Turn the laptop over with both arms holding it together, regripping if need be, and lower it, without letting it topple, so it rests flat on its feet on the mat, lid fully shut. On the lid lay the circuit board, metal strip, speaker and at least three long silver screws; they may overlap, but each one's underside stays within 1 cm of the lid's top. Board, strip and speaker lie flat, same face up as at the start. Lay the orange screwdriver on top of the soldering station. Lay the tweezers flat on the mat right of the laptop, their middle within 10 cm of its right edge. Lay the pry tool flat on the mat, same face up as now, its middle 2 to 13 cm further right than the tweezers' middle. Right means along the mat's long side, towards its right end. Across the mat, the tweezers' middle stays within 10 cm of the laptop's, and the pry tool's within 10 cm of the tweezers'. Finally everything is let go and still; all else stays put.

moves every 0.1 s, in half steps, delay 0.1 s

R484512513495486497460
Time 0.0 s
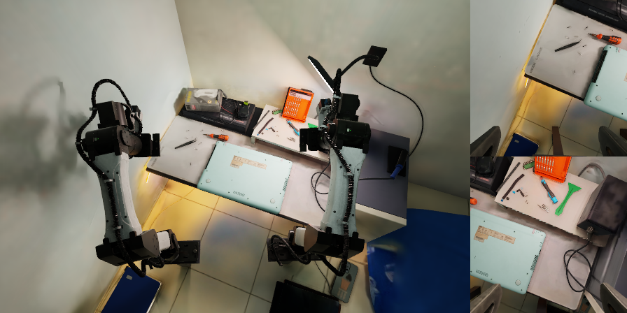C562 R561674356500588548600499503094 L423676352498588547600500505094

R466526524491474494460
R433548548482454491460
R414564566476440490460
R401576581475432486460
R396574588481428483475
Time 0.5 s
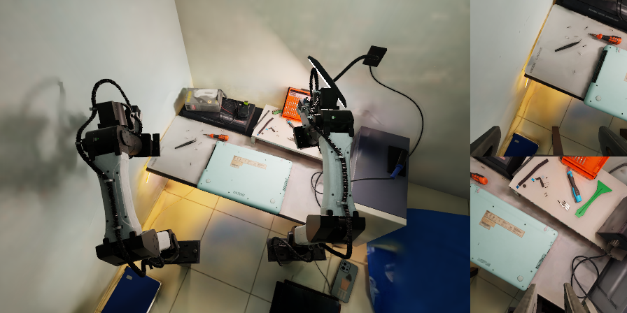C562 R547686364491594532595499530009 L423676352498588547600500505094

R390568591490426479492
R392566590498424478500
R392568590506422475500
R394572592510422474500
R393574594514424473500
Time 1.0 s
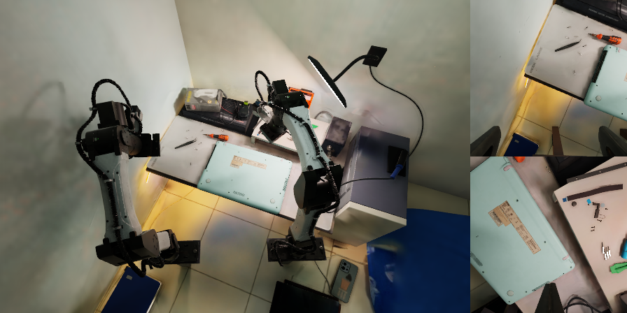C562 R524704380490598519569493572000 L423676352498588547600500505094

R393578596516428475500
R399588593513438479500
R406596588507448482500
R428602574502464487500
R447604558499476492500
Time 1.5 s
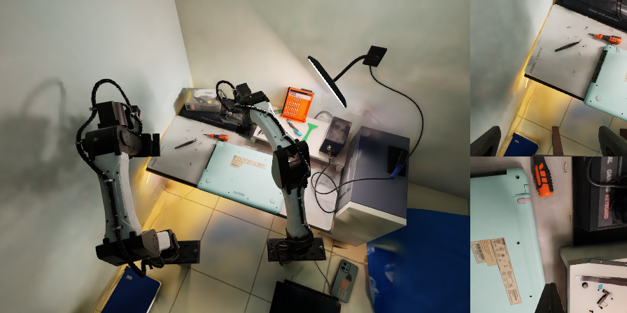C562 R503724396493598519536485592000 L423676352498588547600500505094

R471588532499486496500
R485568521502492498500
R490558514504494499500
R493562507
R494570503
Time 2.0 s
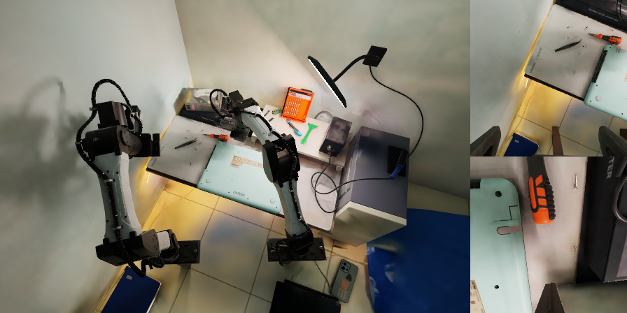C562 R500738400493598518532485593000 L423676352498588547600500505094

R496572503
R496556503
R496540501
R496524501
R498520498
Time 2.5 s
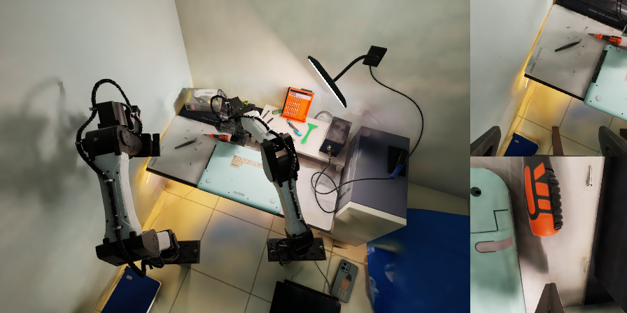C562 R499744401493598519532484593000 L423676352498588547600500505094

R499520494495496497500
R501520492495496497500
R501520492495496495500
R501520492495496495500
R501520492495498495500
R501520492495498495500
R501520492495498497500
R501520492495496497500
R501520492495498497500
R499522484495498495500
R500524478495498495500
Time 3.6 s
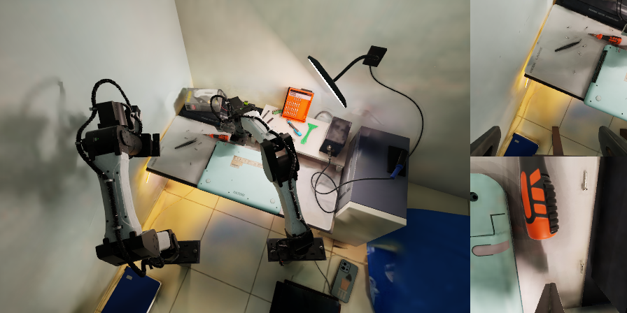C562 R499745401492598520532483593000 L423676352498588547600500505094

R497522470495498497500
R492512469
R488500470496498499500
R489502459490496500500
R487504450484496499500
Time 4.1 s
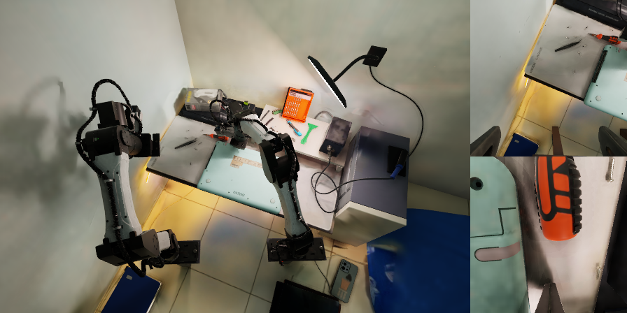C562 R499748398494598520530483594000 L423676352498588547600500505094

R488506441478496500500
R486508433474494503500
R487508425470494501500
R481508416472492501500
R478506408474490501500
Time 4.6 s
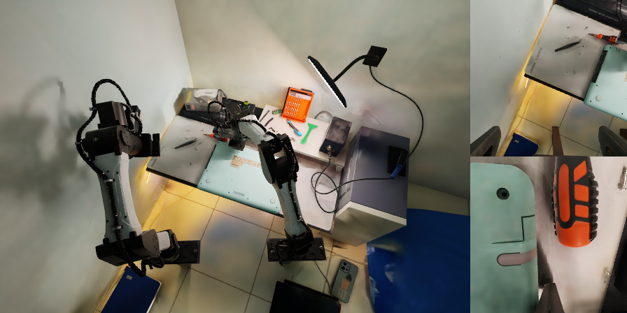C562 R497748396493598518529485595000 L423676352498588547600500505094

R472506401476488500500
R467508392473486499500
R464508391471486499500
R465510394471486499500
R467512394471486499500
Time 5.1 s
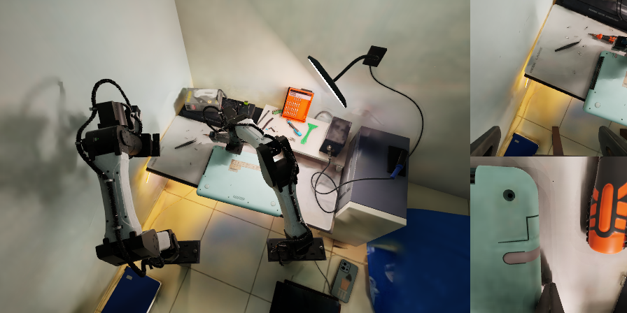C562 R493747390493598518523484596000 L423676352498588547600500505094

R469512394473486499500
R471512393471486499500
R473514393471486499500
R481512416475490498500
R489512439482494499500
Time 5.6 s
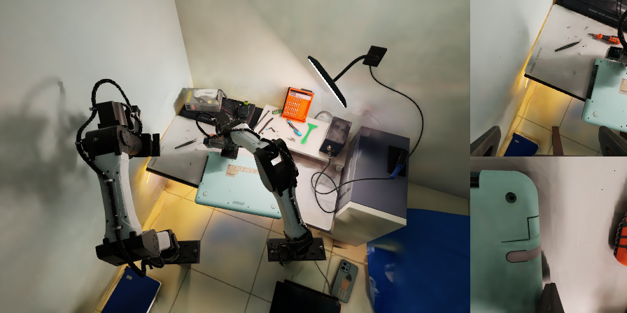C562 R488746384492598519517483597000 L423676352498588547600500505094

R497508458486498500500
R499506472490500500500
R497506472490500500500
R497506472490500500500
R497504472490500500500
R497506472490500500500
R499506470490500500500
R499506472490500500500
R499506470490500500500
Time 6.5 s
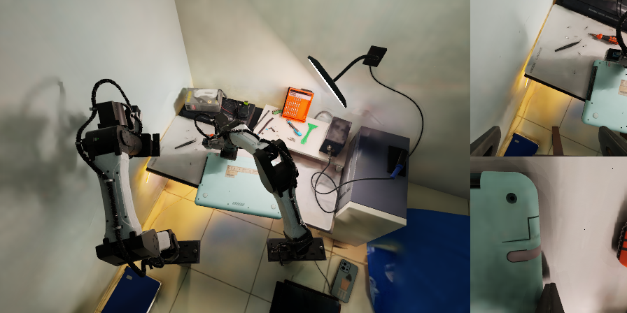C562 R488746384492598519517482597000 L423676352498588547600500505094

R497504470490500500500
R499504470490500500500
R499504470490500500500
R499504470490500500500
R499504470490500500500
R499506470488500500500
R499504470490500500500
R499504472490500500500
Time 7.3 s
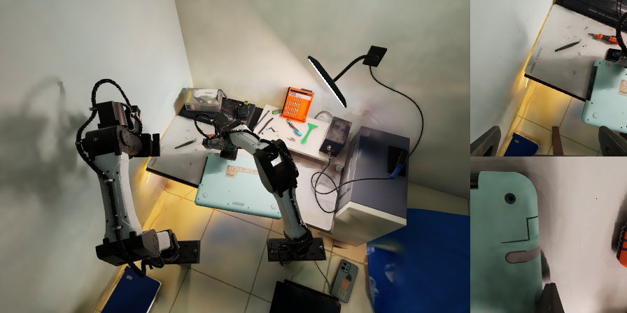C562 R488746384491598520517482597000 L423676352498588547600500505094

R499508460484498499500
R496510446477496498500
R496514434473496497500
R498516421467494498500
R497516413469492497500
R498516407469492497500
R499518403469490495500
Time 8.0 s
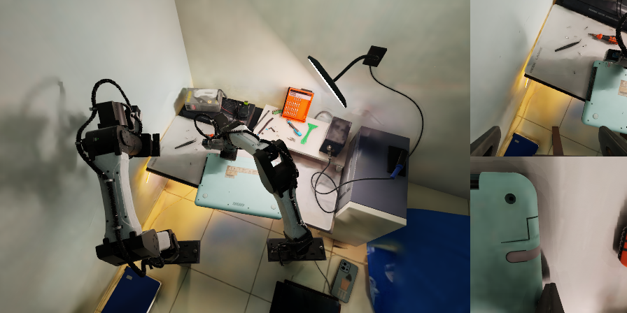C562 R487746383491598519516482597000 L423676352498588547600500505094

R502518406469492495500
R505516434477496496500
R509512458485498497500
R511510482487502496500
R514508500489504498500
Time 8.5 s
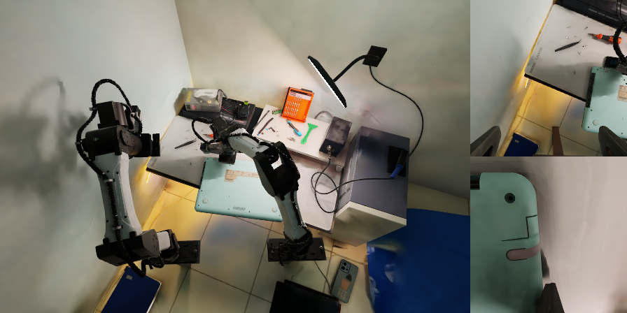C562 R486746379490598518514483598000 L423676352498588547600500505094

R515498518493506497500
R517490538498506498500
R516468542
R518450544
R516430542497506505540
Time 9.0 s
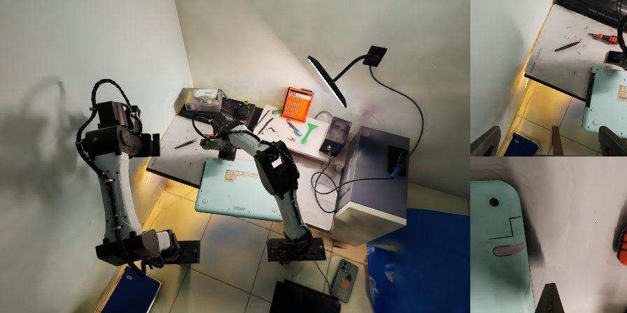C562 R486741384489597519517483597000 L423676352498588547600500505094

R512420543494508509540
R491442573494520525533
R471468599493534538508
R464518596484538546500
R462552582474538549500
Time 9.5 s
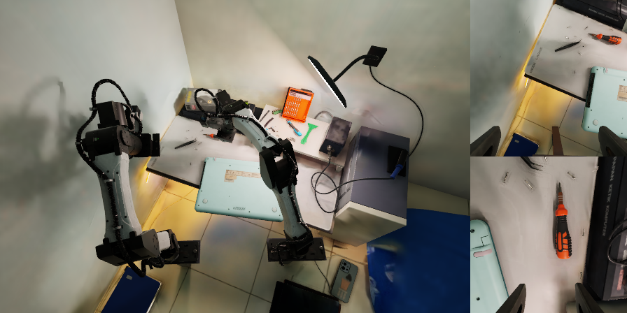C562 R482727400475594524532484593047 L423676352498588547600500505094

R475566545476526537500
R481558530486516525500
R485530521497508517500
R488514522502504512500
R492510522504504509500
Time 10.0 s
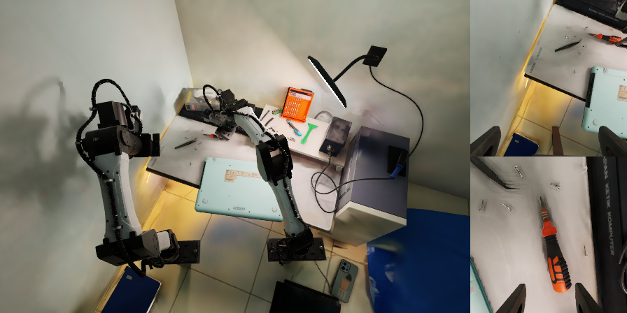C562 R480737403466592517543499590047 L423676352498588547600500505094

R493508519503502508500
R497508519503502506500
R497506517
R497506517
R497506517
R499506518
R499506518
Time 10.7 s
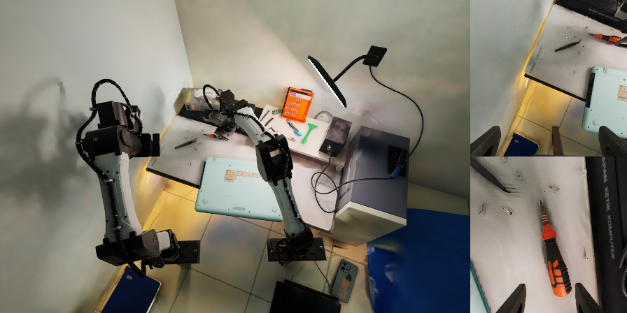C562 R479737404465592518543499590047 L423676352498588547600500505094

R499508514
R499508514
R498508513
R500508512
R500508512
R500508512
R500508512
R500508512
R500508512
R500508512
R500508512
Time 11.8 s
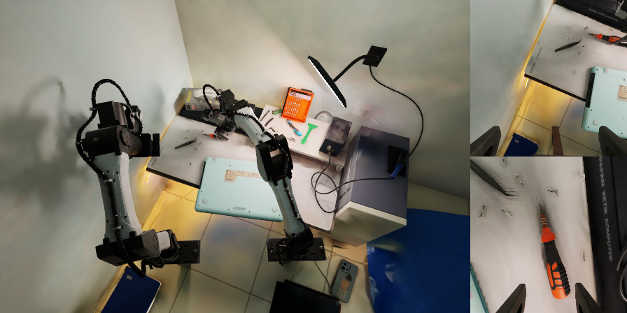C562 R479737404464591518543499590047 L423676352498588547600500505094

R502508510
R501504508
R499498508
R499496506
R501496506
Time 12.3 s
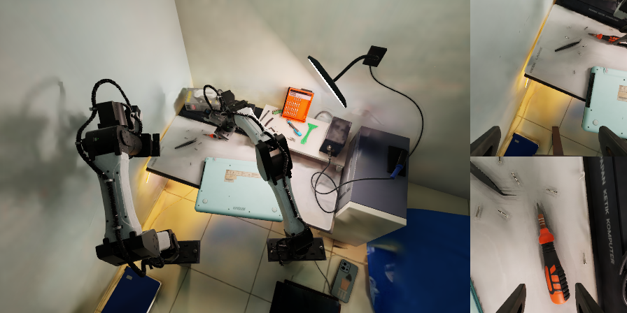C562 R479738405464591518543500590047 L423676352498588547600500505094

R501496506
R501496506
R501496506
R501496506
R501496506
R501496506
R501496506
R501502506512498508500
R501506506521494515500
R503506506532490521500
R494468521550488528500
R484456535554486527500
R482464538549488522500
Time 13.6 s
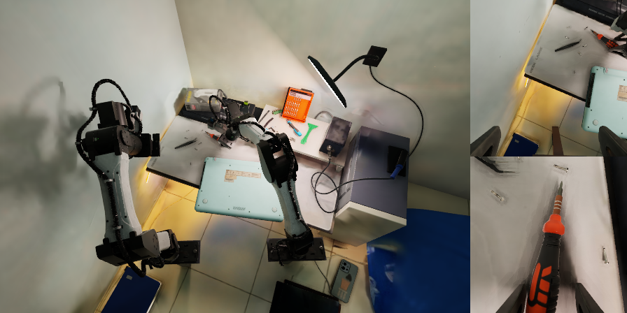C562 R481747402455586525542496591047 L423676352498588547600500505094

R480472538542488517500
R488476526530492511500
R493484519523494504500
R496490513516496501500
R498496511512496498500
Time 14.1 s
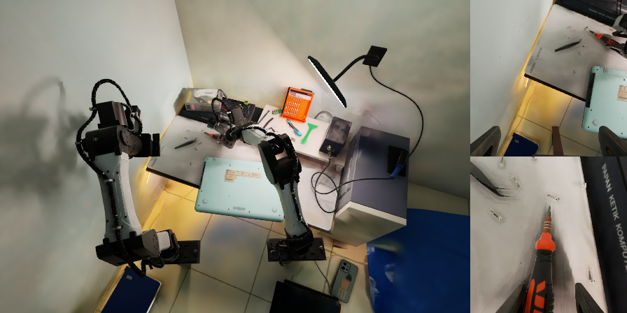C562 R477746406446577535540487591047 L423676352498588547600500505094

R499502508509496496500
R499506508509496496500
R499506508508496497500
R499506506508498497500
R501506504507498495500
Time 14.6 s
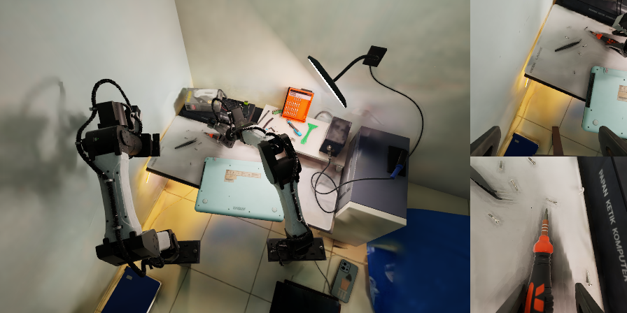C562 R477746407446576536540486591047 L423676352498588547600500505094

R501506504505498495500
R501506504505498495500
R503506506505498495500
R503506504505498495500
R503506504505498495500
R501506504505498495500
R501506504505498495500
R503506504505498495500
R503506504505498495500
R503506504505498495500
R501506504505498495495
R501506504505498495495
R503506504505498495490
R503506506505498495490
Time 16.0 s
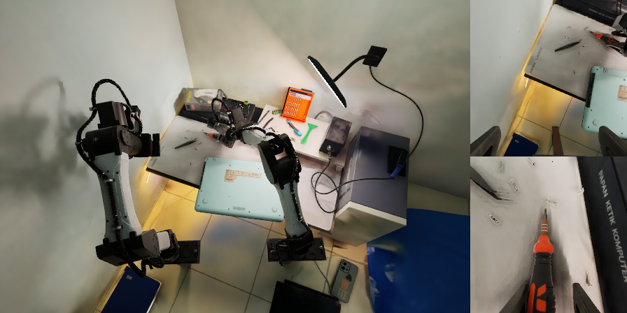C562 R477746407446576536539485591040 L423676352498588547600500505094

R503506506505498495490
R503504506505498495490
R503504506505498495490
R503504504506498497490
R503504504506500497490
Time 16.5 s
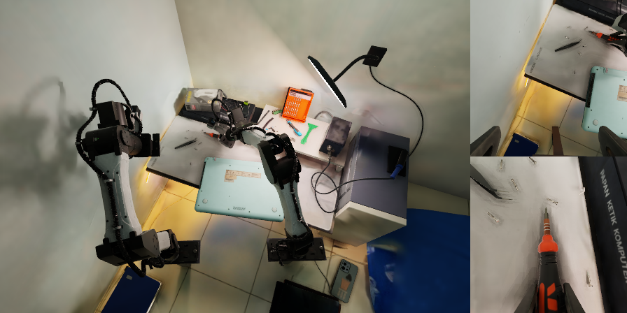C562 R477747407446576536539485591025 L423676352498588547600500505094

R501504504506500497495
R503504504503500495495
R502474502503500495495
R505442503503500495505
R504404501
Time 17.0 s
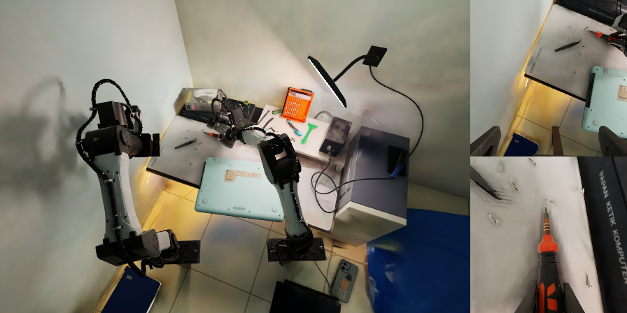C562 R477747407446576536539485591024 L423676352498588547600500505094

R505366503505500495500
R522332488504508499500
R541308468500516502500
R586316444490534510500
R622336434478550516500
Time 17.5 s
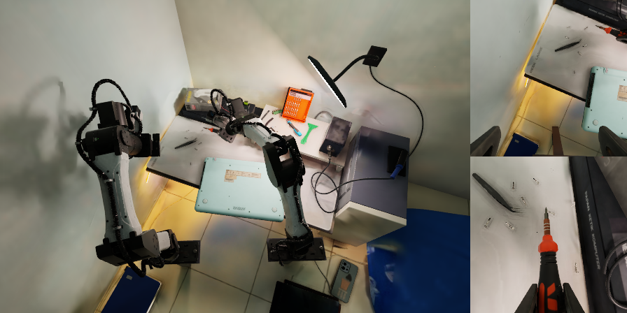C562 R480727403447577535542488590024 L423676352498588547600500505094

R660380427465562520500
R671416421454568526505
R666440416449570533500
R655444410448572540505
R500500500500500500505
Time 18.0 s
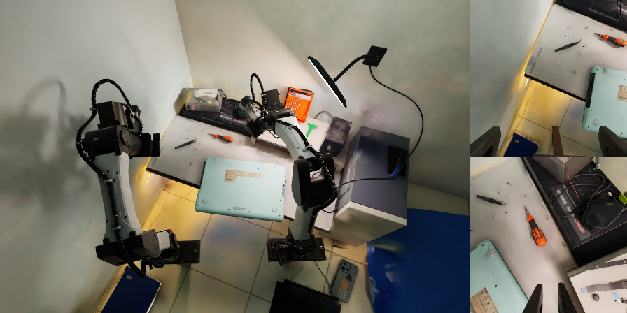C562 R514711394453578541577514562014 L423676352498588547600500505094

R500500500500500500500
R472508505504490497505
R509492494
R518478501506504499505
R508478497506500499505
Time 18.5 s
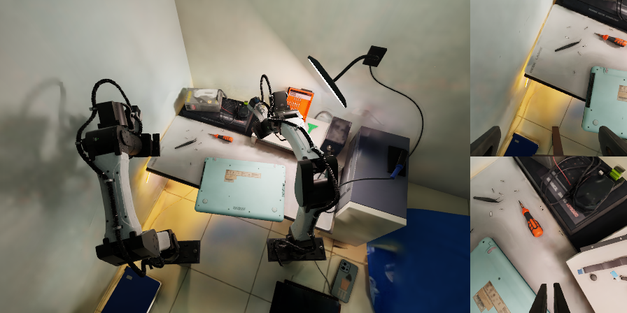C562 R514713394452579539577516562006 L423676352498588547600500505094

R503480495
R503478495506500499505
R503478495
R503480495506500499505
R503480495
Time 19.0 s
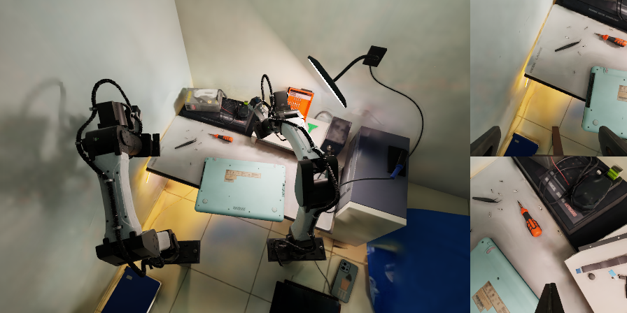C562 R514713394452579539577516562000 L423676352498588547600500505094

R486486502510492500540
R467494510512484500540
R435510524522470500530
R406528533530458499507
R389546540533448502500
R388554542536446506500
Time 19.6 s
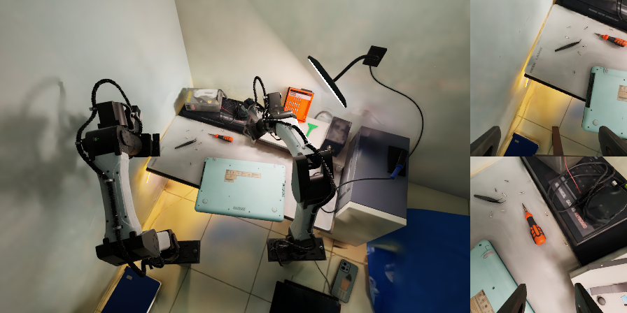C562 R504720398447577537567511573046 L423676352498588547600500505094

R410558540533454504500
R425554538535462502500
R448534528531474503500
R467524518525482502500
R479510510517488503500
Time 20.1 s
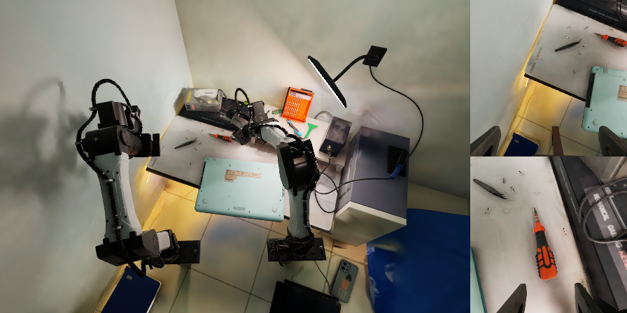C562 R492735402440572534552503585046 L423676352498588547600500505094

R485498507513490502500
R487492504511492502500
R488492500509492503500
R489494498506494501500
R489496496504494501500
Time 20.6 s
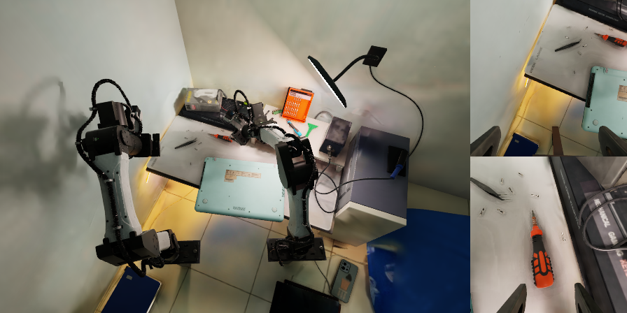C562 R492735404439571536551500586046 L423676352498588547600500505094

R491496495504494501500
R491496495504494501500
R491496495504494501500
R491496495504494501500
R491494495504494501500
R491494497504494501500
R491494497504494501500
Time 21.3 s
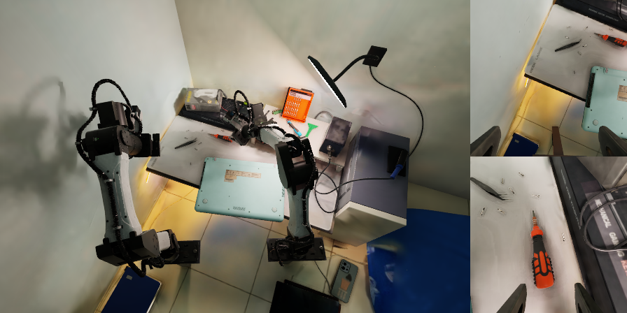C562 R491735404439570536550499586046 L423676352498588547600500505094

R491494497504496501500
R491494497
R480510500502496500505
R469522499502496500505
R470522501
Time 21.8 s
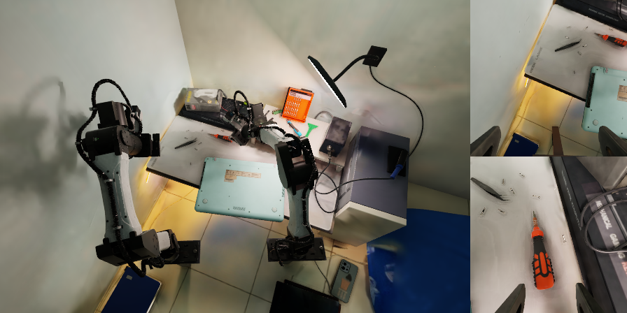C562 R490737404438570536549499587051 L423676352498588547600500505094

R474524505
R486518511
R490518514506504501500
R492512512
R492512510
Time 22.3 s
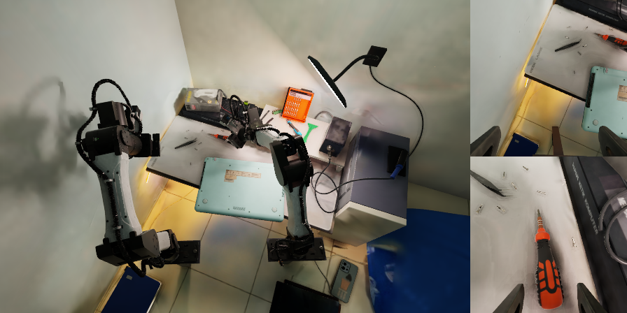C562 R487742404437570535547499588051 L423676352498588547600500505094

R491512508
R491516508
R493520507
R493522507
R495516505
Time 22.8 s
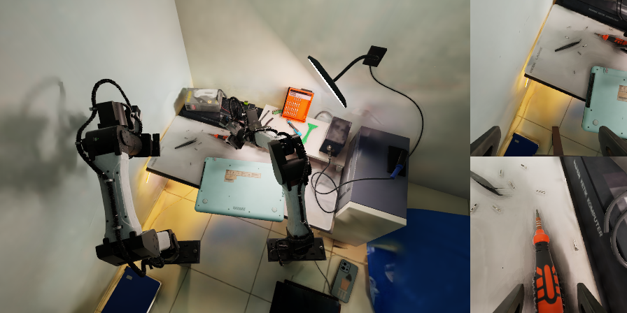C562 R486745405437569535547498588051 L423676352498588547600500505094

R497508505
R497502505
R499500504
hold
hold
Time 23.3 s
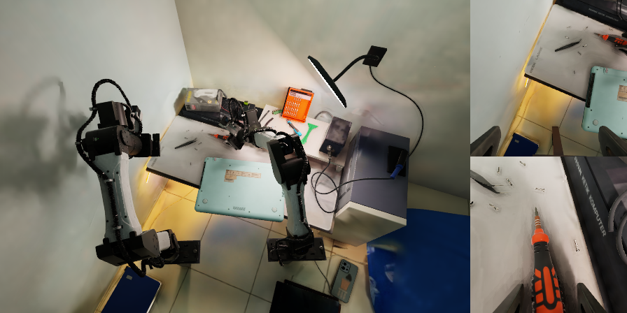C562 R486746405437569535547498588051 L423676352498588547600500505094

hold
hold
hold
hold
hold
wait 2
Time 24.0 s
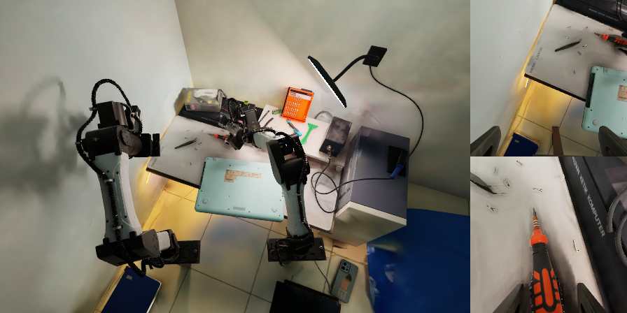C562 R486746405438570537549498587051 L423676352498588547600500505094

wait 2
R496506499498498500500
R489516498496498499500
R487522498493496497500
R490516500496496499500
R494512499
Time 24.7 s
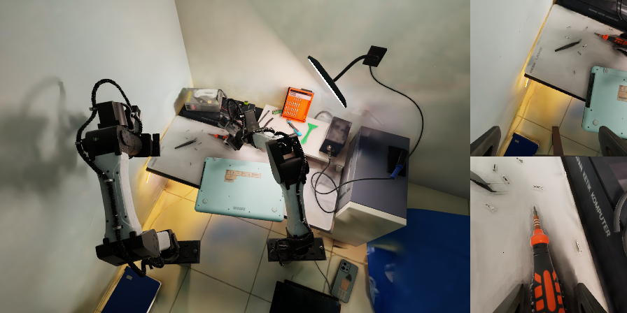C562 R484747405438570536549498587051 L423676352498588547600500505094

R497512496
R497512496
R497512496
R497512496
R497512496
R497512496
R499512496
R501510494
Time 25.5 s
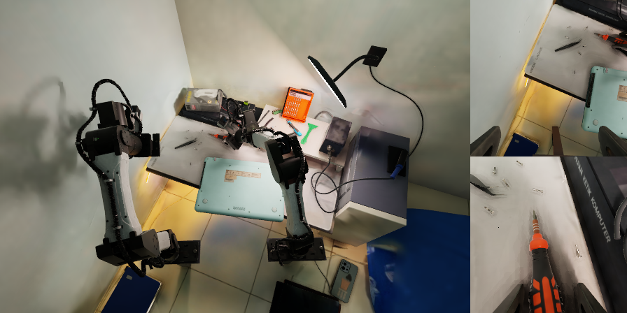C562 R484747406437569536548498588051 L423676352498588547600500505094

R503512493495500497500
R503512491495500497500
R503512491495500497500
R503510491495500497500
R503512491495500497493
R503510491495500497493
R505512493495500497486
R507510495495500497486
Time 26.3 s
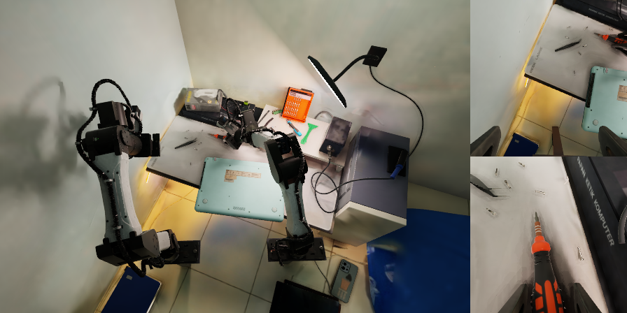C562 R483747406437569535547499588040 L423676352498588547600500505094

R509510496495502495486
R512510498495502495486
R512510498497502494486
R512510498497502494486
R514510498497502494493
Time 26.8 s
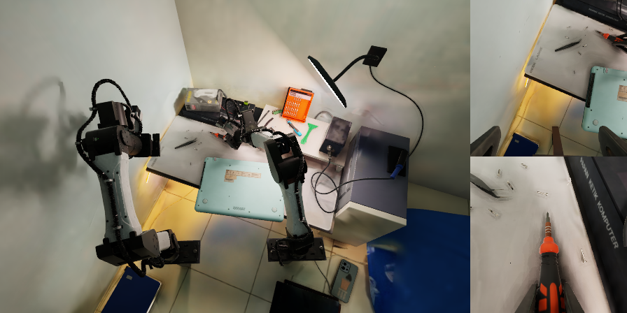C562 R482747405436569535547499588024 L423676352498588547600500505094

R514510498497502494493
R513482496495502495493
R513452496497502494490
R513414496497502494490
R511376496
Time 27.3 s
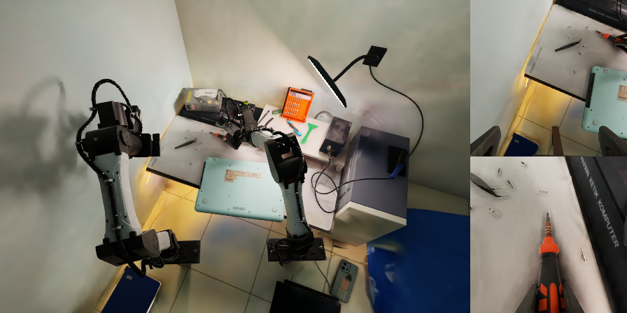C562 R483747405438571532547501588024 L423676352498588547600500505094

R530338487506504499490
R544302476514504501490
R587296462514516508490
R620314452510526510490
R657358444495544515490
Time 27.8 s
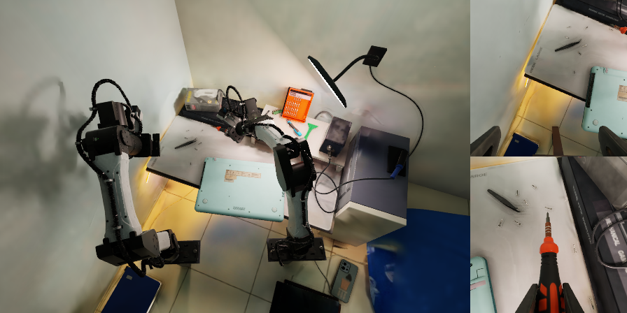C562 R491722400440571536551500586024 L423676352498588547600500505094

R668390438481556522490
R659410433471568532490
R650414431468574538490
R634416433467576544490
R627420435468578548490
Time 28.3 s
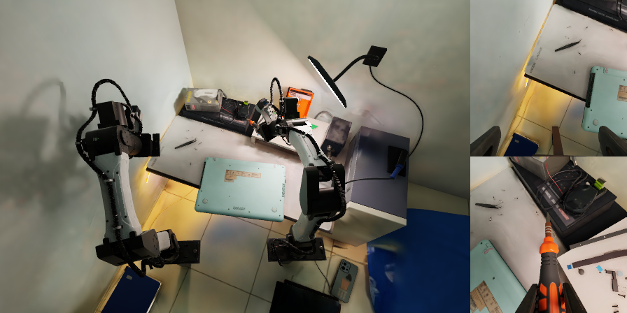C562 R524709392451572549582519554024 L423676352498588547600500505094

R616430435468580548490
R608438434470582550490
R600442435472582550490
R599444438474584549490
R599446442478586547490
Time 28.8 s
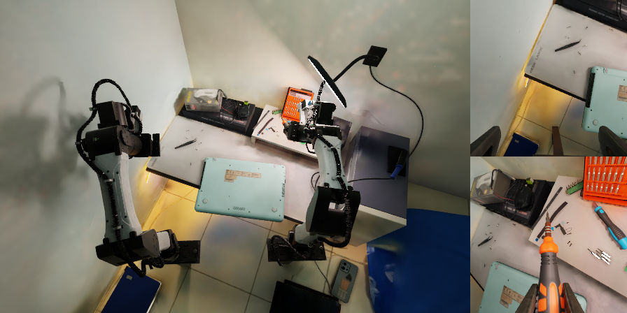C562 R549701384463572559588547499024 L423676352498588547600500505094

R599448442479588544490
R604448445482590538490
R613448448485594529490
R629442459490596510490
R643436469493596493490
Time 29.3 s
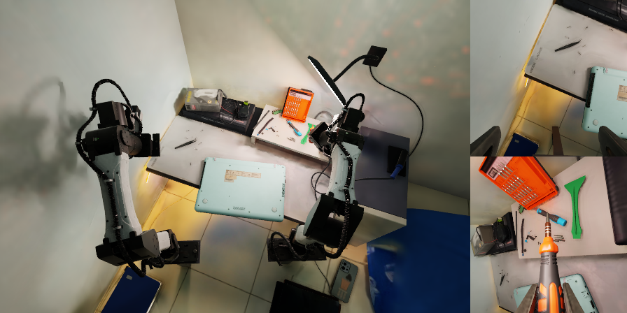C562 R570699377482577561561558446024 L423676352498588547600500505094

R639440492497576460490
R632454511494556434490
R603480530490526419490
R577486545488506409490
R554492541494494422490
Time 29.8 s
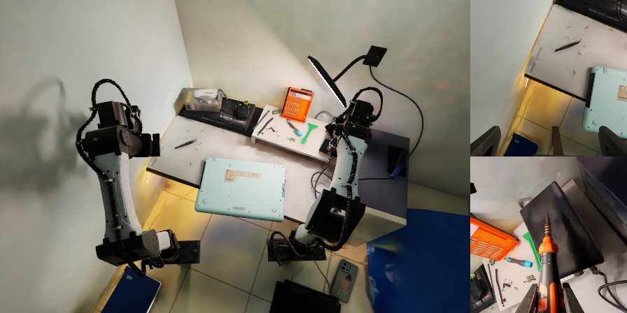C562 R588699380522582553558533426024 L423676352498588547600500505094

R544496533503494437490
R541512515506500456490
R536522508509502470490
R528510509513502479490
R521510504510502486490
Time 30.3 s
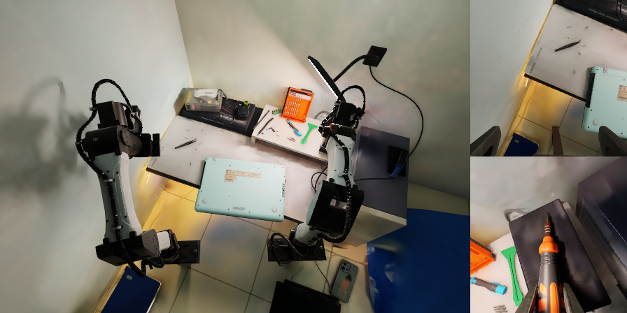C562 R592705385538575554567518428024 L423676352498588547600500505094

R513512496504502489490
R510514488501502492490
R507514484499502494490
R507514481
R504516479493502497490
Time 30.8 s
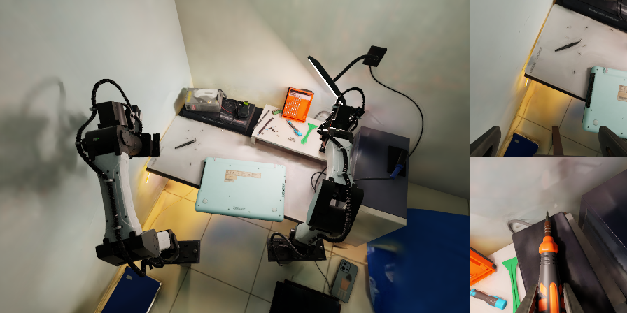C562 R593705387541571558568519429024 L423676352498588547600500505094

R504516477493500497490
R504516477493502497490
R504516477493502497490
R502516475492502499490
R504516475492502499490
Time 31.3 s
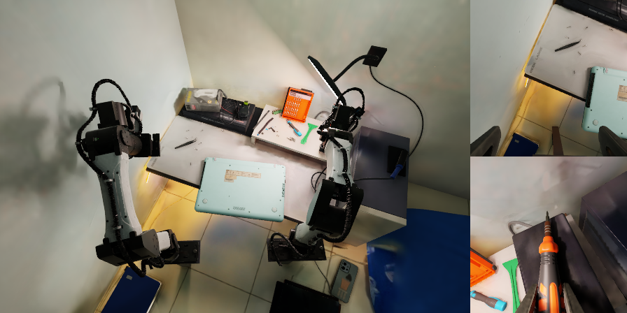C562 R594705387541570558568519429024 L423676352498588547600500505094

R502516475492502499490
R502516477492502499490
R502516475492502499490
R502516475492502499490
R502516475492502499490
R502516475492502499525
R502516475492502499525
R504516475492502499518
R502518475490502500500
R502518475490502500500
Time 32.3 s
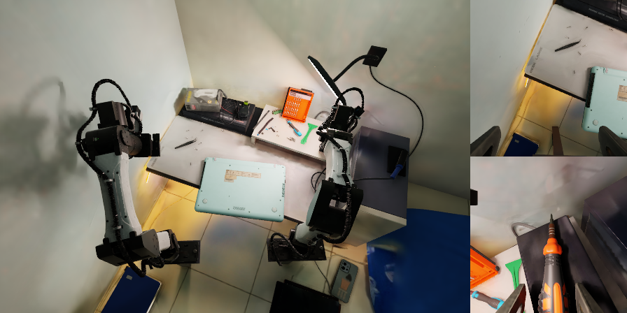C562 R593705388541569560569520430048 L423676352498588547600500505094

R502518475490502502500
R496492468490502502500
R491468459490502502500
R478442445486504502500
R468416437488504502500
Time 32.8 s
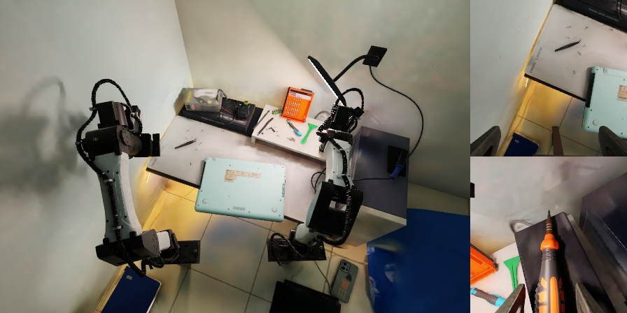C562 R592705384540573556568516429048 L423676352498588547600500505094

R440430415484506503524
R413444398484508501524
R390464381482504499513
R384482372481502495500
R387496366484492491500
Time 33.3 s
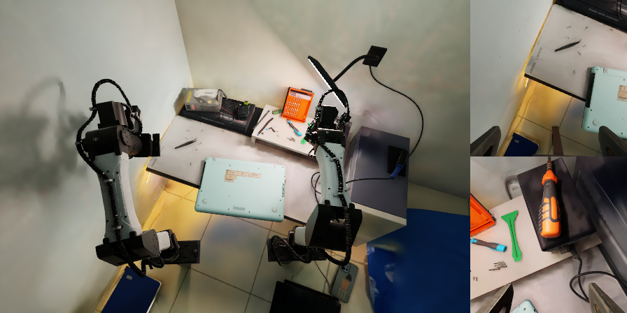C562 R572701366536583543572504431072 L423676352498588547600500505094

R389498367490484488500
R392494373498468486500
R394494381504458487500
R397504388503444485500
R399512398501438484500
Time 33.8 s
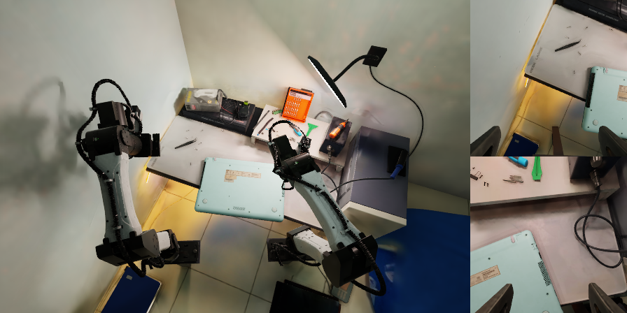C562 R543706341527584547592492462072 L423676352498588547600500505094

R408522407498436478500 L507516503504514499494
R416526415499436472500 L515532505506530499494
R431530423499442462500 L530558511516556497500
R441532429502446453500 L540564517530574499500
R454530437510452443500 L547566524545588500500
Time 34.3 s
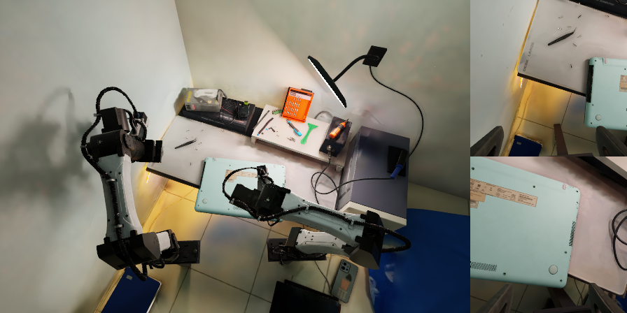C562 R522715320518584551594469517072 L426688351508589544599497487089

R464528444518454440500 L553560533557596502500
R476518454530460438500 L552552540570596506500
R481514463537462436500 L552548540577596509500
R485508470545464435500 L551542536586592513500
R484502476550464436500 L550534532592590516500
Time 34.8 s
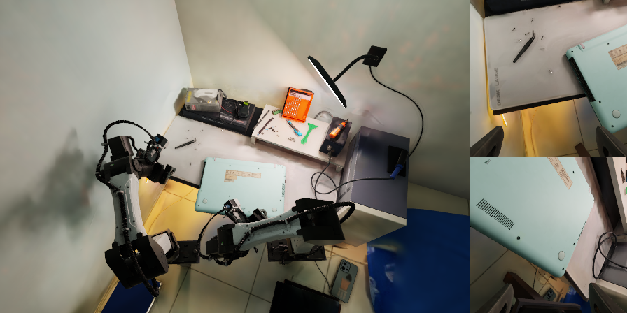C562 R515727307534564569557427539072 L434707352536576554580506440089

R480498481553460444500 L547530526597584519500
R475496484552456448500 L547526522600582523500
R470500489552452452500 L544524517602576527500
R468508491552450450500 L543524513605574530500
R477526508548468461500 L538528507601566533500
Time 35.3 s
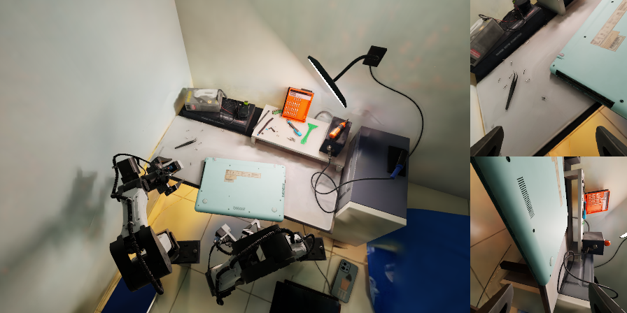C562 R512734303528525593512403523072 L442722352557552564544546423089

R488542522544484472500 L537530502600562535500
R493548532530496488500 L529516501591550535500
R493552532516498501500 L522506500581542530500
R487534519506498511500 L513488504561528522500
R485516507502496514500 L509482503541520513500
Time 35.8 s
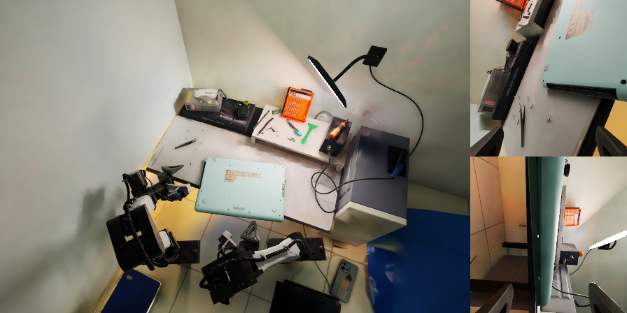C562 R514745308524503597494400504072 L447730352567536565513581443089

R484504499502496512500 L506480499525512504500
R486498499501498508500 L507488495514508500500
R487496498501500506500 L507492493508506497500
R487496498501500506500 L506494491503506495500
R487496498 L508496490503506493500
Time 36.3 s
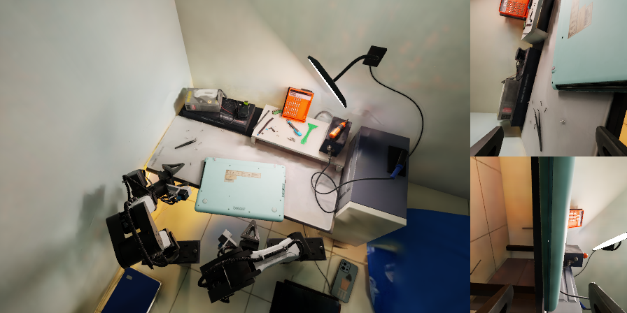C562 R513746308523504597497400505072 L447729353567533566507587451089

R487496498 L508496490501506494500
R487494498 L506496491501506492500
R487494498 L506496491501504492500
R490494500 L506496491501504492500
R494492499 L506496491501504492500
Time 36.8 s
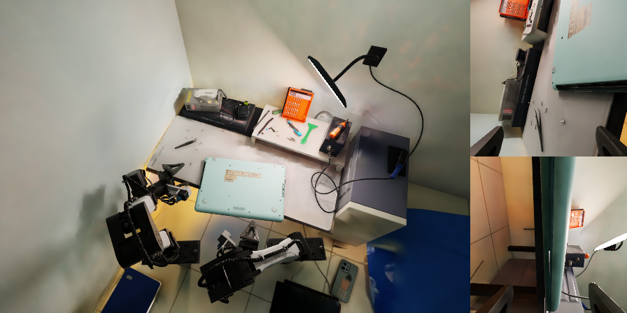C562 R513746308523504597498400505072 L447728353568532566506587451089

R494492499 L506498491499504492500
R494492499 L508498490499504492500
R494492499 L508498490499504492500
R494492499 L506498491499504492500
R494492501 L506498491499504492500
R496492501 L506498491499504492500
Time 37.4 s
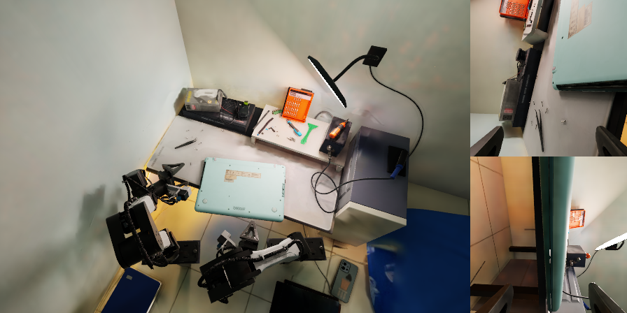C562 R512746308523505597500400505072 L447728353568532566506587452089

R498490500 L508498490499504492500
R498490500 L506498491499504492500
R498490500 L506498491499504492500
R498490500 L506498491499504492500
R498490500 L506500491499504494500
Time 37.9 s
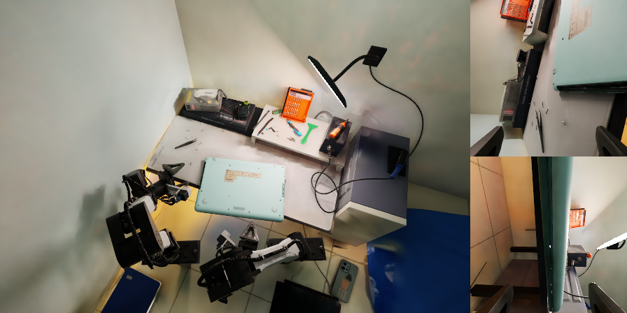C562 R512746308523505597501400505072 L448728353568531566506587452089

R498490500 L505500491499502494500
R500490500 L505500491499502494500
R500492500 L505500491499502494500
R500496500 L505500493499502494500
L505500493499502494500
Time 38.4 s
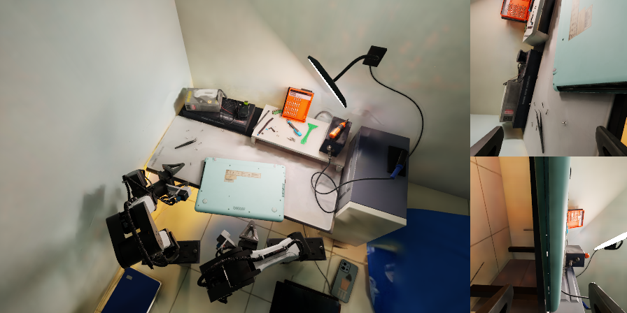C562 R512746308523504597499400504072 L448728352568531566506587452089

L505500493499502494500
L505500491499502494500
R508498513502510500495 L505500491497502494500
R517498527502520500495 L505500493497502494500
R527500540500530500500 L503500495499502494500
R532500543500532498500 L503500495499502494500
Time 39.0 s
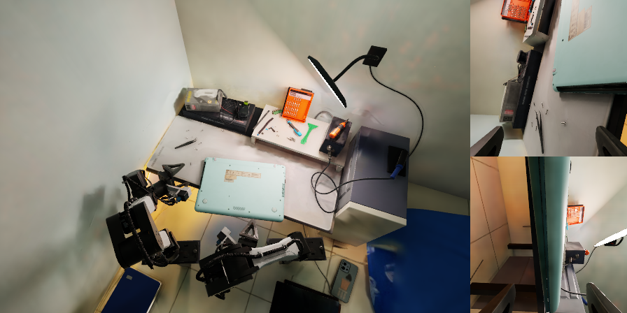C562 R514745311532504595500400504068 L448728352569531566507587452089

R536500540500532498500 L503500495
R537500538500532498500 L503500495
R537502534500530498500 L503500495
R538502530500530498500 L503500495
R534502518500526498500 L501500496
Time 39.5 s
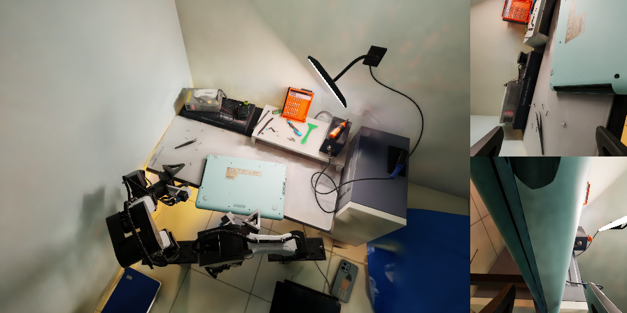C562 R519745320549504587502400503068 L448728352569530565507588452089

R528502507499518496500 L501500496
R520502497497512496495 L501500496
R517502495497510496495 L503500495
R517502495497510496491 L503500495
R517502495497510496491 L503500495
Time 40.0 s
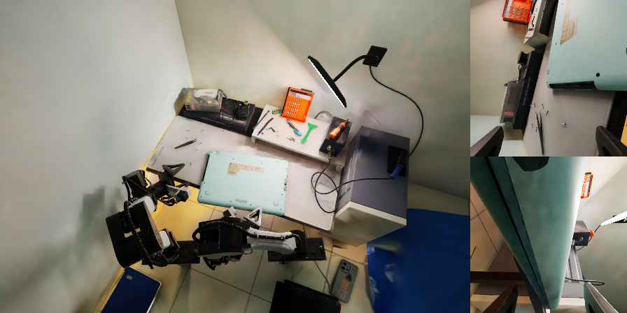C562 R520745321552504585502400503060 L448728352569530566507588452089

R517502495497510496491 L504500497
R517502495497510496491 L502500498
R517502495497510496491
R515502493497510496491
R515502493497508496491
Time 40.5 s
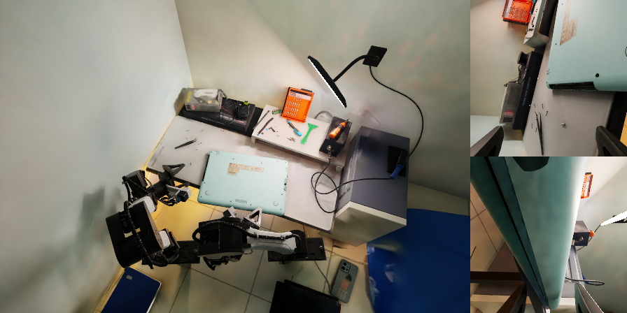C562 R520745321552504585502400503043 L448728352570530565507588452089

R515502495497508496491
R515502495497508496491
R515502495497508496491
R515502495497508496491
R515502495497508496491
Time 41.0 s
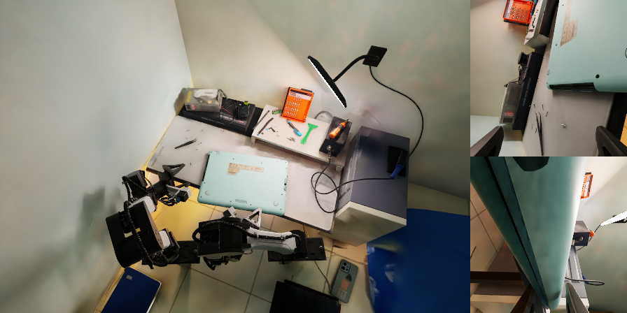C562 R520745321552504585502400503026 L448728352570529565508587452089

R515502493497508496491
R515502495499508496491
R513502496499508496495
R513502496499508496495
R515482495494508491495
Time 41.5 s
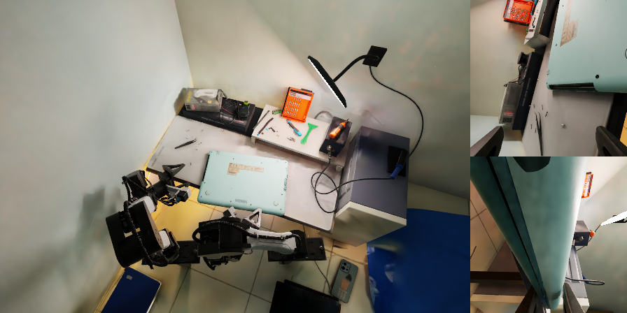C562 R520745321552504585502400503024 L448728352570529565508587452089

R516462497491508483506
R518442499484508480500
R516424499478508480500
R515410503472506481500
R513404506470504481500
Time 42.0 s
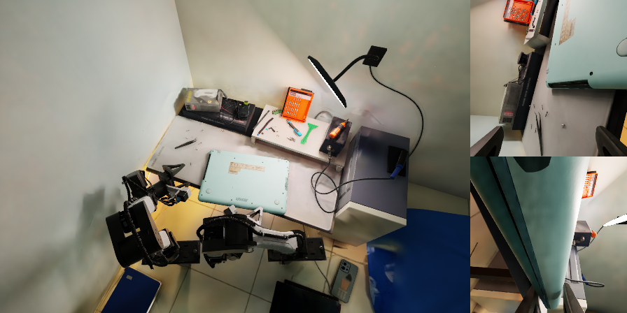C562 R521741322553512584504401512024 L448728352570529565508587452089

R514402510466502480500
R515402514464500480500
R515404518464498482500
R518404519464496480500
R516412522466494482500
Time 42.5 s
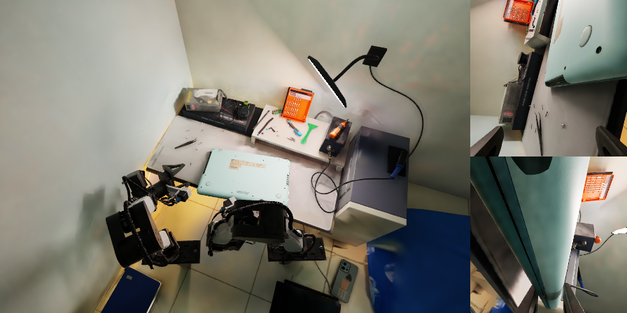C562 R521729325554531578508406532024 L448728352570529565508587452089

R514418520468494481500
R511428518473494483500
R511438514476494482500
R510454508483494485500
R509468503489494486500
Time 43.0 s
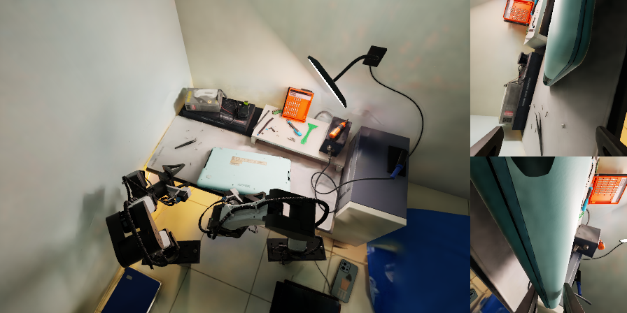C562 R522722328553544572511412546024 L448728352570529565508587452089

R508472499493494485500
R508472499493494485500
R508470501495494485500
R508470501497494484500
R509468503498494486500
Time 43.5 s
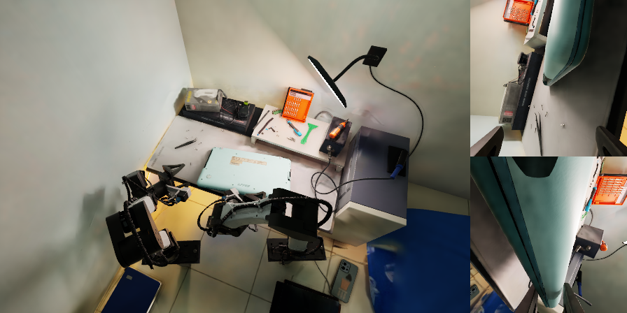C562 R522723328554546571511413549024 L448728352570529565508587452089

R509468503498494486500
R509466503500494486500
R509466503500494486500
R509466503500494486500
R509466503500494486500
R509466503500494486500
R509466505500494486500
R509466503500494486500
R509466503500494486500
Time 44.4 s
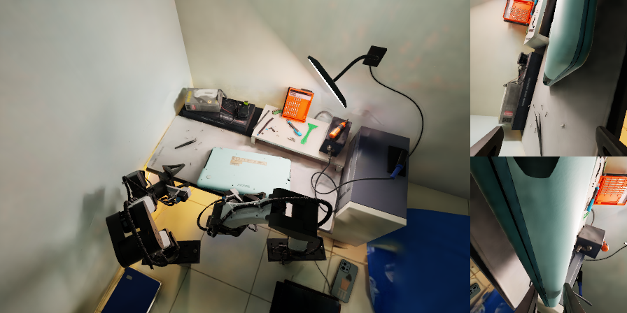C562 R522723327554547570511414550024 L448728352570529565508587452089

R511468502501494486500
R511466502501494486500
R511466504501494486500 L521502515500512502500
R511466504501494486500 L540504529502524502500
R511466504501494486500 L560504538507534503495
R511466504501494486500 L569496545515538505495
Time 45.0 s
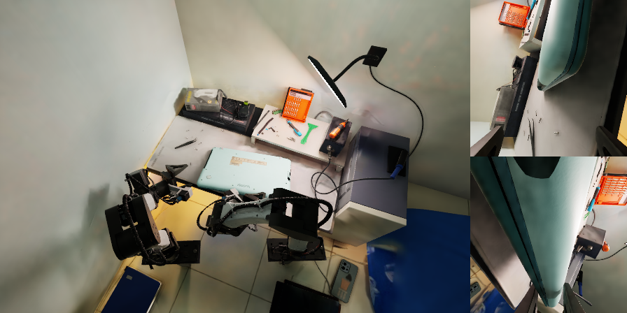C562 R522723327554548570511414550024 L453731353576531557506584446087

R511466504501494486500 L568488531519534507490
R511468502501494486500 L566484517521530506490
R511468502503494485500 L560480504519526505490
R511470502503494485500 L557482500517524505494
R511470502503494485500 L535484504515516503500
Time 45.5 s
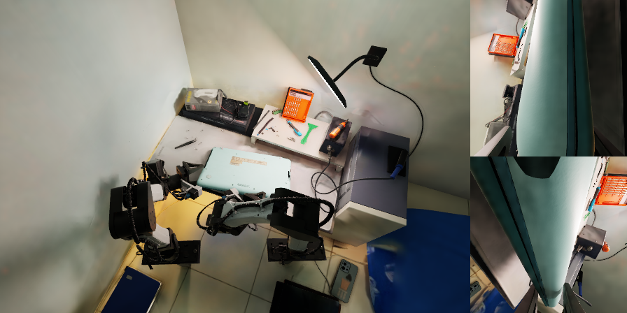C562 R522723328554548569511415551024 L466732353586530541495585448071

R511470502503494485500 L518484511515510503500
R511470502503494485500 L505484515515504503495
R511470502503494485500 L503486516515504503495
R511470502503494485500 L503486516515504503490
R511472502503494485500 L503486516515504503490
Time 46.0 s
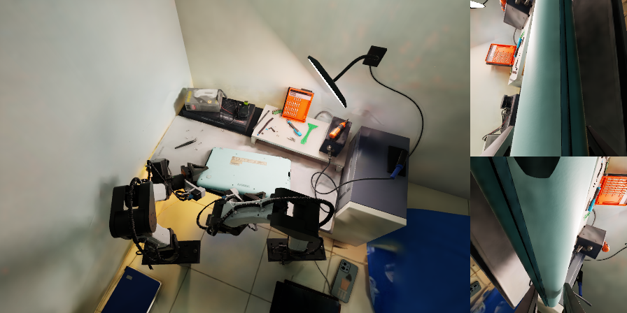C562 R522723328554548569511415551024 L469732352587530538493585449063

R513472502503494485500 L505486515514504501490
R513472504503496485500 L504486513513504502490
R513472504503496485500 L504486513513504502490
R513474504503496485500 L504486513513504502490
R513474504503496485500 L504488511513502502490
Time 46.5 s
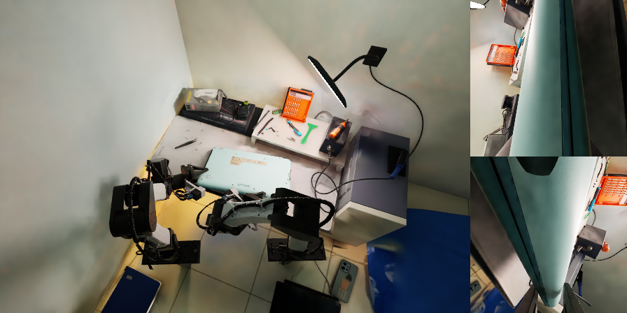C562 R522722328554548569511415551024 L469731353587530538493586450044

R513474504503496485500 L504490509511502502490
R513474504503496485500 L503492508509502503490
R513474502503496485500 L503496506507502503490
R513474502503496485500 L503498506505502503490
R513474504503496485500 L503500504503500504490
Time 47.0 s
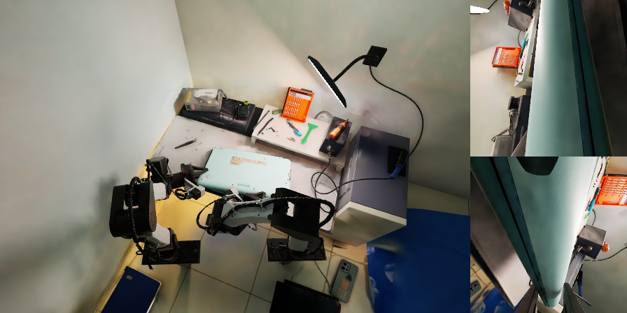C562 R522722328554548569511415551024 L469729354588528539493589454027

R515474503503496485500 L503502504501500504490
R515474503503496485500 L503502504501500504495
R515476503503496485500 L503502504501500504495
R515476503503496485514 L503502504501500504495
R515476503503496485510 L503502504501500504505
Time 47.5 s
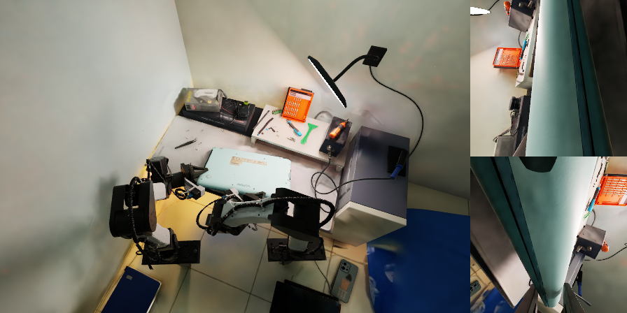C562 R522722328554548569510415551029 L469729354588527539492589455026

R514478501503496485505 L503502504
R512486500502498487500
R512486500502498487500 L501502504
R512486500502498487500 L500502502
R512486500502498487500 L500502502
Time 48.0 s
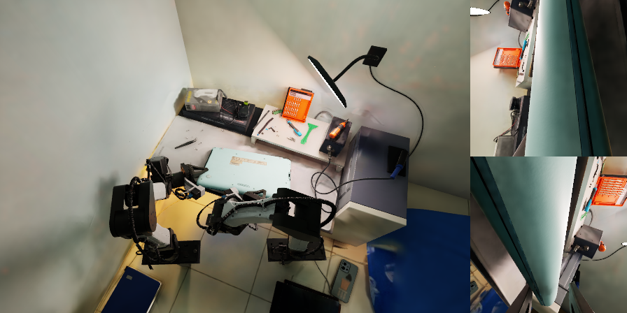C562 R522721328554547570510414551035 L469729354588528539492589455026

R512490508507484495500 L501498504502498502500
R509494517513472504500 L501494506504500501500
R505500526521458515500 L499490508506500501500
R498508533524450522500 L499488508506500501500
R488514535524452522500 L497492507
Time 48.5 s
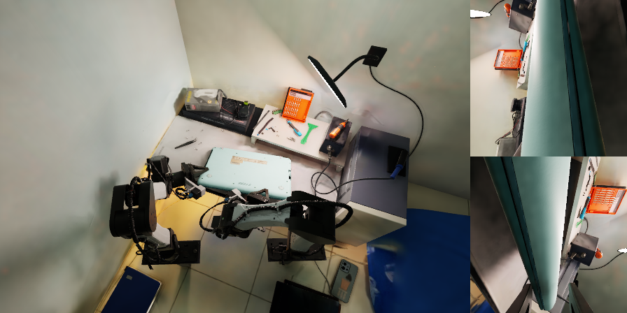C562 R524720329539546580507412547035 L470729355588527538491590457026

R476518537522456522500 L497492507
R465514531519470517495 L497492505
R460510525517484515495 L497492505
R457506522513492514490 L497492505
R459504521516496520490 L497492505
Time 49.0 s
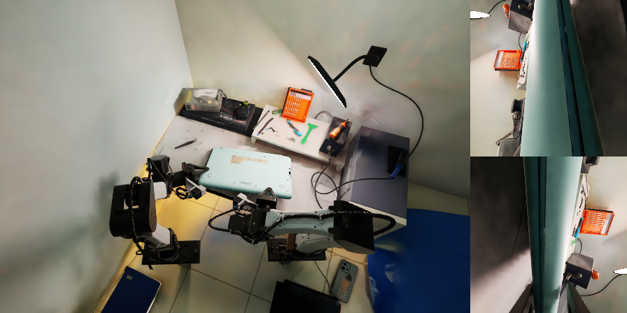C562 R527722331523545586499411546028 L470729355588528538491590457026

R459502520516498522490 L497492505
R459500520516500524490 L496492503
R459500520516500524495 L498492502
R459500520516500524495 L498492502
R462488525512502524495 L499480508
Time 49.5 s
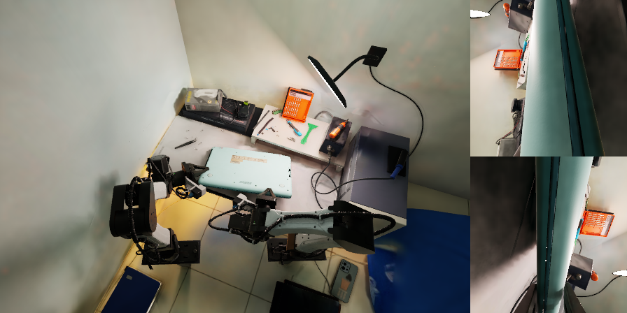C562 R527722331523545586499411546025 L470729355588528538491590457026

R463476531507506525505 L500468514501502496500
R466462539498510525500 L502456520495504495500
R467450542492512524500 L502446524491504494500
R470444548484510523500 L505440526482506493500
R473440552477508520500 L505438526481506493500
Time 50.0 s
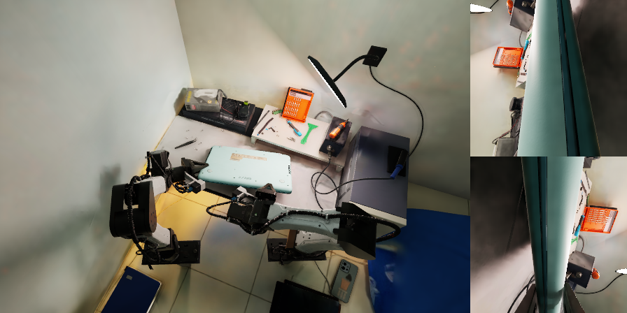C562 R527716336528551581506415552024 L469725359589530536492585448025

R476440559473504519500 L506436532477506494500
R475440563469502518505 L508436535474506492500
R476442571469498520500 L509436539472508491500
R475446578467496520500 L510438543470508489500
R476454581469494522500 L508444545469506487500
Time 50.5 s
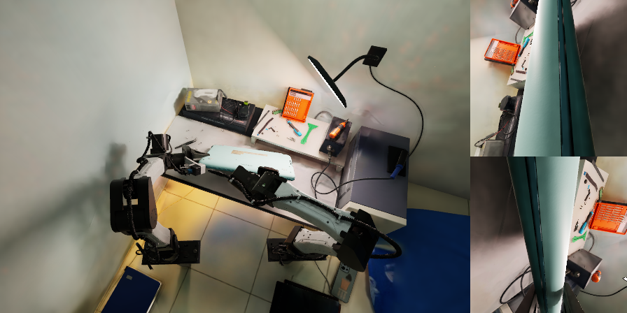C562 R529705345530571563512431572024 L471717366589538526491570429026

R476460581471494521500 L508450543469504487500
R474468580476492523500 L507456541471502487500
R473474578478492522500 L505460542471502487500
R474484570483492521500 L504468536476500488500
R473490564488492522500 L504472532478500488500
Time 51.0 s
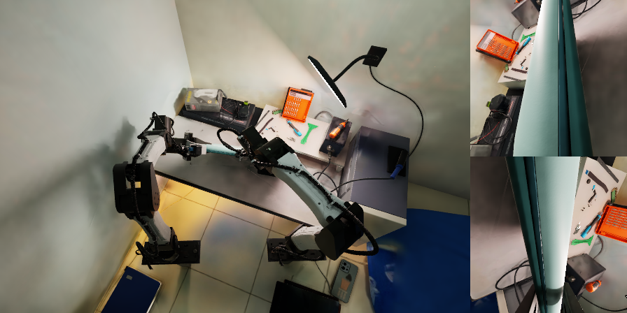C562 R530698355528584546514449585024 L473711374590542515490553416026

R468498550496492521500 L502478522486498488500
R467502542502494520500 L499480516492498489500
R466506535503494518500 L498482513498496488500
R466506535505494519500 L498484513498496488500
R466506535505494519500 L498484513498496488500
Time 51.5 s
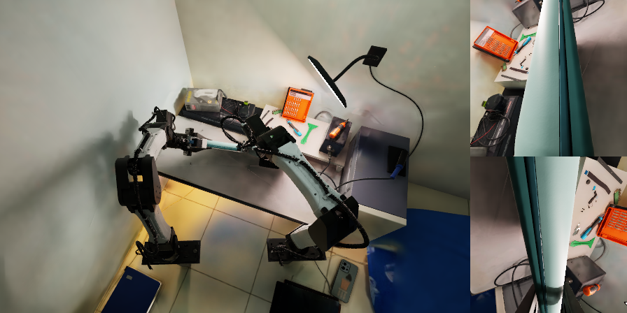C562 R531697357527586543514453587024 L473711375590542513490549414026

R466506535505494519500 L498484513498496488500
R466506535505494519500 L498484513498498488500
R466506535505494519500 L498484513498498488500
R465506533505494517500 L498484511498498488500
R465508531505496517500 L498484511500498490500
R465508531507496517500 L498484511500498490500
R464508529507496517500 L497484509500498490500
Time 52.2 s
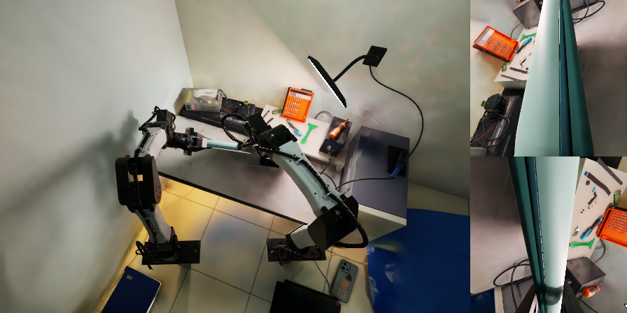C562 R531696358526587542514453587024 L473710376590542513490549413026

R466506528507496515500 L497484509500498490500
R466508528507496515500 L497484509500498490500
R466506528507496515500 L497484509500498490500
R466506528507496515500 L497484509500498490500
R466508528507496515500 L497486509500498490500
R466508528507496515500 L497486509500498490500
R464508527507498515500 L497486509501498492500
R464508527507498515500 L497486509503498491500
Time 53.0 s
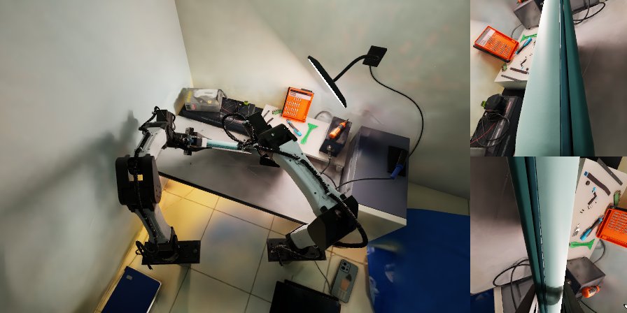C562 R531696358526587542514454588024 L473710376590541513491548413026

R500500500500500500500 L500500500500500500500
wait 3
R498500500500500500535 L500500500500500500490
R498500500500500500535
R493500507505500503521
R483496521512500508500
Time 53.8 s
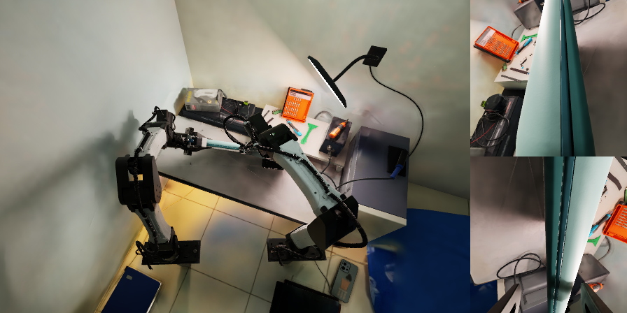C562 R534697355530588536512459590058 L473710376590541513491548413026

R479496528514500510500
R479496528514502512500
R471474519516502511500 L499496504504500499490
R463452509516502511500 L499492506506500499490
R465428496514494512532 L499488508508500499490
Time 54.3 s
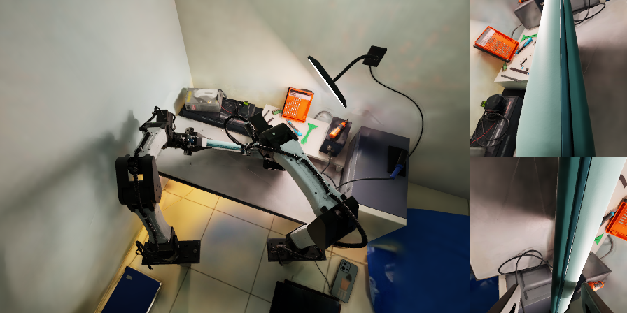C562 R534694354530588537511459590058 L473710376590541513491548413026

R471420485508488513532 L500486510510500498490
R520442488499472518517 L500486510510500498490
R562464495490454524500 L500486510510500498490
R596498503483462540500 L499486508508500497490
R596518515483466554500 L499486508508500497490
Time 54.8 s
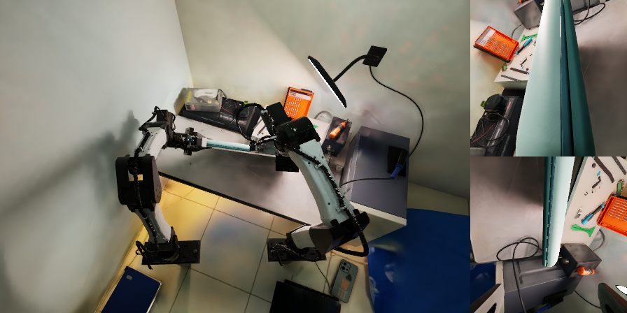C562 R548682349522592534508464593090 L473710376590541513491548413026

R559550532486472570500 L499488508508500497490
R531568547494476578500 L499488508508500497490
R497584563511470583500 L499486508508500497490
R482588572527468585500 L499486508508500497490
R470576584549470581500 L500486510508500497490
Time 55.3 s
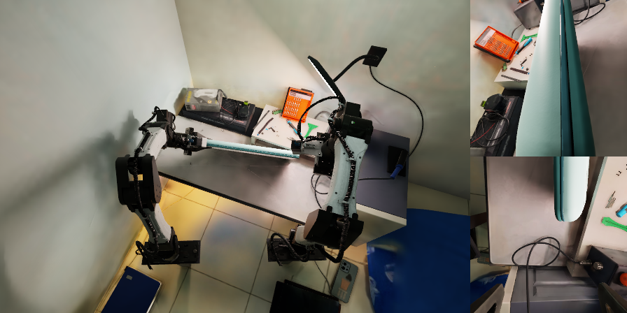C562 R565695346482597517518486597090 L473710376590541513491548413026

R467562599566474576500 L499488508508500499490
R466548604572486575500 L499488508508500497490
R470536603570496573500 L499486508508500497490
R476518596563506568500 L499488508508500497490
R481508585554510562500 L499486508508500497490
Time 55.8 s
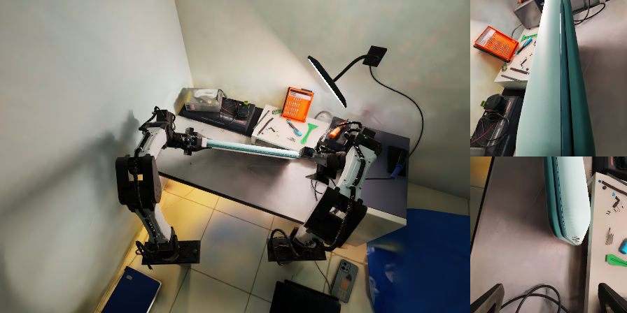C562 R561709353443574535526476594090 L473710376590541513491548413026

R486494570544508543500 L499486508508500497490
R490488557535504528500 L499486508508500497490
R492486546529502517500 L499488508508500497490
R494492538525502514500 L499486508508500497490
R494496534521500513500 L499488508508500499490
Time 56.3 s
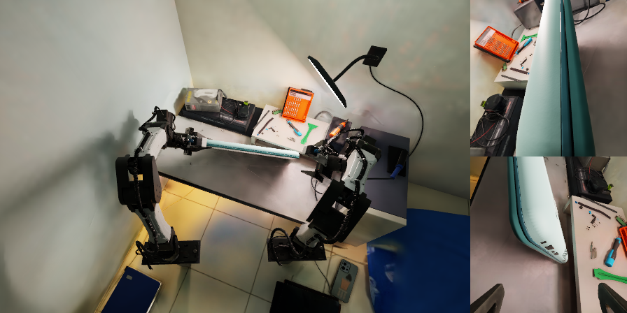C562 R560708358435562544532470590090 L473710376590541513491548413026

R495498531518500511500 L499488508508500499490
R495498531518500511500 L499488508508500497490
R495498531518502511500 L499488508508500497490
R495498529518502511500 L499488508508500499490
R495498529518500511500 L499488508508500499490
R495498529518500511500 L499488508508500497490
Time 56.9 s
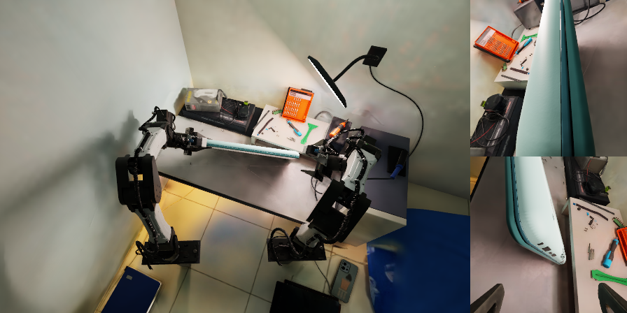C562 R560708358435561545533469589090 L473710376590541513491548413026

R495498529518500511500 L499486508508500497490
R495498529516502511500 L499488508508500497490
R495500529516502511500 L499488508508500499490
R497500529516500511500 L499488508508500499490
R497500529518500509500 L499488508508500497490
R480504534521494506500 L499488508508500497490
R443516547529480501500 L499488508508500497490
R406526555538466495500 L499488508508500499490
R400522554540464495500 L499488508508500499490
R437504548536480500500 L499488508508500499490
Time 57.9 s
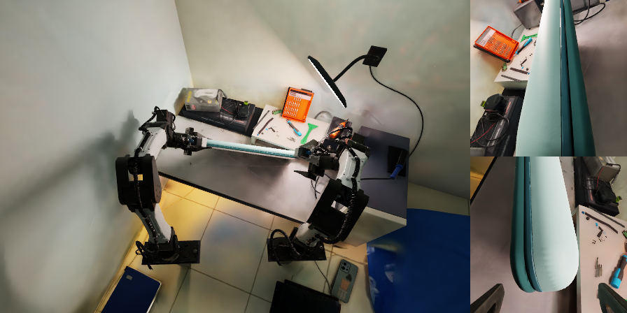C562 R548714360430561537517464592090 L473710376590541513491548413026

R477488543531494503500 L499488508508500497490
R492482536527502505500 L499488508508500497490
R491482530521502506500 L499488508508500499490
R488484526520500509500 L499488508508500499490
R488484524518500509500 L499488508508500497490
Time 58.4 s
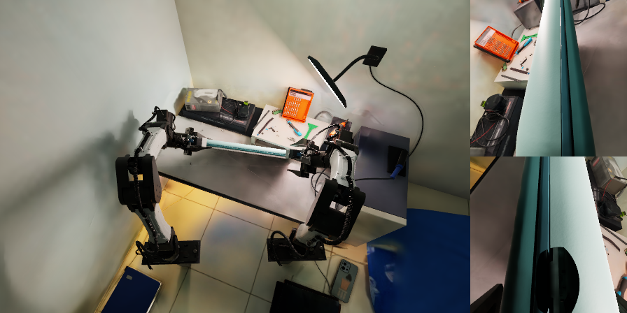C562 R547714362430560539514458590090 L473710376590541513491548413026

R488486524518500509500 L499488508508500499490
R488486524518500509500 L499488508508500499490
R488486524518500509500 L499488508508500497490
R488486524518500509500 L499488508508500497490
R488486524518500509500 L499488508508500499490
R490484522518500509500 L499488508508500499490
R494484521517500505500 L499488508508500499490
R495484519517498503500 L499488508508500497490
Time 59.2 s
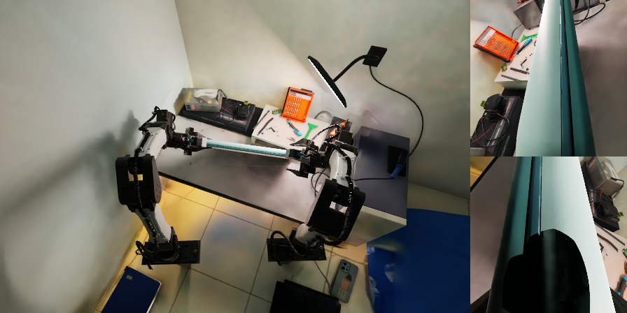C562 R546714363429558541517457589090 L473710376590541513491548413026

R497486517514498501500 L499488508508500497490
R497490515513498502500 L499488508508500497490
R497490515512498500500 L499488508508500499490
R497490515512498500500 L499488508508500499490
R497490515512498500500 L499488508508500497490
R496492513512498500500 L499488508508500497490
R496492513512498500500 L499488508508500499490
R496492513512498500500 L499488508508500497490
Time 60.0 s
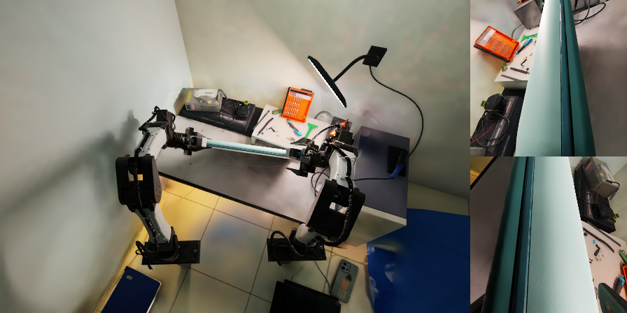C562 R546713364429557542517456588090 L473710376590541513491548413026

R497490515512498500500 L501488506508500497490
R497490515512498500500 L501488506508500497490
R496490513512498500500 L501488506508500497490
R496490513512496500500 L501488506508500497490
R496492513512496500500 L501488504508502497490
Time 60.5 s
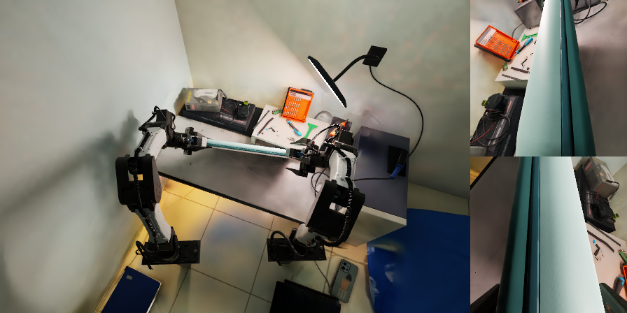C562 R546713364429557542517456588090 L473710376590541513491548413026

R496492513512496500500 L501488504508502497490
R496492513512496500500 L501488504508502497490
R496492513512496500495 L501488504506502497506
R496492513512496500495 L501488504506502497500
R498494513510498500491 L501488504508502497500
R497494509508498499491 L501488504508502497500
R499498506506498499491 L501488504506502497500
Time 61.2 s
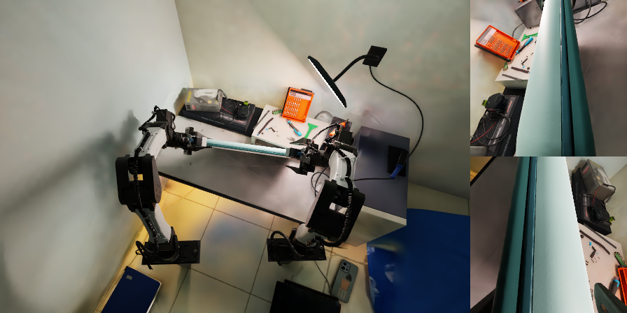C562 R546712365428555543517453587079 L473710376590541513491548413026

R498500502504498499491 L501488504506502497500
R500500502502500500491 L501488504506502497500
R500500502502500500491 L500488502506502497500
R500500502502500500491 L500488502506502497500
R500500502502500500491 L502488502506502497500
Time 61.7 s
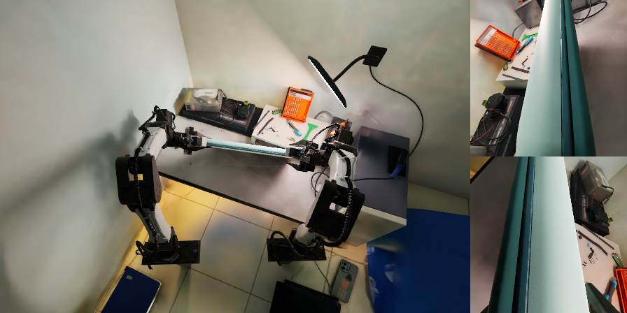C562 R546712365428554544517453586062 L473710377590541513491548413026

R500500500502500500491 L502488502506502497500
R500500500502500500491 L500488502506502497500
R500500500500500500491 L500488502506502497500
R500500500502500498491 L502488502506502497500
R500498502502500498491 L502488502506502497500
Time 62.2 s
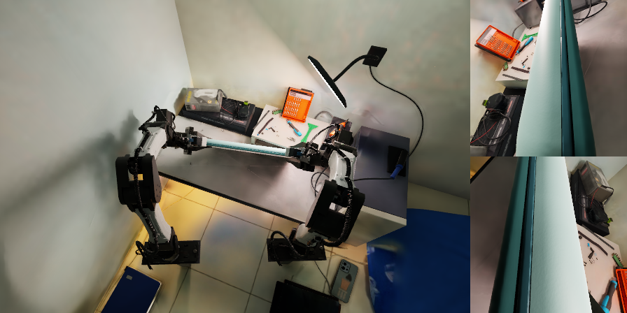C562 R546712365428554544517452586045 L473710377590541513491548413026

R500500502502500498491 L502488502506502497500
R502500500500500500491 L502488502506502497500
R502500500500500500491 L500488502506502497500
R502500500500500500491 L502488502506502497500
R502500500500500500491 L502488502506502497500
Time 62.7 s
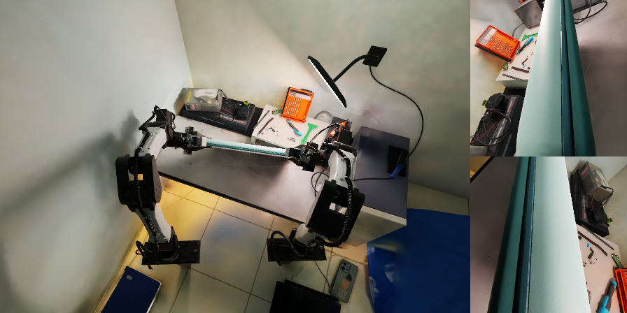C562 R545712365428554544516452586028 L473710377590541513491549413026

R502500500500500498491 L502488502506502497500
R502500500500500498491 L502488500
R502500500500500498495 L502488500
R502500500500500498495 L502488500
R493480497507498505495 L505470493501504494500
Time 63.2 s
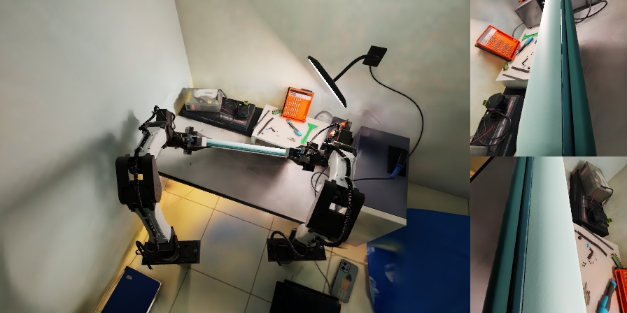C562 R545712366428554544516452586025 L473711377590541513491549413026

R487458494512496510506 L507452484498508488500
R480440489515494518500 L506438475499508482500
R473424485516494524500 L506426466500506476500
R469408483512494532500 L504414463495504470500
R467392484509494541500 L504396465490502467500
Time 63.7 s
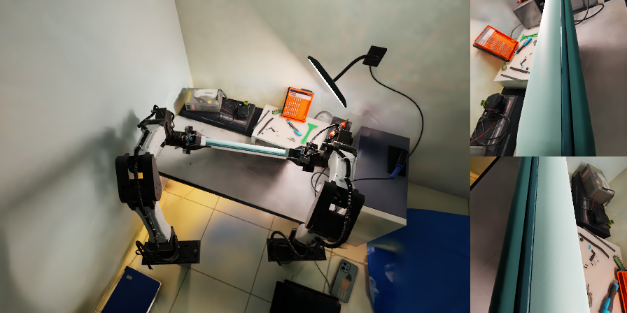C562 R544711363427554542516454587025 L472709376590542511490545411026

R465380488503498550500 L503382469481500463500
R466366494500500559500 L504376475474496458500
R469370499493504564500 L504386477463494454500
R472380501486508570500 L504404477453492452500
R474398503474512574500 L502424479442488449500
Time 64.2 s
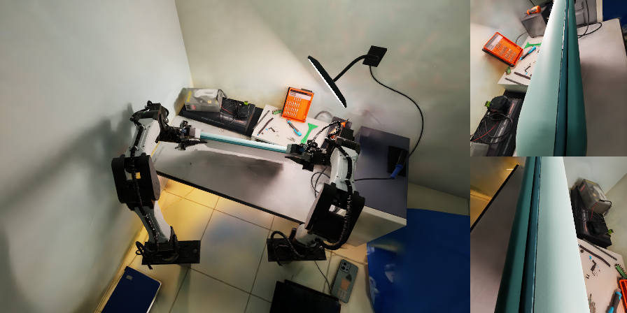C562 R541702361420547539521462590025 L469698375592537509494536407027

R476412504467516577500 L503436481436486448500
R477418506463518580500 L501440484434484449500
R477416510464522584500 L500438490432482449506
R477420508460522586500 L499440492430478449500
R479428506457520589500 L496442491426476450500
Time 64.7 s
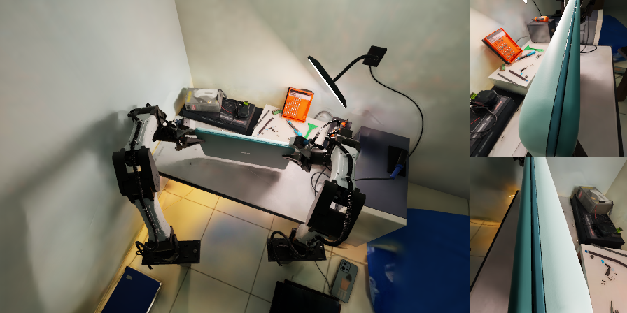C562 R538701360415538536535488593027 L467698375596529506503511401028

R479428498459520589506 L496452489425476452500
R480432491459520589500 L496456491422474451500
R483440485457520587500 L499460496420474451500
R484438480457520581500 L504466499420474451506
R490438477459520576500 L509476506418476452500
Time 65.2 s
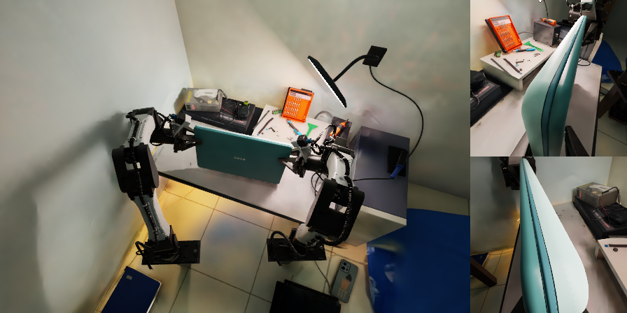C562 R535706358411527538544521588029 L465701375597526505511480403030

R492440477461520576500 L512482512416478452500
R500444486462520574500 L520490519414480452500
R503450493464520569500 L525494524415482456500
R508462501466522561500 L532500529417486458500
R509466506471524552500 L534496533420486459500
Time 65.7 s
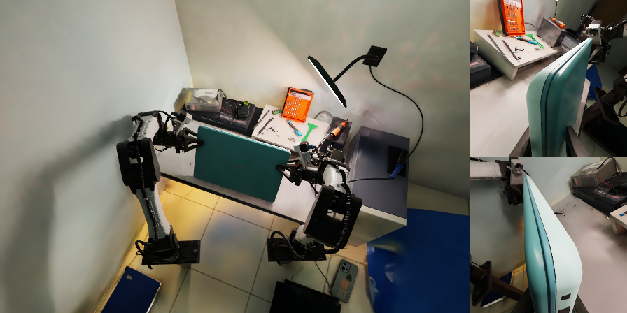C562 R535712353412522543548554570029 L466710379598520503513448415031

R510476512471524542500 L535498534422486461500
R514484522469520534500 L536502532420488463506
R517496538468518526500 L535514528421490469500
R518510546467518520500 L532524523422492475500
R518528546462522515500 L531538513424496483500
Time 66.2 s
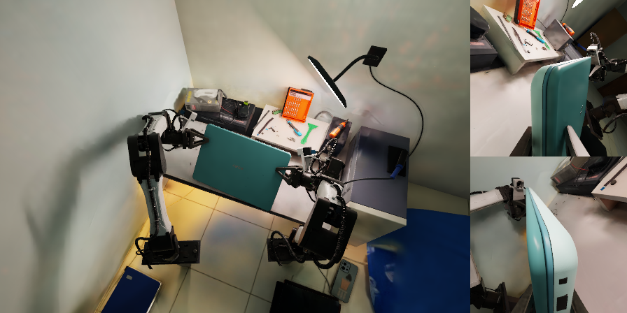C562 R536718354417523551548575544029 L470719387599513502511426433030

R518542546459526509500 L527550503425498491500
R520546545460528505500 L525550493429502500506
R524548546462530503500 L526550485432504508500
R529548548464532500500 L525548481436508517500
R533550547463534498500 L524546477437508523506
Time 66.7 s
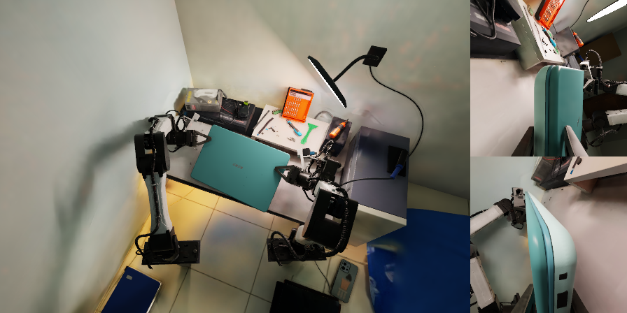C562 R535726356419528551543588520029 L470729393599513503513412454029

R537552546461538497500 L526546473438510529500
R541552548463540496500 L527544469441510533500
R545554547462542494500 L526544465442512537500
R549556546462544493506 L524546461445514542500
R549554546466544490500 L521544460449514544500
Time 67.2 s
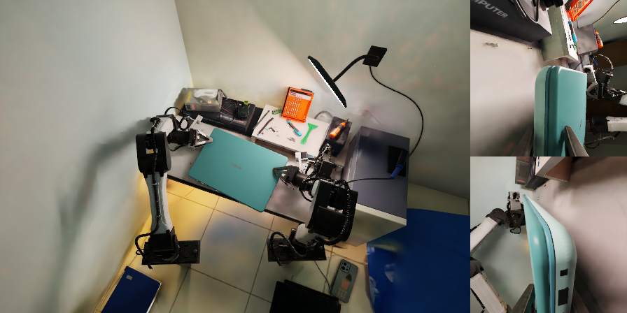C562 R535733357421533551537593497030 L470737396596527499525407472029

R550554544467544488500 L518544454451514543500
R547548538474540488500 L514540453454514541500
R545542539478538488500 L512534451458514538500
R545536537481534485506 L509530448461512533500
R545534535483532485500 L506528442462512529500
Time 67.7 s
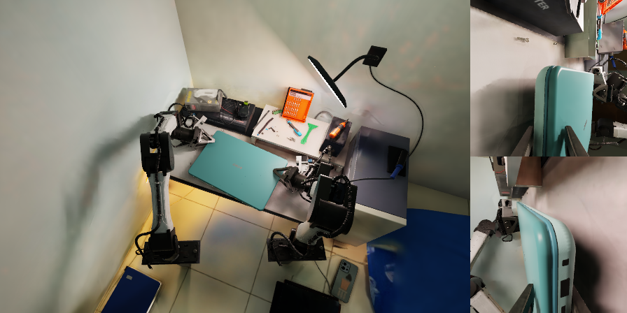C562 R536739358425539553535592481032 L471742398591540495539410480030

R544528533487530484500 L506524442464512525500
R540524531489526486500 L506522442467512520500
R540520529492524487500 L506520442469512518500
R538520530492524487500 L508520440469510518500
R538518530492524487500 L508520440469510518500
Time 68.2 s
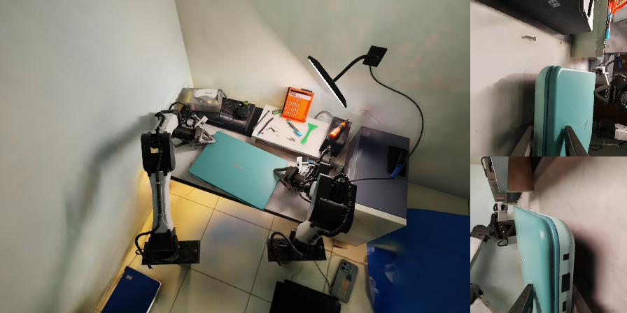C562 R537740359427542554536591478032 L471743398590543493542411483030

R538518530492524487500 L508520442469510518500
R538518530494524487500 L508518442468510516500
R538518530494522487500 L508518442470510515500
R538516530494522487500 L508518442470510515500
R538516530494522487500 L508518442470510515500
R538516530494522487500 L508518442470510515500
R538516530494522487500 L508518442470510515500
R538516530494522487500 L504518442470510515500
R538516530494522487500 L504518442470510515500
R537514528494522489500 L504518444470510515500
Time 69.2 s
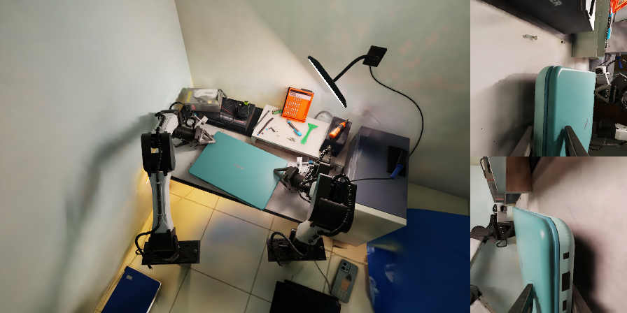C562 R537741359428543555537590478033 L471743397590544493542411483030

R533512527492520489500 L504516444470510513500
R528510521492518491500 L505516446472508513500
R526508518493516493500 L503514447472508511500
R524506518495514495506 L503514449472508511500
R523506516495514495500 L503514449473508511500
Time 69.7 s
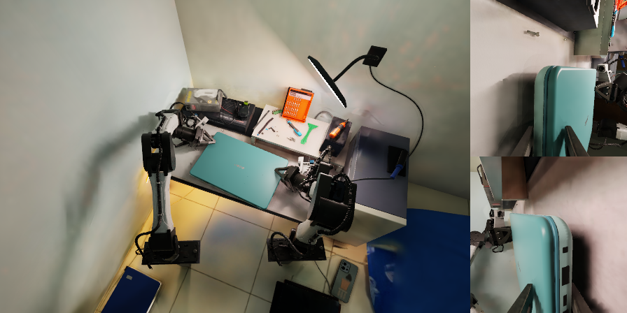C562 R538742360431545557538589476033 L471743397589545492544412483030

R523506516495514495500 L503514449473508511500
R519502515495512497500 L503512451473506509500
R517502513495510497500 L502512453475506508500
R517500513496510499500 L502512453475506508500
R517500513498508498500 L502512453475506508500
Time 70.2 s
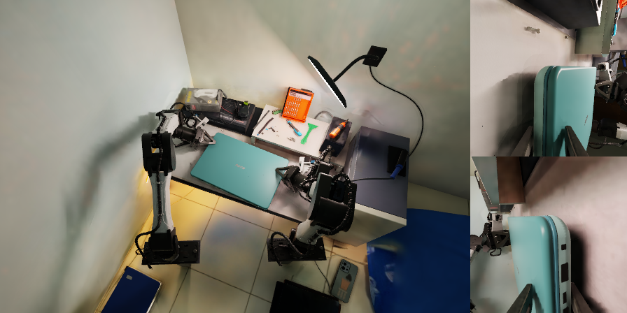C562 R539742361433546558539588474034 L472743396588546491544412484029

R515500514498508498500 L502512453475506508500
R515500514498508498500 L502512455475506508500
R515498514498508498500 L502512455475506508500
R515496514498508498500 L503508459479506506500
R512492512500506498500 L504504463481506505500
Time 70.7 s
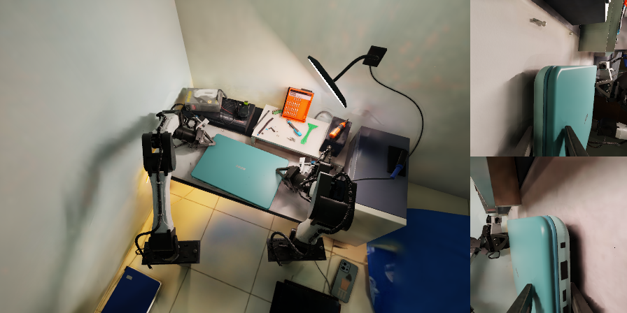C562 R540743361434548558539588472034 L471744395588547489546412486029

R512492512500506498500 L504504463481506505500
R512494512500506500500 L504504463481506505500
R510492512 L504504463481506505500
R512492512500506498500 L504504463481506505500
R512492512500506498500 L504504463481506505500
R510492512 L502504465481504505500
R508492513 L502502467483504505500
R508490511 L503502471484504503500
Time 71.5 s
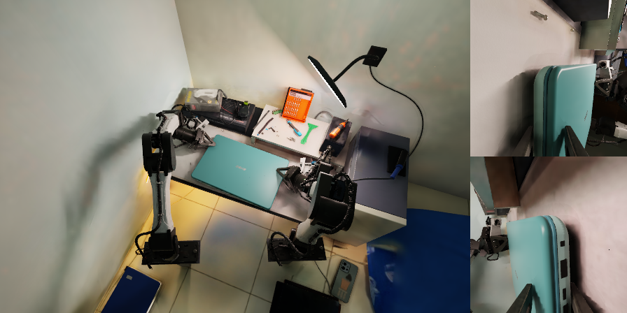C562 R541744361435549559539587471034 L471744394587547488546412488029

R506490511 L503502473486504502500
R506490511 L503502473486504502500
R506490511 L503502473486504502500
R506490511 L504502475486504502500
R506490511 L504502475486504502500
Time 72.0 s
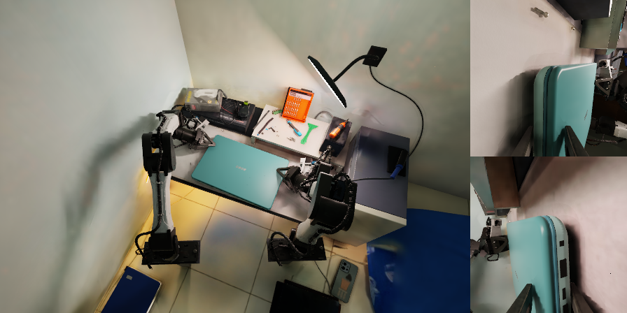C562 R541744361435549559539587471034 L471745394587548488546412488029

R505496507500502498514 L501506482494502503514
R503500504499500496500 L498512490500502502508
R506502497498496486500 L495512493504502509506
R508506490496494476493 L489518504509502517500
R512506488492494469500 L483516507512502524506
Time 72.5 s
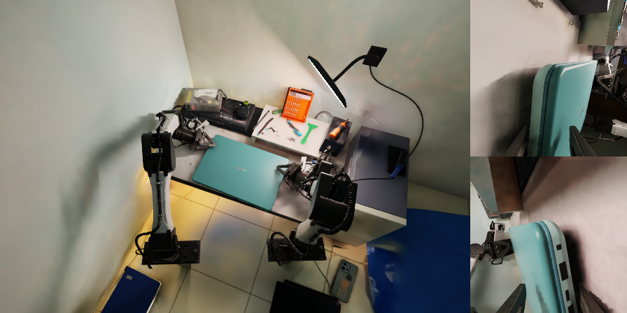C562 R542743363437550559537586466045 L471743392587548486546412489039

R514504485493492463500 L478514512516500532505
R513498483493488459510 L469516518519500539509
R511498480492486457510 L459516523520498545507
R499480470492484467506 L462492527519496537500
R488470457490482479500 L461468529515494530500
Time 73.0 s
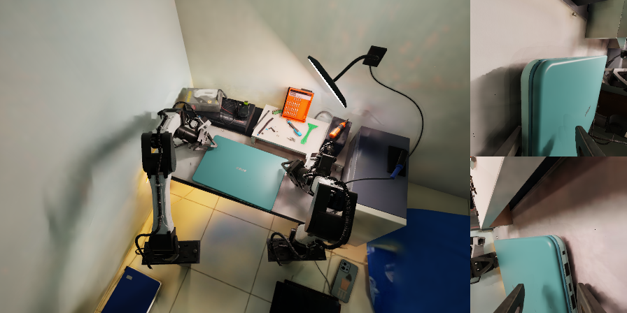C562 R547740364452565559553575460050 L471743390578561485559421481050

R482446454491480485500 L467436530510490523500
R476428456494478487500 L469402532509488519500
R465438474498468464495 L467394534504472532495
R455454490498458443495 L465396531496458545495
R450474515497454425491 L451422531491440554491
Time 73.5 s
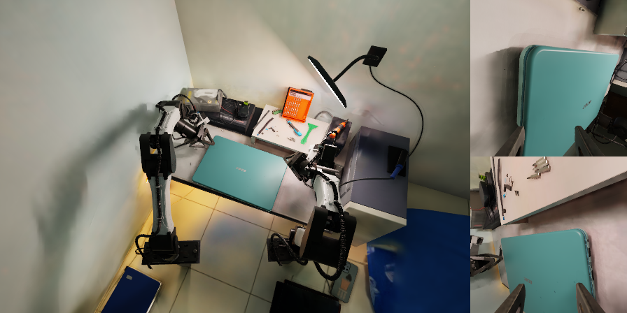C562 R545723365458570557565568466046 L467732389566573484573432491046

R459484532495458414491 L446450538488430557491
R465488563490474408491 L436478540485418553491
R466492583483488405491 L428492543484412549491
R474496604479512416491 L428502541487410551491
R483498613477532427491 L430508541489410555491
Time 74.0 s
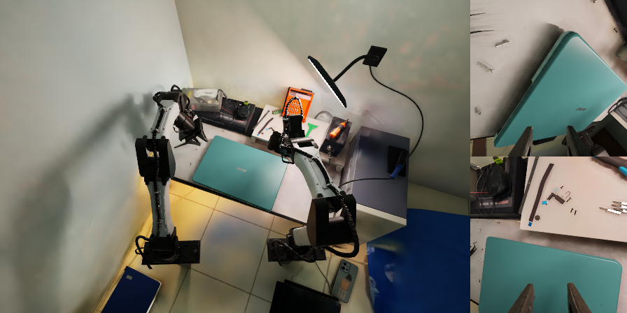C562 R530712384485583554592531478029 L460727387544589489586462534029

R496510616479550441494 L432516541496414560491
R502518613483556450500 L436520542504416566494
R500526602490552455500 L441530547511428561500
R494532592498544456500 L445536556522438555500
R495552554497528460500 L453540565529456538500
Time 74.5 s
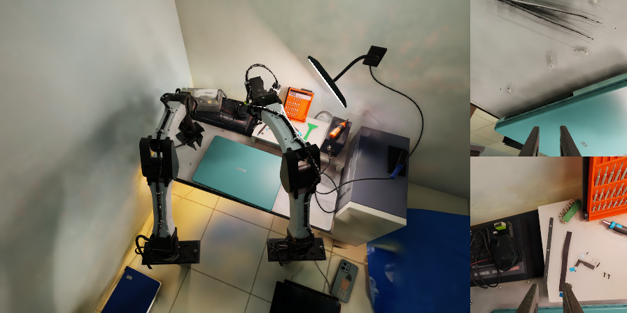C562 R523708416522580555583514447023 L454734383514598484573501568020

R496572523493514463500 L460542570533470525500
R507584493484504468500 L469522577535480514500
R508584488485498474500 L476506580536484510500
R506570487484494480500 L479498577536488506500
R502560487485492482500 L480496573534490506500
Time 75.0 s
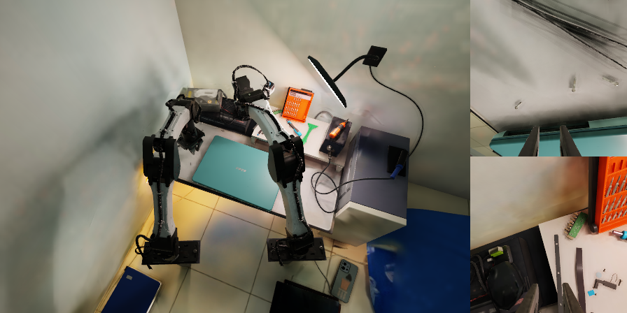C562 R523716420535577554579507439023 L451740383506599485567507574020

R499542492487490484500 L480496569531490505500
R499540492487490484500 L481496566531490505500
R498540490485490484500 L481496566531492505500
R500542488485490484500 L481496566531492505500
R500542488485490484500 L481494566531492505500
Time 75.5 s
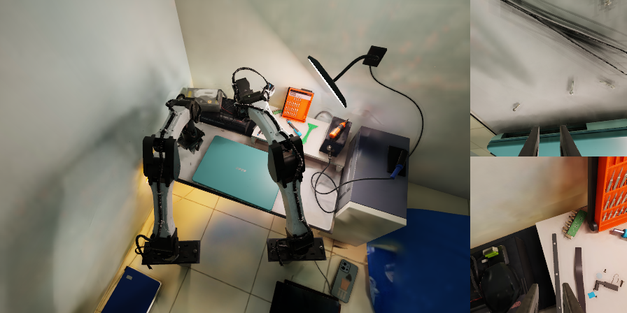C562 R523716420535577554578508438023 L451740384506599486566507575020

R498542488485488484500 L481494566531492505500
R500542488485488484500 L481494564531492505500
R500542488485488482500 L481494564529492505500
R500542486485488482500 L481492564529492505500
R500540486485488482500 L481492566531492505500
R500540486483488483500 L481490566531492505500
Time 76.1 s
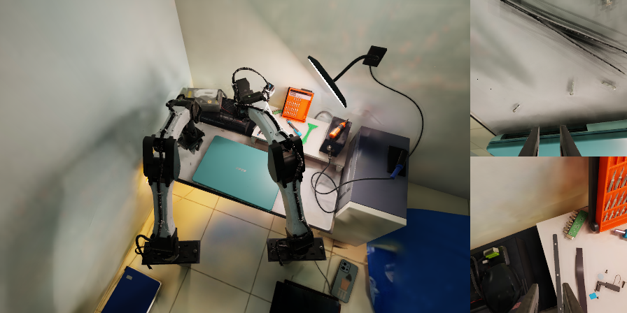C562 R523717421535576555578509438023 L451740384506599486566507575020

R500500500500500500500 L500500500500500500500
hold
L499500504
R495502497497494494500 L494502523510498500500
R495502497495490493500 L489504532514496500500
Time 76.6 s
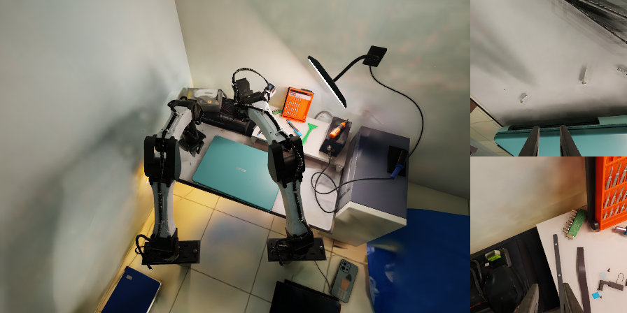C562 R523716421535576555575512436023 L452740380505598480567512573020

R497502496495490493500 L492504534514496500500
R497502496495492493500 L494504534514496500500
R497502496495490493500 L489502551523494502500
R497504496495490493500 L479496585538486506500
R497504496495492493500 L475492602544482508500
R497504494495490493500 L477492598544484508500
R497504494493490493500 L479490587538486507500
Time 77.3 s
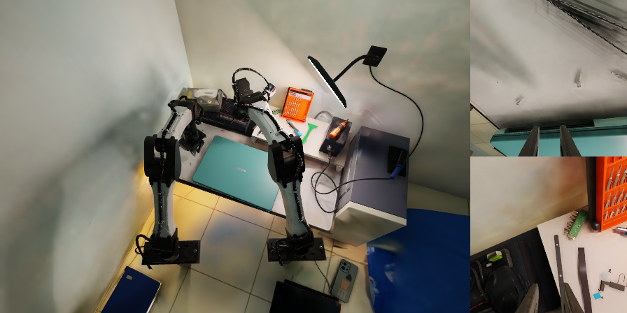C562 R523716421534576555575513436023 L452740382504599484566509575020

R497506494493490493500 L479488579534490506500
R497506494493490493500 L480488573531490505500
R497506492493490493500 L482488570531490505500
R497506492493490493500 L482490568531490505500
R497506494493490493500 L482490568529492503500
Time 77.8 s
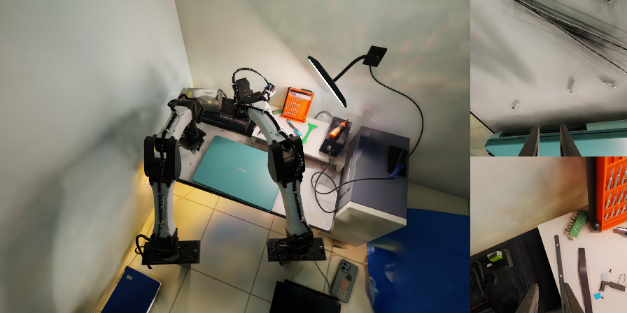C562 R523716421534576556575513436023 L452740384503599486565508576020

R497506492493490493500 L482490568529492503500
R497506492493490493500 L481490566529492503500
R497506494493490493500 L481490566529492503500
R497506494493490493500 L481490566529492503500
R497506494493490493500 L481490566529492503500
R497506492493490493500 L481490566529492503500
R497506494493490493500 L483490562527492503500
R497506494493492493500 L487490553523494502500
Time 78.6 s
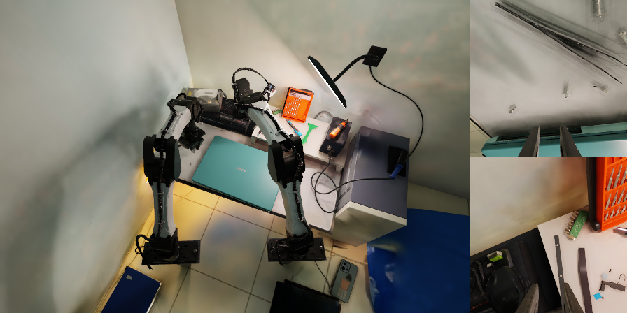C562 R523716421534576556575513436023 L450739387503600491563505578020

R497506494493492493500 L495494540516496501500
R497506494493492493500 L501496530514498501500
R499508492492492491500 L501498526512500500500
R501510492492492491500 L500500524510500500500
R501510492493492493500 L502500522510500500500
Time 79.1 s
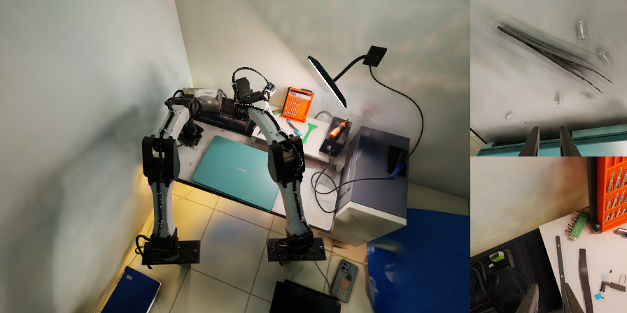C562 R522715422534575556576513436023 L450739389502600494562503578020

R503510493493494493500 L502500522510500500500
R503510491493494493500 L502500522510500500500
R503510491493494493500 L502500522510500500500
R501510492493494493500 L502500522510500500500
R501510492493494493500 L502500520508500501500
R501510492493494493500 L502500514506500501500
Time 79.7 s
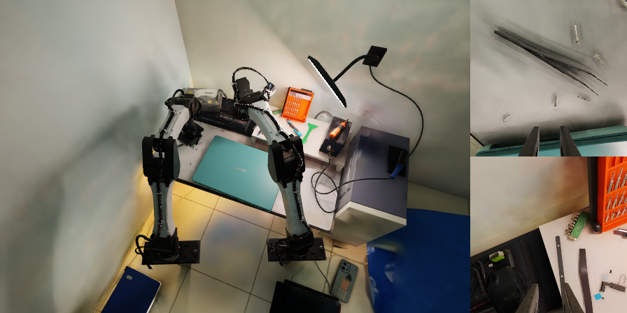C562 R522715422534575556576513436023 L450739391502600497562501578020

R503510493493494493500 L502500510
R503510493493494493500 L501500506
R503510493493494493500 L503500504
R503510491493496495500 L503500504
R503510493493496495500 L503500504
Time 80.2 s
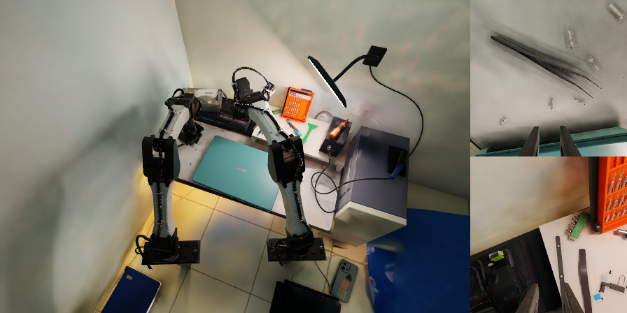C562 R522715422534575556577512437023 L449739392502600498562500579020

R503510491493496495500 L503500504
R501510492493496495500 L503500504
R501510492493496495500
R503510493493496495500 L503500504
R503510493493496495500
R503510491493496495500
R501510492493496495500
R501510492493496495500
R503510491493496495500
R503510493493496495500
R503510493493496495500
R502522489490492490500
R503542485483486483500
R505554483478484480500
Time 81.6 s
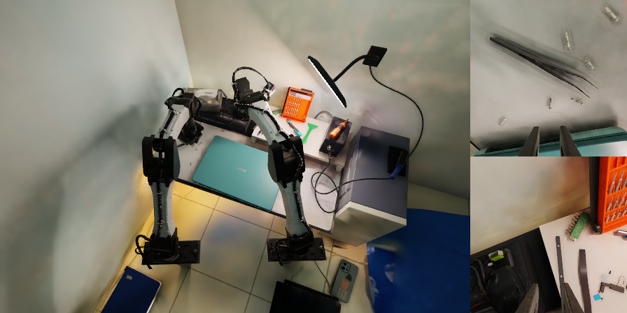C562 R523716421534576556578511438023 L449738392502600499562500579020

R505552483480486481500
R504542487485490484500
R504538489488494488500
R503534491490496490500
R503534491490496490500
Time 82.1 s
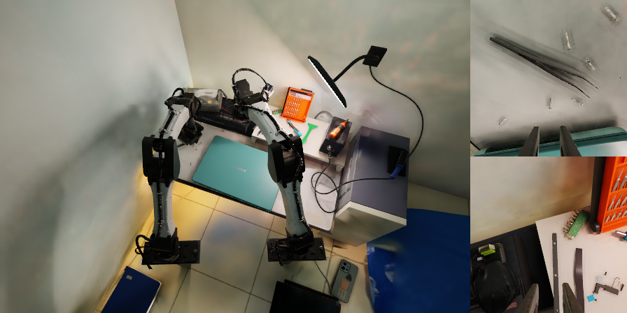C562 R523718420535576554581505441023 L449738392502600499562500579020

R503534491490496490500
R503534491490496490500
R503534491490496490500
R503534491490496492500
R503532491490498492500
R501530494491498494500
R501528494493498493500
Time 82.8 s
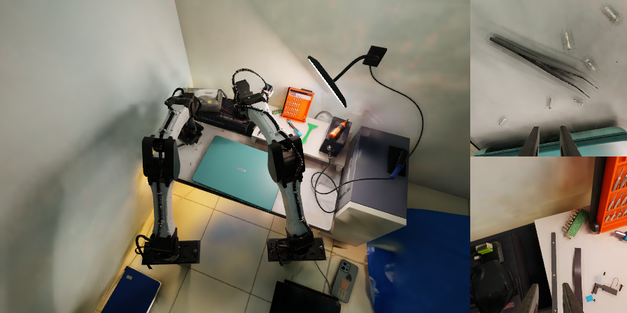C562 R523719420535577554581503442023 L449738392502600499562500579020

R501528494493498493500
R501528494493498493500
R501528494493498493500
R501528494493498493500
R501526494493498493500
R499522496495498495500
R500512498
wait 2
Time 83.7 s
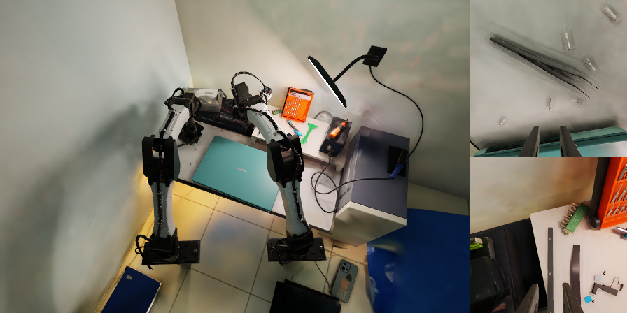C562 R523722419537577551582499443023 L449738392502600499562500579020

hold
R506514513 L502516500
R514526522 L502528498
R514528522 L502530498
R514530520 L500540490
R518526519 L500542488
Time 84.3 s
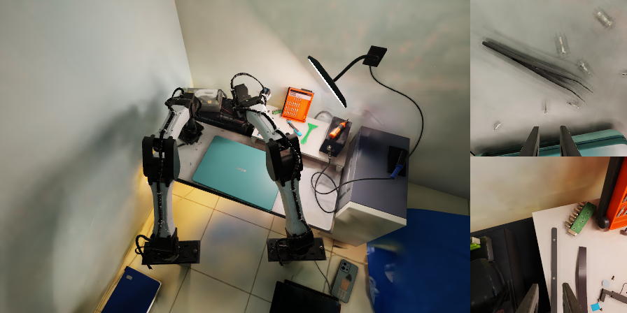C562 R523726421537577552583498444023 L450740394502600502562497579020

R520524519 L500544486
R517520517 L500540488
R515520514 L500538488
R512518512 L500536488
R512518512 L500536486
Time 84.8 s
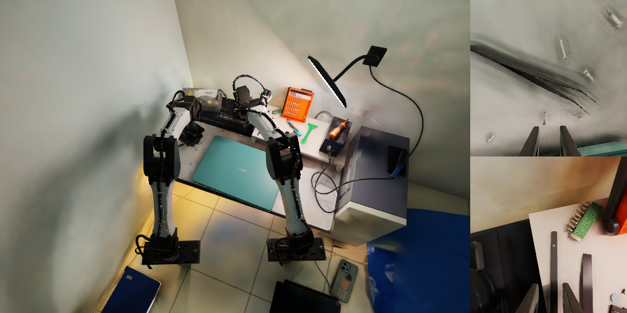C562 R525729423538577552583498444023 L450744394502600502561497579020

R512518512 L499538484494500499500
R512518512 L499536484494500499500
R512514508 L499532484494500499500
R509510506 L501524484494500499500
R511510504 L501522484494500499500
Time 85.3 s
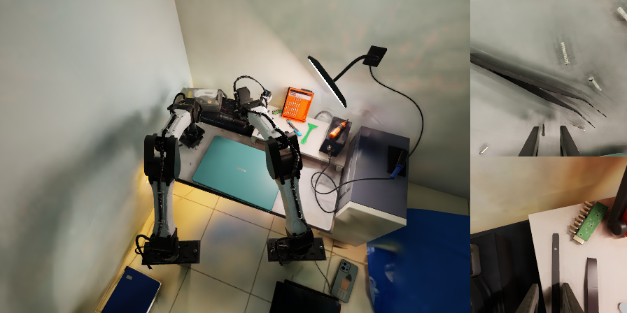C562 R525731424538576553583498444023 L450747394502600502561497579020

R511512504 L501520482494500499500
R511512504 L501520482492500499500
R511510502 L500518480492500499500
R511510502 L501518482492500499500
R511512502 L501516482492500499500
R511510502 L501516482492500499500
R511512502 L499516482492500499500
R511512502 L499516482492500499500
R511510502 L499516482494500499500
R511510502 L501516482494500499500
R511512502 L501514482494500499500
R511510502 L501514482492500499500
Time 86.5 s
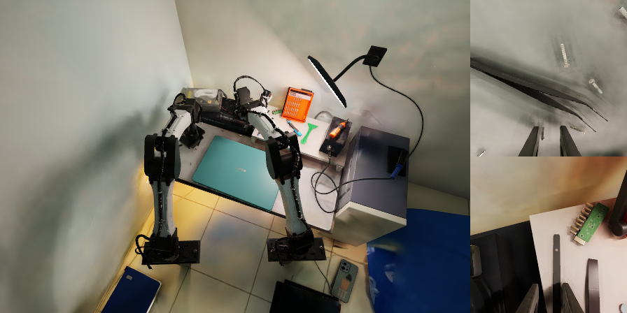C562 R525731424538576553583499444023 L450748394502600502561497579020

R511512502 L501514482492500499500
R511510502 L501514482492500499500
R513510504 L500514476494500499500
R517512503 L501514471494500499500
R517512503 L499514472494500499500
R515512503 L500512476494500499500
R514512501 L500512476492500499500
R512512500497502505500 L500512476492500499500
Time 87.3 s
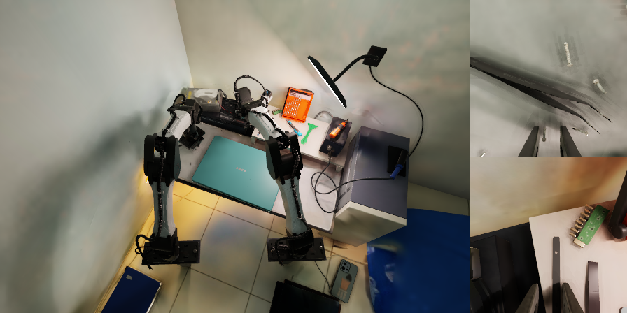C562 R525731424538576554583499444023 L450748394502600503561497579020

R512512500497502505500 L500512476492500499500
R512512500497502505500 L500512476492500499500
R512512500497502505500 L500512476492500499500
R512512500497502505500 L500512476492500499500
R510512498494502503500 L500512476492500499500
R506512497494500503500 L500512476492500499500
R501512496494500503500 L500512476492500499500
R501512496494500503500 L500512476492500499500
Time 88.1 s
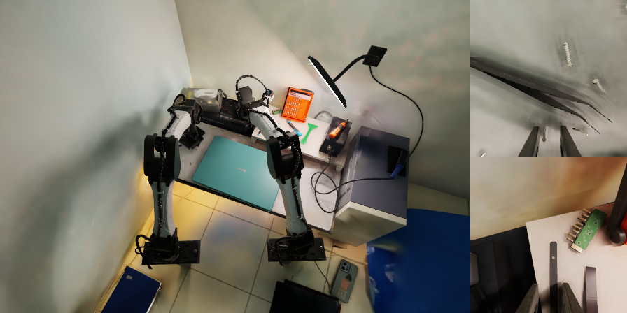C562 R527731425538575554582500443023 L450748394502600503561496579020

R501512496494500503500 L500512476492500499500
R501512494494500503500 L500512476492500499500
R501512494494500503500 L500512476492500499500
R501512496494500503500 L500512476492500499500
R501512494494500503500 L500512476492500499500
R501512494494500503500 L500512476492500499500
R501512496494500503500 L500512476492500499500
R501514494494500503500 L500512476492500499500
R501516496494500503500 L500512476492500499500
R501516494494500503495 L500512476492500499500
R501516494494500503495 L500512476492500499500
R503516493494500501494 L500512476492500499500
R501516492494500501494 L500512476492500499500
R501516492494500501494 L500512476492500499500
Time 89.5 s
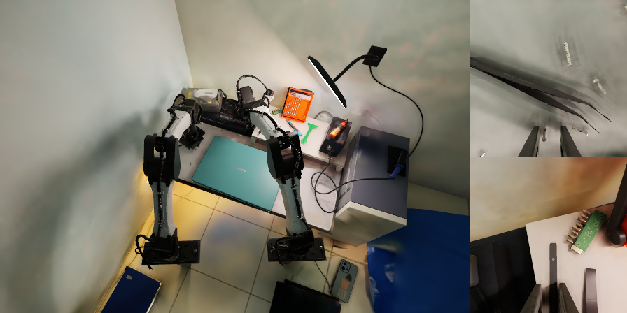C562 R527731425538575554582500443015 L450748394502600503561496579020

R499516492494498501495 L500512476492500499500
R497516492494498501495 L500512476492500499500
R496516491494498501495 L500512476492500499500
R498516490492498501495 L500512476492500499500
R498516490492498501495 L500512476492500499500
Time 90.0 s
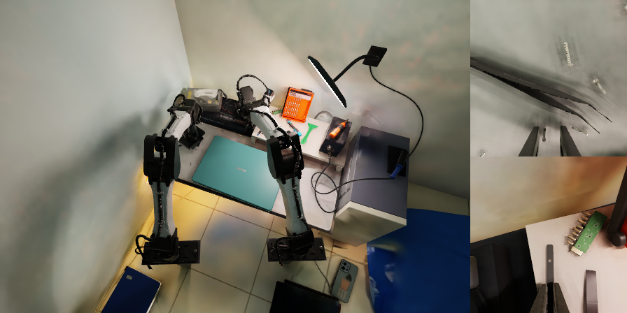C562 R527731426537575554582501443006 L450748394502600503561496579020

R498516490492498499495 L500512476492500499500
R498516490492500499495 L500512476492500499500
R498486488492498499507 L500514476492500499500
R498456488492498499500 L500516476492500499500
R498416490494498501500 L500516476490500500495
R497382492 L500516476490500500495
R489378459495502493500 L502488475492500499494
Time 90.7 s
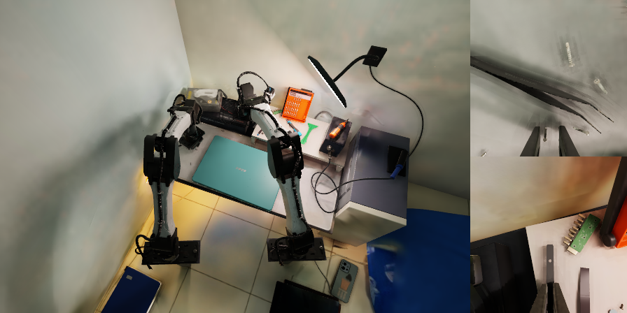C562 R527723426536577553582501443006 L449748394501600503561497579016

R482396420489506484500 L502458477492500499494
R476448362488508476500 L502420479492500499495
R463468326493508473500 L503382485496500499495
R458468310509504484500 L539374469502496498495
R460448330533502500500 L574388436501490496495
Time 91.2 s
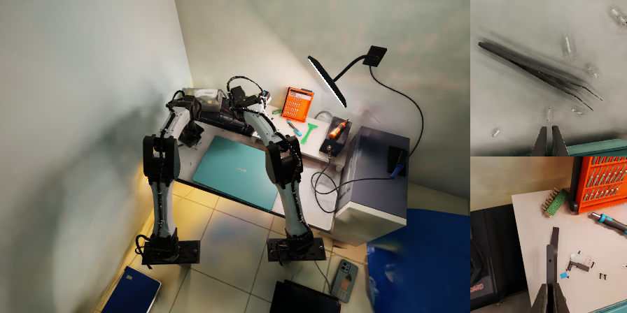C562 R522723401546579541582480446006 L450739394501600502561498579001

R465458350540502517500 L609424403495488497500
R457474372542502529500 L624450397495486497500
R456502390532502531500 L587494419496486499500
R454528399523502526500 L548526449496484499507
R464538435518504521500 L513540481502484498500
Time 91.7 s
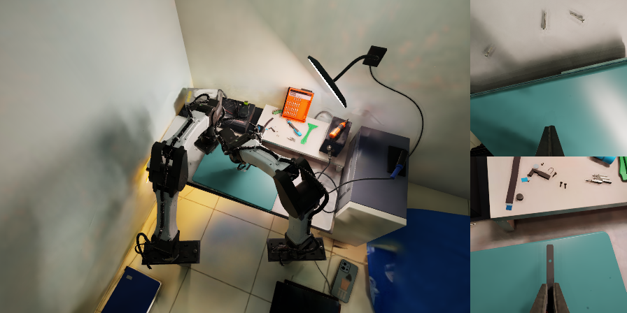C562 R517729369540578548585488448006 L471736377500600496560504580000

R472542468518506519500 L499538504507488495500
R477532498520506519500 L502528512509492494500
R477532510517504517500 L502520514509496494500
R478524514515504514500 L502512514509496494500
R480520512512502510500 L502516510507496495500
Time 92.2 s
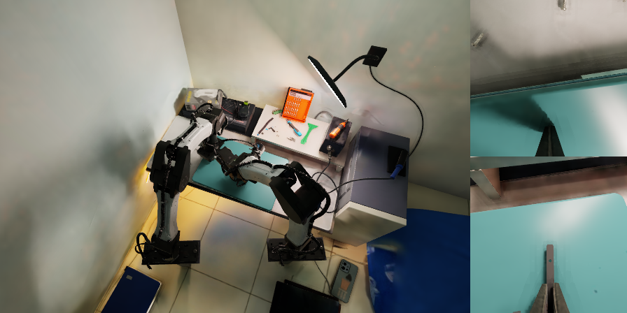C562 R516740364537578550585493447006 L471742375500600496556504583000

R481510509512502508500 L502516510507498495500
R486514502507502507500 L500516510505498495500
R487514498503502506500 L500514510503498495500
R489512494 L502514510
R488512492 L502514510
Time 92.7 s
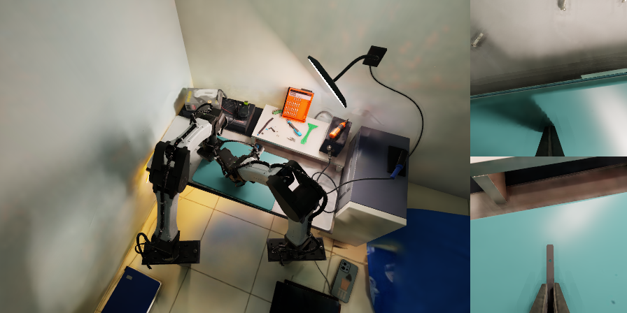C562 R515741366537576554584498446006 L471742375500600497556503583000

R490512490 L502514510
R490512490 L500514510
R490512490 L502514510
R490512490 L502514510
R490512490 L502514510503498495500
R490512492 L502514510
R490512492 L500514510
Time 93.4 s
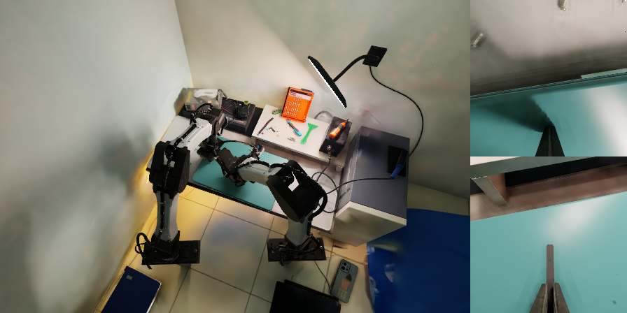C562 R515741366537576554583499445006 L471742375500600497556503583000

R490512492 L502514510
R490512492 L502514510
R490512492 L502514510
R490512492496498503516 L499488508
R490512492496498503516 L499462508
R487488484496498503510 L482432524505502495525
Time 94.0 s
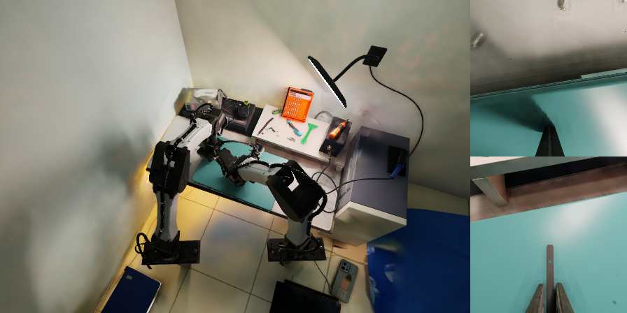C562 R515741366537575555583499445021 L471742376500600497556503583000

R481466475494498503500 L462404539507504495525
R476434470492496503500 L417414561504508497515
R473404464492494503500 L378444570498512500500
R487390486475480498500 L384500553488516502500
R501384506461466497500 L406542531484522503500
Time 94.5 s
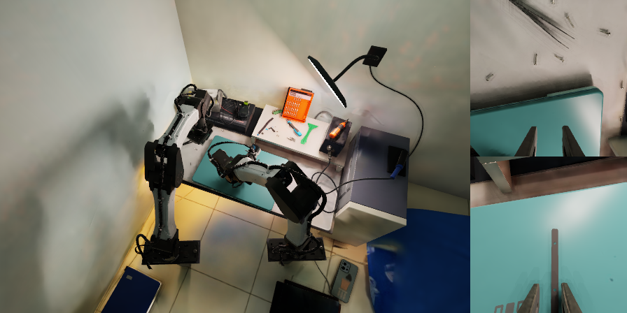C562 R510736362534580550585497448021 L455728393502600507553493584025

R517396525448448493500 L455556500484522501500
R534412533441434490500 L489550494490520500500
R542424539443420488500 L503526495498516498500
R541434546445408485500 L506516497500512498500
R539442558452400484500 L506508501500510498500
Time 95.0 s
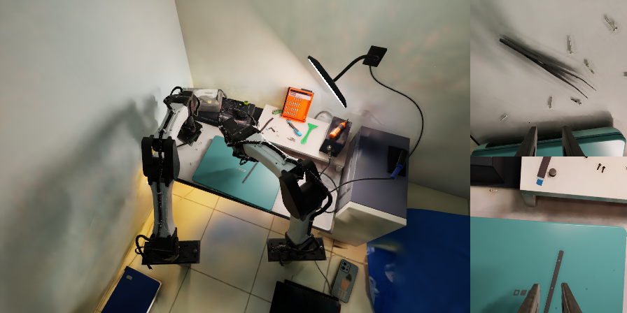C562 R514721375521592534597486479021 L448737392501600499558500581025

R540446566458396483500 L506502501502508498500
R536448567465392488500 L506502501502508498500
R532452565468390493500 L506502501502508498500
R528460552472390503500 L506502499500508498500
R524466542476392512500 L506502497500508498500
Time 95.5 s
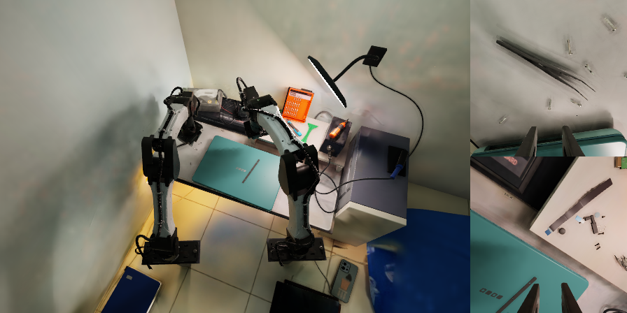C562 R522716394509597524592483536021 L448737393501600500559500581025

R520472531483394521500 L506502497500506498500
R515476528491396528500 L506502497500506498500
R505490515497410527500 L506502497500506498500
R494504509503426526500 L506502497500506498500
R484514499503448518500 L506502497500506498500
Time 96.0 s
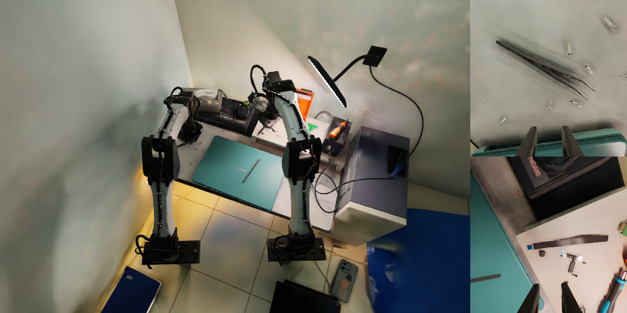C562 R528718403486598515564498577021 L448738393501600500559500581025

R477520498504466513500 L504500499500506498500
R480510502506478509500 L504498499
R485494509509486506500 L504498501
R486478513511490506500 L504498501
R487476508509492505500 L504498501
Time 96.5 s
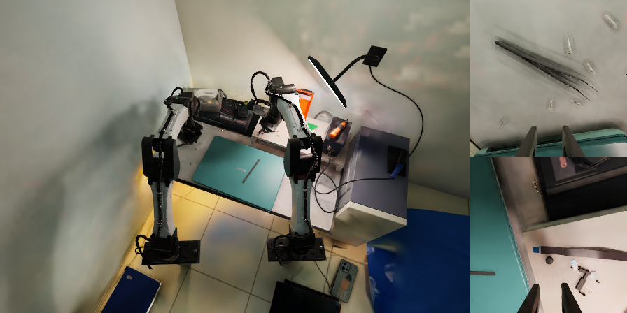C562 R527724401481598510555502584021 L448738393501600499561500580025

R489478506509492505500 L504498501
R491478504509492505500 L504498501
R489478504507492505500 L504498499
R491474504507494505500 L504498501
R491472504507494505500
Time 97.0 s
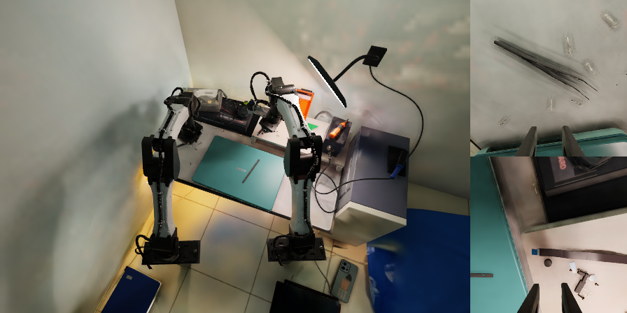C562 R527724401481598510554502584021 L449738393501600499561500579025

R491472504509494505500
R491472504509494505500
R491472504509494505500
R491472504507494505500
R491470504507494505500
R492472503507494503500
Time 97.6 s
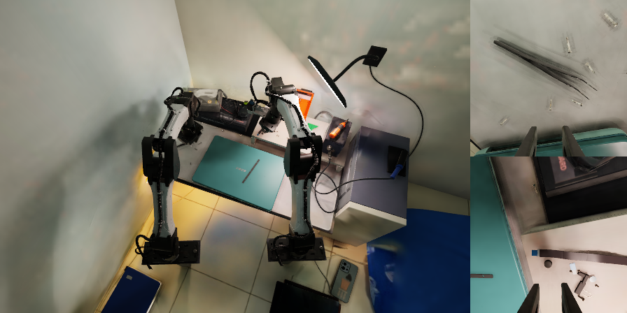C562 R527724401480597510554502584021 L449738393501600499561500579025

R492472503507494503500
R492472503507496503500
R491484504507496503500 L503520495500504500500
R491496506507496503500 L508540488498508500500
R491496504507496503500 L508540488498508500500
R489502504507496503500 L506542491500508500500
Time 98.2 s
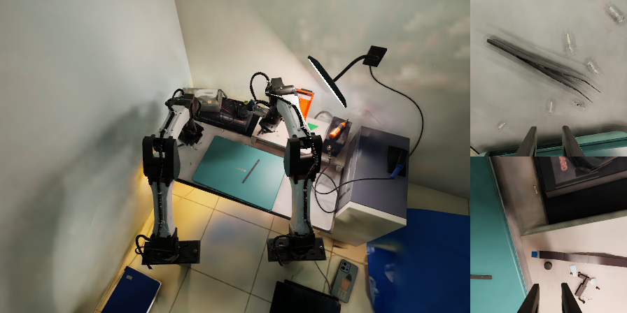C562 R527726401480598510554502584021 L450742391501600497563501578025

R487502506509496503500 L504538499502506500500
R487498508509496503500 L500534498
R485496509511496504500 L500532500
R486494511511496504500 L500532500
R487494508509496503500 L499536496
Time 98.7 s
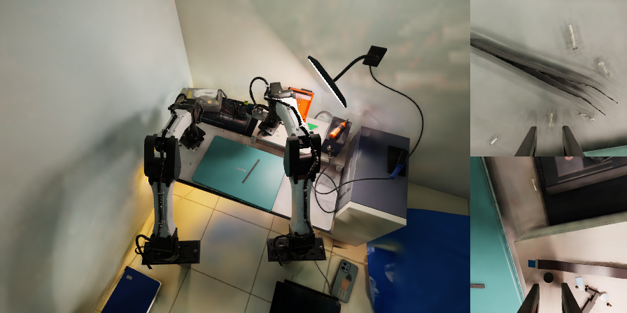C562 R526731401480597510553502584021 L450746391502600499565500576025

R487490506509496503500 L499532494
R487496506509496503500 L499526494
R487502504507496503500 L499520494
R485508505507496503500 L499518492
R485512505504496501500 L499518492
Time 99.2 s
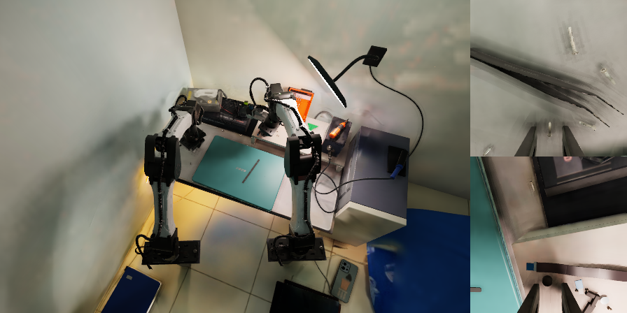C562 R526731402479597512553501585021 L450748392502600500565499576025

R485512505 L499518492
R487512504 L499518492
R486512502 L499518492
R486512500 L499518492
R488512500 L499518492
R488512500 L498518490
R488512500 L498516488
R488512500 L498516488
R488512500 L498516488
R486512500 L498516488
R488512500 L498516488
R488512500 L498516488
R488512500 L498516488
R488512500 L498516488
R482510501 L498518488
R476506502 L498520488
R476506502 L498520488
R478508502 L498520488
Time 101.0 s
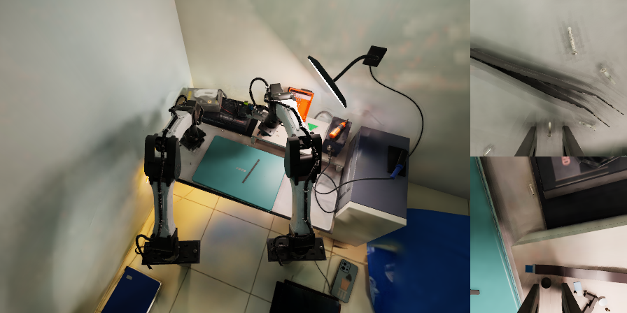C562 R525731402479597513553500585021 L450748392502600500565499576025

R480510502 L498520488
R486510500 L498520488
R488510500 L498520488
R488510500 L498520488
R488510500 L498520488
R488510500 L498520488
R490510500 L498520488
R490510500 L498520488
R490510500 L498520488
R492510499 L498520488
R492510499 L498520488
R492510499 L498520488
R492510499 L498520488
R492510499 L498520488
R492510499 L498520488
R492510499 L498520488
R492510499 L498520488
R494510499498500500495 L498520488496500501495
R494510499498500500495 L498520488496500501495
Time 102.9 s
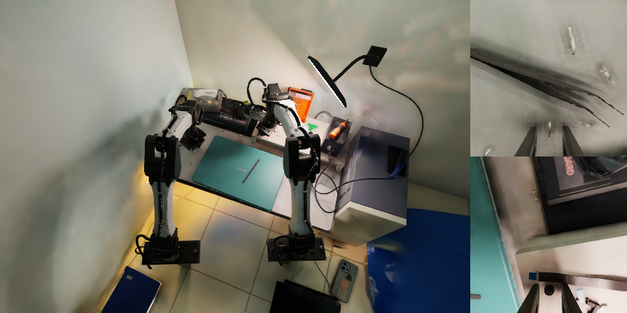C562 R524731403479597514552499586020 L450748392501600500565499576023

R496510499498500500494 L500520490496500501494
R498510498498500500494 L501520492496500499494
R498510498498500500494 L501520492496500499494
R500510500498502500495 L501520492496500499494
R502510500498502498495 L501520492496500499495
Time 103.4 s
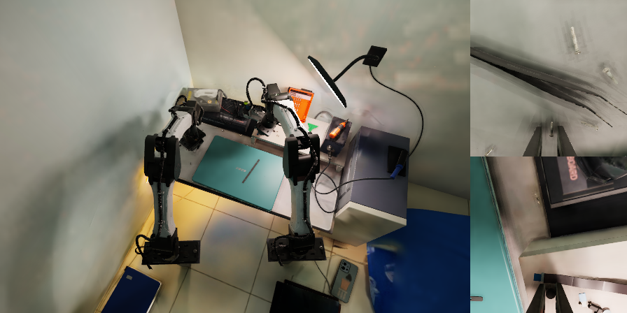C562 R523731402478596514551499586009 L450748391501600500565500576013

R504510499498502498495 L501520492496500499495
R504510499498502498495 L501520492496500499495
R504510499498502498495 L501518492496500499495
R504510499498502498507 L501518492
R504510499 L501518492
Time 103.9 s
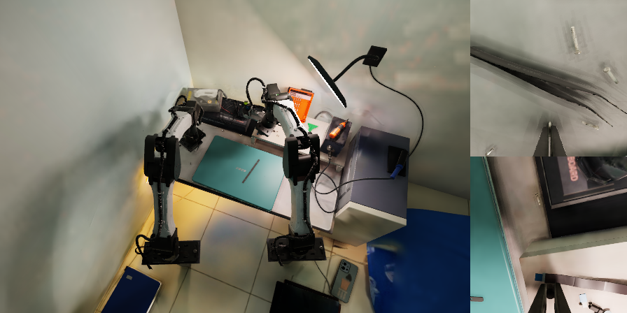C562 R523731402478596514551500586008 L450748391501600500566499576003

R504510499 L501518492
R504508499 L501520492
R504482499 L503492491
R504456499 L501466492
R504420497 L501432492
R505384493 L501396494
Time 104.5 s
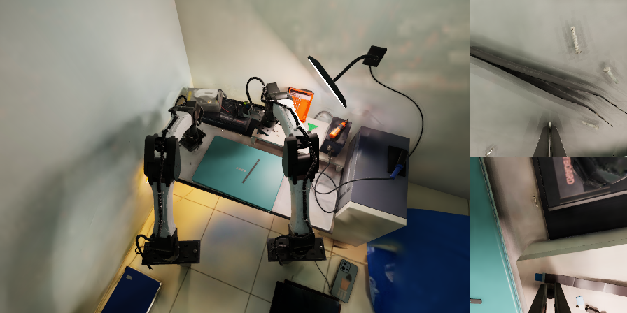C562 R522731404478597513552500586008 L450748391501600499566500575003

R510368455496502499500 L524370484500486500500
R514374416488504500500 L544360464500472500500
R520428360488504500500 L582388424500458498500
R523448333498504502500 L609398405503448495500
R521462330519502503500 L611428403504440497500
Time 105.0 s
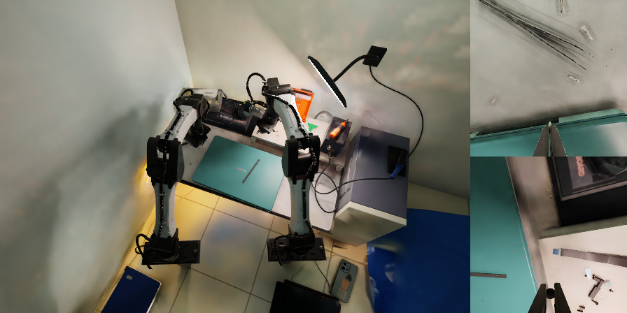C562 R525726387480598499553512584008 L462735385502600497558501581003

R512466374541502505500 L601462417502434500500
R506494418541502505500 L556502451502442500500
R504520444533502502500 L525524481504454499500
R504528487529504503500 L499522506510466498500
R504528509527504501500 L495516519514476498500
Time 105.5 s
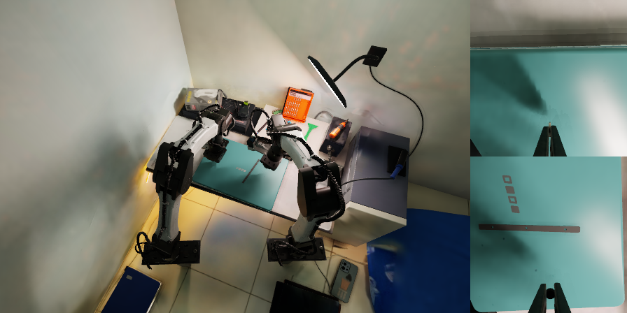C562 R527735359480598502553509584008 L477740371501600493538506592003

R502512532529504503500 L495510519512484498500
R499504539527502503500 L495506519512488498500
R498498535525502502500 L495512515508490499500
R501502530520500500500 L495516515508490499500
R503508526516500501500 L495516515506490501500
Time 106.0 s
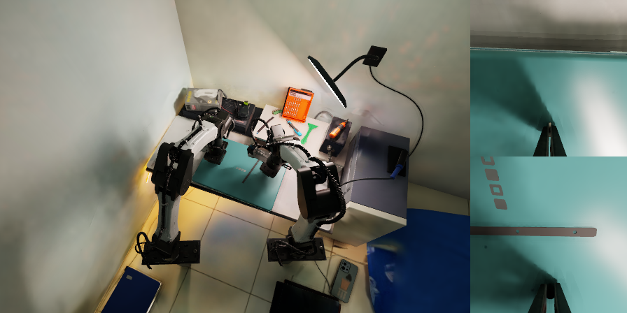C562 R527741360479597508554505584008 L477742371502600495536504593003

R502512524514500500500 L495516515506490501500
R504512522512500500500 L495516515506490501500
R505512517510500498500 L495516515504490501500
R505512515510500498500 L495516515504490501500
R506512513508500499500 L495516515504490501500
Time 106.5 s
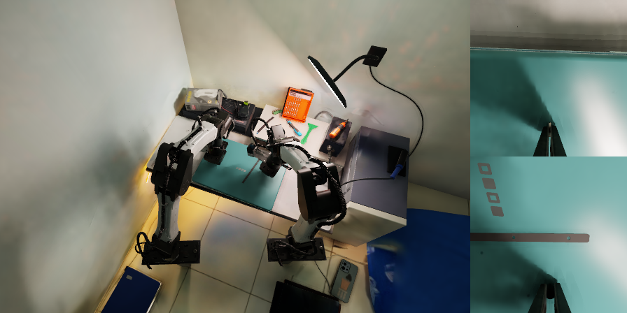C562 R526741362478597511554503584008 L477742371502600496536503593003

R508512511508500497500 L495516515504490501500
R508512509506500497500 L495516515504490501500
R508512509506500497500 L495516515504490501500
R507512507506500497500 L495516515504490501500
R507512507506500497500 L495516515504490501500
R509512506506500497500 L495516515504490501500
R509512506506500497500 L495516515504490501500
R509512506 L495514515504492501500
R509512506 L495516515504492501500
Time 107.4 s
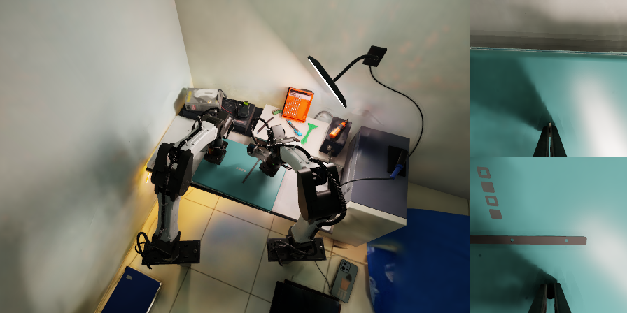C562 R526741362477597512554502584008 L477742371502600496535503594003

R507512507 L495516515504492501500
R509512506504500497516 L495514515504492501516
R509512506504500497516 L495516515504492501516
R500500500500500500510 L500500500500500500511
R500500500500500500500 L500500500
hold
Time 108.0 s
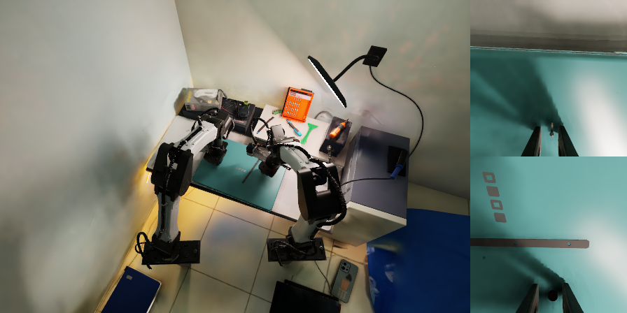C562 R525741362475596512554503584023 L476742371502600495535504594017

hold
R506476497 L496478503
R508452497 L496456503
R511418496500502498500 L491424506502506500508
R516386499502504498500 L483392509504514499508
R521374529505526483510 L461388507506540501500
R527374548505548469510 L435400497509562503500
R530394564509568460506 L401420489509578505500
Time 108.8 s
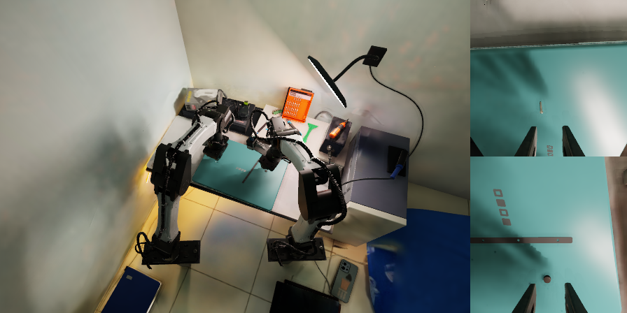C562 R525728368481597514560500580033 L475734374503600496549502587025

R530422564510580455500 L385422494515588503500
R537444560517588456500 L379438491513594506500
R542444568527592459500 L379456495511598506500
R543436580541594466500 L394480500509598505500
R542432590552592472500 L406494507509598505500
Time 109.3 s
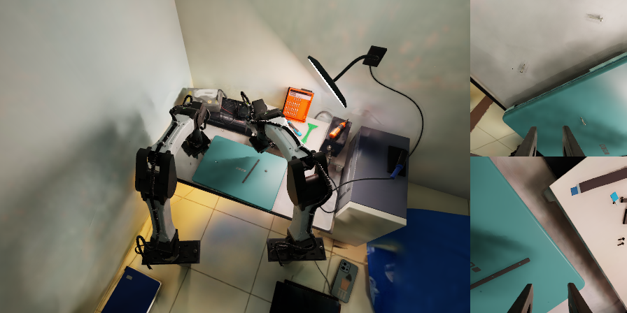C562 R525723383512596523587478545033 L454731373503600495586500552025

R542430598557592480500 L435504510511578502500
R541428606562590485500 L457514512513560502500
R538422613565590490500 L476516512513538502500
R538418611566590494500 L484514515513522502500
R537416605569588498500 L487498519513510502500
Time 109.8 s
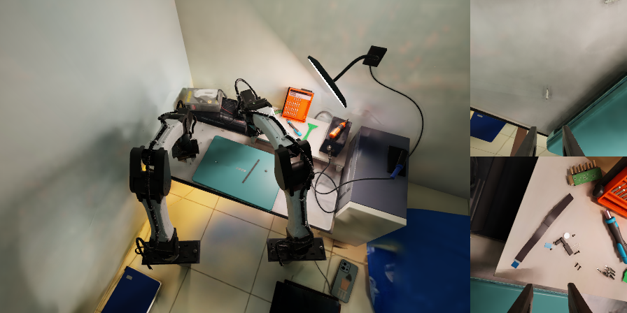C562 R527721405535585538594467487033 L447739371503600494598498518025

R539420593567586498500 L487488519513502502500
R542428574567584498500 L487482517511500502500
R543434561569582498500 L486482511509498503500
R548450542564576497500 L485480509507498503500
R546458532562568497500 L485480507507496503500
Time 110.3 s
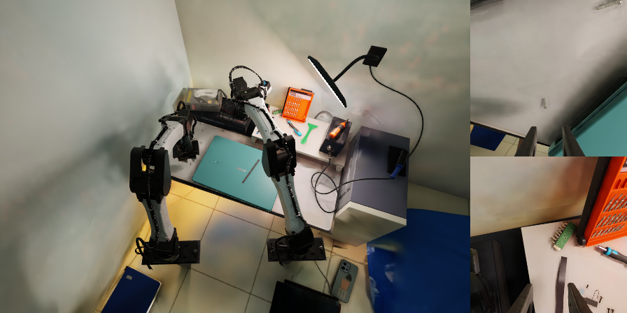C562 R528719425553571547576486436033 L447740373503600497599497516025

R548470516546550494500 L485478507507496503500
R548476508533534492500 L485478507507496503500
R548474506523520492500 L485478507507496503500
R547474512519514493500 L485476507507496503500
R536438518526508495500 L487478506505498503500
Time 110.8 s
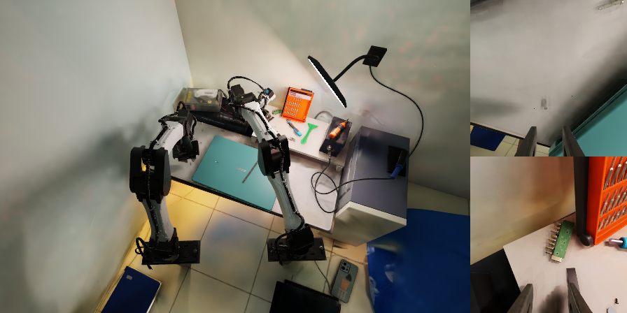C562 R531730426563565543562491422033 L447740373503600497599497516025

R533430514522508498500 L489478506505498503500
R532428507516506499500 L489478506505498503500
R531428505514506498500 L489478506505498503500
R529428505514506498500 L489478506505498503500
R525428504514504498500 L489478506505498503500
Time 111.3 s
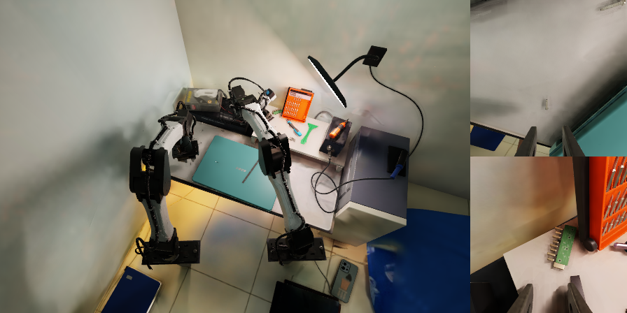C562 R532730428563563545561494421033 L447740373503600497599497516025

R527428503514504498500 L491478506505498503500
R527428503512504498500 L493478505505498503500
R527428501510504498500 L495478507505500503500
R524428500510504498500 L497478507
R524428500510504498500 L497478507
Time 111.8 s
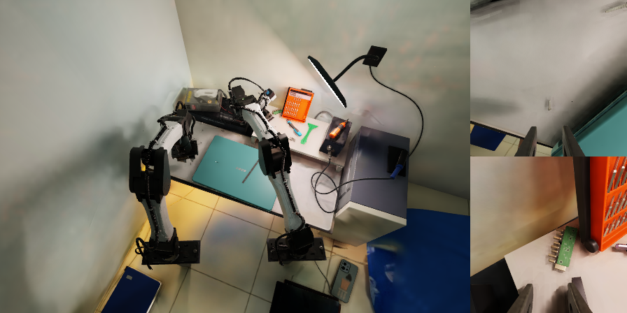C562 R532730428564562546561495421033 L446740373502600497599498517025

R524428500510504498500 L497480505
R526428499510504498500 L497480505
R524428500510504498500 L497480505
R523428502510504500500 L497480505
R521428502512504500500 L496480503
R518428501512502500500 L498480502
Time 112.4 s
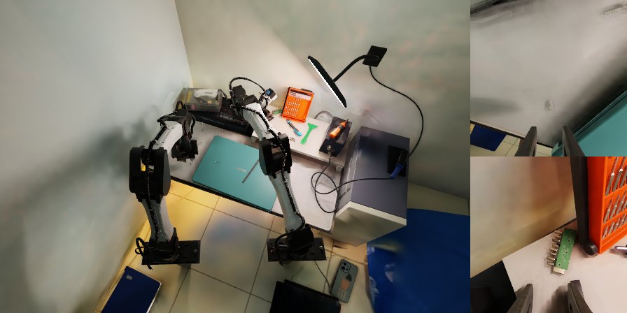C562 R533730428564562545561496421033 L446740373502600497599498517025

R518432499510502498500 L498482502
R518432499510502498500 L498482502
R516430499510502498500 L498482502
R516430499510502498500 L498482502
R518430499510502498500 L498484502
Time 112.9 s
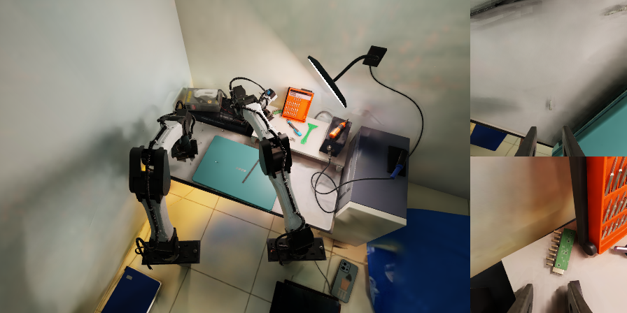C562 R533730428564562545561495421033 L446739373502600498599499517025

R516430499510502498500 L500486502
R516430499510502498500 L500492502
R516430499510502498500
R516430501510502500500
R500500500500500500500
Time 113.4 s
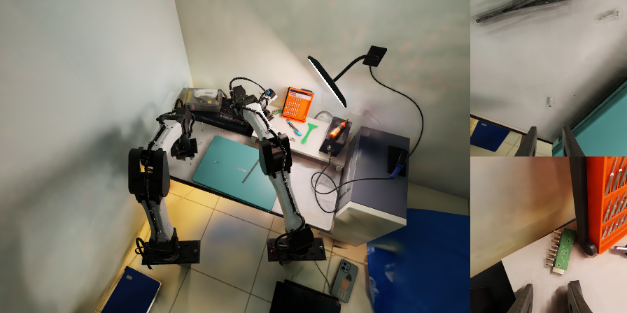C562 R534730428564562545561495421033 L445738374502600499599499517025

R500500500
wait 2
R508486501502500500500
R519464503508502499500
R523452504512502498500
R523454504510502498500
R521454504510502498500
R517454505508502499500
R511454504508500499500
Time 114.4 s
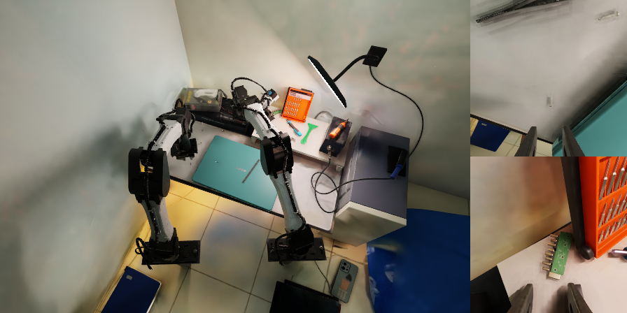C562 R535730428564562545560496420033 L445738374502600499599499517025

R511454504508500499500
R511454504508500499500
R511454504508500499500
R511454504508500499500
R511454504508500499500
R509456505508500499500
R507464503508500499500
R502478502
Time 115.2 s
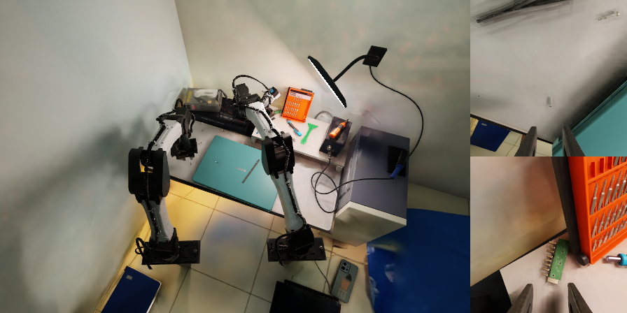C562 R536726429564561547560499420033 L445738374502600499599499517025

R502492502
hold
hold
R507508505 L499516496
R512520508 L501530492498500500500
R516528511 L500542490
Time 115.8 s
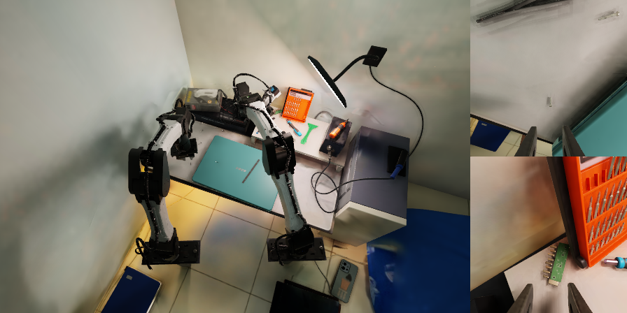C562 R537726429564561547560499420033 L445738374502600499599499517025

R519528515 L502552487
R513518514 L503544491
R508520513 L502544498
R506524511 L502544500500502500500
R506528509 L501548496
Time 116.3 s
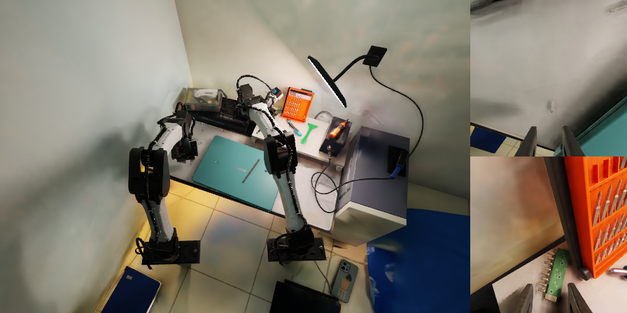C562 R539730430564560548560499420033 L445742373502600499599499517025

R505524507 L501544494
R503518508 L501546492
R501516504 L503548491
R500516502 L502554489
R498516502 L502554489494502501500
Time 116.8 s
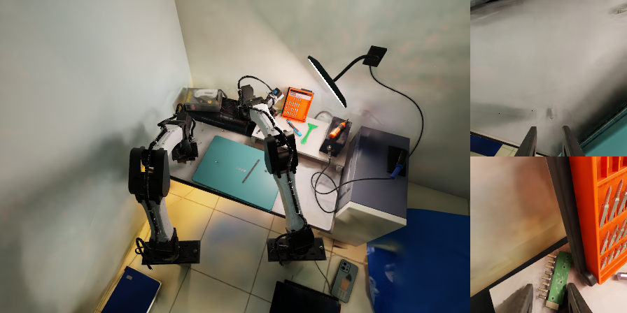C562 R540730431565559548560500420033 L445744373502600501599498517025

R498516502 L500552490494502501500
R500518502 L500548490494502499500
R498518500 L500546488492502499500
R498516502 L502544487492502499500
R500518500 L501544486492502499500
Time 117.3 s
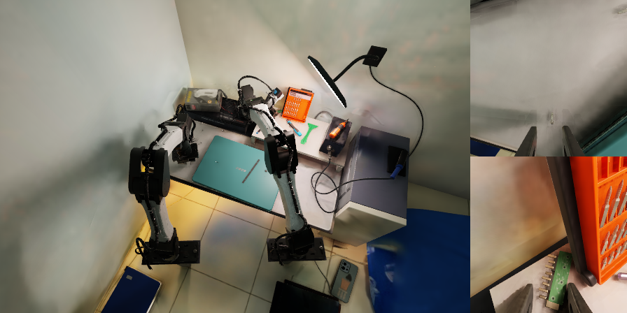C562 R540730431565559548560500420033 L445745373502600501599498516025

R500516500 L501544486492502499500
R500518500 L501544486490502500500
R500516500 L503542485490502500500
R498516500 L504542487492502499500
R500516500 L502540489492502499500
R500516500 L502540489492502499500
R500516500 L502540487492502499500
R498516500 L502540489494502499500
R500516500 L502540489494502499500
R500516500 L502540489492502499500
R500516500 L502540487492502499500
R500516500 L502540487492502499500
R500516500 L502540489492502499500
R500516500 L502540489492502499500
R500500500500500500500 L500500500500500500500
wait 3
R500504500 L504508497498502500500
R500508500 L505514495
R500508500 L505518493496502501500
R498510498 L503524493
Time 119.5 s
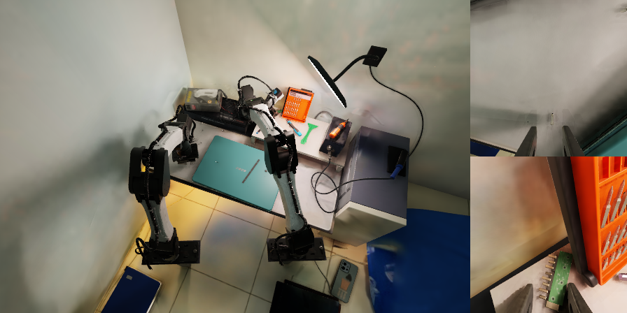C562 R540730432565559549560500420033 L445745373502600501599498516025

R498514498 L505528491494502499500
R498514498 L505528491
R497516496 L505532491
R495516497 L505536491
R495516497 L505536491
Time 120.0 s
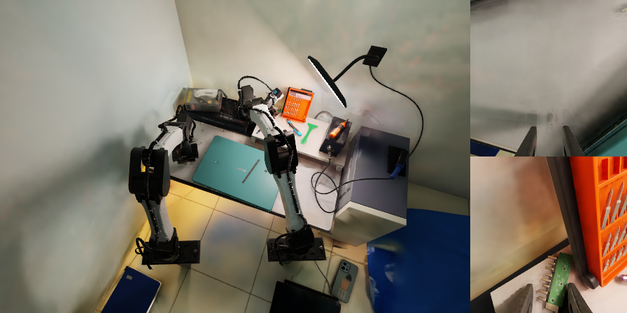C562 R541730432565557549560501420033 L445745373502600501599498516025

R495516495 L505536491
R495516495 L505536491
R495516495 L505536491494502499500
R495516495 L504532489494502499500
R495516495 L504528489
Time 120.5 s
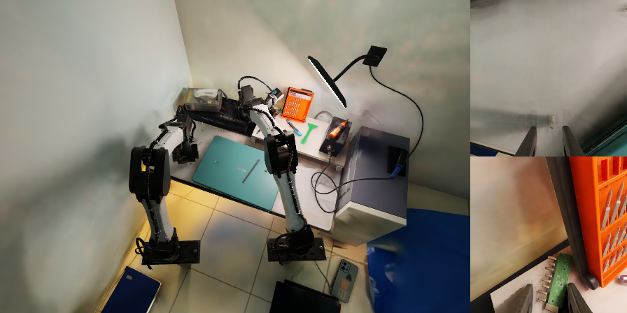C562 R541730432566557549559501420033 L445746373502600501599498516025

R495516495 L504528489
R495516495 L504526489
R495516495 L504526489494502499500
R495516495 L504526489494502499500
R495516495 L504528489494502499500
R495516495 L504526489
R495516495 L504526489
R497514494 L504526489
R497514496 L504526489
R497514496 L504526489
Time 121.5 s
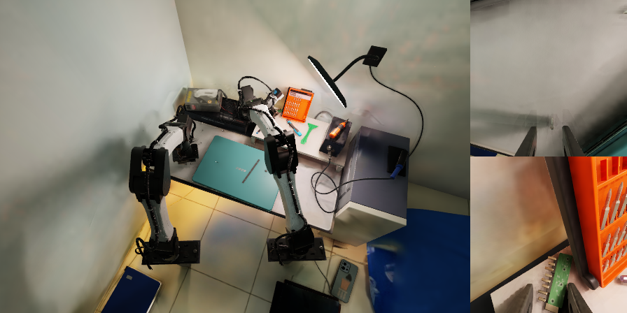C562 R541730432566557549559501420033 L445747373502600501599498516025

R498512498 L502524489
R498512498 L503516493
R498512498 L501510496
R498512498 L501510496
R498512498 L501510494
R498512498 L501510494
R497512496 L501510494
R497512496 L501510494
R498512498 L501510494
R500512498 L501510494
R500512498 L501510494
R497512496 L501510494
R497512496496500501495 L501510494498500498495
R497512496496500501495 L503510493498500498495
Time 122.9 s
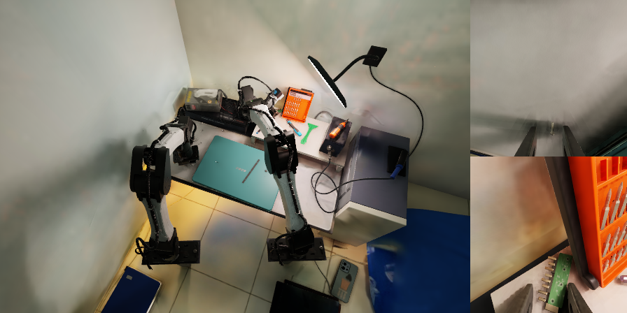C562 R541730432566557549559501420032 L445748373501600499599499516024

R500512498496500503494 L503510493498500498494
R498512500498500502494 L503510493498500498494
R496512501498500502494 L503510493498500498494
R496512501498498502494 L503510493496500499494
R496512501498498502494 L503510493496500499495
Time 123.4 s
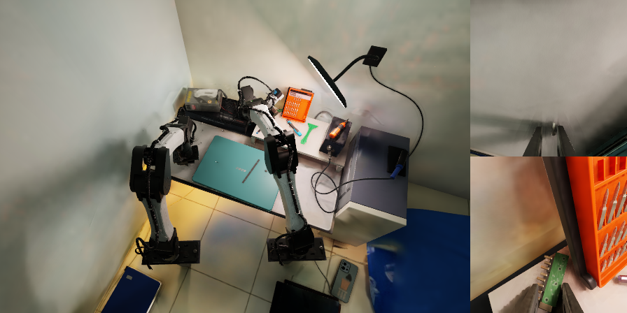C562 R541730431566557549559500419021 L445748373501600500599499516013

R496512501498498502494 L503510493496500499495
R496512501496498503494 L503510493498500498495
R496512499496498503494 L503510495498500498495
R496512501496498503495 L505510493
R494512501498498502495 L505510493
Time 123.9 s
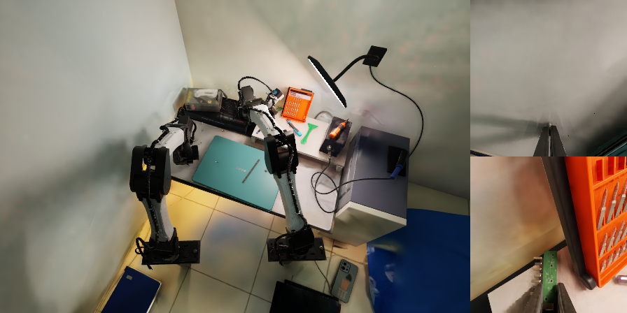C562 R541730431566557549559500419014 L445748373501600500599499516003

R496512501498498502495 L505510493
R496512501498498502495 L505510493
R496512501496498503507 L505510493
R496512501 L505510493
R496512501 L505510493
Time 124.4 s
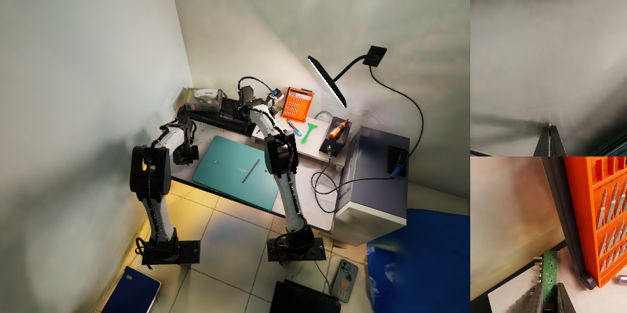C562 R541730431566557549559501419014 L445748373501600500599499516003

R494510501 L503510493
R494512501 L503510491
R494512501 L503508491
R496512501 L503510491
R496512501 L503510491
R496512501 L503510491
R494512501 L503508491
R494512501 L503508491
R494512501 L503510491
R496512501 L503510491
R487490494 L503508491
R477470486 L503508491
R468446477 L503510491
R459422473 L503510491
R449408442497500494500 L503508491
R450400415498500486500 L503510491
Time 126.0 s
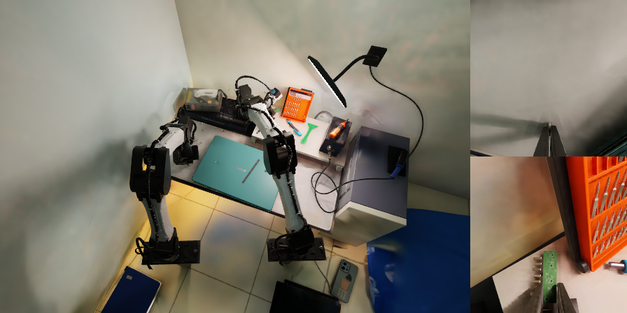C562 R535727428563562547561498421014 L445748373501600500599499516003

R463416372493500475500 L503510491
R479410347498500468500 L503508491
R494408341511498470500 L503508491
R503412347522494476500 L503510491
R506426353530492487500 L503482491
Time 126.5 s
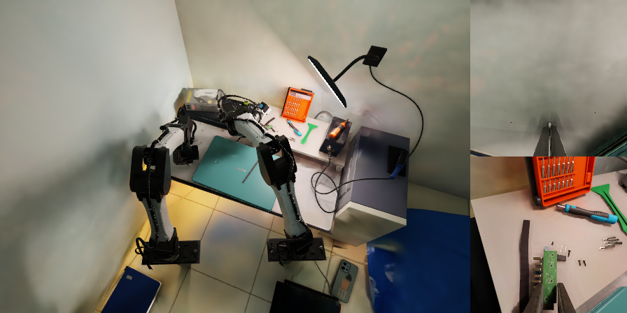C562 R528725395568561540565475428014 L445748373501600500599499516003

R501436366538490497500 L503456491
R490448376545486510500 L505416493
R482458377544482519500 L505376493
R481470380541480525500 L547364477506496497500
R479482380536478530500 L589368450509490496500
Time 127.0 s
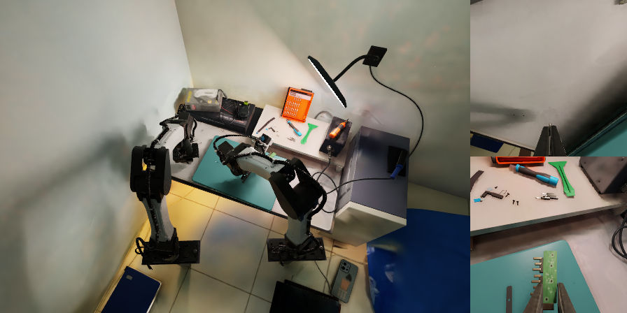C562 R529724361561559553575481436014 L447740373500600498599500515003

R483506395530478529500 L622404421504490497500
R488526409523480528500 L631440412499486496500
R488536453520490523500 L585496428494480499500
R483538487520498519500 L542530448492476499500
R478534514519502517500 L508538478498476498500
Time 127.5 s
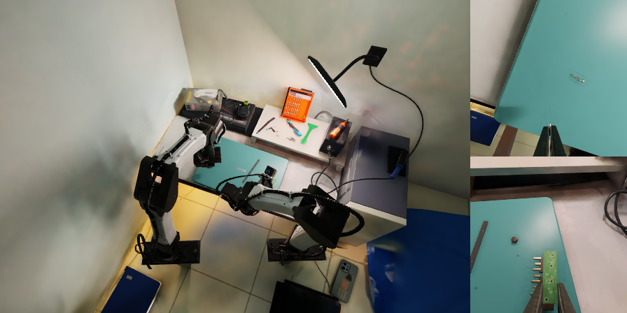C562 R530733340547562563584491447014 L470735359499600496599501511003

R477534520519502513500 L501538504505480495500
R480526522518500511500 L504530513507486495500
R478514522518500511500 L507524515507490495500
R478506522516500509500 L507516515505492495500
R479510518514500508500 L504512513505492495500
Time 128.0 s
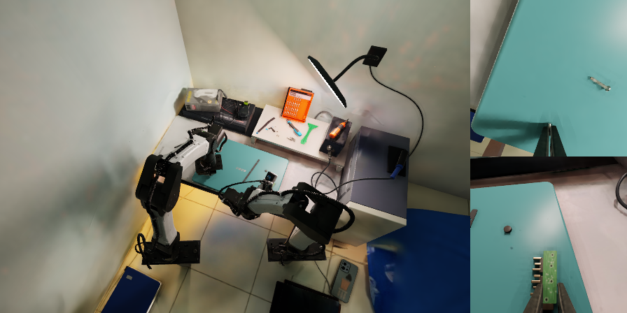C562 R530740341546560565584495446014 L470742358499600497599501516003

R480508514510500508500 L501510508504492497500
R481508509506500509500 L503508508504492497500
R483508507504500509500 L501508508504492497500
R483508507503500508500 L501508508504492497500
R485508505503500508500 L502508510504492497500
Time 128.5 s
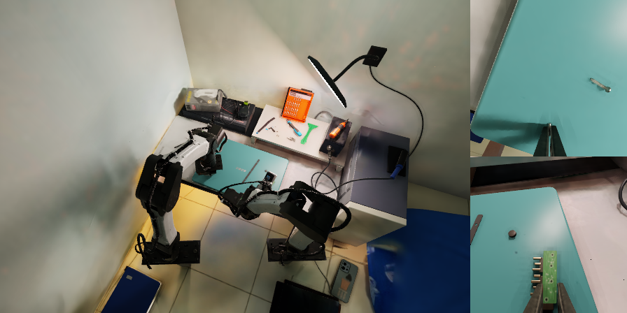C562 R529740342546558567584496446014 L470742358499600497599501516003

R485508505501500508500 L501508508503492495500
R485508505501500508500 L501508508503492495500
R485508505501500508500 L501508508504492497500
R485508505501500508500 L501508508504492497500
R485508505501500508500 L501508508504492497500
R485508505501500508500 L501508508504492497500
R485508505501500508500 L501508508504492497500
R485508505501500508500 L501508508503492495500
R490504502501500506527 L501506506502494498523
R496500501501500504527 L502502502500498498523
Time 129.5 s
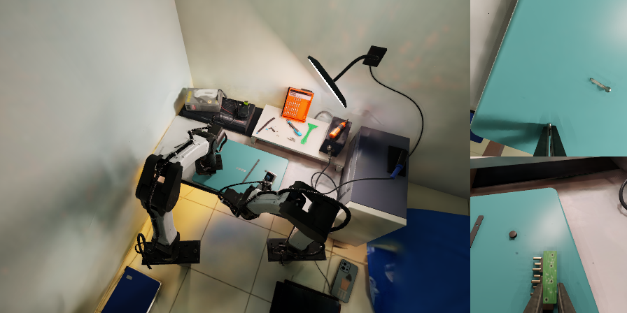C562 R529740342546557568584496446025 L469742358499600497599502517009

R496498501501500504516 L504500501500498498516
R492498501 L504498501
R489472498 L502472502
R489446494 L502444502
R488412492497502505500 L502410510504492497500
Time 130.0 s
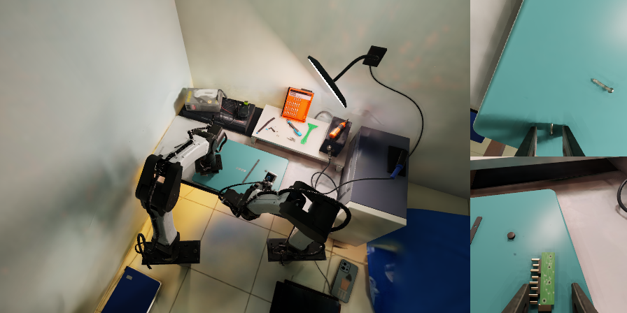C562 R530740341546559566584496446040 L469741358498600497599502517025

R489382496499504504500 L498378513504490499500
R525378536484518503495 L470380546512462508500
R566390572465530500495 L440394572515436516500
R600410608456530494494 L408430600514414520500
R604426618455516488494 L383466618506400523500
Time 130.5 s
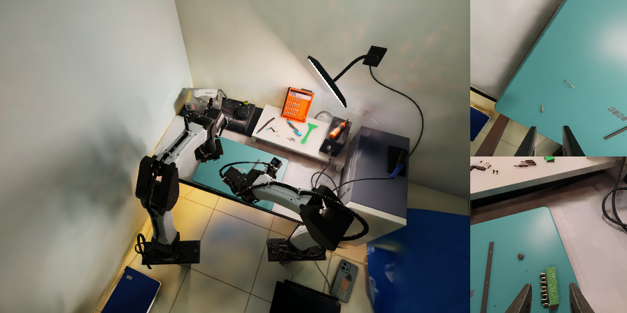C562 R536722351551571549572497430035 L468723371498600506594500535025

R595450623456496483495 L374492626504396522500
R592458628460488483500 L376496628505396517500
R590460638468480493500 L381502617516400520500
R587460647476476502500 L383506608523400524500
R588464651487470519500 L407524569519420525500
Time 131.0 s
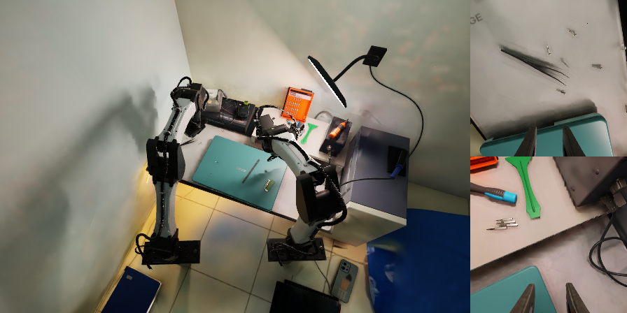C562 R556718376554580527568477431030 L447728401485599508557502582025

R588468653497464529500 L431538545516438524500
R577480637508464531500 L453540510509460517500
R564490623515464530500 L465536510510474512500
R535504593515470518500 L472520511510482508500
R516510578516476507500 L475494517514486508500
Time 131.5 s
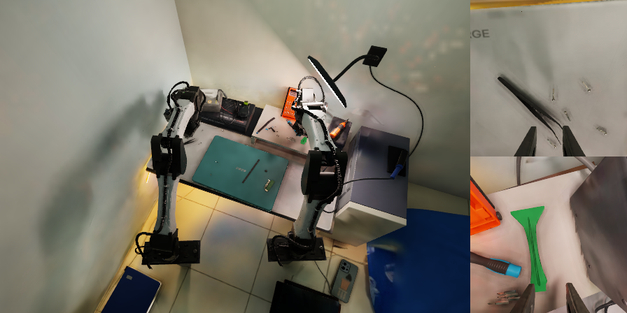C562 R574721394532591527579490440030 L442740404476597505538505592025

R501496563518482501500 L477478518514488508500
R504480554520488497500 L475478510511490506500
R506472544517494495500 L477478506509490506500
R509474537515496493500 L477478506507490507500
R508474535515498491500 L477470506509490506500
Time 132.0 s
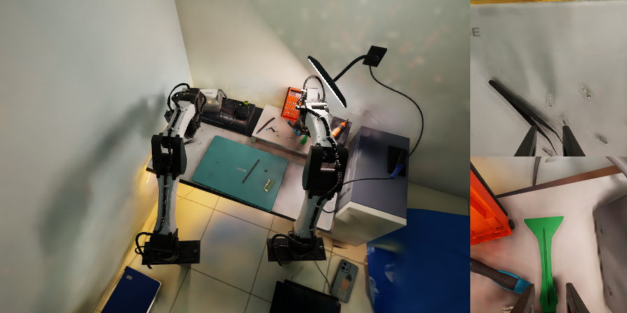C562 R572724398527592530583494445030 L442742405476597506537503593025

R510474535515498491500 L477470508509490506500
R512474534515498491500 L477470508509490506500
R514474532515498491500 L477470508509492506500
R512474532515498491500 L477470508509492506500
R512476532513498492500 L477470508509492506500
R512476530513498492500 L477470506507492507500
R512476530513500492500 L477470506507492507500
R512476530513500492500 L479470506507492505500
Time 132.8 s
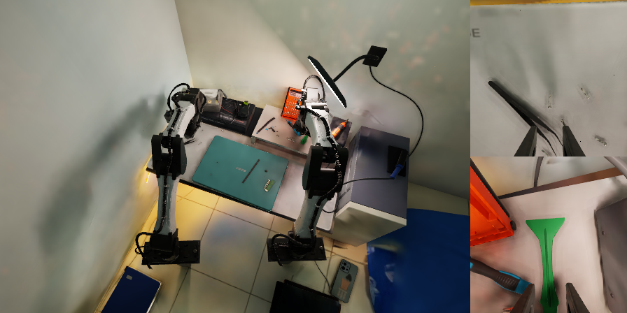C562 R572723398527591531584494446030 L441741405475597507536503593025

R512476530513500492500 L481470505507492505500
R512476530513500492500 L481470505507492505500
R512476530513500492500 L481470505507492505500
R513476528513500492500 L481472505507492503500
R512478524511500492500 L483472505507494503500
R511482516507500495500 L483472505507494503500
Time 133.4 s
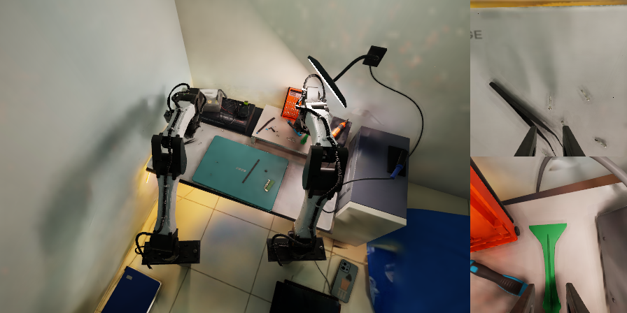C562 R573722401527590534584495446030 L441741406475596507535502593025

R508484513505500495500 L483472505507494503500
R508486511505500495500 L483472505507494503500
R508488509505500495500 L483472505507494503500
R508490509503500495500 L485472505507494503500
R507490507 L489472504507496503500
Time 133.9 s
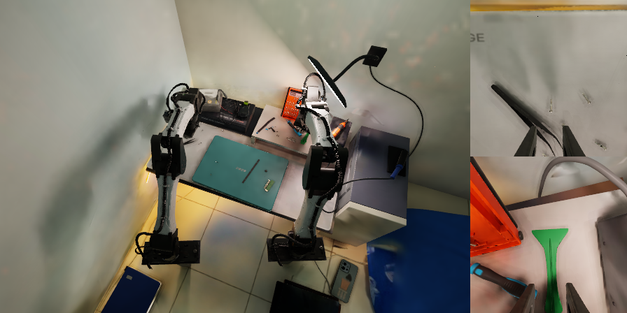C562 R573722401527590535584495446030 L439741406474596507534503594025

R507490507 L497474505506498501500
R507490505 L501474504
R507490507 L501474504
R505490507 L501474504
R505490505 L501474504
R507490507 L501474504
R507490507 L501476504
R507490507 L501478504
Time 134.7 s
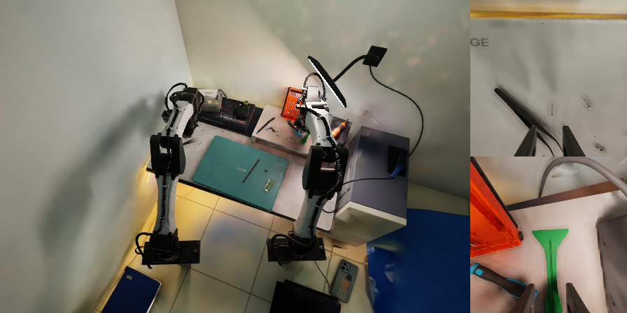C562 R573722401527590535584495446030 L439740406473596508533501594025

R507490505 L500486502
R507490507 L500494500
R505490505
R505490505
R505492505
R507492503
R507492503
R507492503
R505492503
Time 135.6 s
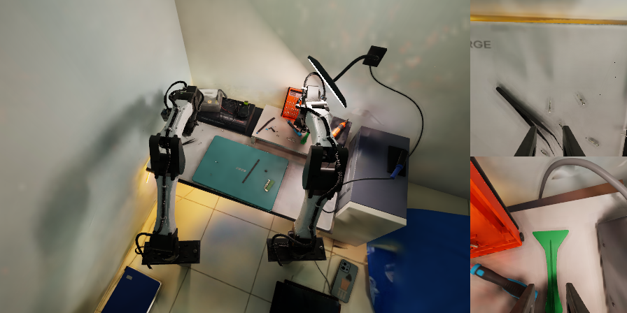C562 R573721402528589535584495446030 L439738406473596510533500594025

R505492503
R505492503
R507492503
R509506506 L500516498
R512522508 L498530498498504500500
R512534512 L496544499498506500500
R514542508 L496548503500508500500
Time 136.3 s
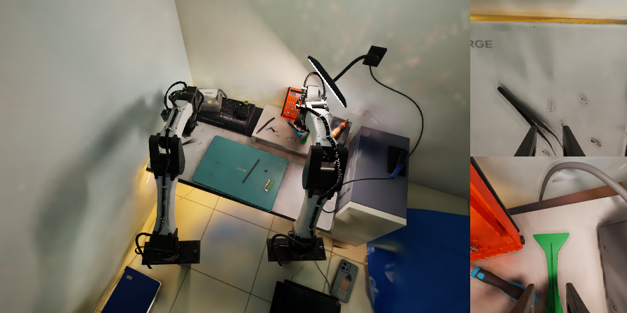C562 R573722404528589537584496446030 L438740405473596508533501594025

R513540502 L495538509502508500500
R512536498 L496530513504506499500
R512532500 L497524515504506499500
R512532498 L496528511502506500500
R509528496 L497526507500506500500
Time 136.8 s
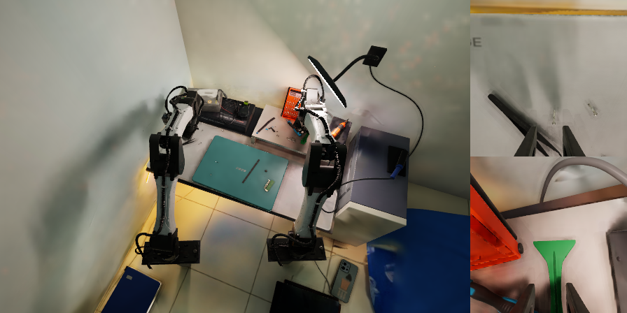C562 R574727405528588537584495447030 L438745406473596509533500594025

R511528494 L497530505
R509528494 L497534505
R509526494 L496532503498506500500
R509528492 L494532503498506500500
R509526492 L494534501498506500500
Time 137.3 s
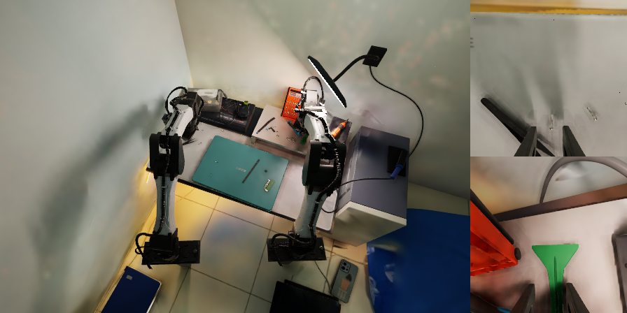C562 R574729406528588538584495447030 L438746406473596510534499594025

R508522490 L496530501498506500500
R508520490 L496526503498506500500
R506518491 L499520504498506500500
R506518491 L499520504498506500500
R508518488 L498518502498506500500
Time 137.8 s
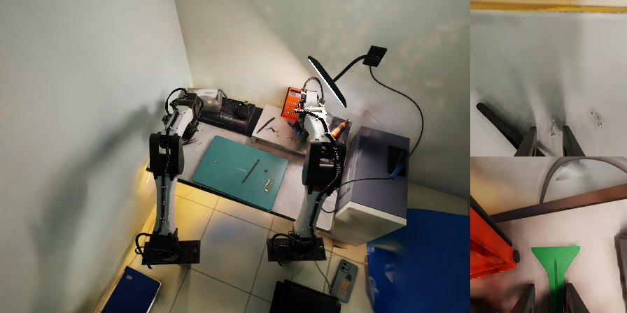C562 R575730406529588538584496447030 L437748406473596510534499594025

R508518488 L498520502498506500500
R506518489 L498520502498506500500
R506516489 L498520502
R506516489 L498520502498506500500
R506516489 L498520502498506500500
R506516489 L498518500
R506516489 L498518498
R506516489 L498518498
R506514491 L498518498
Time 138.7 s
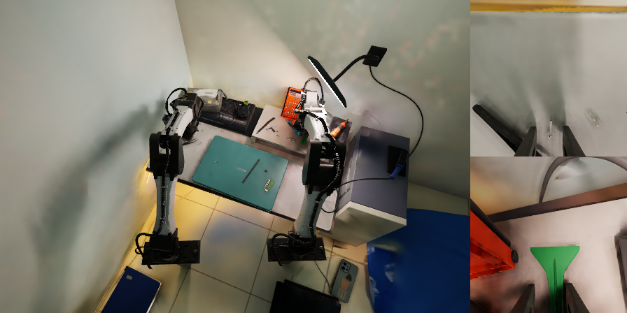C562 R575731406529588537584495447030 L437748407473596511535499594025

R505512493 L498518498
R503510491 L498518498
R502512489 L498518498
R502512489 L497518496
R502510489 L497518496
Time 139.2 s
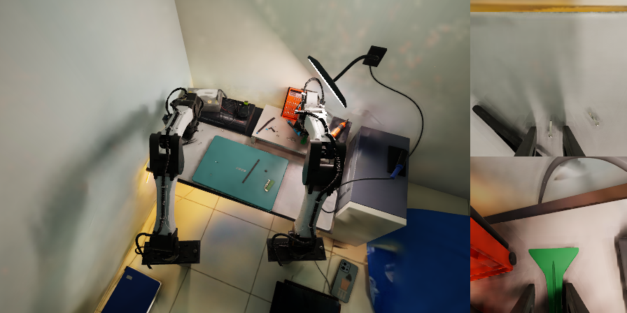C562 R575731406529588538584496446030 L437748407473596511536499593025

R502512489 L499518494
R502510489 L499518494
R502512489 L497518494
R502512489 L497518494
R502512489 L499518494
R504510487 L499518494
R507510484 L497518494
R507512484496502501495 L497518494496500501495
R505510485494502501495 L497518494496500501495
R503512481494502501494 L499518494496500501494
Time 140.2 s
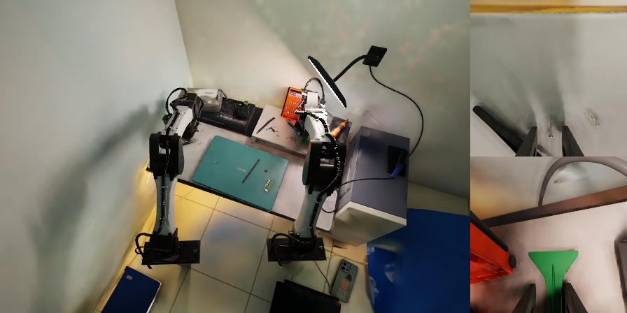C562 R576731407529587540584496446026 L437748406473596511536499593021

R503512481492502501494 L499518496496500499494
R502510479492502501494 L501518496496500499494
R502510479492502501494 L501518496496500499494
R502510479492502501494 L501518496496500499495
R502510479490502502494 L503518495496500499495
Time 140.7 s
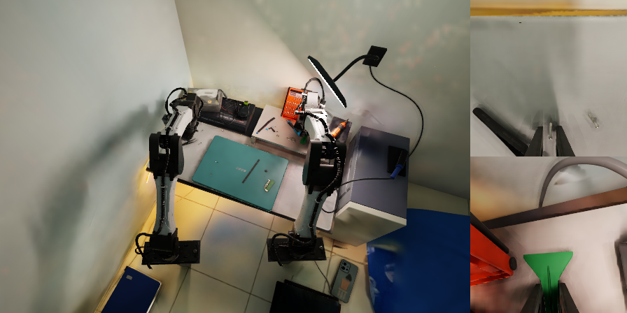C562 R576731407529587540584496446017 L437748407473596512536499593011

R502510477490502502494 L501518496496500499495
R502510479490502502495 L501518496496500499495
R502510479490502502507 L503518495
R502510477490502502500 L501518496
R502510479490502502500 L501518496
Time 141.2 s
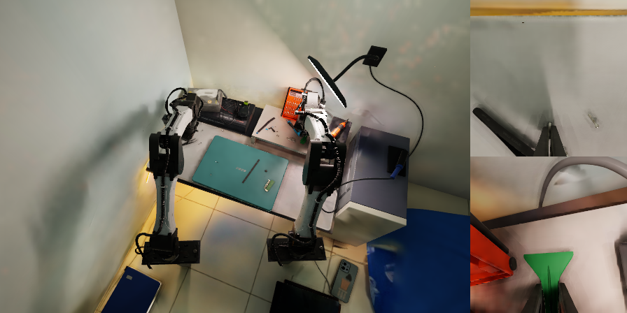C562 R576731407529587540584496446017 L437748407473596512536499593003

R502510479490502502500 L501518496
R499486470490502502500 L503488495496500499507
R493462463490502502500 L503460495
R489432449490500500500 L503422495
R483402440489498498500 L503394495
R467394417484478480500 L530388472494504501500
R453390405483458462500 L557396445489506504500
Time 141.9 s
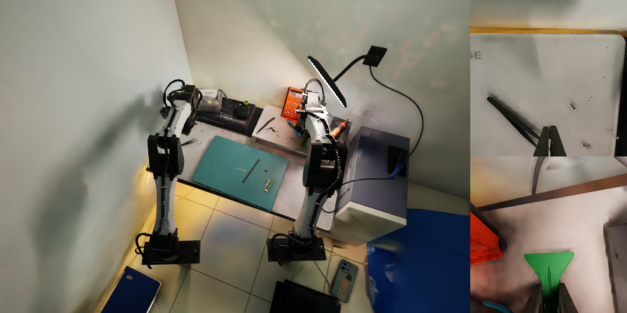C562 R575727400530590533585491447016 L437733410473595517536494593003

R435412373490442457500 L602430413484512503500
R428442348495434460500 L641438402491518497500
R445472337516448485500 L662454396497520492500
R458478353540466509500 L663472398500520490500
R467498372544488531500 L646508417501514492500
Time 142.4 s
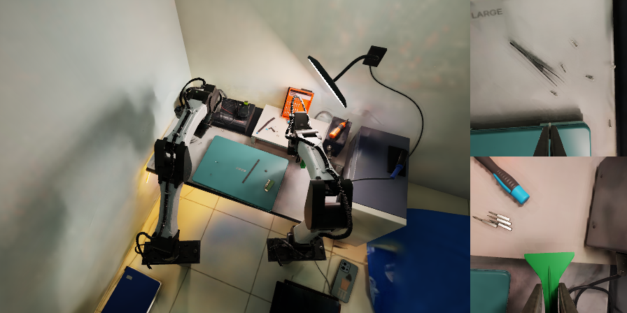C562 R564722367532586539594474479016 L461723393474596514550501587003

R468520386540504544500 L636538429501512496500
R479546404517512538500 L594560457501504496500
R482568412499516529500 L555568478
R485568448496512521500 L528562499507496495500
R488566470497508515500 L512558510507492495500
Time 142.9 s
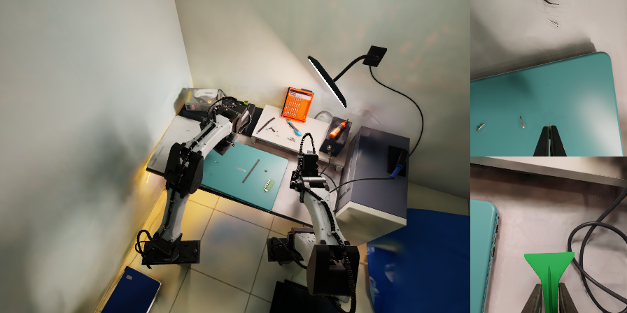C562 R563735343523588541595488473016 L478735382474596513557504582003

R489552498506506511500 L512544512507494495500
R489542516512504510500 L512534510507494495500
R488528524516504509500 L509532506503496495500
R489516528518504509500 L507530503
R489504528518502509500 L507522503
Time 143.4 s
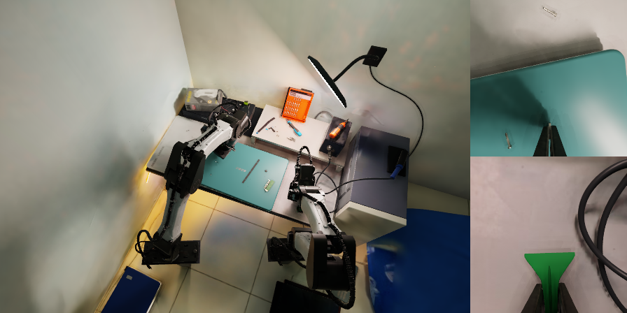C562 R563747340522590538595489472016 L479740383476596516557500582003

R489508520514502508500 L506518499
R488504514510502508500 L504516497
R489504506506502509500 L503516495
R488504500504502509500 L503516495
R487504498502502510500 L503516493
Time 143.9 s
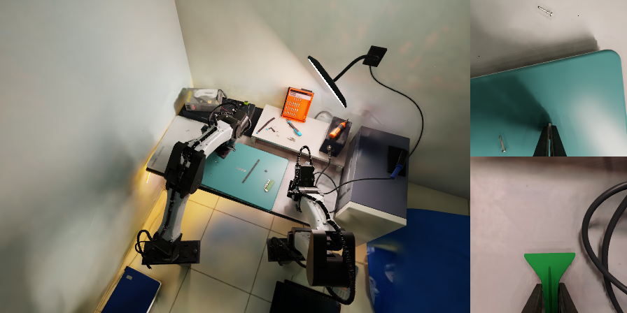C562 R563747343522588543595491471016 L479741384476596518557499582003

R487506498501502508500 L503516493
R487504498501502508500 L503516493
R487504496502502510500 L503516493
R487504496502502510500 L503516493
R487504496502502510500 L503516493
R487504496501502508500 L503514495
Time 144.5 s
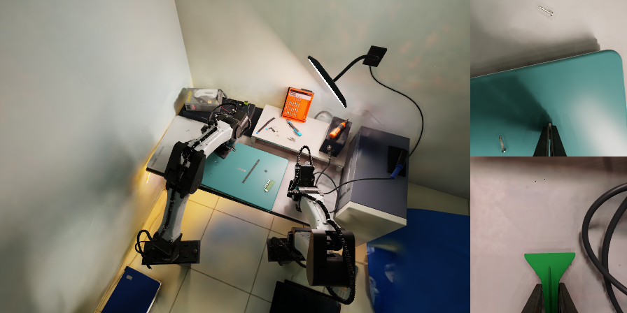C562 R563747343522588543595491471016 L479741384476596517556499583003

R487506496501502508500 L503514495
R487506496500502510500 L503514495
R489504496500502510500 L503514495
R487504496500502510500 L503514495
R489504496499502508500 L503514495
R489504494499502508500 L503512495
R487504494499502508500 L503512495
R487504494499502508500 L503512495
R487506494499502508500 L503514495
R493504497501502506518 L502508498498500500520
R498502498501500504518 L502502498498500500520
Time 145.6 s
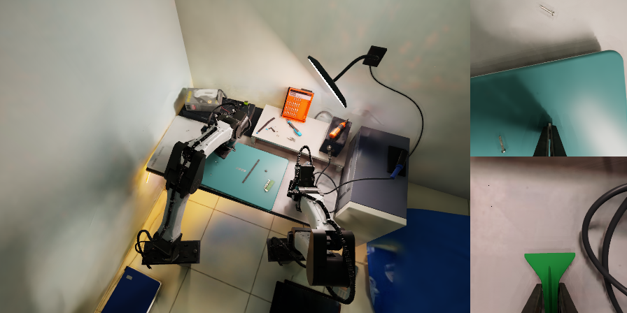C562 R563747343522587543595491470023 L479741384476596517556499583010

R496500499499500504511 L502500498498500500513
R493500495 L502498498
R490474492 L502470498
R488448488 L502444498
R487416484 L502412498
R488392488503498506500 L501392496
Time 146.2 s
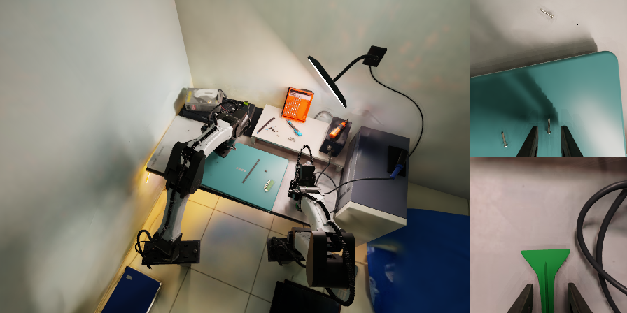C562 R564743342523588542595490470033 L480736385477596518556498583022

R499378472500508514500 L482398491487524496506
R511378447492516524500 L465414488474548492506
R536380418489530528500 L443442490467580488500
R551386398489538528500 L437448497468604481500
R558398382485544521500 L434458504476622480500
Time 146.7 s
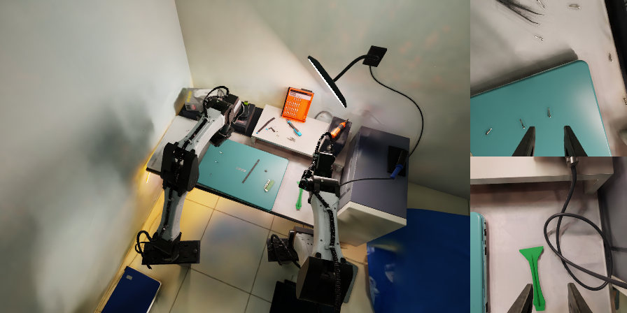C562 R574718337525588539587497451033 L472726388485598512574503567028

R558404382486546513500 L436458507486636478500
R554416393490548514500 L433466512495644483500
R554426403495550517500 L428474519502646487500
R538444426497538517500 L430484527510648488500
R522458451499524514500 L432488530514648487500
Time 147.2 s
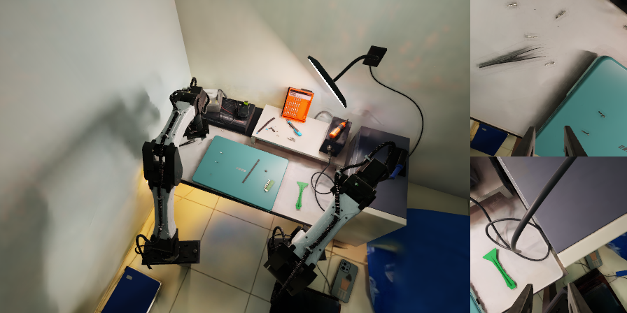C562 R594702316535591521558496419033 L452725391500600505600500500028

R494472479502506510500 L442492531521648482500
R481478493505498505500 L451498531526648477500
R476480500507496503500 L463510531532640474500
R478480504509496503500 L473520529536634473500
R479480506509496503500 L490540524532608476500
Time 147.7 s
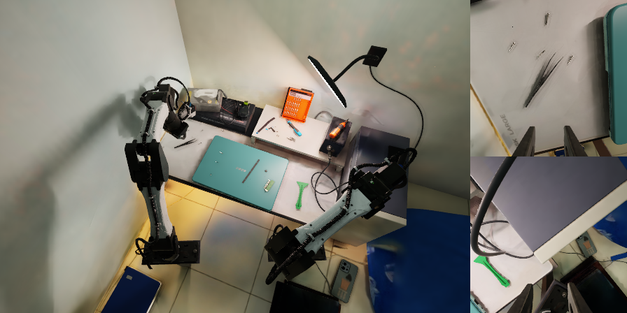C562 R596701313532593516555496416033 L437726395516598510572495431028

R479478506508496501500 L504552524528586477500
R481478505508496501500 L518560519521558482500
R481478505508496501500 L524556520516538485500
R480478503508496501500 L524536518512524488500
R481478505508496501500 L520516519510516488500
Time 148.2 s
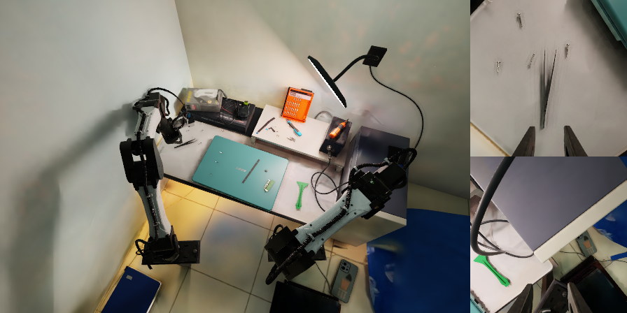C562 R596701313532593516555496416033 L435736396525596511546498411028

R481478505508496501500 L519504515508512488500
R481478505508496501500 L518502511506510489500
R483478505508496501500 L518502507506508489500
R483478505508496501500 L518502507504508489500
R485482505508496501500 L517502505504508489500
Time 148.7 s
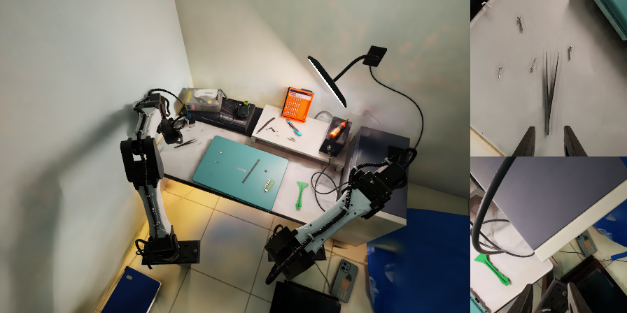C562 R596700313532593517555496416033 L435737397526596512544500410028

R484486503508496501500 L518500507504508489500
R484486503508496501500 L518500507504508489500
R485486505508496501500 L517500505504506489500
R484486503506498501500 L517500505504506489500
R486486502506498499500 L517500505502506489500
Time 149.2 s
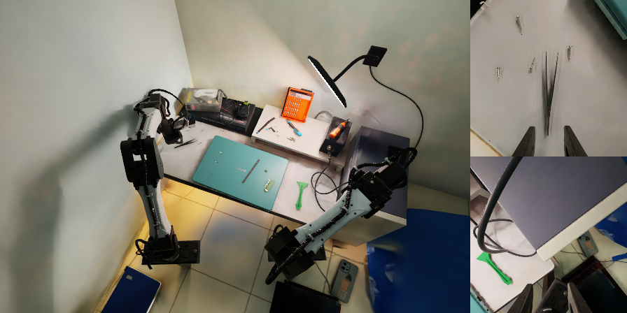C562 R595700314531593518556497417033 L435737397526596512544500410028

R486486502506498499500 L517498505502506489500
R486484502506498499500 L517498505504506489500
R488484502506498499500 L518498507504506489500
R488484500506500499500 L518498507504506489500
R488484500506500499500 L518498507504506489500
R486484502506498499500 L522512508504508489500
R488484502506498499500 L524528512504508489500
R488484502506498499500 L528538511504508489500
R488484502506500499500 L530544511502508489500
R488484502506498499500 L530538511502508489500
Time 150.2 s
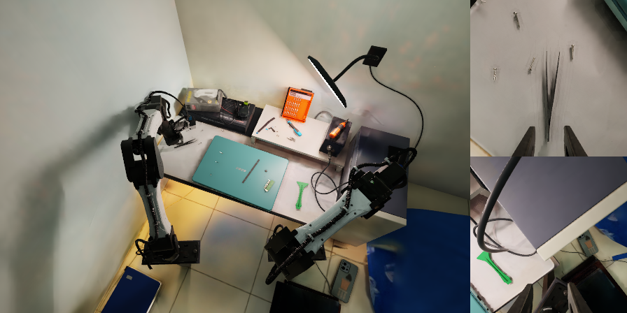C562 R595700313531593518556497417033 L435742397526596512544500410028

R488484502506498499500 L526530512504508489500
R488484502506500499500 L528524511504508489500
R488484502506498499500 L528522509504508489500
R488484502506498499500 L530520509502506489500
R488484502506500499500 L530522507502506489500
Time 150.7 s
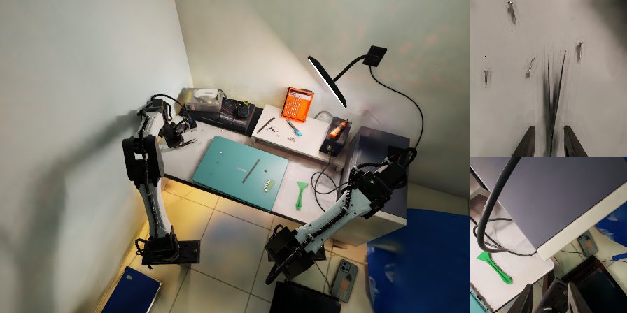C562 R595700313531593518556497417033 L435746398526596513543500410028

R488484502506498499500 L532524507502508489500
R488484502506498499500 L529520505502506489500
R488484502506500499500 L527514505502506489500
R488484502506498499500 L527510503502506489500
R488484502506500499500 L525506504500506490500
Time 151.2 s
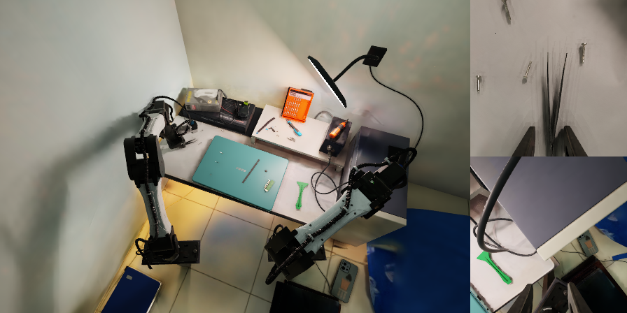C562 R595700313531593518556497417033 L436748398526596513543501410028

R488484502506500499500 L527506503500506490500
R488484502506498499500 L527506503500506490500
R488484502506498499500 L525506504500506490500
R488484502506500499500 L525506504500506490500
R488484502506498499500 L525506504500506490500
R488484502506500499500 L525506506502506489500
R488484502508500499500 L525506506502506489500
R488484502506500499500 L523506504500506490500
R488484502506498499500 L523506502501506492500
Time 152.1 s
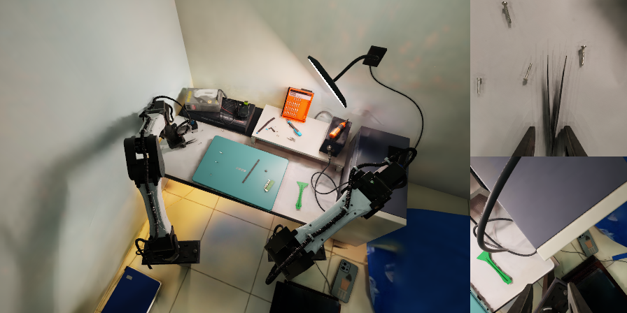C562 R595700313531593518556497417033 L436748399527595513543501410028

R488484502506498499500 L521506502501506492500
R488484502506500499500 L521506502501506492500
R488484502508498499500 L521506502501504492500
R488484502506498499500 L521506502501504492500
R488484502506498499500 L519506503501506492500
R486484502508498499500 L519506503501506492500
R488484502506498499500 L519506503501506492500
R488484502506498499500 L519506503501504492500
R488484502506498499500 L519506503501504494500
R488484502506498499500 L519506503499504494500
R486484502506498499500 L519506503499506494500
R488484502506498499500 L519506503501506494495
R488486502506498499500 L519506505501506494495
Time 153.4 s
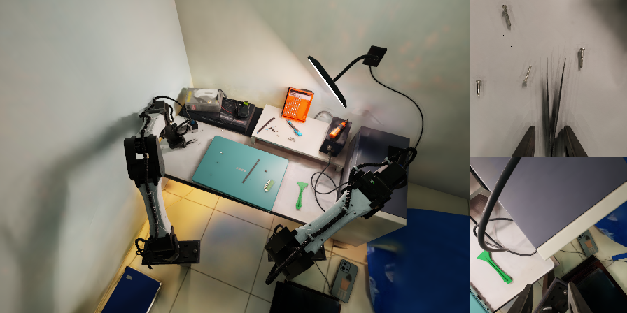C562 R595700313531593518556497417033 L437748399528595513543500410026

R490488502506498499500 L517506505501504494492
R489490504506498499500 L517506503501504494492
R491488504506498499500 L517506503501504494492
R491490504506498499500 L517506503501504494492
R490490502506500499500 L515506503501504494494
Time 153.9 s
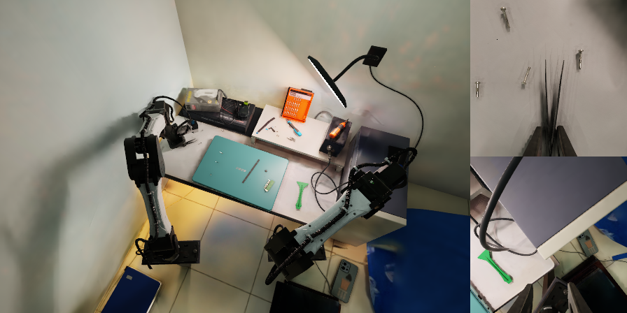C562 R595700313531593518556497417033 L437748399528595513542500409012

R491490504506498499500 L515506503501504494495
R491490504506498499500 L514506501499504496495
R490490502 L514506501499504496495
R491490504506500499500 L514506501499504496495
R491490504 L515506503501504496495
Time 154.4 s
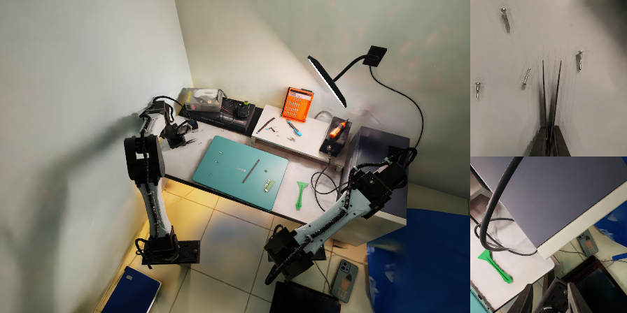C562 R595700313531593518556497417033 L437748399528595513542500409007

R491490504 L515478503501504496506
R490490502 L514448501501504496500
R490490502 L515410503501504496500
R492492503 L513376502501504496500
R492494503 L557376476481488493500
R494494503 L601392441457472489500
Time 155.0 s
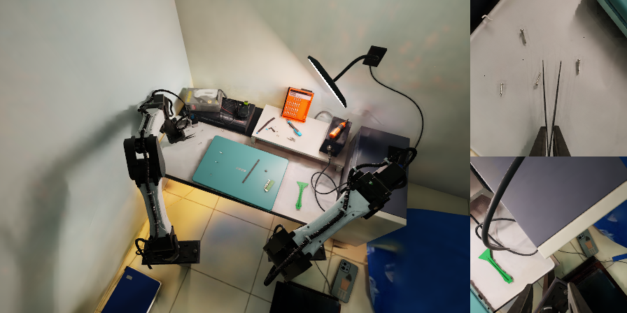C562 R594699313532593519556498417033 L438736402528595515543501410008

R494494503 L646422409440462494500
R494494503 L665448389434456504500
R494494503 L660470380438456517500
R494494503 L644480383446458530500
R494494503 L631482391467464540500
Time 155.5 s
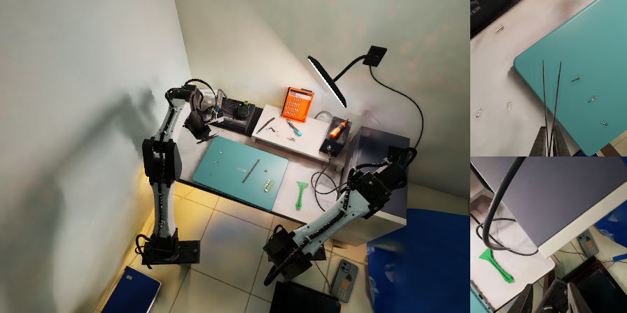C562 R594699313531593519556498417033 L473726386526596491556477420008

R496494501 L627480400484470546500
R496496501 L626480409504474544500
L628474418521476541500
L628474431536474530500
L630472442548470520500
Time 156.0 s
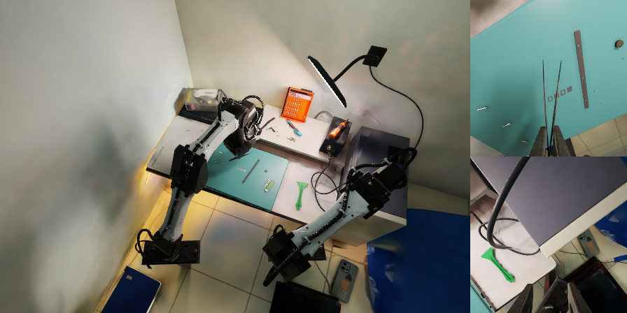C562 R594699313531593520556499417033 L505726365502599490564491424008

L634474454556462504500
L637478459558454494500
L639488459553442480500
L641498459549432469500
L631526462536422463500
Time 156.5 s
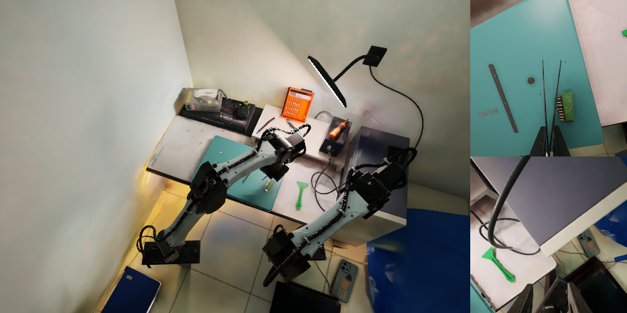C562 R593698313532593520556499417033 L535727349501599517577510437008

L620554465526416461500
L581576486517430471500
L547582504512446478500
L520568523512464486500
L514554532514476487500
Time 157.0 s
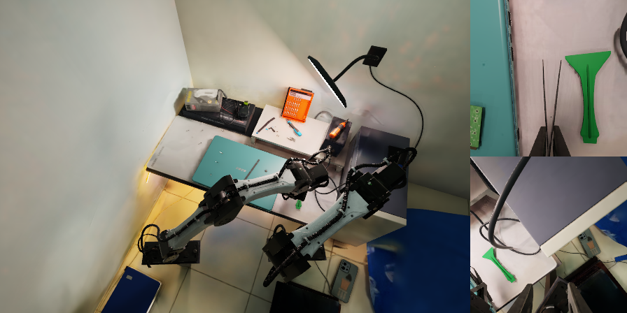C562 R593698314532593520556499417033 L549742339507597524594502465008

L516536532514486489500
L511526528513490492500
L508518525511492494500
L504516524511494496500
L502512522510494498500
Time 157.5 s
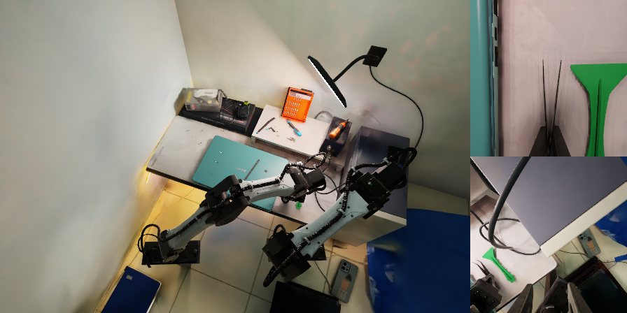C562 R593698314532593520556499417033 L551748340510596527595499469008

L497510519508494501500
L493510516507494503500
L493510516507494503500
L493510516507496503500
L493510516507496503500
L493510516507496503500
L493510516507496503500
L493510516507496503500
L492510514505496503500
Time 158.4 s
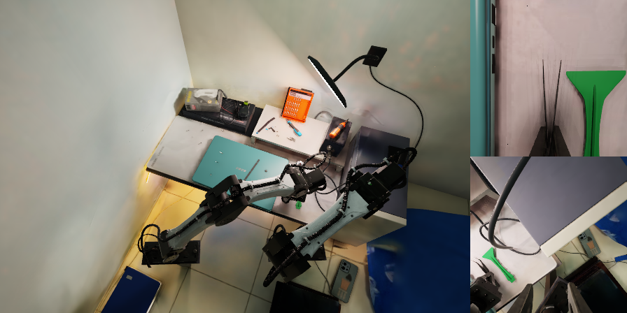C562 R593698314532593520556499417033 L552748341511595529595498469008

L492510510503496504500
L491510508
L491510508
L491510508
L491510508
L493510505
L491510508
L491510508
L491510508
L491510506
L493510507
L493510505
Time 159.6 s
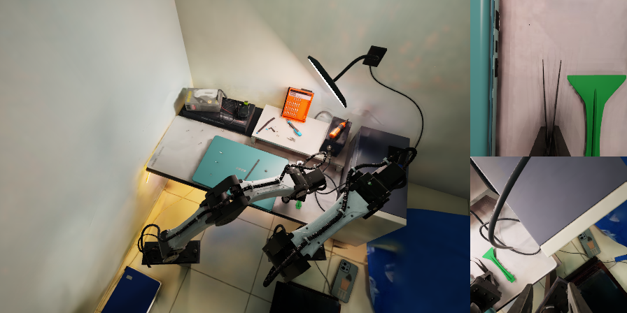C562 R593698314532593520556499417033 L552748342511595530595498470008

L493510505
L493510505
L496506503500498502521
L500502500500500502521
L498500498498500502514
L496498499
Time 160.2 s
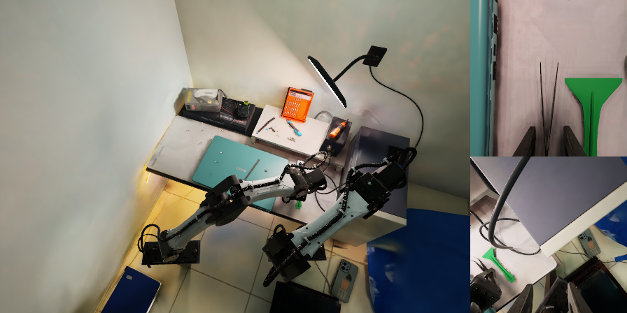C562 R593698314532593520556499417033 L553748342512594531595497470028

L493472495
L493446493
L494416491
L499388492
L486368492497504496500
L467360488493510497500
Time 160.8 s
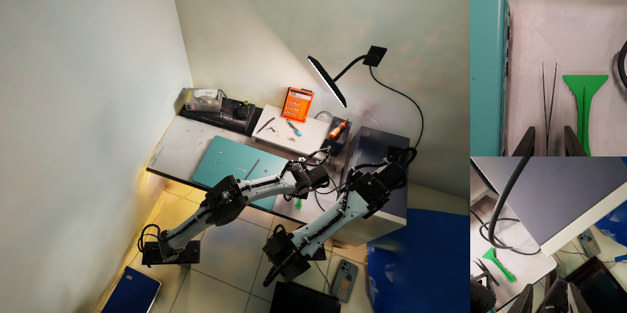C562 R593698314532593520556499417033 L553739342511595530595498470028

L415362493494520501500
L380346501497530496500
L363352506499532492500
L369370507496532491500
L407408500498530490500
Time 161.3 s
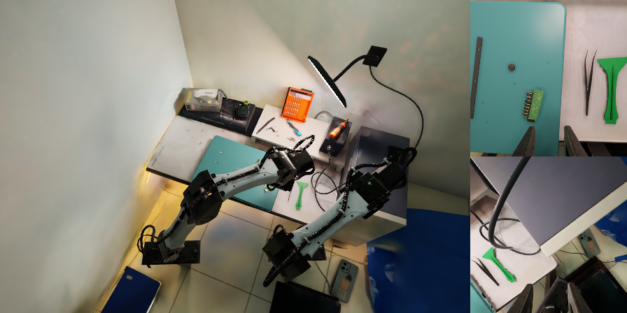C562 R593698314532593520556499417033 L530722345509596527593502463028

L432440492499528494500
L467456484499524494500
L493454485500520490500
L508448488501514486500
L508448488501512486500
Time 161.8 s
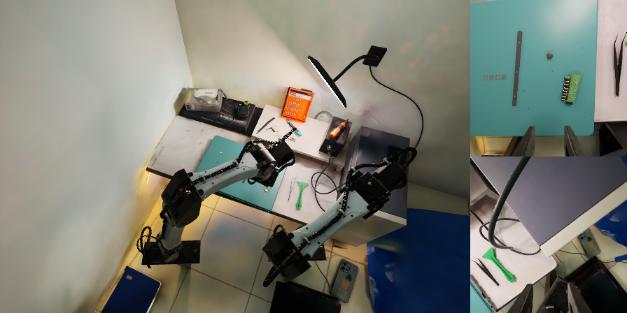C562 R593698314532593520556499417033 L521721345507597524589505456028

L508448488503510485500
L508448490503508485500
L508448490503508483500
L508448490503508483500
L508448490503508483500
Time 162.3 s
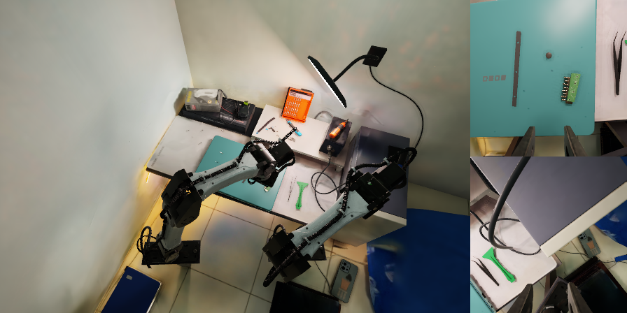C562 R593698314532593520556499417033 L521721345507597524589505455028

L508446490503508483500
L508446490503508483500
L509450492503506485500
L507460493502506487500
L507464495502504489500
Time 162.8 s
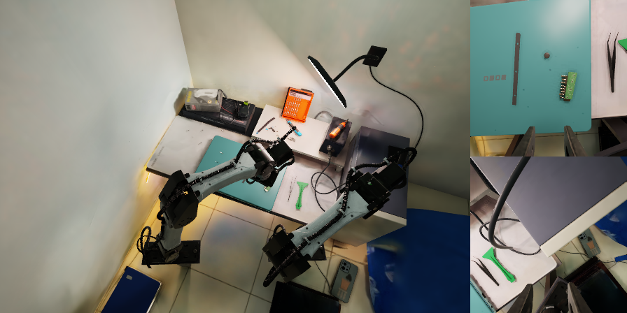C562 R593698314532593520556499417033 L521719345509597525589503454028

L507464495502504489500
L507464495502504489500
L507464495502504489500
L507464495502504489500
L507466495502504489500
L506472497503504491500
L506482499
L504492499
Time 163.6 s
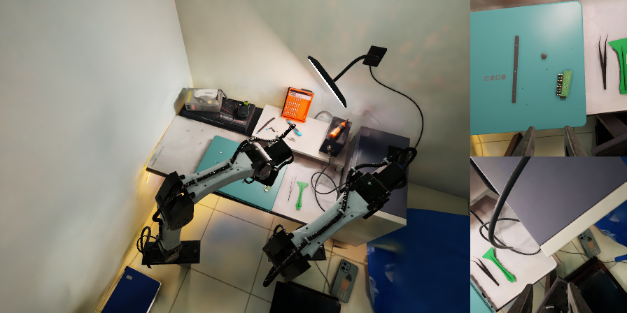C562 R593698314532593520556499417033 L521715344513596525588500453028

L504494499
L504494501
L504494501
L504494501
L504494501
L504494501
L504494501
L504494501
L504494501
L504494501
L494504487511496502495
L483514473519492507495
L462532446540486505492
L445548429560478504492
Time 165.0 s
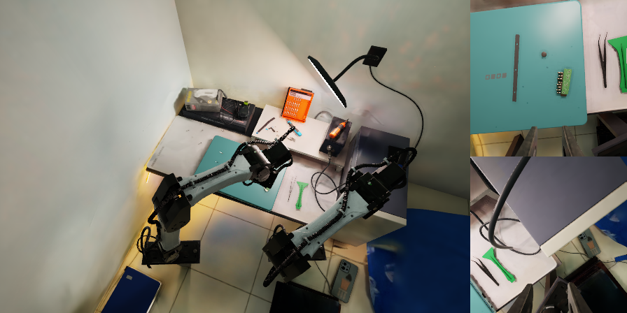C562 R593698314532593520556499417033 L519716339512595530588504452022

L434564424573470489492
L436564436582464471492
L447558463587460452494
L462544482587460440495
L481534509576464438495
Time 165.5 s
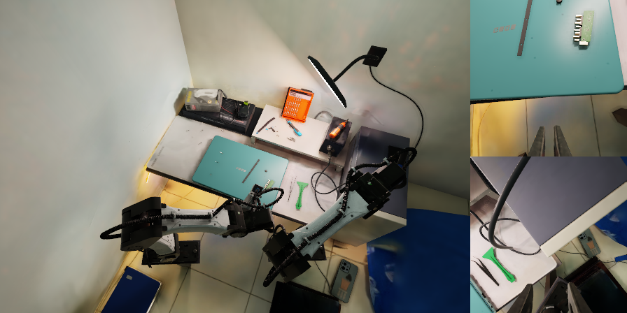C562 R593698314532593520556499417033 L504734319514574565590517461006

L492528522564468440495
L504528534547474453500
L504536536531480468500
L504536534520484478500
L501538530516488485506
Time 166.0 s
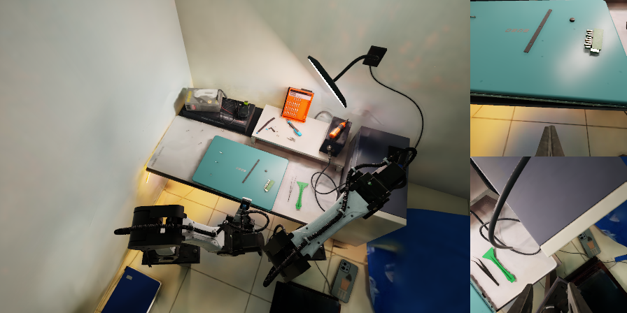C562 R593698314532593520556499417033 L505742321523553581596502472000

L490530526515490493500
L483520517514492500500
L480508514513494504500
L476508512511492506500
L472510511510492508500
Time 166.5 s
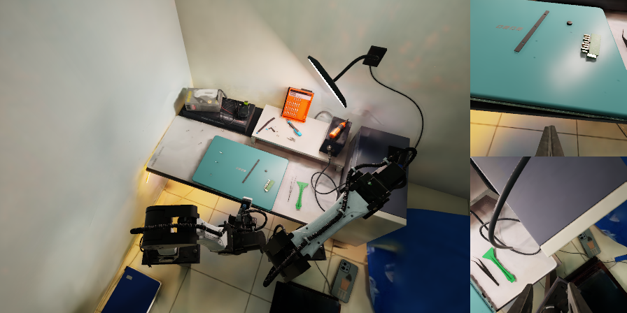C562 R593698314532593520556499417033 L508744323526550582596495473000

L470512512510492510500
L470512512510492510500
L470512512510492510500
L470512512510492510500
L470512512510492510500
L471512509510494508500
L479508508507496507500
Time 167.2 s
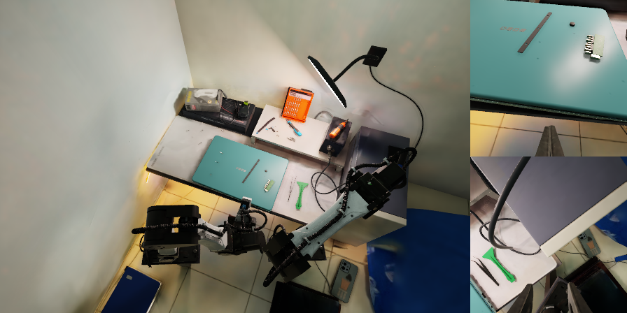C562 R593698314532593520556499417033 L505745324522549584597499475000

L491502504
hold
hold
hold
hold
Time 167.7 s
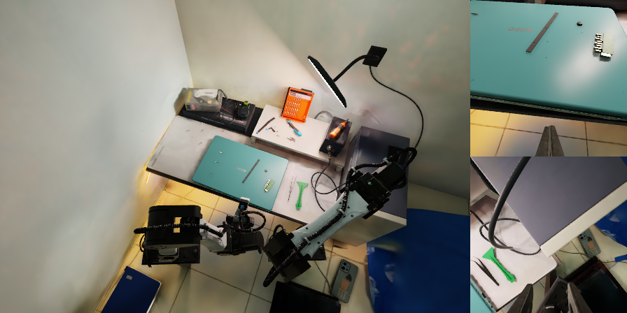C562 R593698314532593520556499417034 L504745324521548585597500476000

L502502510
L505504517
L508502523
L512498522500500498500
L517490517501500492500
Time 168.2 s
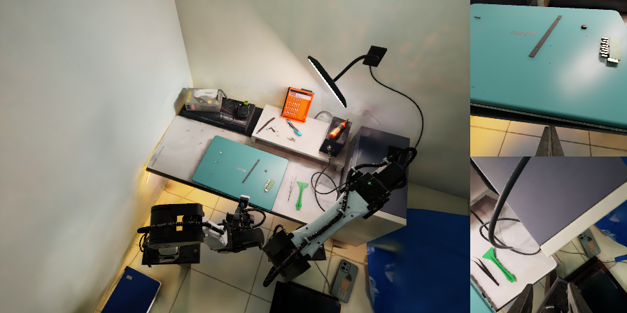C562 R593698314532593520556499417034 L504745328519546587597502478000

L521482515502498487500
L526474518505496483500
L529464523508492476500
L532456531509490472500
L535448538512486467500
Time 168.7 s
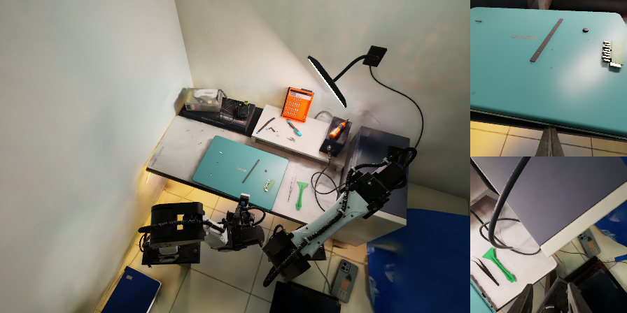C562 R593698314532593520556499417034 L504745328519546587597502478000

L536448542512488467500
L536448544511488470500
L535450547512488474500
L535452547510488476500
L500500500500500500500
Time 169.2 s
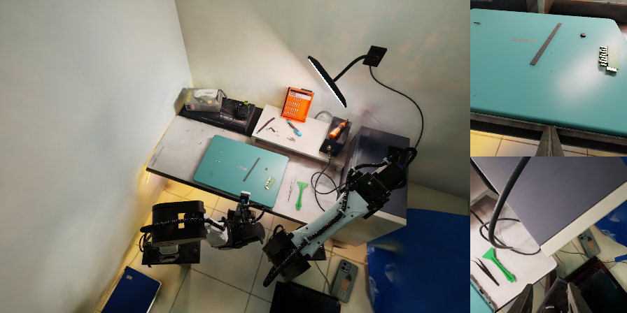C562 R593698314532593520556499417034 L505744331520544588598499479000

L500500500500500500500
L495500493
L498500490
L499500492
L497502494
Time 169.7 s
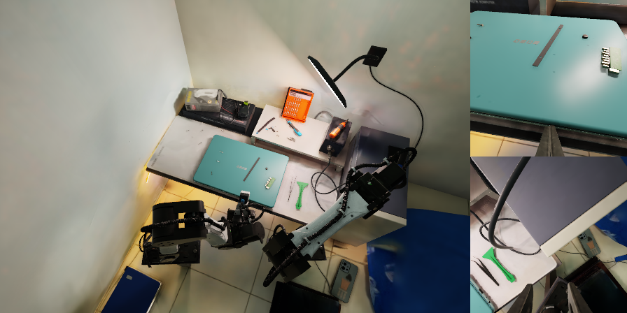C562 R593698314532593520556499417034 L505744331519543588598499480000

L497502494
L497502494
L492502479498500498514
L490504465498500498510
L483494450498500500525
L476482445498498500518
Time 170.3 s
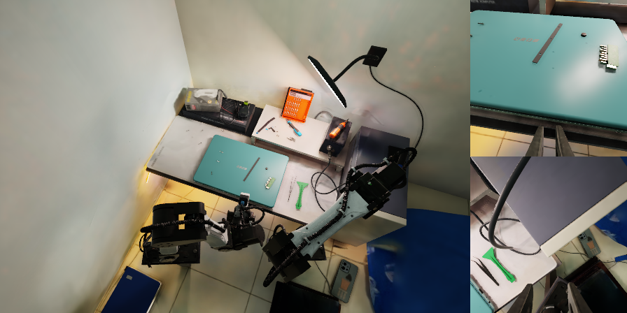C562 R593698314532593520556499417034 L505745327520543588598500478019

L476450454498496498521
L479422463497494494511
L485402474499494494506
L487400482
L482420489
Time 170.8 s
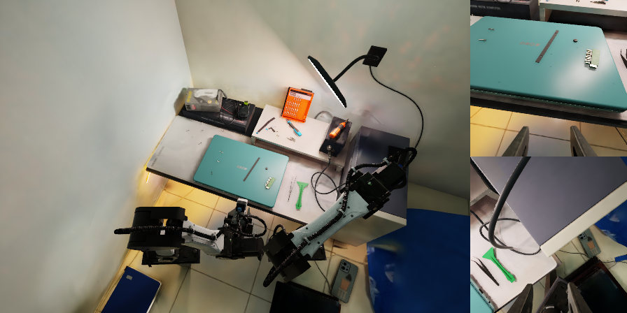C562 R593698314532593520556499417034 L503732320521543588598495479040

L481440493499498506500
L485462495499498506500
L491474494
L497480494
L501480494
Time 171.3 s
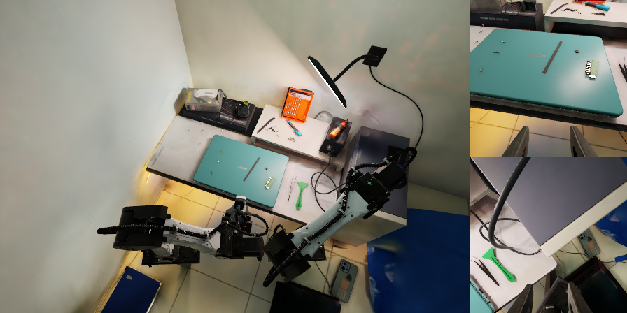C562 R593698314532593520556499417034 L501727320518544588598500480040

L503478493
L505478493
L505478495499500494500
L507478495499500494500
L507478495499500492500
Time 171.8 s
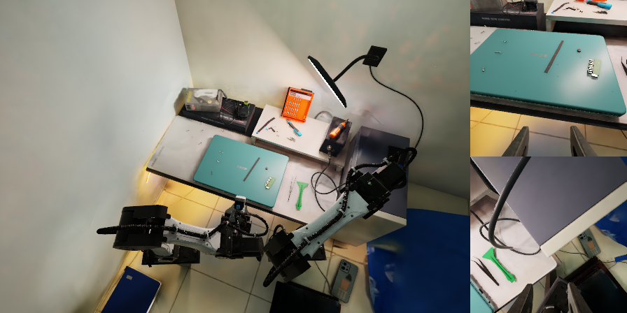C562 R593698314532593520556499417034 L500727320517544588598501480040

L507478495499500492500
L507478495499500492500
L507478495499500494500
L507478495499500492500
L505482493499500494500
L503484493
L503486495
L503484495
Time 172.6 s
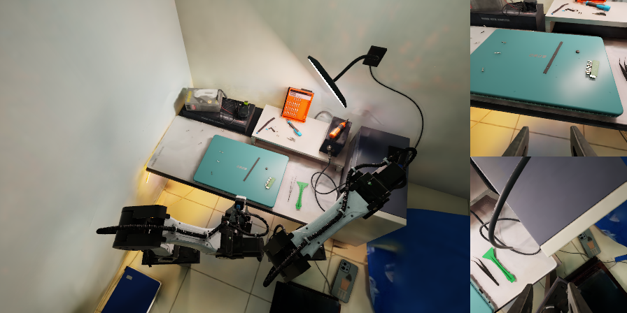C562 R593698314532593520556499417034 L501727320517544588598500480040

L503484495
L503484495
L503486495
L503486495
L504486497
L502488498
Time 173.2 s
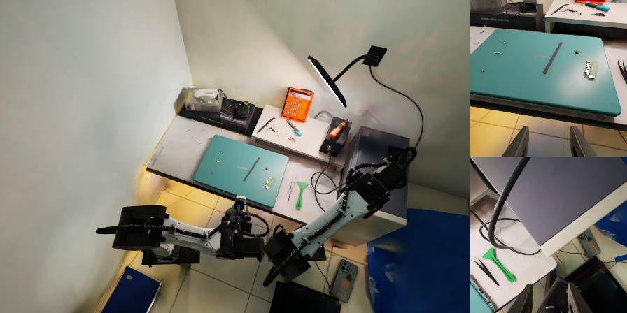C562 R593698314532593520556499417034 L501726320518544588598500480040

L502488498
L502490498
L502490498
L502490498
L502490498
L502490498
L502490498
L502492498
L502494500
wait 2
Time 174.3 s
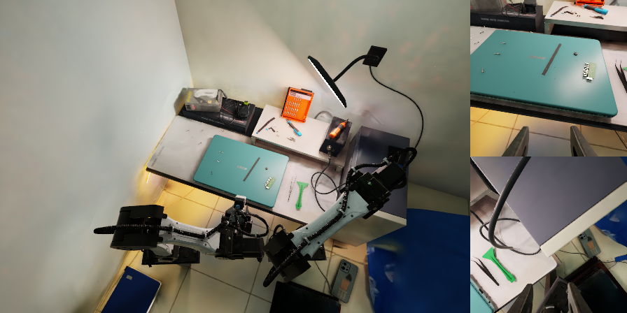C562 R593698314532593520556499417034 L501725320518544588598498480040

hold
R482510511500490502495
R463520523501482504495
R430540543497460505494
R406558553493446507494
R391576560493446516494
R389584562492454524494
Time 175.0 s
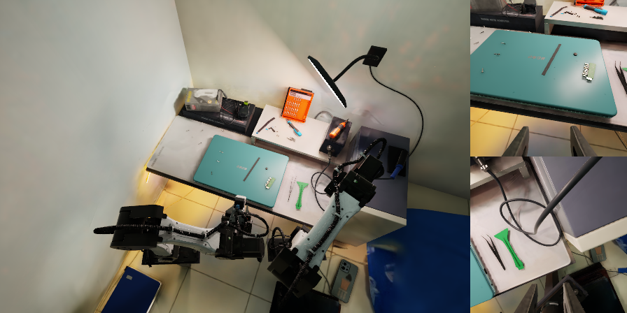C562 R577706322519595526580500440023 L501725320518544588598498480040

R392594564489470528494
R390598566485480531494
R400608565484478515494
R409610561487476498494
R441598547498482490495
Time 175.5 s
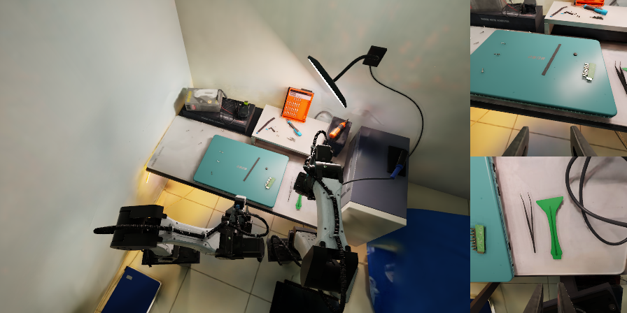C562 R554726332500599514594505467012 L501725320518544588598498480040

R474582539506494487495
R505570528510506488495
R512562522508508490495
R513544516505508493500
R512526512505508493500
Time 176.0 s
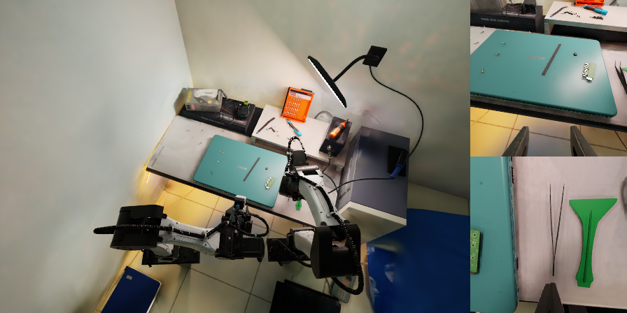C562 R549738336502599515596502472000 L501725320518544588598498480040

R512514508503506493500
R512512500501506494507
R511512496499506494500
R511514494497506494500
R511514494497506494500
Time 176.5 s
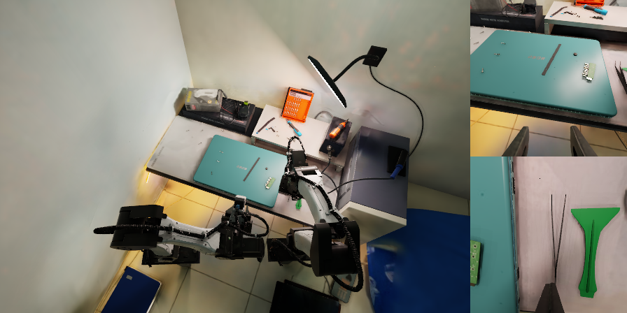C562 R549739337502598518596503471000 L501725320518544588598498480040

R511514494497504494500
R511514494497504494500
R511514492497504494500
R511514492497504494500
R511514492497504494500
R511514492497504494500
R515524493497504494500
R517530493497504494500
R514524498497504496500
R513522502
R511520504
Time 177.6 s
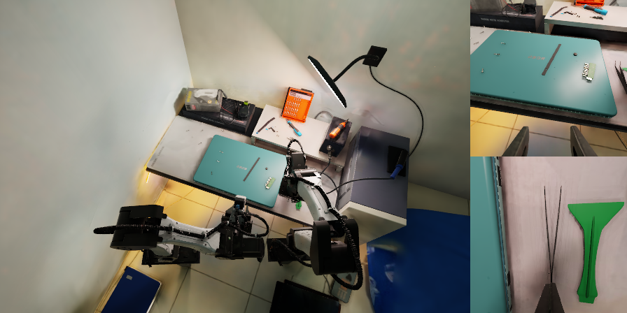C562 R550742336504599517596501471000 L501725320518544588598498480040

R511522502
R508522501
R508520501
R508520501
R508518501
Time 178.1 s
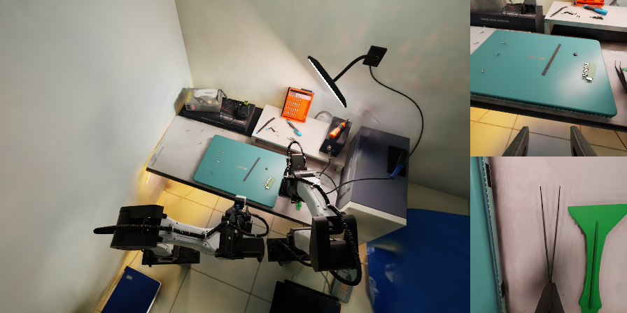C562 R551746336504599517595502470000 L501725320518544588598498480040

R508514501
R508514497
R509514494
R509514492
R508514490
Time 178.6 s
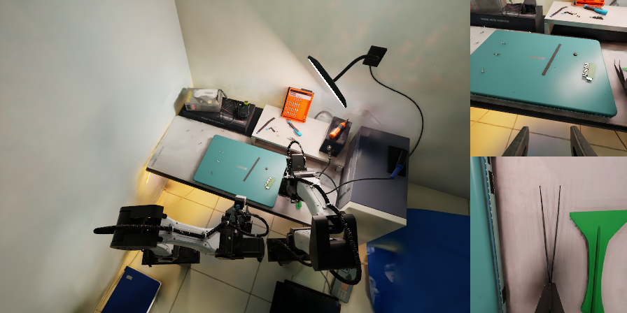C562 R551746338504598519595502470000 L501725320518544588598498480040

R508514490495500497500
R508514490495500497500
R508514490493500497500
R508514490493500497500
R508512490493500497500
R508514488493500497500
R508514488493500497500
R508514488493500497500
R499514494493500497500
R491514497493500497500
R491512497493500497500
R488510500
R484510501
R484512499
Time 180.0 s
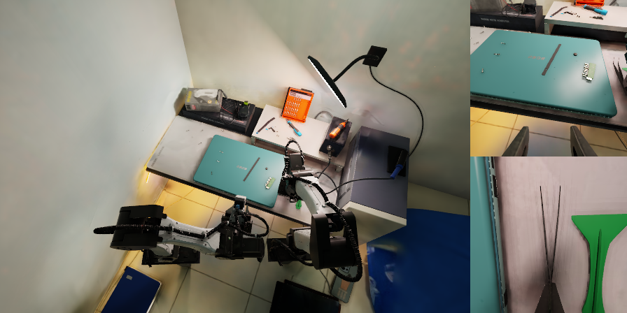C562 R550746339507598519596499471000 L501725320518544588598498480040

R482512499494502503500
R480512500495502505500
R477512498495502505500
R475510498495502507500
R477510496495502507500
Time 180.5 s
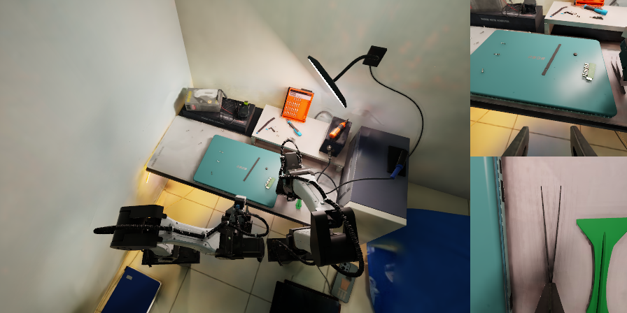C562 R549746340509598519595497470000 L501725320518544588598498480040

R481510493494502509500
R482512493494502509500
R484512491493502507500
R484510491493500507500
R484510491493500507500
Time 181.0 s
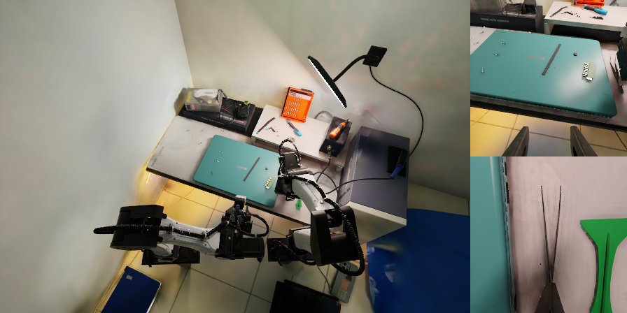C562 R548746340509598520595497469000 L501725320518544588598498480040

R484510491493500507500
R484510491493500507500
R484512491493500507500
R484512491493500507500
R484510491493500507500
R484510491493500507500
R486512490491500508500
R496510487493500507500
R505510485493500507500
R513510481493498507500
R519510478493498507500
R512500478492496503500
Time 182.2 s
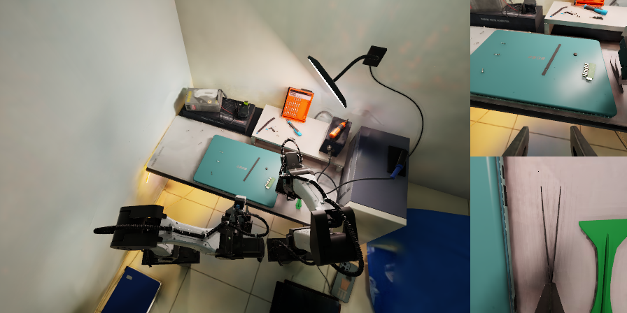C562 R550746340506598520595500468000 L501725320519544588598498480040

R504490479490494502500
R498478486492494501500
R495468493492496503500
R499468514494496503500
R502470534
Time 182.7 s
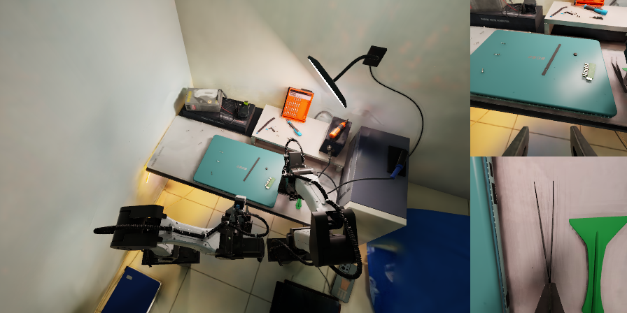C562 R551743340507598519595500468000 L501725320519544588598498480040

R505482538496496503500
R503490528494496503500
R502492524496496503500
R501492526499496504500
R501492526
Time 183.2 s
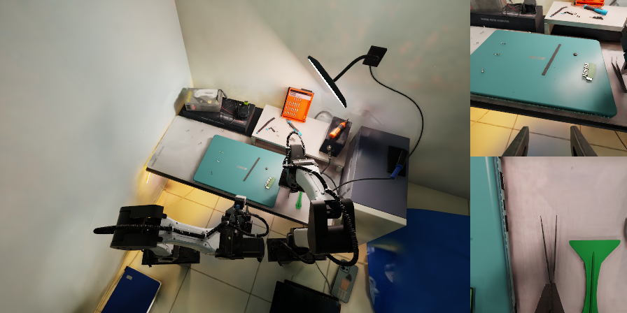C562 R552743346507598516595498468000 L501725320519544588598498480040

R501494526501496504500
R499492527501496504500
R499490527503496504500
R499490527503496506500
R499490527505496505500
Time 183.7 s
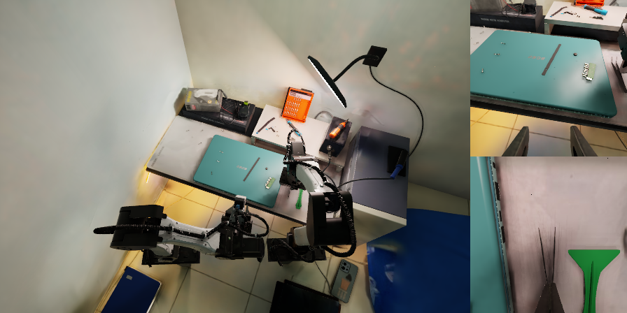C562 R553744347508599514595497468000 L501725320519544588598498480040

R498490523505496505500
R496490521505496505500
R495488519505496505500
R495488519505498505500
R493488519505498505500
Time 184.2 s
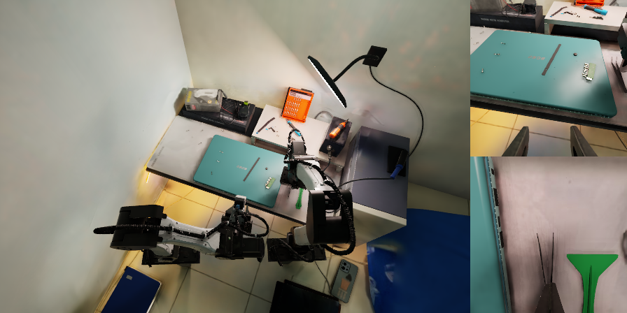C562 R554744348508599515595497469000 L501725320519544588598498480040

R493488519505498505500
R493488519505498505500
R493488519505498505500
R493488518503498506500
R495490515
R497496507
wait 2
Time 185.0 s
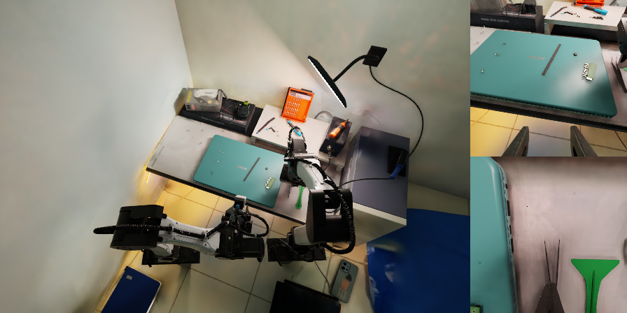C562 R553743350506598516595499469000 L501725320519544588598498480040

hold
R497504505
R495510509
R496510511
R496510511
R497510509
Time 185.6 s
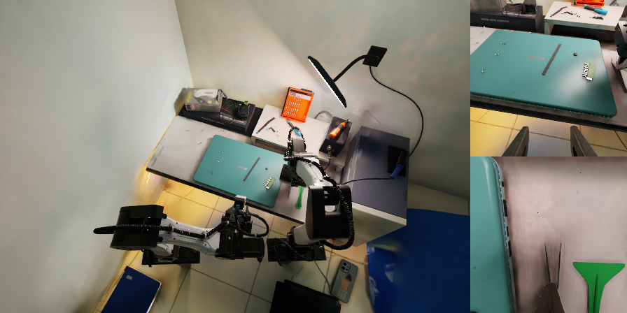C562 R553745351506599515595499469000 L501725320519544588598498480040

R497510507
R496512503
R498516498
R497516494
R497514492
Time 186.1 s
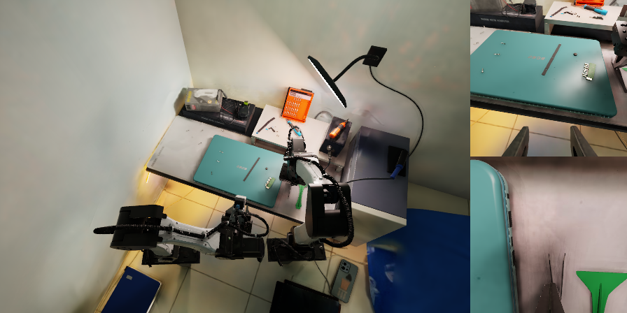C562 R553745353506598517595500469000 L501725320519544588598498480040

R498514488
R498514488
R498514486
R498514486
R498512486
R498512486
R498512486
R498512486
R498512486
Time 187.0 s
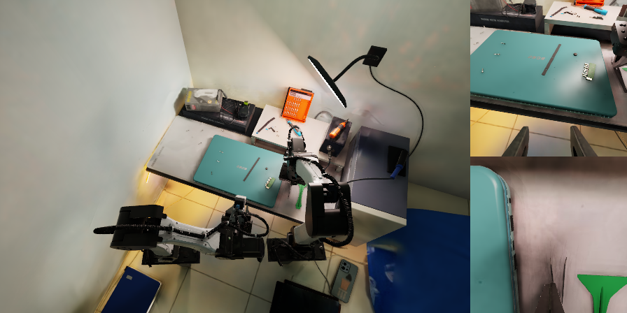C562 R553745353506598518595500469000 L501725320519544588598498480040

R498512486
R498510486
R498510486
R500510486
R494510489
R488510492
R488510492
R487512494
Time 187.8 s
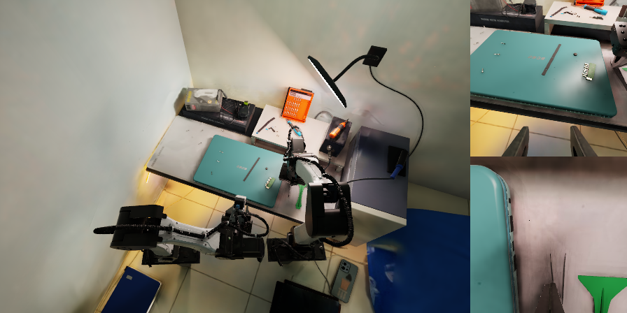C562 R552746354505598518595500469000 L501725320519544588598498480040

R483512495
R483512495
R484504499
R490500502
R494498503
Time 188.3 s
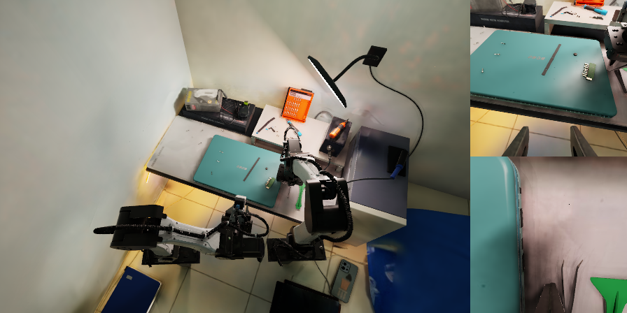C562 R550748353505599516596500471000 L501725320519544588598498480040

R496496503
R496496503
R496496503
R496496503
R496496503
R496496503
R496496503
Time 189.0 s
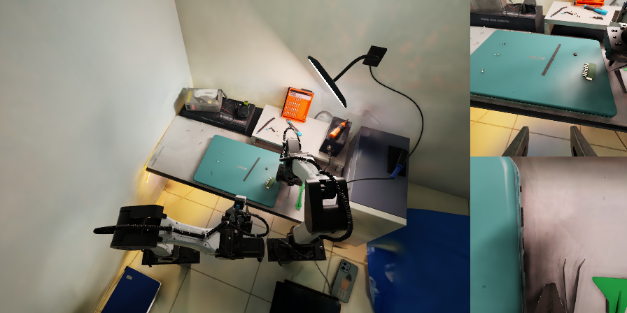C562 R549748353505599516595500470000 L501725320519544588598498480040

R499496504
R501496504
R501496504
R503496504
R502474502
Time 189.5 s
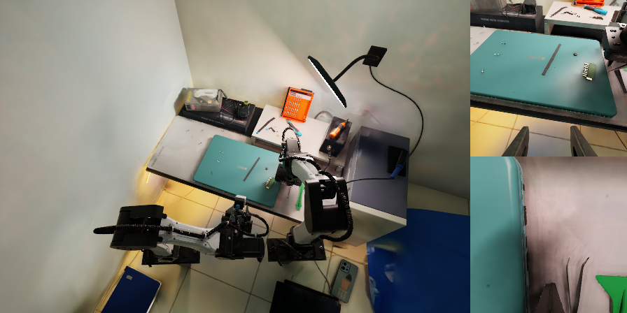C562 R549748353505599516595500469000 L501725320519544588598498480040

R504452501
R504434499505498507500
R505424491507498515500
R504438479511498528540
R503456473513496538540
R499472470514492546540
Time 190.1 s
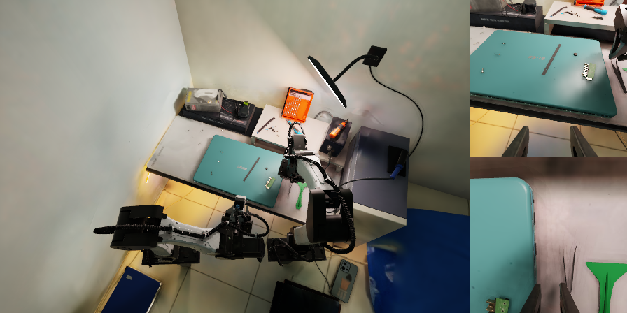C562 R551737354496597523593512466040 L501725320519544588598498480040

R489486463513488550523
R484488466515486552514
R479484471520484553500
R477488476521484551500
R478494478523484549500
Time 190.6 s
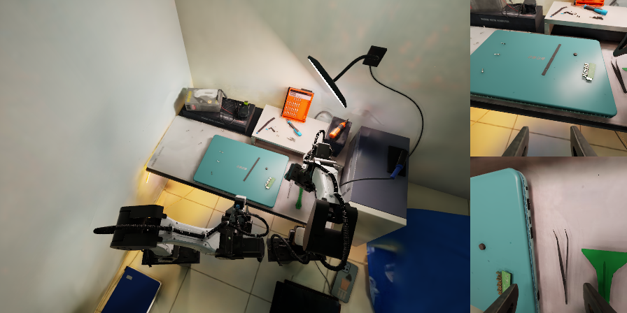C562 R552737348468590529584541466062 L501725320519544588598498480040

R477504484520484535500
R479510494518486523500
R482512503515486514500
R489512506514490508500
R493508507511492506500
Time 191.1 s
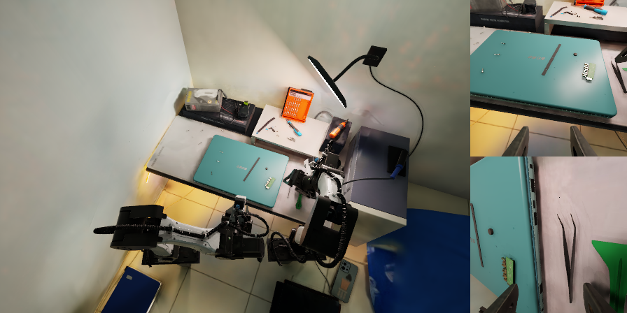C562 R550740346454583531579554470062 L501725320519544588598498480040

R495510505511494504500
R497512505511494504500
R496510503509494503500
R496508503509494503500
R497504505509494503500
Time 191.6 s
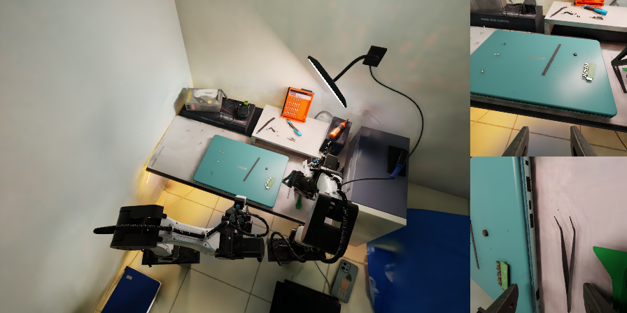C562 R550742346454583532579555471062 L501725320519544588598498480040

R496504503509494503500
R496502501507494503500
R496500499507494503500
R496500499507494503500
R496500499507494503500
R496500499507494503500
R496500499507494503500
R496500499507494503500
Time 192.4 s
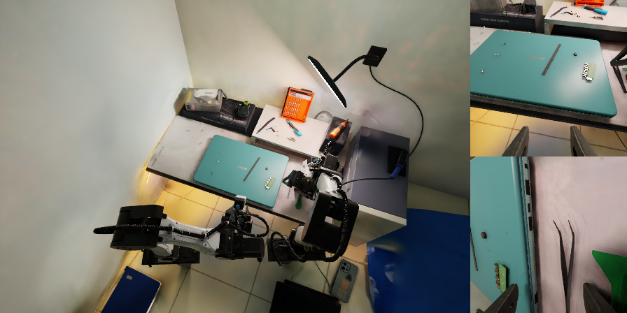C562 R550743346454583533579555472062 L501725320519544588598498480040

R496500499507496503500
hold
hold
R500496502
R500496502
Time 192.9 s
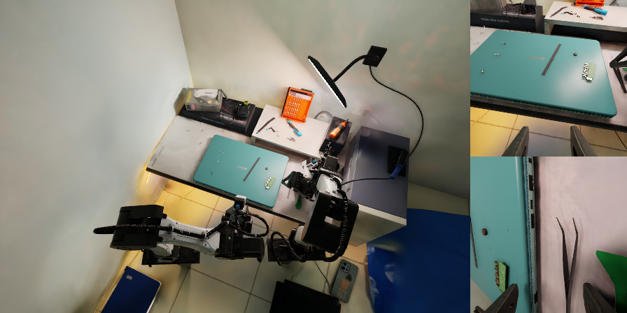C562 R549743346452581533579556475062 L501725320519544588598498480040

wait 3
R494498503
R489500504
R491500504
R487498504
R485500505
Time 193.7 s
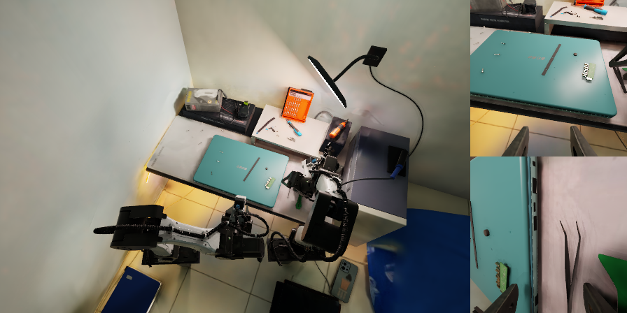C562 R549743347452581534579557477062 L501725320519544588598498480040

R486500502
R492500499
R496500499496504501495
R496500499496504501495
R496500499496504501494
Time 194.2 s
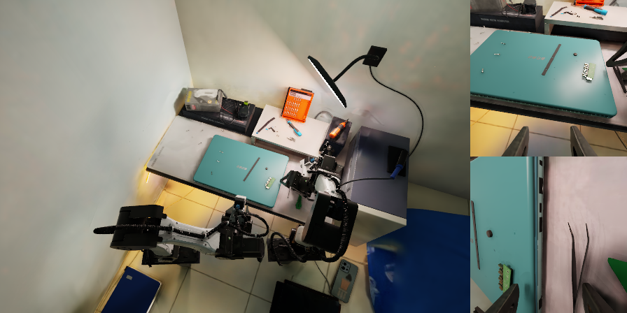C562 R547743347452580535579557477058 L501725320519544588598498480040

R496500499496504501494
R498500498498504498494
R498500498498504498494
R498498498498502498494
R498496500498502498494
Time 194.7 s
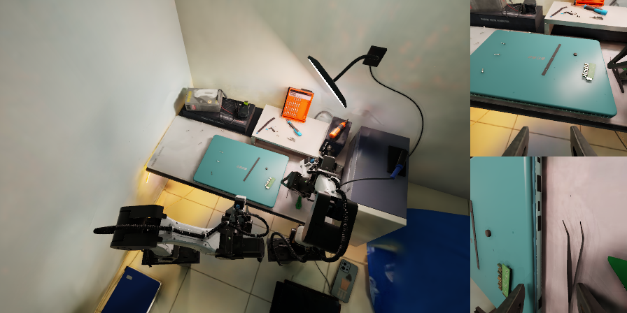C562 R547743347451580534578557476047 L501725320519544588598498480040

R498496502498502498494
R498496502498502498494
R498496502498502498494
R498496502498502498494
R498496502498502498494
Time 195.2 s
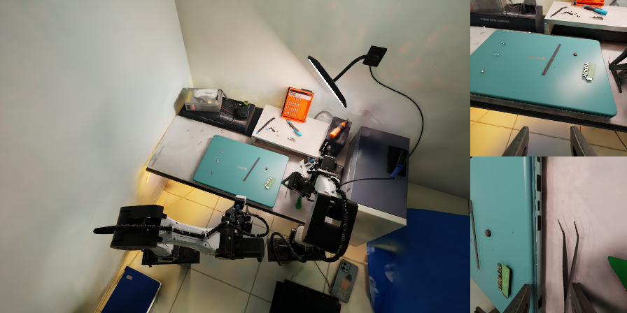C562 R547743347451580534578557476036 L501725320519544588598498480040

R500496502498504498494
R502496502500504498494
R504496501500502498495
R504496501
R504496501
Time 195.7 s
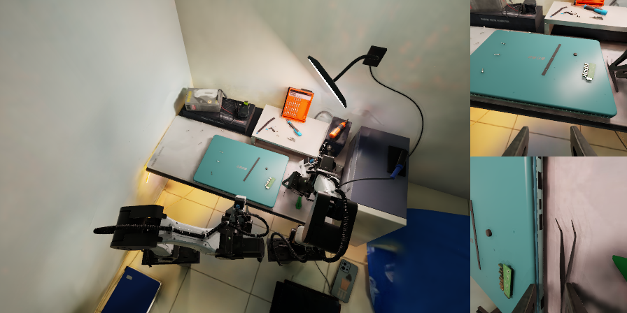C562 R546743347451580534578558475027 L501725320519544588598498480040

R504496501
R504496501
R504496501
R504496501
R502498502
R503498504
R503498504
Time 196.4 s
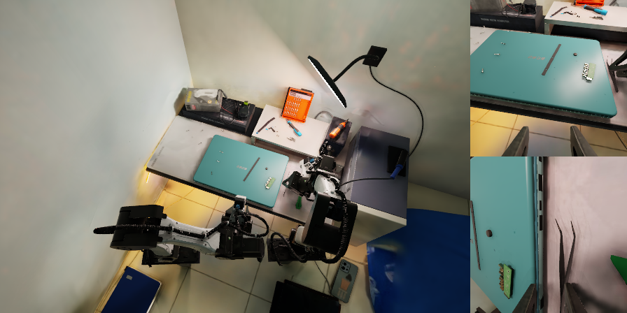C562 R547743347452581534578557475027 L501725320519544588598498480040

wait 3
R502486502497502492495
R502476502495502485495
R502474498489502472495
R503480491481504463500
R507496484474506458500
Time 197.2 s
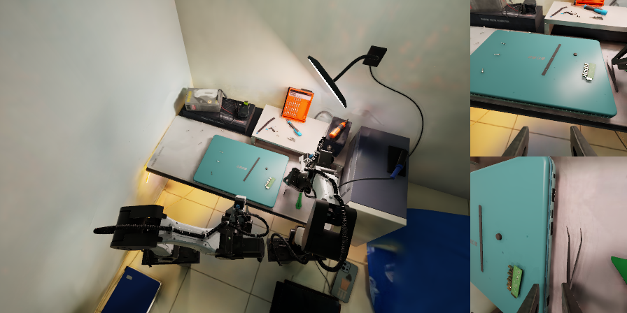C562 R546738349461586534585547477020 L501725320519544588598498480040

R515508483472510454500
R521514482471512452500
R523514482473514450500
R525518483472514448500
R525522483470514446500
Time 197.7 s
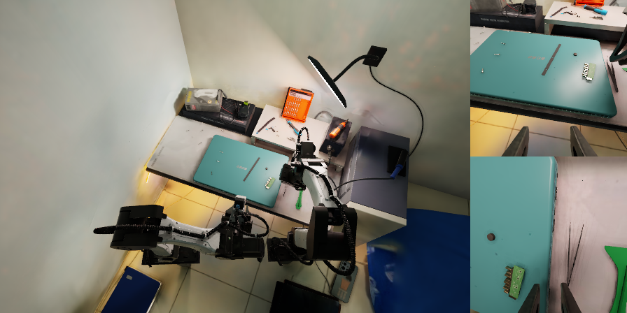C562 R545737349486596524594521473020 L501725320519544588598498480040

R528532485477514459500
R528536485483512473500
R526534485489510484500
R520536486490508490500
R516540485490506492500
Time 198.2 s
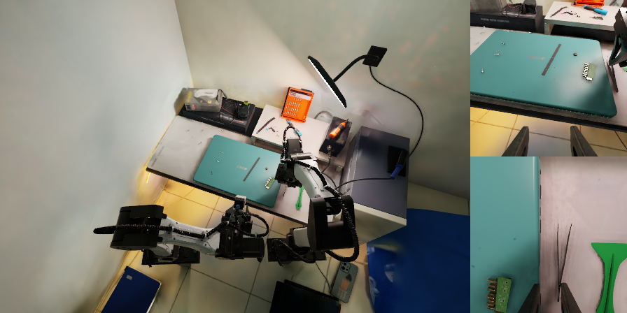C562 R546739349501599517595505469020 L501725320519544588598498480040

R513542483490506492500
R512540488493504493500
R513538492495504495500
R511536492495504495500
R511534492495504495500
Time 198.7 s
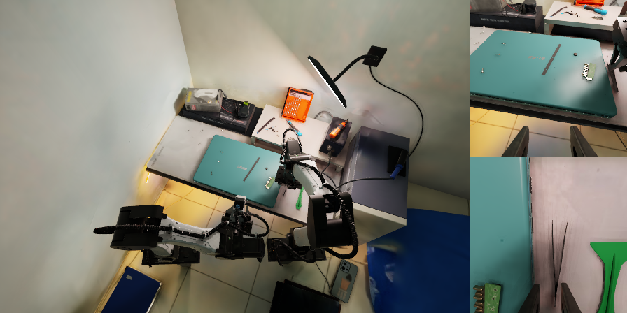C562 R547742347502599515595503468020 L501725320519544588598498480040

R511530492495502495500
R511528492495504495500
R510526490495502495500
R510526490493502495500
R510526490493502495500
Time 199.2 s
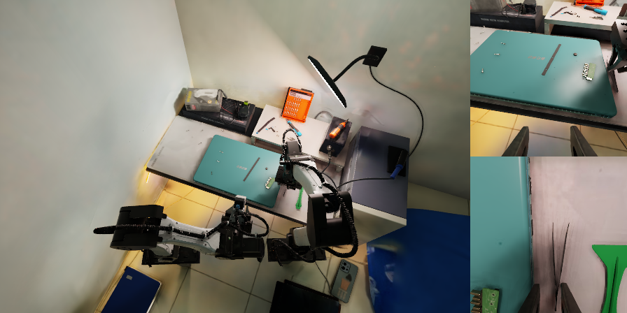C562 R547743348502599516595504468020 L501725320519544588598498480040

R510526490493502495500
R510524490495502495500
R510524490495502495500
R510524490495502495500
R510524490495502495500
R510524488493502495500
R510524488493502495500
R510524488493502495500
R514512487493502495500
R516500489493502495500
R516498489495502495500
R517496491495502495500
R513502492495502495500
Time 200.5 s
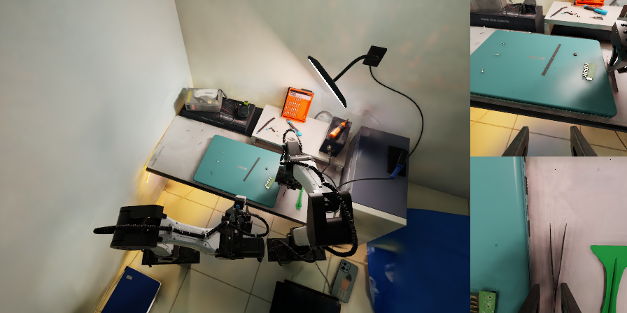C562 R548743348502599515595503468020 L501725320519544588598498480040

R511506492495500495500
R509510494
R509514494
R509516494
R509518492
R508518490495500497500
R509518492
R509516492
R509516492
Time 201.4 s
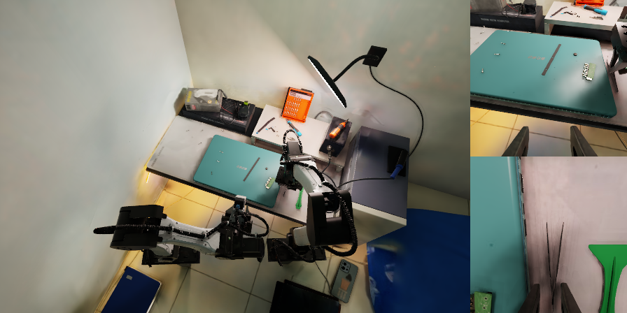C562 R548744347502599514595502467020 L501725320519544588598498480040

R509516492
R509516492
R509514494
R509514494
R507512495
R507510495
R507510495
R507510495
R507510495
R507510495
R506508497
R504508499
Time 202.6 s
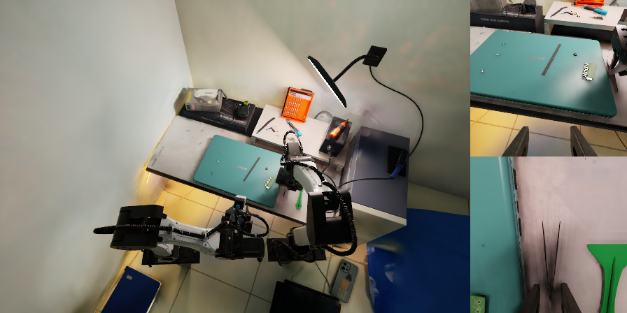C562 R548745347503599514594502467020 L501725320519544588598498480040

R504506499
R504506497
R504506497
R504506497
R504506497
R504504497
R504504499
R504504497
R504504497
R504504497
R504504497
R504504497
R502504500
hold
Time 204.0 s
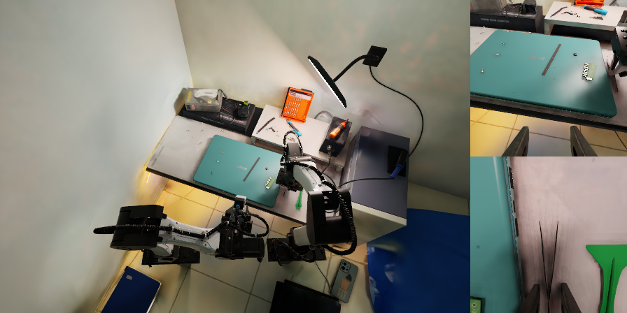C562 R549745346504599513594501467020 L501725320519544588598498480040

hold
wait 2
R500502500
R500506498
R500508498
R498508498
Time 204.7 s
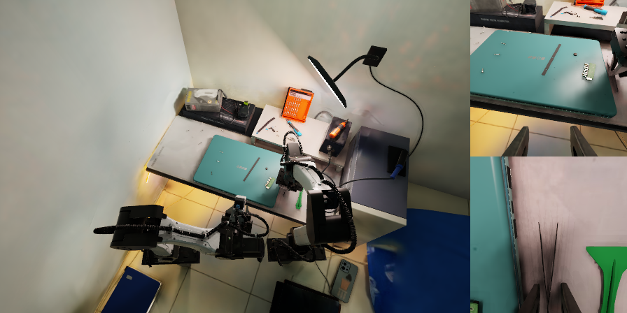C562 R549746346504599513595501467020 L501725320519544588598498480040

R498504502
hold
hold
hold
hold
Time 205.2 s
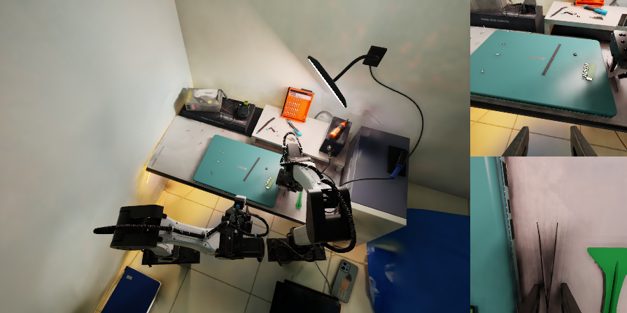C562 R549747346504599513595501467020 L501725320519544588598498480040

R498496500500500500495
R498494500500500500495
R498496500
R498496500
R498496500
R498496500
R498496500
R500496500
R500496500
R500496502
R498494502
R498496502
R498496502
R499494504
R498494502
R499490504
R499486504
R499490504
R499494504
R499494504
R499494504
R499494504
R499494504
R499494504
R501494504
R501494504
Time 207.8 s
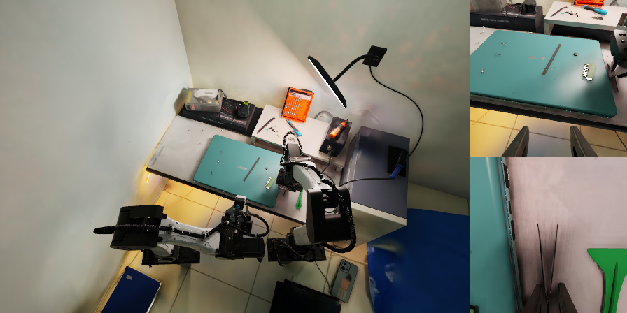C562 R549746347504599513595501467016 L501725320519544588598498480040

R500496500
hold
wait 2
R500498498500500500495
R500498498500500500495
R500498498500500500495
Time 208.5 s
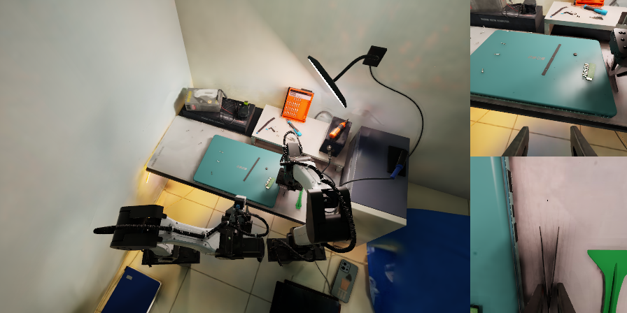C562 R549746347504599514595501467011 L501725320519544588598498480040

R500498498500500500495
R500498498500500500495
R500498498500500500495
R500498498500500500495
R500498498500500500495
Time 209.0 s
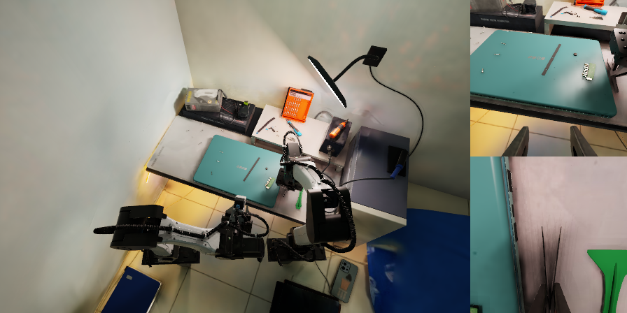C562 R549746347504599514595501467008 L501725320519544588598498480040

R500498498500500500508
hold
hold
hold
hold
hold
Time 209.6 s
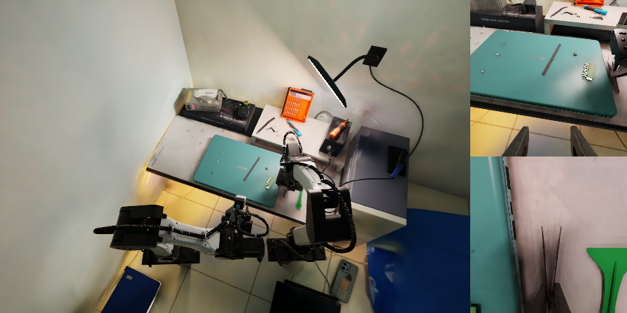C562 R549746347504599513595501467008 L501725320519544588598498480040

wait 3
R500492500503500504500
R501486496503500508500
R500482488508500521500
R496484478510500533500
R495494470510496545500
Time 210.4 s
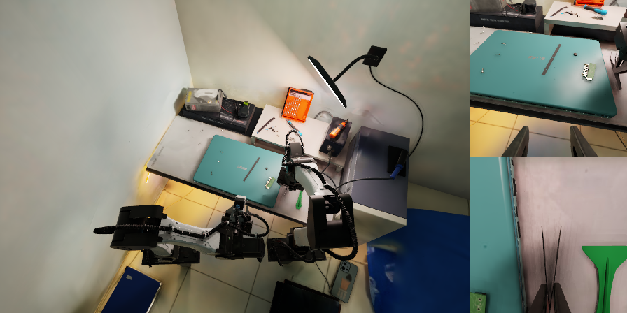C562 R550742347500598520593507465008 L501725320519544588598498480040

R485506462509492551500
R477512463510488555500
R470510469514484558500
R469508473519484560500
R467506475523484561500
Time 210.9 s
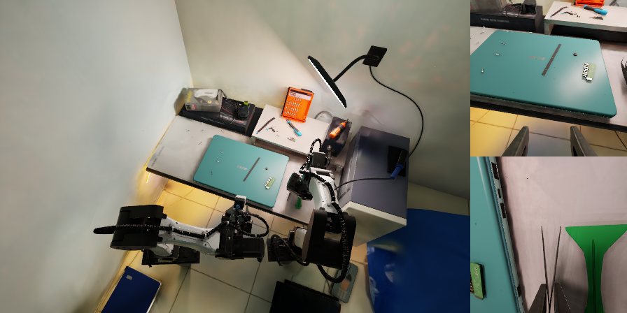C562 R552743340474593525586534463008 L501725320519544588598498480040

R468504479527484560500
R467500484529484560500
R468502491529484558500
R469506495528484556500
R469506499524486546500
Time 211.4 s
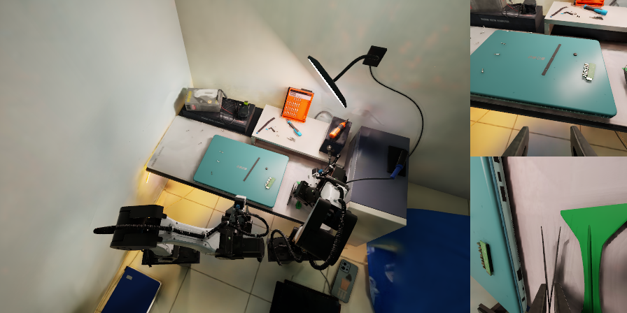C562 R552745337448579533573561468008 L501725320519544588598498480040

R472504501523488537500
R474500503521490527500
R478504502516494520500
R482506501513496516500
R484508501511498514500
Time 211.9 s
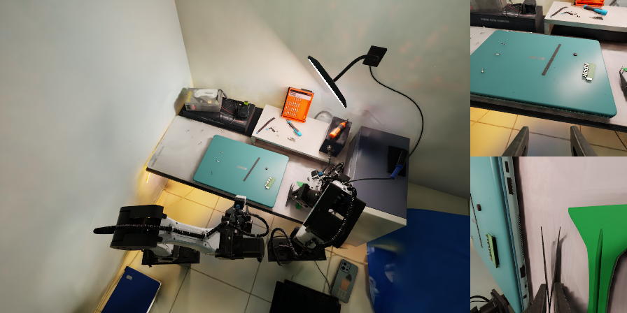C562 R551746337439571535567570476008 L501725320519544588598498480040

R486508500508500513500
R486506499506500513500
R487506496506500511500
R487506496506500511500
R487506496506500511500
R487506496504500511500
R487506496504500511500
R487506496504500511500
R487506496504500511500
R487506496504500511500
R487506496504500511500
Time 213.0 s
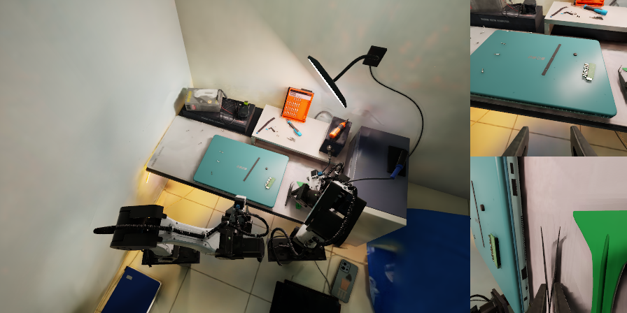C562 R550746337437569537566572478008 L501725320519544588598498480040

R489506496504500509500
R493506493
R497506494
R499506494
R499506494
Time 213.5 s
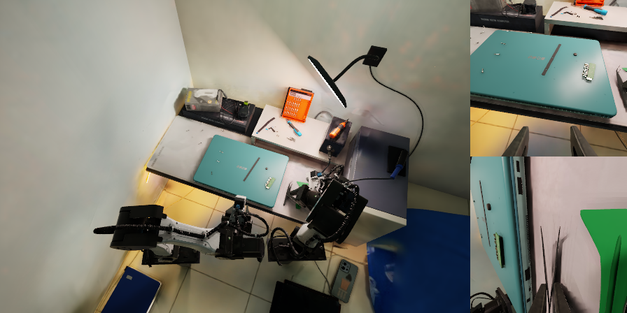C562 R549746338434565539563575480008 L501725320519544588598498480040

R499506494
R499506494
R499506494
R499504494
R499504494
R499504494
R499504494
R499504494496500499514
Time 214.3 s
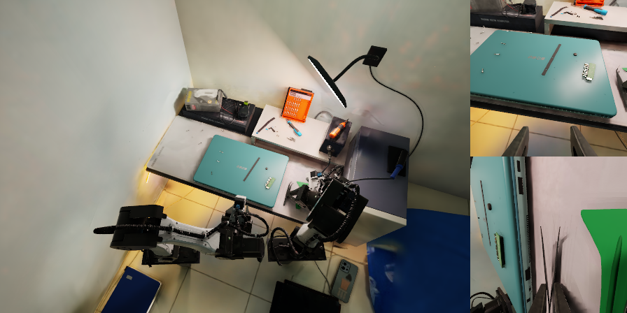C562 R549746338434564539562576480008 L501725320519544588598498480040

R499504494496500499514
R502502498498500498509
R505508495495500495500
R505508495495500495500
R505508495495500495500
R511506494495500493500
R519504491494500491500
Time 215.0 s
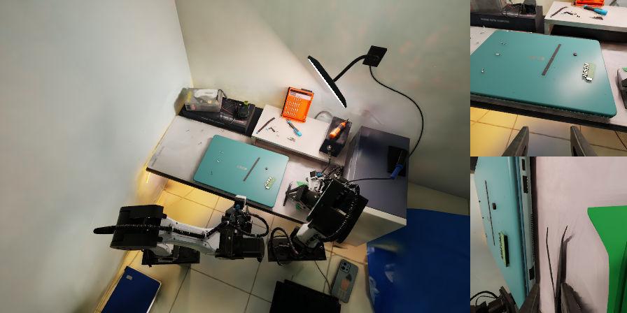C562 R548745338433562540560577480021 L501725320519544588598498480040

R525504490494500487500
R528502489491498483500
R528496489490496477500
R531492490489498472500
R529472491487500460509
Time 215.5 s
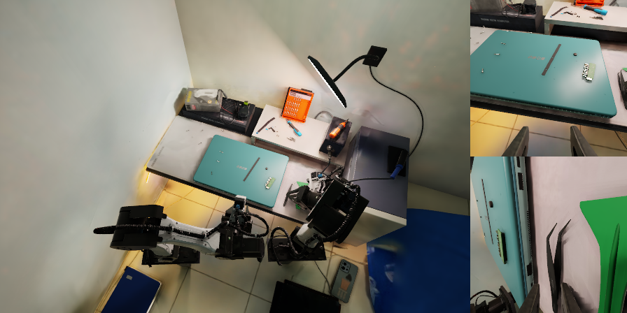C562 R549745336435566538563575478021 L501725320519544588598498480040

R523454494486500454509
R511436496481502451511
R500422498479506453507
R493418495476512454500
R494416491476516454500
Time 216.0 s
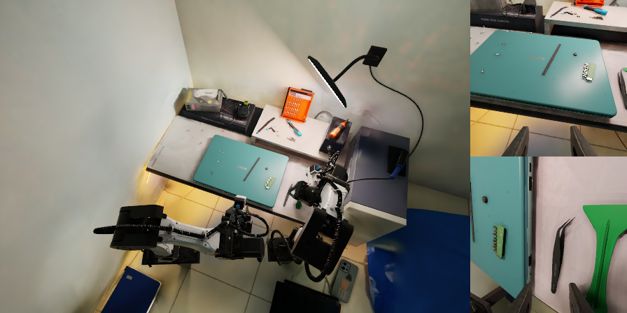C562 R550736336458586530585548480036 L501725320519544588598498480040

R496426489476518456500
R500434488478520455500
R504448489483522462500
R509456494488520468500
R514468498494520479500
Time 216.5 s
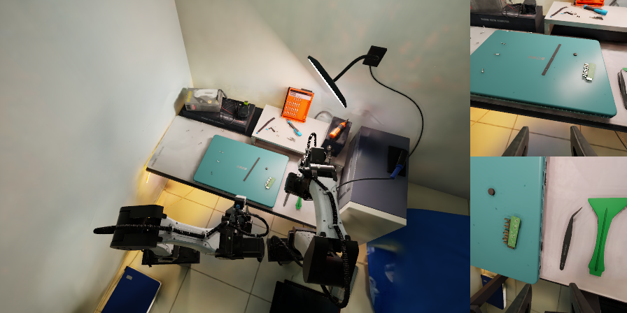C562 R547727335481596519594523474036 L501725320519544588598498480040

R513474502500516486500
R511478502503514493500
R505478505503510495500
R503476508506506497500
R501476508506506497500
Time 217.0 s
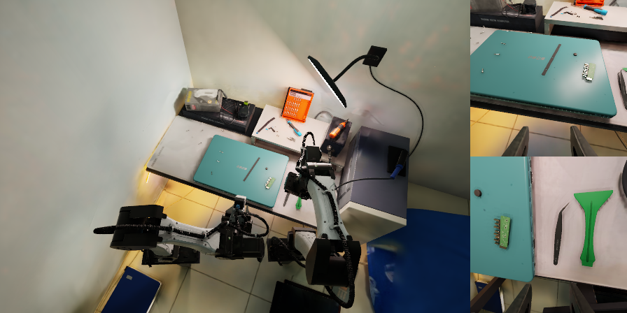C562 R548726333487598517594518469036 L501725320519544588598498480040

R502476510506506499500
R502476510506504499500
R500476510508504499500
R500476510508504499500
R500476510508504499500
R500476510508504499500
R500476510508504499500
R502476510506504499500
R501482508506504499500
R500490502
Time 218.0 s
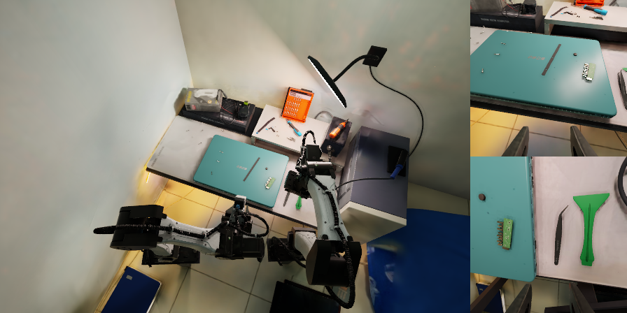C562 R549724335488598518593518468036 L501725320519544588598498480040

R500494500
R500494500
R500496500
R500496500
R500496500
R500496500
R500496500
hold
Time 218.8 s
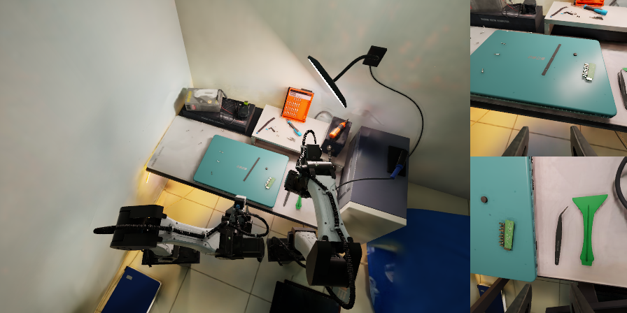C562 R549724335488597519593518467036 L501725320519544588598498480040

hold
hold
hold
hold
hold
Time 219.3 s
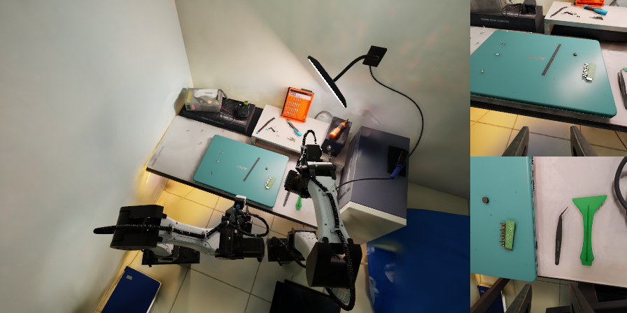C562 R549724335488597520593518467036 L501725320519544588598498480040

hold
hold
hold
hold
hold
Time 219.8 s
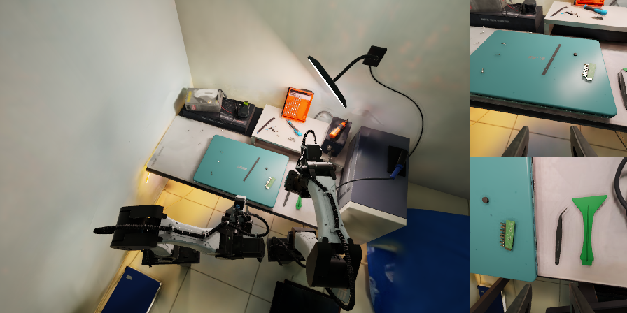C562 R549724335488597520593518467036 L501725320519544588598498480040

done
